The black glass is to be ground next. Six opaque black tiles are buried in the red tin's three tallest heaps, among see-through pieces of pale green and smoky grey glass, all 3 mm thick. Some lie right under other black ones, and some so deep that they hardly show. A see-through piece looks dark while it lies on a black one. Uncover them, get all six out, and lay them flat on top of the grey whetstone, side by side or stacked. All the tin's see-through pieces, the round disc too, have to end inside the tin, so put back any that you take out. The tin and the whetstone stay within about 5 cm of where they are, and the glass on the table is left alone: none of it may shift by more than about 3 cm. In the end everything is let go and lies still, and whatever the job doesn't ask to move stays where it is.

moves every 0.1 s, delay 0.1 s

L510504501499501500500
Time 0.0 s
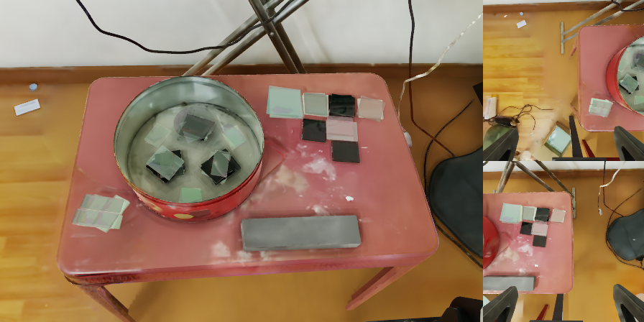C561 R589571321495587549600502507094 L413572311496589546600501506094

L521508503498503500500
L532514504496504500500
L537516504496504500500
L537516504497503500500
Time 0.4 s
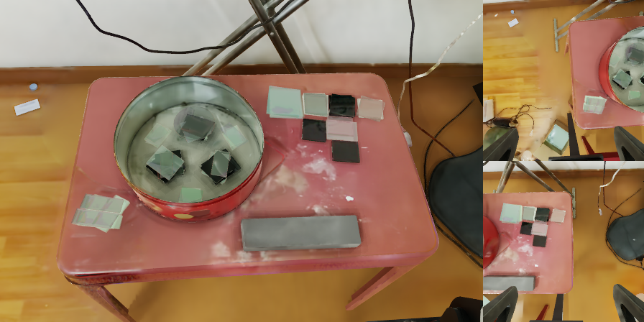C561 R589571321495587549600502507094 L423576312501591542600500497094

L536516505497501500500
L536515505497501500500
L536516506497500501500
L536519508496500501500
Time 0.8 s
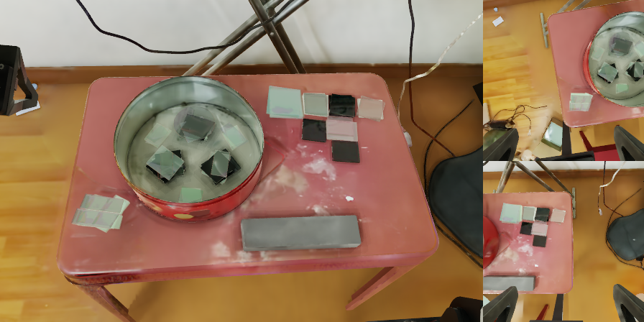C561 R589571321495587549600502507094 L437581313504592539599500489094

L535521508496500501500
L535521508496500501500
L535521508496501501500
L536521508496501501500
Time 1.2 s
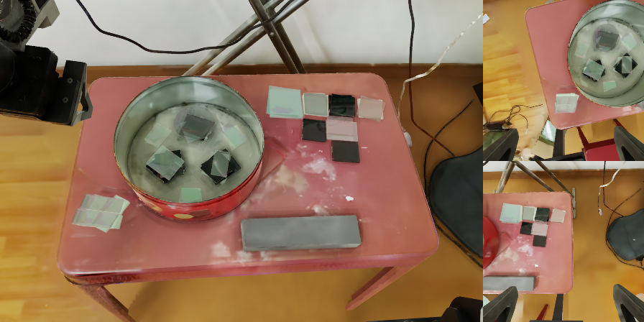C561 R589571321495587549600502507094 L450587314506594533599500483094

L536522508496501502500
L536523507496502502500
L535524507496502502500
L535523507497502502500
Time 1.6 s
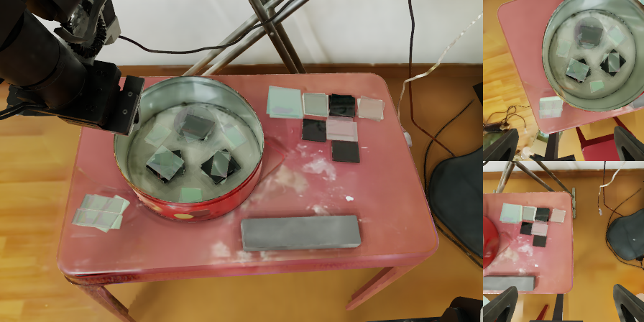C561 R589571321495587549600502507094 L465596316507596527597500477094

L535524507497502502500
L535525507497503502500
L532523508498502501500
L522516508499501501500
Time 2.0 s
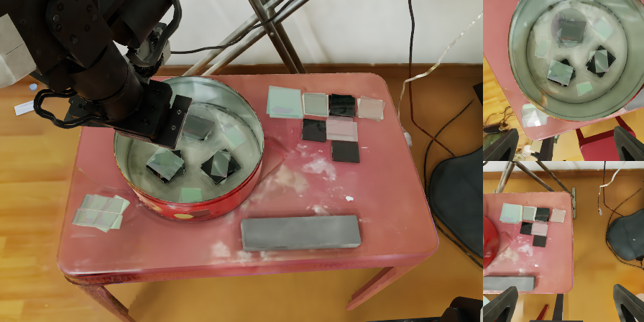C561 R589571321495587549600502507094 L476605316506598521596500471094

L518513507500500500500
L515511506500501500500
L515512505
L514513504499501501500
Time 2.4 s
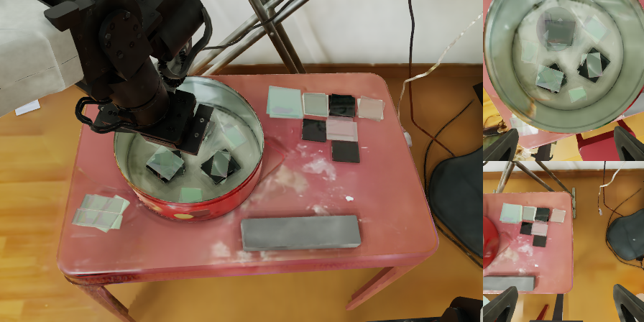C561 R589571321495587549600502507094 L480608318507598521595500469094

L511511503
L509510502498501501500
L508508502
L508508501
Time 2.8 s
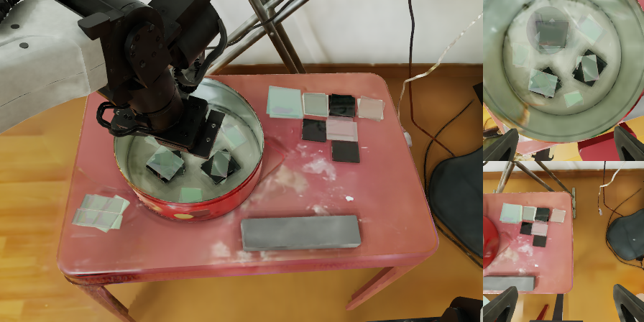C561 R589571321495587549600502507094 L482611318506598519595500468094

L509507501
L509507500499501500500
L506506500
L504505500
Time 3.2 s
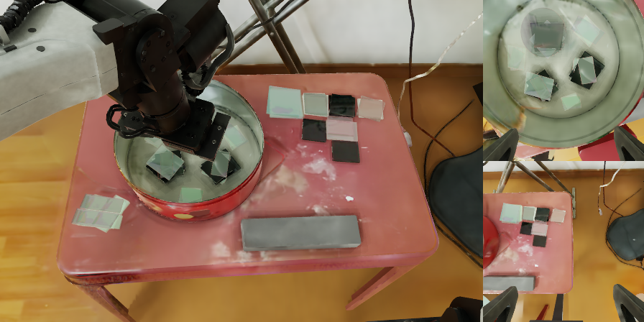C561 R589571321495587549600502507094 L484613319507598519594500467094

L502504499
L502503499
L502503498
L502503498
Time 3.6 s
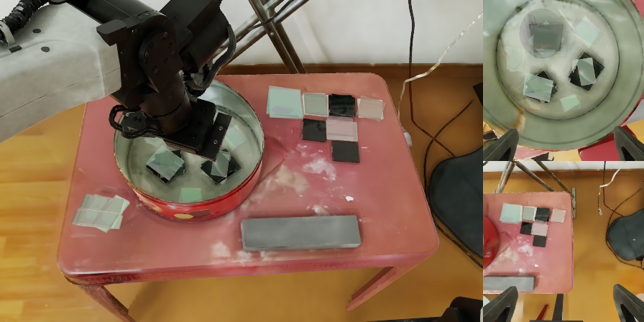C561 R589571321495587549600502507094 L485613319507598520594500467094

L502503498
L501502498
hold
hold
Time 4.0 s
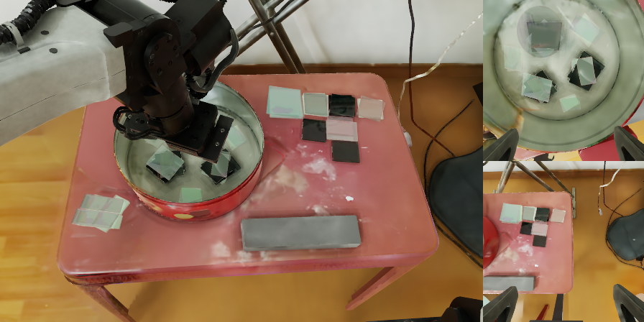C561 R589571321495587549600502507094 L485614319506598519594500467094

hold
L506506502497498501460
L511514505495495502460
L519524509492492503464
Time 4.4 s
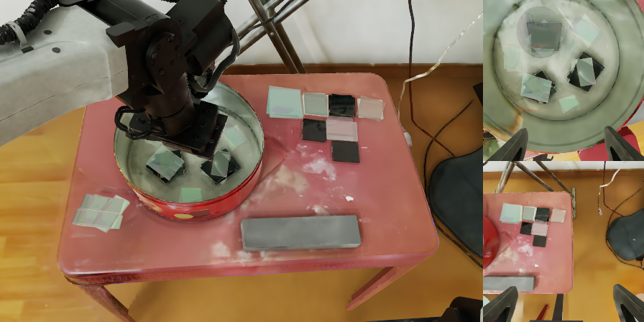C561 R589571321495587549600502507094 L487615320506598518595500469055

L521531509489490503484
L519529508489490503492
L514526504489490502500
L510521500490492502500
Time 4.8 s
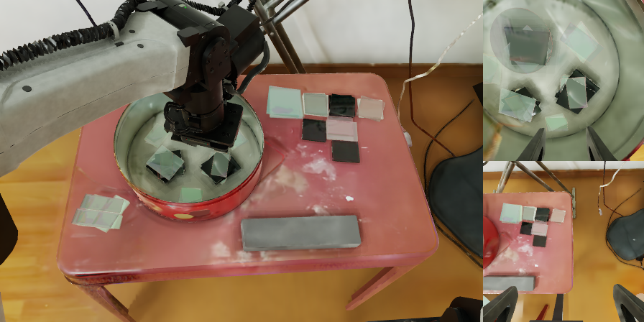C561 R589571321495587549600502507094 L495627325501600509598501478040

L507517497491493501500
L506514496492494501500
L504512495493495501500
L503510495494496501500
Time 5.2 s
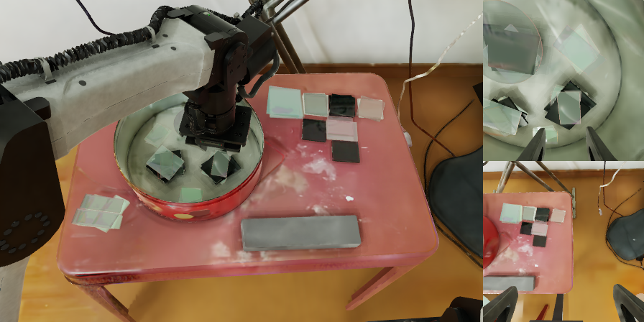C561 R589571321495587549600502507094 L498631327501600505599500483040

L502509494494497501500
L501507494494498501500
L500507494495499501500
L499507493495499501500
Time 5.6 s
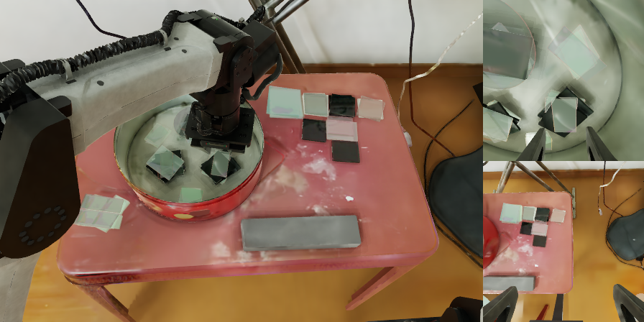C561 R589571321495587549600502507094 L499634327501600503599500486040

L498507493496500502500
L497508493496500502500
L497507493496500502500
L497506494497500501500
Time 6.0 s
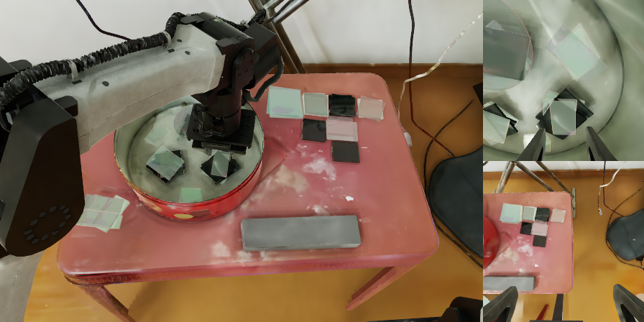C561 R589571321495587549600502507094 L499635327500600502599500486040

L497505494497500501500
L497505494497500501500
L497505494497500501500
L497505494497500501500
L497505494497500501500
L497505495497500501500
L497504496
L498502497
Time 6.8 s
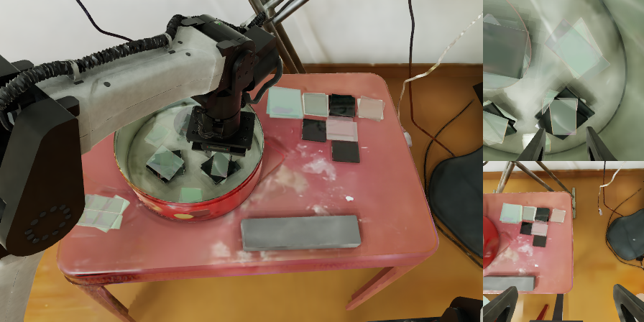C561 R589571321495587549600502507094 L499635326500600501599500486040

L498502498
L498501498
L498501499
L498500499
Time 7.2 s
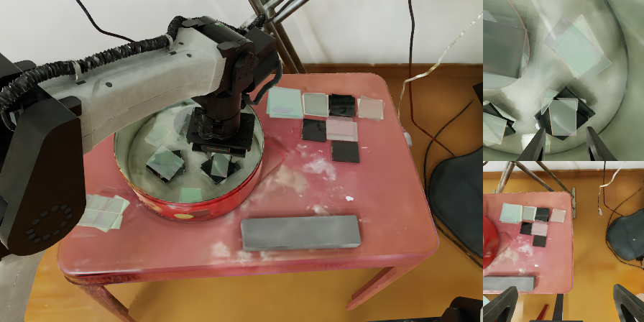C561 R589571321495587549600502507094 L499636325500600500599500486040

L498500499
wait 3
L500502500
L500504500
L500505500
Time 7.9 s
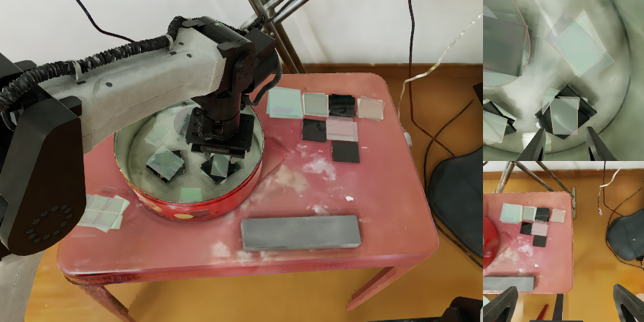C561 R589571321495587549600502507094 L498637325499600499599501486040

L501506501
L502506503
L503507504
L503506505
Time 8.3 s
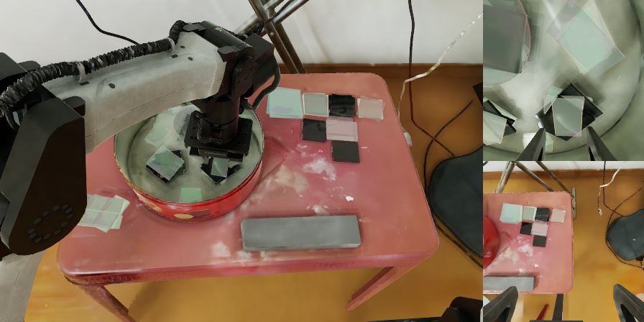C561 R589571321495587549600502507094 L497638324497600497599502486040

L505504506503500498500
L506502508503500498500
L506502508503500498500
L506502508503500498500
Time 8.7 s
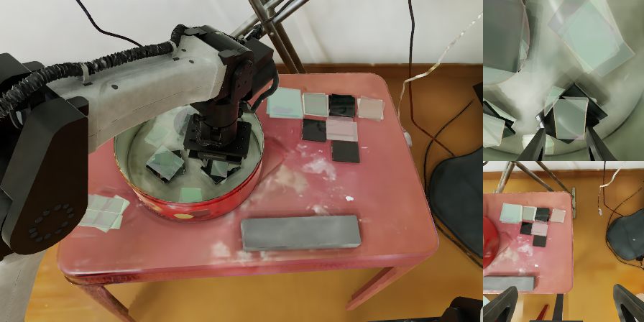C561 R589571321495587549600502507094 L497640323497600496599503486040

L506500509504500497500
L506499508504500497500
L505500507504500498500
L504500506503500498500
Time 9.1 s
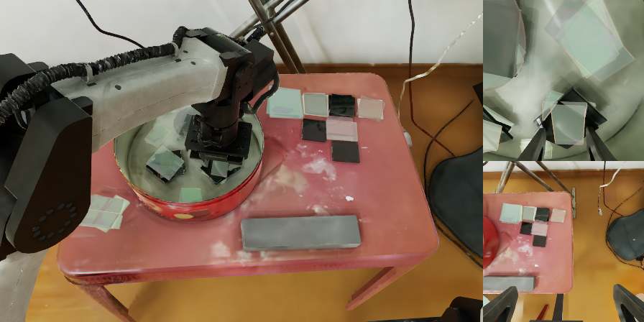C561 R589571321495587549600502507094 L497640324498600497599502486040

L503500505503500498500
L503500505
L503500505
L503499505
L503499504
L502499503
L502499503
L502499503
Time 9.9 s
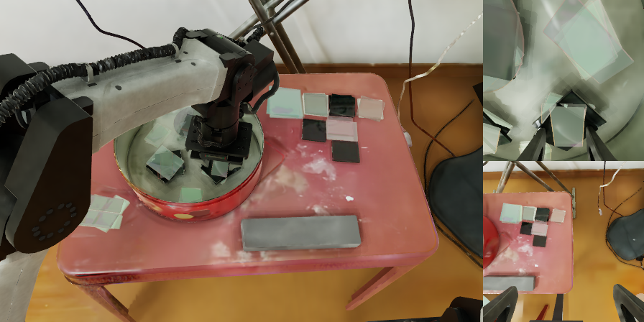C561 R589571321495587549600502507094 L497640324498600498599502486039

L502499503
L502498503
L502497503
L502496503
L502495503
L502495503
L501495503
L502495503
L502495503
L502495503
L502495503
L502496503
L502497503
L502497503
L502497503
L502497503
L502497503
L502497503
L502497503
L502497503
L501497503
L502496503
L502495503
L502494503
L502493503
L502493504
L502493504
L503493504
L503493504
L503494504
L503493505
L503494505
L503495505
L503495505
L503495504
L502495504
L502495504
L502495504
L502495503
L502495503
L502495503
L502495503502500499495
L502495503501500499495
L502495503502500499494
L502495504502500499494
L502495503502500499494
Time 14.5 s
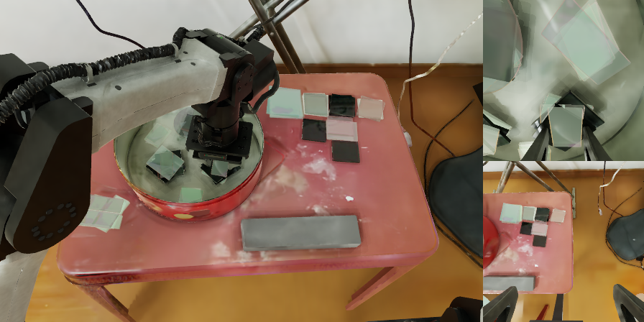C561 R589571321495587549600502507094 L498640324499600498599501486032

L501495503501500500494
L501495503501500500494
L501495502501500500494
L501495502501500499495
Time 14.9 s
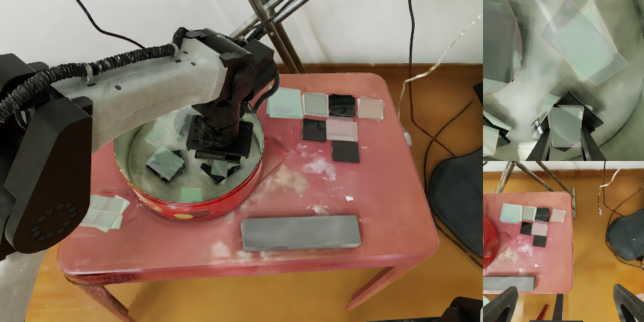C561 R589571321495587549600502507094 L498640325499600498599501486028

L501496502501500499495
L501489501500500500507
L501482501
L499469499
L495463492
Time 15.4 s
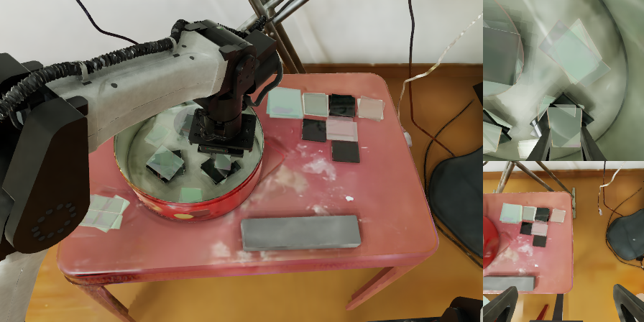C561 R589571321495587549600502507094 L500635327502600502599499486028

L492458484497500502500
L490455478497500503500
L490466478497500503500
L493475482497500502500
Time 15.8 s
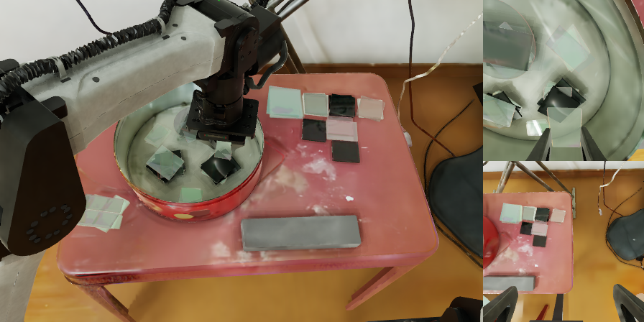C561 R589571321495587549600502507094 L500625325501600501599499486028

L494486487
L494492490
L495493492
L496493493
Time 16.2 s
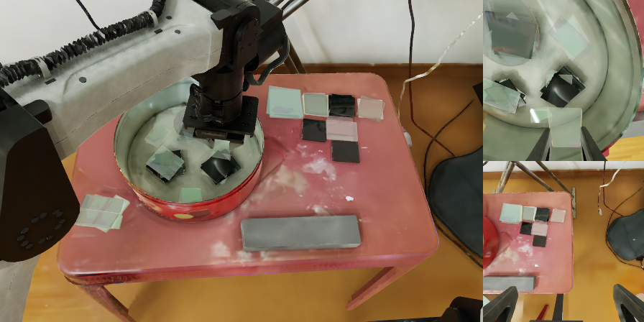C561 R589571321495587549600502507094 L499623323500600499599500486028

L497493494
L499494496
L500495498
L500497499
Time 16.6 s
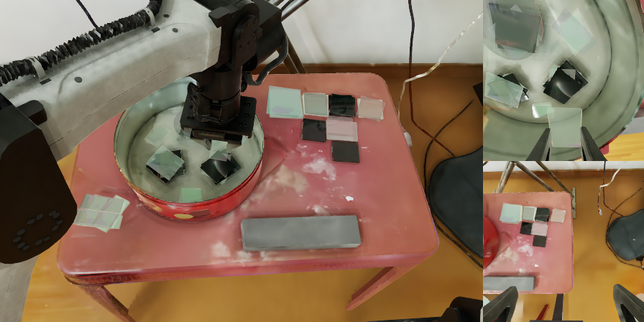C561 R589571321495587549600502507094 L498622322499600499599501486028

hold
hold
hold
L498502503501497500500
L494503505501493500500
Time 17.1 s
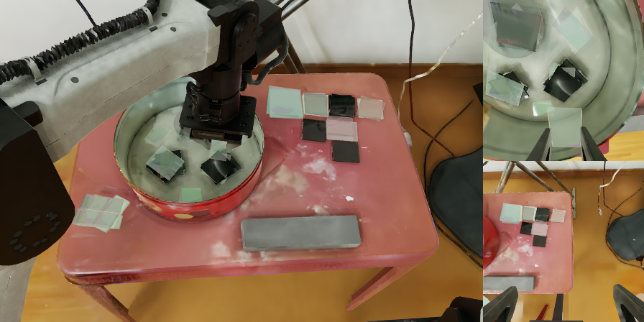C561 R589571321495587549600502507094 L498622322499600499599501487028

L488505509500486500500
L482507512500480500500
L478511515500476500500
L475513517500473500500
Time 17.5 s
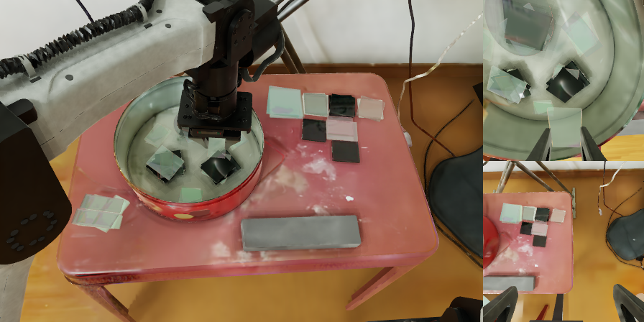C561 R589571321495587549600502507094 L495621324499600498600501501028

L477514518501473499500
L479513518501473499500
L480513518501473499500
L480513518502473499500
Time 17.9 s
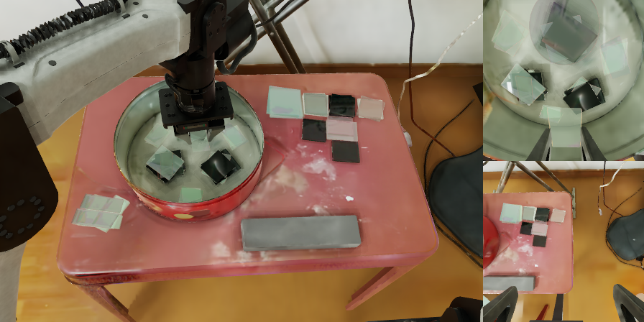C561 R589571321495587549600502507094 L487623329499600498595502530028

L479516518501473500500
L478517517501473500500
L479516518501473499500
L478519517500472500500
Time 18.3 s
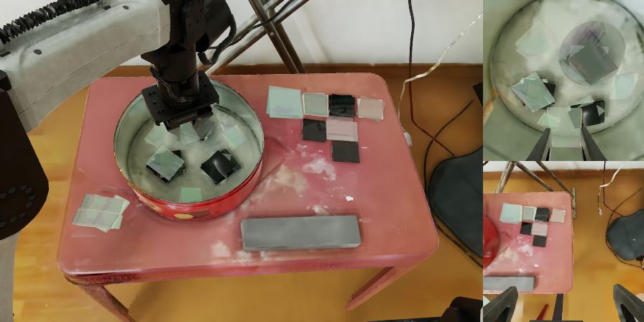C561 R589571321495587549600502507094 L481625333500600499585501553028

L478520517500472500500
L479521516500473500500
L479525515499473500500
L478528515499473500500
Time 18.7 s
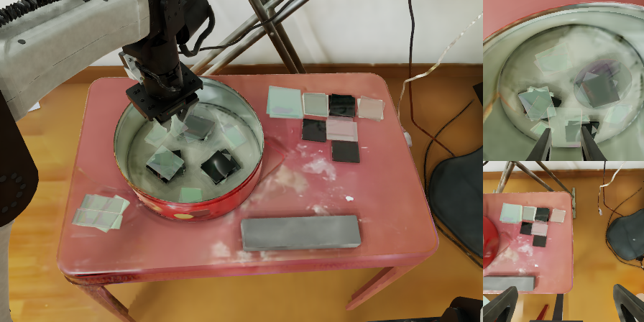C561 R589571321495587549600502507094 L476626337500600500570500571028

L481532514498475500500
L484535511498479501500
L488536509497483501500
L491536506497488501500
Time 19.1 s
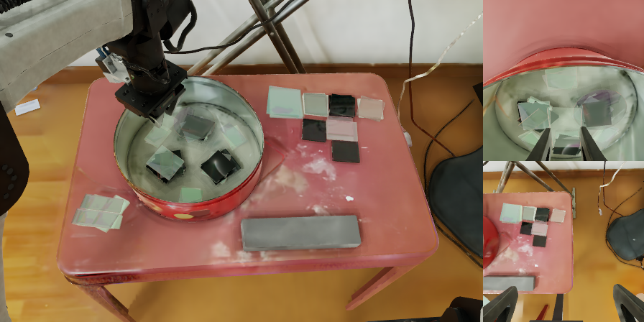C561 R589571321495587549600502507094 L471628341501600502553498585028

L492536504496492501500
L493537502496495501500
L494535502496496501500
L495535501496497502500
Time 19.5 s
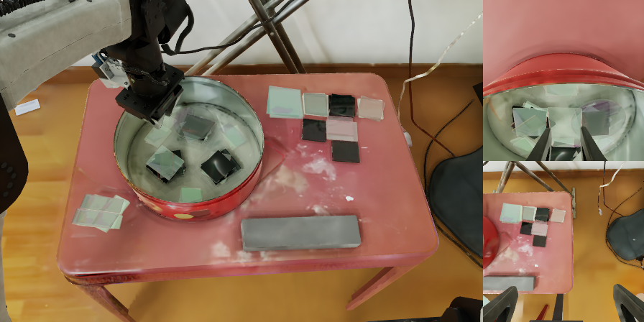C561 R589571321495587549600502507094 L470631341501600503549497587028

L495534501496498502500
L495534501495498502500
L494535500495499502500
L494534500495499502500
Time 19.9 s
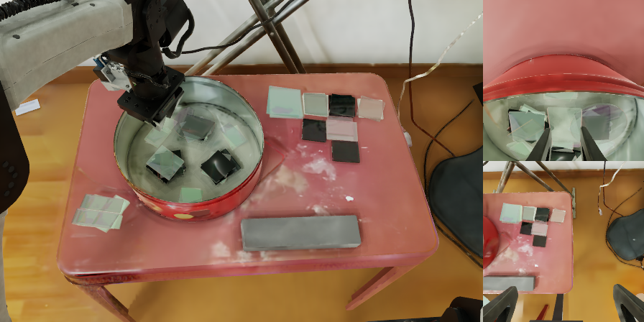C561 R589571321495587549600502507094 L471633342501600502549497587028

L494532500496499502500
L494530499496499502500
L494530499495499502500
L494528499495499502500
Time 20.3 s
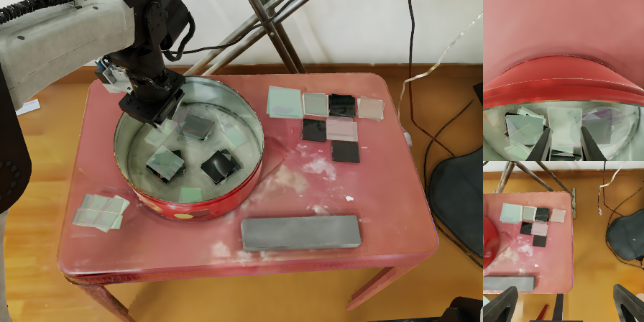C561 R589571321495587549600502507094 L471634342501600503549497587028

L494528499496499502500
L494527499496499502500
L494524499496499501500
L496515500
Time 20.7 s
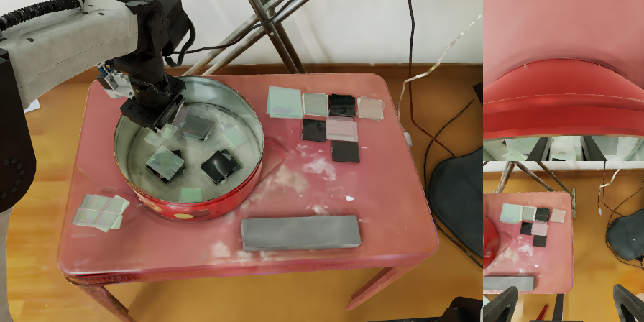C561 R589571321495587549600502507094 L470639341500600499548501588028

L498505501
hold
hold
hold
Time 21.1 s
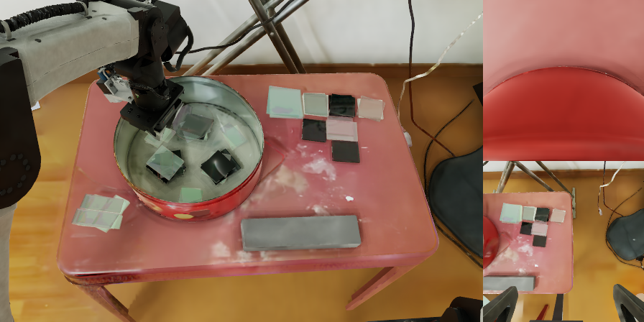C561 R589571321495587549600502507094 L469641342500600499547501588028

hold
hold
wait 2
L501500499500500500514
L501500499500500500510
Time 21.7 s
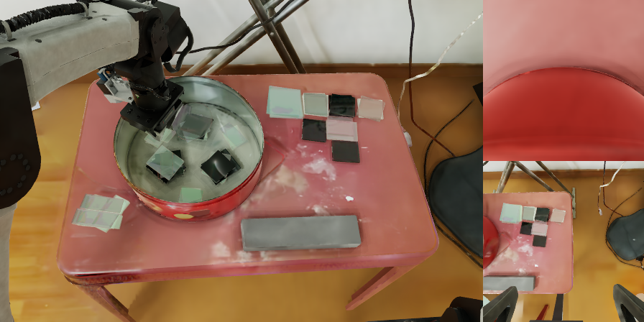C561 R589571321495587549600502507094 L469641342500600499547501588033

L500499500500500500505
L501498500
L501498501
L501498501
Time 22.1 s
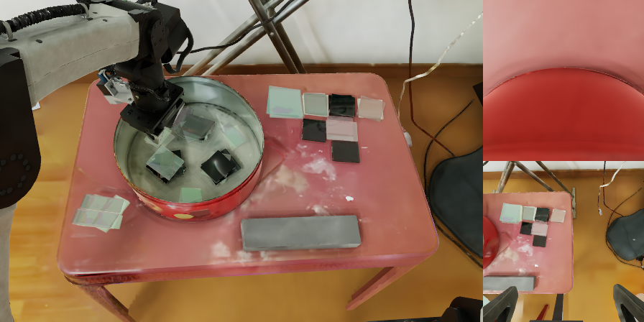C561 R589571321495587549600502507094 L469641342500600499547501588039

L501498501
L501489501
L501481501
L508469496501503502500
L514459490501505503500
L523463481501508505500
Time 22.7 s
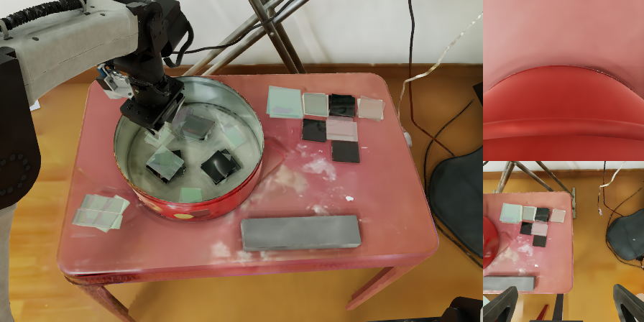C561 R589571321495587549600502507094 L470637343500600500548500588039

L531468474502511507500
L522474477503509507500
L521475479506508507500
L520476481508508507500
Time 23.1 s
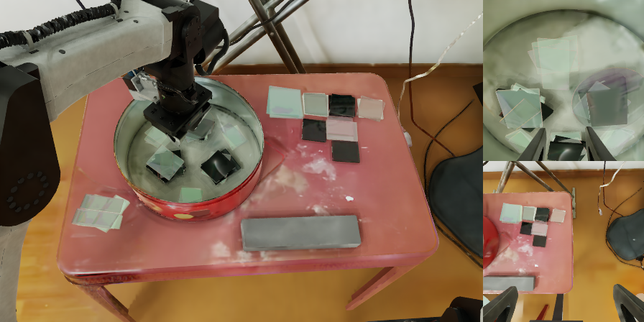C561 R589571321495587549600502507094 L484634334496600500561502580039

L513478485507505507500
L517484482507506508500
L518488482507506508500
L516489483507506507500
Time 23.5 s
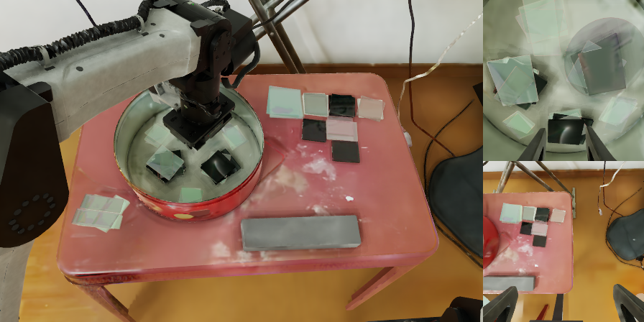C561 R589571321495587549600502507094 L491632329493600504566502575039

L512494486506505506500
L506497492506504505500
L503498497507502504500
L503499500507502504500
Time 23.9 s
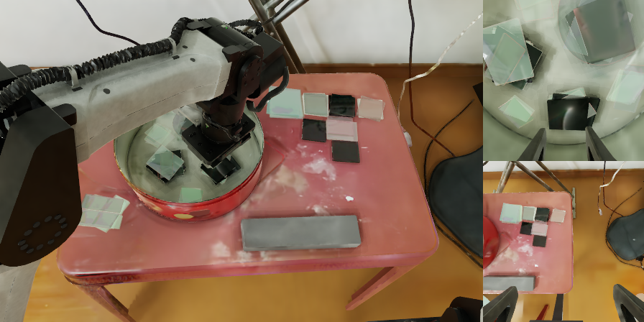C561 R589571321495587549600502507094 L496634324489599506571504570039

L504497501507502503500
L504497502507502502500
L502498502506501502500
L499499503506500502500
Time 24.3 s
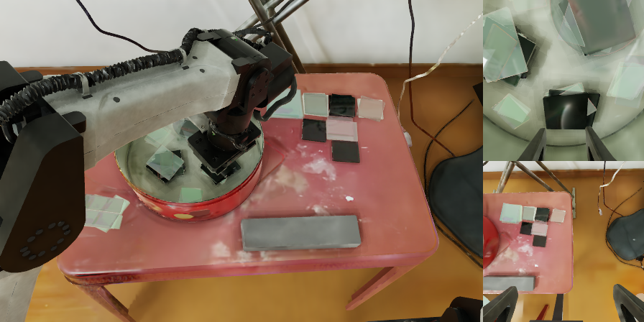C561 R589571321495587549600502507094 L498636323488599508573503568039

L499499504506499502500
L498499504505499502500
L498499504505499502500
L497498504505499502500
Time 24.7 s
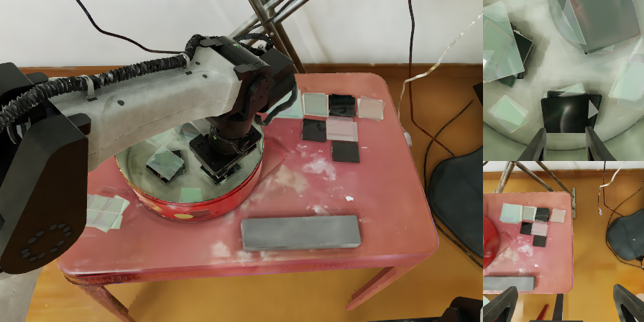C561 R589571321495587549600502507094 L498637323489599509573502568039

L497497503504499502500
L497496503504499502500
L497495503504499502500
L497495503504500502500
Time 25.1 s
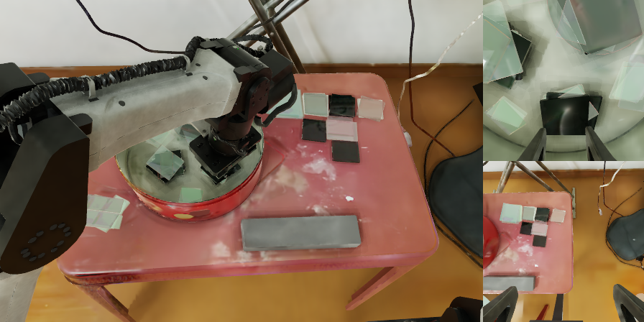C561 R589571321495587549600502507094 L498638323488599509573502568039

L497495503504500502500
L498495502504500502500
L499494502503500501500
L500494502
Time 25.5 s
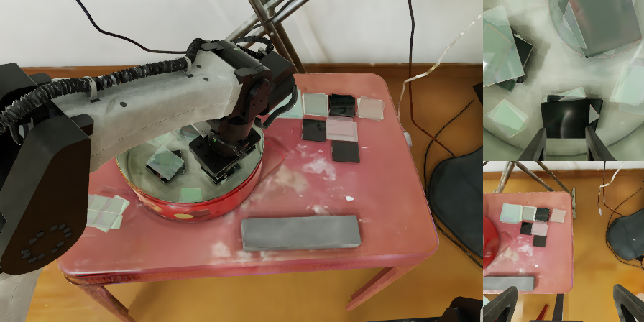C561 R589571321495587549600502507094 L497638323486598511573503568039

L500494502
L500495501
L500495501
L500496501
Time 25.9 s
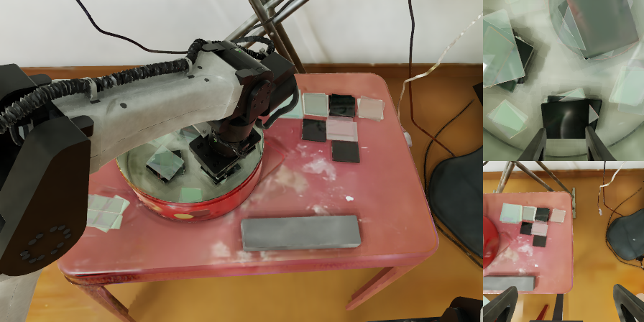C561 R589571321495587549600502507094 L497637323486598512573502568039

L500498500
hold
hold
hold
L500503500499500500523
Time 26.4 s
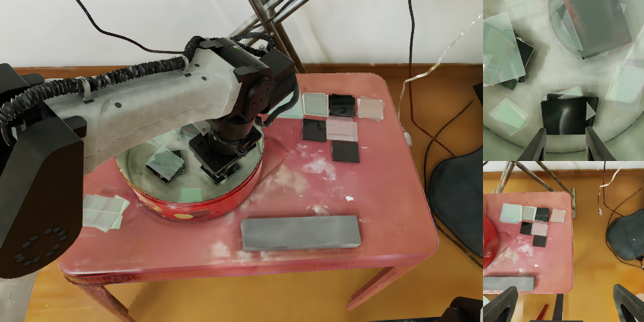C561 R589571321495587549600502507094 L497636324487598513573501568044

L500504500500500500523
L500506500500500500513
L500507500
L500507500
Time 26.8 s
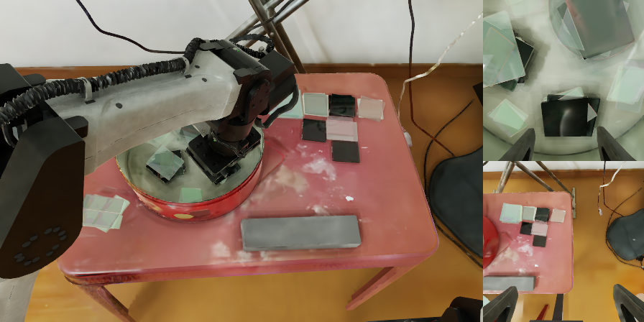C561 R589571321495587549600502507094 L497637323486598513573501568061

L501507501
L500506500
L501504501
L501504501
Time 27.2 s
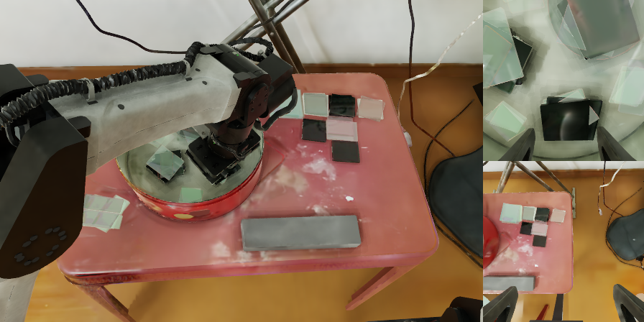C561 R589571321495587549600502507094 L497639323487598513573501568061

L501504501
L500504501
L500505500
L500505500
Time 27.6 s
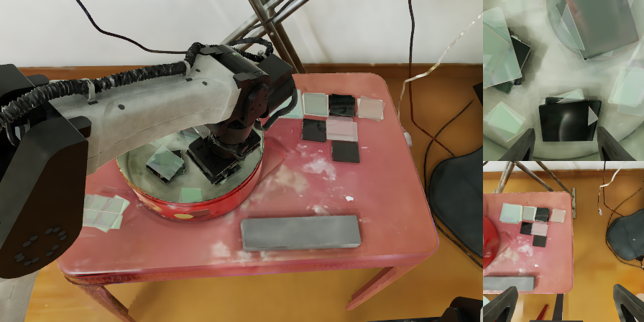C561 R589571321495587549600502507094 L497639324487598513573500568061

L500505500
L500505500
L500506500
L500505500
L499505499
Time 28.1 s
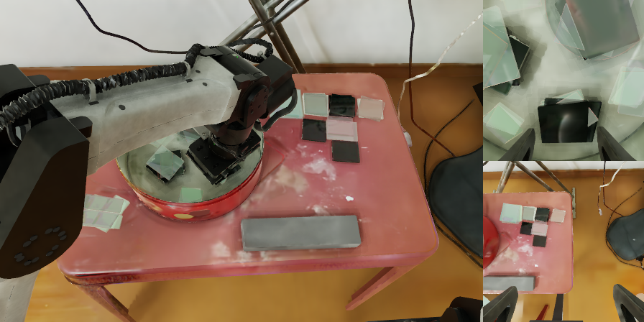C561 R589571321495587549600502507094 L497639324487598514573500568061

L499505499
L499504499
L500503500
L500503500
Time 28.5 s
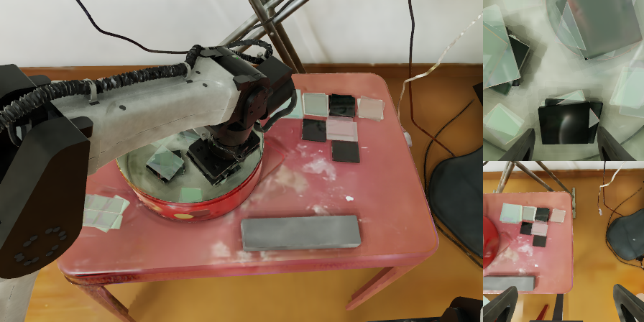C561 R589571321495587549600502507094 L497640324487598513573500568061

L500503500
L500503500
L500503500
L500503500
L500503500
L500503500
L500502500
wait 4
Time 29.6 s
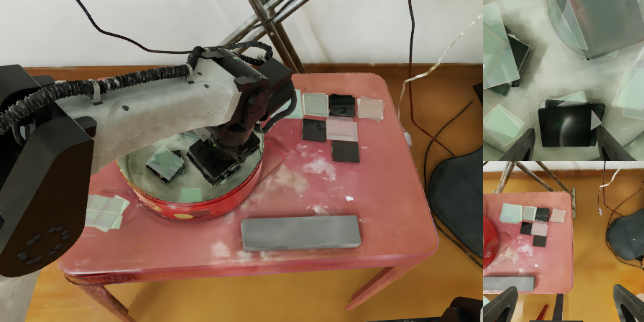C561 R589571321495587549600502507094 L497640324487598513573500568061

L500500500
hold
L500501500
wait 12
L499501499
hold
hold
hold
hold
hold
hold
hold
hold
L500500500499500500495
L500500500499500500495
L501500500499500500494
L501500500500500500494
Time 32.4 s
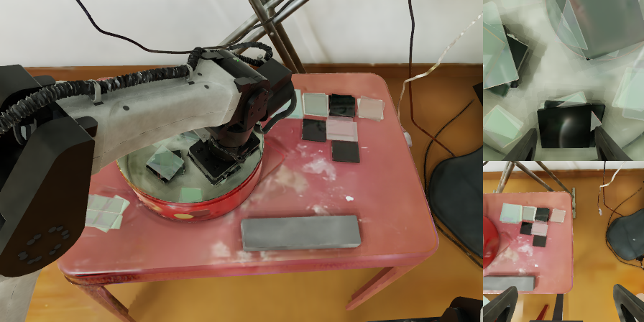C561 R589571321495587549600502507094 L497641323487598513573501568054

L501499500500500500494
L501498500500500500494
L501498500500500500494
L501498501500500500494
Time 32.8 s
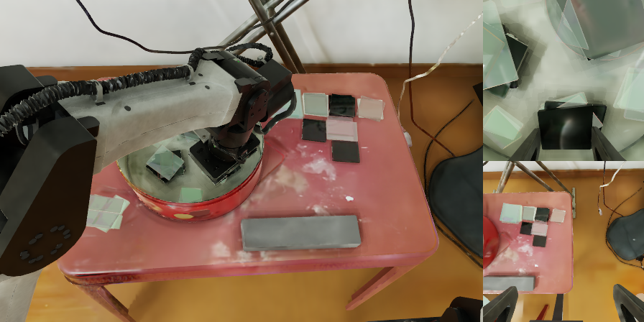C561 R589571321495587549600502507094 L497641323486598513573501568049

L500498501500500500495
L500498501500500500495
L500491500500500500507
L500484499
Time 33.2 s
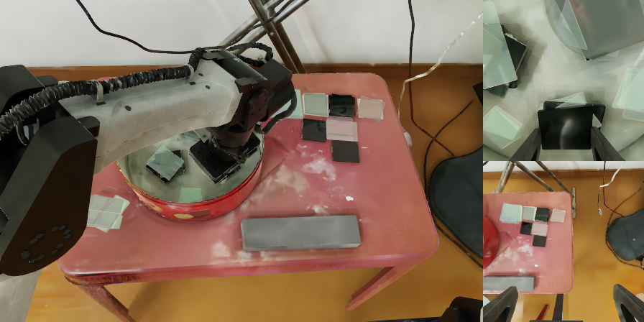C561 R589571321495587549600502507094 L497640324487598513573501568049

L500472499
L499462498
L500454496
L499450492
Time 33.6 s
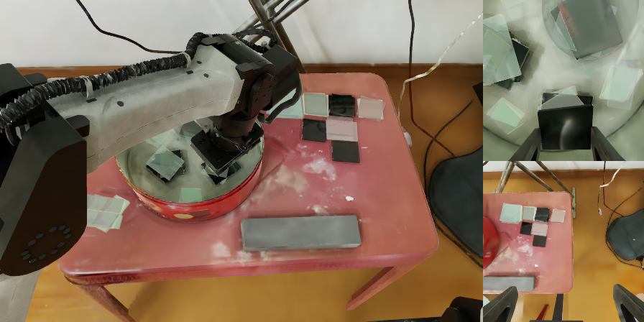C561 R589571321495587549600502507094 L499632325488598514573499568049

L499450488
L499451485
L498465486498500502500
L495482487497500503500
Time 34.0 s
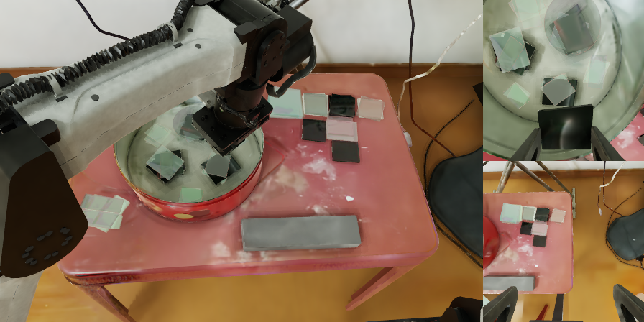C561 R589571321495587549600502507094 L501617325490598516573496568049

L492497488496500504500
L494499492497500503500
L497499495
L498499496
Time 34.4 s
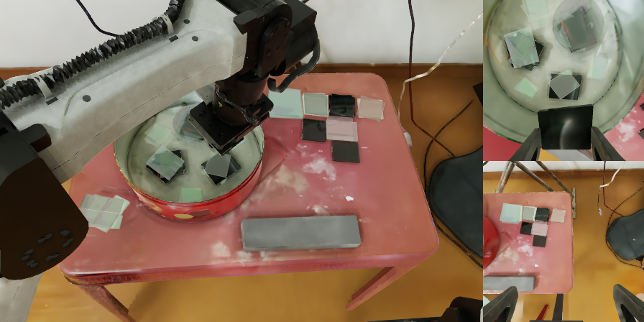C561 R589571321495587549600502507094 L499616323487598513573501568049

L499499497
L500499498
hold
hold
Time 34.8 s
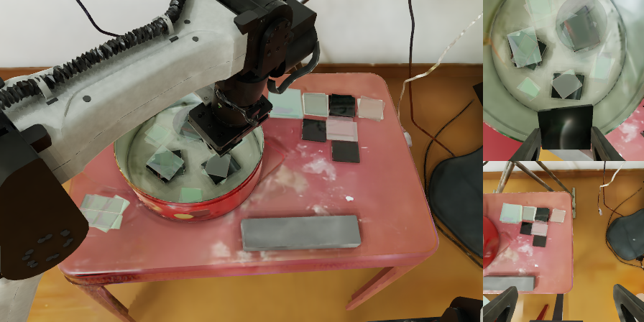C561 R589571321495587549600502507094 L499616322486598513573502568049

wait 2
L504497494500503500500
L508496488500507500500
L516495477500513500500
L520495468500519499500
L515493475501516499500
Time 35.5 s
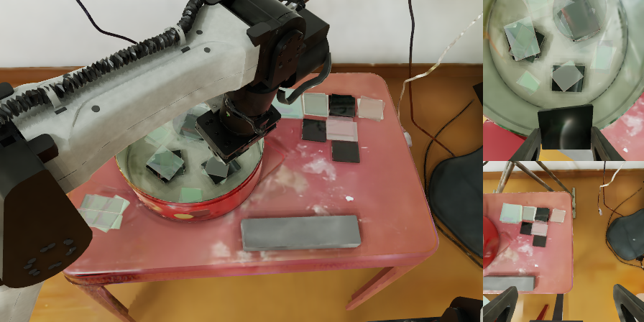C561 R589571321495587549600502507094 L504618314484598511580506559049

L518488476503517496500
L523487478504519494500
L517489483503515495500
L522494480503518495500
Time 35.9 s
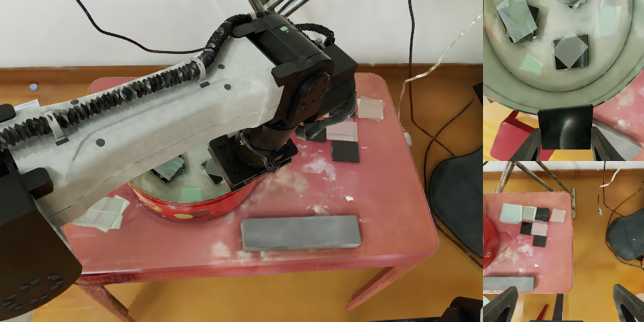C561 R589571321495587549600502507094 L508617306486598513588507547049

L524498477503519495500
L519498483503516495500
L521504483503518494500
L521510485503519493500
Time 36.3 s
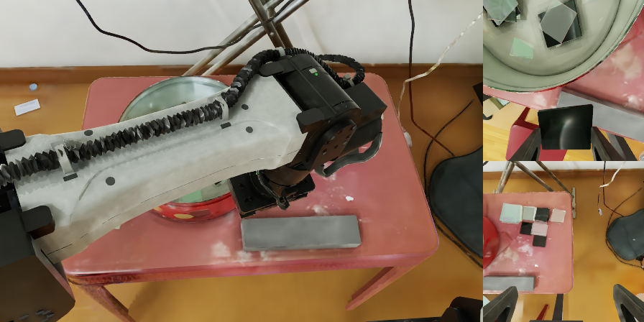C561 R589571321495587549600502507094 L513620297487598514594508532049

L517507491503515493500
L518514494503517492500
L519518497503519491500
L515516498503517492500
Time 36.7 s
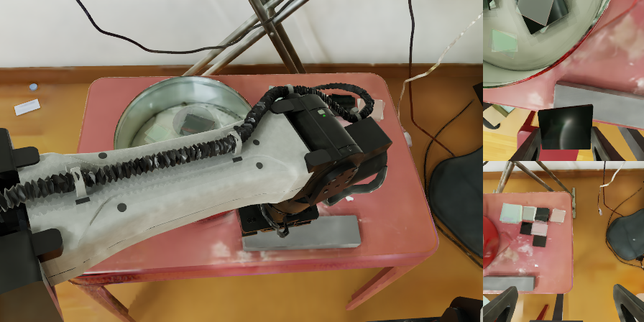C561 R589571321495587549600502507094 L514628293488598515598509518049

L516515501503514492500
L518511504503510490500
L515512504503508491500
L514511503502507492500
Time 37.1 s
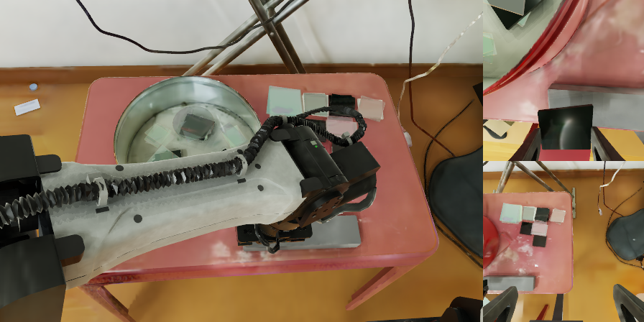C561 R589571321495587549600502507094 L515635292491598516599508508049

L513507503502506492500
L513505503502505492500
L511506502501504493500
L511503502501503494500
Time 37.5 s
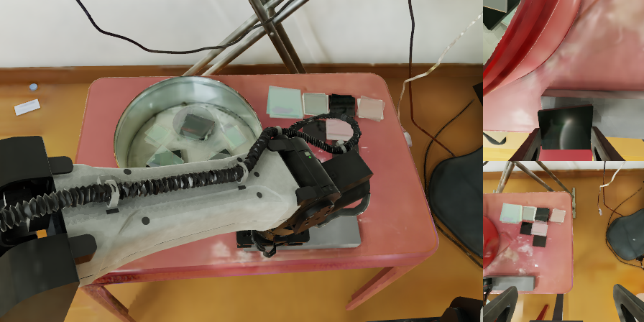C561 R589571321495587549600502507094 L515638292493598517600506506049

L511502502501503494500
L510504501501503494500
L509506501501503495500
L508506500500503495500
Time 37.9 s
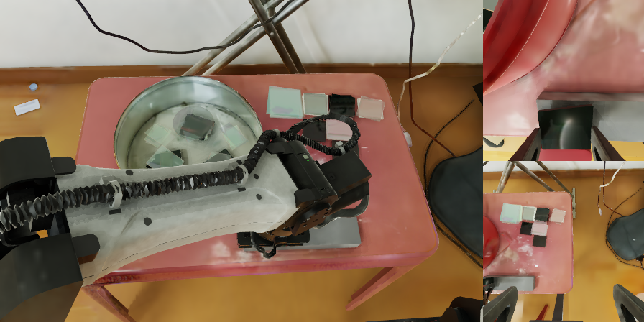C561 R589571321495587549600502507094 L516640293494598518600505506049

L508504501500503495500
L508505501500503496500
L507504501500502496500
L507503501500502496500
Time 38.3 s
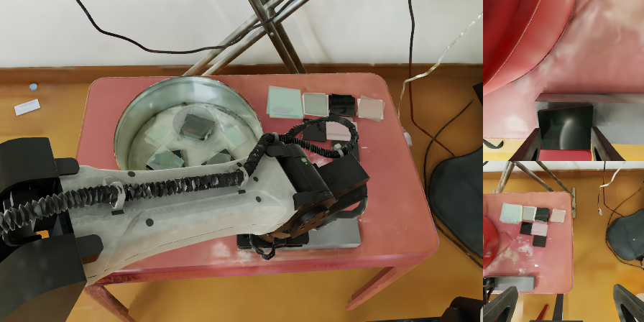C561 R589571321495587549600502507094 L516640293495598518600504505049

L507503500500502496500
L507503500500502496500
L507503500500502496500
L506502500500502497500
L505500500499502497500
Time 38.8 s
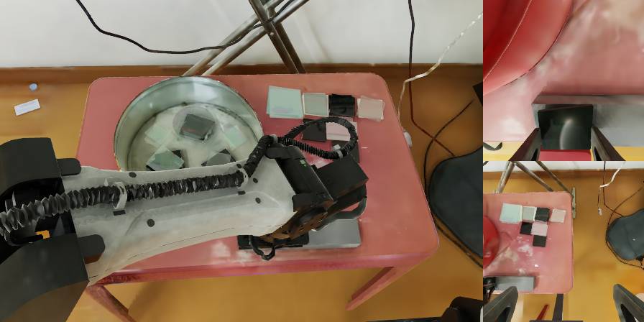C561 R589571321495587549600502507094 L517641293496598519600503505049

L504499499
L502500499
hold
hold
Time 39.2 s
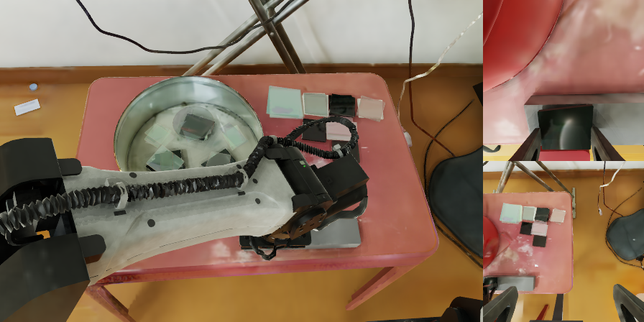C561 R589571321495587549600502507094 L518641293499598518600501503049

hold
hold
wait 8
L499499500501500500514
L499499500501500500508
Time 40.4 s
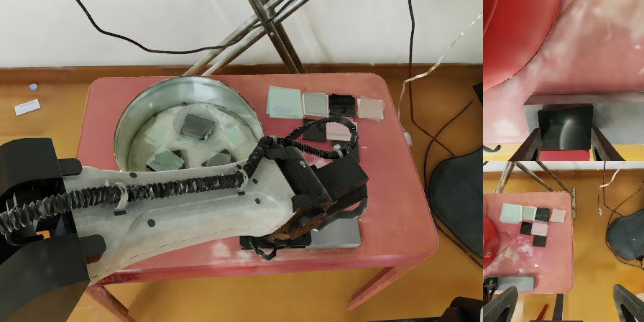C561 R589571321495587549600502507094 L518641292499598518600501503053

hold
L501497502
L501497502
L501497502
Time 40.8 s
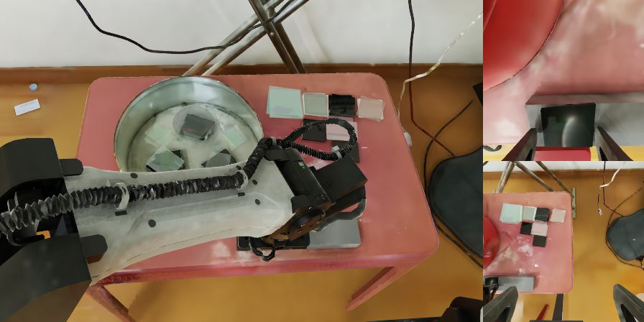C561 R589571321495587549600502507094 L518642292498598517600501503057

L501497502
L501486502
L501475502
L499454504500502500500
L497436507500504501500
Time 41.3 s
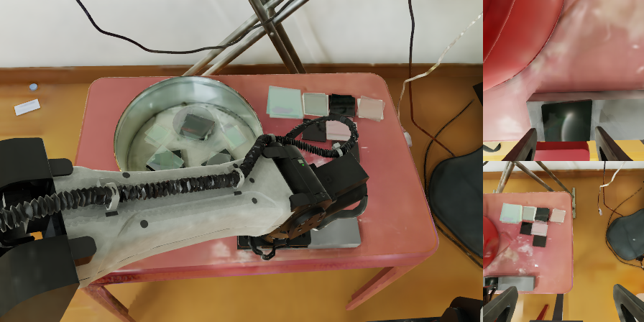C561 R589571321495587549600502507094 L519634293501598519600499502057

L487430516500506501500
L474434523499508503500
L463457529497508506500
L461476531496508507500
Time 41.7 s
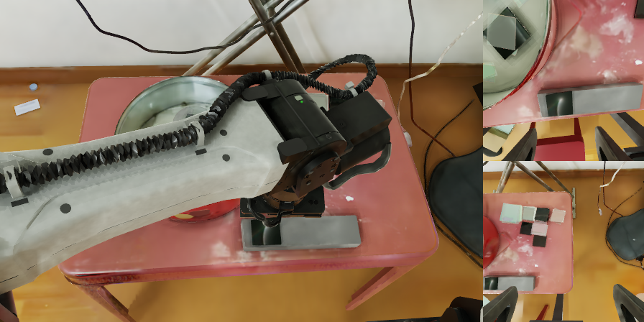C561 R589571321495587549600502507094 L517615301505597522600495498057

L464489528495509507500
L477494516495508505500
L482499518496508502500
L483505521497509501500
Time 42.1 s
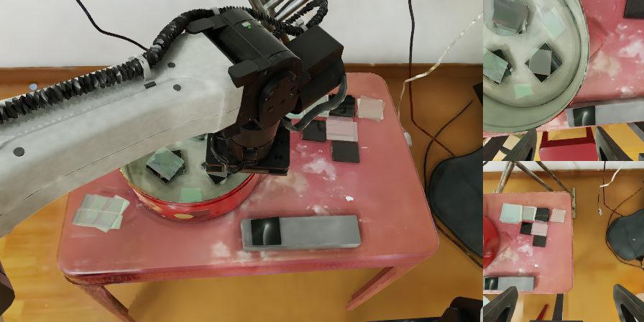C561 R589571321495587549600502507094 L507612311501598521600501494057

L479510528497509501500
L484510523497507500500
L488521520497507500500
L493532517497508499500
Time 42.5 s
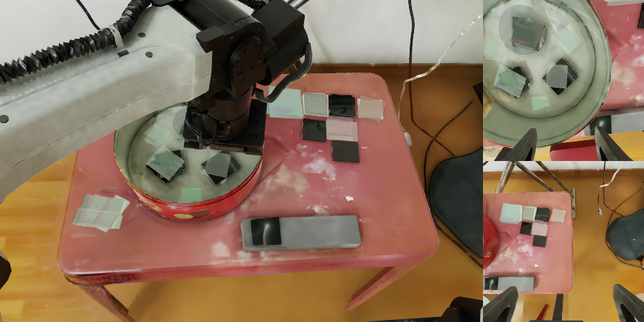C561 R589571321495587549600502507094 L499615319500598520599503489057

L493541518497509499500
L497532516498507498500
L501531515499505498500
L506533510500505498500
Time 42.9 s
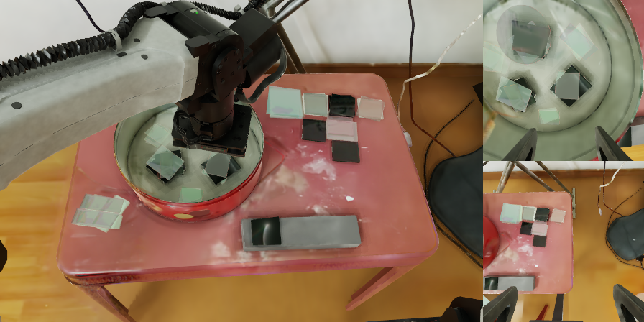C561 R589571321495587549600502507094 L496621323500598519599503484057

L506537506499504499500
L505536505498503499500
L506531507498502498500
L505529506498502498500
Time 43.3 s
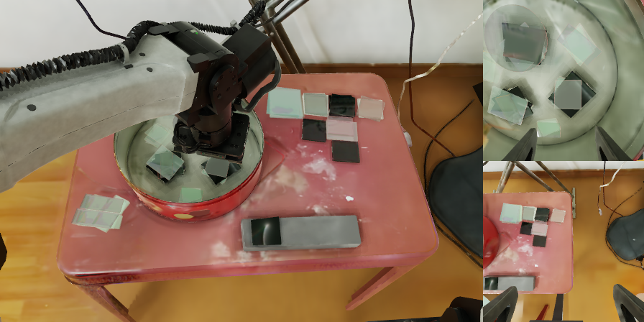C561 R589571321495587549600502507094 L496627323502598520598502481057

L504530505497502499500
L503529503496502500500
L504525503496501500500
L503525502496501500500
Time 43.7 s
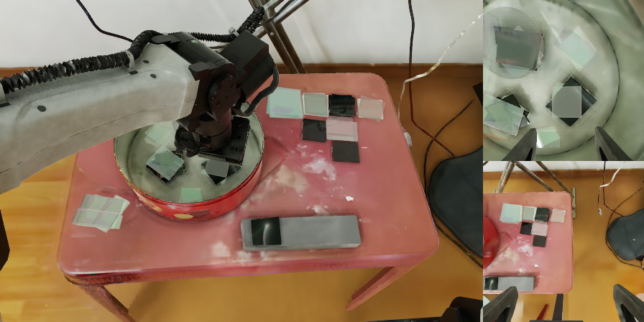C561 R589571321495587549600502507094 L496630324503598521598502480057

L502525501496501500500
L501526500496500500500
L501526500496500500500
L502523501496500500500
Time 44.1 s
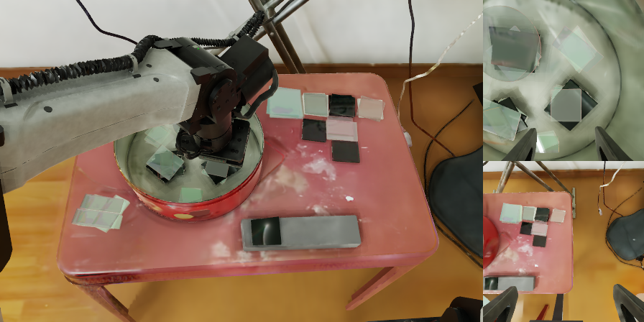C561 R589571321495587549600502507094 L496632324503598521598502479057

L502521501496500500500
L502520501496500500500
L501520501495500500500
L501520500495500501500
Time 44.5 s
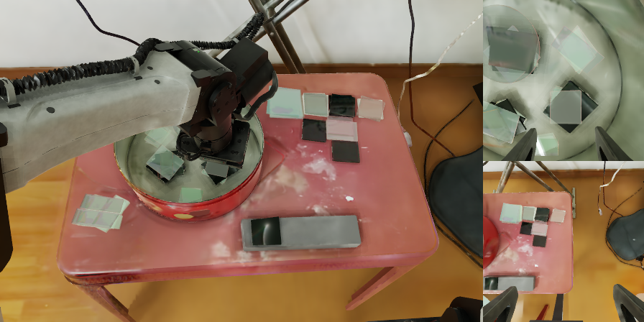C561 R589571321495587549600502507094 L497633324503598521598501480057

L501520500495500501500
L502516500496501500500
L503506501
L503499502
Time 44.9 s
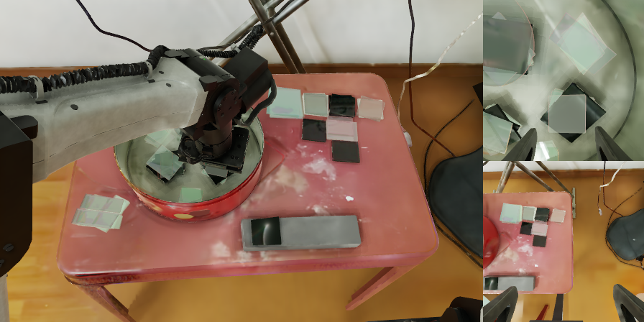C561 R589571321495587549600502507094 L496638324502599517598502479057

L502498501
L501498501
L501498501
L500498501
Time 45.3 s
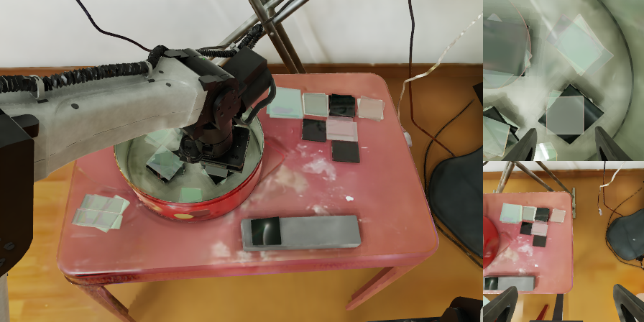C561 R589571321495587549600502507094 L497638324503599517598501479057

L500498501
L500498501
hold
L500498501
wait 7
L500500500501500500495
L500502500501499500495
L500504500
L500506499
L500508498
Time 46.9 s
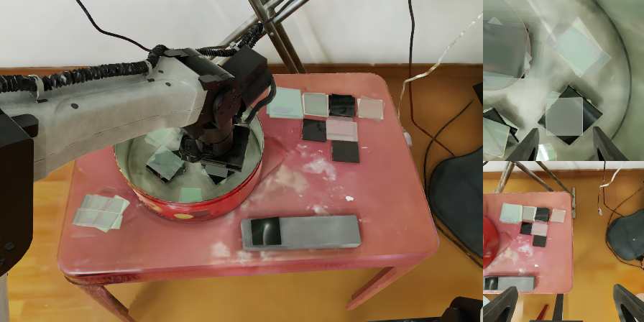C561 R589571321495587549600502507094 L497637325504598518598500479053

L499510497
L498511496
L497511495
L496512494498500502500
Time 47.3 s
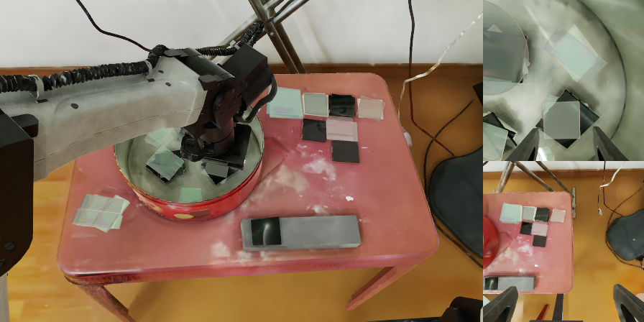C561 R589571321495587549600502507094 L498637326505598519598499479053

L496513493497500502500
L496513493497500502500
L496512494498500502500
L497511495
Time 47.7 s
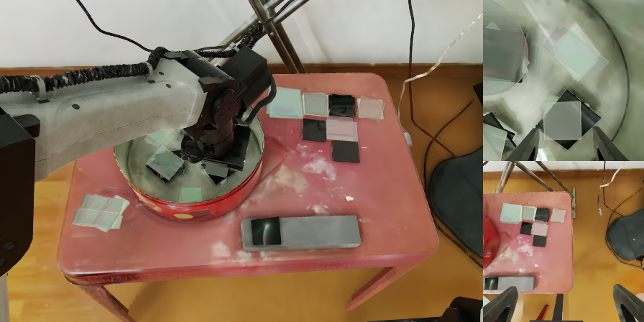C561 R589571321495587549600502507094 L498638325505598519598499479053

L497511495
L498510496
L498511496
L498510496
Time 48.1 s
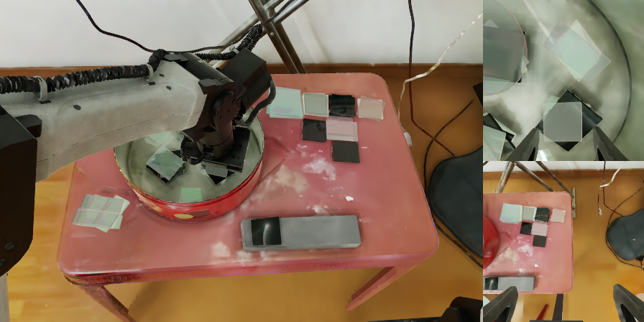C561 R589571321495587549600502507094 L497639325504598518598500479053

L498508497
L499505498
L499505498
L499504498
L499504498
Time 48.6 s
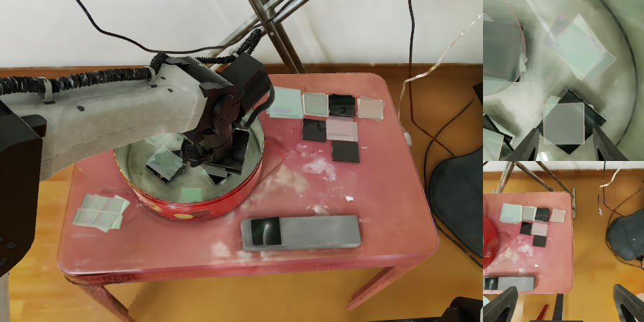C561 R589571321495587549600502507094 L497641324504598518598500479053

L500502499
hold
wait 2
L500499500500499500495
L500499500500499500495
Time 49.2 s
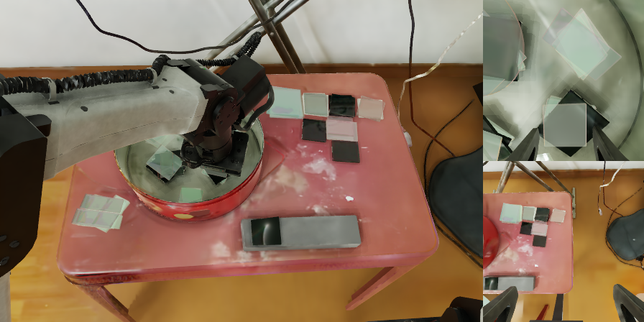C561 R589571321495587549600502507094 L497641324503598517598500479051

L500499500500499500494
L499499500500499500494
L500499500500500500494
L500499500500500500494
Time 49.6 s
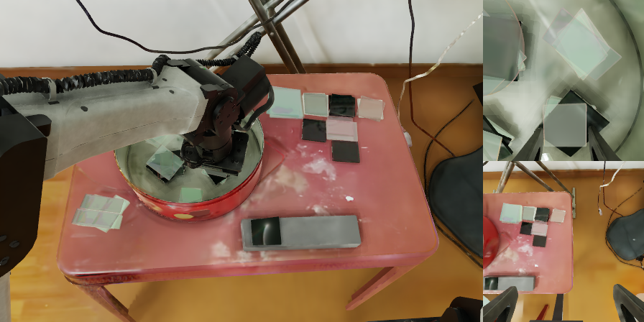C561 R589571321495587549600502507094 L497641324503598517598500479043

L500499500500500500494
L499499500500500500494
L500499500500500500495
L500499500500500500495
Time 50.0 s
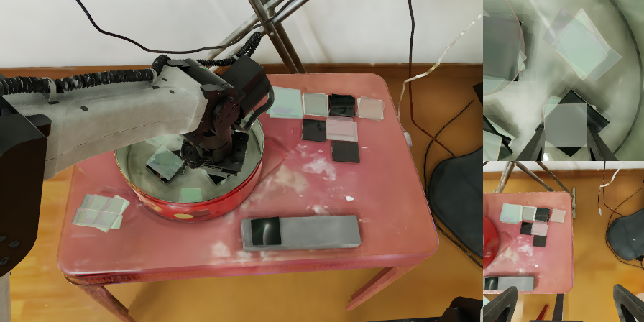C561 R589571321495587549600502507094 L497641324503598517598500479041

L500491500500500500507
L500483500
L500467498
L500451496
L498443487
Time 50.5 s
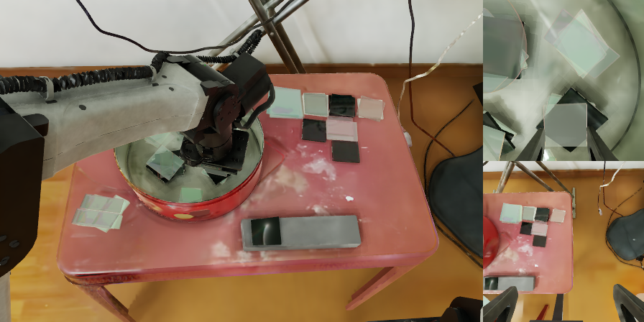C561 R589571321495587549600502507094 L497638324502599516598501479041

L495438477
L495449478
L497463485
L497478493
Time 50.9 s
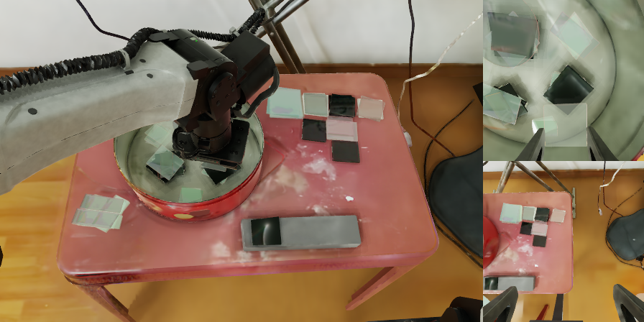C561 R589571321495587549600502507094 L496627320503599517598500479041

L498484496
L500484499
L502485501503500498500
L502490502
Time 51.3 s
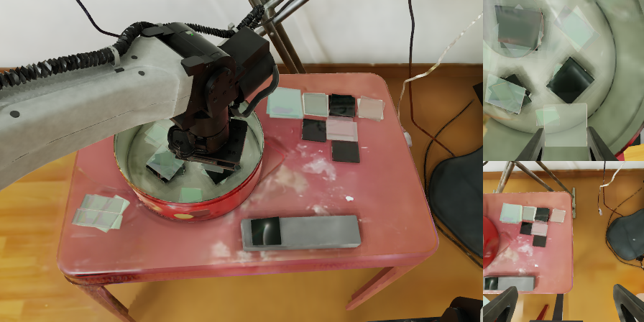C561 R589571321495587549600502507094 L495624318503599516598500480041

L501496501
hold
L500502501
L500502501
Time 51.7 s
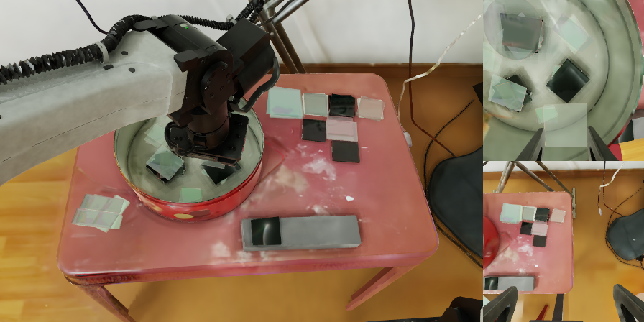C561 R589571321495587549600502507094 L496622319504598518598500480041

L500502501
L500502501
L500502501
L500502501
L500502500
L500502500
L500502500
L500502500
L500502500
L500502500
L500502500
L500502500
L500502500
L500502500
L501504504499504501500
L502506508499508501500
L506509517499515501500
L509512525499521500500
L511514530499524500500
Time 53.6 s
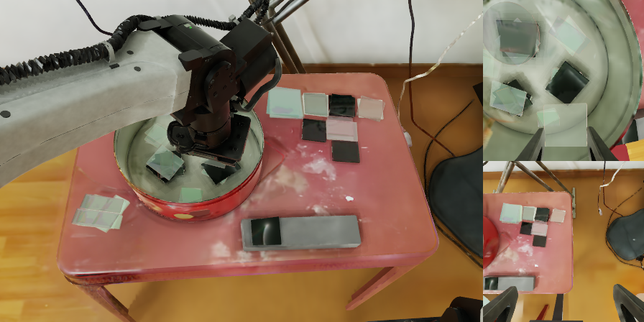C561 R589571321495587549600502507094 L497623321504598518595502470041

L511514531499526499500
L514514530499528498500
L516514529498529497500
L516516528498530496500
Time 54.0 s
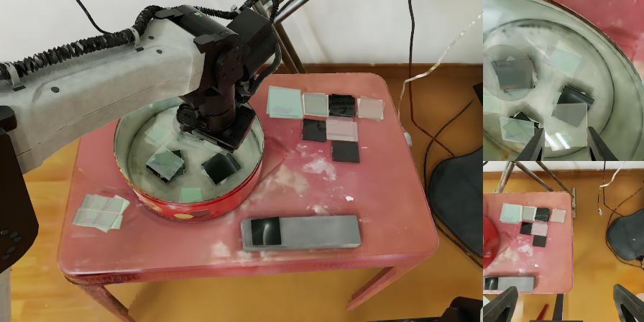C561 R589571321495587549600502507094 L499627330505598517586504449041

L514518527498529496500
L510515516497522497500
L510516513497519497500
L510516510497517496500
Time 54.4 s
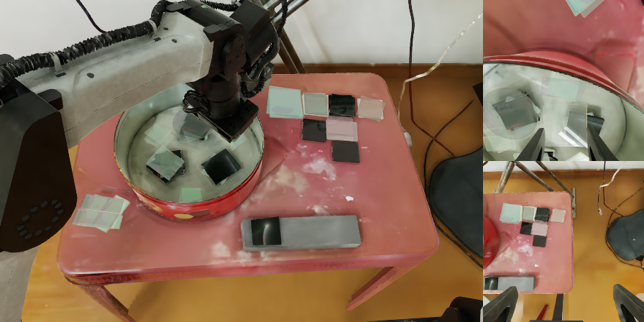C561 R589571321495587549600502507094 L501632337508599515573504432041

L509518510497516496500
L507518509497513496500
L507516508498509496500
L508513507499506495500
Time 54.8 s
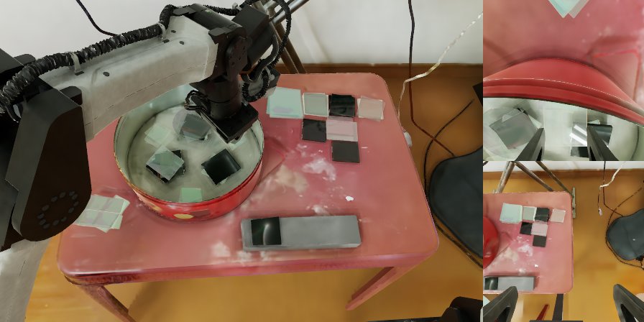C561 R589571321495587549600502507094 L502636338509599512564504424041

L508510506499504495500
L507511505498503495500
L506514503497503496500
L505516502497502496500
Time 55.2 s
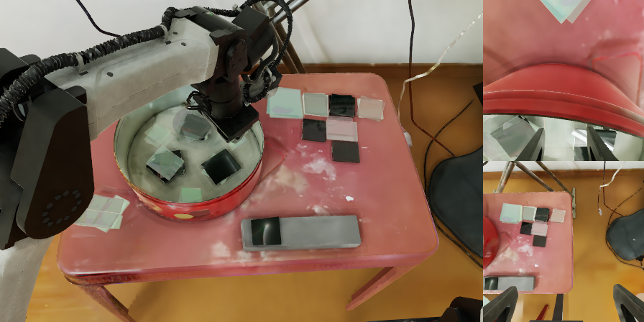C561 R589571321495587549600502507094 L502637339510599513563504422041

L505516502497502496500
L505515502497502496500
L503516500497502496500
L503516499496502496500
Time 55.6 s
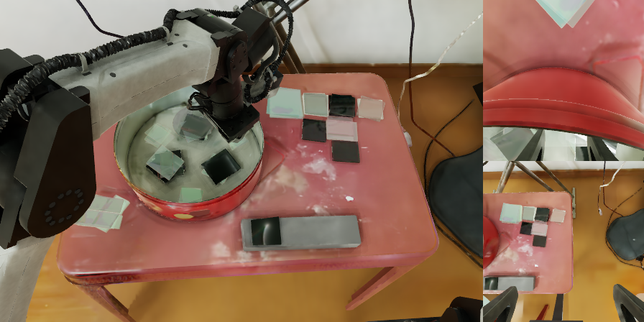C561 R589571321495587549600502507094 L503637340511598514563505422041

L502515498496502497500
L503512499496502497500
L502512499496501497500
L502512499496501497500
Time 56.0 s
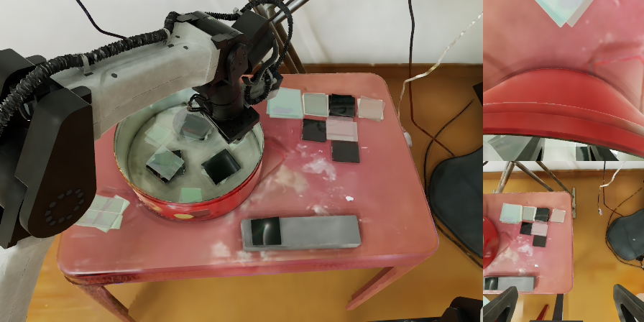C561 R589571321495587549600502507094 L503638340511598514562504422041

L502511499497501497500
L501508499498501498500
L501504499
hold
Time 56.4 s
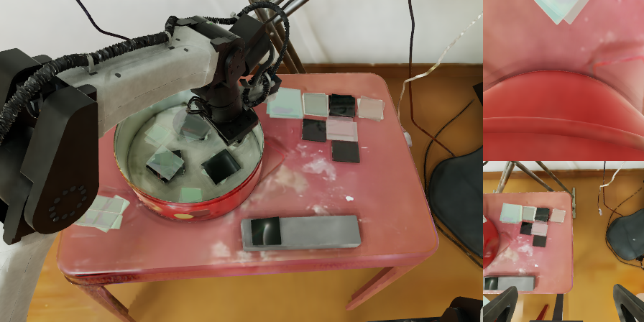C561 R589571321495587549600502507094 L503641340514598511562500421041

hold
hold
hold
L499500500500500500514
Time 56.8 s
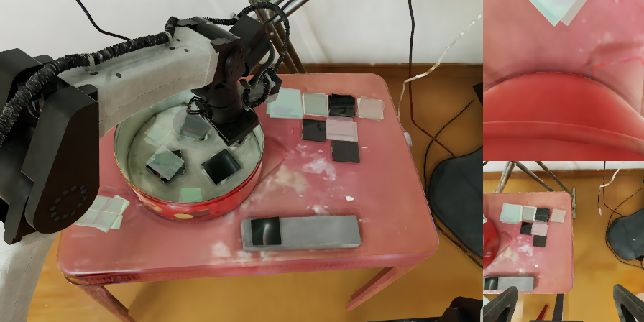C561 R589571321495587549600502507094 L504641340514598511561500421041

L499500500500500500510
L499500500500500500505
hold
hold
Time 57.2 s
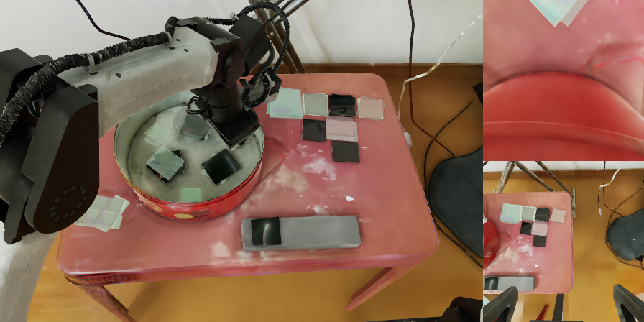C561 R589571321495587549600502507094 L503641340514598511561500421052

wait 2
L500493500
L500488500
L500477497
L499467495
L496465486502500497500
L493465476504500496500
L491468467506501494500
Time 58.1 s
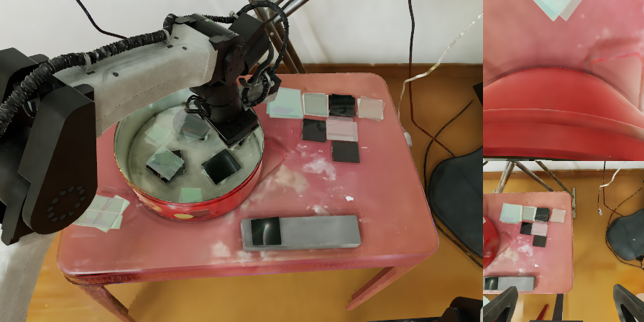C561 R589571321495587549600502507094 L501639336512599508561499421052

L495470472508501492500
L503474486509500491500
L508482492509500492500
L510488494508500492500
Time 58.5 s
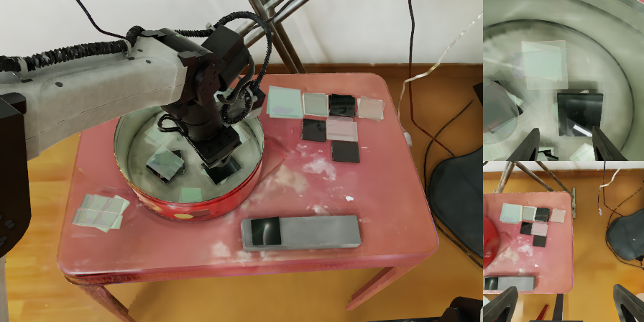C561 R589571321495587549600502507094 L496637328516598511561499421052

L507490491507500493500
L508487494507500493500
L510482499507500493500
L511482503507499494500
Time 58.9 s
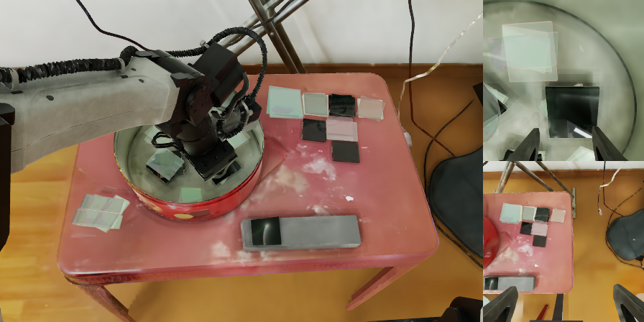C561 R589571321495587549600502507094 L494640324517598511560499420052

L511485503506499494500
L510487502505499495500
L509487501505499496500
L509486502505499496500
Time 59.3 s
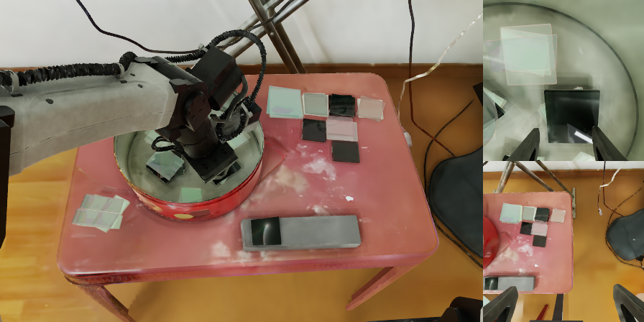C561 R589571321495587549600502507094 L495641324519597513560499420052

L509486501504499496500
L508486501504499496500
L508486501504499496500
L507486501503499497500
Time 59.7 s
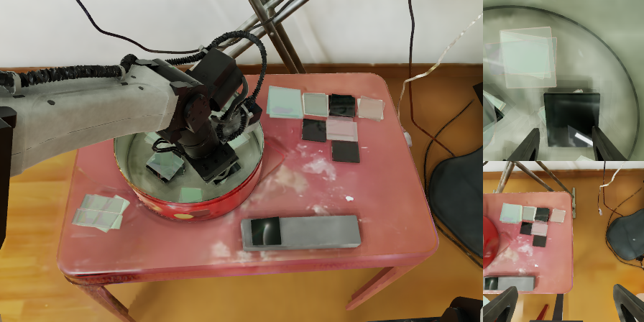C561 R589571321495587549600502507094 L495642324519597514560499420052

L507485501503499497500
L507485500503499497500
L507485500503499497500
L507485500503499497500
L507485501503499497500
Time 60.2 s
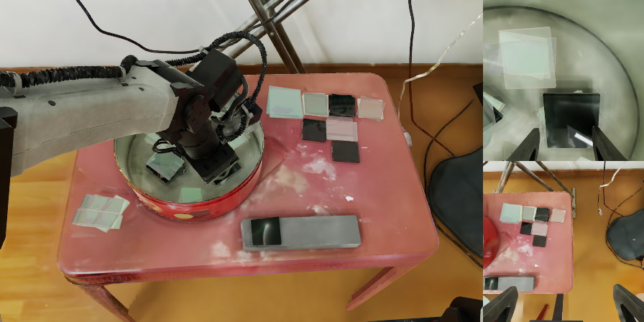C561 R589571321495587549600502507094 L496641324520597514560499420052

L505487501503500497500
L503491502
L501496502
hold
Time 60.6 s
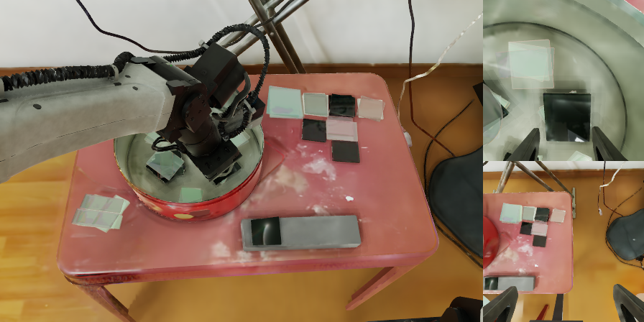C561 R589571321495587549600502507094 L497638324522596517561500420052

hold
hold
L501502500500500500512
L503504499500500500512
L502506499500500501507
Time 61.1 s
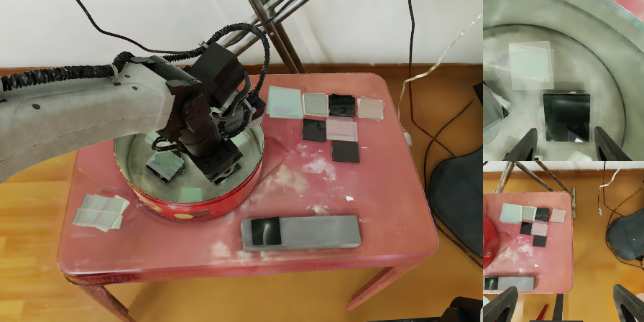C561 R589571321495587549600502507094 L497638325522596517561500420063

L502508499
L500510498
L499512498
L498513498
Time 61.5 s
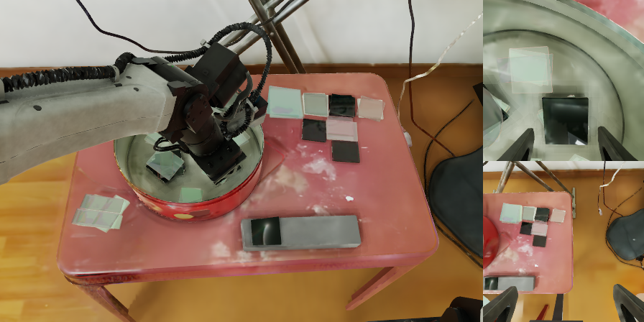C561 R589571321495587549600502507094 L498638325523596518560500420063

L498512498
L498512498
L498513497
L497513497
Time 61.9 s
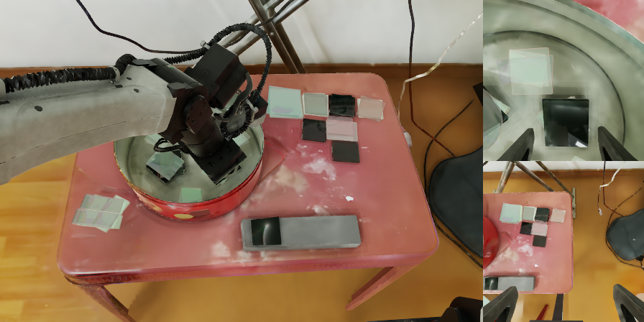C561 R589571321495587549600502507094 L499638325524595518560500420063

L497514497498500502500
L497514497498500502500
L497514497498500502500
L497513497498500502500
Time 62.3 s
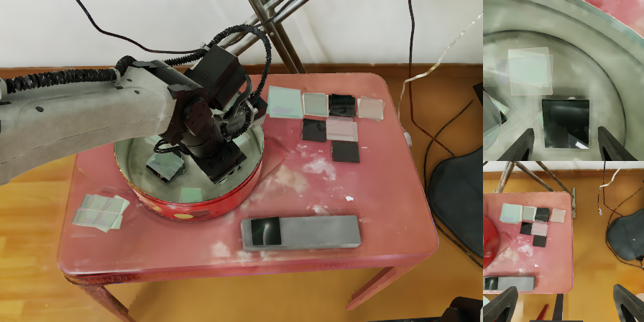C561 R589571321495587549600502507094 L499638325524595519560500420063

L497513497498500502500
L497513497498500503500
L497512497498500503500
L497511497498500502500
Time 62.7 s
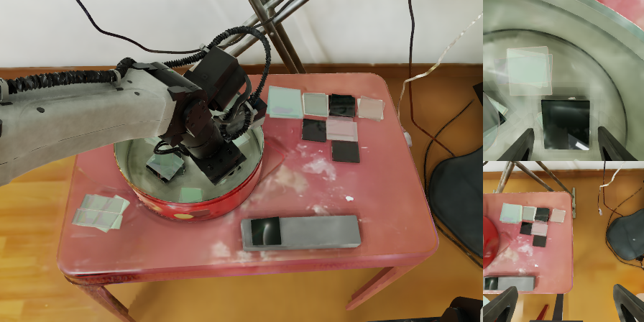C561 R589571321495587549600502507094 L498639325524595519560500420063

L498511497498500502500
L498510498498500502500
L499506499
hold
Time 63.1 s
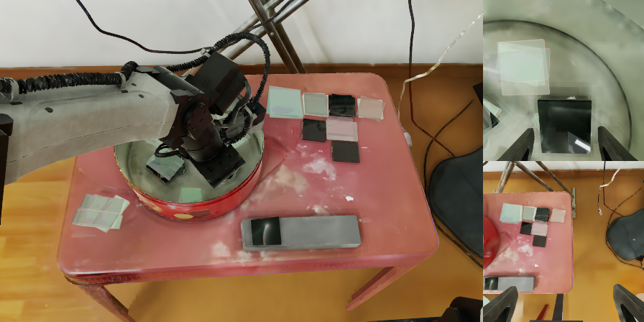C561 R589571321495587549600502507094 L498642324522596516560500420063

hold
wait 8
L500499501500500500495
L500499501500500500495
L500499501500500500494
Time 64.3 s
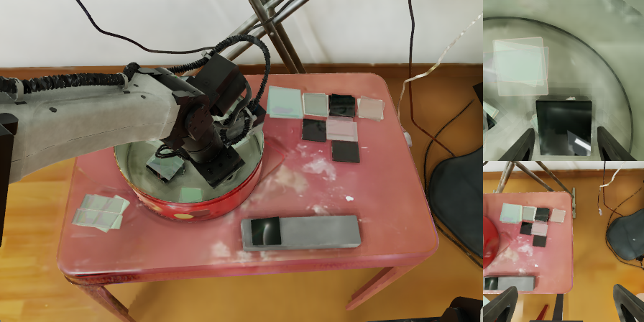C561 R589571321495587549600502507094 L498642324522596516560500420058

L500499501500500500494
L500499501500500500494
L500499501500500500494
L500499501500500500494
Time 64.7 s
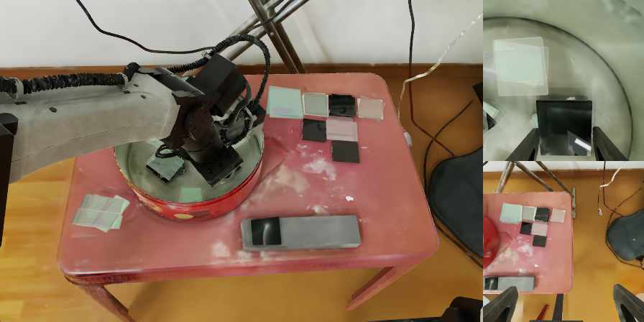C561 R589571321495587549600502507094 L498642324522596516560500420051

L500499501500500500494
L500499501500500500495
L500499501500500500495
L500491501500500500507
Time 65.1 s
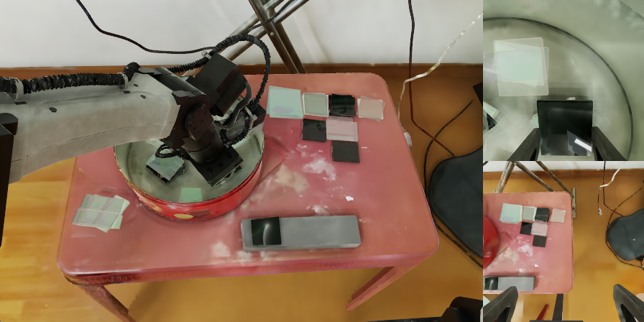C561 R589571321495587549600502507094 L498642324522596517560500420051

L499483500
L498469498
L496457496
L490448491
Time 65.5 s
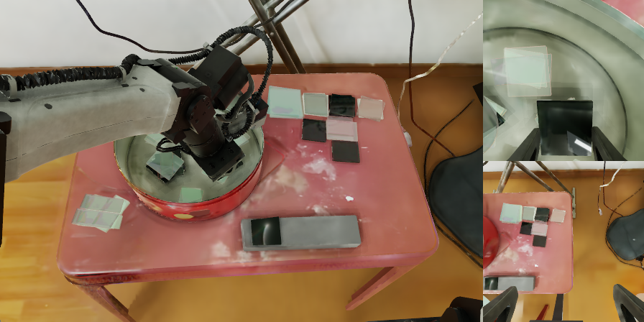C561 R589571321495587549600502507094 L499637325522596516560499420051

L484442487
L479441482
L477443480
L481461485
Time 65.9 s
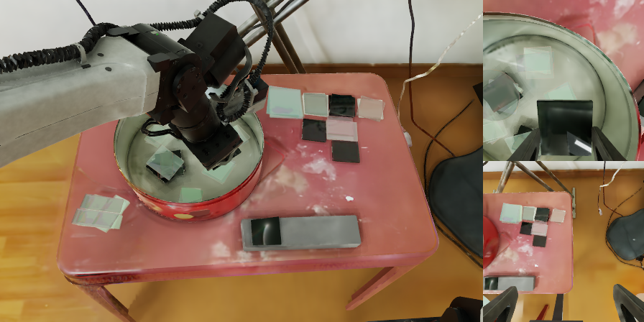C561 R589571321495587549600502507094 L495620321523596517561500421051

L486476489
L491490492
L494493495
L496492497
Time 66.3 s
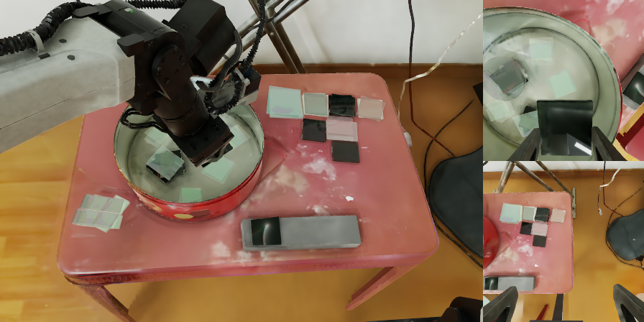C561 R589571321495587549600502507094 L493617320522596516561499421051

L496492498
L497492499
L498492499
L499495499
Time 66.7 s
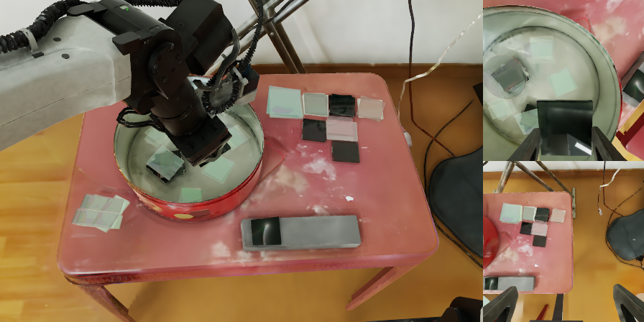C561 R589571321495587549600502507094 L492616320522596517560500420051

hold
hold
L501502499
L501502499
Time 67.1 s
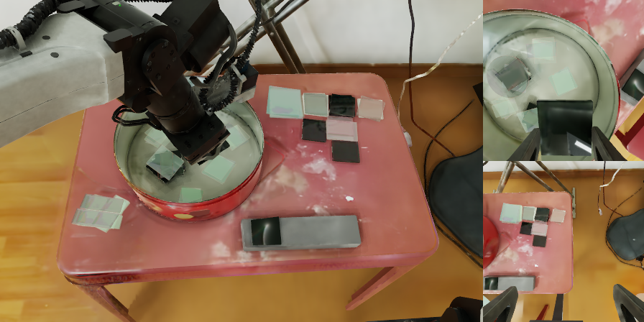C561 R589571321495587549600502507094 L492615319522596517560500420051

L501502499
L501502499
L500502499
L500502499
L500502500
L500502500
L500502500
L500502500
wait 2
L500502500
hold
L503498496500496501500
L507494492500492501500
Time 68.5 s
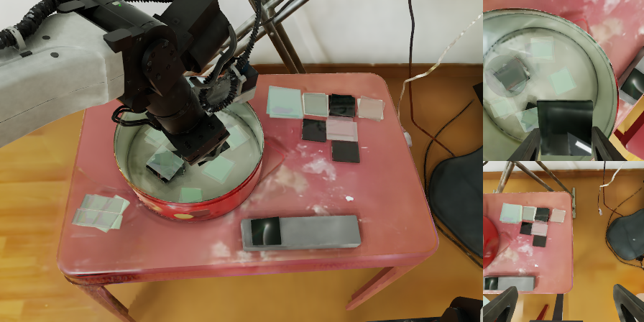C561 R589571321495587549600502507094 L492615319523596517560500420051

L516493483500484501500
L524491476501478501500
L528490471502474501500
L527489472503471501500
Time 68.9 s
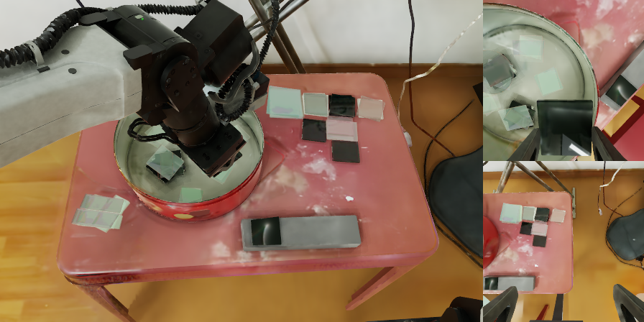C561 R589571321495587549600502507094 L500615311521596516570497429051

L524490476504468501500
L523490478505466501500
L524495481505466501500
L525503482505466502500
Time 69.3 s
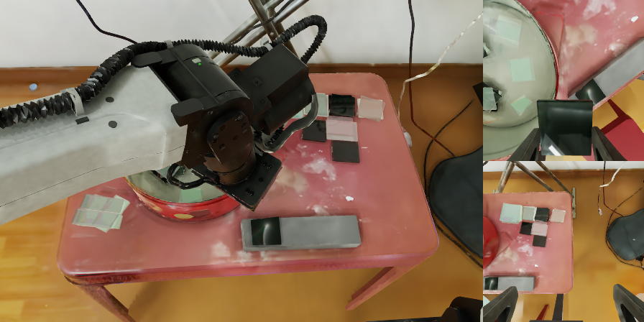C561 R589571321495587549600502507094 L510613300517596520585496448051

L521519485504465503500
L517529487504465504500
L512535493504466504500
L509537498505467503500
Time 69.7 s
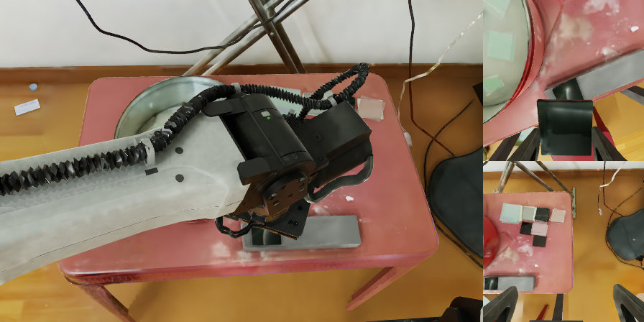C561 R589571321495587549600502507094 L517622291506597522598499478051

L505526504506475502500
L503525506507481502500
L502525507507486501500
L501529506507489502500
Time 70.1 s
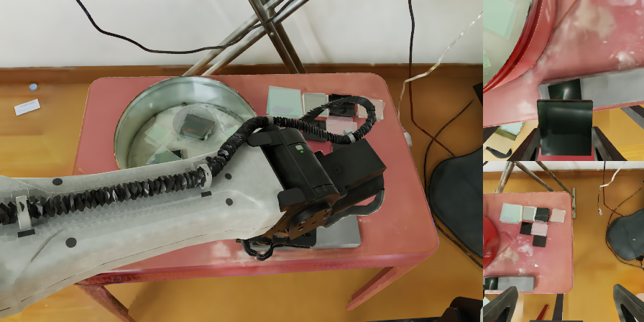C561 R589571321495587549600502507094 L518627291502597523600499495051

L500530505506491503500
L501526506506493503500
L502517507506495502500
L501515507506497502500
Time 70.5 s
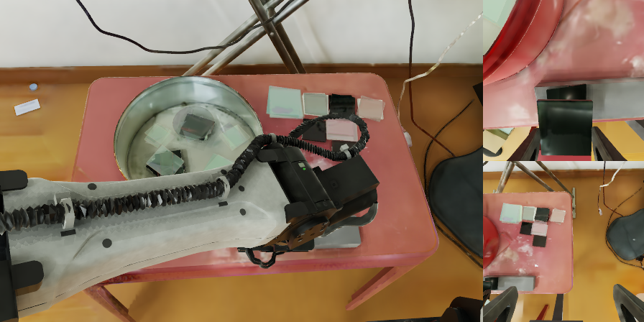C561 R589571321495587549600502507094 L518634290500597523600499501051

L500515506506498503500
L498515505506498504500
L498515505506498504500
L498516505506499504500
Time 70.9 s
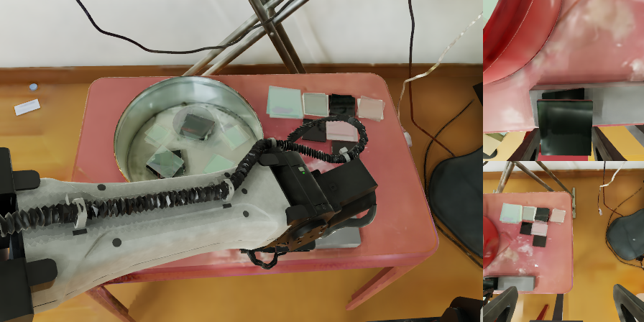C561 R589571321495587549600502507094 L518636291501597523600498503051

L498515505506499504500
L498515505506499504500
L498513505505499504500
L498512505505499504500
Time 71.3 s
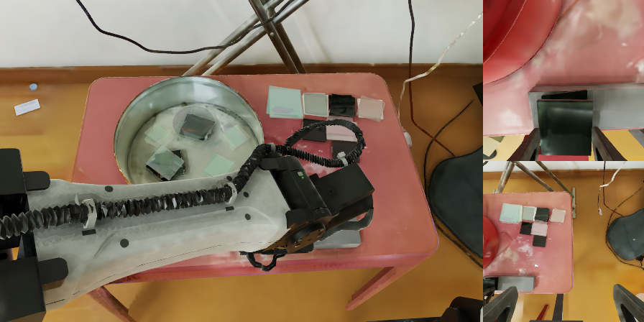C561 R589571321495587549600502507094 L518638291501597524600498503051

L498511505505500504500
L497510505505500504500
L497510504505500504500
L497510504505500504500
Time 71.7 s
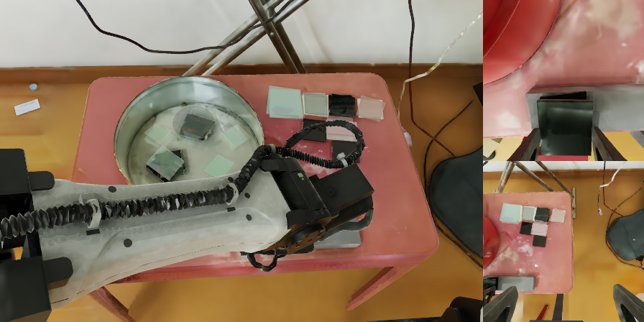C561 R589571321495587549600502507094 L519638291501597524600498503051

L497508504505500504500
L498504503504499503500
L499501503
L500499502
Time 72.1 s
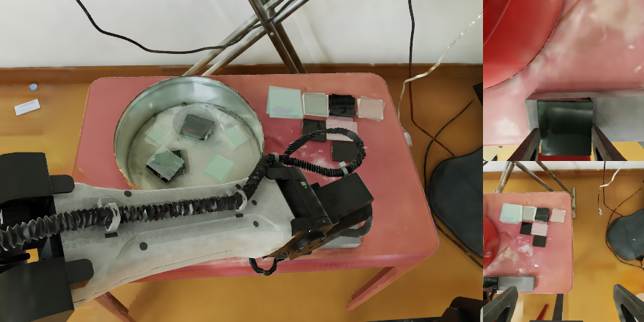C561 R589571321495587549600502507094 L518641292498596528600501503051

hold
hold
hold
hold
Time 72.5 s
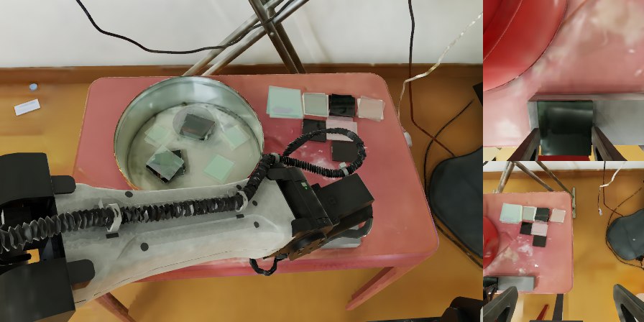C561 R589571321495587549600502507094 L518641292498596529600501504051

L501499499499501499517
L501499499499501499517
L501499499499501499510
hold
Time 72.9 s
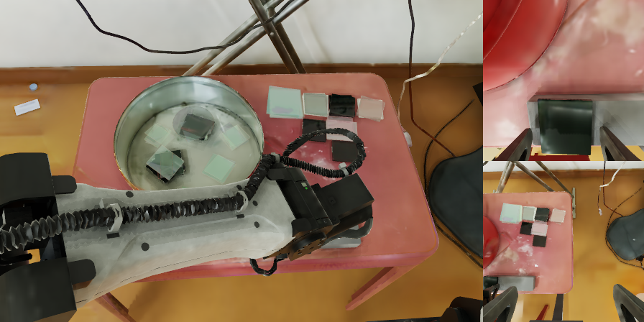C561 R589571321495587549600502507094 L518641292498596529600501504066

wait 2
L501489499
L500478499
L499458500497504500500
L498438500496508500500
L489428505494512499500
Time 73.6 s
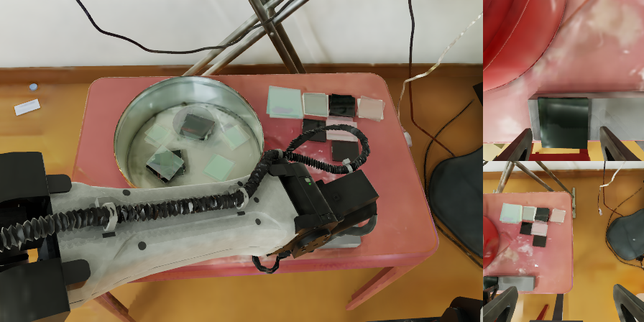C561 R589571321495587549600502507094 L521632293500596528600500499066

L475427508492515500500
L460445515491514502500
L454464517490515503500
L456480513490515504500
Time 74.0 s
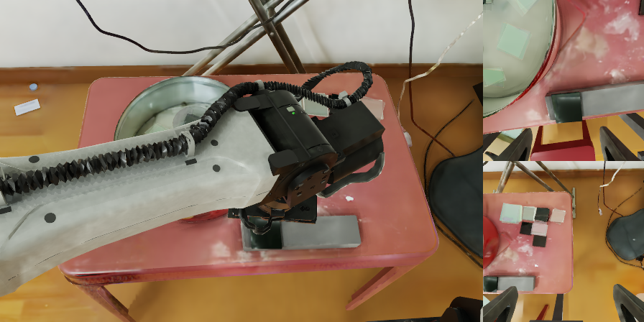C561 R589571321495587549600502507094 L513618300503597524600500491066

L459487512491516503500
L459490512491516502500
L460491512492515501500
L460491513492515500500
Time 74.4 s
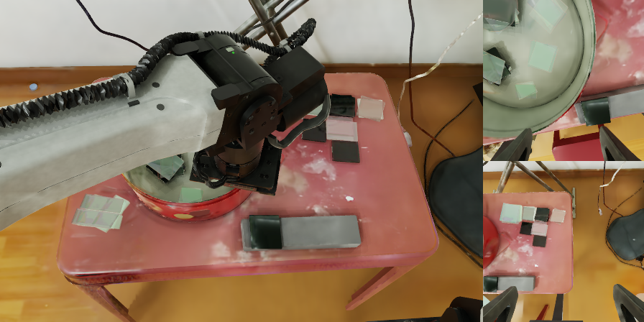C561 R589571321495587549600502507094 L501617308501598517598502480066

L461492513492516500500
L463493511492516500500
L462496511492516500500
L463499512492516500500
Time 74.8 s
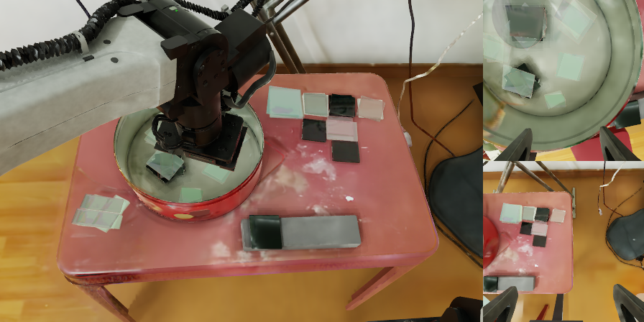C561 R589571321495587549600502507094 L488617318501599512595503468066

L465501511492515500500
L468510511492516501500
L471518511491516501500
L474524509491515501500
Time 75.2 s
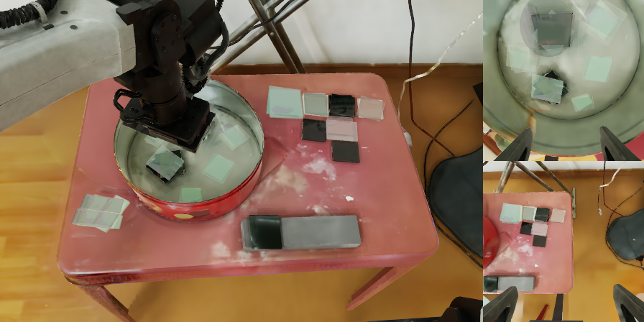C561 R589571321495587549600502507094 L477620324500600507590503457066

L482529505491513501500
L491529501493510499500
L498527500495508498500
L500524500496506497500
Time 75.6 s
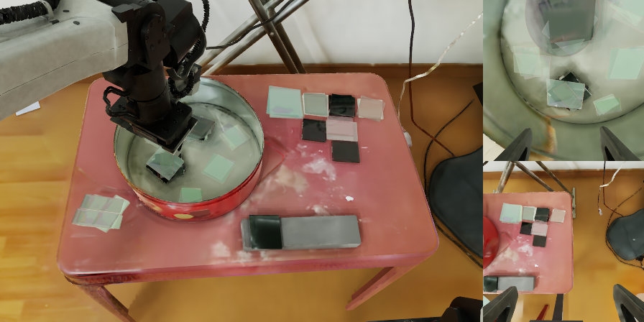C561 R589571321495587549600502507094 L473627325497600502586504450066

L500520501497504497500
L500516501498503497500
L500515500498502497500
L500513500497502497500
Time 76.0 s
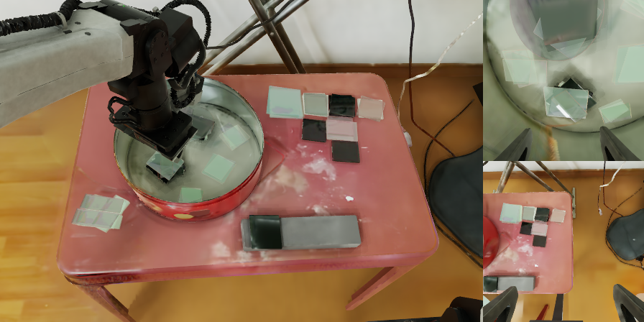C561 R589571321495587549600502507094 L472631326497600502584503446066

L500513500497501498500
L501513499497500498500
L501512498497500498500
L501511497497500498500
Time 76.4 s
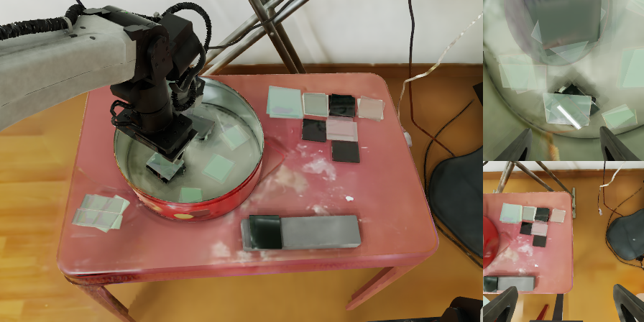C561 R589571321495587549600502507094 L472634326497600502584503446066

L501509497497500498500
L500508496497500498500
L500506496497500498500
L500506496497500498500
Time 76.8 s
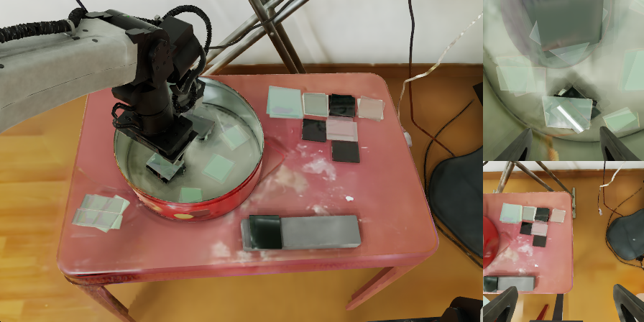C561 R589571321495587549600502507094 L472634326497600502584503446066

L500505497497500498500
L500505496497500498500
L500505496497500498500
L500504497
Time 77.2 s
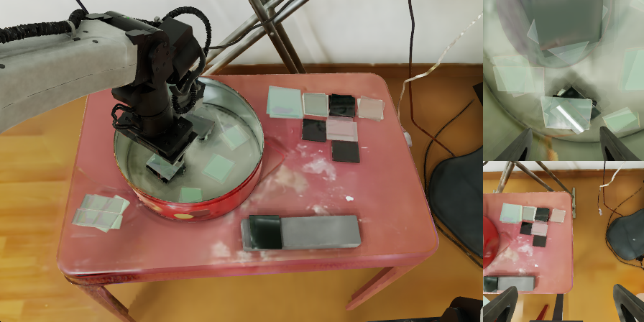C561 R589571321495587549600502507094 L472635326498600501584502446066

L501502499
hold
hold
hold
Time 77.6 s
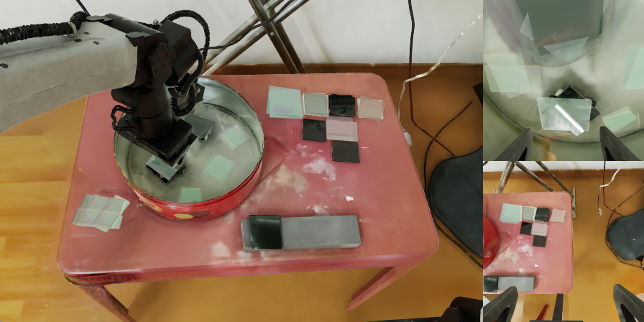C561 R589571321495587549600502507094 L473636325499600499584500446066

hold
L500501501
L500503501
L500504501
L500506500
L499507499
L499508499
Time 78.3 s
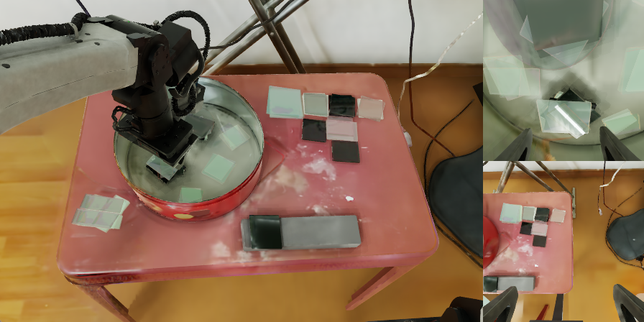C561 R589571321495587549600502507094 L473637326500600499584500446066

L499508500
L500508500
L500506500
L500505500
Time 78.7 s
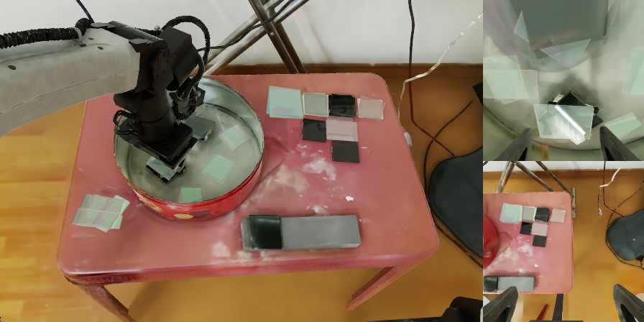C561 R589571321495587549600502507094 L473639325499600499584500446066

L500504500
L499503500
L499503499
L499503499
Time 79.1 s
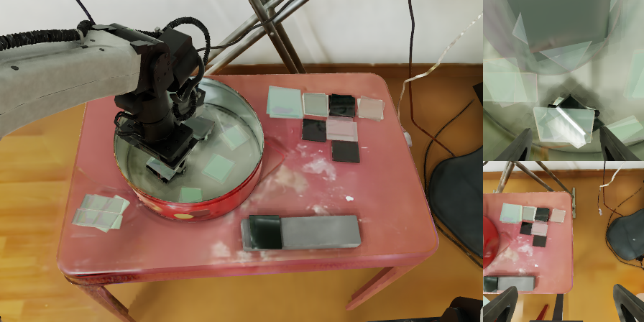C561 R589571321495587549600502507094 L473639326500600500584500446066

L499504499
L499504499
L499504499
L499503500
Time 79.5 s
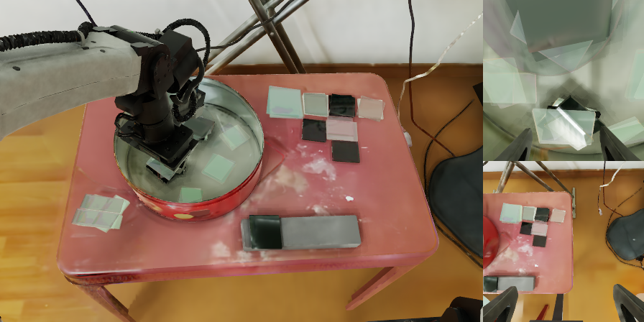C561 R589571321495587549600502507094 L473640325499600499584500446066

L499502500
hold
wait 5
L500500500500500500495
L500500500500500500495
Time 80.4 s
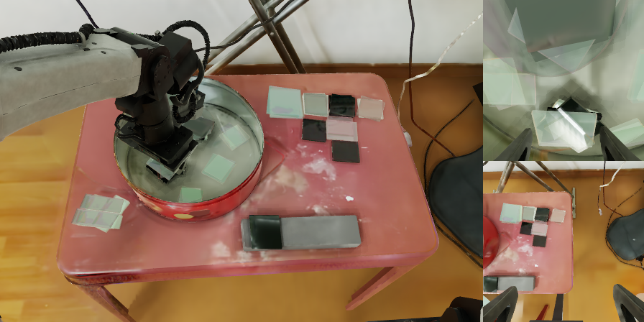C561 R589571321495587549600502507094 L472641325499600499584500446064

L500500500500500500494
L500500500500500500494
L500500500500500500494
L500500500500500500494
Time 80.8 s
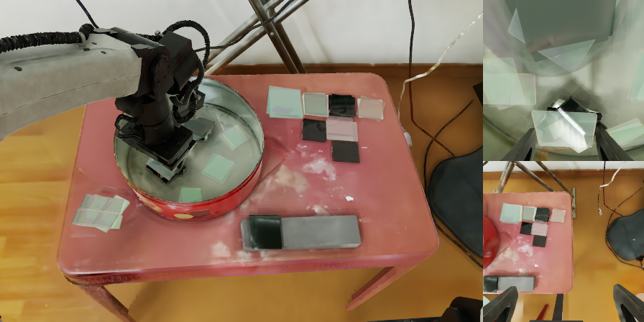C561 R589571321495587549600502507094 L472641325499600499584500446057

L500500500500500500494
L500500500500500500495
L500500500500500500495
L500493500500500500507
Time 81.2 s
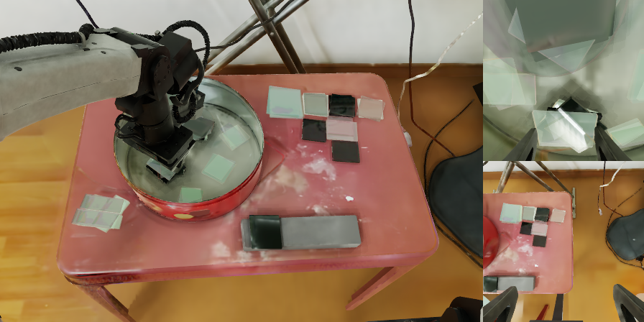C561 R589571321495587549600502507094 L472641325499600499584500446056

L500486500
L500471500
L500457500
L500445501
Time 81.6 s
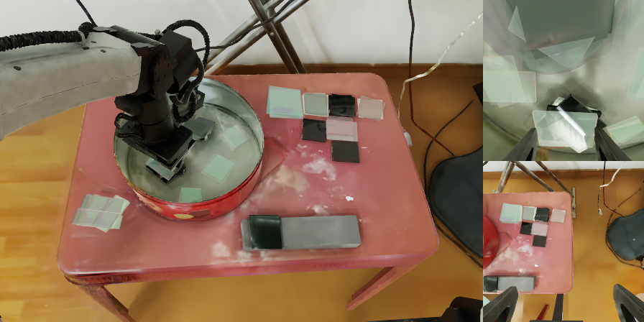C561 R589571321495587549600502507094 L473636326499600499584500446056

L499440498
L497452494
L496465492
L496475491
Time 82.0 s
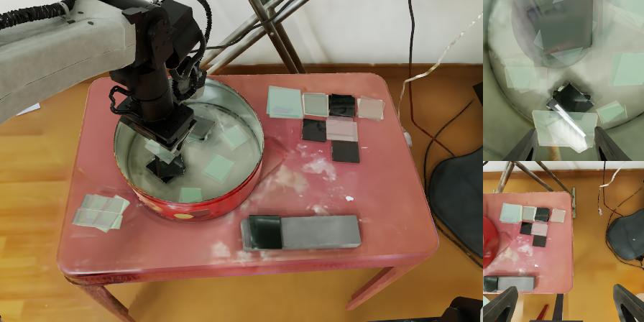C561 R589571321495587549600502507094 L473629327499600498584500446056

L497477494
L499477497
L499477498503500499500
L500479499503500499500
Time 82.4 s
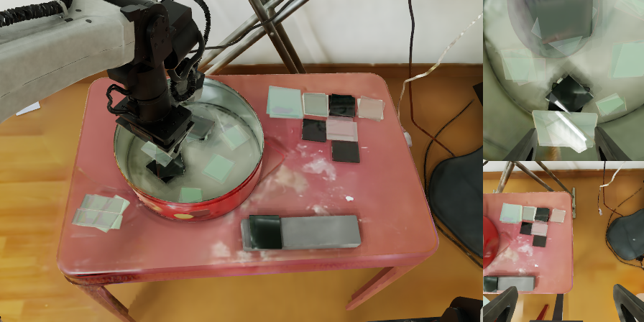C561 R589571321495587549600502507094 L472627326498600497584500446056

L500484500503500499500
L500493500
hold
L500503500
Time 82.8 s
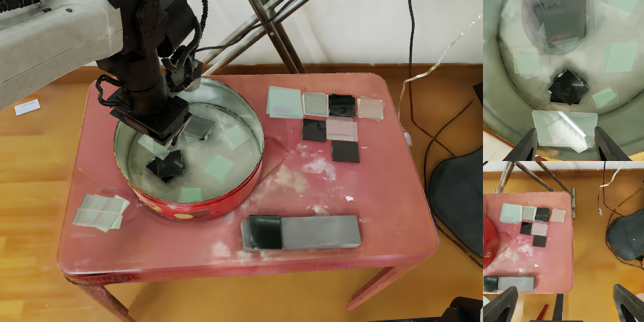C561 R589571321495587549600502507094 L472622326500600500584500446056

L500503500
L501503500
L500503501
L500503501
L500503501
L500503501
L500503500
L501503501
L500503500
L500503501
L500503501
L500503501
L500503501
L500503500
L507505500500497500500
L513506500500493500500
L524510501500486500500
L535512501500481500500
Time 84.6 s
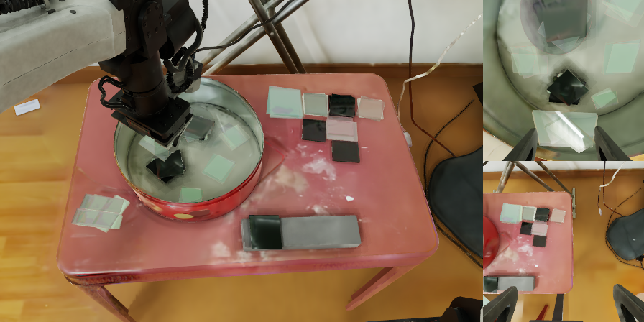C561 R589571321495587549600502507094 L474624325499600498587500450056

L542512504502477499500
L543511505503475499500
L540512505503473498500
L538513505502473498500
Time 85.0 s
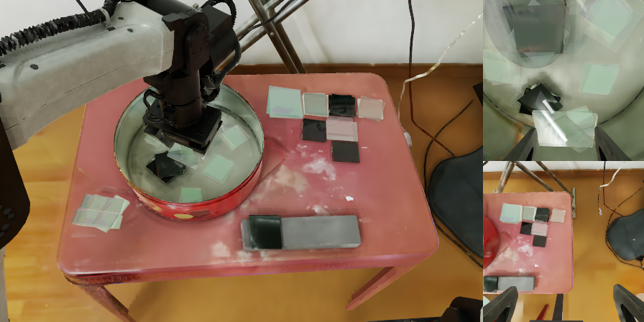C561 R589571321495587549600502507094 L487629324498600497594501467056

L527509505502478498500
L522511505502481498500
L518511504502484498500
L518513505502486498500
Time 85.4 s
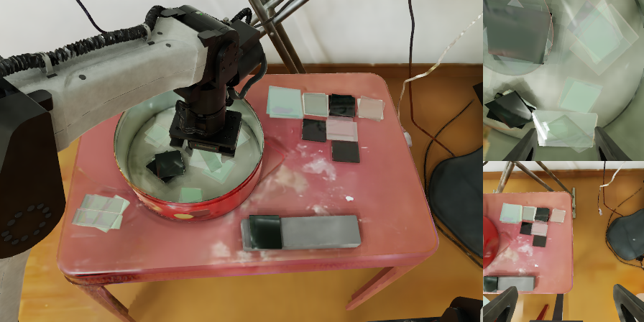C561 R589571321495587549600502507094 L493634324498600498599502485056

L518512504502489498500
L515508504502491498500
L512506504502494498500
L509505505502496498500
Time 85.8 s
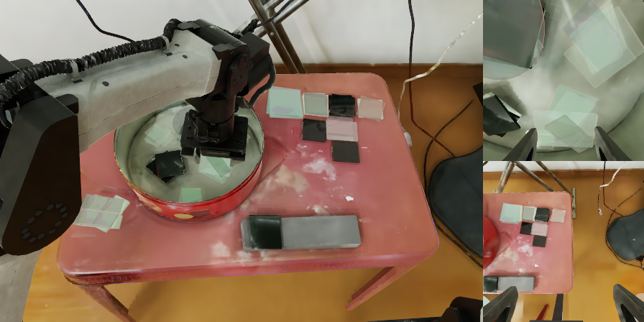C561 R589571321495587549600502507094 L496638324498600498600502493056

L507505504502498498500
L506506503
L505508502
L504509500
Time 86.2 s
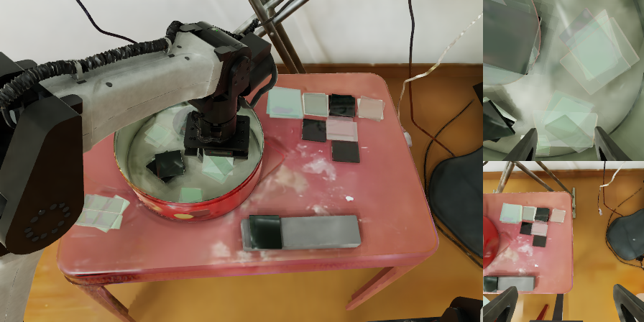C561 R589571321495587549600502507094 L497638326500600500600500494056

L503510498
L501511497
L501511496
L501510497
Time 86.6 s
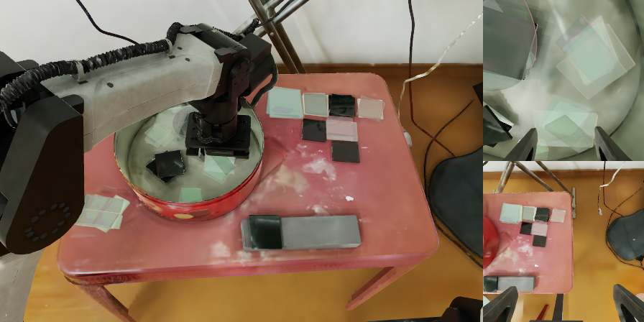C561 R589571321495587549600502507094 L498639326500600500600500494056

L501508497
L501508497
L501507496
L501507496
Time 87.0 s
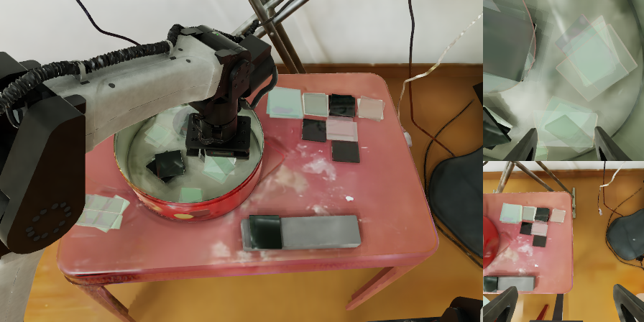C561 R589571321495587549600502507094 L498640326500600500600500495056

L501506497
L501504498
hold
hold
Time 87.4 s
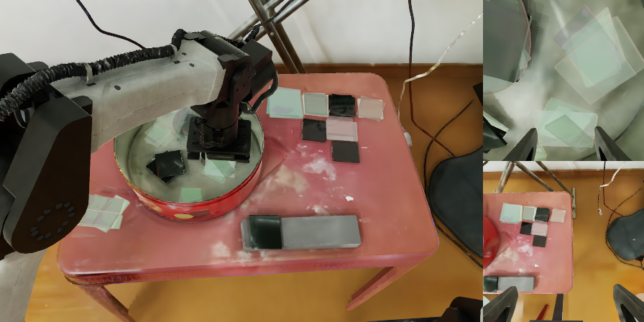C561 R589571321495587549600502507094 L498641325499600499600501495056

hold
hold
L500499500500500500514
L500499500500500500508
hold
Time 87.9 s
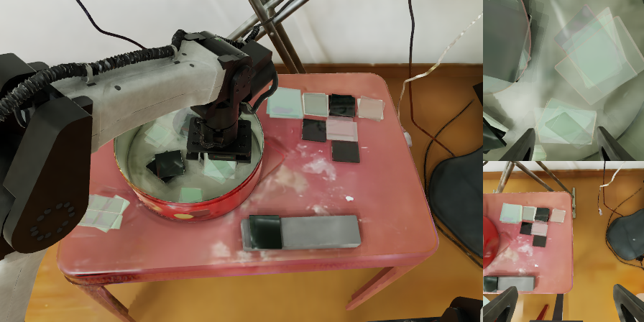C561 R589571321495587549600502507094 L498641325499600499600501495067

hold
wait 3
L500488500
L500477500
L495471500500506500500
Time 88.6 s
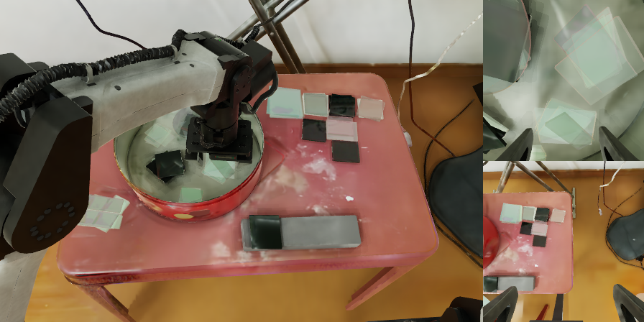C561 R589571321495587549600502507094 L498640325499600499600501495065

L491468500500512500500
L484473498499520500500
L482473498500525500500
L481473500501527498500
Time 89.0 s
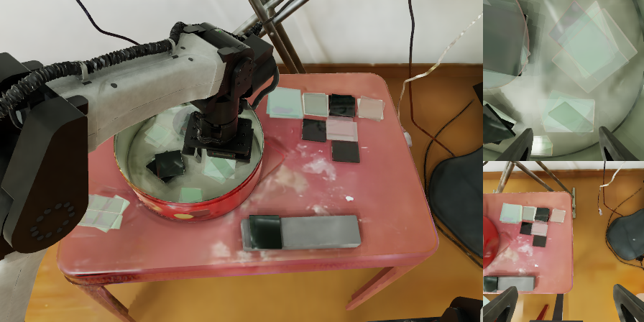C561 R589571321495587549600502507094 L497638324498600497598502482065

L478473501502528498500
L476478499501529499500
L477481498501529499500
L478484498501530499500
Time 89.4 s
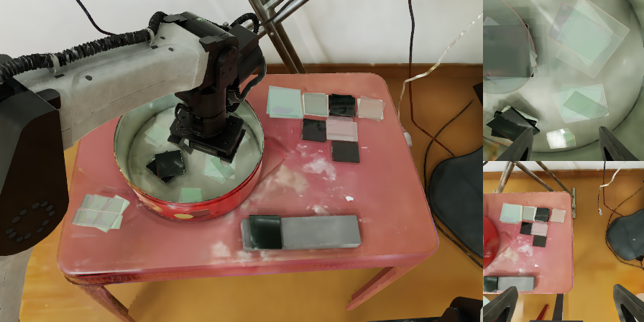C561 R589571321495587549600502507094 L491635325498600498591501458065

L478484499502530499500
L480483501502530498500
L481483503503530497500
L481484504504530497500
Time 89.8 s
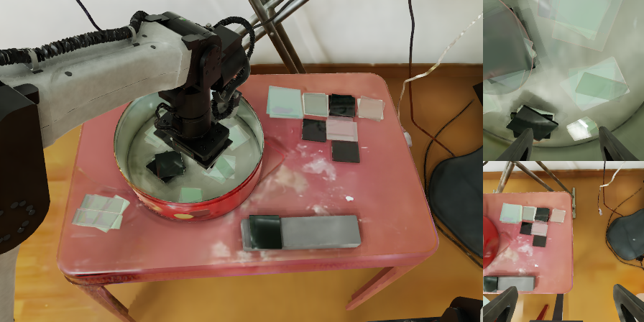C561 R589571321495587549600502507094 L485635324497600496576500435065

L481485504504530497500
L482486505504530497500
L483487506504530496500
L483489506504530497500
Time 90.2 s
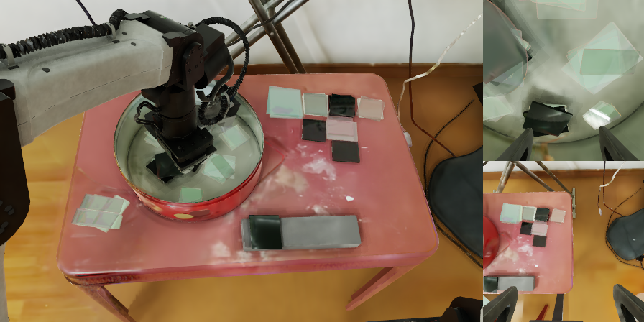C561 R589571321495587549600502507094 L479635323497600495554497416065

L483490506505530497500
L486492506505527497500
L489494506505523497500
L492494507505518497500
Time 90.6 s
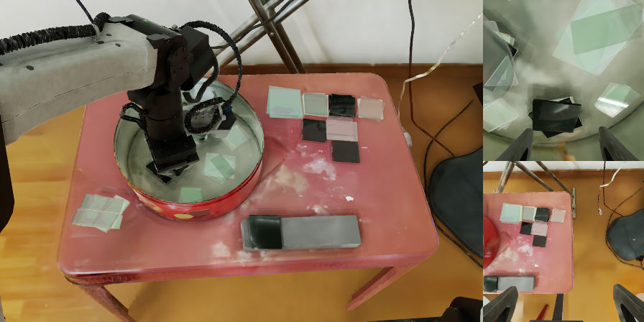C561 R589571321495587549600502507094 L476637323497600495535496406065

L493494507505515497500
L494494507505511497500
L495494507505507497500
L497493506505504497500
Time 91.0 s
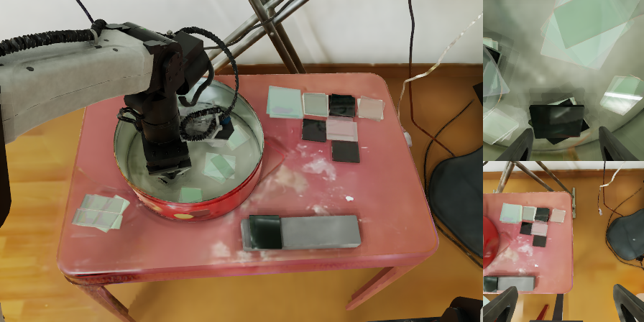C561 R589571321495587549600502507094 L474640323497600495524496403065

L498492506505503498500
L498490506505502498500
L497488506504502498500
L497488505504502498500
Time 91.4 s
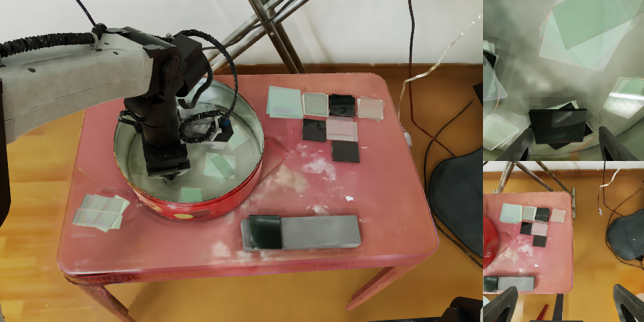C561 R589571321495587549600502507094 L475641323498600496523497403065

L497488504504502498500
L497488505504501498500
L497489504503501498500
L498492504
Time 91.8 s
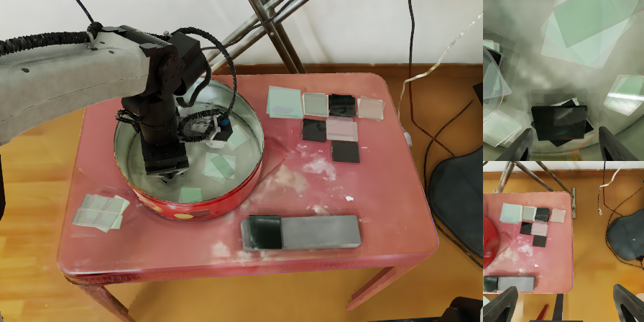C561 R589571321495587549600502507094 L474638324499600498522499403065

L499496502
hold
hold
hold
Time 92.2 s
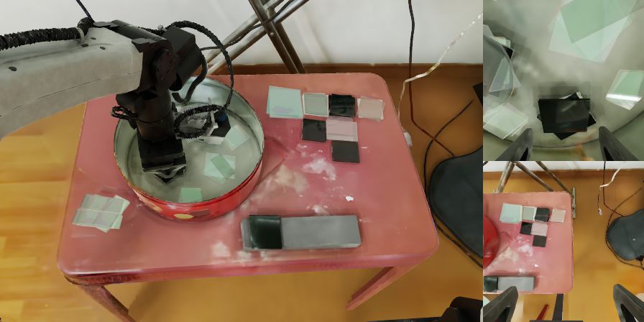C561 R589571321495587549600502507094 L474638325500600499522499402065

L501501500
L501503500
L501505500
L501507500
L501508499
L500510498
L500509498
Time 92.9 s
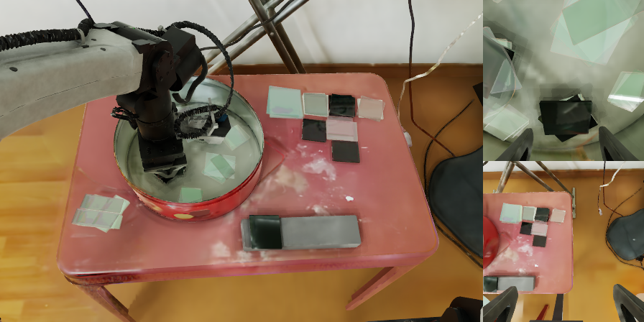C561 R589571321495587549600502507094 L474639325500600500522500402065

L500508498
L500507499
L500507499
L500507498
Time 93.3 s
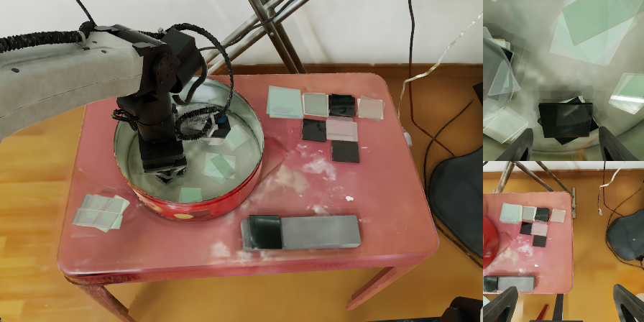C561 R589571321495587549600502507094 L474639325500600500522500402065

L500507498
L500507498
L500506499
L500506499
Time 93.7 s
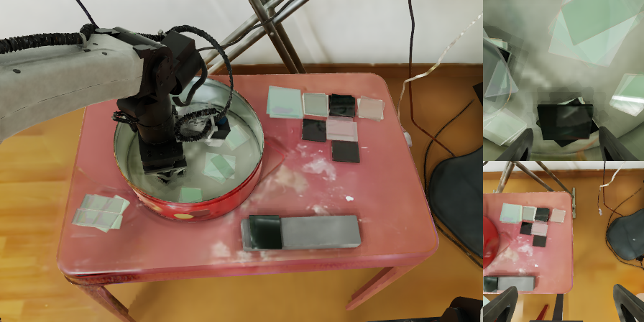C561 R589571321495587549600502507094 L474640325500600500522500402065

L500506499
L500506499
L500506498
L500506498
L500506498
L500505499
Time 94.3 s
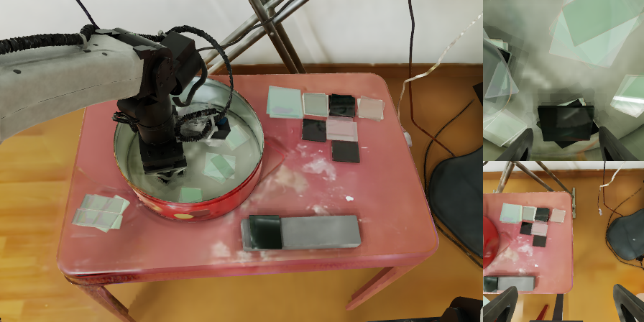C561 R589571321495587549600502507094 L474640325500600500522500402065

L500504499
L500502499
hold
hold
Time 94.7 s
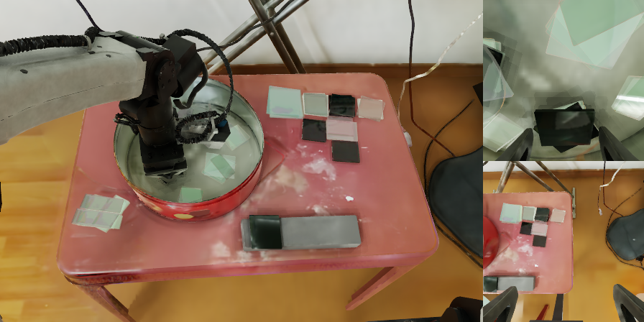C561 R589571321495587549600502507094 L474641325500600499522499402065

hold
L501499500500500500495
L501499500500500500495
L501499500500500500494
L501499500500500500494
L501499500500500500494
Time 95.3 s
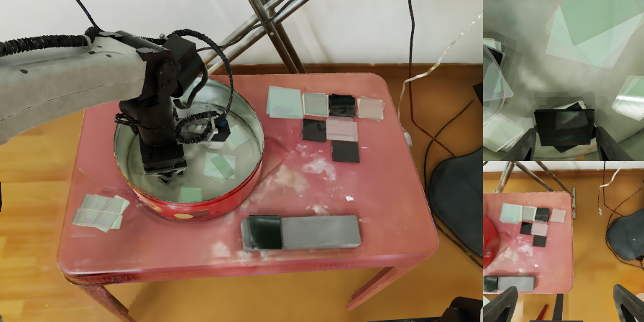C561 R589571321495587549600502507094 L474641325500600499522499402056

L501499500500500500494
L501499500500500500494
L500499500500500500494
L500500500500500500495
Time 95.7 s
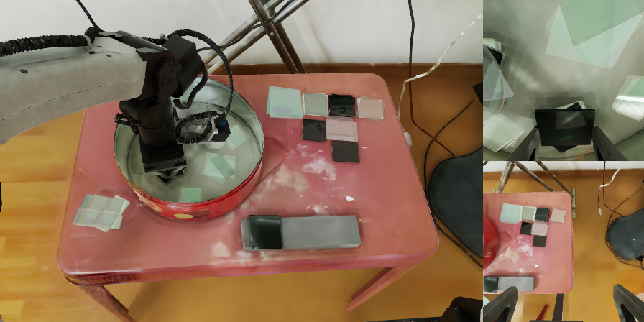C561 R589571321495587549600502507094 L474641325500600499522499402052

L500499500500500500495
L500492500500500500507
L500485500
L500470500
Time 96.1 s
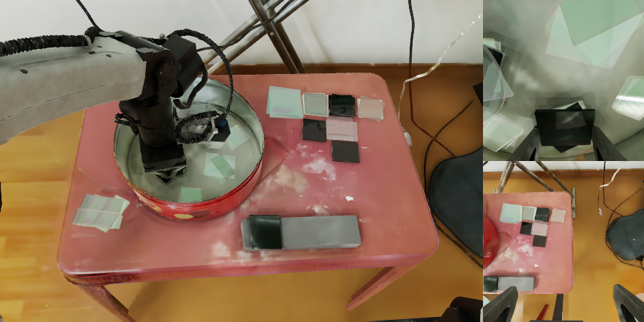C561 R589571321495587549600502507094 L474641325499600499522499402052

L500457500
L499449499
L498444496
L496442492
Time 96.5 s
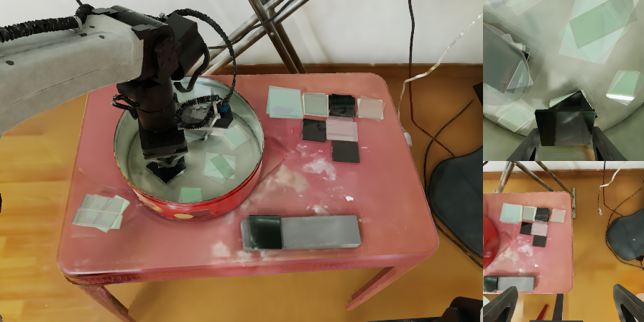C561 R589571321495587549600502507094 L475631327500600500522500402052

L496440491
L494454489
L494468489
L494481488
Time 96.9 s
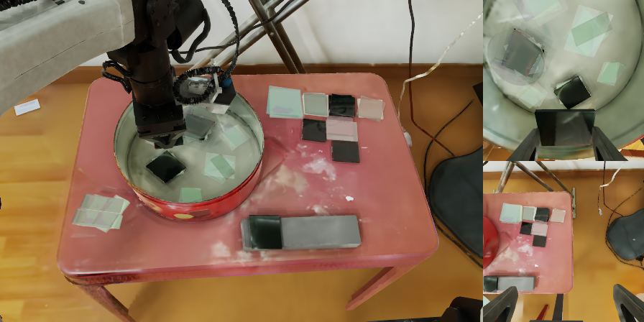C561 R589571321495587549600502507094 L475620327500600499522499402052

L495484491
L497484494
L498484496
L499485497503500499500
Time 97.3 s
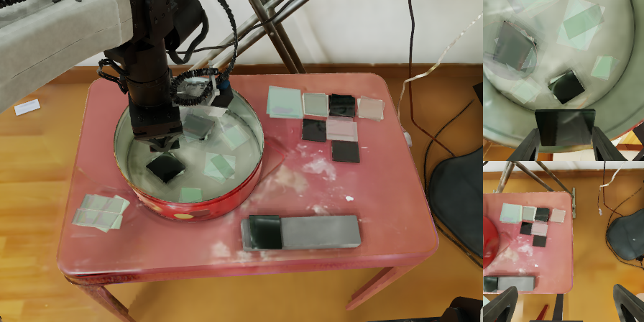C561 R589571321495587549600502507094 L474619325498600497522497402052

L499488499503500499500
L500493500
hold
L500502501
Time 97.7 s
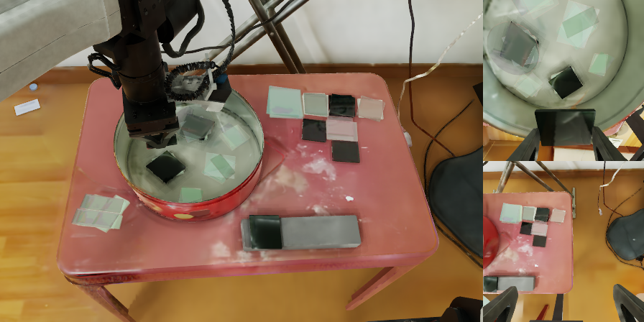C561 R589571321495587549600502507094 L474615325500600500522500402052

L500503501
L500503501
L500503501
L499503501
L500502501
L500502501
L500502501
L499502501
L499502501
L500502501
L500502501
L500502501
L500502501
L500502501
L508501495
L516499489500501500500
L527499481500503500500
L535499475500504500500
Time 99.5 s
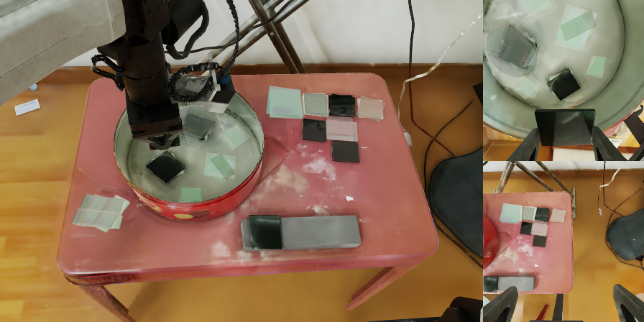C561 R589571321495587549600502507094 L479615322500600500520500402052

L534498474500503500500
L533498474500502500500
L532498474500501500500
L531498475500501500500
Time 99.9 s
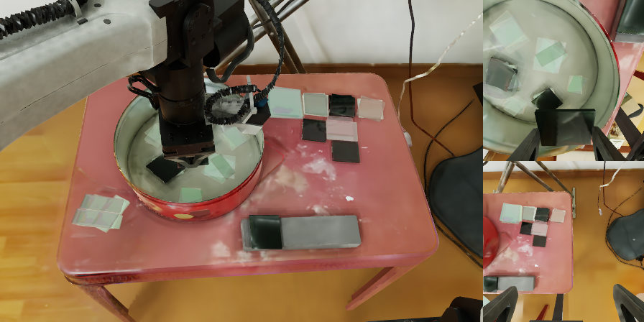C561 R589571321495587549600502507094 L489615314500600500515500401052

L533499474500502500500
L534500475
L533501477500501500500
L533506477499501501500
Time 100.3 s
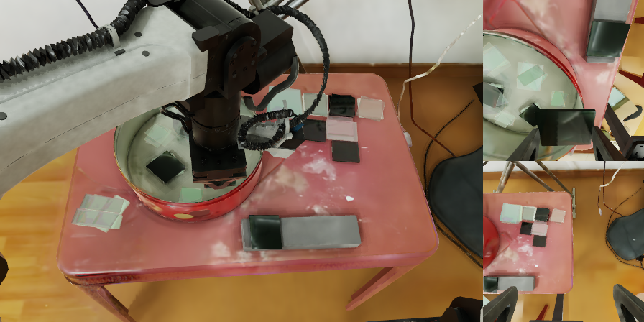C561 R589571321495587549600502507094 L500614305501600501511501401052

L533512477499502502500
L531514477
L530521479499502501500
L528526482500502500500
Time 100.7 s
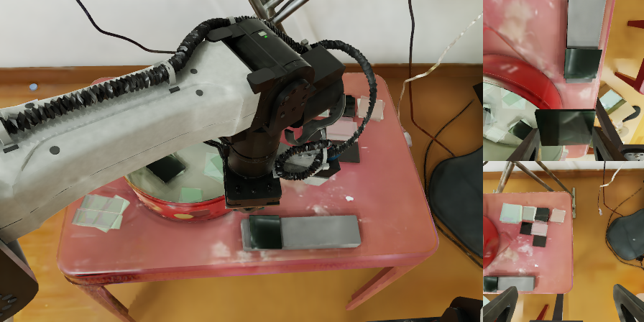C561 R589571321495587549600502507094 L510618297499600499507499400052

L527529487
L520535491500501500500
L513539494
L507538497500501500500
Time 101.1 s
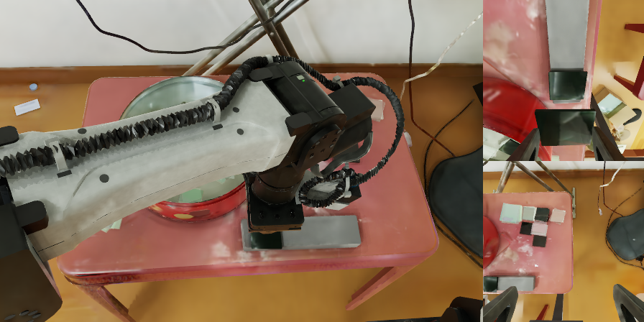C561 R589571321495587549600502507094 L516626293499600499505500400052

L506533499
L507527499
L508521499
L506520499
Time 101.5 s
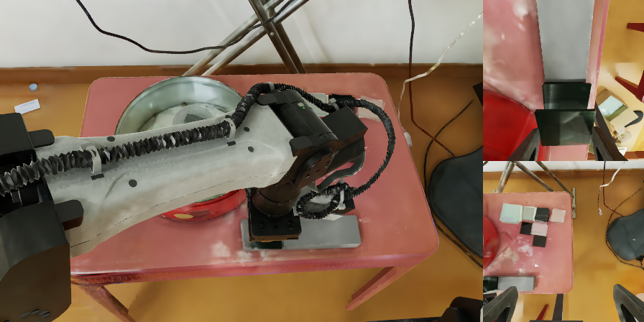C561 R589571321495587549600502507094 L517633293500600500505500400052

L503520498
L502518498
L501517497
L501517497
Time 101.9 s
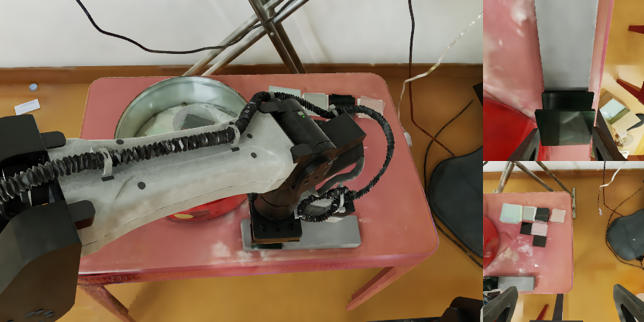C561 R589571321495587549600502507094 L518635293501600501505500400052

L500517497
L500517497
L500516497
L500515497
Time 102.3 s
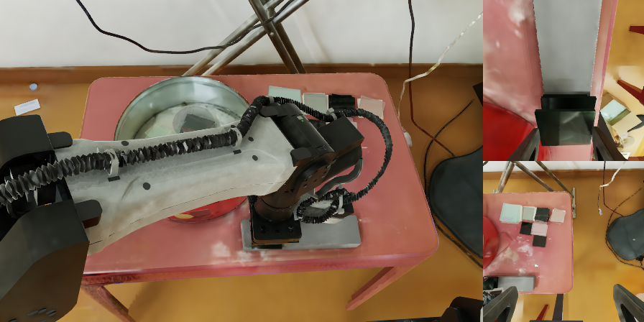C561 R589571321495587549600502507094 L518636293501600501505501400052

L499513497
L499512497
L499512496
L499511496
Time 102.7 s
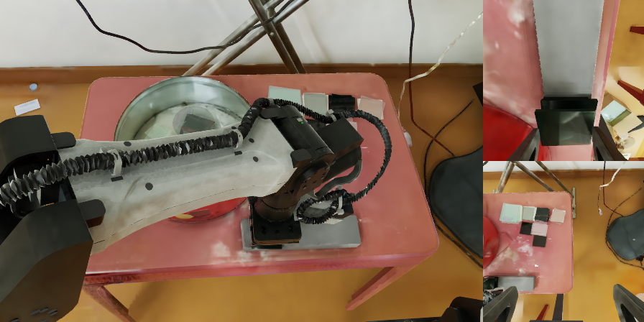C561 R589571321495587549600502507094 L518637293501600501505501400052

L499511496
L499509497
L500506498
L500502499
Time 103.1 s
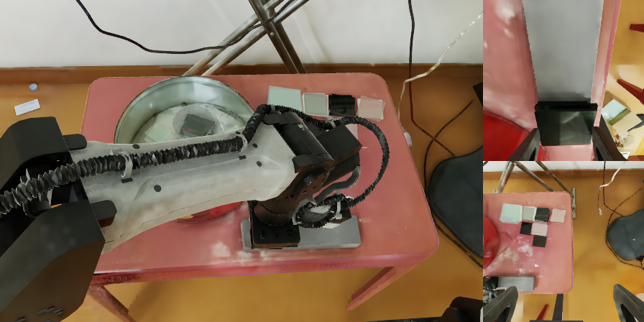C561 R589571321495587549600502507094 L518640292499600500504500400052

hold
hold
hold
L500499500500500500514
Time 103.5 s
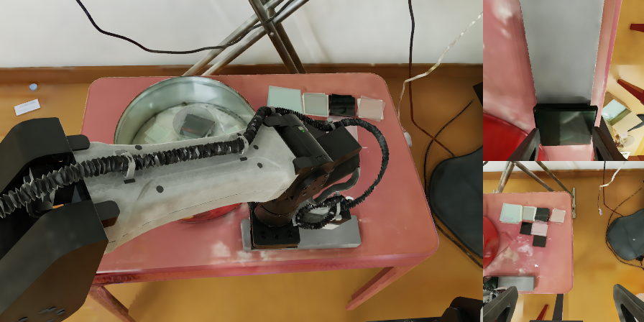C561 R589571321495587549600502507094 L518640292500600500504500400052

L500499500500500500508
hold
hold
hold
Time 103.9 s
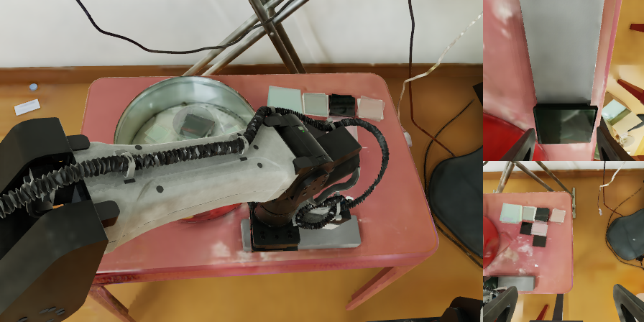C561 R589571321495587549600502507094 L518640292500600500504500400060

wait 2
L500488500
L500477500
L498466501500493499500
L498458502500487498500
L493457503500480497500
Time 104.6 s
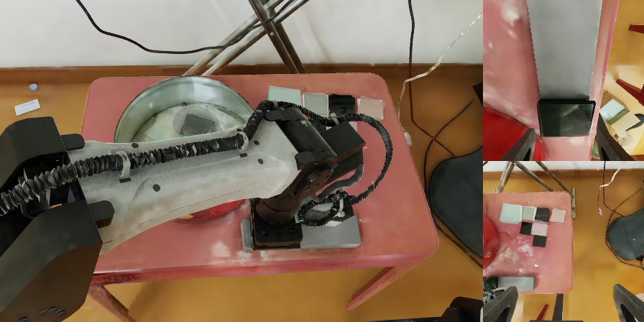C561 R589571321495587549600502507094 L518636293499600500508500400060

L490456504501476496500
L488455505502474495500
L486455508502472494500
L484458512503471494500
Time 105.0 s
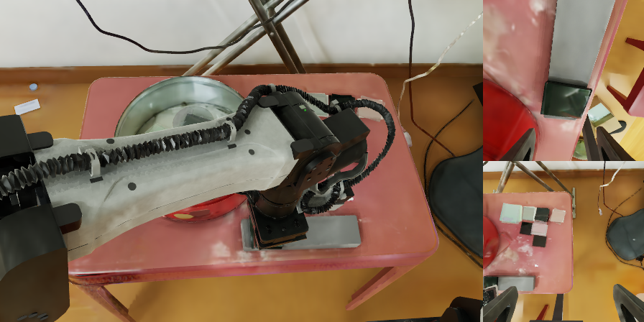C561 R589571321495587549600502507094 L516629293500600500529500404060

L482461514503470494500
L479465514503471494500
L477468514503471494500
L474473513503471495500
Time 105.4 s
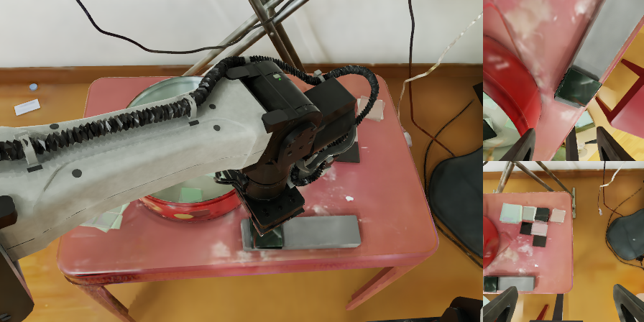C561 R589571321495587549600502507094 L512622297505600504555500416060

L473477513503471496500
L474481514504472496500
L474482515505472496500
L474483517506471496500
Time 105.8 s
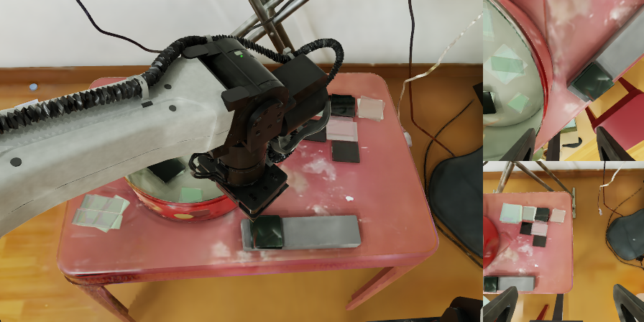C561 R589571321495587549600502507094 L504619300505600505577500436060

L476483520508471496500
L476484522509471496500
L476485522509471496500
L476486523509471496500
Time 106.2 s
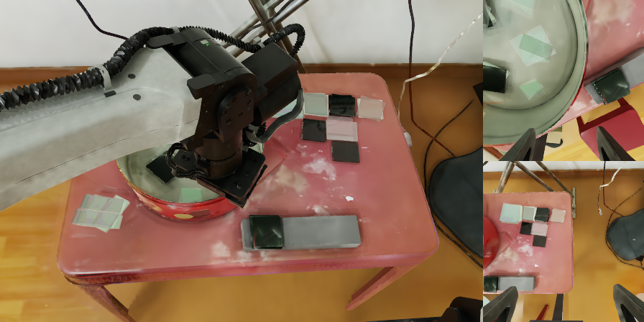C561 R589571321495587549600502507094 L497618304503600509591501459060

L476486523510471496500
L476487523510471497500
L476487522511472497500
L476488523511472498500
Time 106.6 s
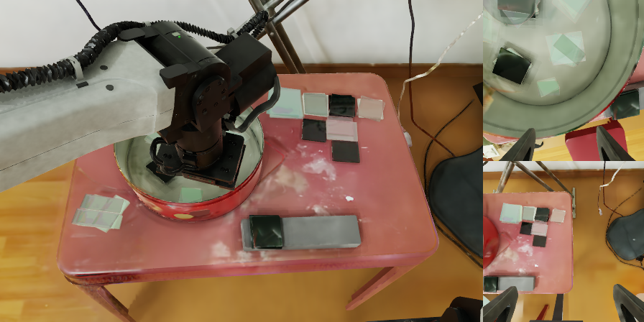C561 R589571321495587549600502507094 L491619309500599513599502485060

L475489523511471498500
L475491523511471498500
L474492523511471499500
L475494522511471499500
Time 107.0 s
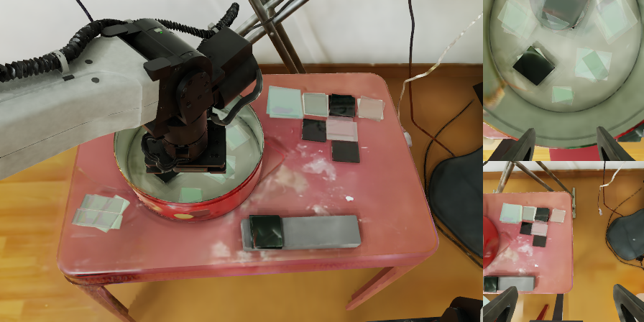C561 R589571321495587549600502507094 L484620314494598517599504512060

L475495522511471500500
L476499521510471500500
L476502520510471501500
L478508519510471502500
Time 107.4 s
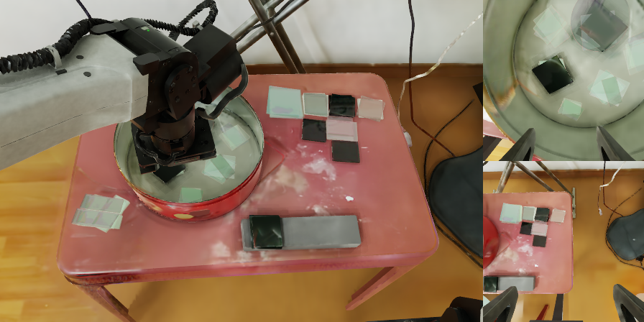C561 R589571321495587549600502507094 L480621317490597520594502535060

L479513518509470503500
L481518516508470504500
L482522515507470505500
L485522512506476504500
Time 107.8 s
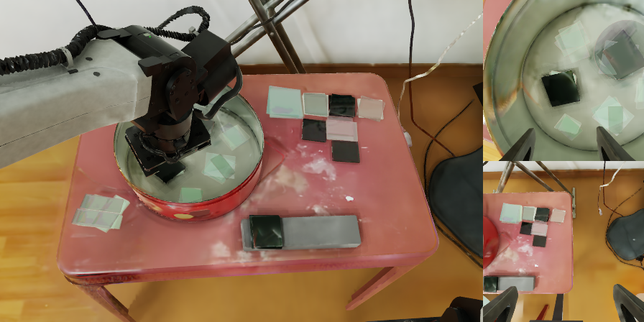C561 R589571321495587549600502507094 L476627321482596521581502559060

L487520511506482503500
L489517509505487503500
L490513509505490503500
L491511509504492503500
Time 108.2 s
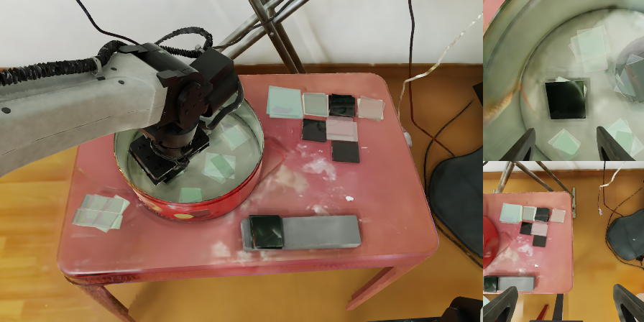C561 R589571321495587549600502507094 L475633321478596520572502569060

L491510508504493503500
L491507508504495503500
L491507507503496503500
L491507506503497503500
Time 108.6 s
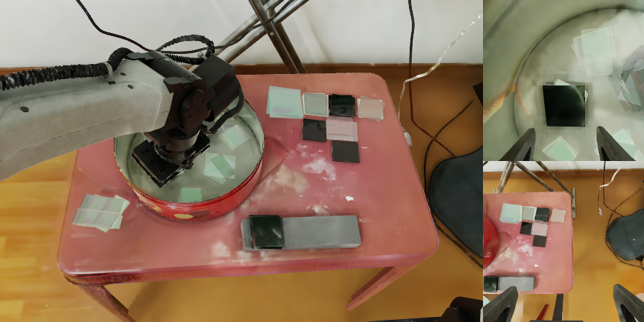C561 R589571321495587549600502507094 L475636322478595520569501572060

L491507506502498503500
L490507505502498503500
L491504506502498503500
L490502506502498503500
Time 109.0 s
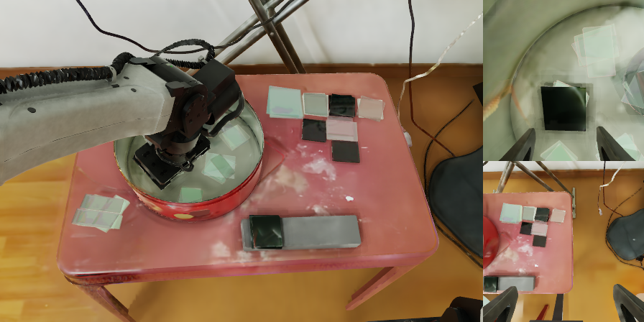C561 R589571321495587549600502507094 L475637322478595520569500573060

L491501506502498503500
L491501506502498503500
L491501505502499504500
L492500504502499503500
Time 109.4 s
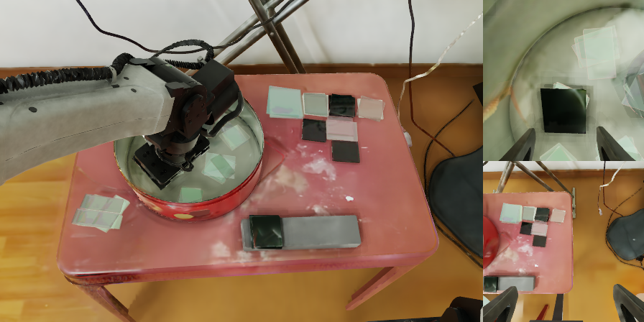C561 R589571321495587549600502507094 L474638323477595521568500573060

L494500503
L496500501
hold
hold
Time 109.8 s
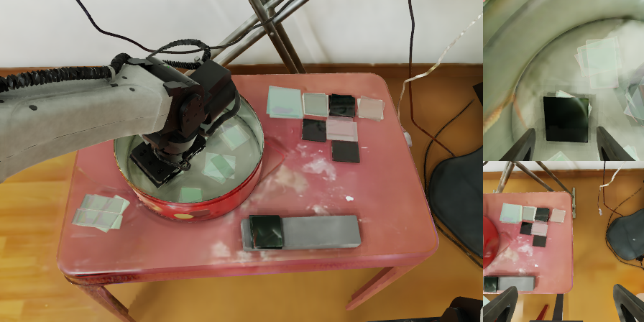C561 R589571321495587549600502507094 L473638323475594522568501574060

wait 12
L501501500
L501503500
L501504500
L501505500
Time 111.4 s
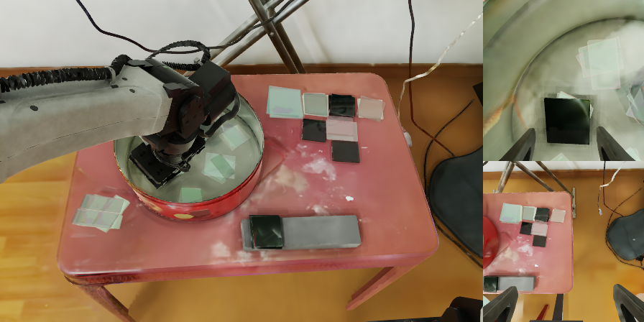C561 R589571321495587549600502507094 L472639323475594522568501574060

L501506500
L501507501
L502506501
L502505501
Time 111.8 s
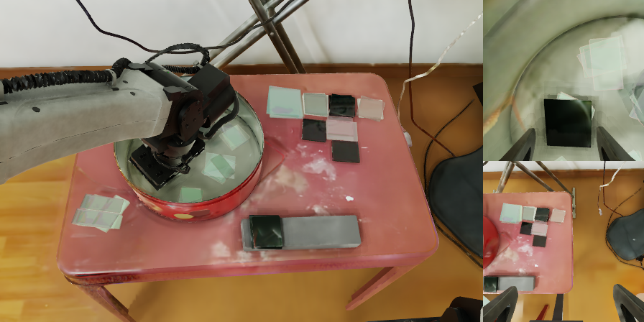C561 R589571321495587549600502507094 L472639323475594523568500574060

L501506500
L501506499
L500506499
L500506499
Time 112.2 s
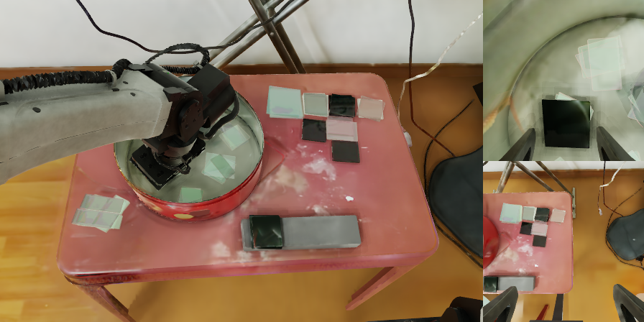C561 R589571321495587549600502507094 L473640324475594523568500574060

L501506499
L501506499
L501506500
L501506499
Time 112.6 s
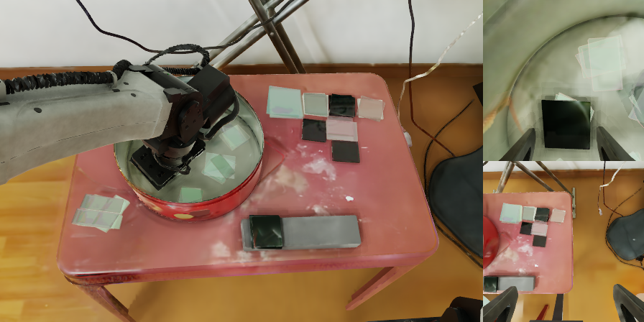C561 R589571321495587549600502507094 L473640324475594523568500574060

L500505499
L500505499
L500504499
L500504499
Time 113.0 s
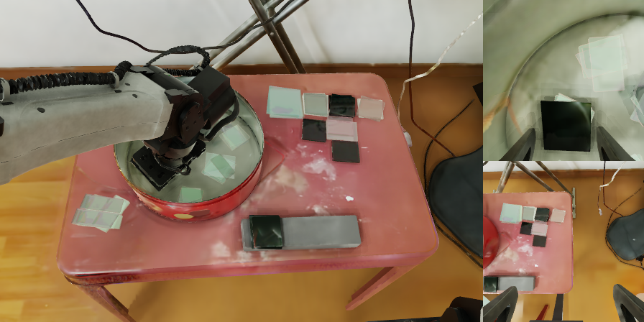C561 R589571321495587549600502507094 L473641324475594523568500574060

L500503499
hold
hold
hold
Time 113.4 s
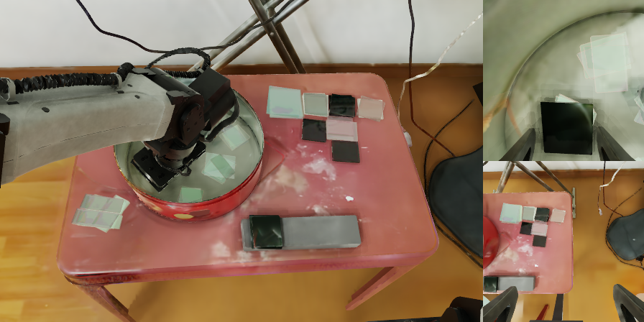C561 R589571321495587549600502507094 L472642324475594522568501574059

hold
L501500500500500500495
L500500500499500500495
L500500500500500500494
L501499500500500500494
L501499500500500500494
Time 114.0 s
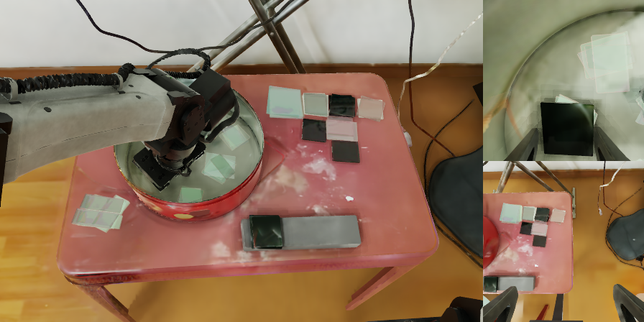C561 R589571321495587549600502507094 L472642323475594522568501574051

L501498500500500500494
L500498500500500500494
L500499500500500500494
L500498500500500500495
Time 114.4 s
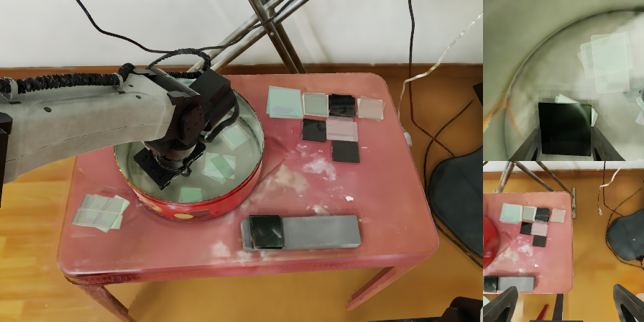C561 R589571321495587549600502507094 L472642323475594522568501574048

L500498500500500500507
L500491500
L500482500
L502467499
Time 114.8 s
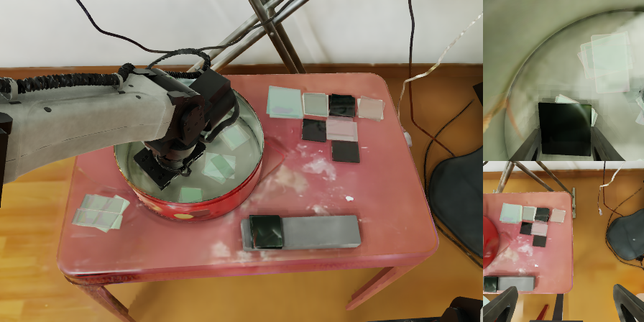C561 R589571321495587549600502507094 L472641323474594521568502574048

L503452499
L508444493
L510440486
L514440479
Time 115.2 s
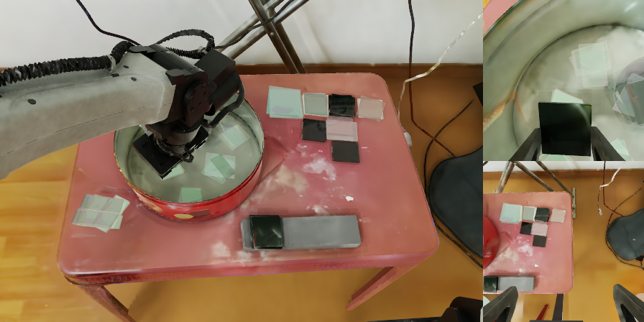C561 R589571321495587549600502507094 L476629324475594522569501573048

L514441476
L506456480
L498471484500497500500
L492482488500496500500
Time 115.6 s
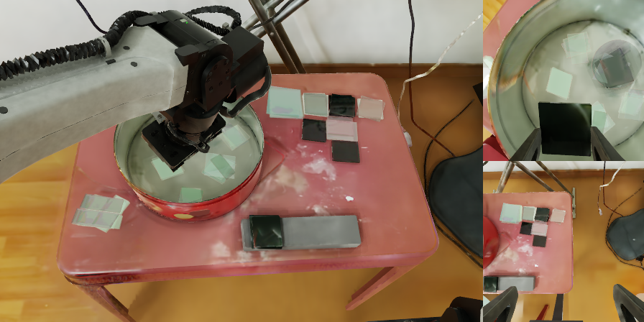C561 R589571321495587549600502507094 L480620320474594522569502572048

L494485492500497500500
L495485495501497499500
L496485496502498499500
L498486498502498498500
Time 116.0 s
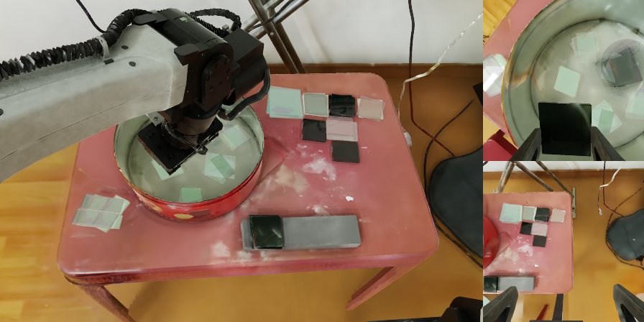C561 R589571321495587549600502507094 L479619318473594520568504573048

L500488500502499498500
L500494501
hold
L500502500
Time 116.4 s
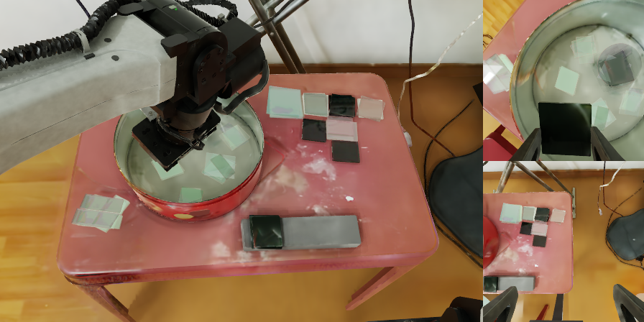C561 R589571321495587549600502507094 L479615318474594522567501574048

L500502500
L501502500
L500502500
L500502500
L500502500
L501502500
L501502500
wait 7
L511502496500504500500
L522502492500507500500
L534503487500512500500
L543503485500514500500
L545504485500515500500
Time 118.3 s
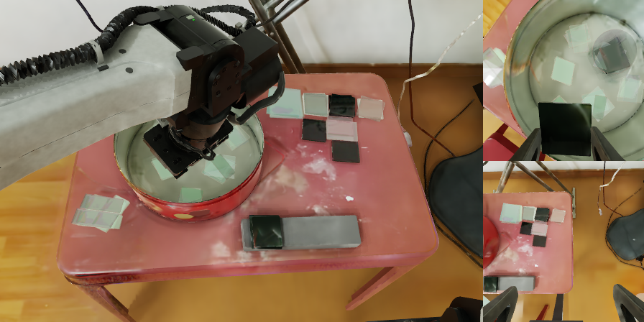C561 R589571321495587549600502507094 L489615313478594525575500566049

L532504491499511501500
L530504490499511501500
L533504489499513501500
L539505485499515502500
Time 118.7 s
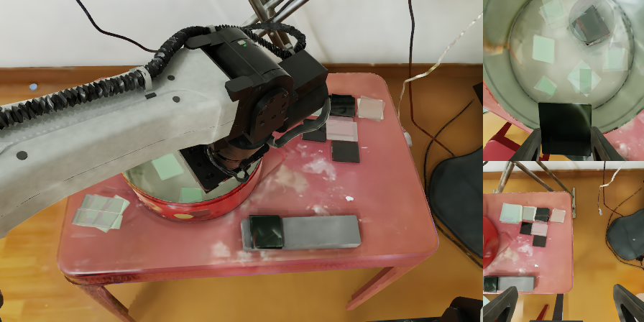C561 R589571321495587549600502507094 L498615311481594528581499558049

L532505487499513502500
L531506487499513502500
L531506487499513503500
L538506486499515502500
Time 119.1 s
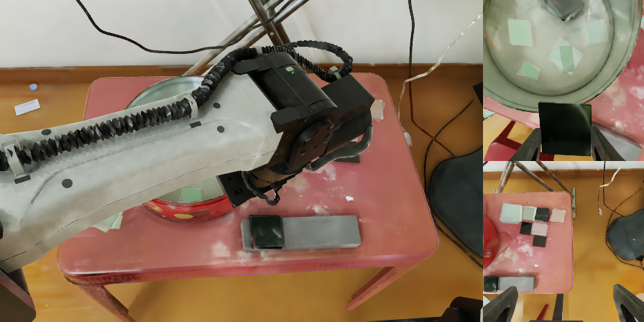C561 R589571321495587549600502507094 L511616305486594531589498545049

L530506488499512503500
L530509486498513503500
L531510486498513503500
L537512484499515503500
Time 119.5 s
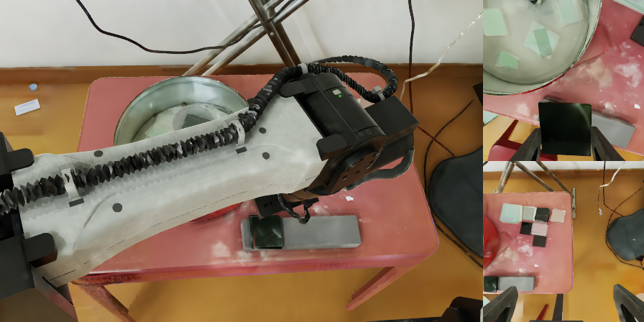C561 R589571321495587549600502507094 L522617301490594533594498533049

L529511486499513503500
L528517485499514503500
L528521487499514503500
L535525487499516502500
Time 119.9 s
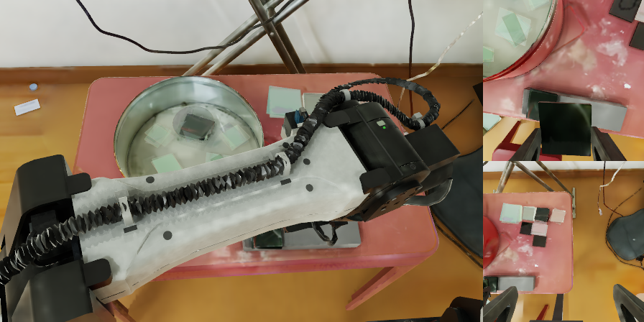C561 R589571321495587549600502507094 L529620297493594533598500522049

L530522490499513501500
L525527492500511500500
L520529496500509499500
L518533499500508498500
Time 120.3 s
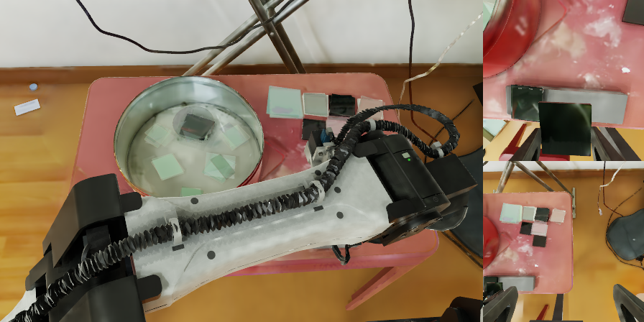C561 R589571321495587549600502507094 L536625294495594534599501511049

L516537498500508500500
L515536496499507500500
L514527497499506499500
L510524497499504499500
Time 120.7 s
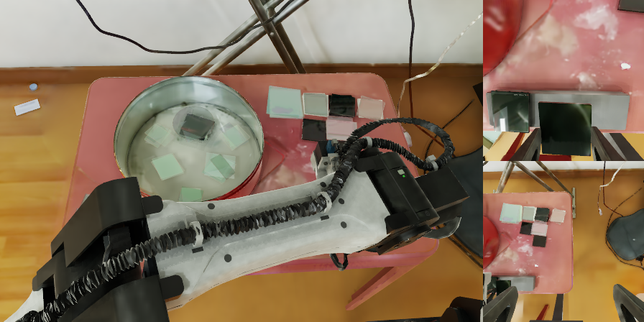C561 R589571321495587549600502507094 L538633293496594534600502506049

L508522498500503499500
L506521498
L506521498
L506520498
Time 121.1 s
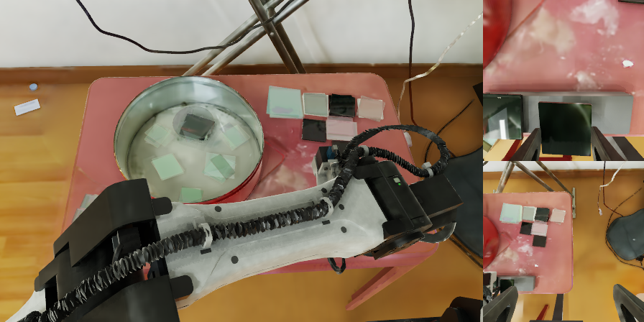C561 R589571321495587549600502507094 L538635293497594534600501506049

L506520498
L505521497
L505519498
L505519497
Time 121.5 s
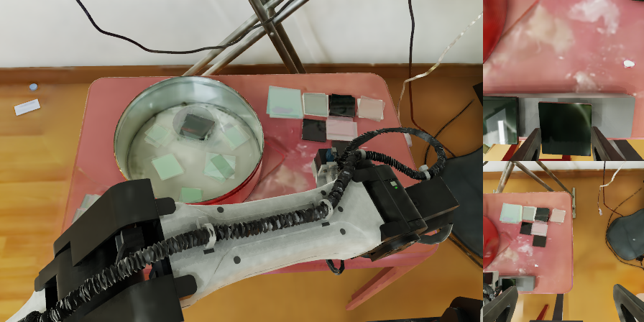C561 R589571321495587549600502507094 L539637293498594534600501505049

L504518497
L504517497
L503517497
L504516498
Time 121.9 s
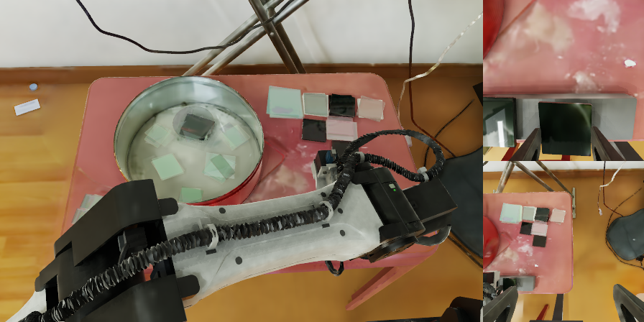C561 R589571321495587549600502507094 L539637293498594534600500505049

L503516497
L503515497
L502513497
L502508498
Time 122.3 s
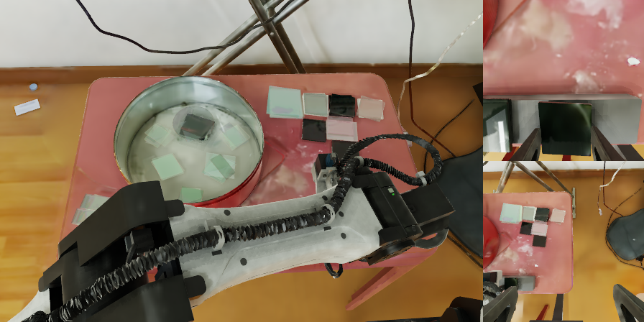C561 R589571321495587549600502507094 L539641293497594534600502504049

L502502500
hold
hold
hold
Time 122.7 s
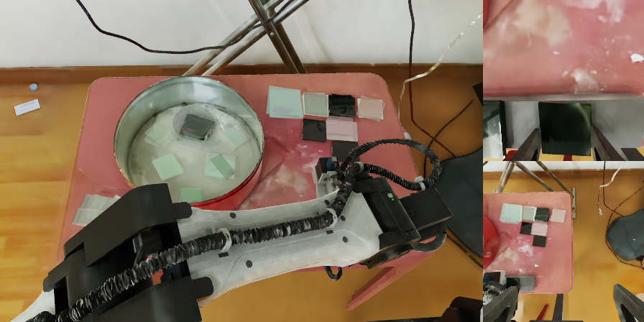C561 R589571321495587549600502507094 L540642293498594534600501503049

hold
L500499500500500500514
L500499501500500500510
L500499501500500500505
hold
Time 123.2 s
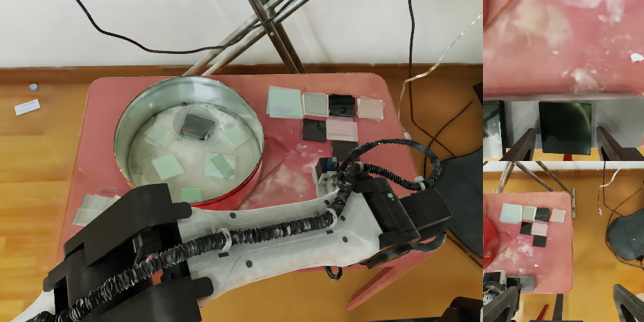C561 R589571321495587549600502507094 L540642293498594534600501503059

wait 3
L500488500
L500477500
L495458505499496500500
L488444509499493501500
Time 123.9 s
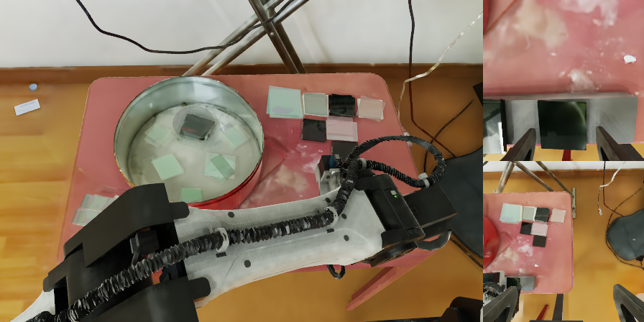C561 R589571321495587549600502507094 L542634293500594534600498503059

L472443518498489502500
L456451527497486504500
L445468530496485506500
L448470530497486504500
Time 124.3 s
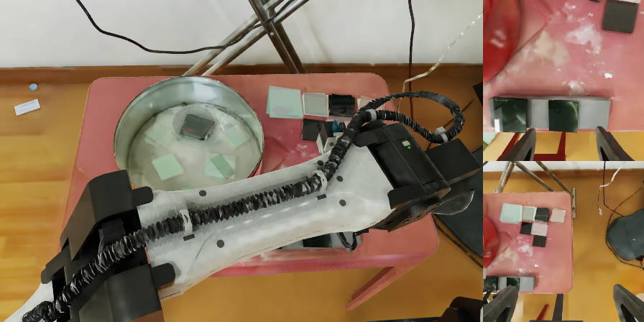C561 R589571321495587549600502507094 L535625301495594532599501513059

L456468525499488500500
L460468522500489498500
L460471523500490498500
L459476524499490499500
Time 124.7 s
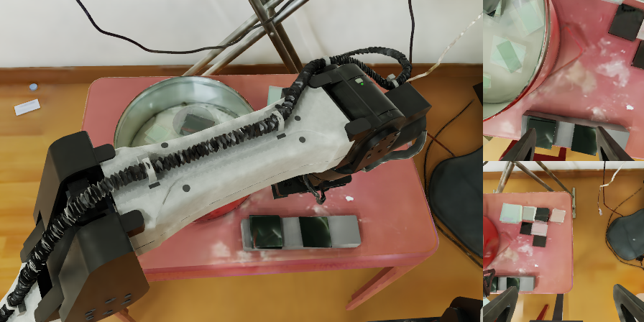C561 R589571321495587549600502507094 L524620312491595531597502524059

L458481525499490499500
L458484525499491499500
L460484523499492499500
L463483525500492498500
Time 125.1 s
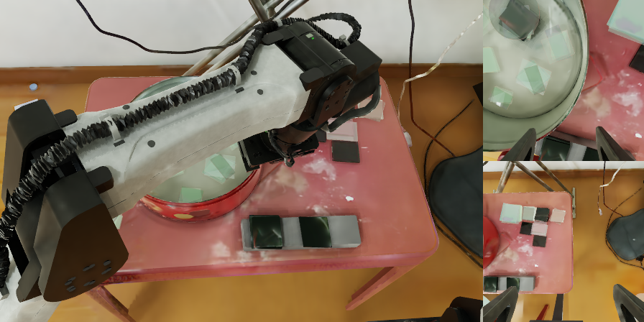C561 R589571321495587549600502507094 L513620322486595527594503535059

L463484526501492498500
L464485525501492497500
L464488526501492497500
L466490527502492497500
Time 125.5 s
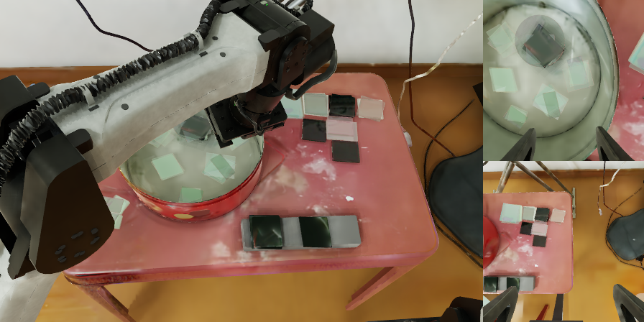C561 R589571321495587549600502507094 L500621333483596524589505545059

L468491527502493497500
L470499527502493497500
L472506526502492497500
L474512526502492497500
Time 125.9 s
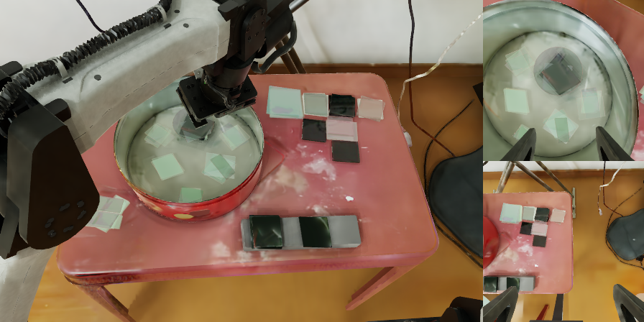C561 R589571321495587549600502507094 L491621341483596523585503552059

L483511517501495498500
L490517511501496499500
L495523506
L495528505499498500500
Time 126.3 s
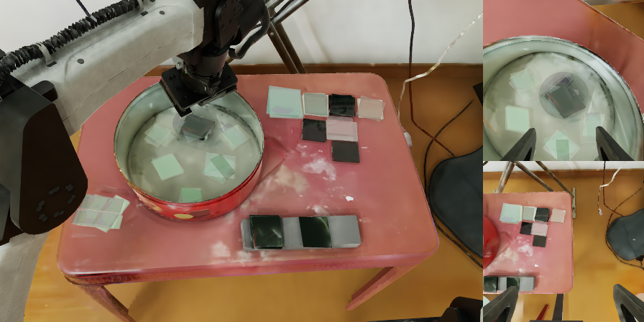C561 R589571321495587549600502507094 L486626345482596523582502557059

L496525505500498499500
L497520507
L496516506501497499500
L496513506501497499500
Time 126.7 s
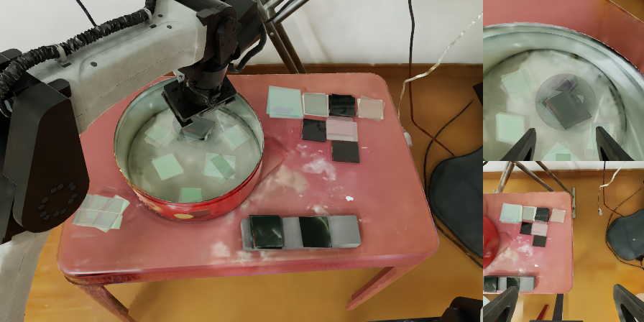C561 R589571321495587549600502507094 L486631346482596523582502557059

L496513505
L496514502
L496514501
L496513501
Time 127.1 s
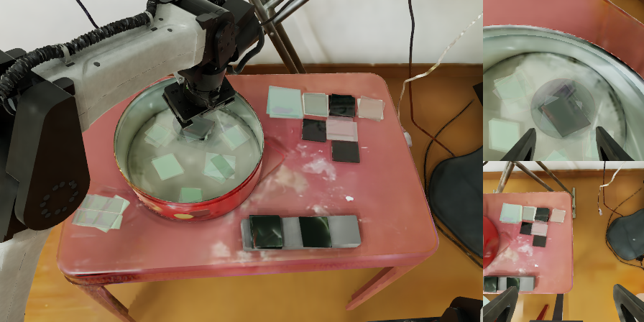C561 R589571321495587549600502507094 L486633347483596523582501558059

L497511501
L497509501
L496508501
L496507500
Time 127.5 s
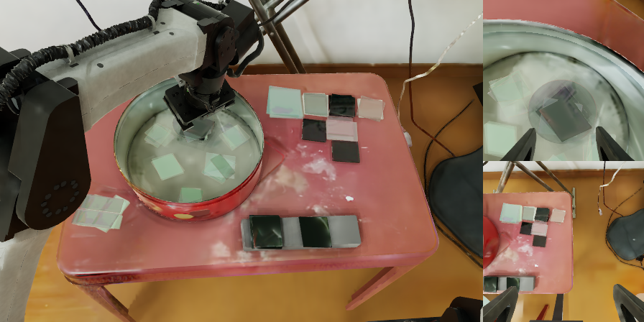C561 R589571321495587549600502507094 L486634347483596523582500558059

L496507500
L496505499
L498503500
hold
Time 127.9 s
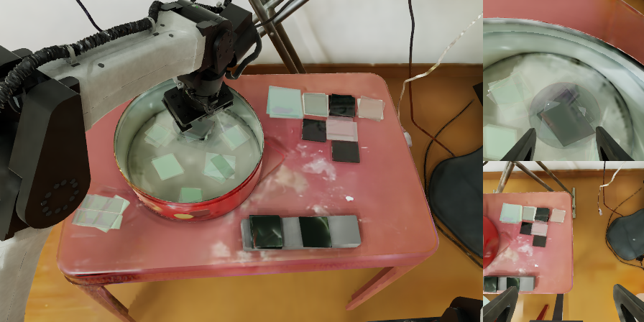C561 R589571321495587549600502507094 L485636347482596522581501558059

hold
hold
L500501500500499500534
L500503500500500500534
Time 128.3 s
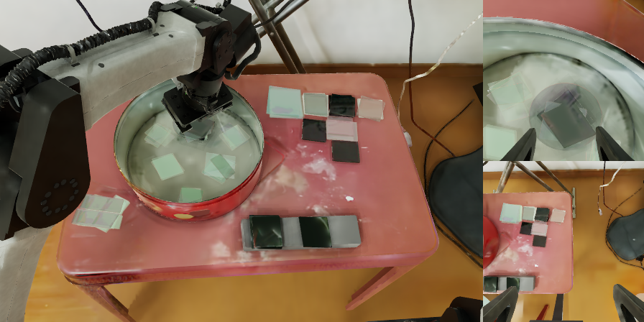C561 R589571321495587549600502507094 L485636347482596523581501559083

L500504500500500500518
L500505500
L500506500
L500506500
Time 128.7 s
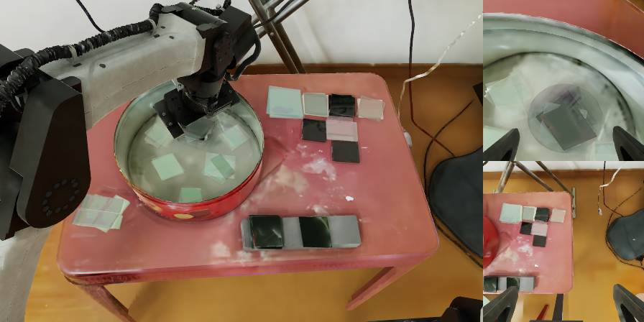C561 R589571321495587549600502507094 L485637347482596523581501559092

L500505499
L500504499
L500503500
L500502500
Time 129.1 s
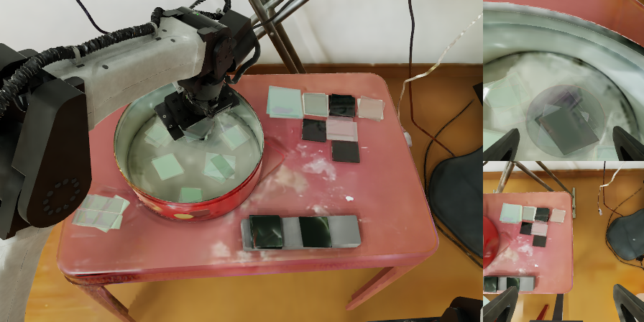C561 R589571321495587549600502507094 L485638347482596522581501559092

hold
L500502499
L500503499
L499503499
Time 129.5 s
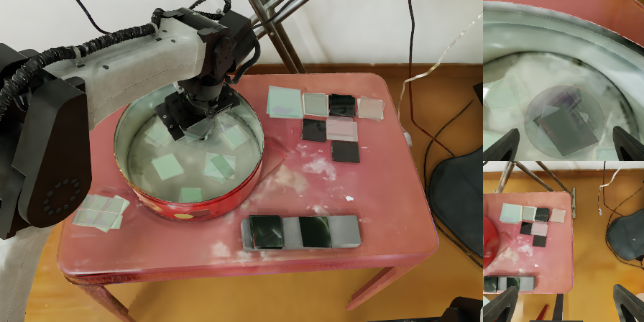C561 R589571321495587549600502507094 L485639347482596523581501559092

L500502499
L500502500
hold
hold
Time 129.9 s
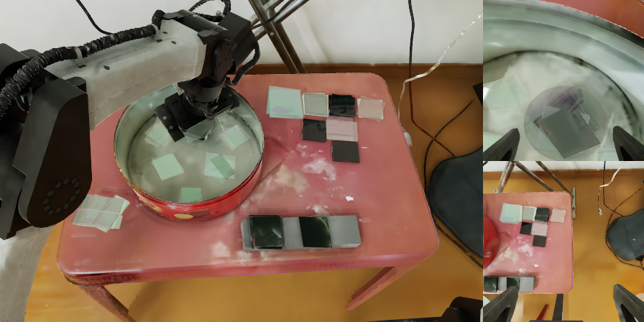C561 R589571321495587549600502507094 L485640347482596523581501559091

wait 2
L500500499500500500495
L500500500500500500495
L500500500500500500494
L500499500500500500494
L500499500500500500494
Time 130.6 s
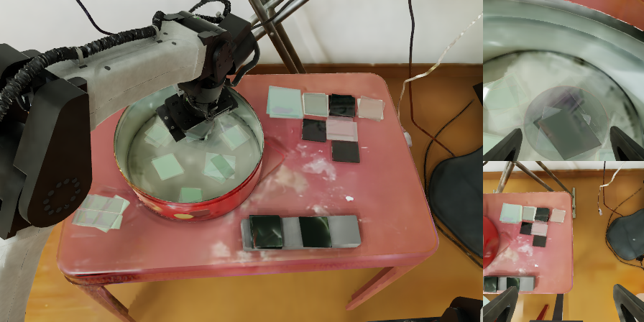C561 R589571321495587549600502507094 L485640347482596522581501559084

L500499500500500500494
L500499500500500500494
L500499500500500500495
L500499500500500500495
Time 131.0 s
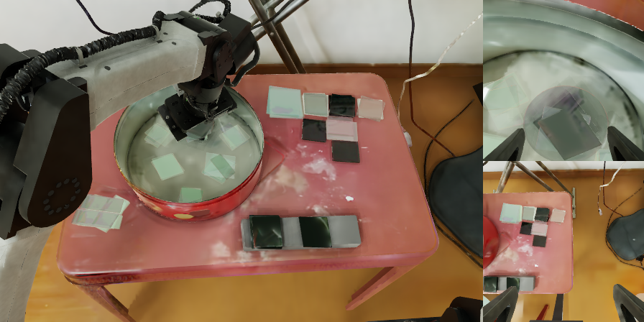C561 R589571321495587549600502507094 L485640347482596522581501559081

L500492500500500500507
L500485500
L502471498
L503458497
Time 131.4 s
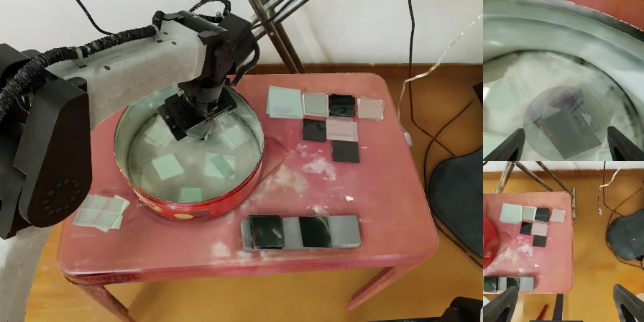C561 R589571321495587549600502507094 L485637348483596523581501559081

L510456487
L515461475
L514471470
L514471473
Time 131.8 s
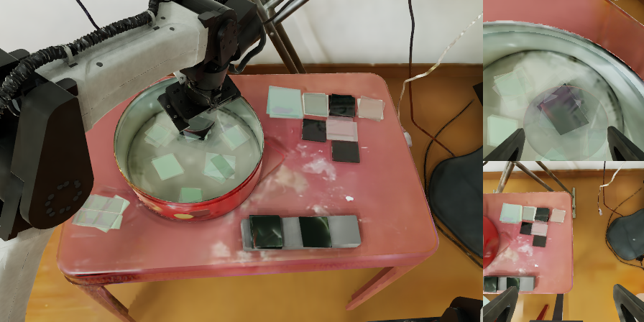C561 R589571321495587549600502507094 L488632344482596521580503560081

L510470481
L505468487503499499500
L504467490504499498500
L504466491504499498500
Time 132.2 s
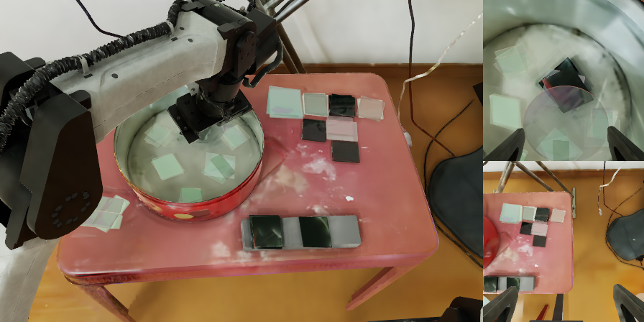C561 R589571321495587549600502507094 L490632340480596518580505560081

L506466490504500498500
L507466489504501498500
L506467492504501498500
L504467494505500498500
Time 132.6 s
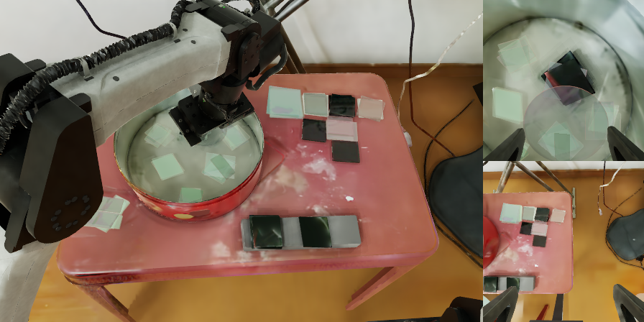C561 R589571321495587549600502507094 L492631338480596518580506560081

L502468496505500498500
L501469497505500498500
L501469497505501498500
L501469497505501498500
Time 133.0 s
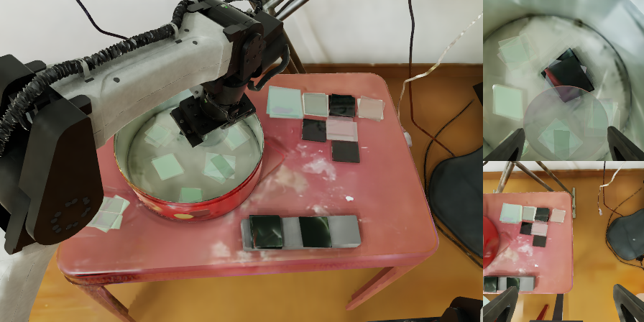C561 R589571321495587549600502507094 L492630337480596518580505560081

L501472498504501498500
L501481499503500499500
L499493501
L498503500
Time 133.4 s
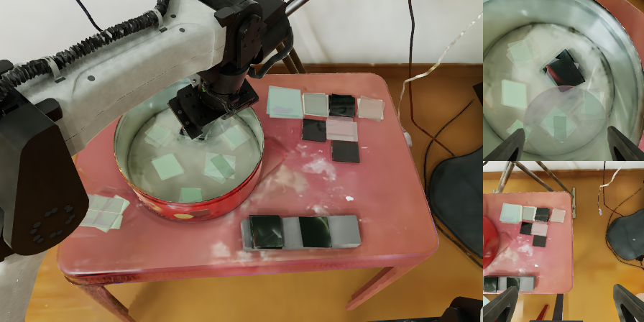C561 R589571321495587549600502507094 L493622337484596522580500560081

L498506500
L498505501
L499505502
L499505501
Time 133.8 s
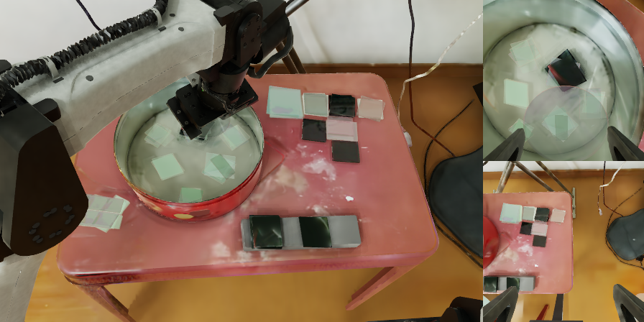C561 R589571321495587549600502507094 L493622336483596522580501560081

L500505501
L500505501
L500505501
L500505500
L500505500
L500505500
L500505500
L500505500
L500505500
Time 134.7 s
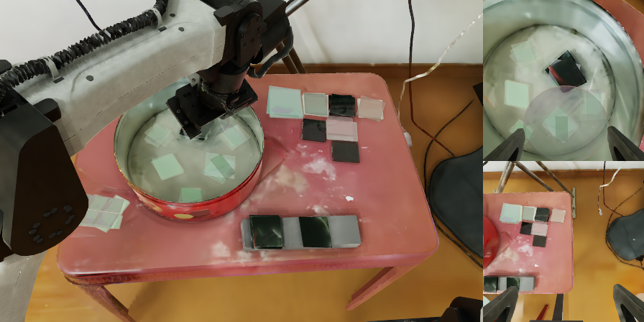C561 R589571321495587549600502507094 L492622337482596522580501560081

L500504500
L500503500
hold
hold
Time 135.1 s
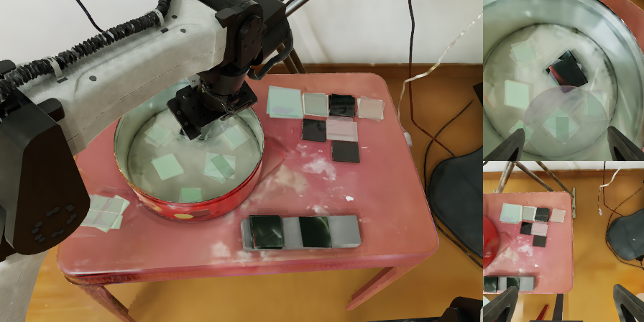C561 R589571321495587549600502507094 L492623336482596522580502560081

hold
hold
hold
hold
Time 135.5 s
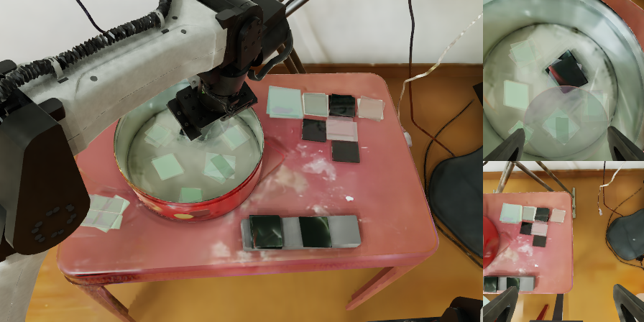C561 R589571321495587549600502507094 L492623337482596522580501560081

hold
L495498497500497500500
L489496493500493500500
L478495486500486500500
L469489482502480499500
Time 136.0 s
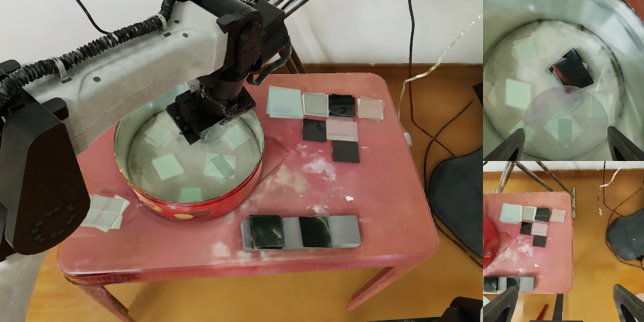C561 R589571321495587549600502507094 L490627334478596518577506563081

L465483480505477497500
L462478484507474496500
L467488488508473496500
L472502491507473496500
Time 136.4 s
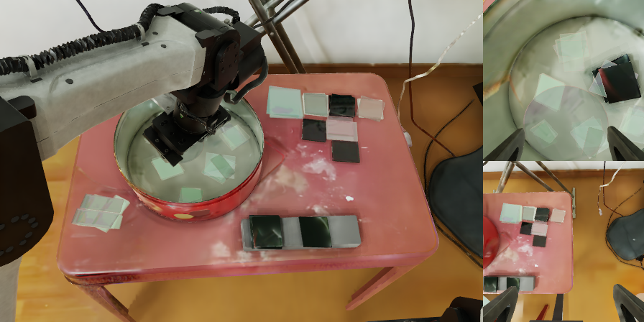C561 R589571321495587549600502507094 L479627327474596512561507579081

L483504494506480497500
L491507499506485497500
L498504504507489496500
L498506504506491496500
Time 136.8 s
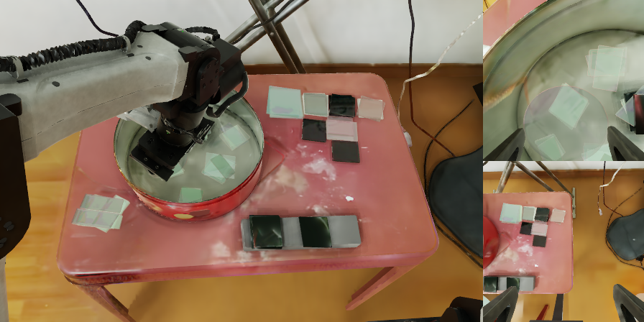C561 R589571321495587549600502507094 L474634324472595509547506588081

L497506503505492497500
L497505503504493497500
L498503503503495498500
L498502503502496498500
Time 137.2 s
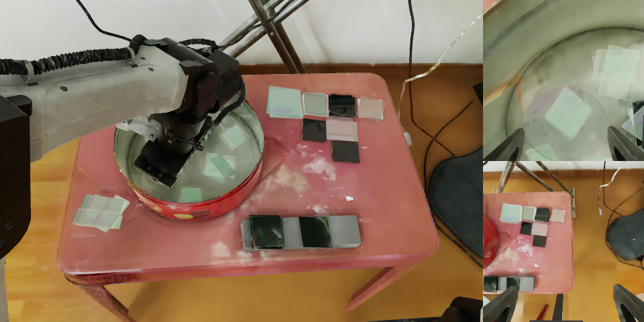C561 R589571321495587549600502507094 L474638324472596510542503591081

L498500503501497499500
L497502501
L496504500
L495505500
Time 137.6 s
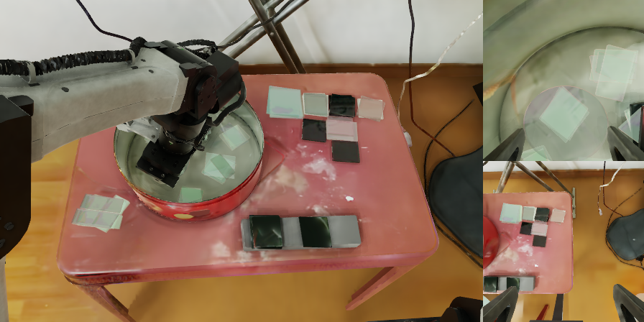C561 R589571321495587549600502507094 L474639325473596511541501591081

L495506499
L495505500
L496504499
L496502500
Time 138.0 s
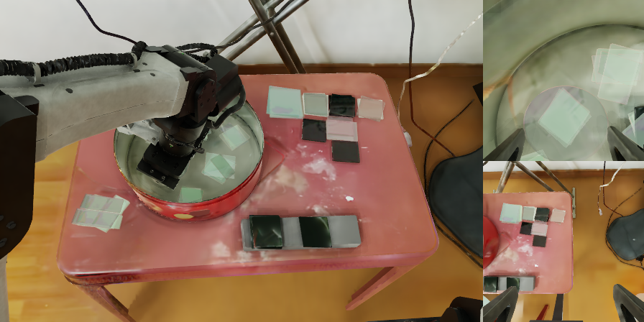C561 R589571321495587549600502507094 L474641325473596511541501591081

L496501499
L495500499
L495500499
L495500499
L496500498
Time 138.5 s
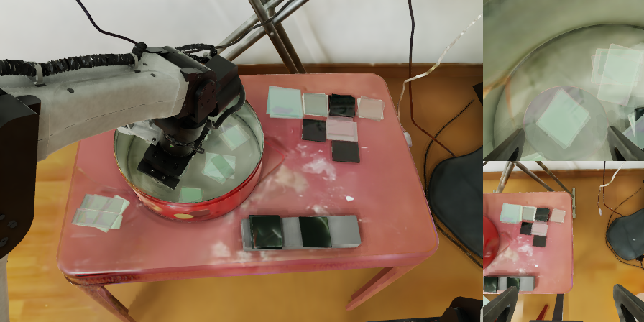C561 R589571321495587549600502507094 L474641325473596511540500591081

L497500498
L498500497
L499500497
L499500497
L499500498
L499500498
L499500498
L499500498
hold
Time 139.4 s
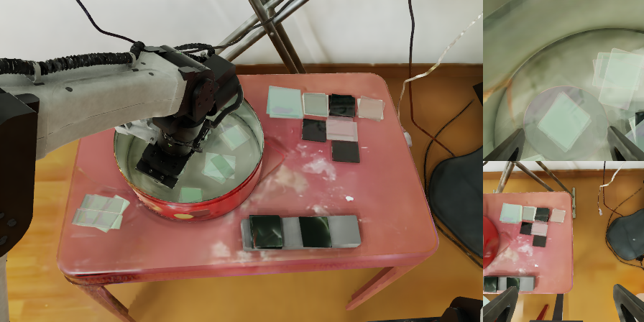C561 R589571321495587549600502507094 L473641325473596511540501592081

hold
hold
hold
hold
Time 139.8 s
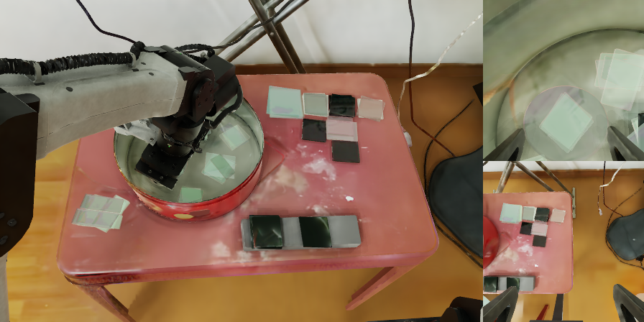C561 R589571321495587549600502507094 L473641325473596510540502592081

L501499500500500499514
L501499500500500499508
hold
hold
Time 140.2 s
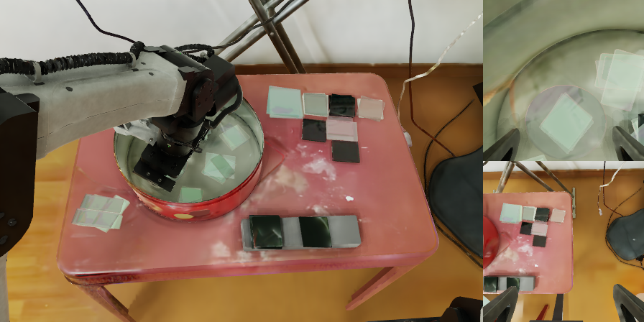C561 R589571321495587549600502507094 L473641325473596510540502592090

hold
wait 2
L501488500
L501476500
L503470503501508499500
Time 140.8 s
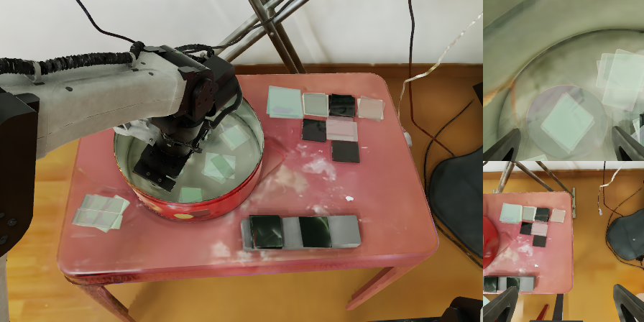C561 R589571321495587549600502507094 L473641324472596508540504592090

L505465509502514498500
L507468511502522498500
L508469514503526497500
L509471516503529496500
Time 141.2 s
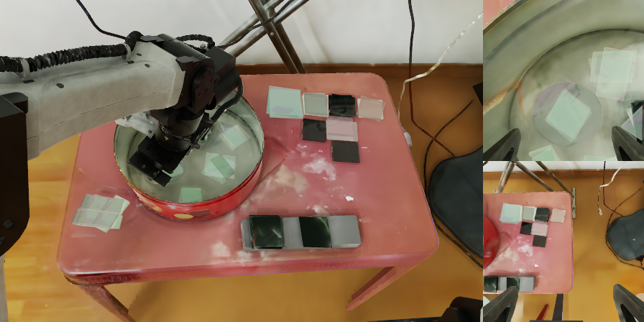C561 R589571321495587549600502507094 L473636325473596510555506583090

L511474518504530496500
L513476521505531495500
L516478524506531494500
L518478527506531493500
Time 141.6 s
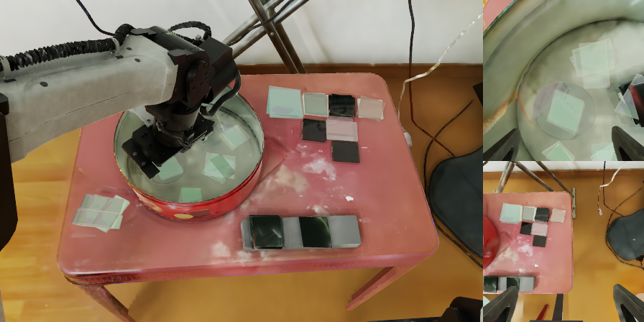C561 R589571321495587549600502507094 L474634326476596513573509567090

L518479528507531493500
L519479530507532493500
L521479530508532493500
L522479531508532492500
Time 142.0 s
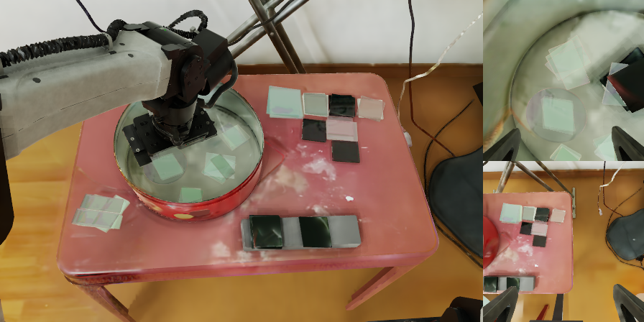C561 R589571321495587549600502507094 L475634330482597515589510544090

L522480531508532492500
L521481531507532492500
L521483532507532493500
L522486531507532493500
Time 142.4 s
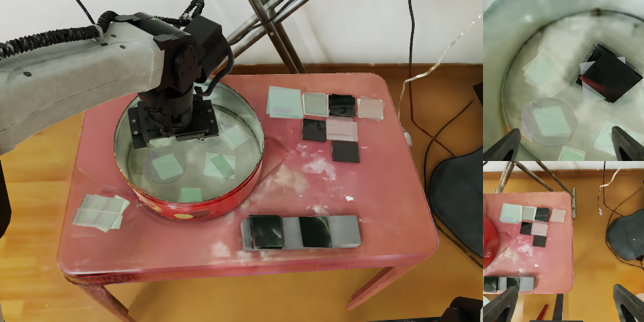C561 R589571321495587549600502507094 L478632334490598517598506518090

L522490530506532494500
L521495529505532495500
L521498529505532495500
L521499528505532495500
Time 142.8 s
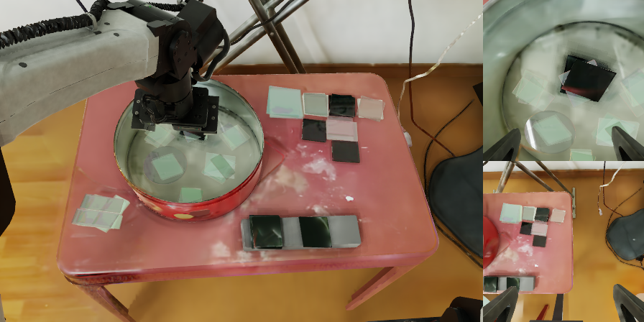C561 R589571321495587549600502507094 L480632338498598517599505487090

L521498528506532494500
L520500526506529494500
L519501524507524494500
L518502522507520494500
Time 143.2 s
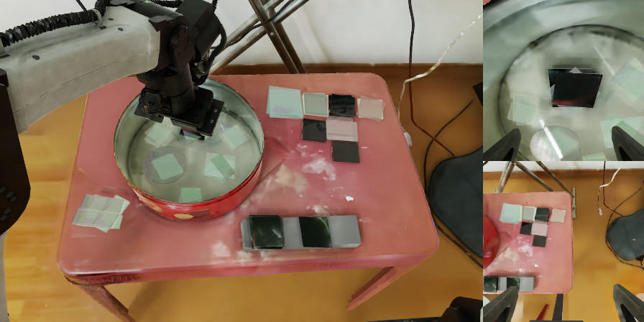C561 R589571321495587549600502507094 L481634341502599515594503466090

L518501522507517494500
L516499521507512494500
L515499520507508494500
L514498519508506494500
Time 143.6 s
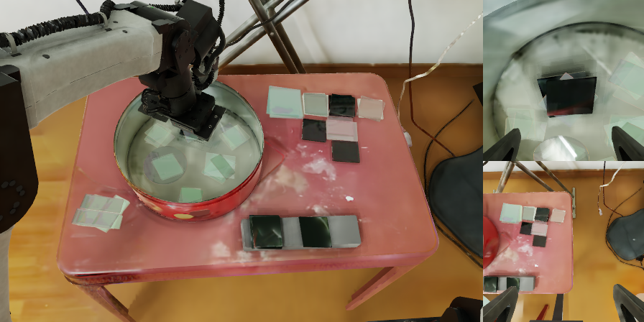C561 R589571321495587549600502507094 L482636341504599514589502455090

L514498519508504494500
L513500518507503494500
L512500516506503495500
L511500514506503495500
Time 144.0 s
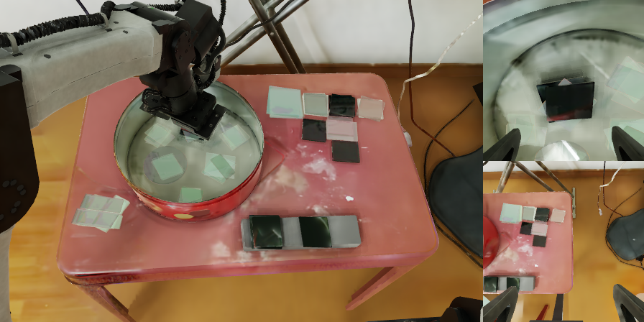C561 R589571321495587549600502507094 L483636342506599515589502454090

L511500514506502495500
L511499514506502495500
L511499513505502495500
L510499512505502496500
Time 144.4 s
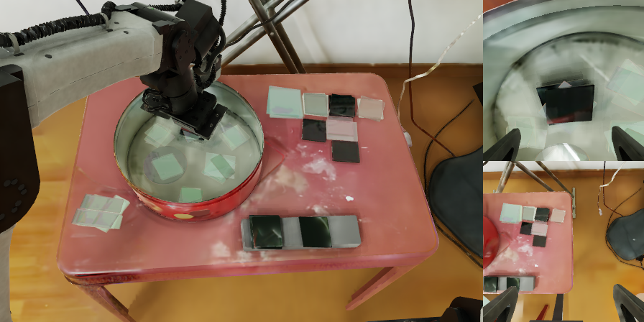C561 R589571321495587549600502507094 L484636343507598516589502454090

L509500511504502496500
L507499509504502497500
L505499506503501498500
L503498504
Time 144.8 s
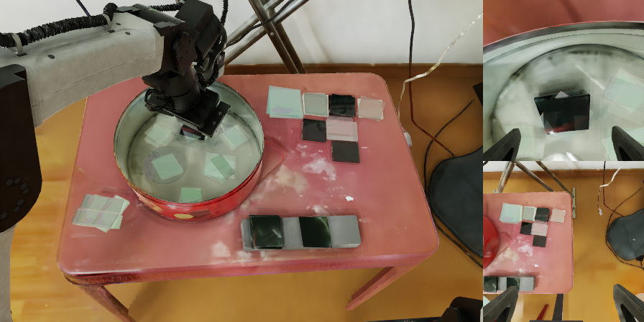C561 R589571321495587549600502507094 L486636346510598519588500452090

hold
hold
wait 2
L500502499499500500495
L500504499499500500495
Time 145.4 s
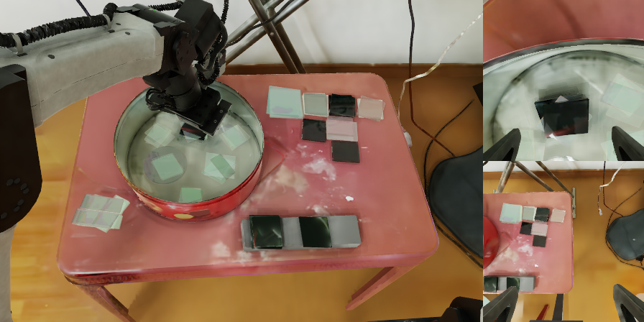C561 R589571321495587549600502507094 L486636346511597520588500452086

L500506499500500500494
L500507499500500500494
L499508499500500500494
L499509498499500501494
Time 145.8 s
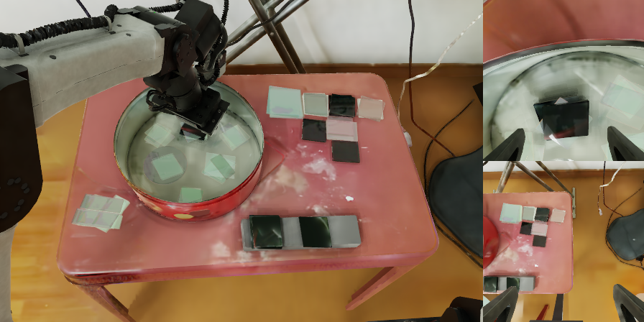C561 R589571321495587549600502507094 L486637346511597521588500452079

L499508499499500501494
L499507498499500501494
L499506498499500501494
L499505498499500500494
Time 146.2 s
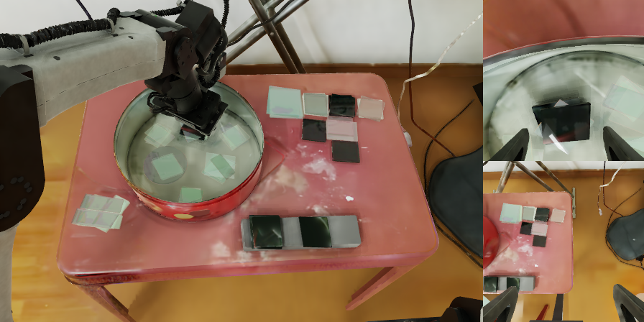C561 R589571321495587549600502507094 L486638346511597520588500452071

L499506498499500500494
L499506498499500500494
L498506498499500501494
L499505498
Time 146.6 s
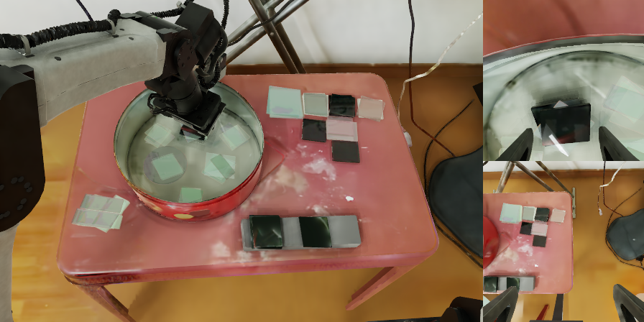C561 R589571321495587549600502507094 L486639346511597520588500452062

L499505498
L498505498
L498505498
L498505498
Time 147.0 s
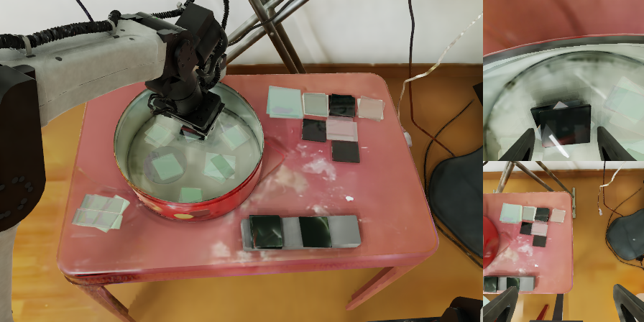C561 R589571321495587549600502507094 L486639346511597520588500452061

L499504498
L499503498
L499502499
hold
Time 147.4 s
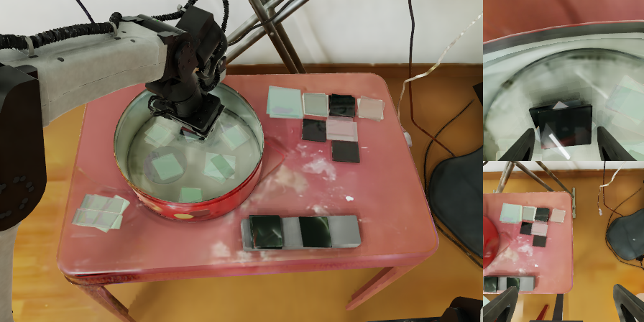C561 R589571321495587549600502507094 L486640346511597520588500452061

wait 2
L500500500500500500495
L500500500500500500495
L500500500500500500494
L500500500500500500494
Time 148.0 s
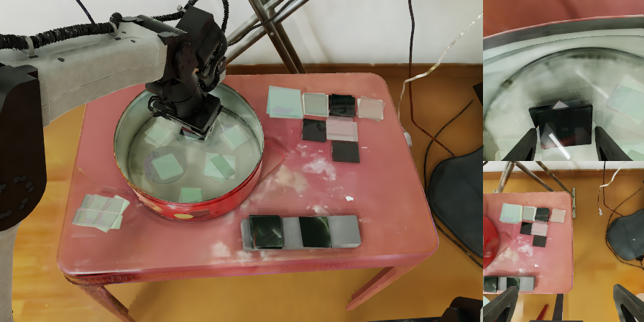C561 R589571321495587549600502507094 L486640346511598519588500452056

L500500500500500500494
L500500500500500500494
L500500500500500500494
L500500500500500500495
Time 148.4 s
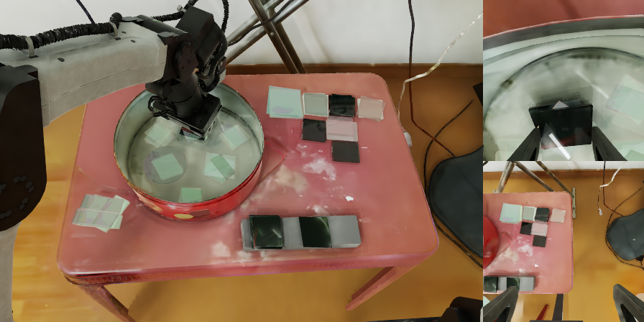C561 R589571321495587549600502507094 L486640346511598519588500452050

L500500500500500500495
L500492500500500500507
L500485500
L499471499
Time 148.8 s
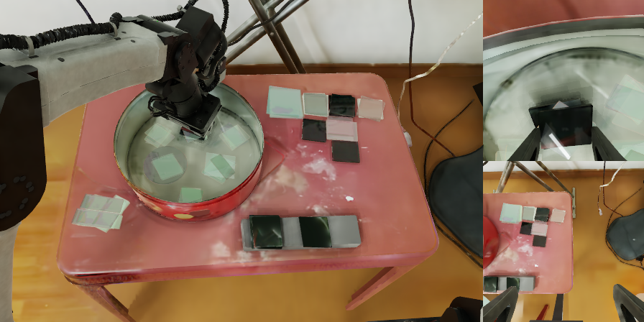C561 R589571321495587549600502507094 L486640346511598519588500452050

L499456500
L498445497
L496439492
L492437484
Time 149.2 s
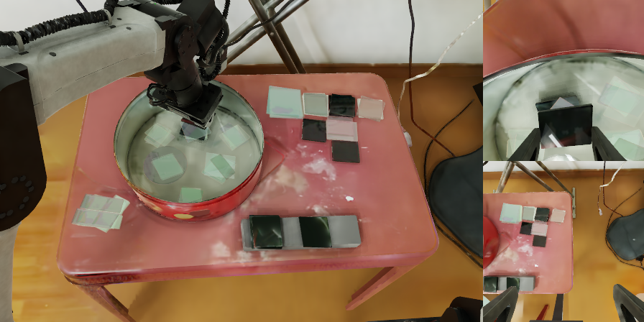C561 R589571321495587549600502507094 L486632346510598518588500452050

L490431481
L492440486503500499500
L495453490503500499500
L496468492
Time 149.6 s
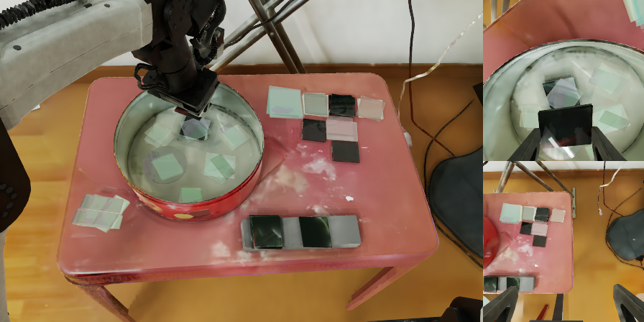C561 R589571321495587549600502507094 L485622344510598519588500452050

L497476494
L498476496
L498476497503500499500
L499477499504500498500
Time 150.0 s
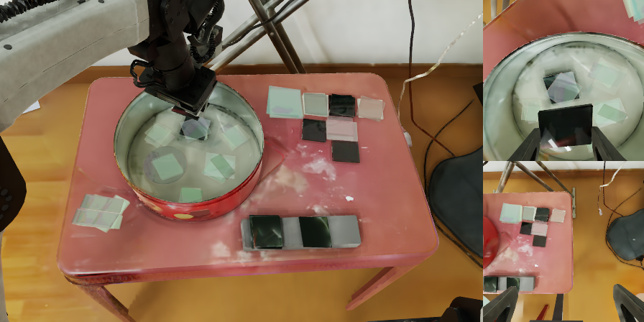C561 R589571321495587549600502507094 L484620342510598518588500452050

L499480499504500498500
L500488500
L500496501
L500503501
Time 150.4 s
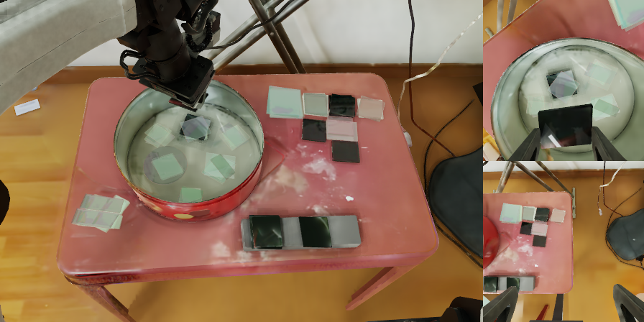C561 R589571321495587549600502507094 L484614342512597521588500452050

L500505501
L500505501
L500504501
L500504501
L500504500
L500504500
L500505500
L500505500
L499504500
L499504499
L499504499
L500504499
L500504499
L499504499
L507503493498503501500
L514501487499507501500
L525500478499512501500
L533499471499516500500
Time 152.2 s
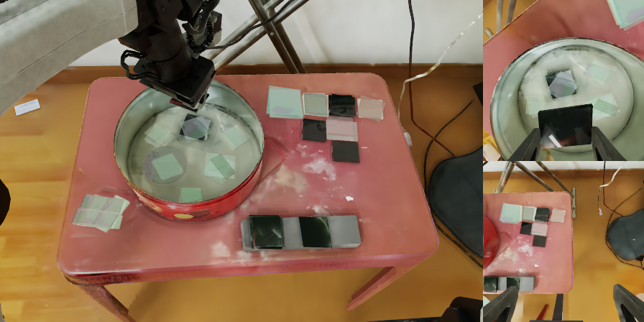C561 R589571321495587549600502507094 L486615341512597521586500449050

L534499469499517500500
L533496468500517499500
L533493468501517498500
L531491469501516498500
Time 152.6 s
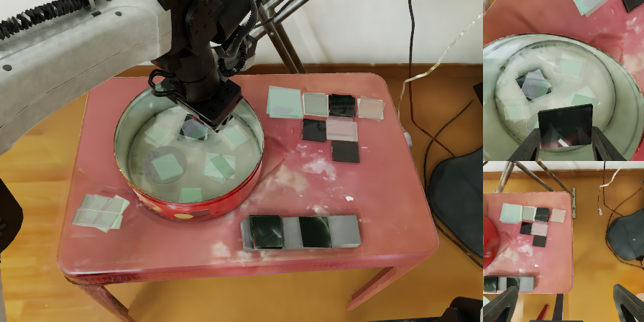C561 R589571321495587549600502507094 L496618331512598516575501434050

L534487469501517497500
L535485468502518496500
L533484471501517495500
L535485469501517495500
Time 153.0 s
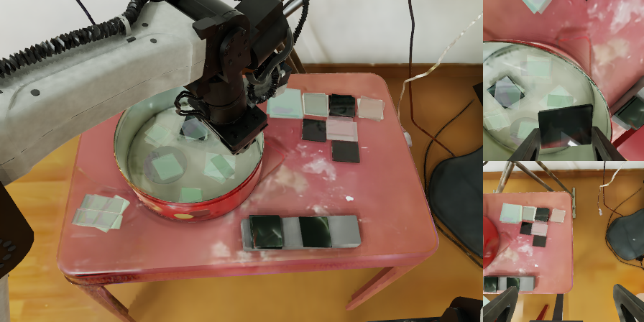C561 R589571321495587549600502507094 L507619321514598513561502421050

L536485469501518495500
L535485471501517495500
L537487470501517495500
L538491470500517495500
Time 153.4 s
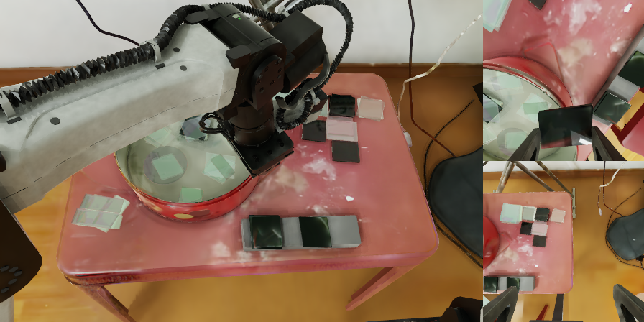C561 R589571321495587549600502507094 L516617313517598512548502413050

L536495471499517496500
L537502471498517497500
L536508470498518498500
L533509471498517498500
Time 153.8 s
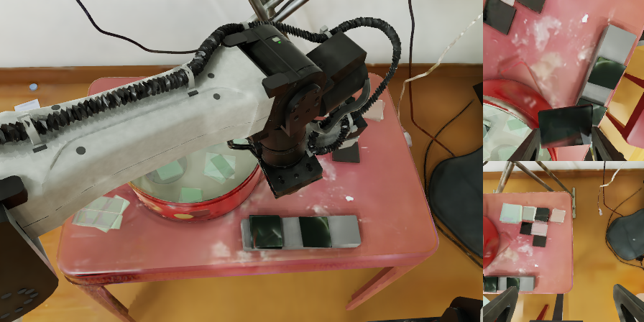C561 R589571321495587549600502507094 L526618305519598509533502406050

L533514472498518497500
L533518475499518496500
L531518479499517495500
L527523485500514494500
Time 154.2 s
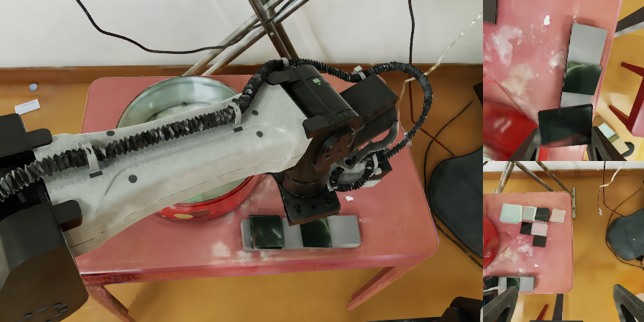C561 R589571321495587549600502507094 L532625296518598504517501401050

L521525490499511495500
L516527493499509496500
L514525494499508496500
L513521493499507495500
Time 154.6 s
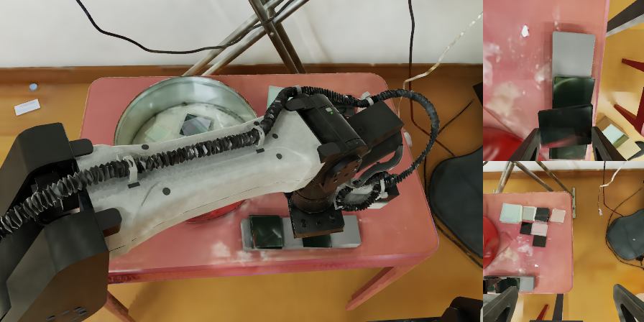C561 R589571321495587549600502507094 L535633295518598503508501400050

L513514493499506495500
L513511494499504495500
L512511494498503495500
L510510493498502496500
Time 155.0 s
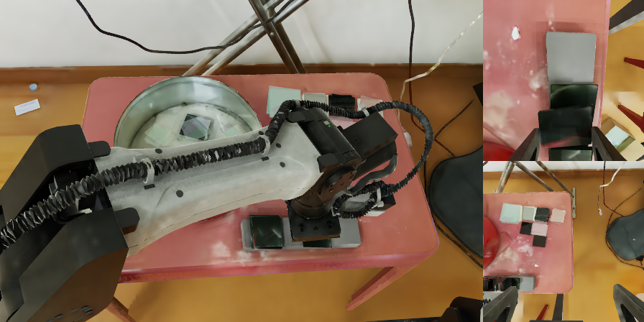C561 R589571321495587549600502507094 L536636295520598503505502400050

L508510493498502497500
L508510494498502497500
L508510493498502497500
L508510493498502497500
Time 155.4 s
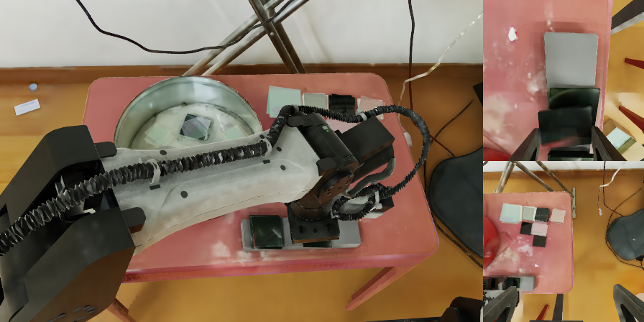C561 R589571321495587549600502507094 L536638295520598503505502400050

L508509493498502497500
L508507493498502497500
L508506493498502497500
L507505493498502497500
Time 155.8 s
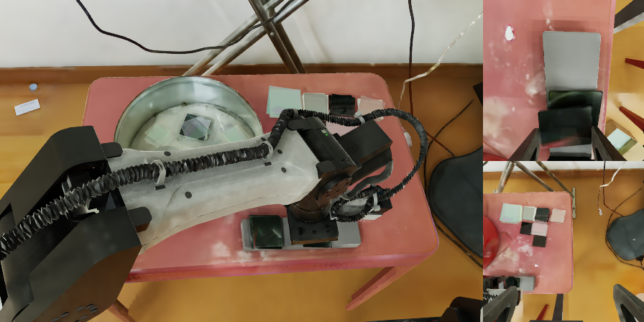C561 R589571321495587549600502507094 L536639295520598503505502400050

L507505492498502497500
L506505492498502498500
L507504493498502497500
L506502494498502498500
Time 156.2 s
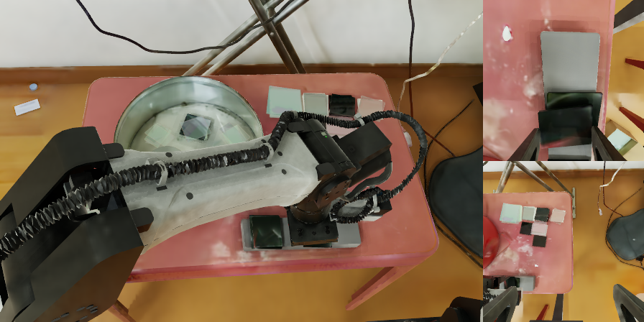C561 R589571321495587549600502507094 L537640294521598502504501400050

L504502496
L502501498
hold
hold
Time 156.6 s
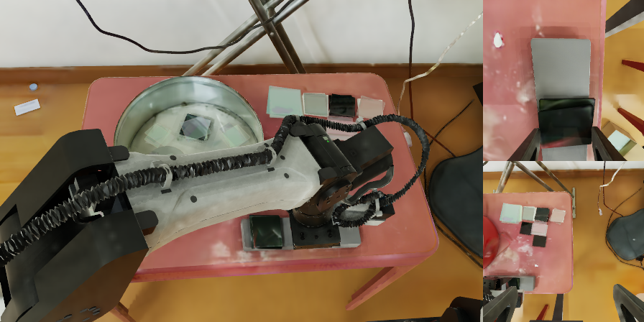C561 R589571321495587549600502507094 L538641293522597500503499400050

hold
hold
L500499501500500500514
L500499501500500500508
hold
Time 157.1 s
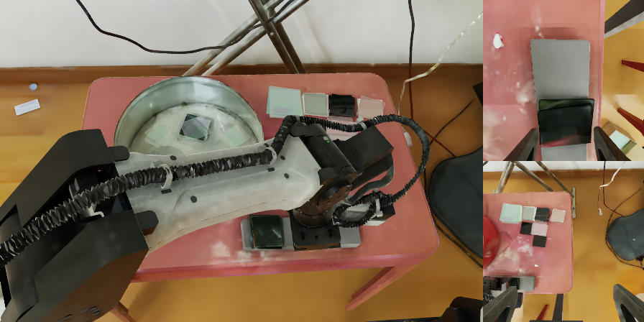C561 R589571321495587549600502507094 L538641293522597500503499400061

hold
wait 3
L500488501
L500477501
L496456505500497500500
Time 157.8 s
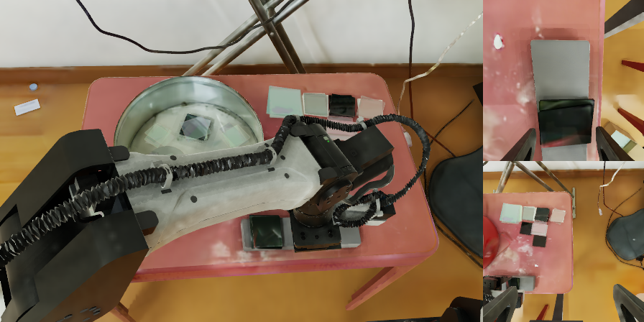C561 R589571321495587549600502507094 L539639293523597501503500400059

L490441507500495501500
L475437516499492502500
L462438524499490503500
L451450530499489503500
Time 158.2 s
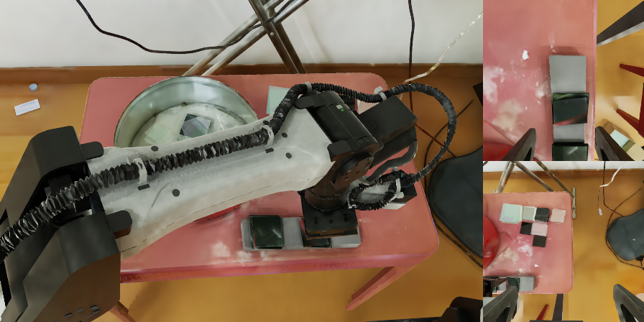C561 R589571321495587549600502507094 L538626297523597501506500400059

L450456531499490502500
L455460526500492501500
L460465524501494500500
L461468524501495499500
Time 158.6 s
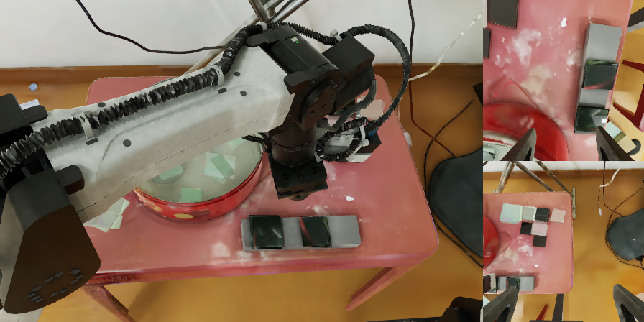C561 R589571321495587549600502507094 L524620310519598502518498402059

L461470526502495499500
L460471527502495499500
L461473527502495499500
L462474527503495498500
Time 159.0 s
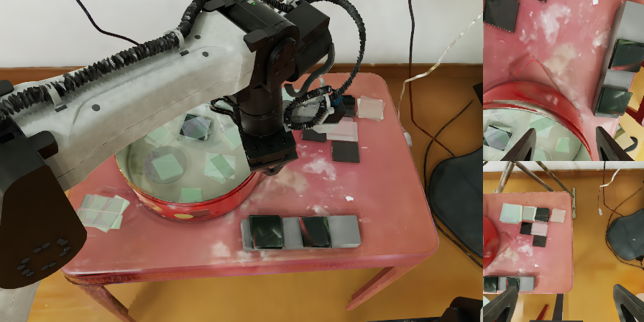C561 R589571321495587549600502507094 L515619319518598502523498403059

L462477527502495498500
L462480527502495499500
L463481526502495499500
L464488526502495499500
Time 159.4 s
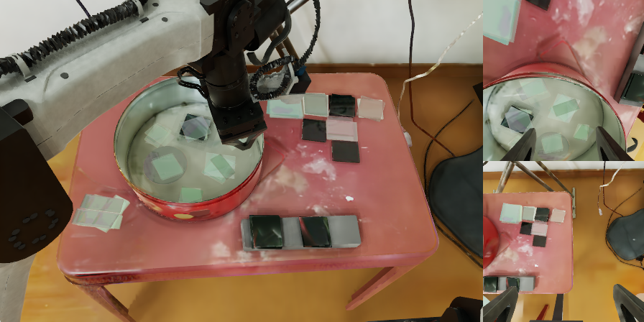C561 R589571321495587549600502507094 L504617330518598505530499405059

L464496525501495500500
L464502525500495500500
L468512524500495501500
L471522523499495501500
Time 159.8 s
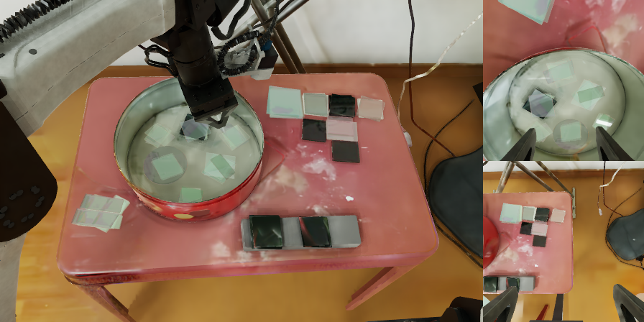C561 R589571321495587549600502507094 L493617338518598507536500407059

L475528522499495501500
L483523514499497501500
L489524509500497500500
L493523506
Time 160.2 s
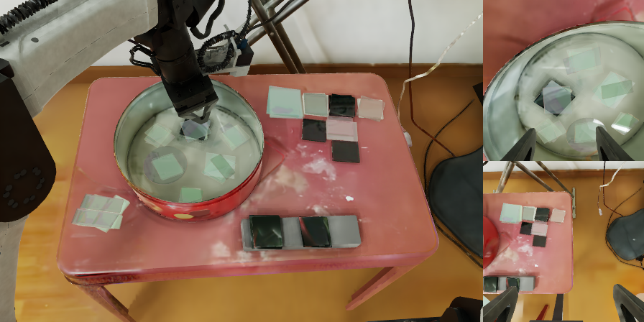C561 R589571321495587549600502507094 L487624343516598506540499408059

L494524505
L495519507501498499500
L495516507502498499500
L495515506
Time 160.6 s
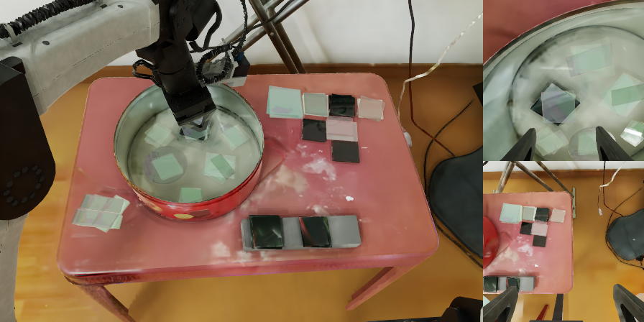C561 R589571321495587549600502507094 L486631344516598506541499409059

L494515503
L495512504500498500500
L495511503
L495512502
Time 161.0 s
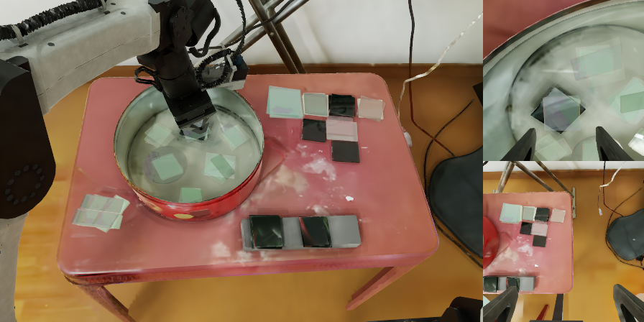C561 R589571321495587549600502507094 L486634345517598507541500409059

L494511501
L494511500
L494509500
L494507500
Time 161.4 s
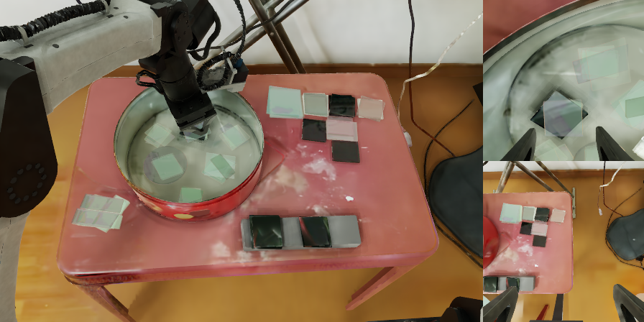C561 R589571321495587549600502507094 L486636345517598507541500409059

L494506500
L494505500
L494505499
L494505499
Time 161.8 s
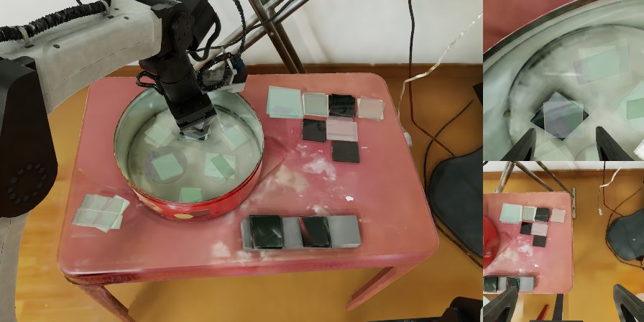C561 R589571321495587549600502507094 L486636345517598507541500409059

L495505499
L497502500
hold
hold
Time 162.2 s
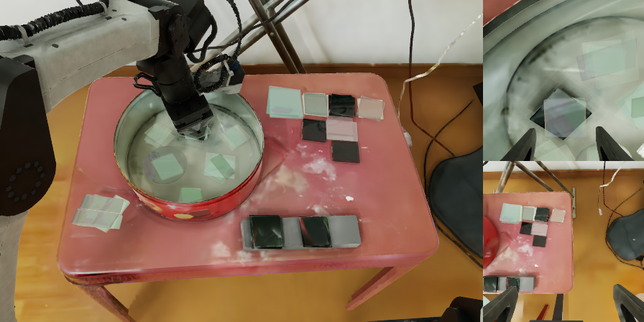C561 R589571321495587549600502507094 L485637345516598507542499409059

hold
L500502500
L500503500
L500505499
L500505500
L500505500
L500504501
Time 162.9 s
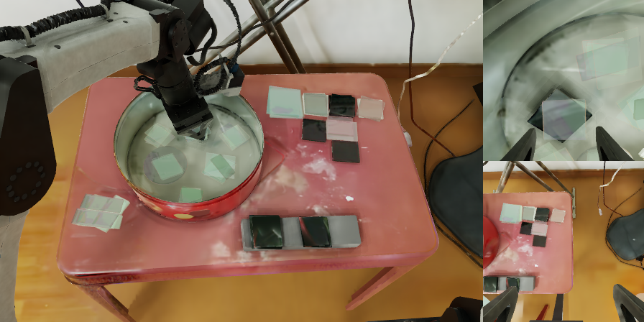C561 R589571321495587549600502507094 L485639345516598506542499409059

L500504501
L500505500
L500504501
L500503500
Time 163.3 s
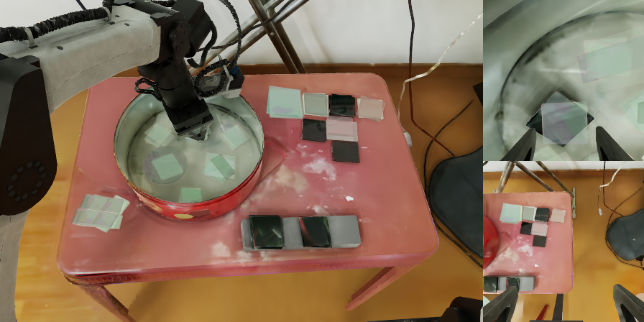C561 R589571321495587549600502507094 L485640345516598506542499409059

L501501501
L500501501
L500501501
L500502500
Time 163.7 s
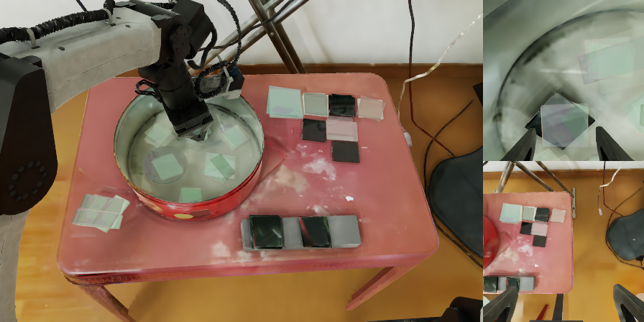C561 R589571321495587549600502507094 L485640345516598507542499409059

L500502500
L500502500
L500502500
hold
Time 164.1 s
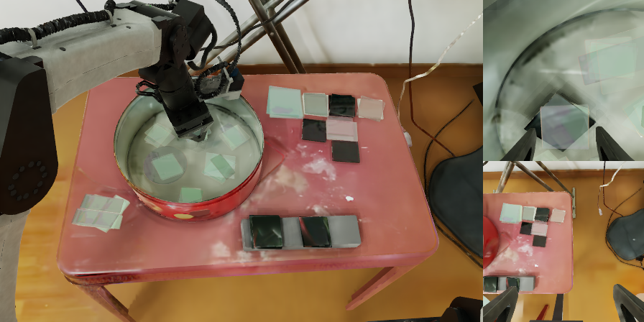C561 R589571321495587549600502507094 L485641345516598507542499409059

hold
hold
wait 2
L500500500500499500495
L500500500500499500495
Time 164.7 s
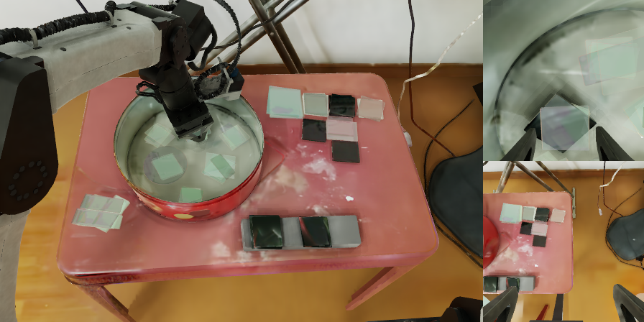C561 R589571321495587549600502507094 L485641345516598507542499409056

L500500500500499500494
L500500500500500500494
L500500500500500500494
L500500500500500500494
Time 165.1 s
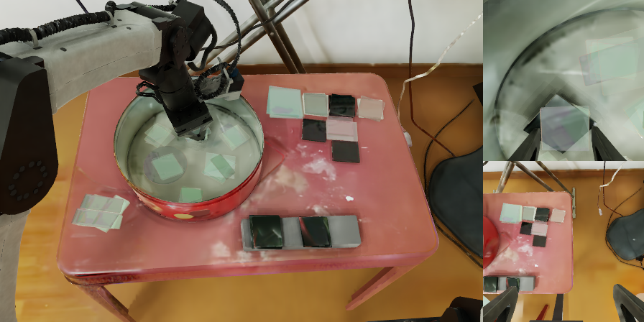C561 R589571321495587549600502507094 L485641345516598507542499409048

L500500500500500500494
L500500500500500500494
L500500500500500500495
L500500500500500500495
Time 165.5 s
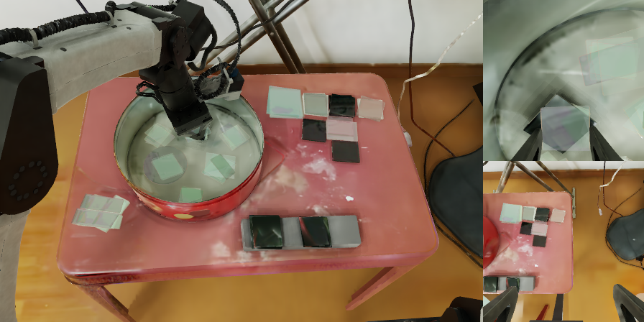C561 R589571321495587549600502507094 L485641345516598507542499409046

L500492500500500500507
L500484500
L498468499
L497453500
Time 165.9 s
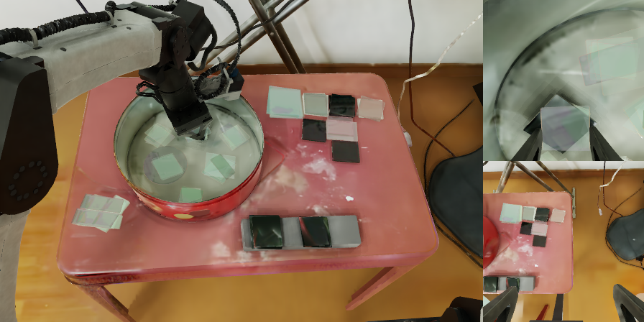C561 R589571321495587549600502507094 L485639345516598507542499409046

L489443496
L481440490
L481451487
L488458490
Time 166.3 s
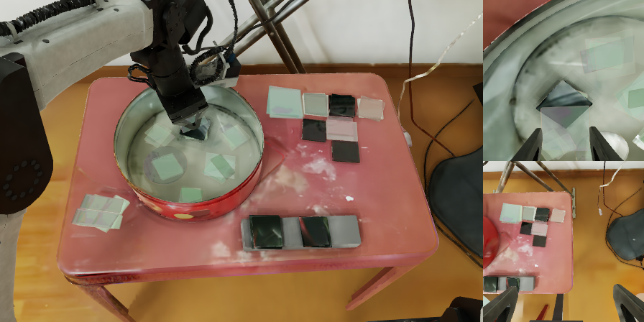C561 R589571321495587549600502507094 L481631345515599505545498411046

L497465494503502499500
L501471496503503499500
L501472497504503498500
L501474499504503498500
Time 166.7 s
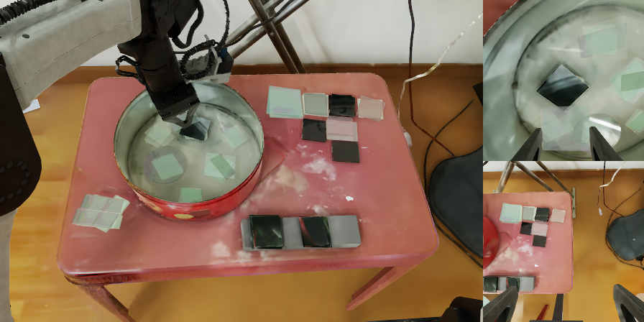C561 R589571321495587549600502507094 L480628344515599505544497410046

L501481499503502498500
L502492499
L501502499
L501506499
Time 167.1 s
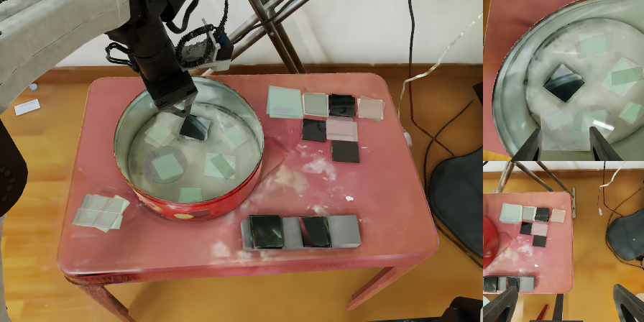C561 R589571321495587549600502507094 L480621344517598508543500410046

L500506500
L500505500
L500505500
L500505500
L500505500
L500505500
L500505500
L500505500
L500505500
L500505500
L500505500
L500504500
L500505500
L500504500
L500503500
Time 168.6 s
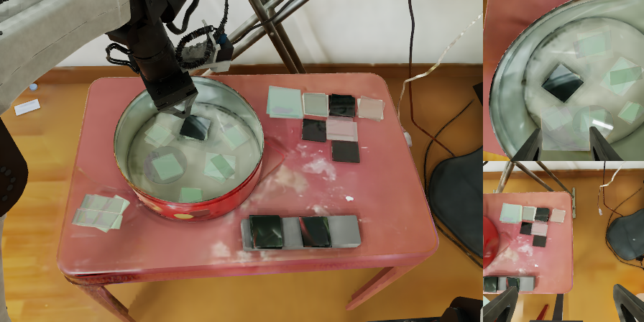C561 R589571321495587549600502507094 L480622343517598507542499409046

hold
hold
hold
L498498494
L495496488
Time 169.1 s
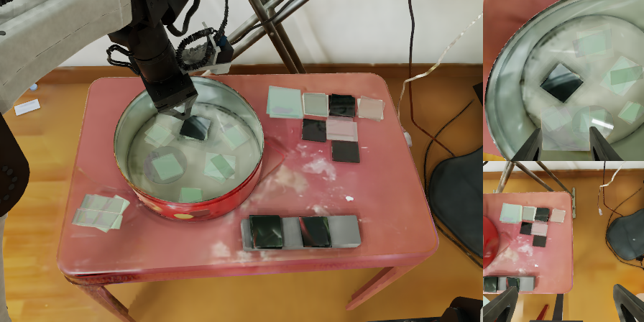C561 R589571321495587549600502507094 L480623343517598506542498409046

L490494475
L487484469504500499500
L486475466508500498500
L487472470510500496500
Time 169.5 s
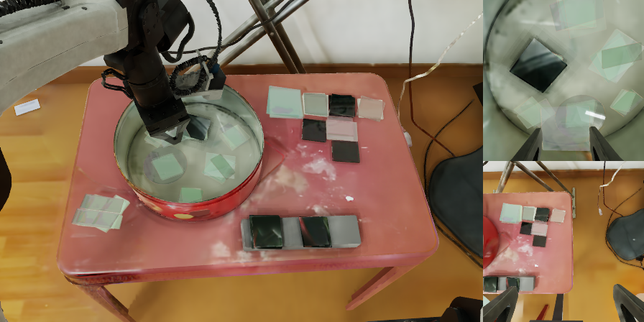C561 R589571321495587549600502507094 L474627329514599500543494410046

L491490481510500497500
L494508490508499497500
L499510500507500498500
L502510507508499498500
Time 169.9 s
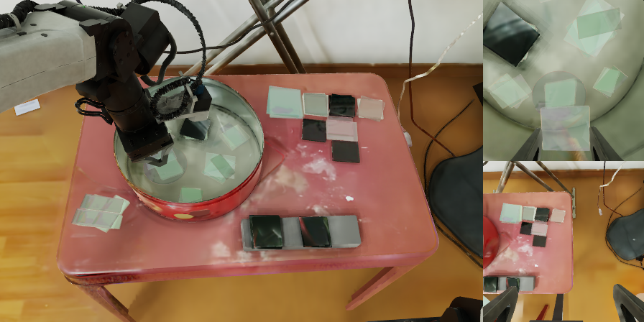C561 R589571321495587549600502507094 L471632322514599499543494410046

L504505512509500497500
L503507511508499497500
L502506509506499498500
L503502509506500498500
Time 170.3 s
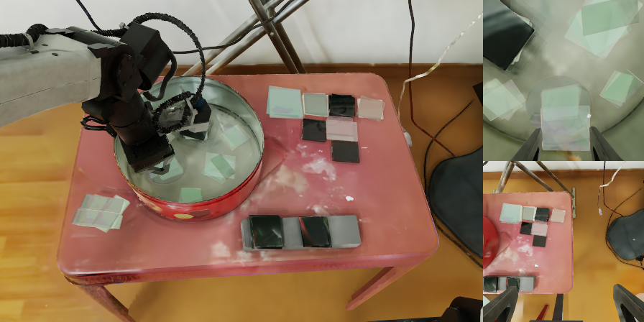C561 R589571321495587549600502507094 L471636323515599503543496410046

L503502509505500499500
L502503507504500499500
L501502505503499499500
L500504504
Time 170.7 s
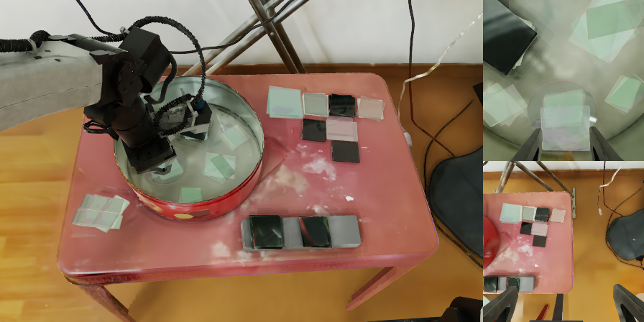C561 R589571321495587549600502507094 L471638324516599505542498410046

L500505504
L501505504
L501504504
L501503503
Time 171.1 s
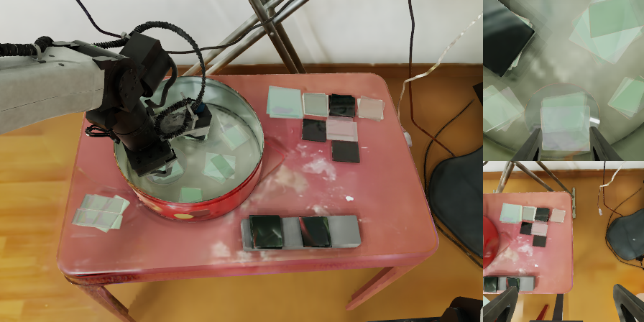C561 R589571321495587549600502507094 L471640324516599505542498410046

L501501504
L501500503
L501499503
L501499503
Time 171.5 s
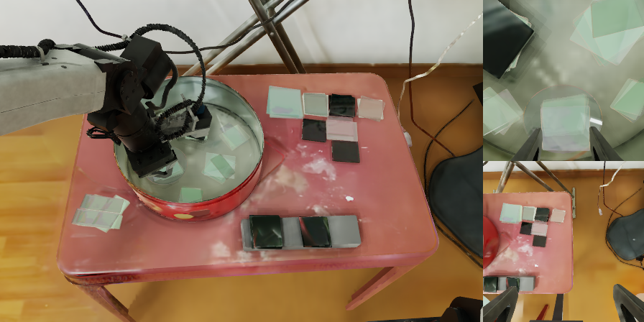C561 R589571321495587549600502507094 L471640324516598506542498409046

L500499503
L500499502
L500499502
hold
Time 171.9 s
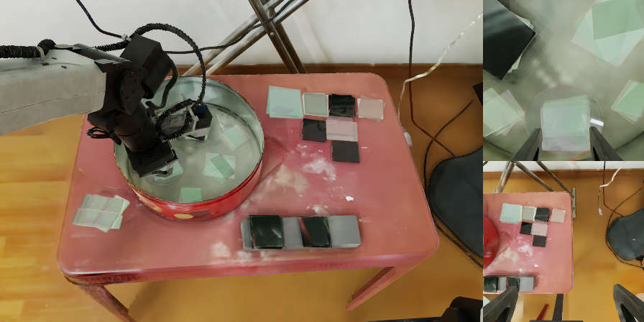C561 R589571321495587549600502507094 L472640324517598506543498410046

hold
hold
hold
L500499501501500501514
L500499501501500501510
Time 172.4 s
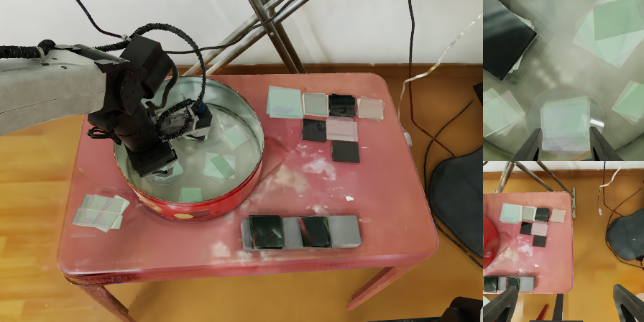C561 R589571321495587549600502507094 L472640324517598506543499410051

L499499501501500501505
hold
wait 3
L499490501
L499482501
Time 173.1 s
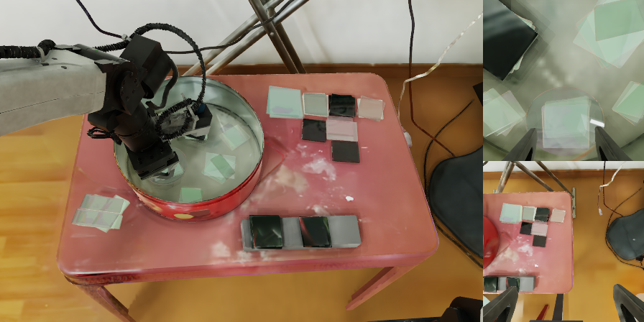C561 R589571321495587549600502507094 L472640324517598507543499410057

L502474506501495500500
L506466513501491499500
L510468518502484499500
L511476518501479499500
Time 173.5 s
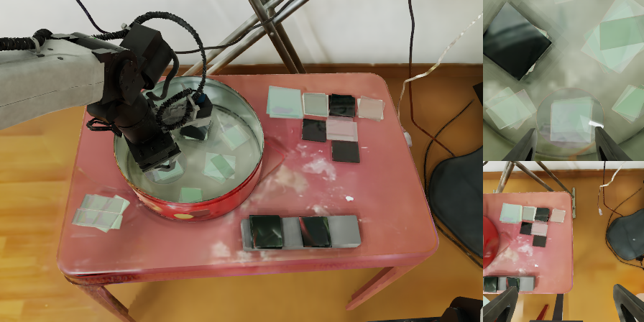C561 R589571321495587549600502507094 L473634329518598511549501413057

L510488515498476500500
L510496515497474500500
L510500518497472501500
L510501518498472501500
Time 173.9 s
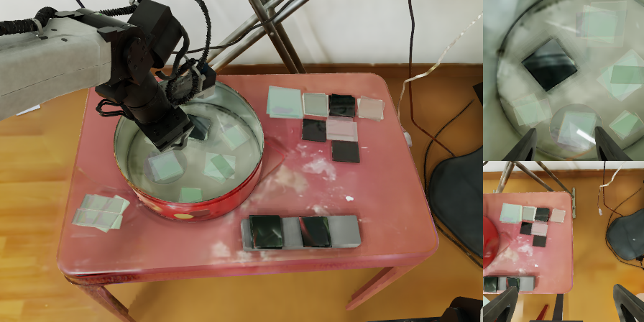C561 R589571321495587549600502507094 L477631335516597515568500427057

L511500520499472500500
L510500521499472500500
L510501521500471501500
L509502520500472501500
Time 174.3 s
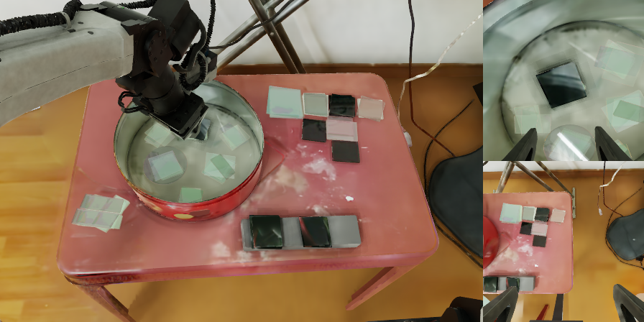C561 R589571321495587549600502507094 L482632341513597519585499447057

L506502513499479501500
L504505510499483501500
L502507508499486502500
L502508507500487502500
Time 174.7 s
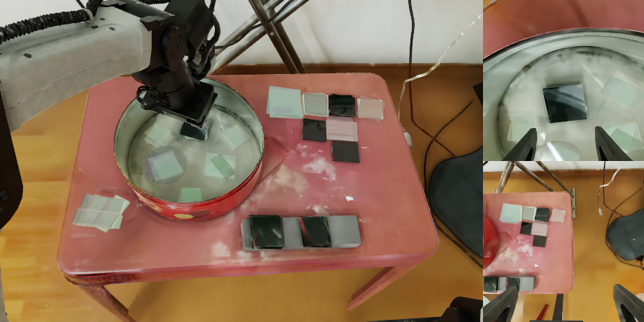C561 R589571321495587549600502507094 L484633345510597521593498464057

L503508507500489502500
L503506507501491502500
L502506507501494502500
L502506506501496502500
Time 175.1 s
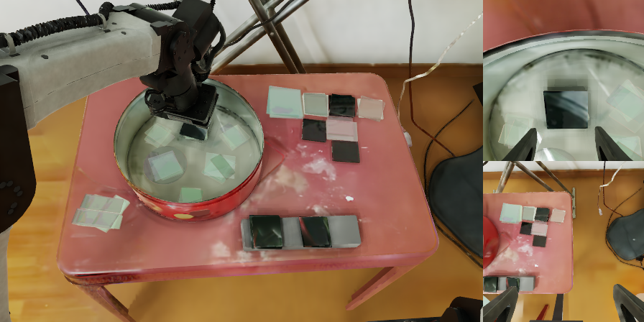C561 R589571321495587549600502507094 L484636345507598520596499473057

L502505506
L502505506
L503503506
L503502506
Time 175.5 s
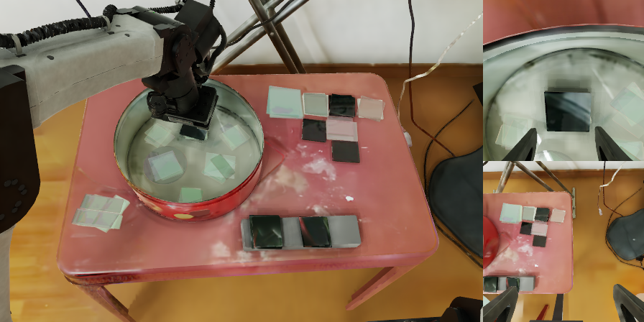C561 R589571321495587549600502507094 L484637345506598520597499475057

L503503506
L503503505
L503502506
L502501505
L502498505
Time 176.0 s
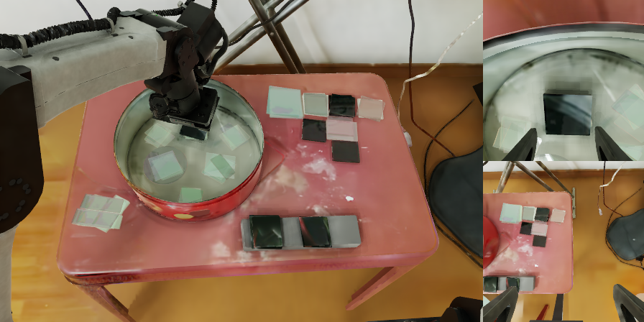C561 R589571321495587549600502507094 L484638346505598520597500475057

L501496504
L501497503
hold
hold
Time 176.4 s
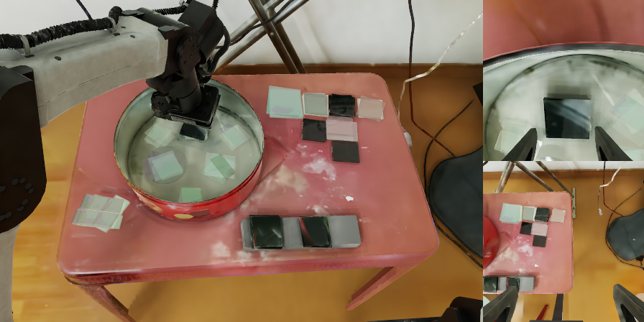C561 R589571321495587549600502507094 L484638347505597522597501475057

hold
L502501500500500500507
L503503500500500500507
L503504500500501500505
L502506500
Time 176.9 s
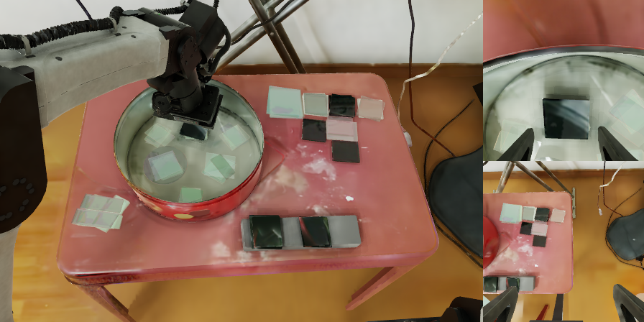C561 R589571321495587549600502507094 L485638347505597522597501475063

L500506500
L499507500
L499507499
L499509498
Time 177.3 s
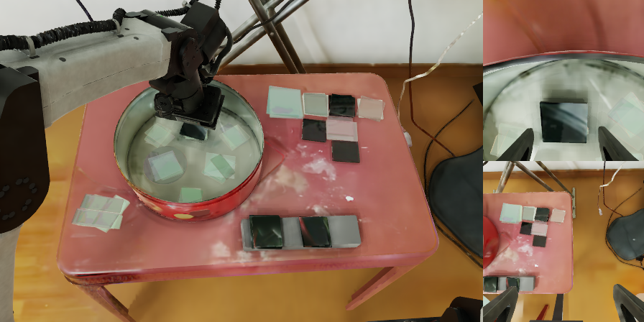C561 R589571321495587549600502507094 L486638348506597523597500475064

L498509497
L498509496
L497509495
L497510495
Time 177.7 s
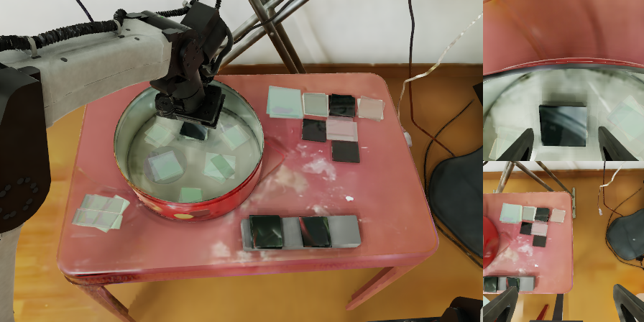C561 R589571321495587549600502507094 L486638348506597524597500475064

L497510494
L497510494
L496510494497500501500
L496510494
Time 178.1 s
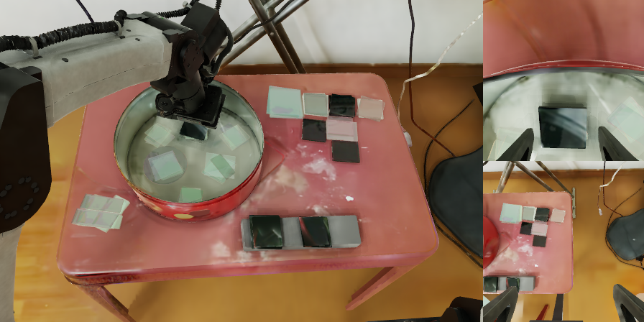C561 R589571321495587549600502507094 L486639348506597524597500475064

L497509495
L498506497
L499503498
L499502499
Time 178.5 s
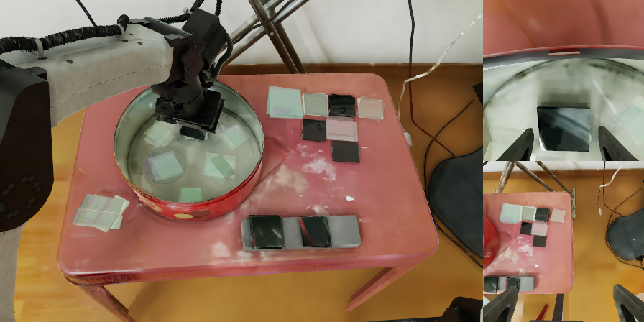C561 R589571321495587549600502507094 L485641347505597522597500475064

L499502498
L499502498
L499502498
hold
hold
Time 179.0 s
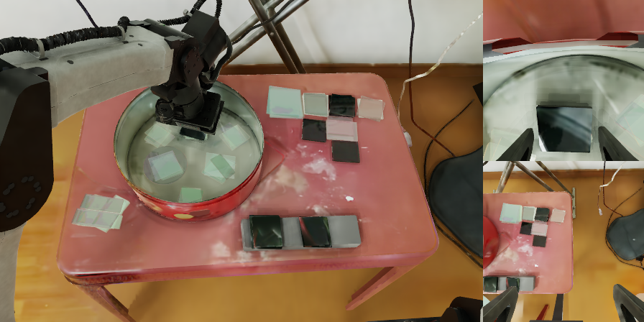C561 R589571321495587549600502507094 L485642347505597522597501475064

hold
L500499500500500499495
L500499500500500499495
L500499500500500499494
L501498500500500499494
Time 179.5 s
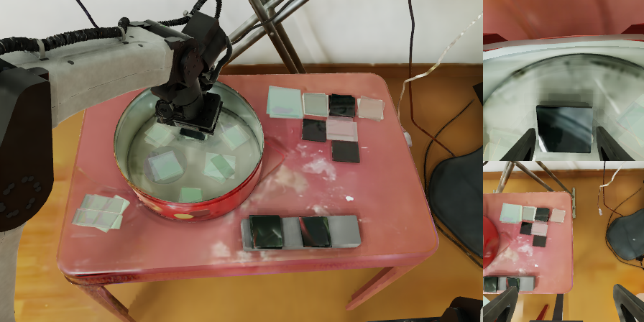C561 R589571321495587549600502507094 L485642346505598522597501475058

L501498500500500500494
L501498500500500500494
L501498501500500500494
L500498501500500500494
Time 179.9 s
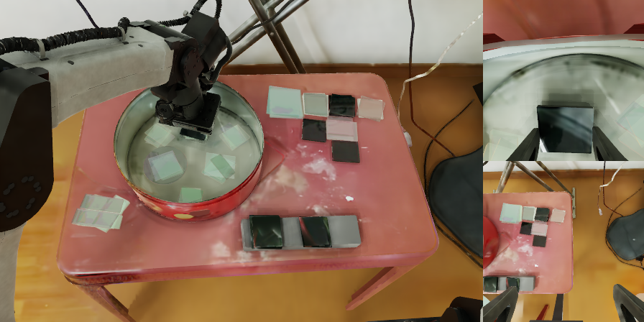C561 R589571321495587549600502507094 L485642346505598522597501475051

L500498501500500500495
L501498501500500500495
L501490501500500500507
L501482501
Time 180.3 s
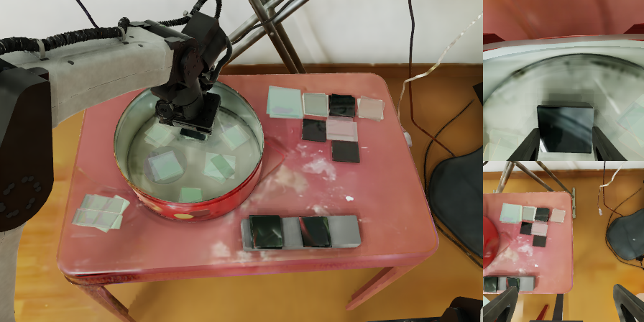C561 R589571321495587549600502507094 L485642347505597522597501475051

L500468500
L499457498
L497448493
L496442488
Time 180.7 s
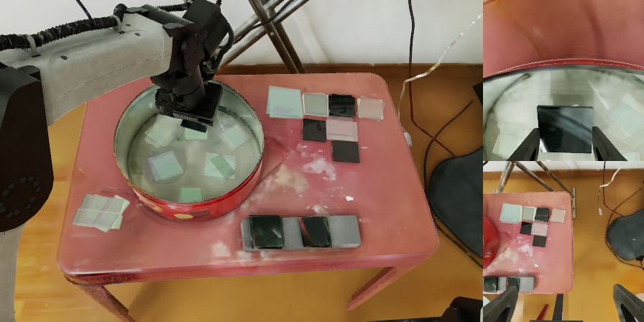C561 R589571321495587549600502507094 L486633348505597522597501475051

L494438483
L493435480
L495448484
L497464486
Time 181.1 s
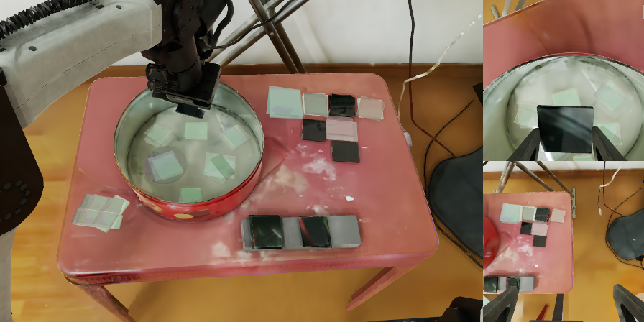C561 R589571321495587549600502507094 L485621346505597522597500475051

L497479489
L498485490
L500485493
L500484495
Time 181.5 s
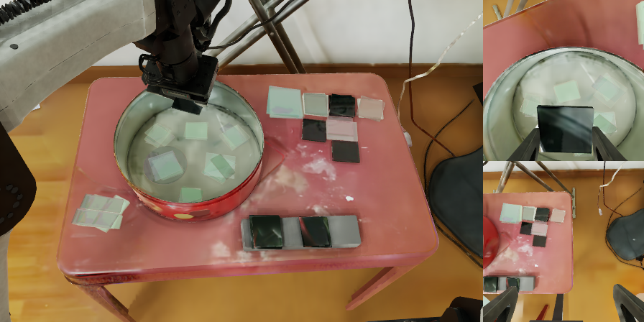C561 R589571321495587549600502507094 L484619344504598520597501475051

L501484496
L501485498503500498500
L501490500
L501496501
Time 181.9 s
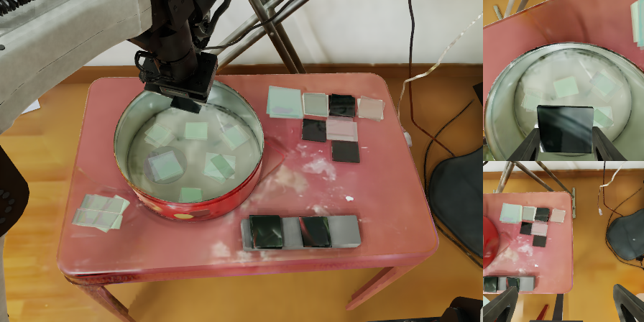C561 R589571321495587549600502507094 L484614343506597523597500475051

L500503501
L500505501
L500505501
L500505500
L499505500
L499505500
L499505500
L499505500
L499505500
L499505500
L499505500
L499505500
L500504500
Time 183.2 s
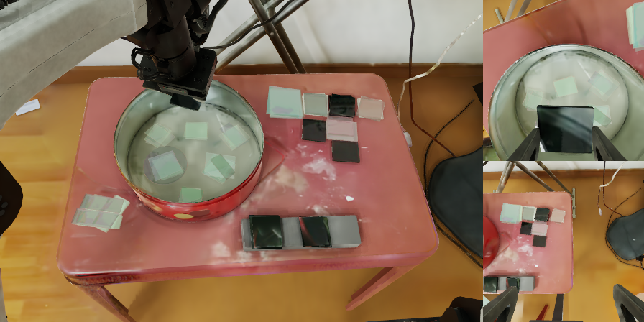C561 R589571321495587549600502507094 L484614343506597523597500475051

L500503500
L500503500
L500503501
L500502501
L501502501
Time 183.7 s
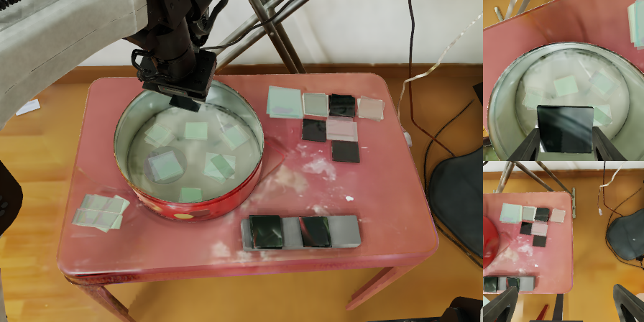C561 R589571321495587549600502507094 L484615343505597522597500475051

L501502501
L507502495500504500500
L514501490500508500500
L524500481500515500500
L534496474501521500500
L530494477502519499500
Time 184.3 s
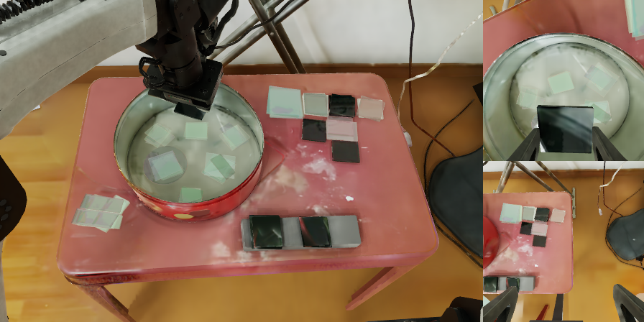C561 R589571321495587549600502507094 L489618338505598519594502465051

L531490476502520497500
L531486476503521496500
L527482480504518495500
L531480477504520495500
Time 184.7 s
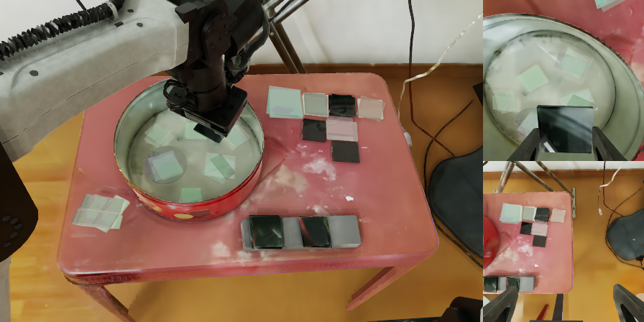C561 R589571321495587549600502507094 L498621329507599515584502446051

L534478474504521494500
L529478478504519494500
L531479475504520494500
L532481474503521495500
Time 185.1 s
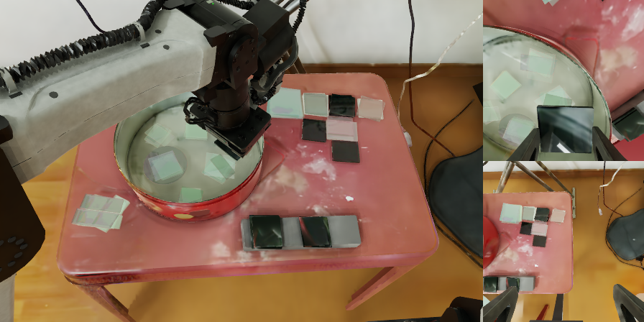C561 R589571321495587549600502507094 L506621323510599514574502433051

L528481478503518495500
L531482475503520494500
L533484474503521494500
L529485479503519494500
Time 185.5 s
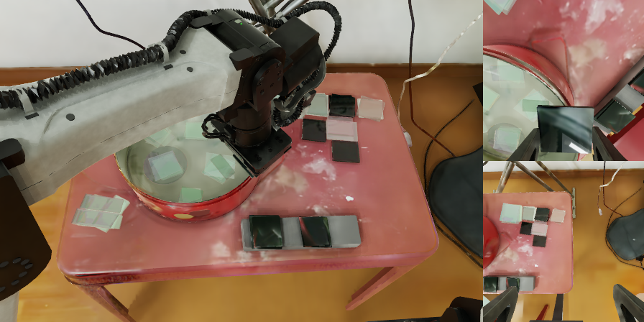C561 R589571321495587549600502507094 L514621315513598512561501421051

L533488476502520495500
L535491475501522495500
L531492479501519495500
L534497477501520495500
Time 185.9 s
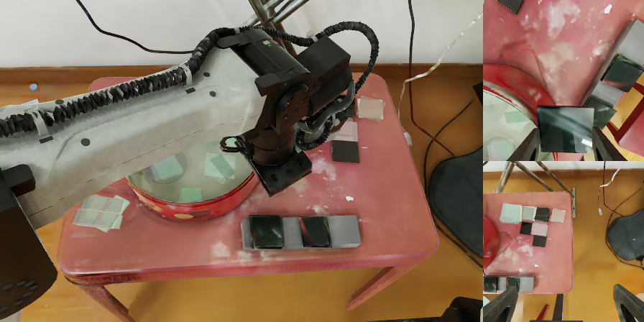C561 R589571321495587549600502507094 L522621307517598510544501410051

L535502476500521496500
L532501481500519496500
L535506480500521495500
L534509479500522495500
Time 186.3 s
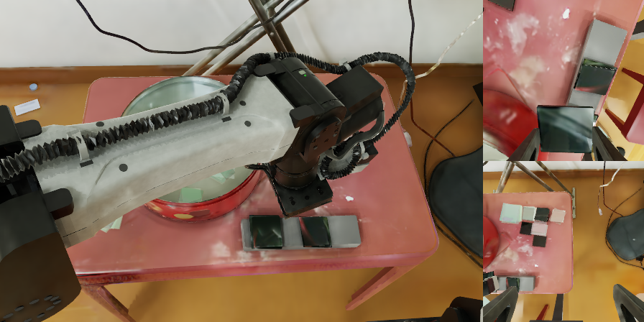C561 R589571321495587549600502507094 L529625300517598505527500404051

L530506483501519495500
L527511486500516495500
L522512491500513494500
L518513495500510494500
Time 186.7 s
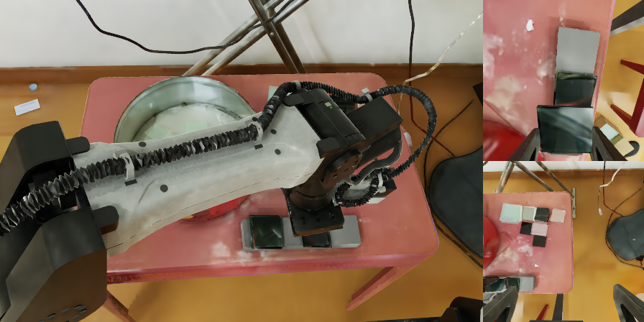C561 R589571321495587549600502507094 L535631295519598502511500401051

L515515495500509495500
L512515493499508497500
L511511492499507497500
L509509493499505497500
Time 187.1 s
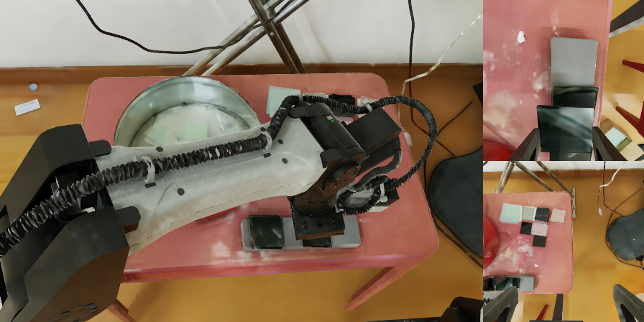C561 R589571321495587549600502507094 L537636295520598502506501400051

L507508494499504497500
L506506495499503497500
L506506495498503497500
L506506495498503498500
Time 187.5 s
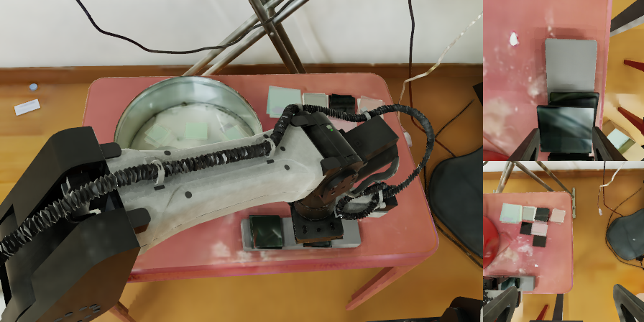C561 R589571321495587549600502507094 L537638295521598502505501400051

L505505495498503498500
L505506495498502498500
L504505495498502498500
L504504495498502498500
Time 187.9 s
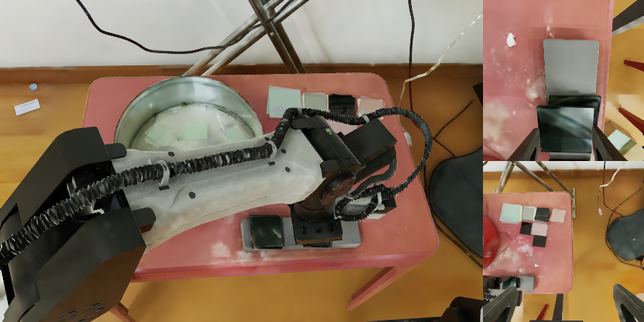C561 R589571321495587549600502507094 L538639295521598502505501400051

L504503495498502498500
L504502495498502498500
L504502495498502498500
L504501495498502498500
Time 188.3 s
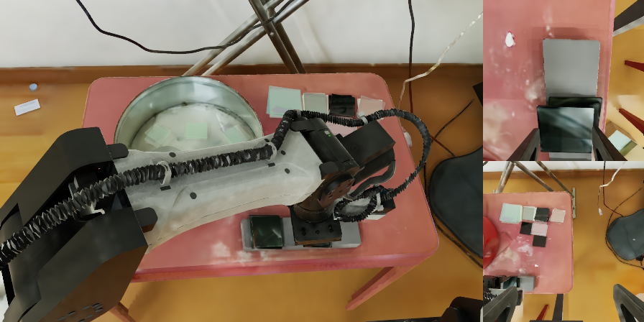C561 R589571321495587549600502507094 L538640295521598502505501400051

L504501494498502499500
L504500495
L503500496
L502499498
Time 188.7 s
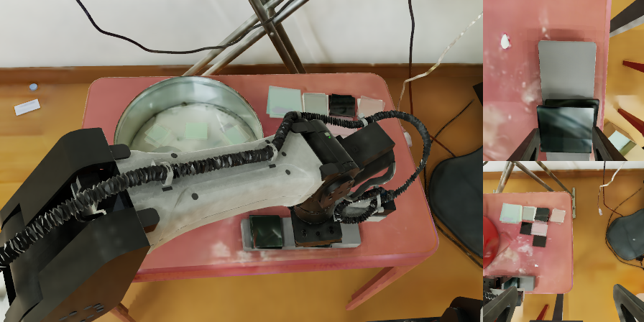C561 R589571321495587549600502507094 L538640294522598500504499400051

L502498499
L501498500
L501498501
L501498501
L501498501
L501498501
L501498500
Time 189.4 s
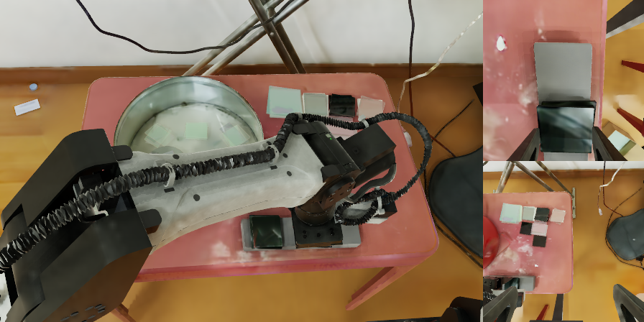C561 R589571321495587549600502507094 L539640293522597500503499400051

hold
hold
hold
hold
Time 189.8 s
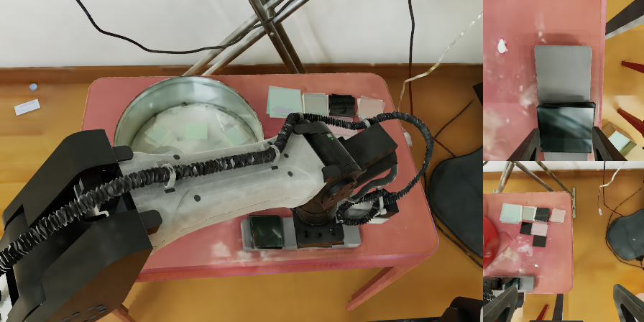C561 R589571321495587549600502507094 L539640293523597500503500400051

hold
L499499501500500500520
L500499501500500499520
L500499501500500499512
hold
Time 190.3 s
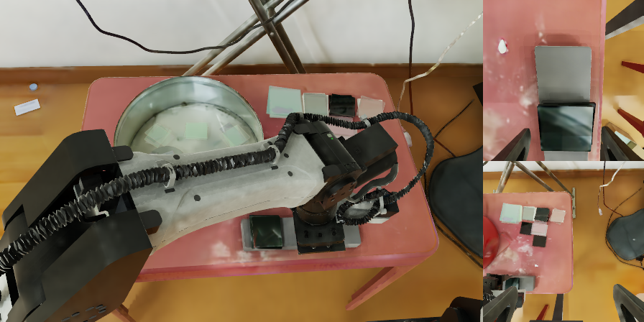C561 R589571321495587549600502507094 L539640293523597500503500400070

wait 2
L498491500
L498481500
L498463500
L499446500
L492437496
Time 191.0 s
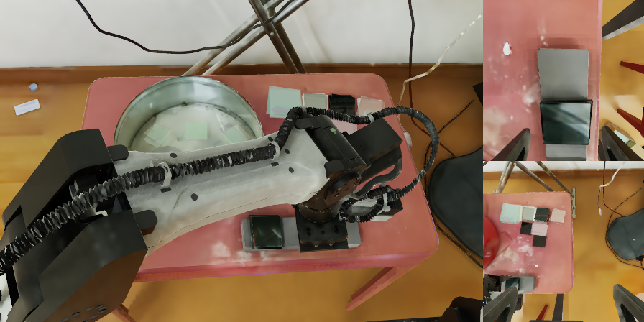C561 R589571321495587549600502507094 L541634294524597500503500400070

L483435491
L468440483
L460440480
L468454484
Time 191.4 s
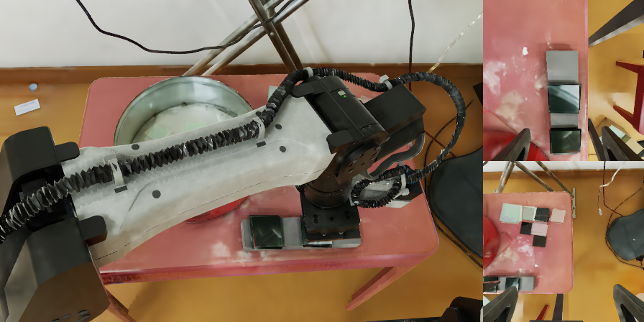C561 R589571321495587549600502507094 L537618292524597501503500400070

L477473488
L486492493499500503500
L489502495499500504500
L490502496499500503500
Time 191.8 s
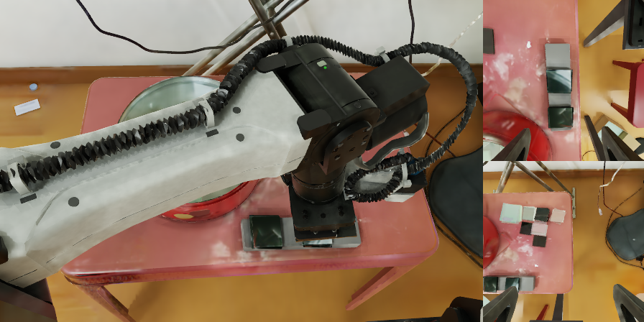C561 R589571321495587549600502507094 L532611289524597500502500400070

L492500497
L495497499
L499493500
L500493501
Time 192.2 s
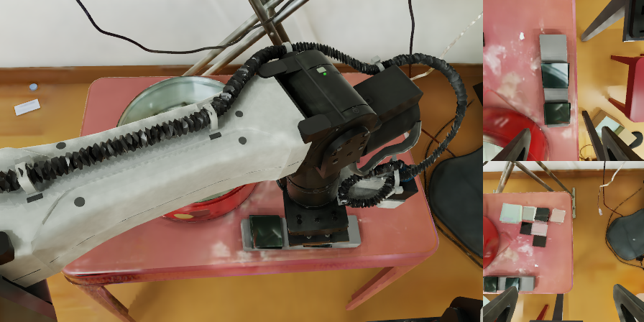C561 R589571321495587549600502507094 L531613289522598499502499400070

L500494501
L500496501
hold
hold
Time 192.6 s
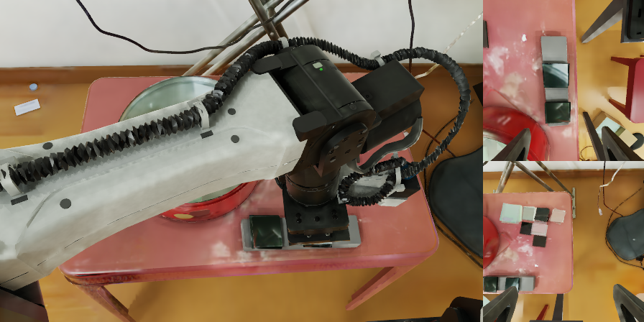C561 R589571321495587549600502507094 L531611289523597500502499400070

hold
hold
hold
hold
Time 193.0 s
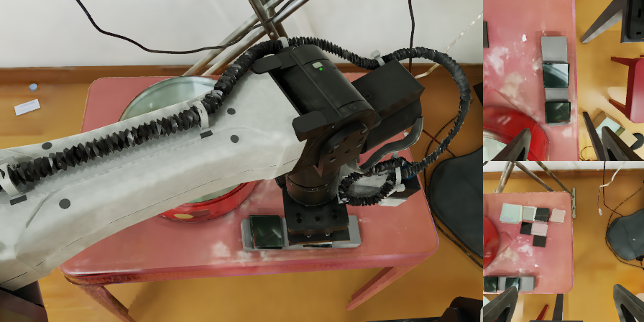C561 R589571321495587549600502507094 L531611289523597500502499400070

hold
hold
hold
hold
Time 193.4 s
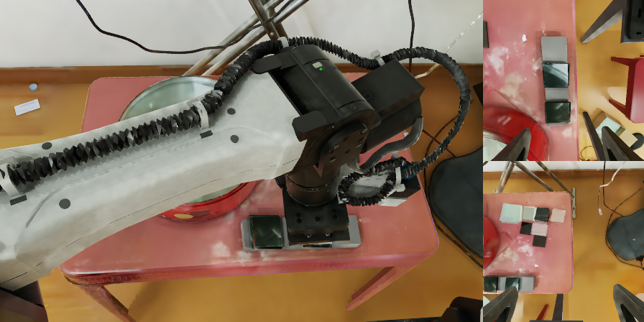C561 R589571321495587549600502507094 L531611289523597500502499400070

hold
hold
hold
hold
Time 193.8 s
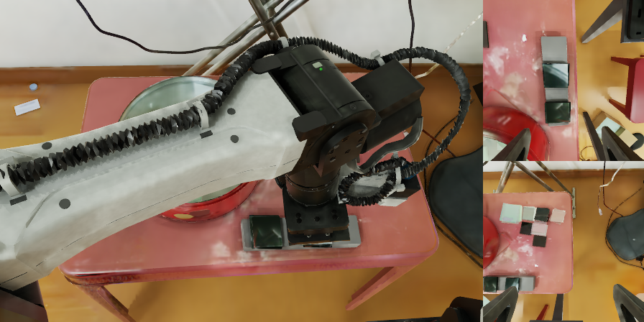C561 R589571321495587549600502507094 L531611289523597500502499400070

done
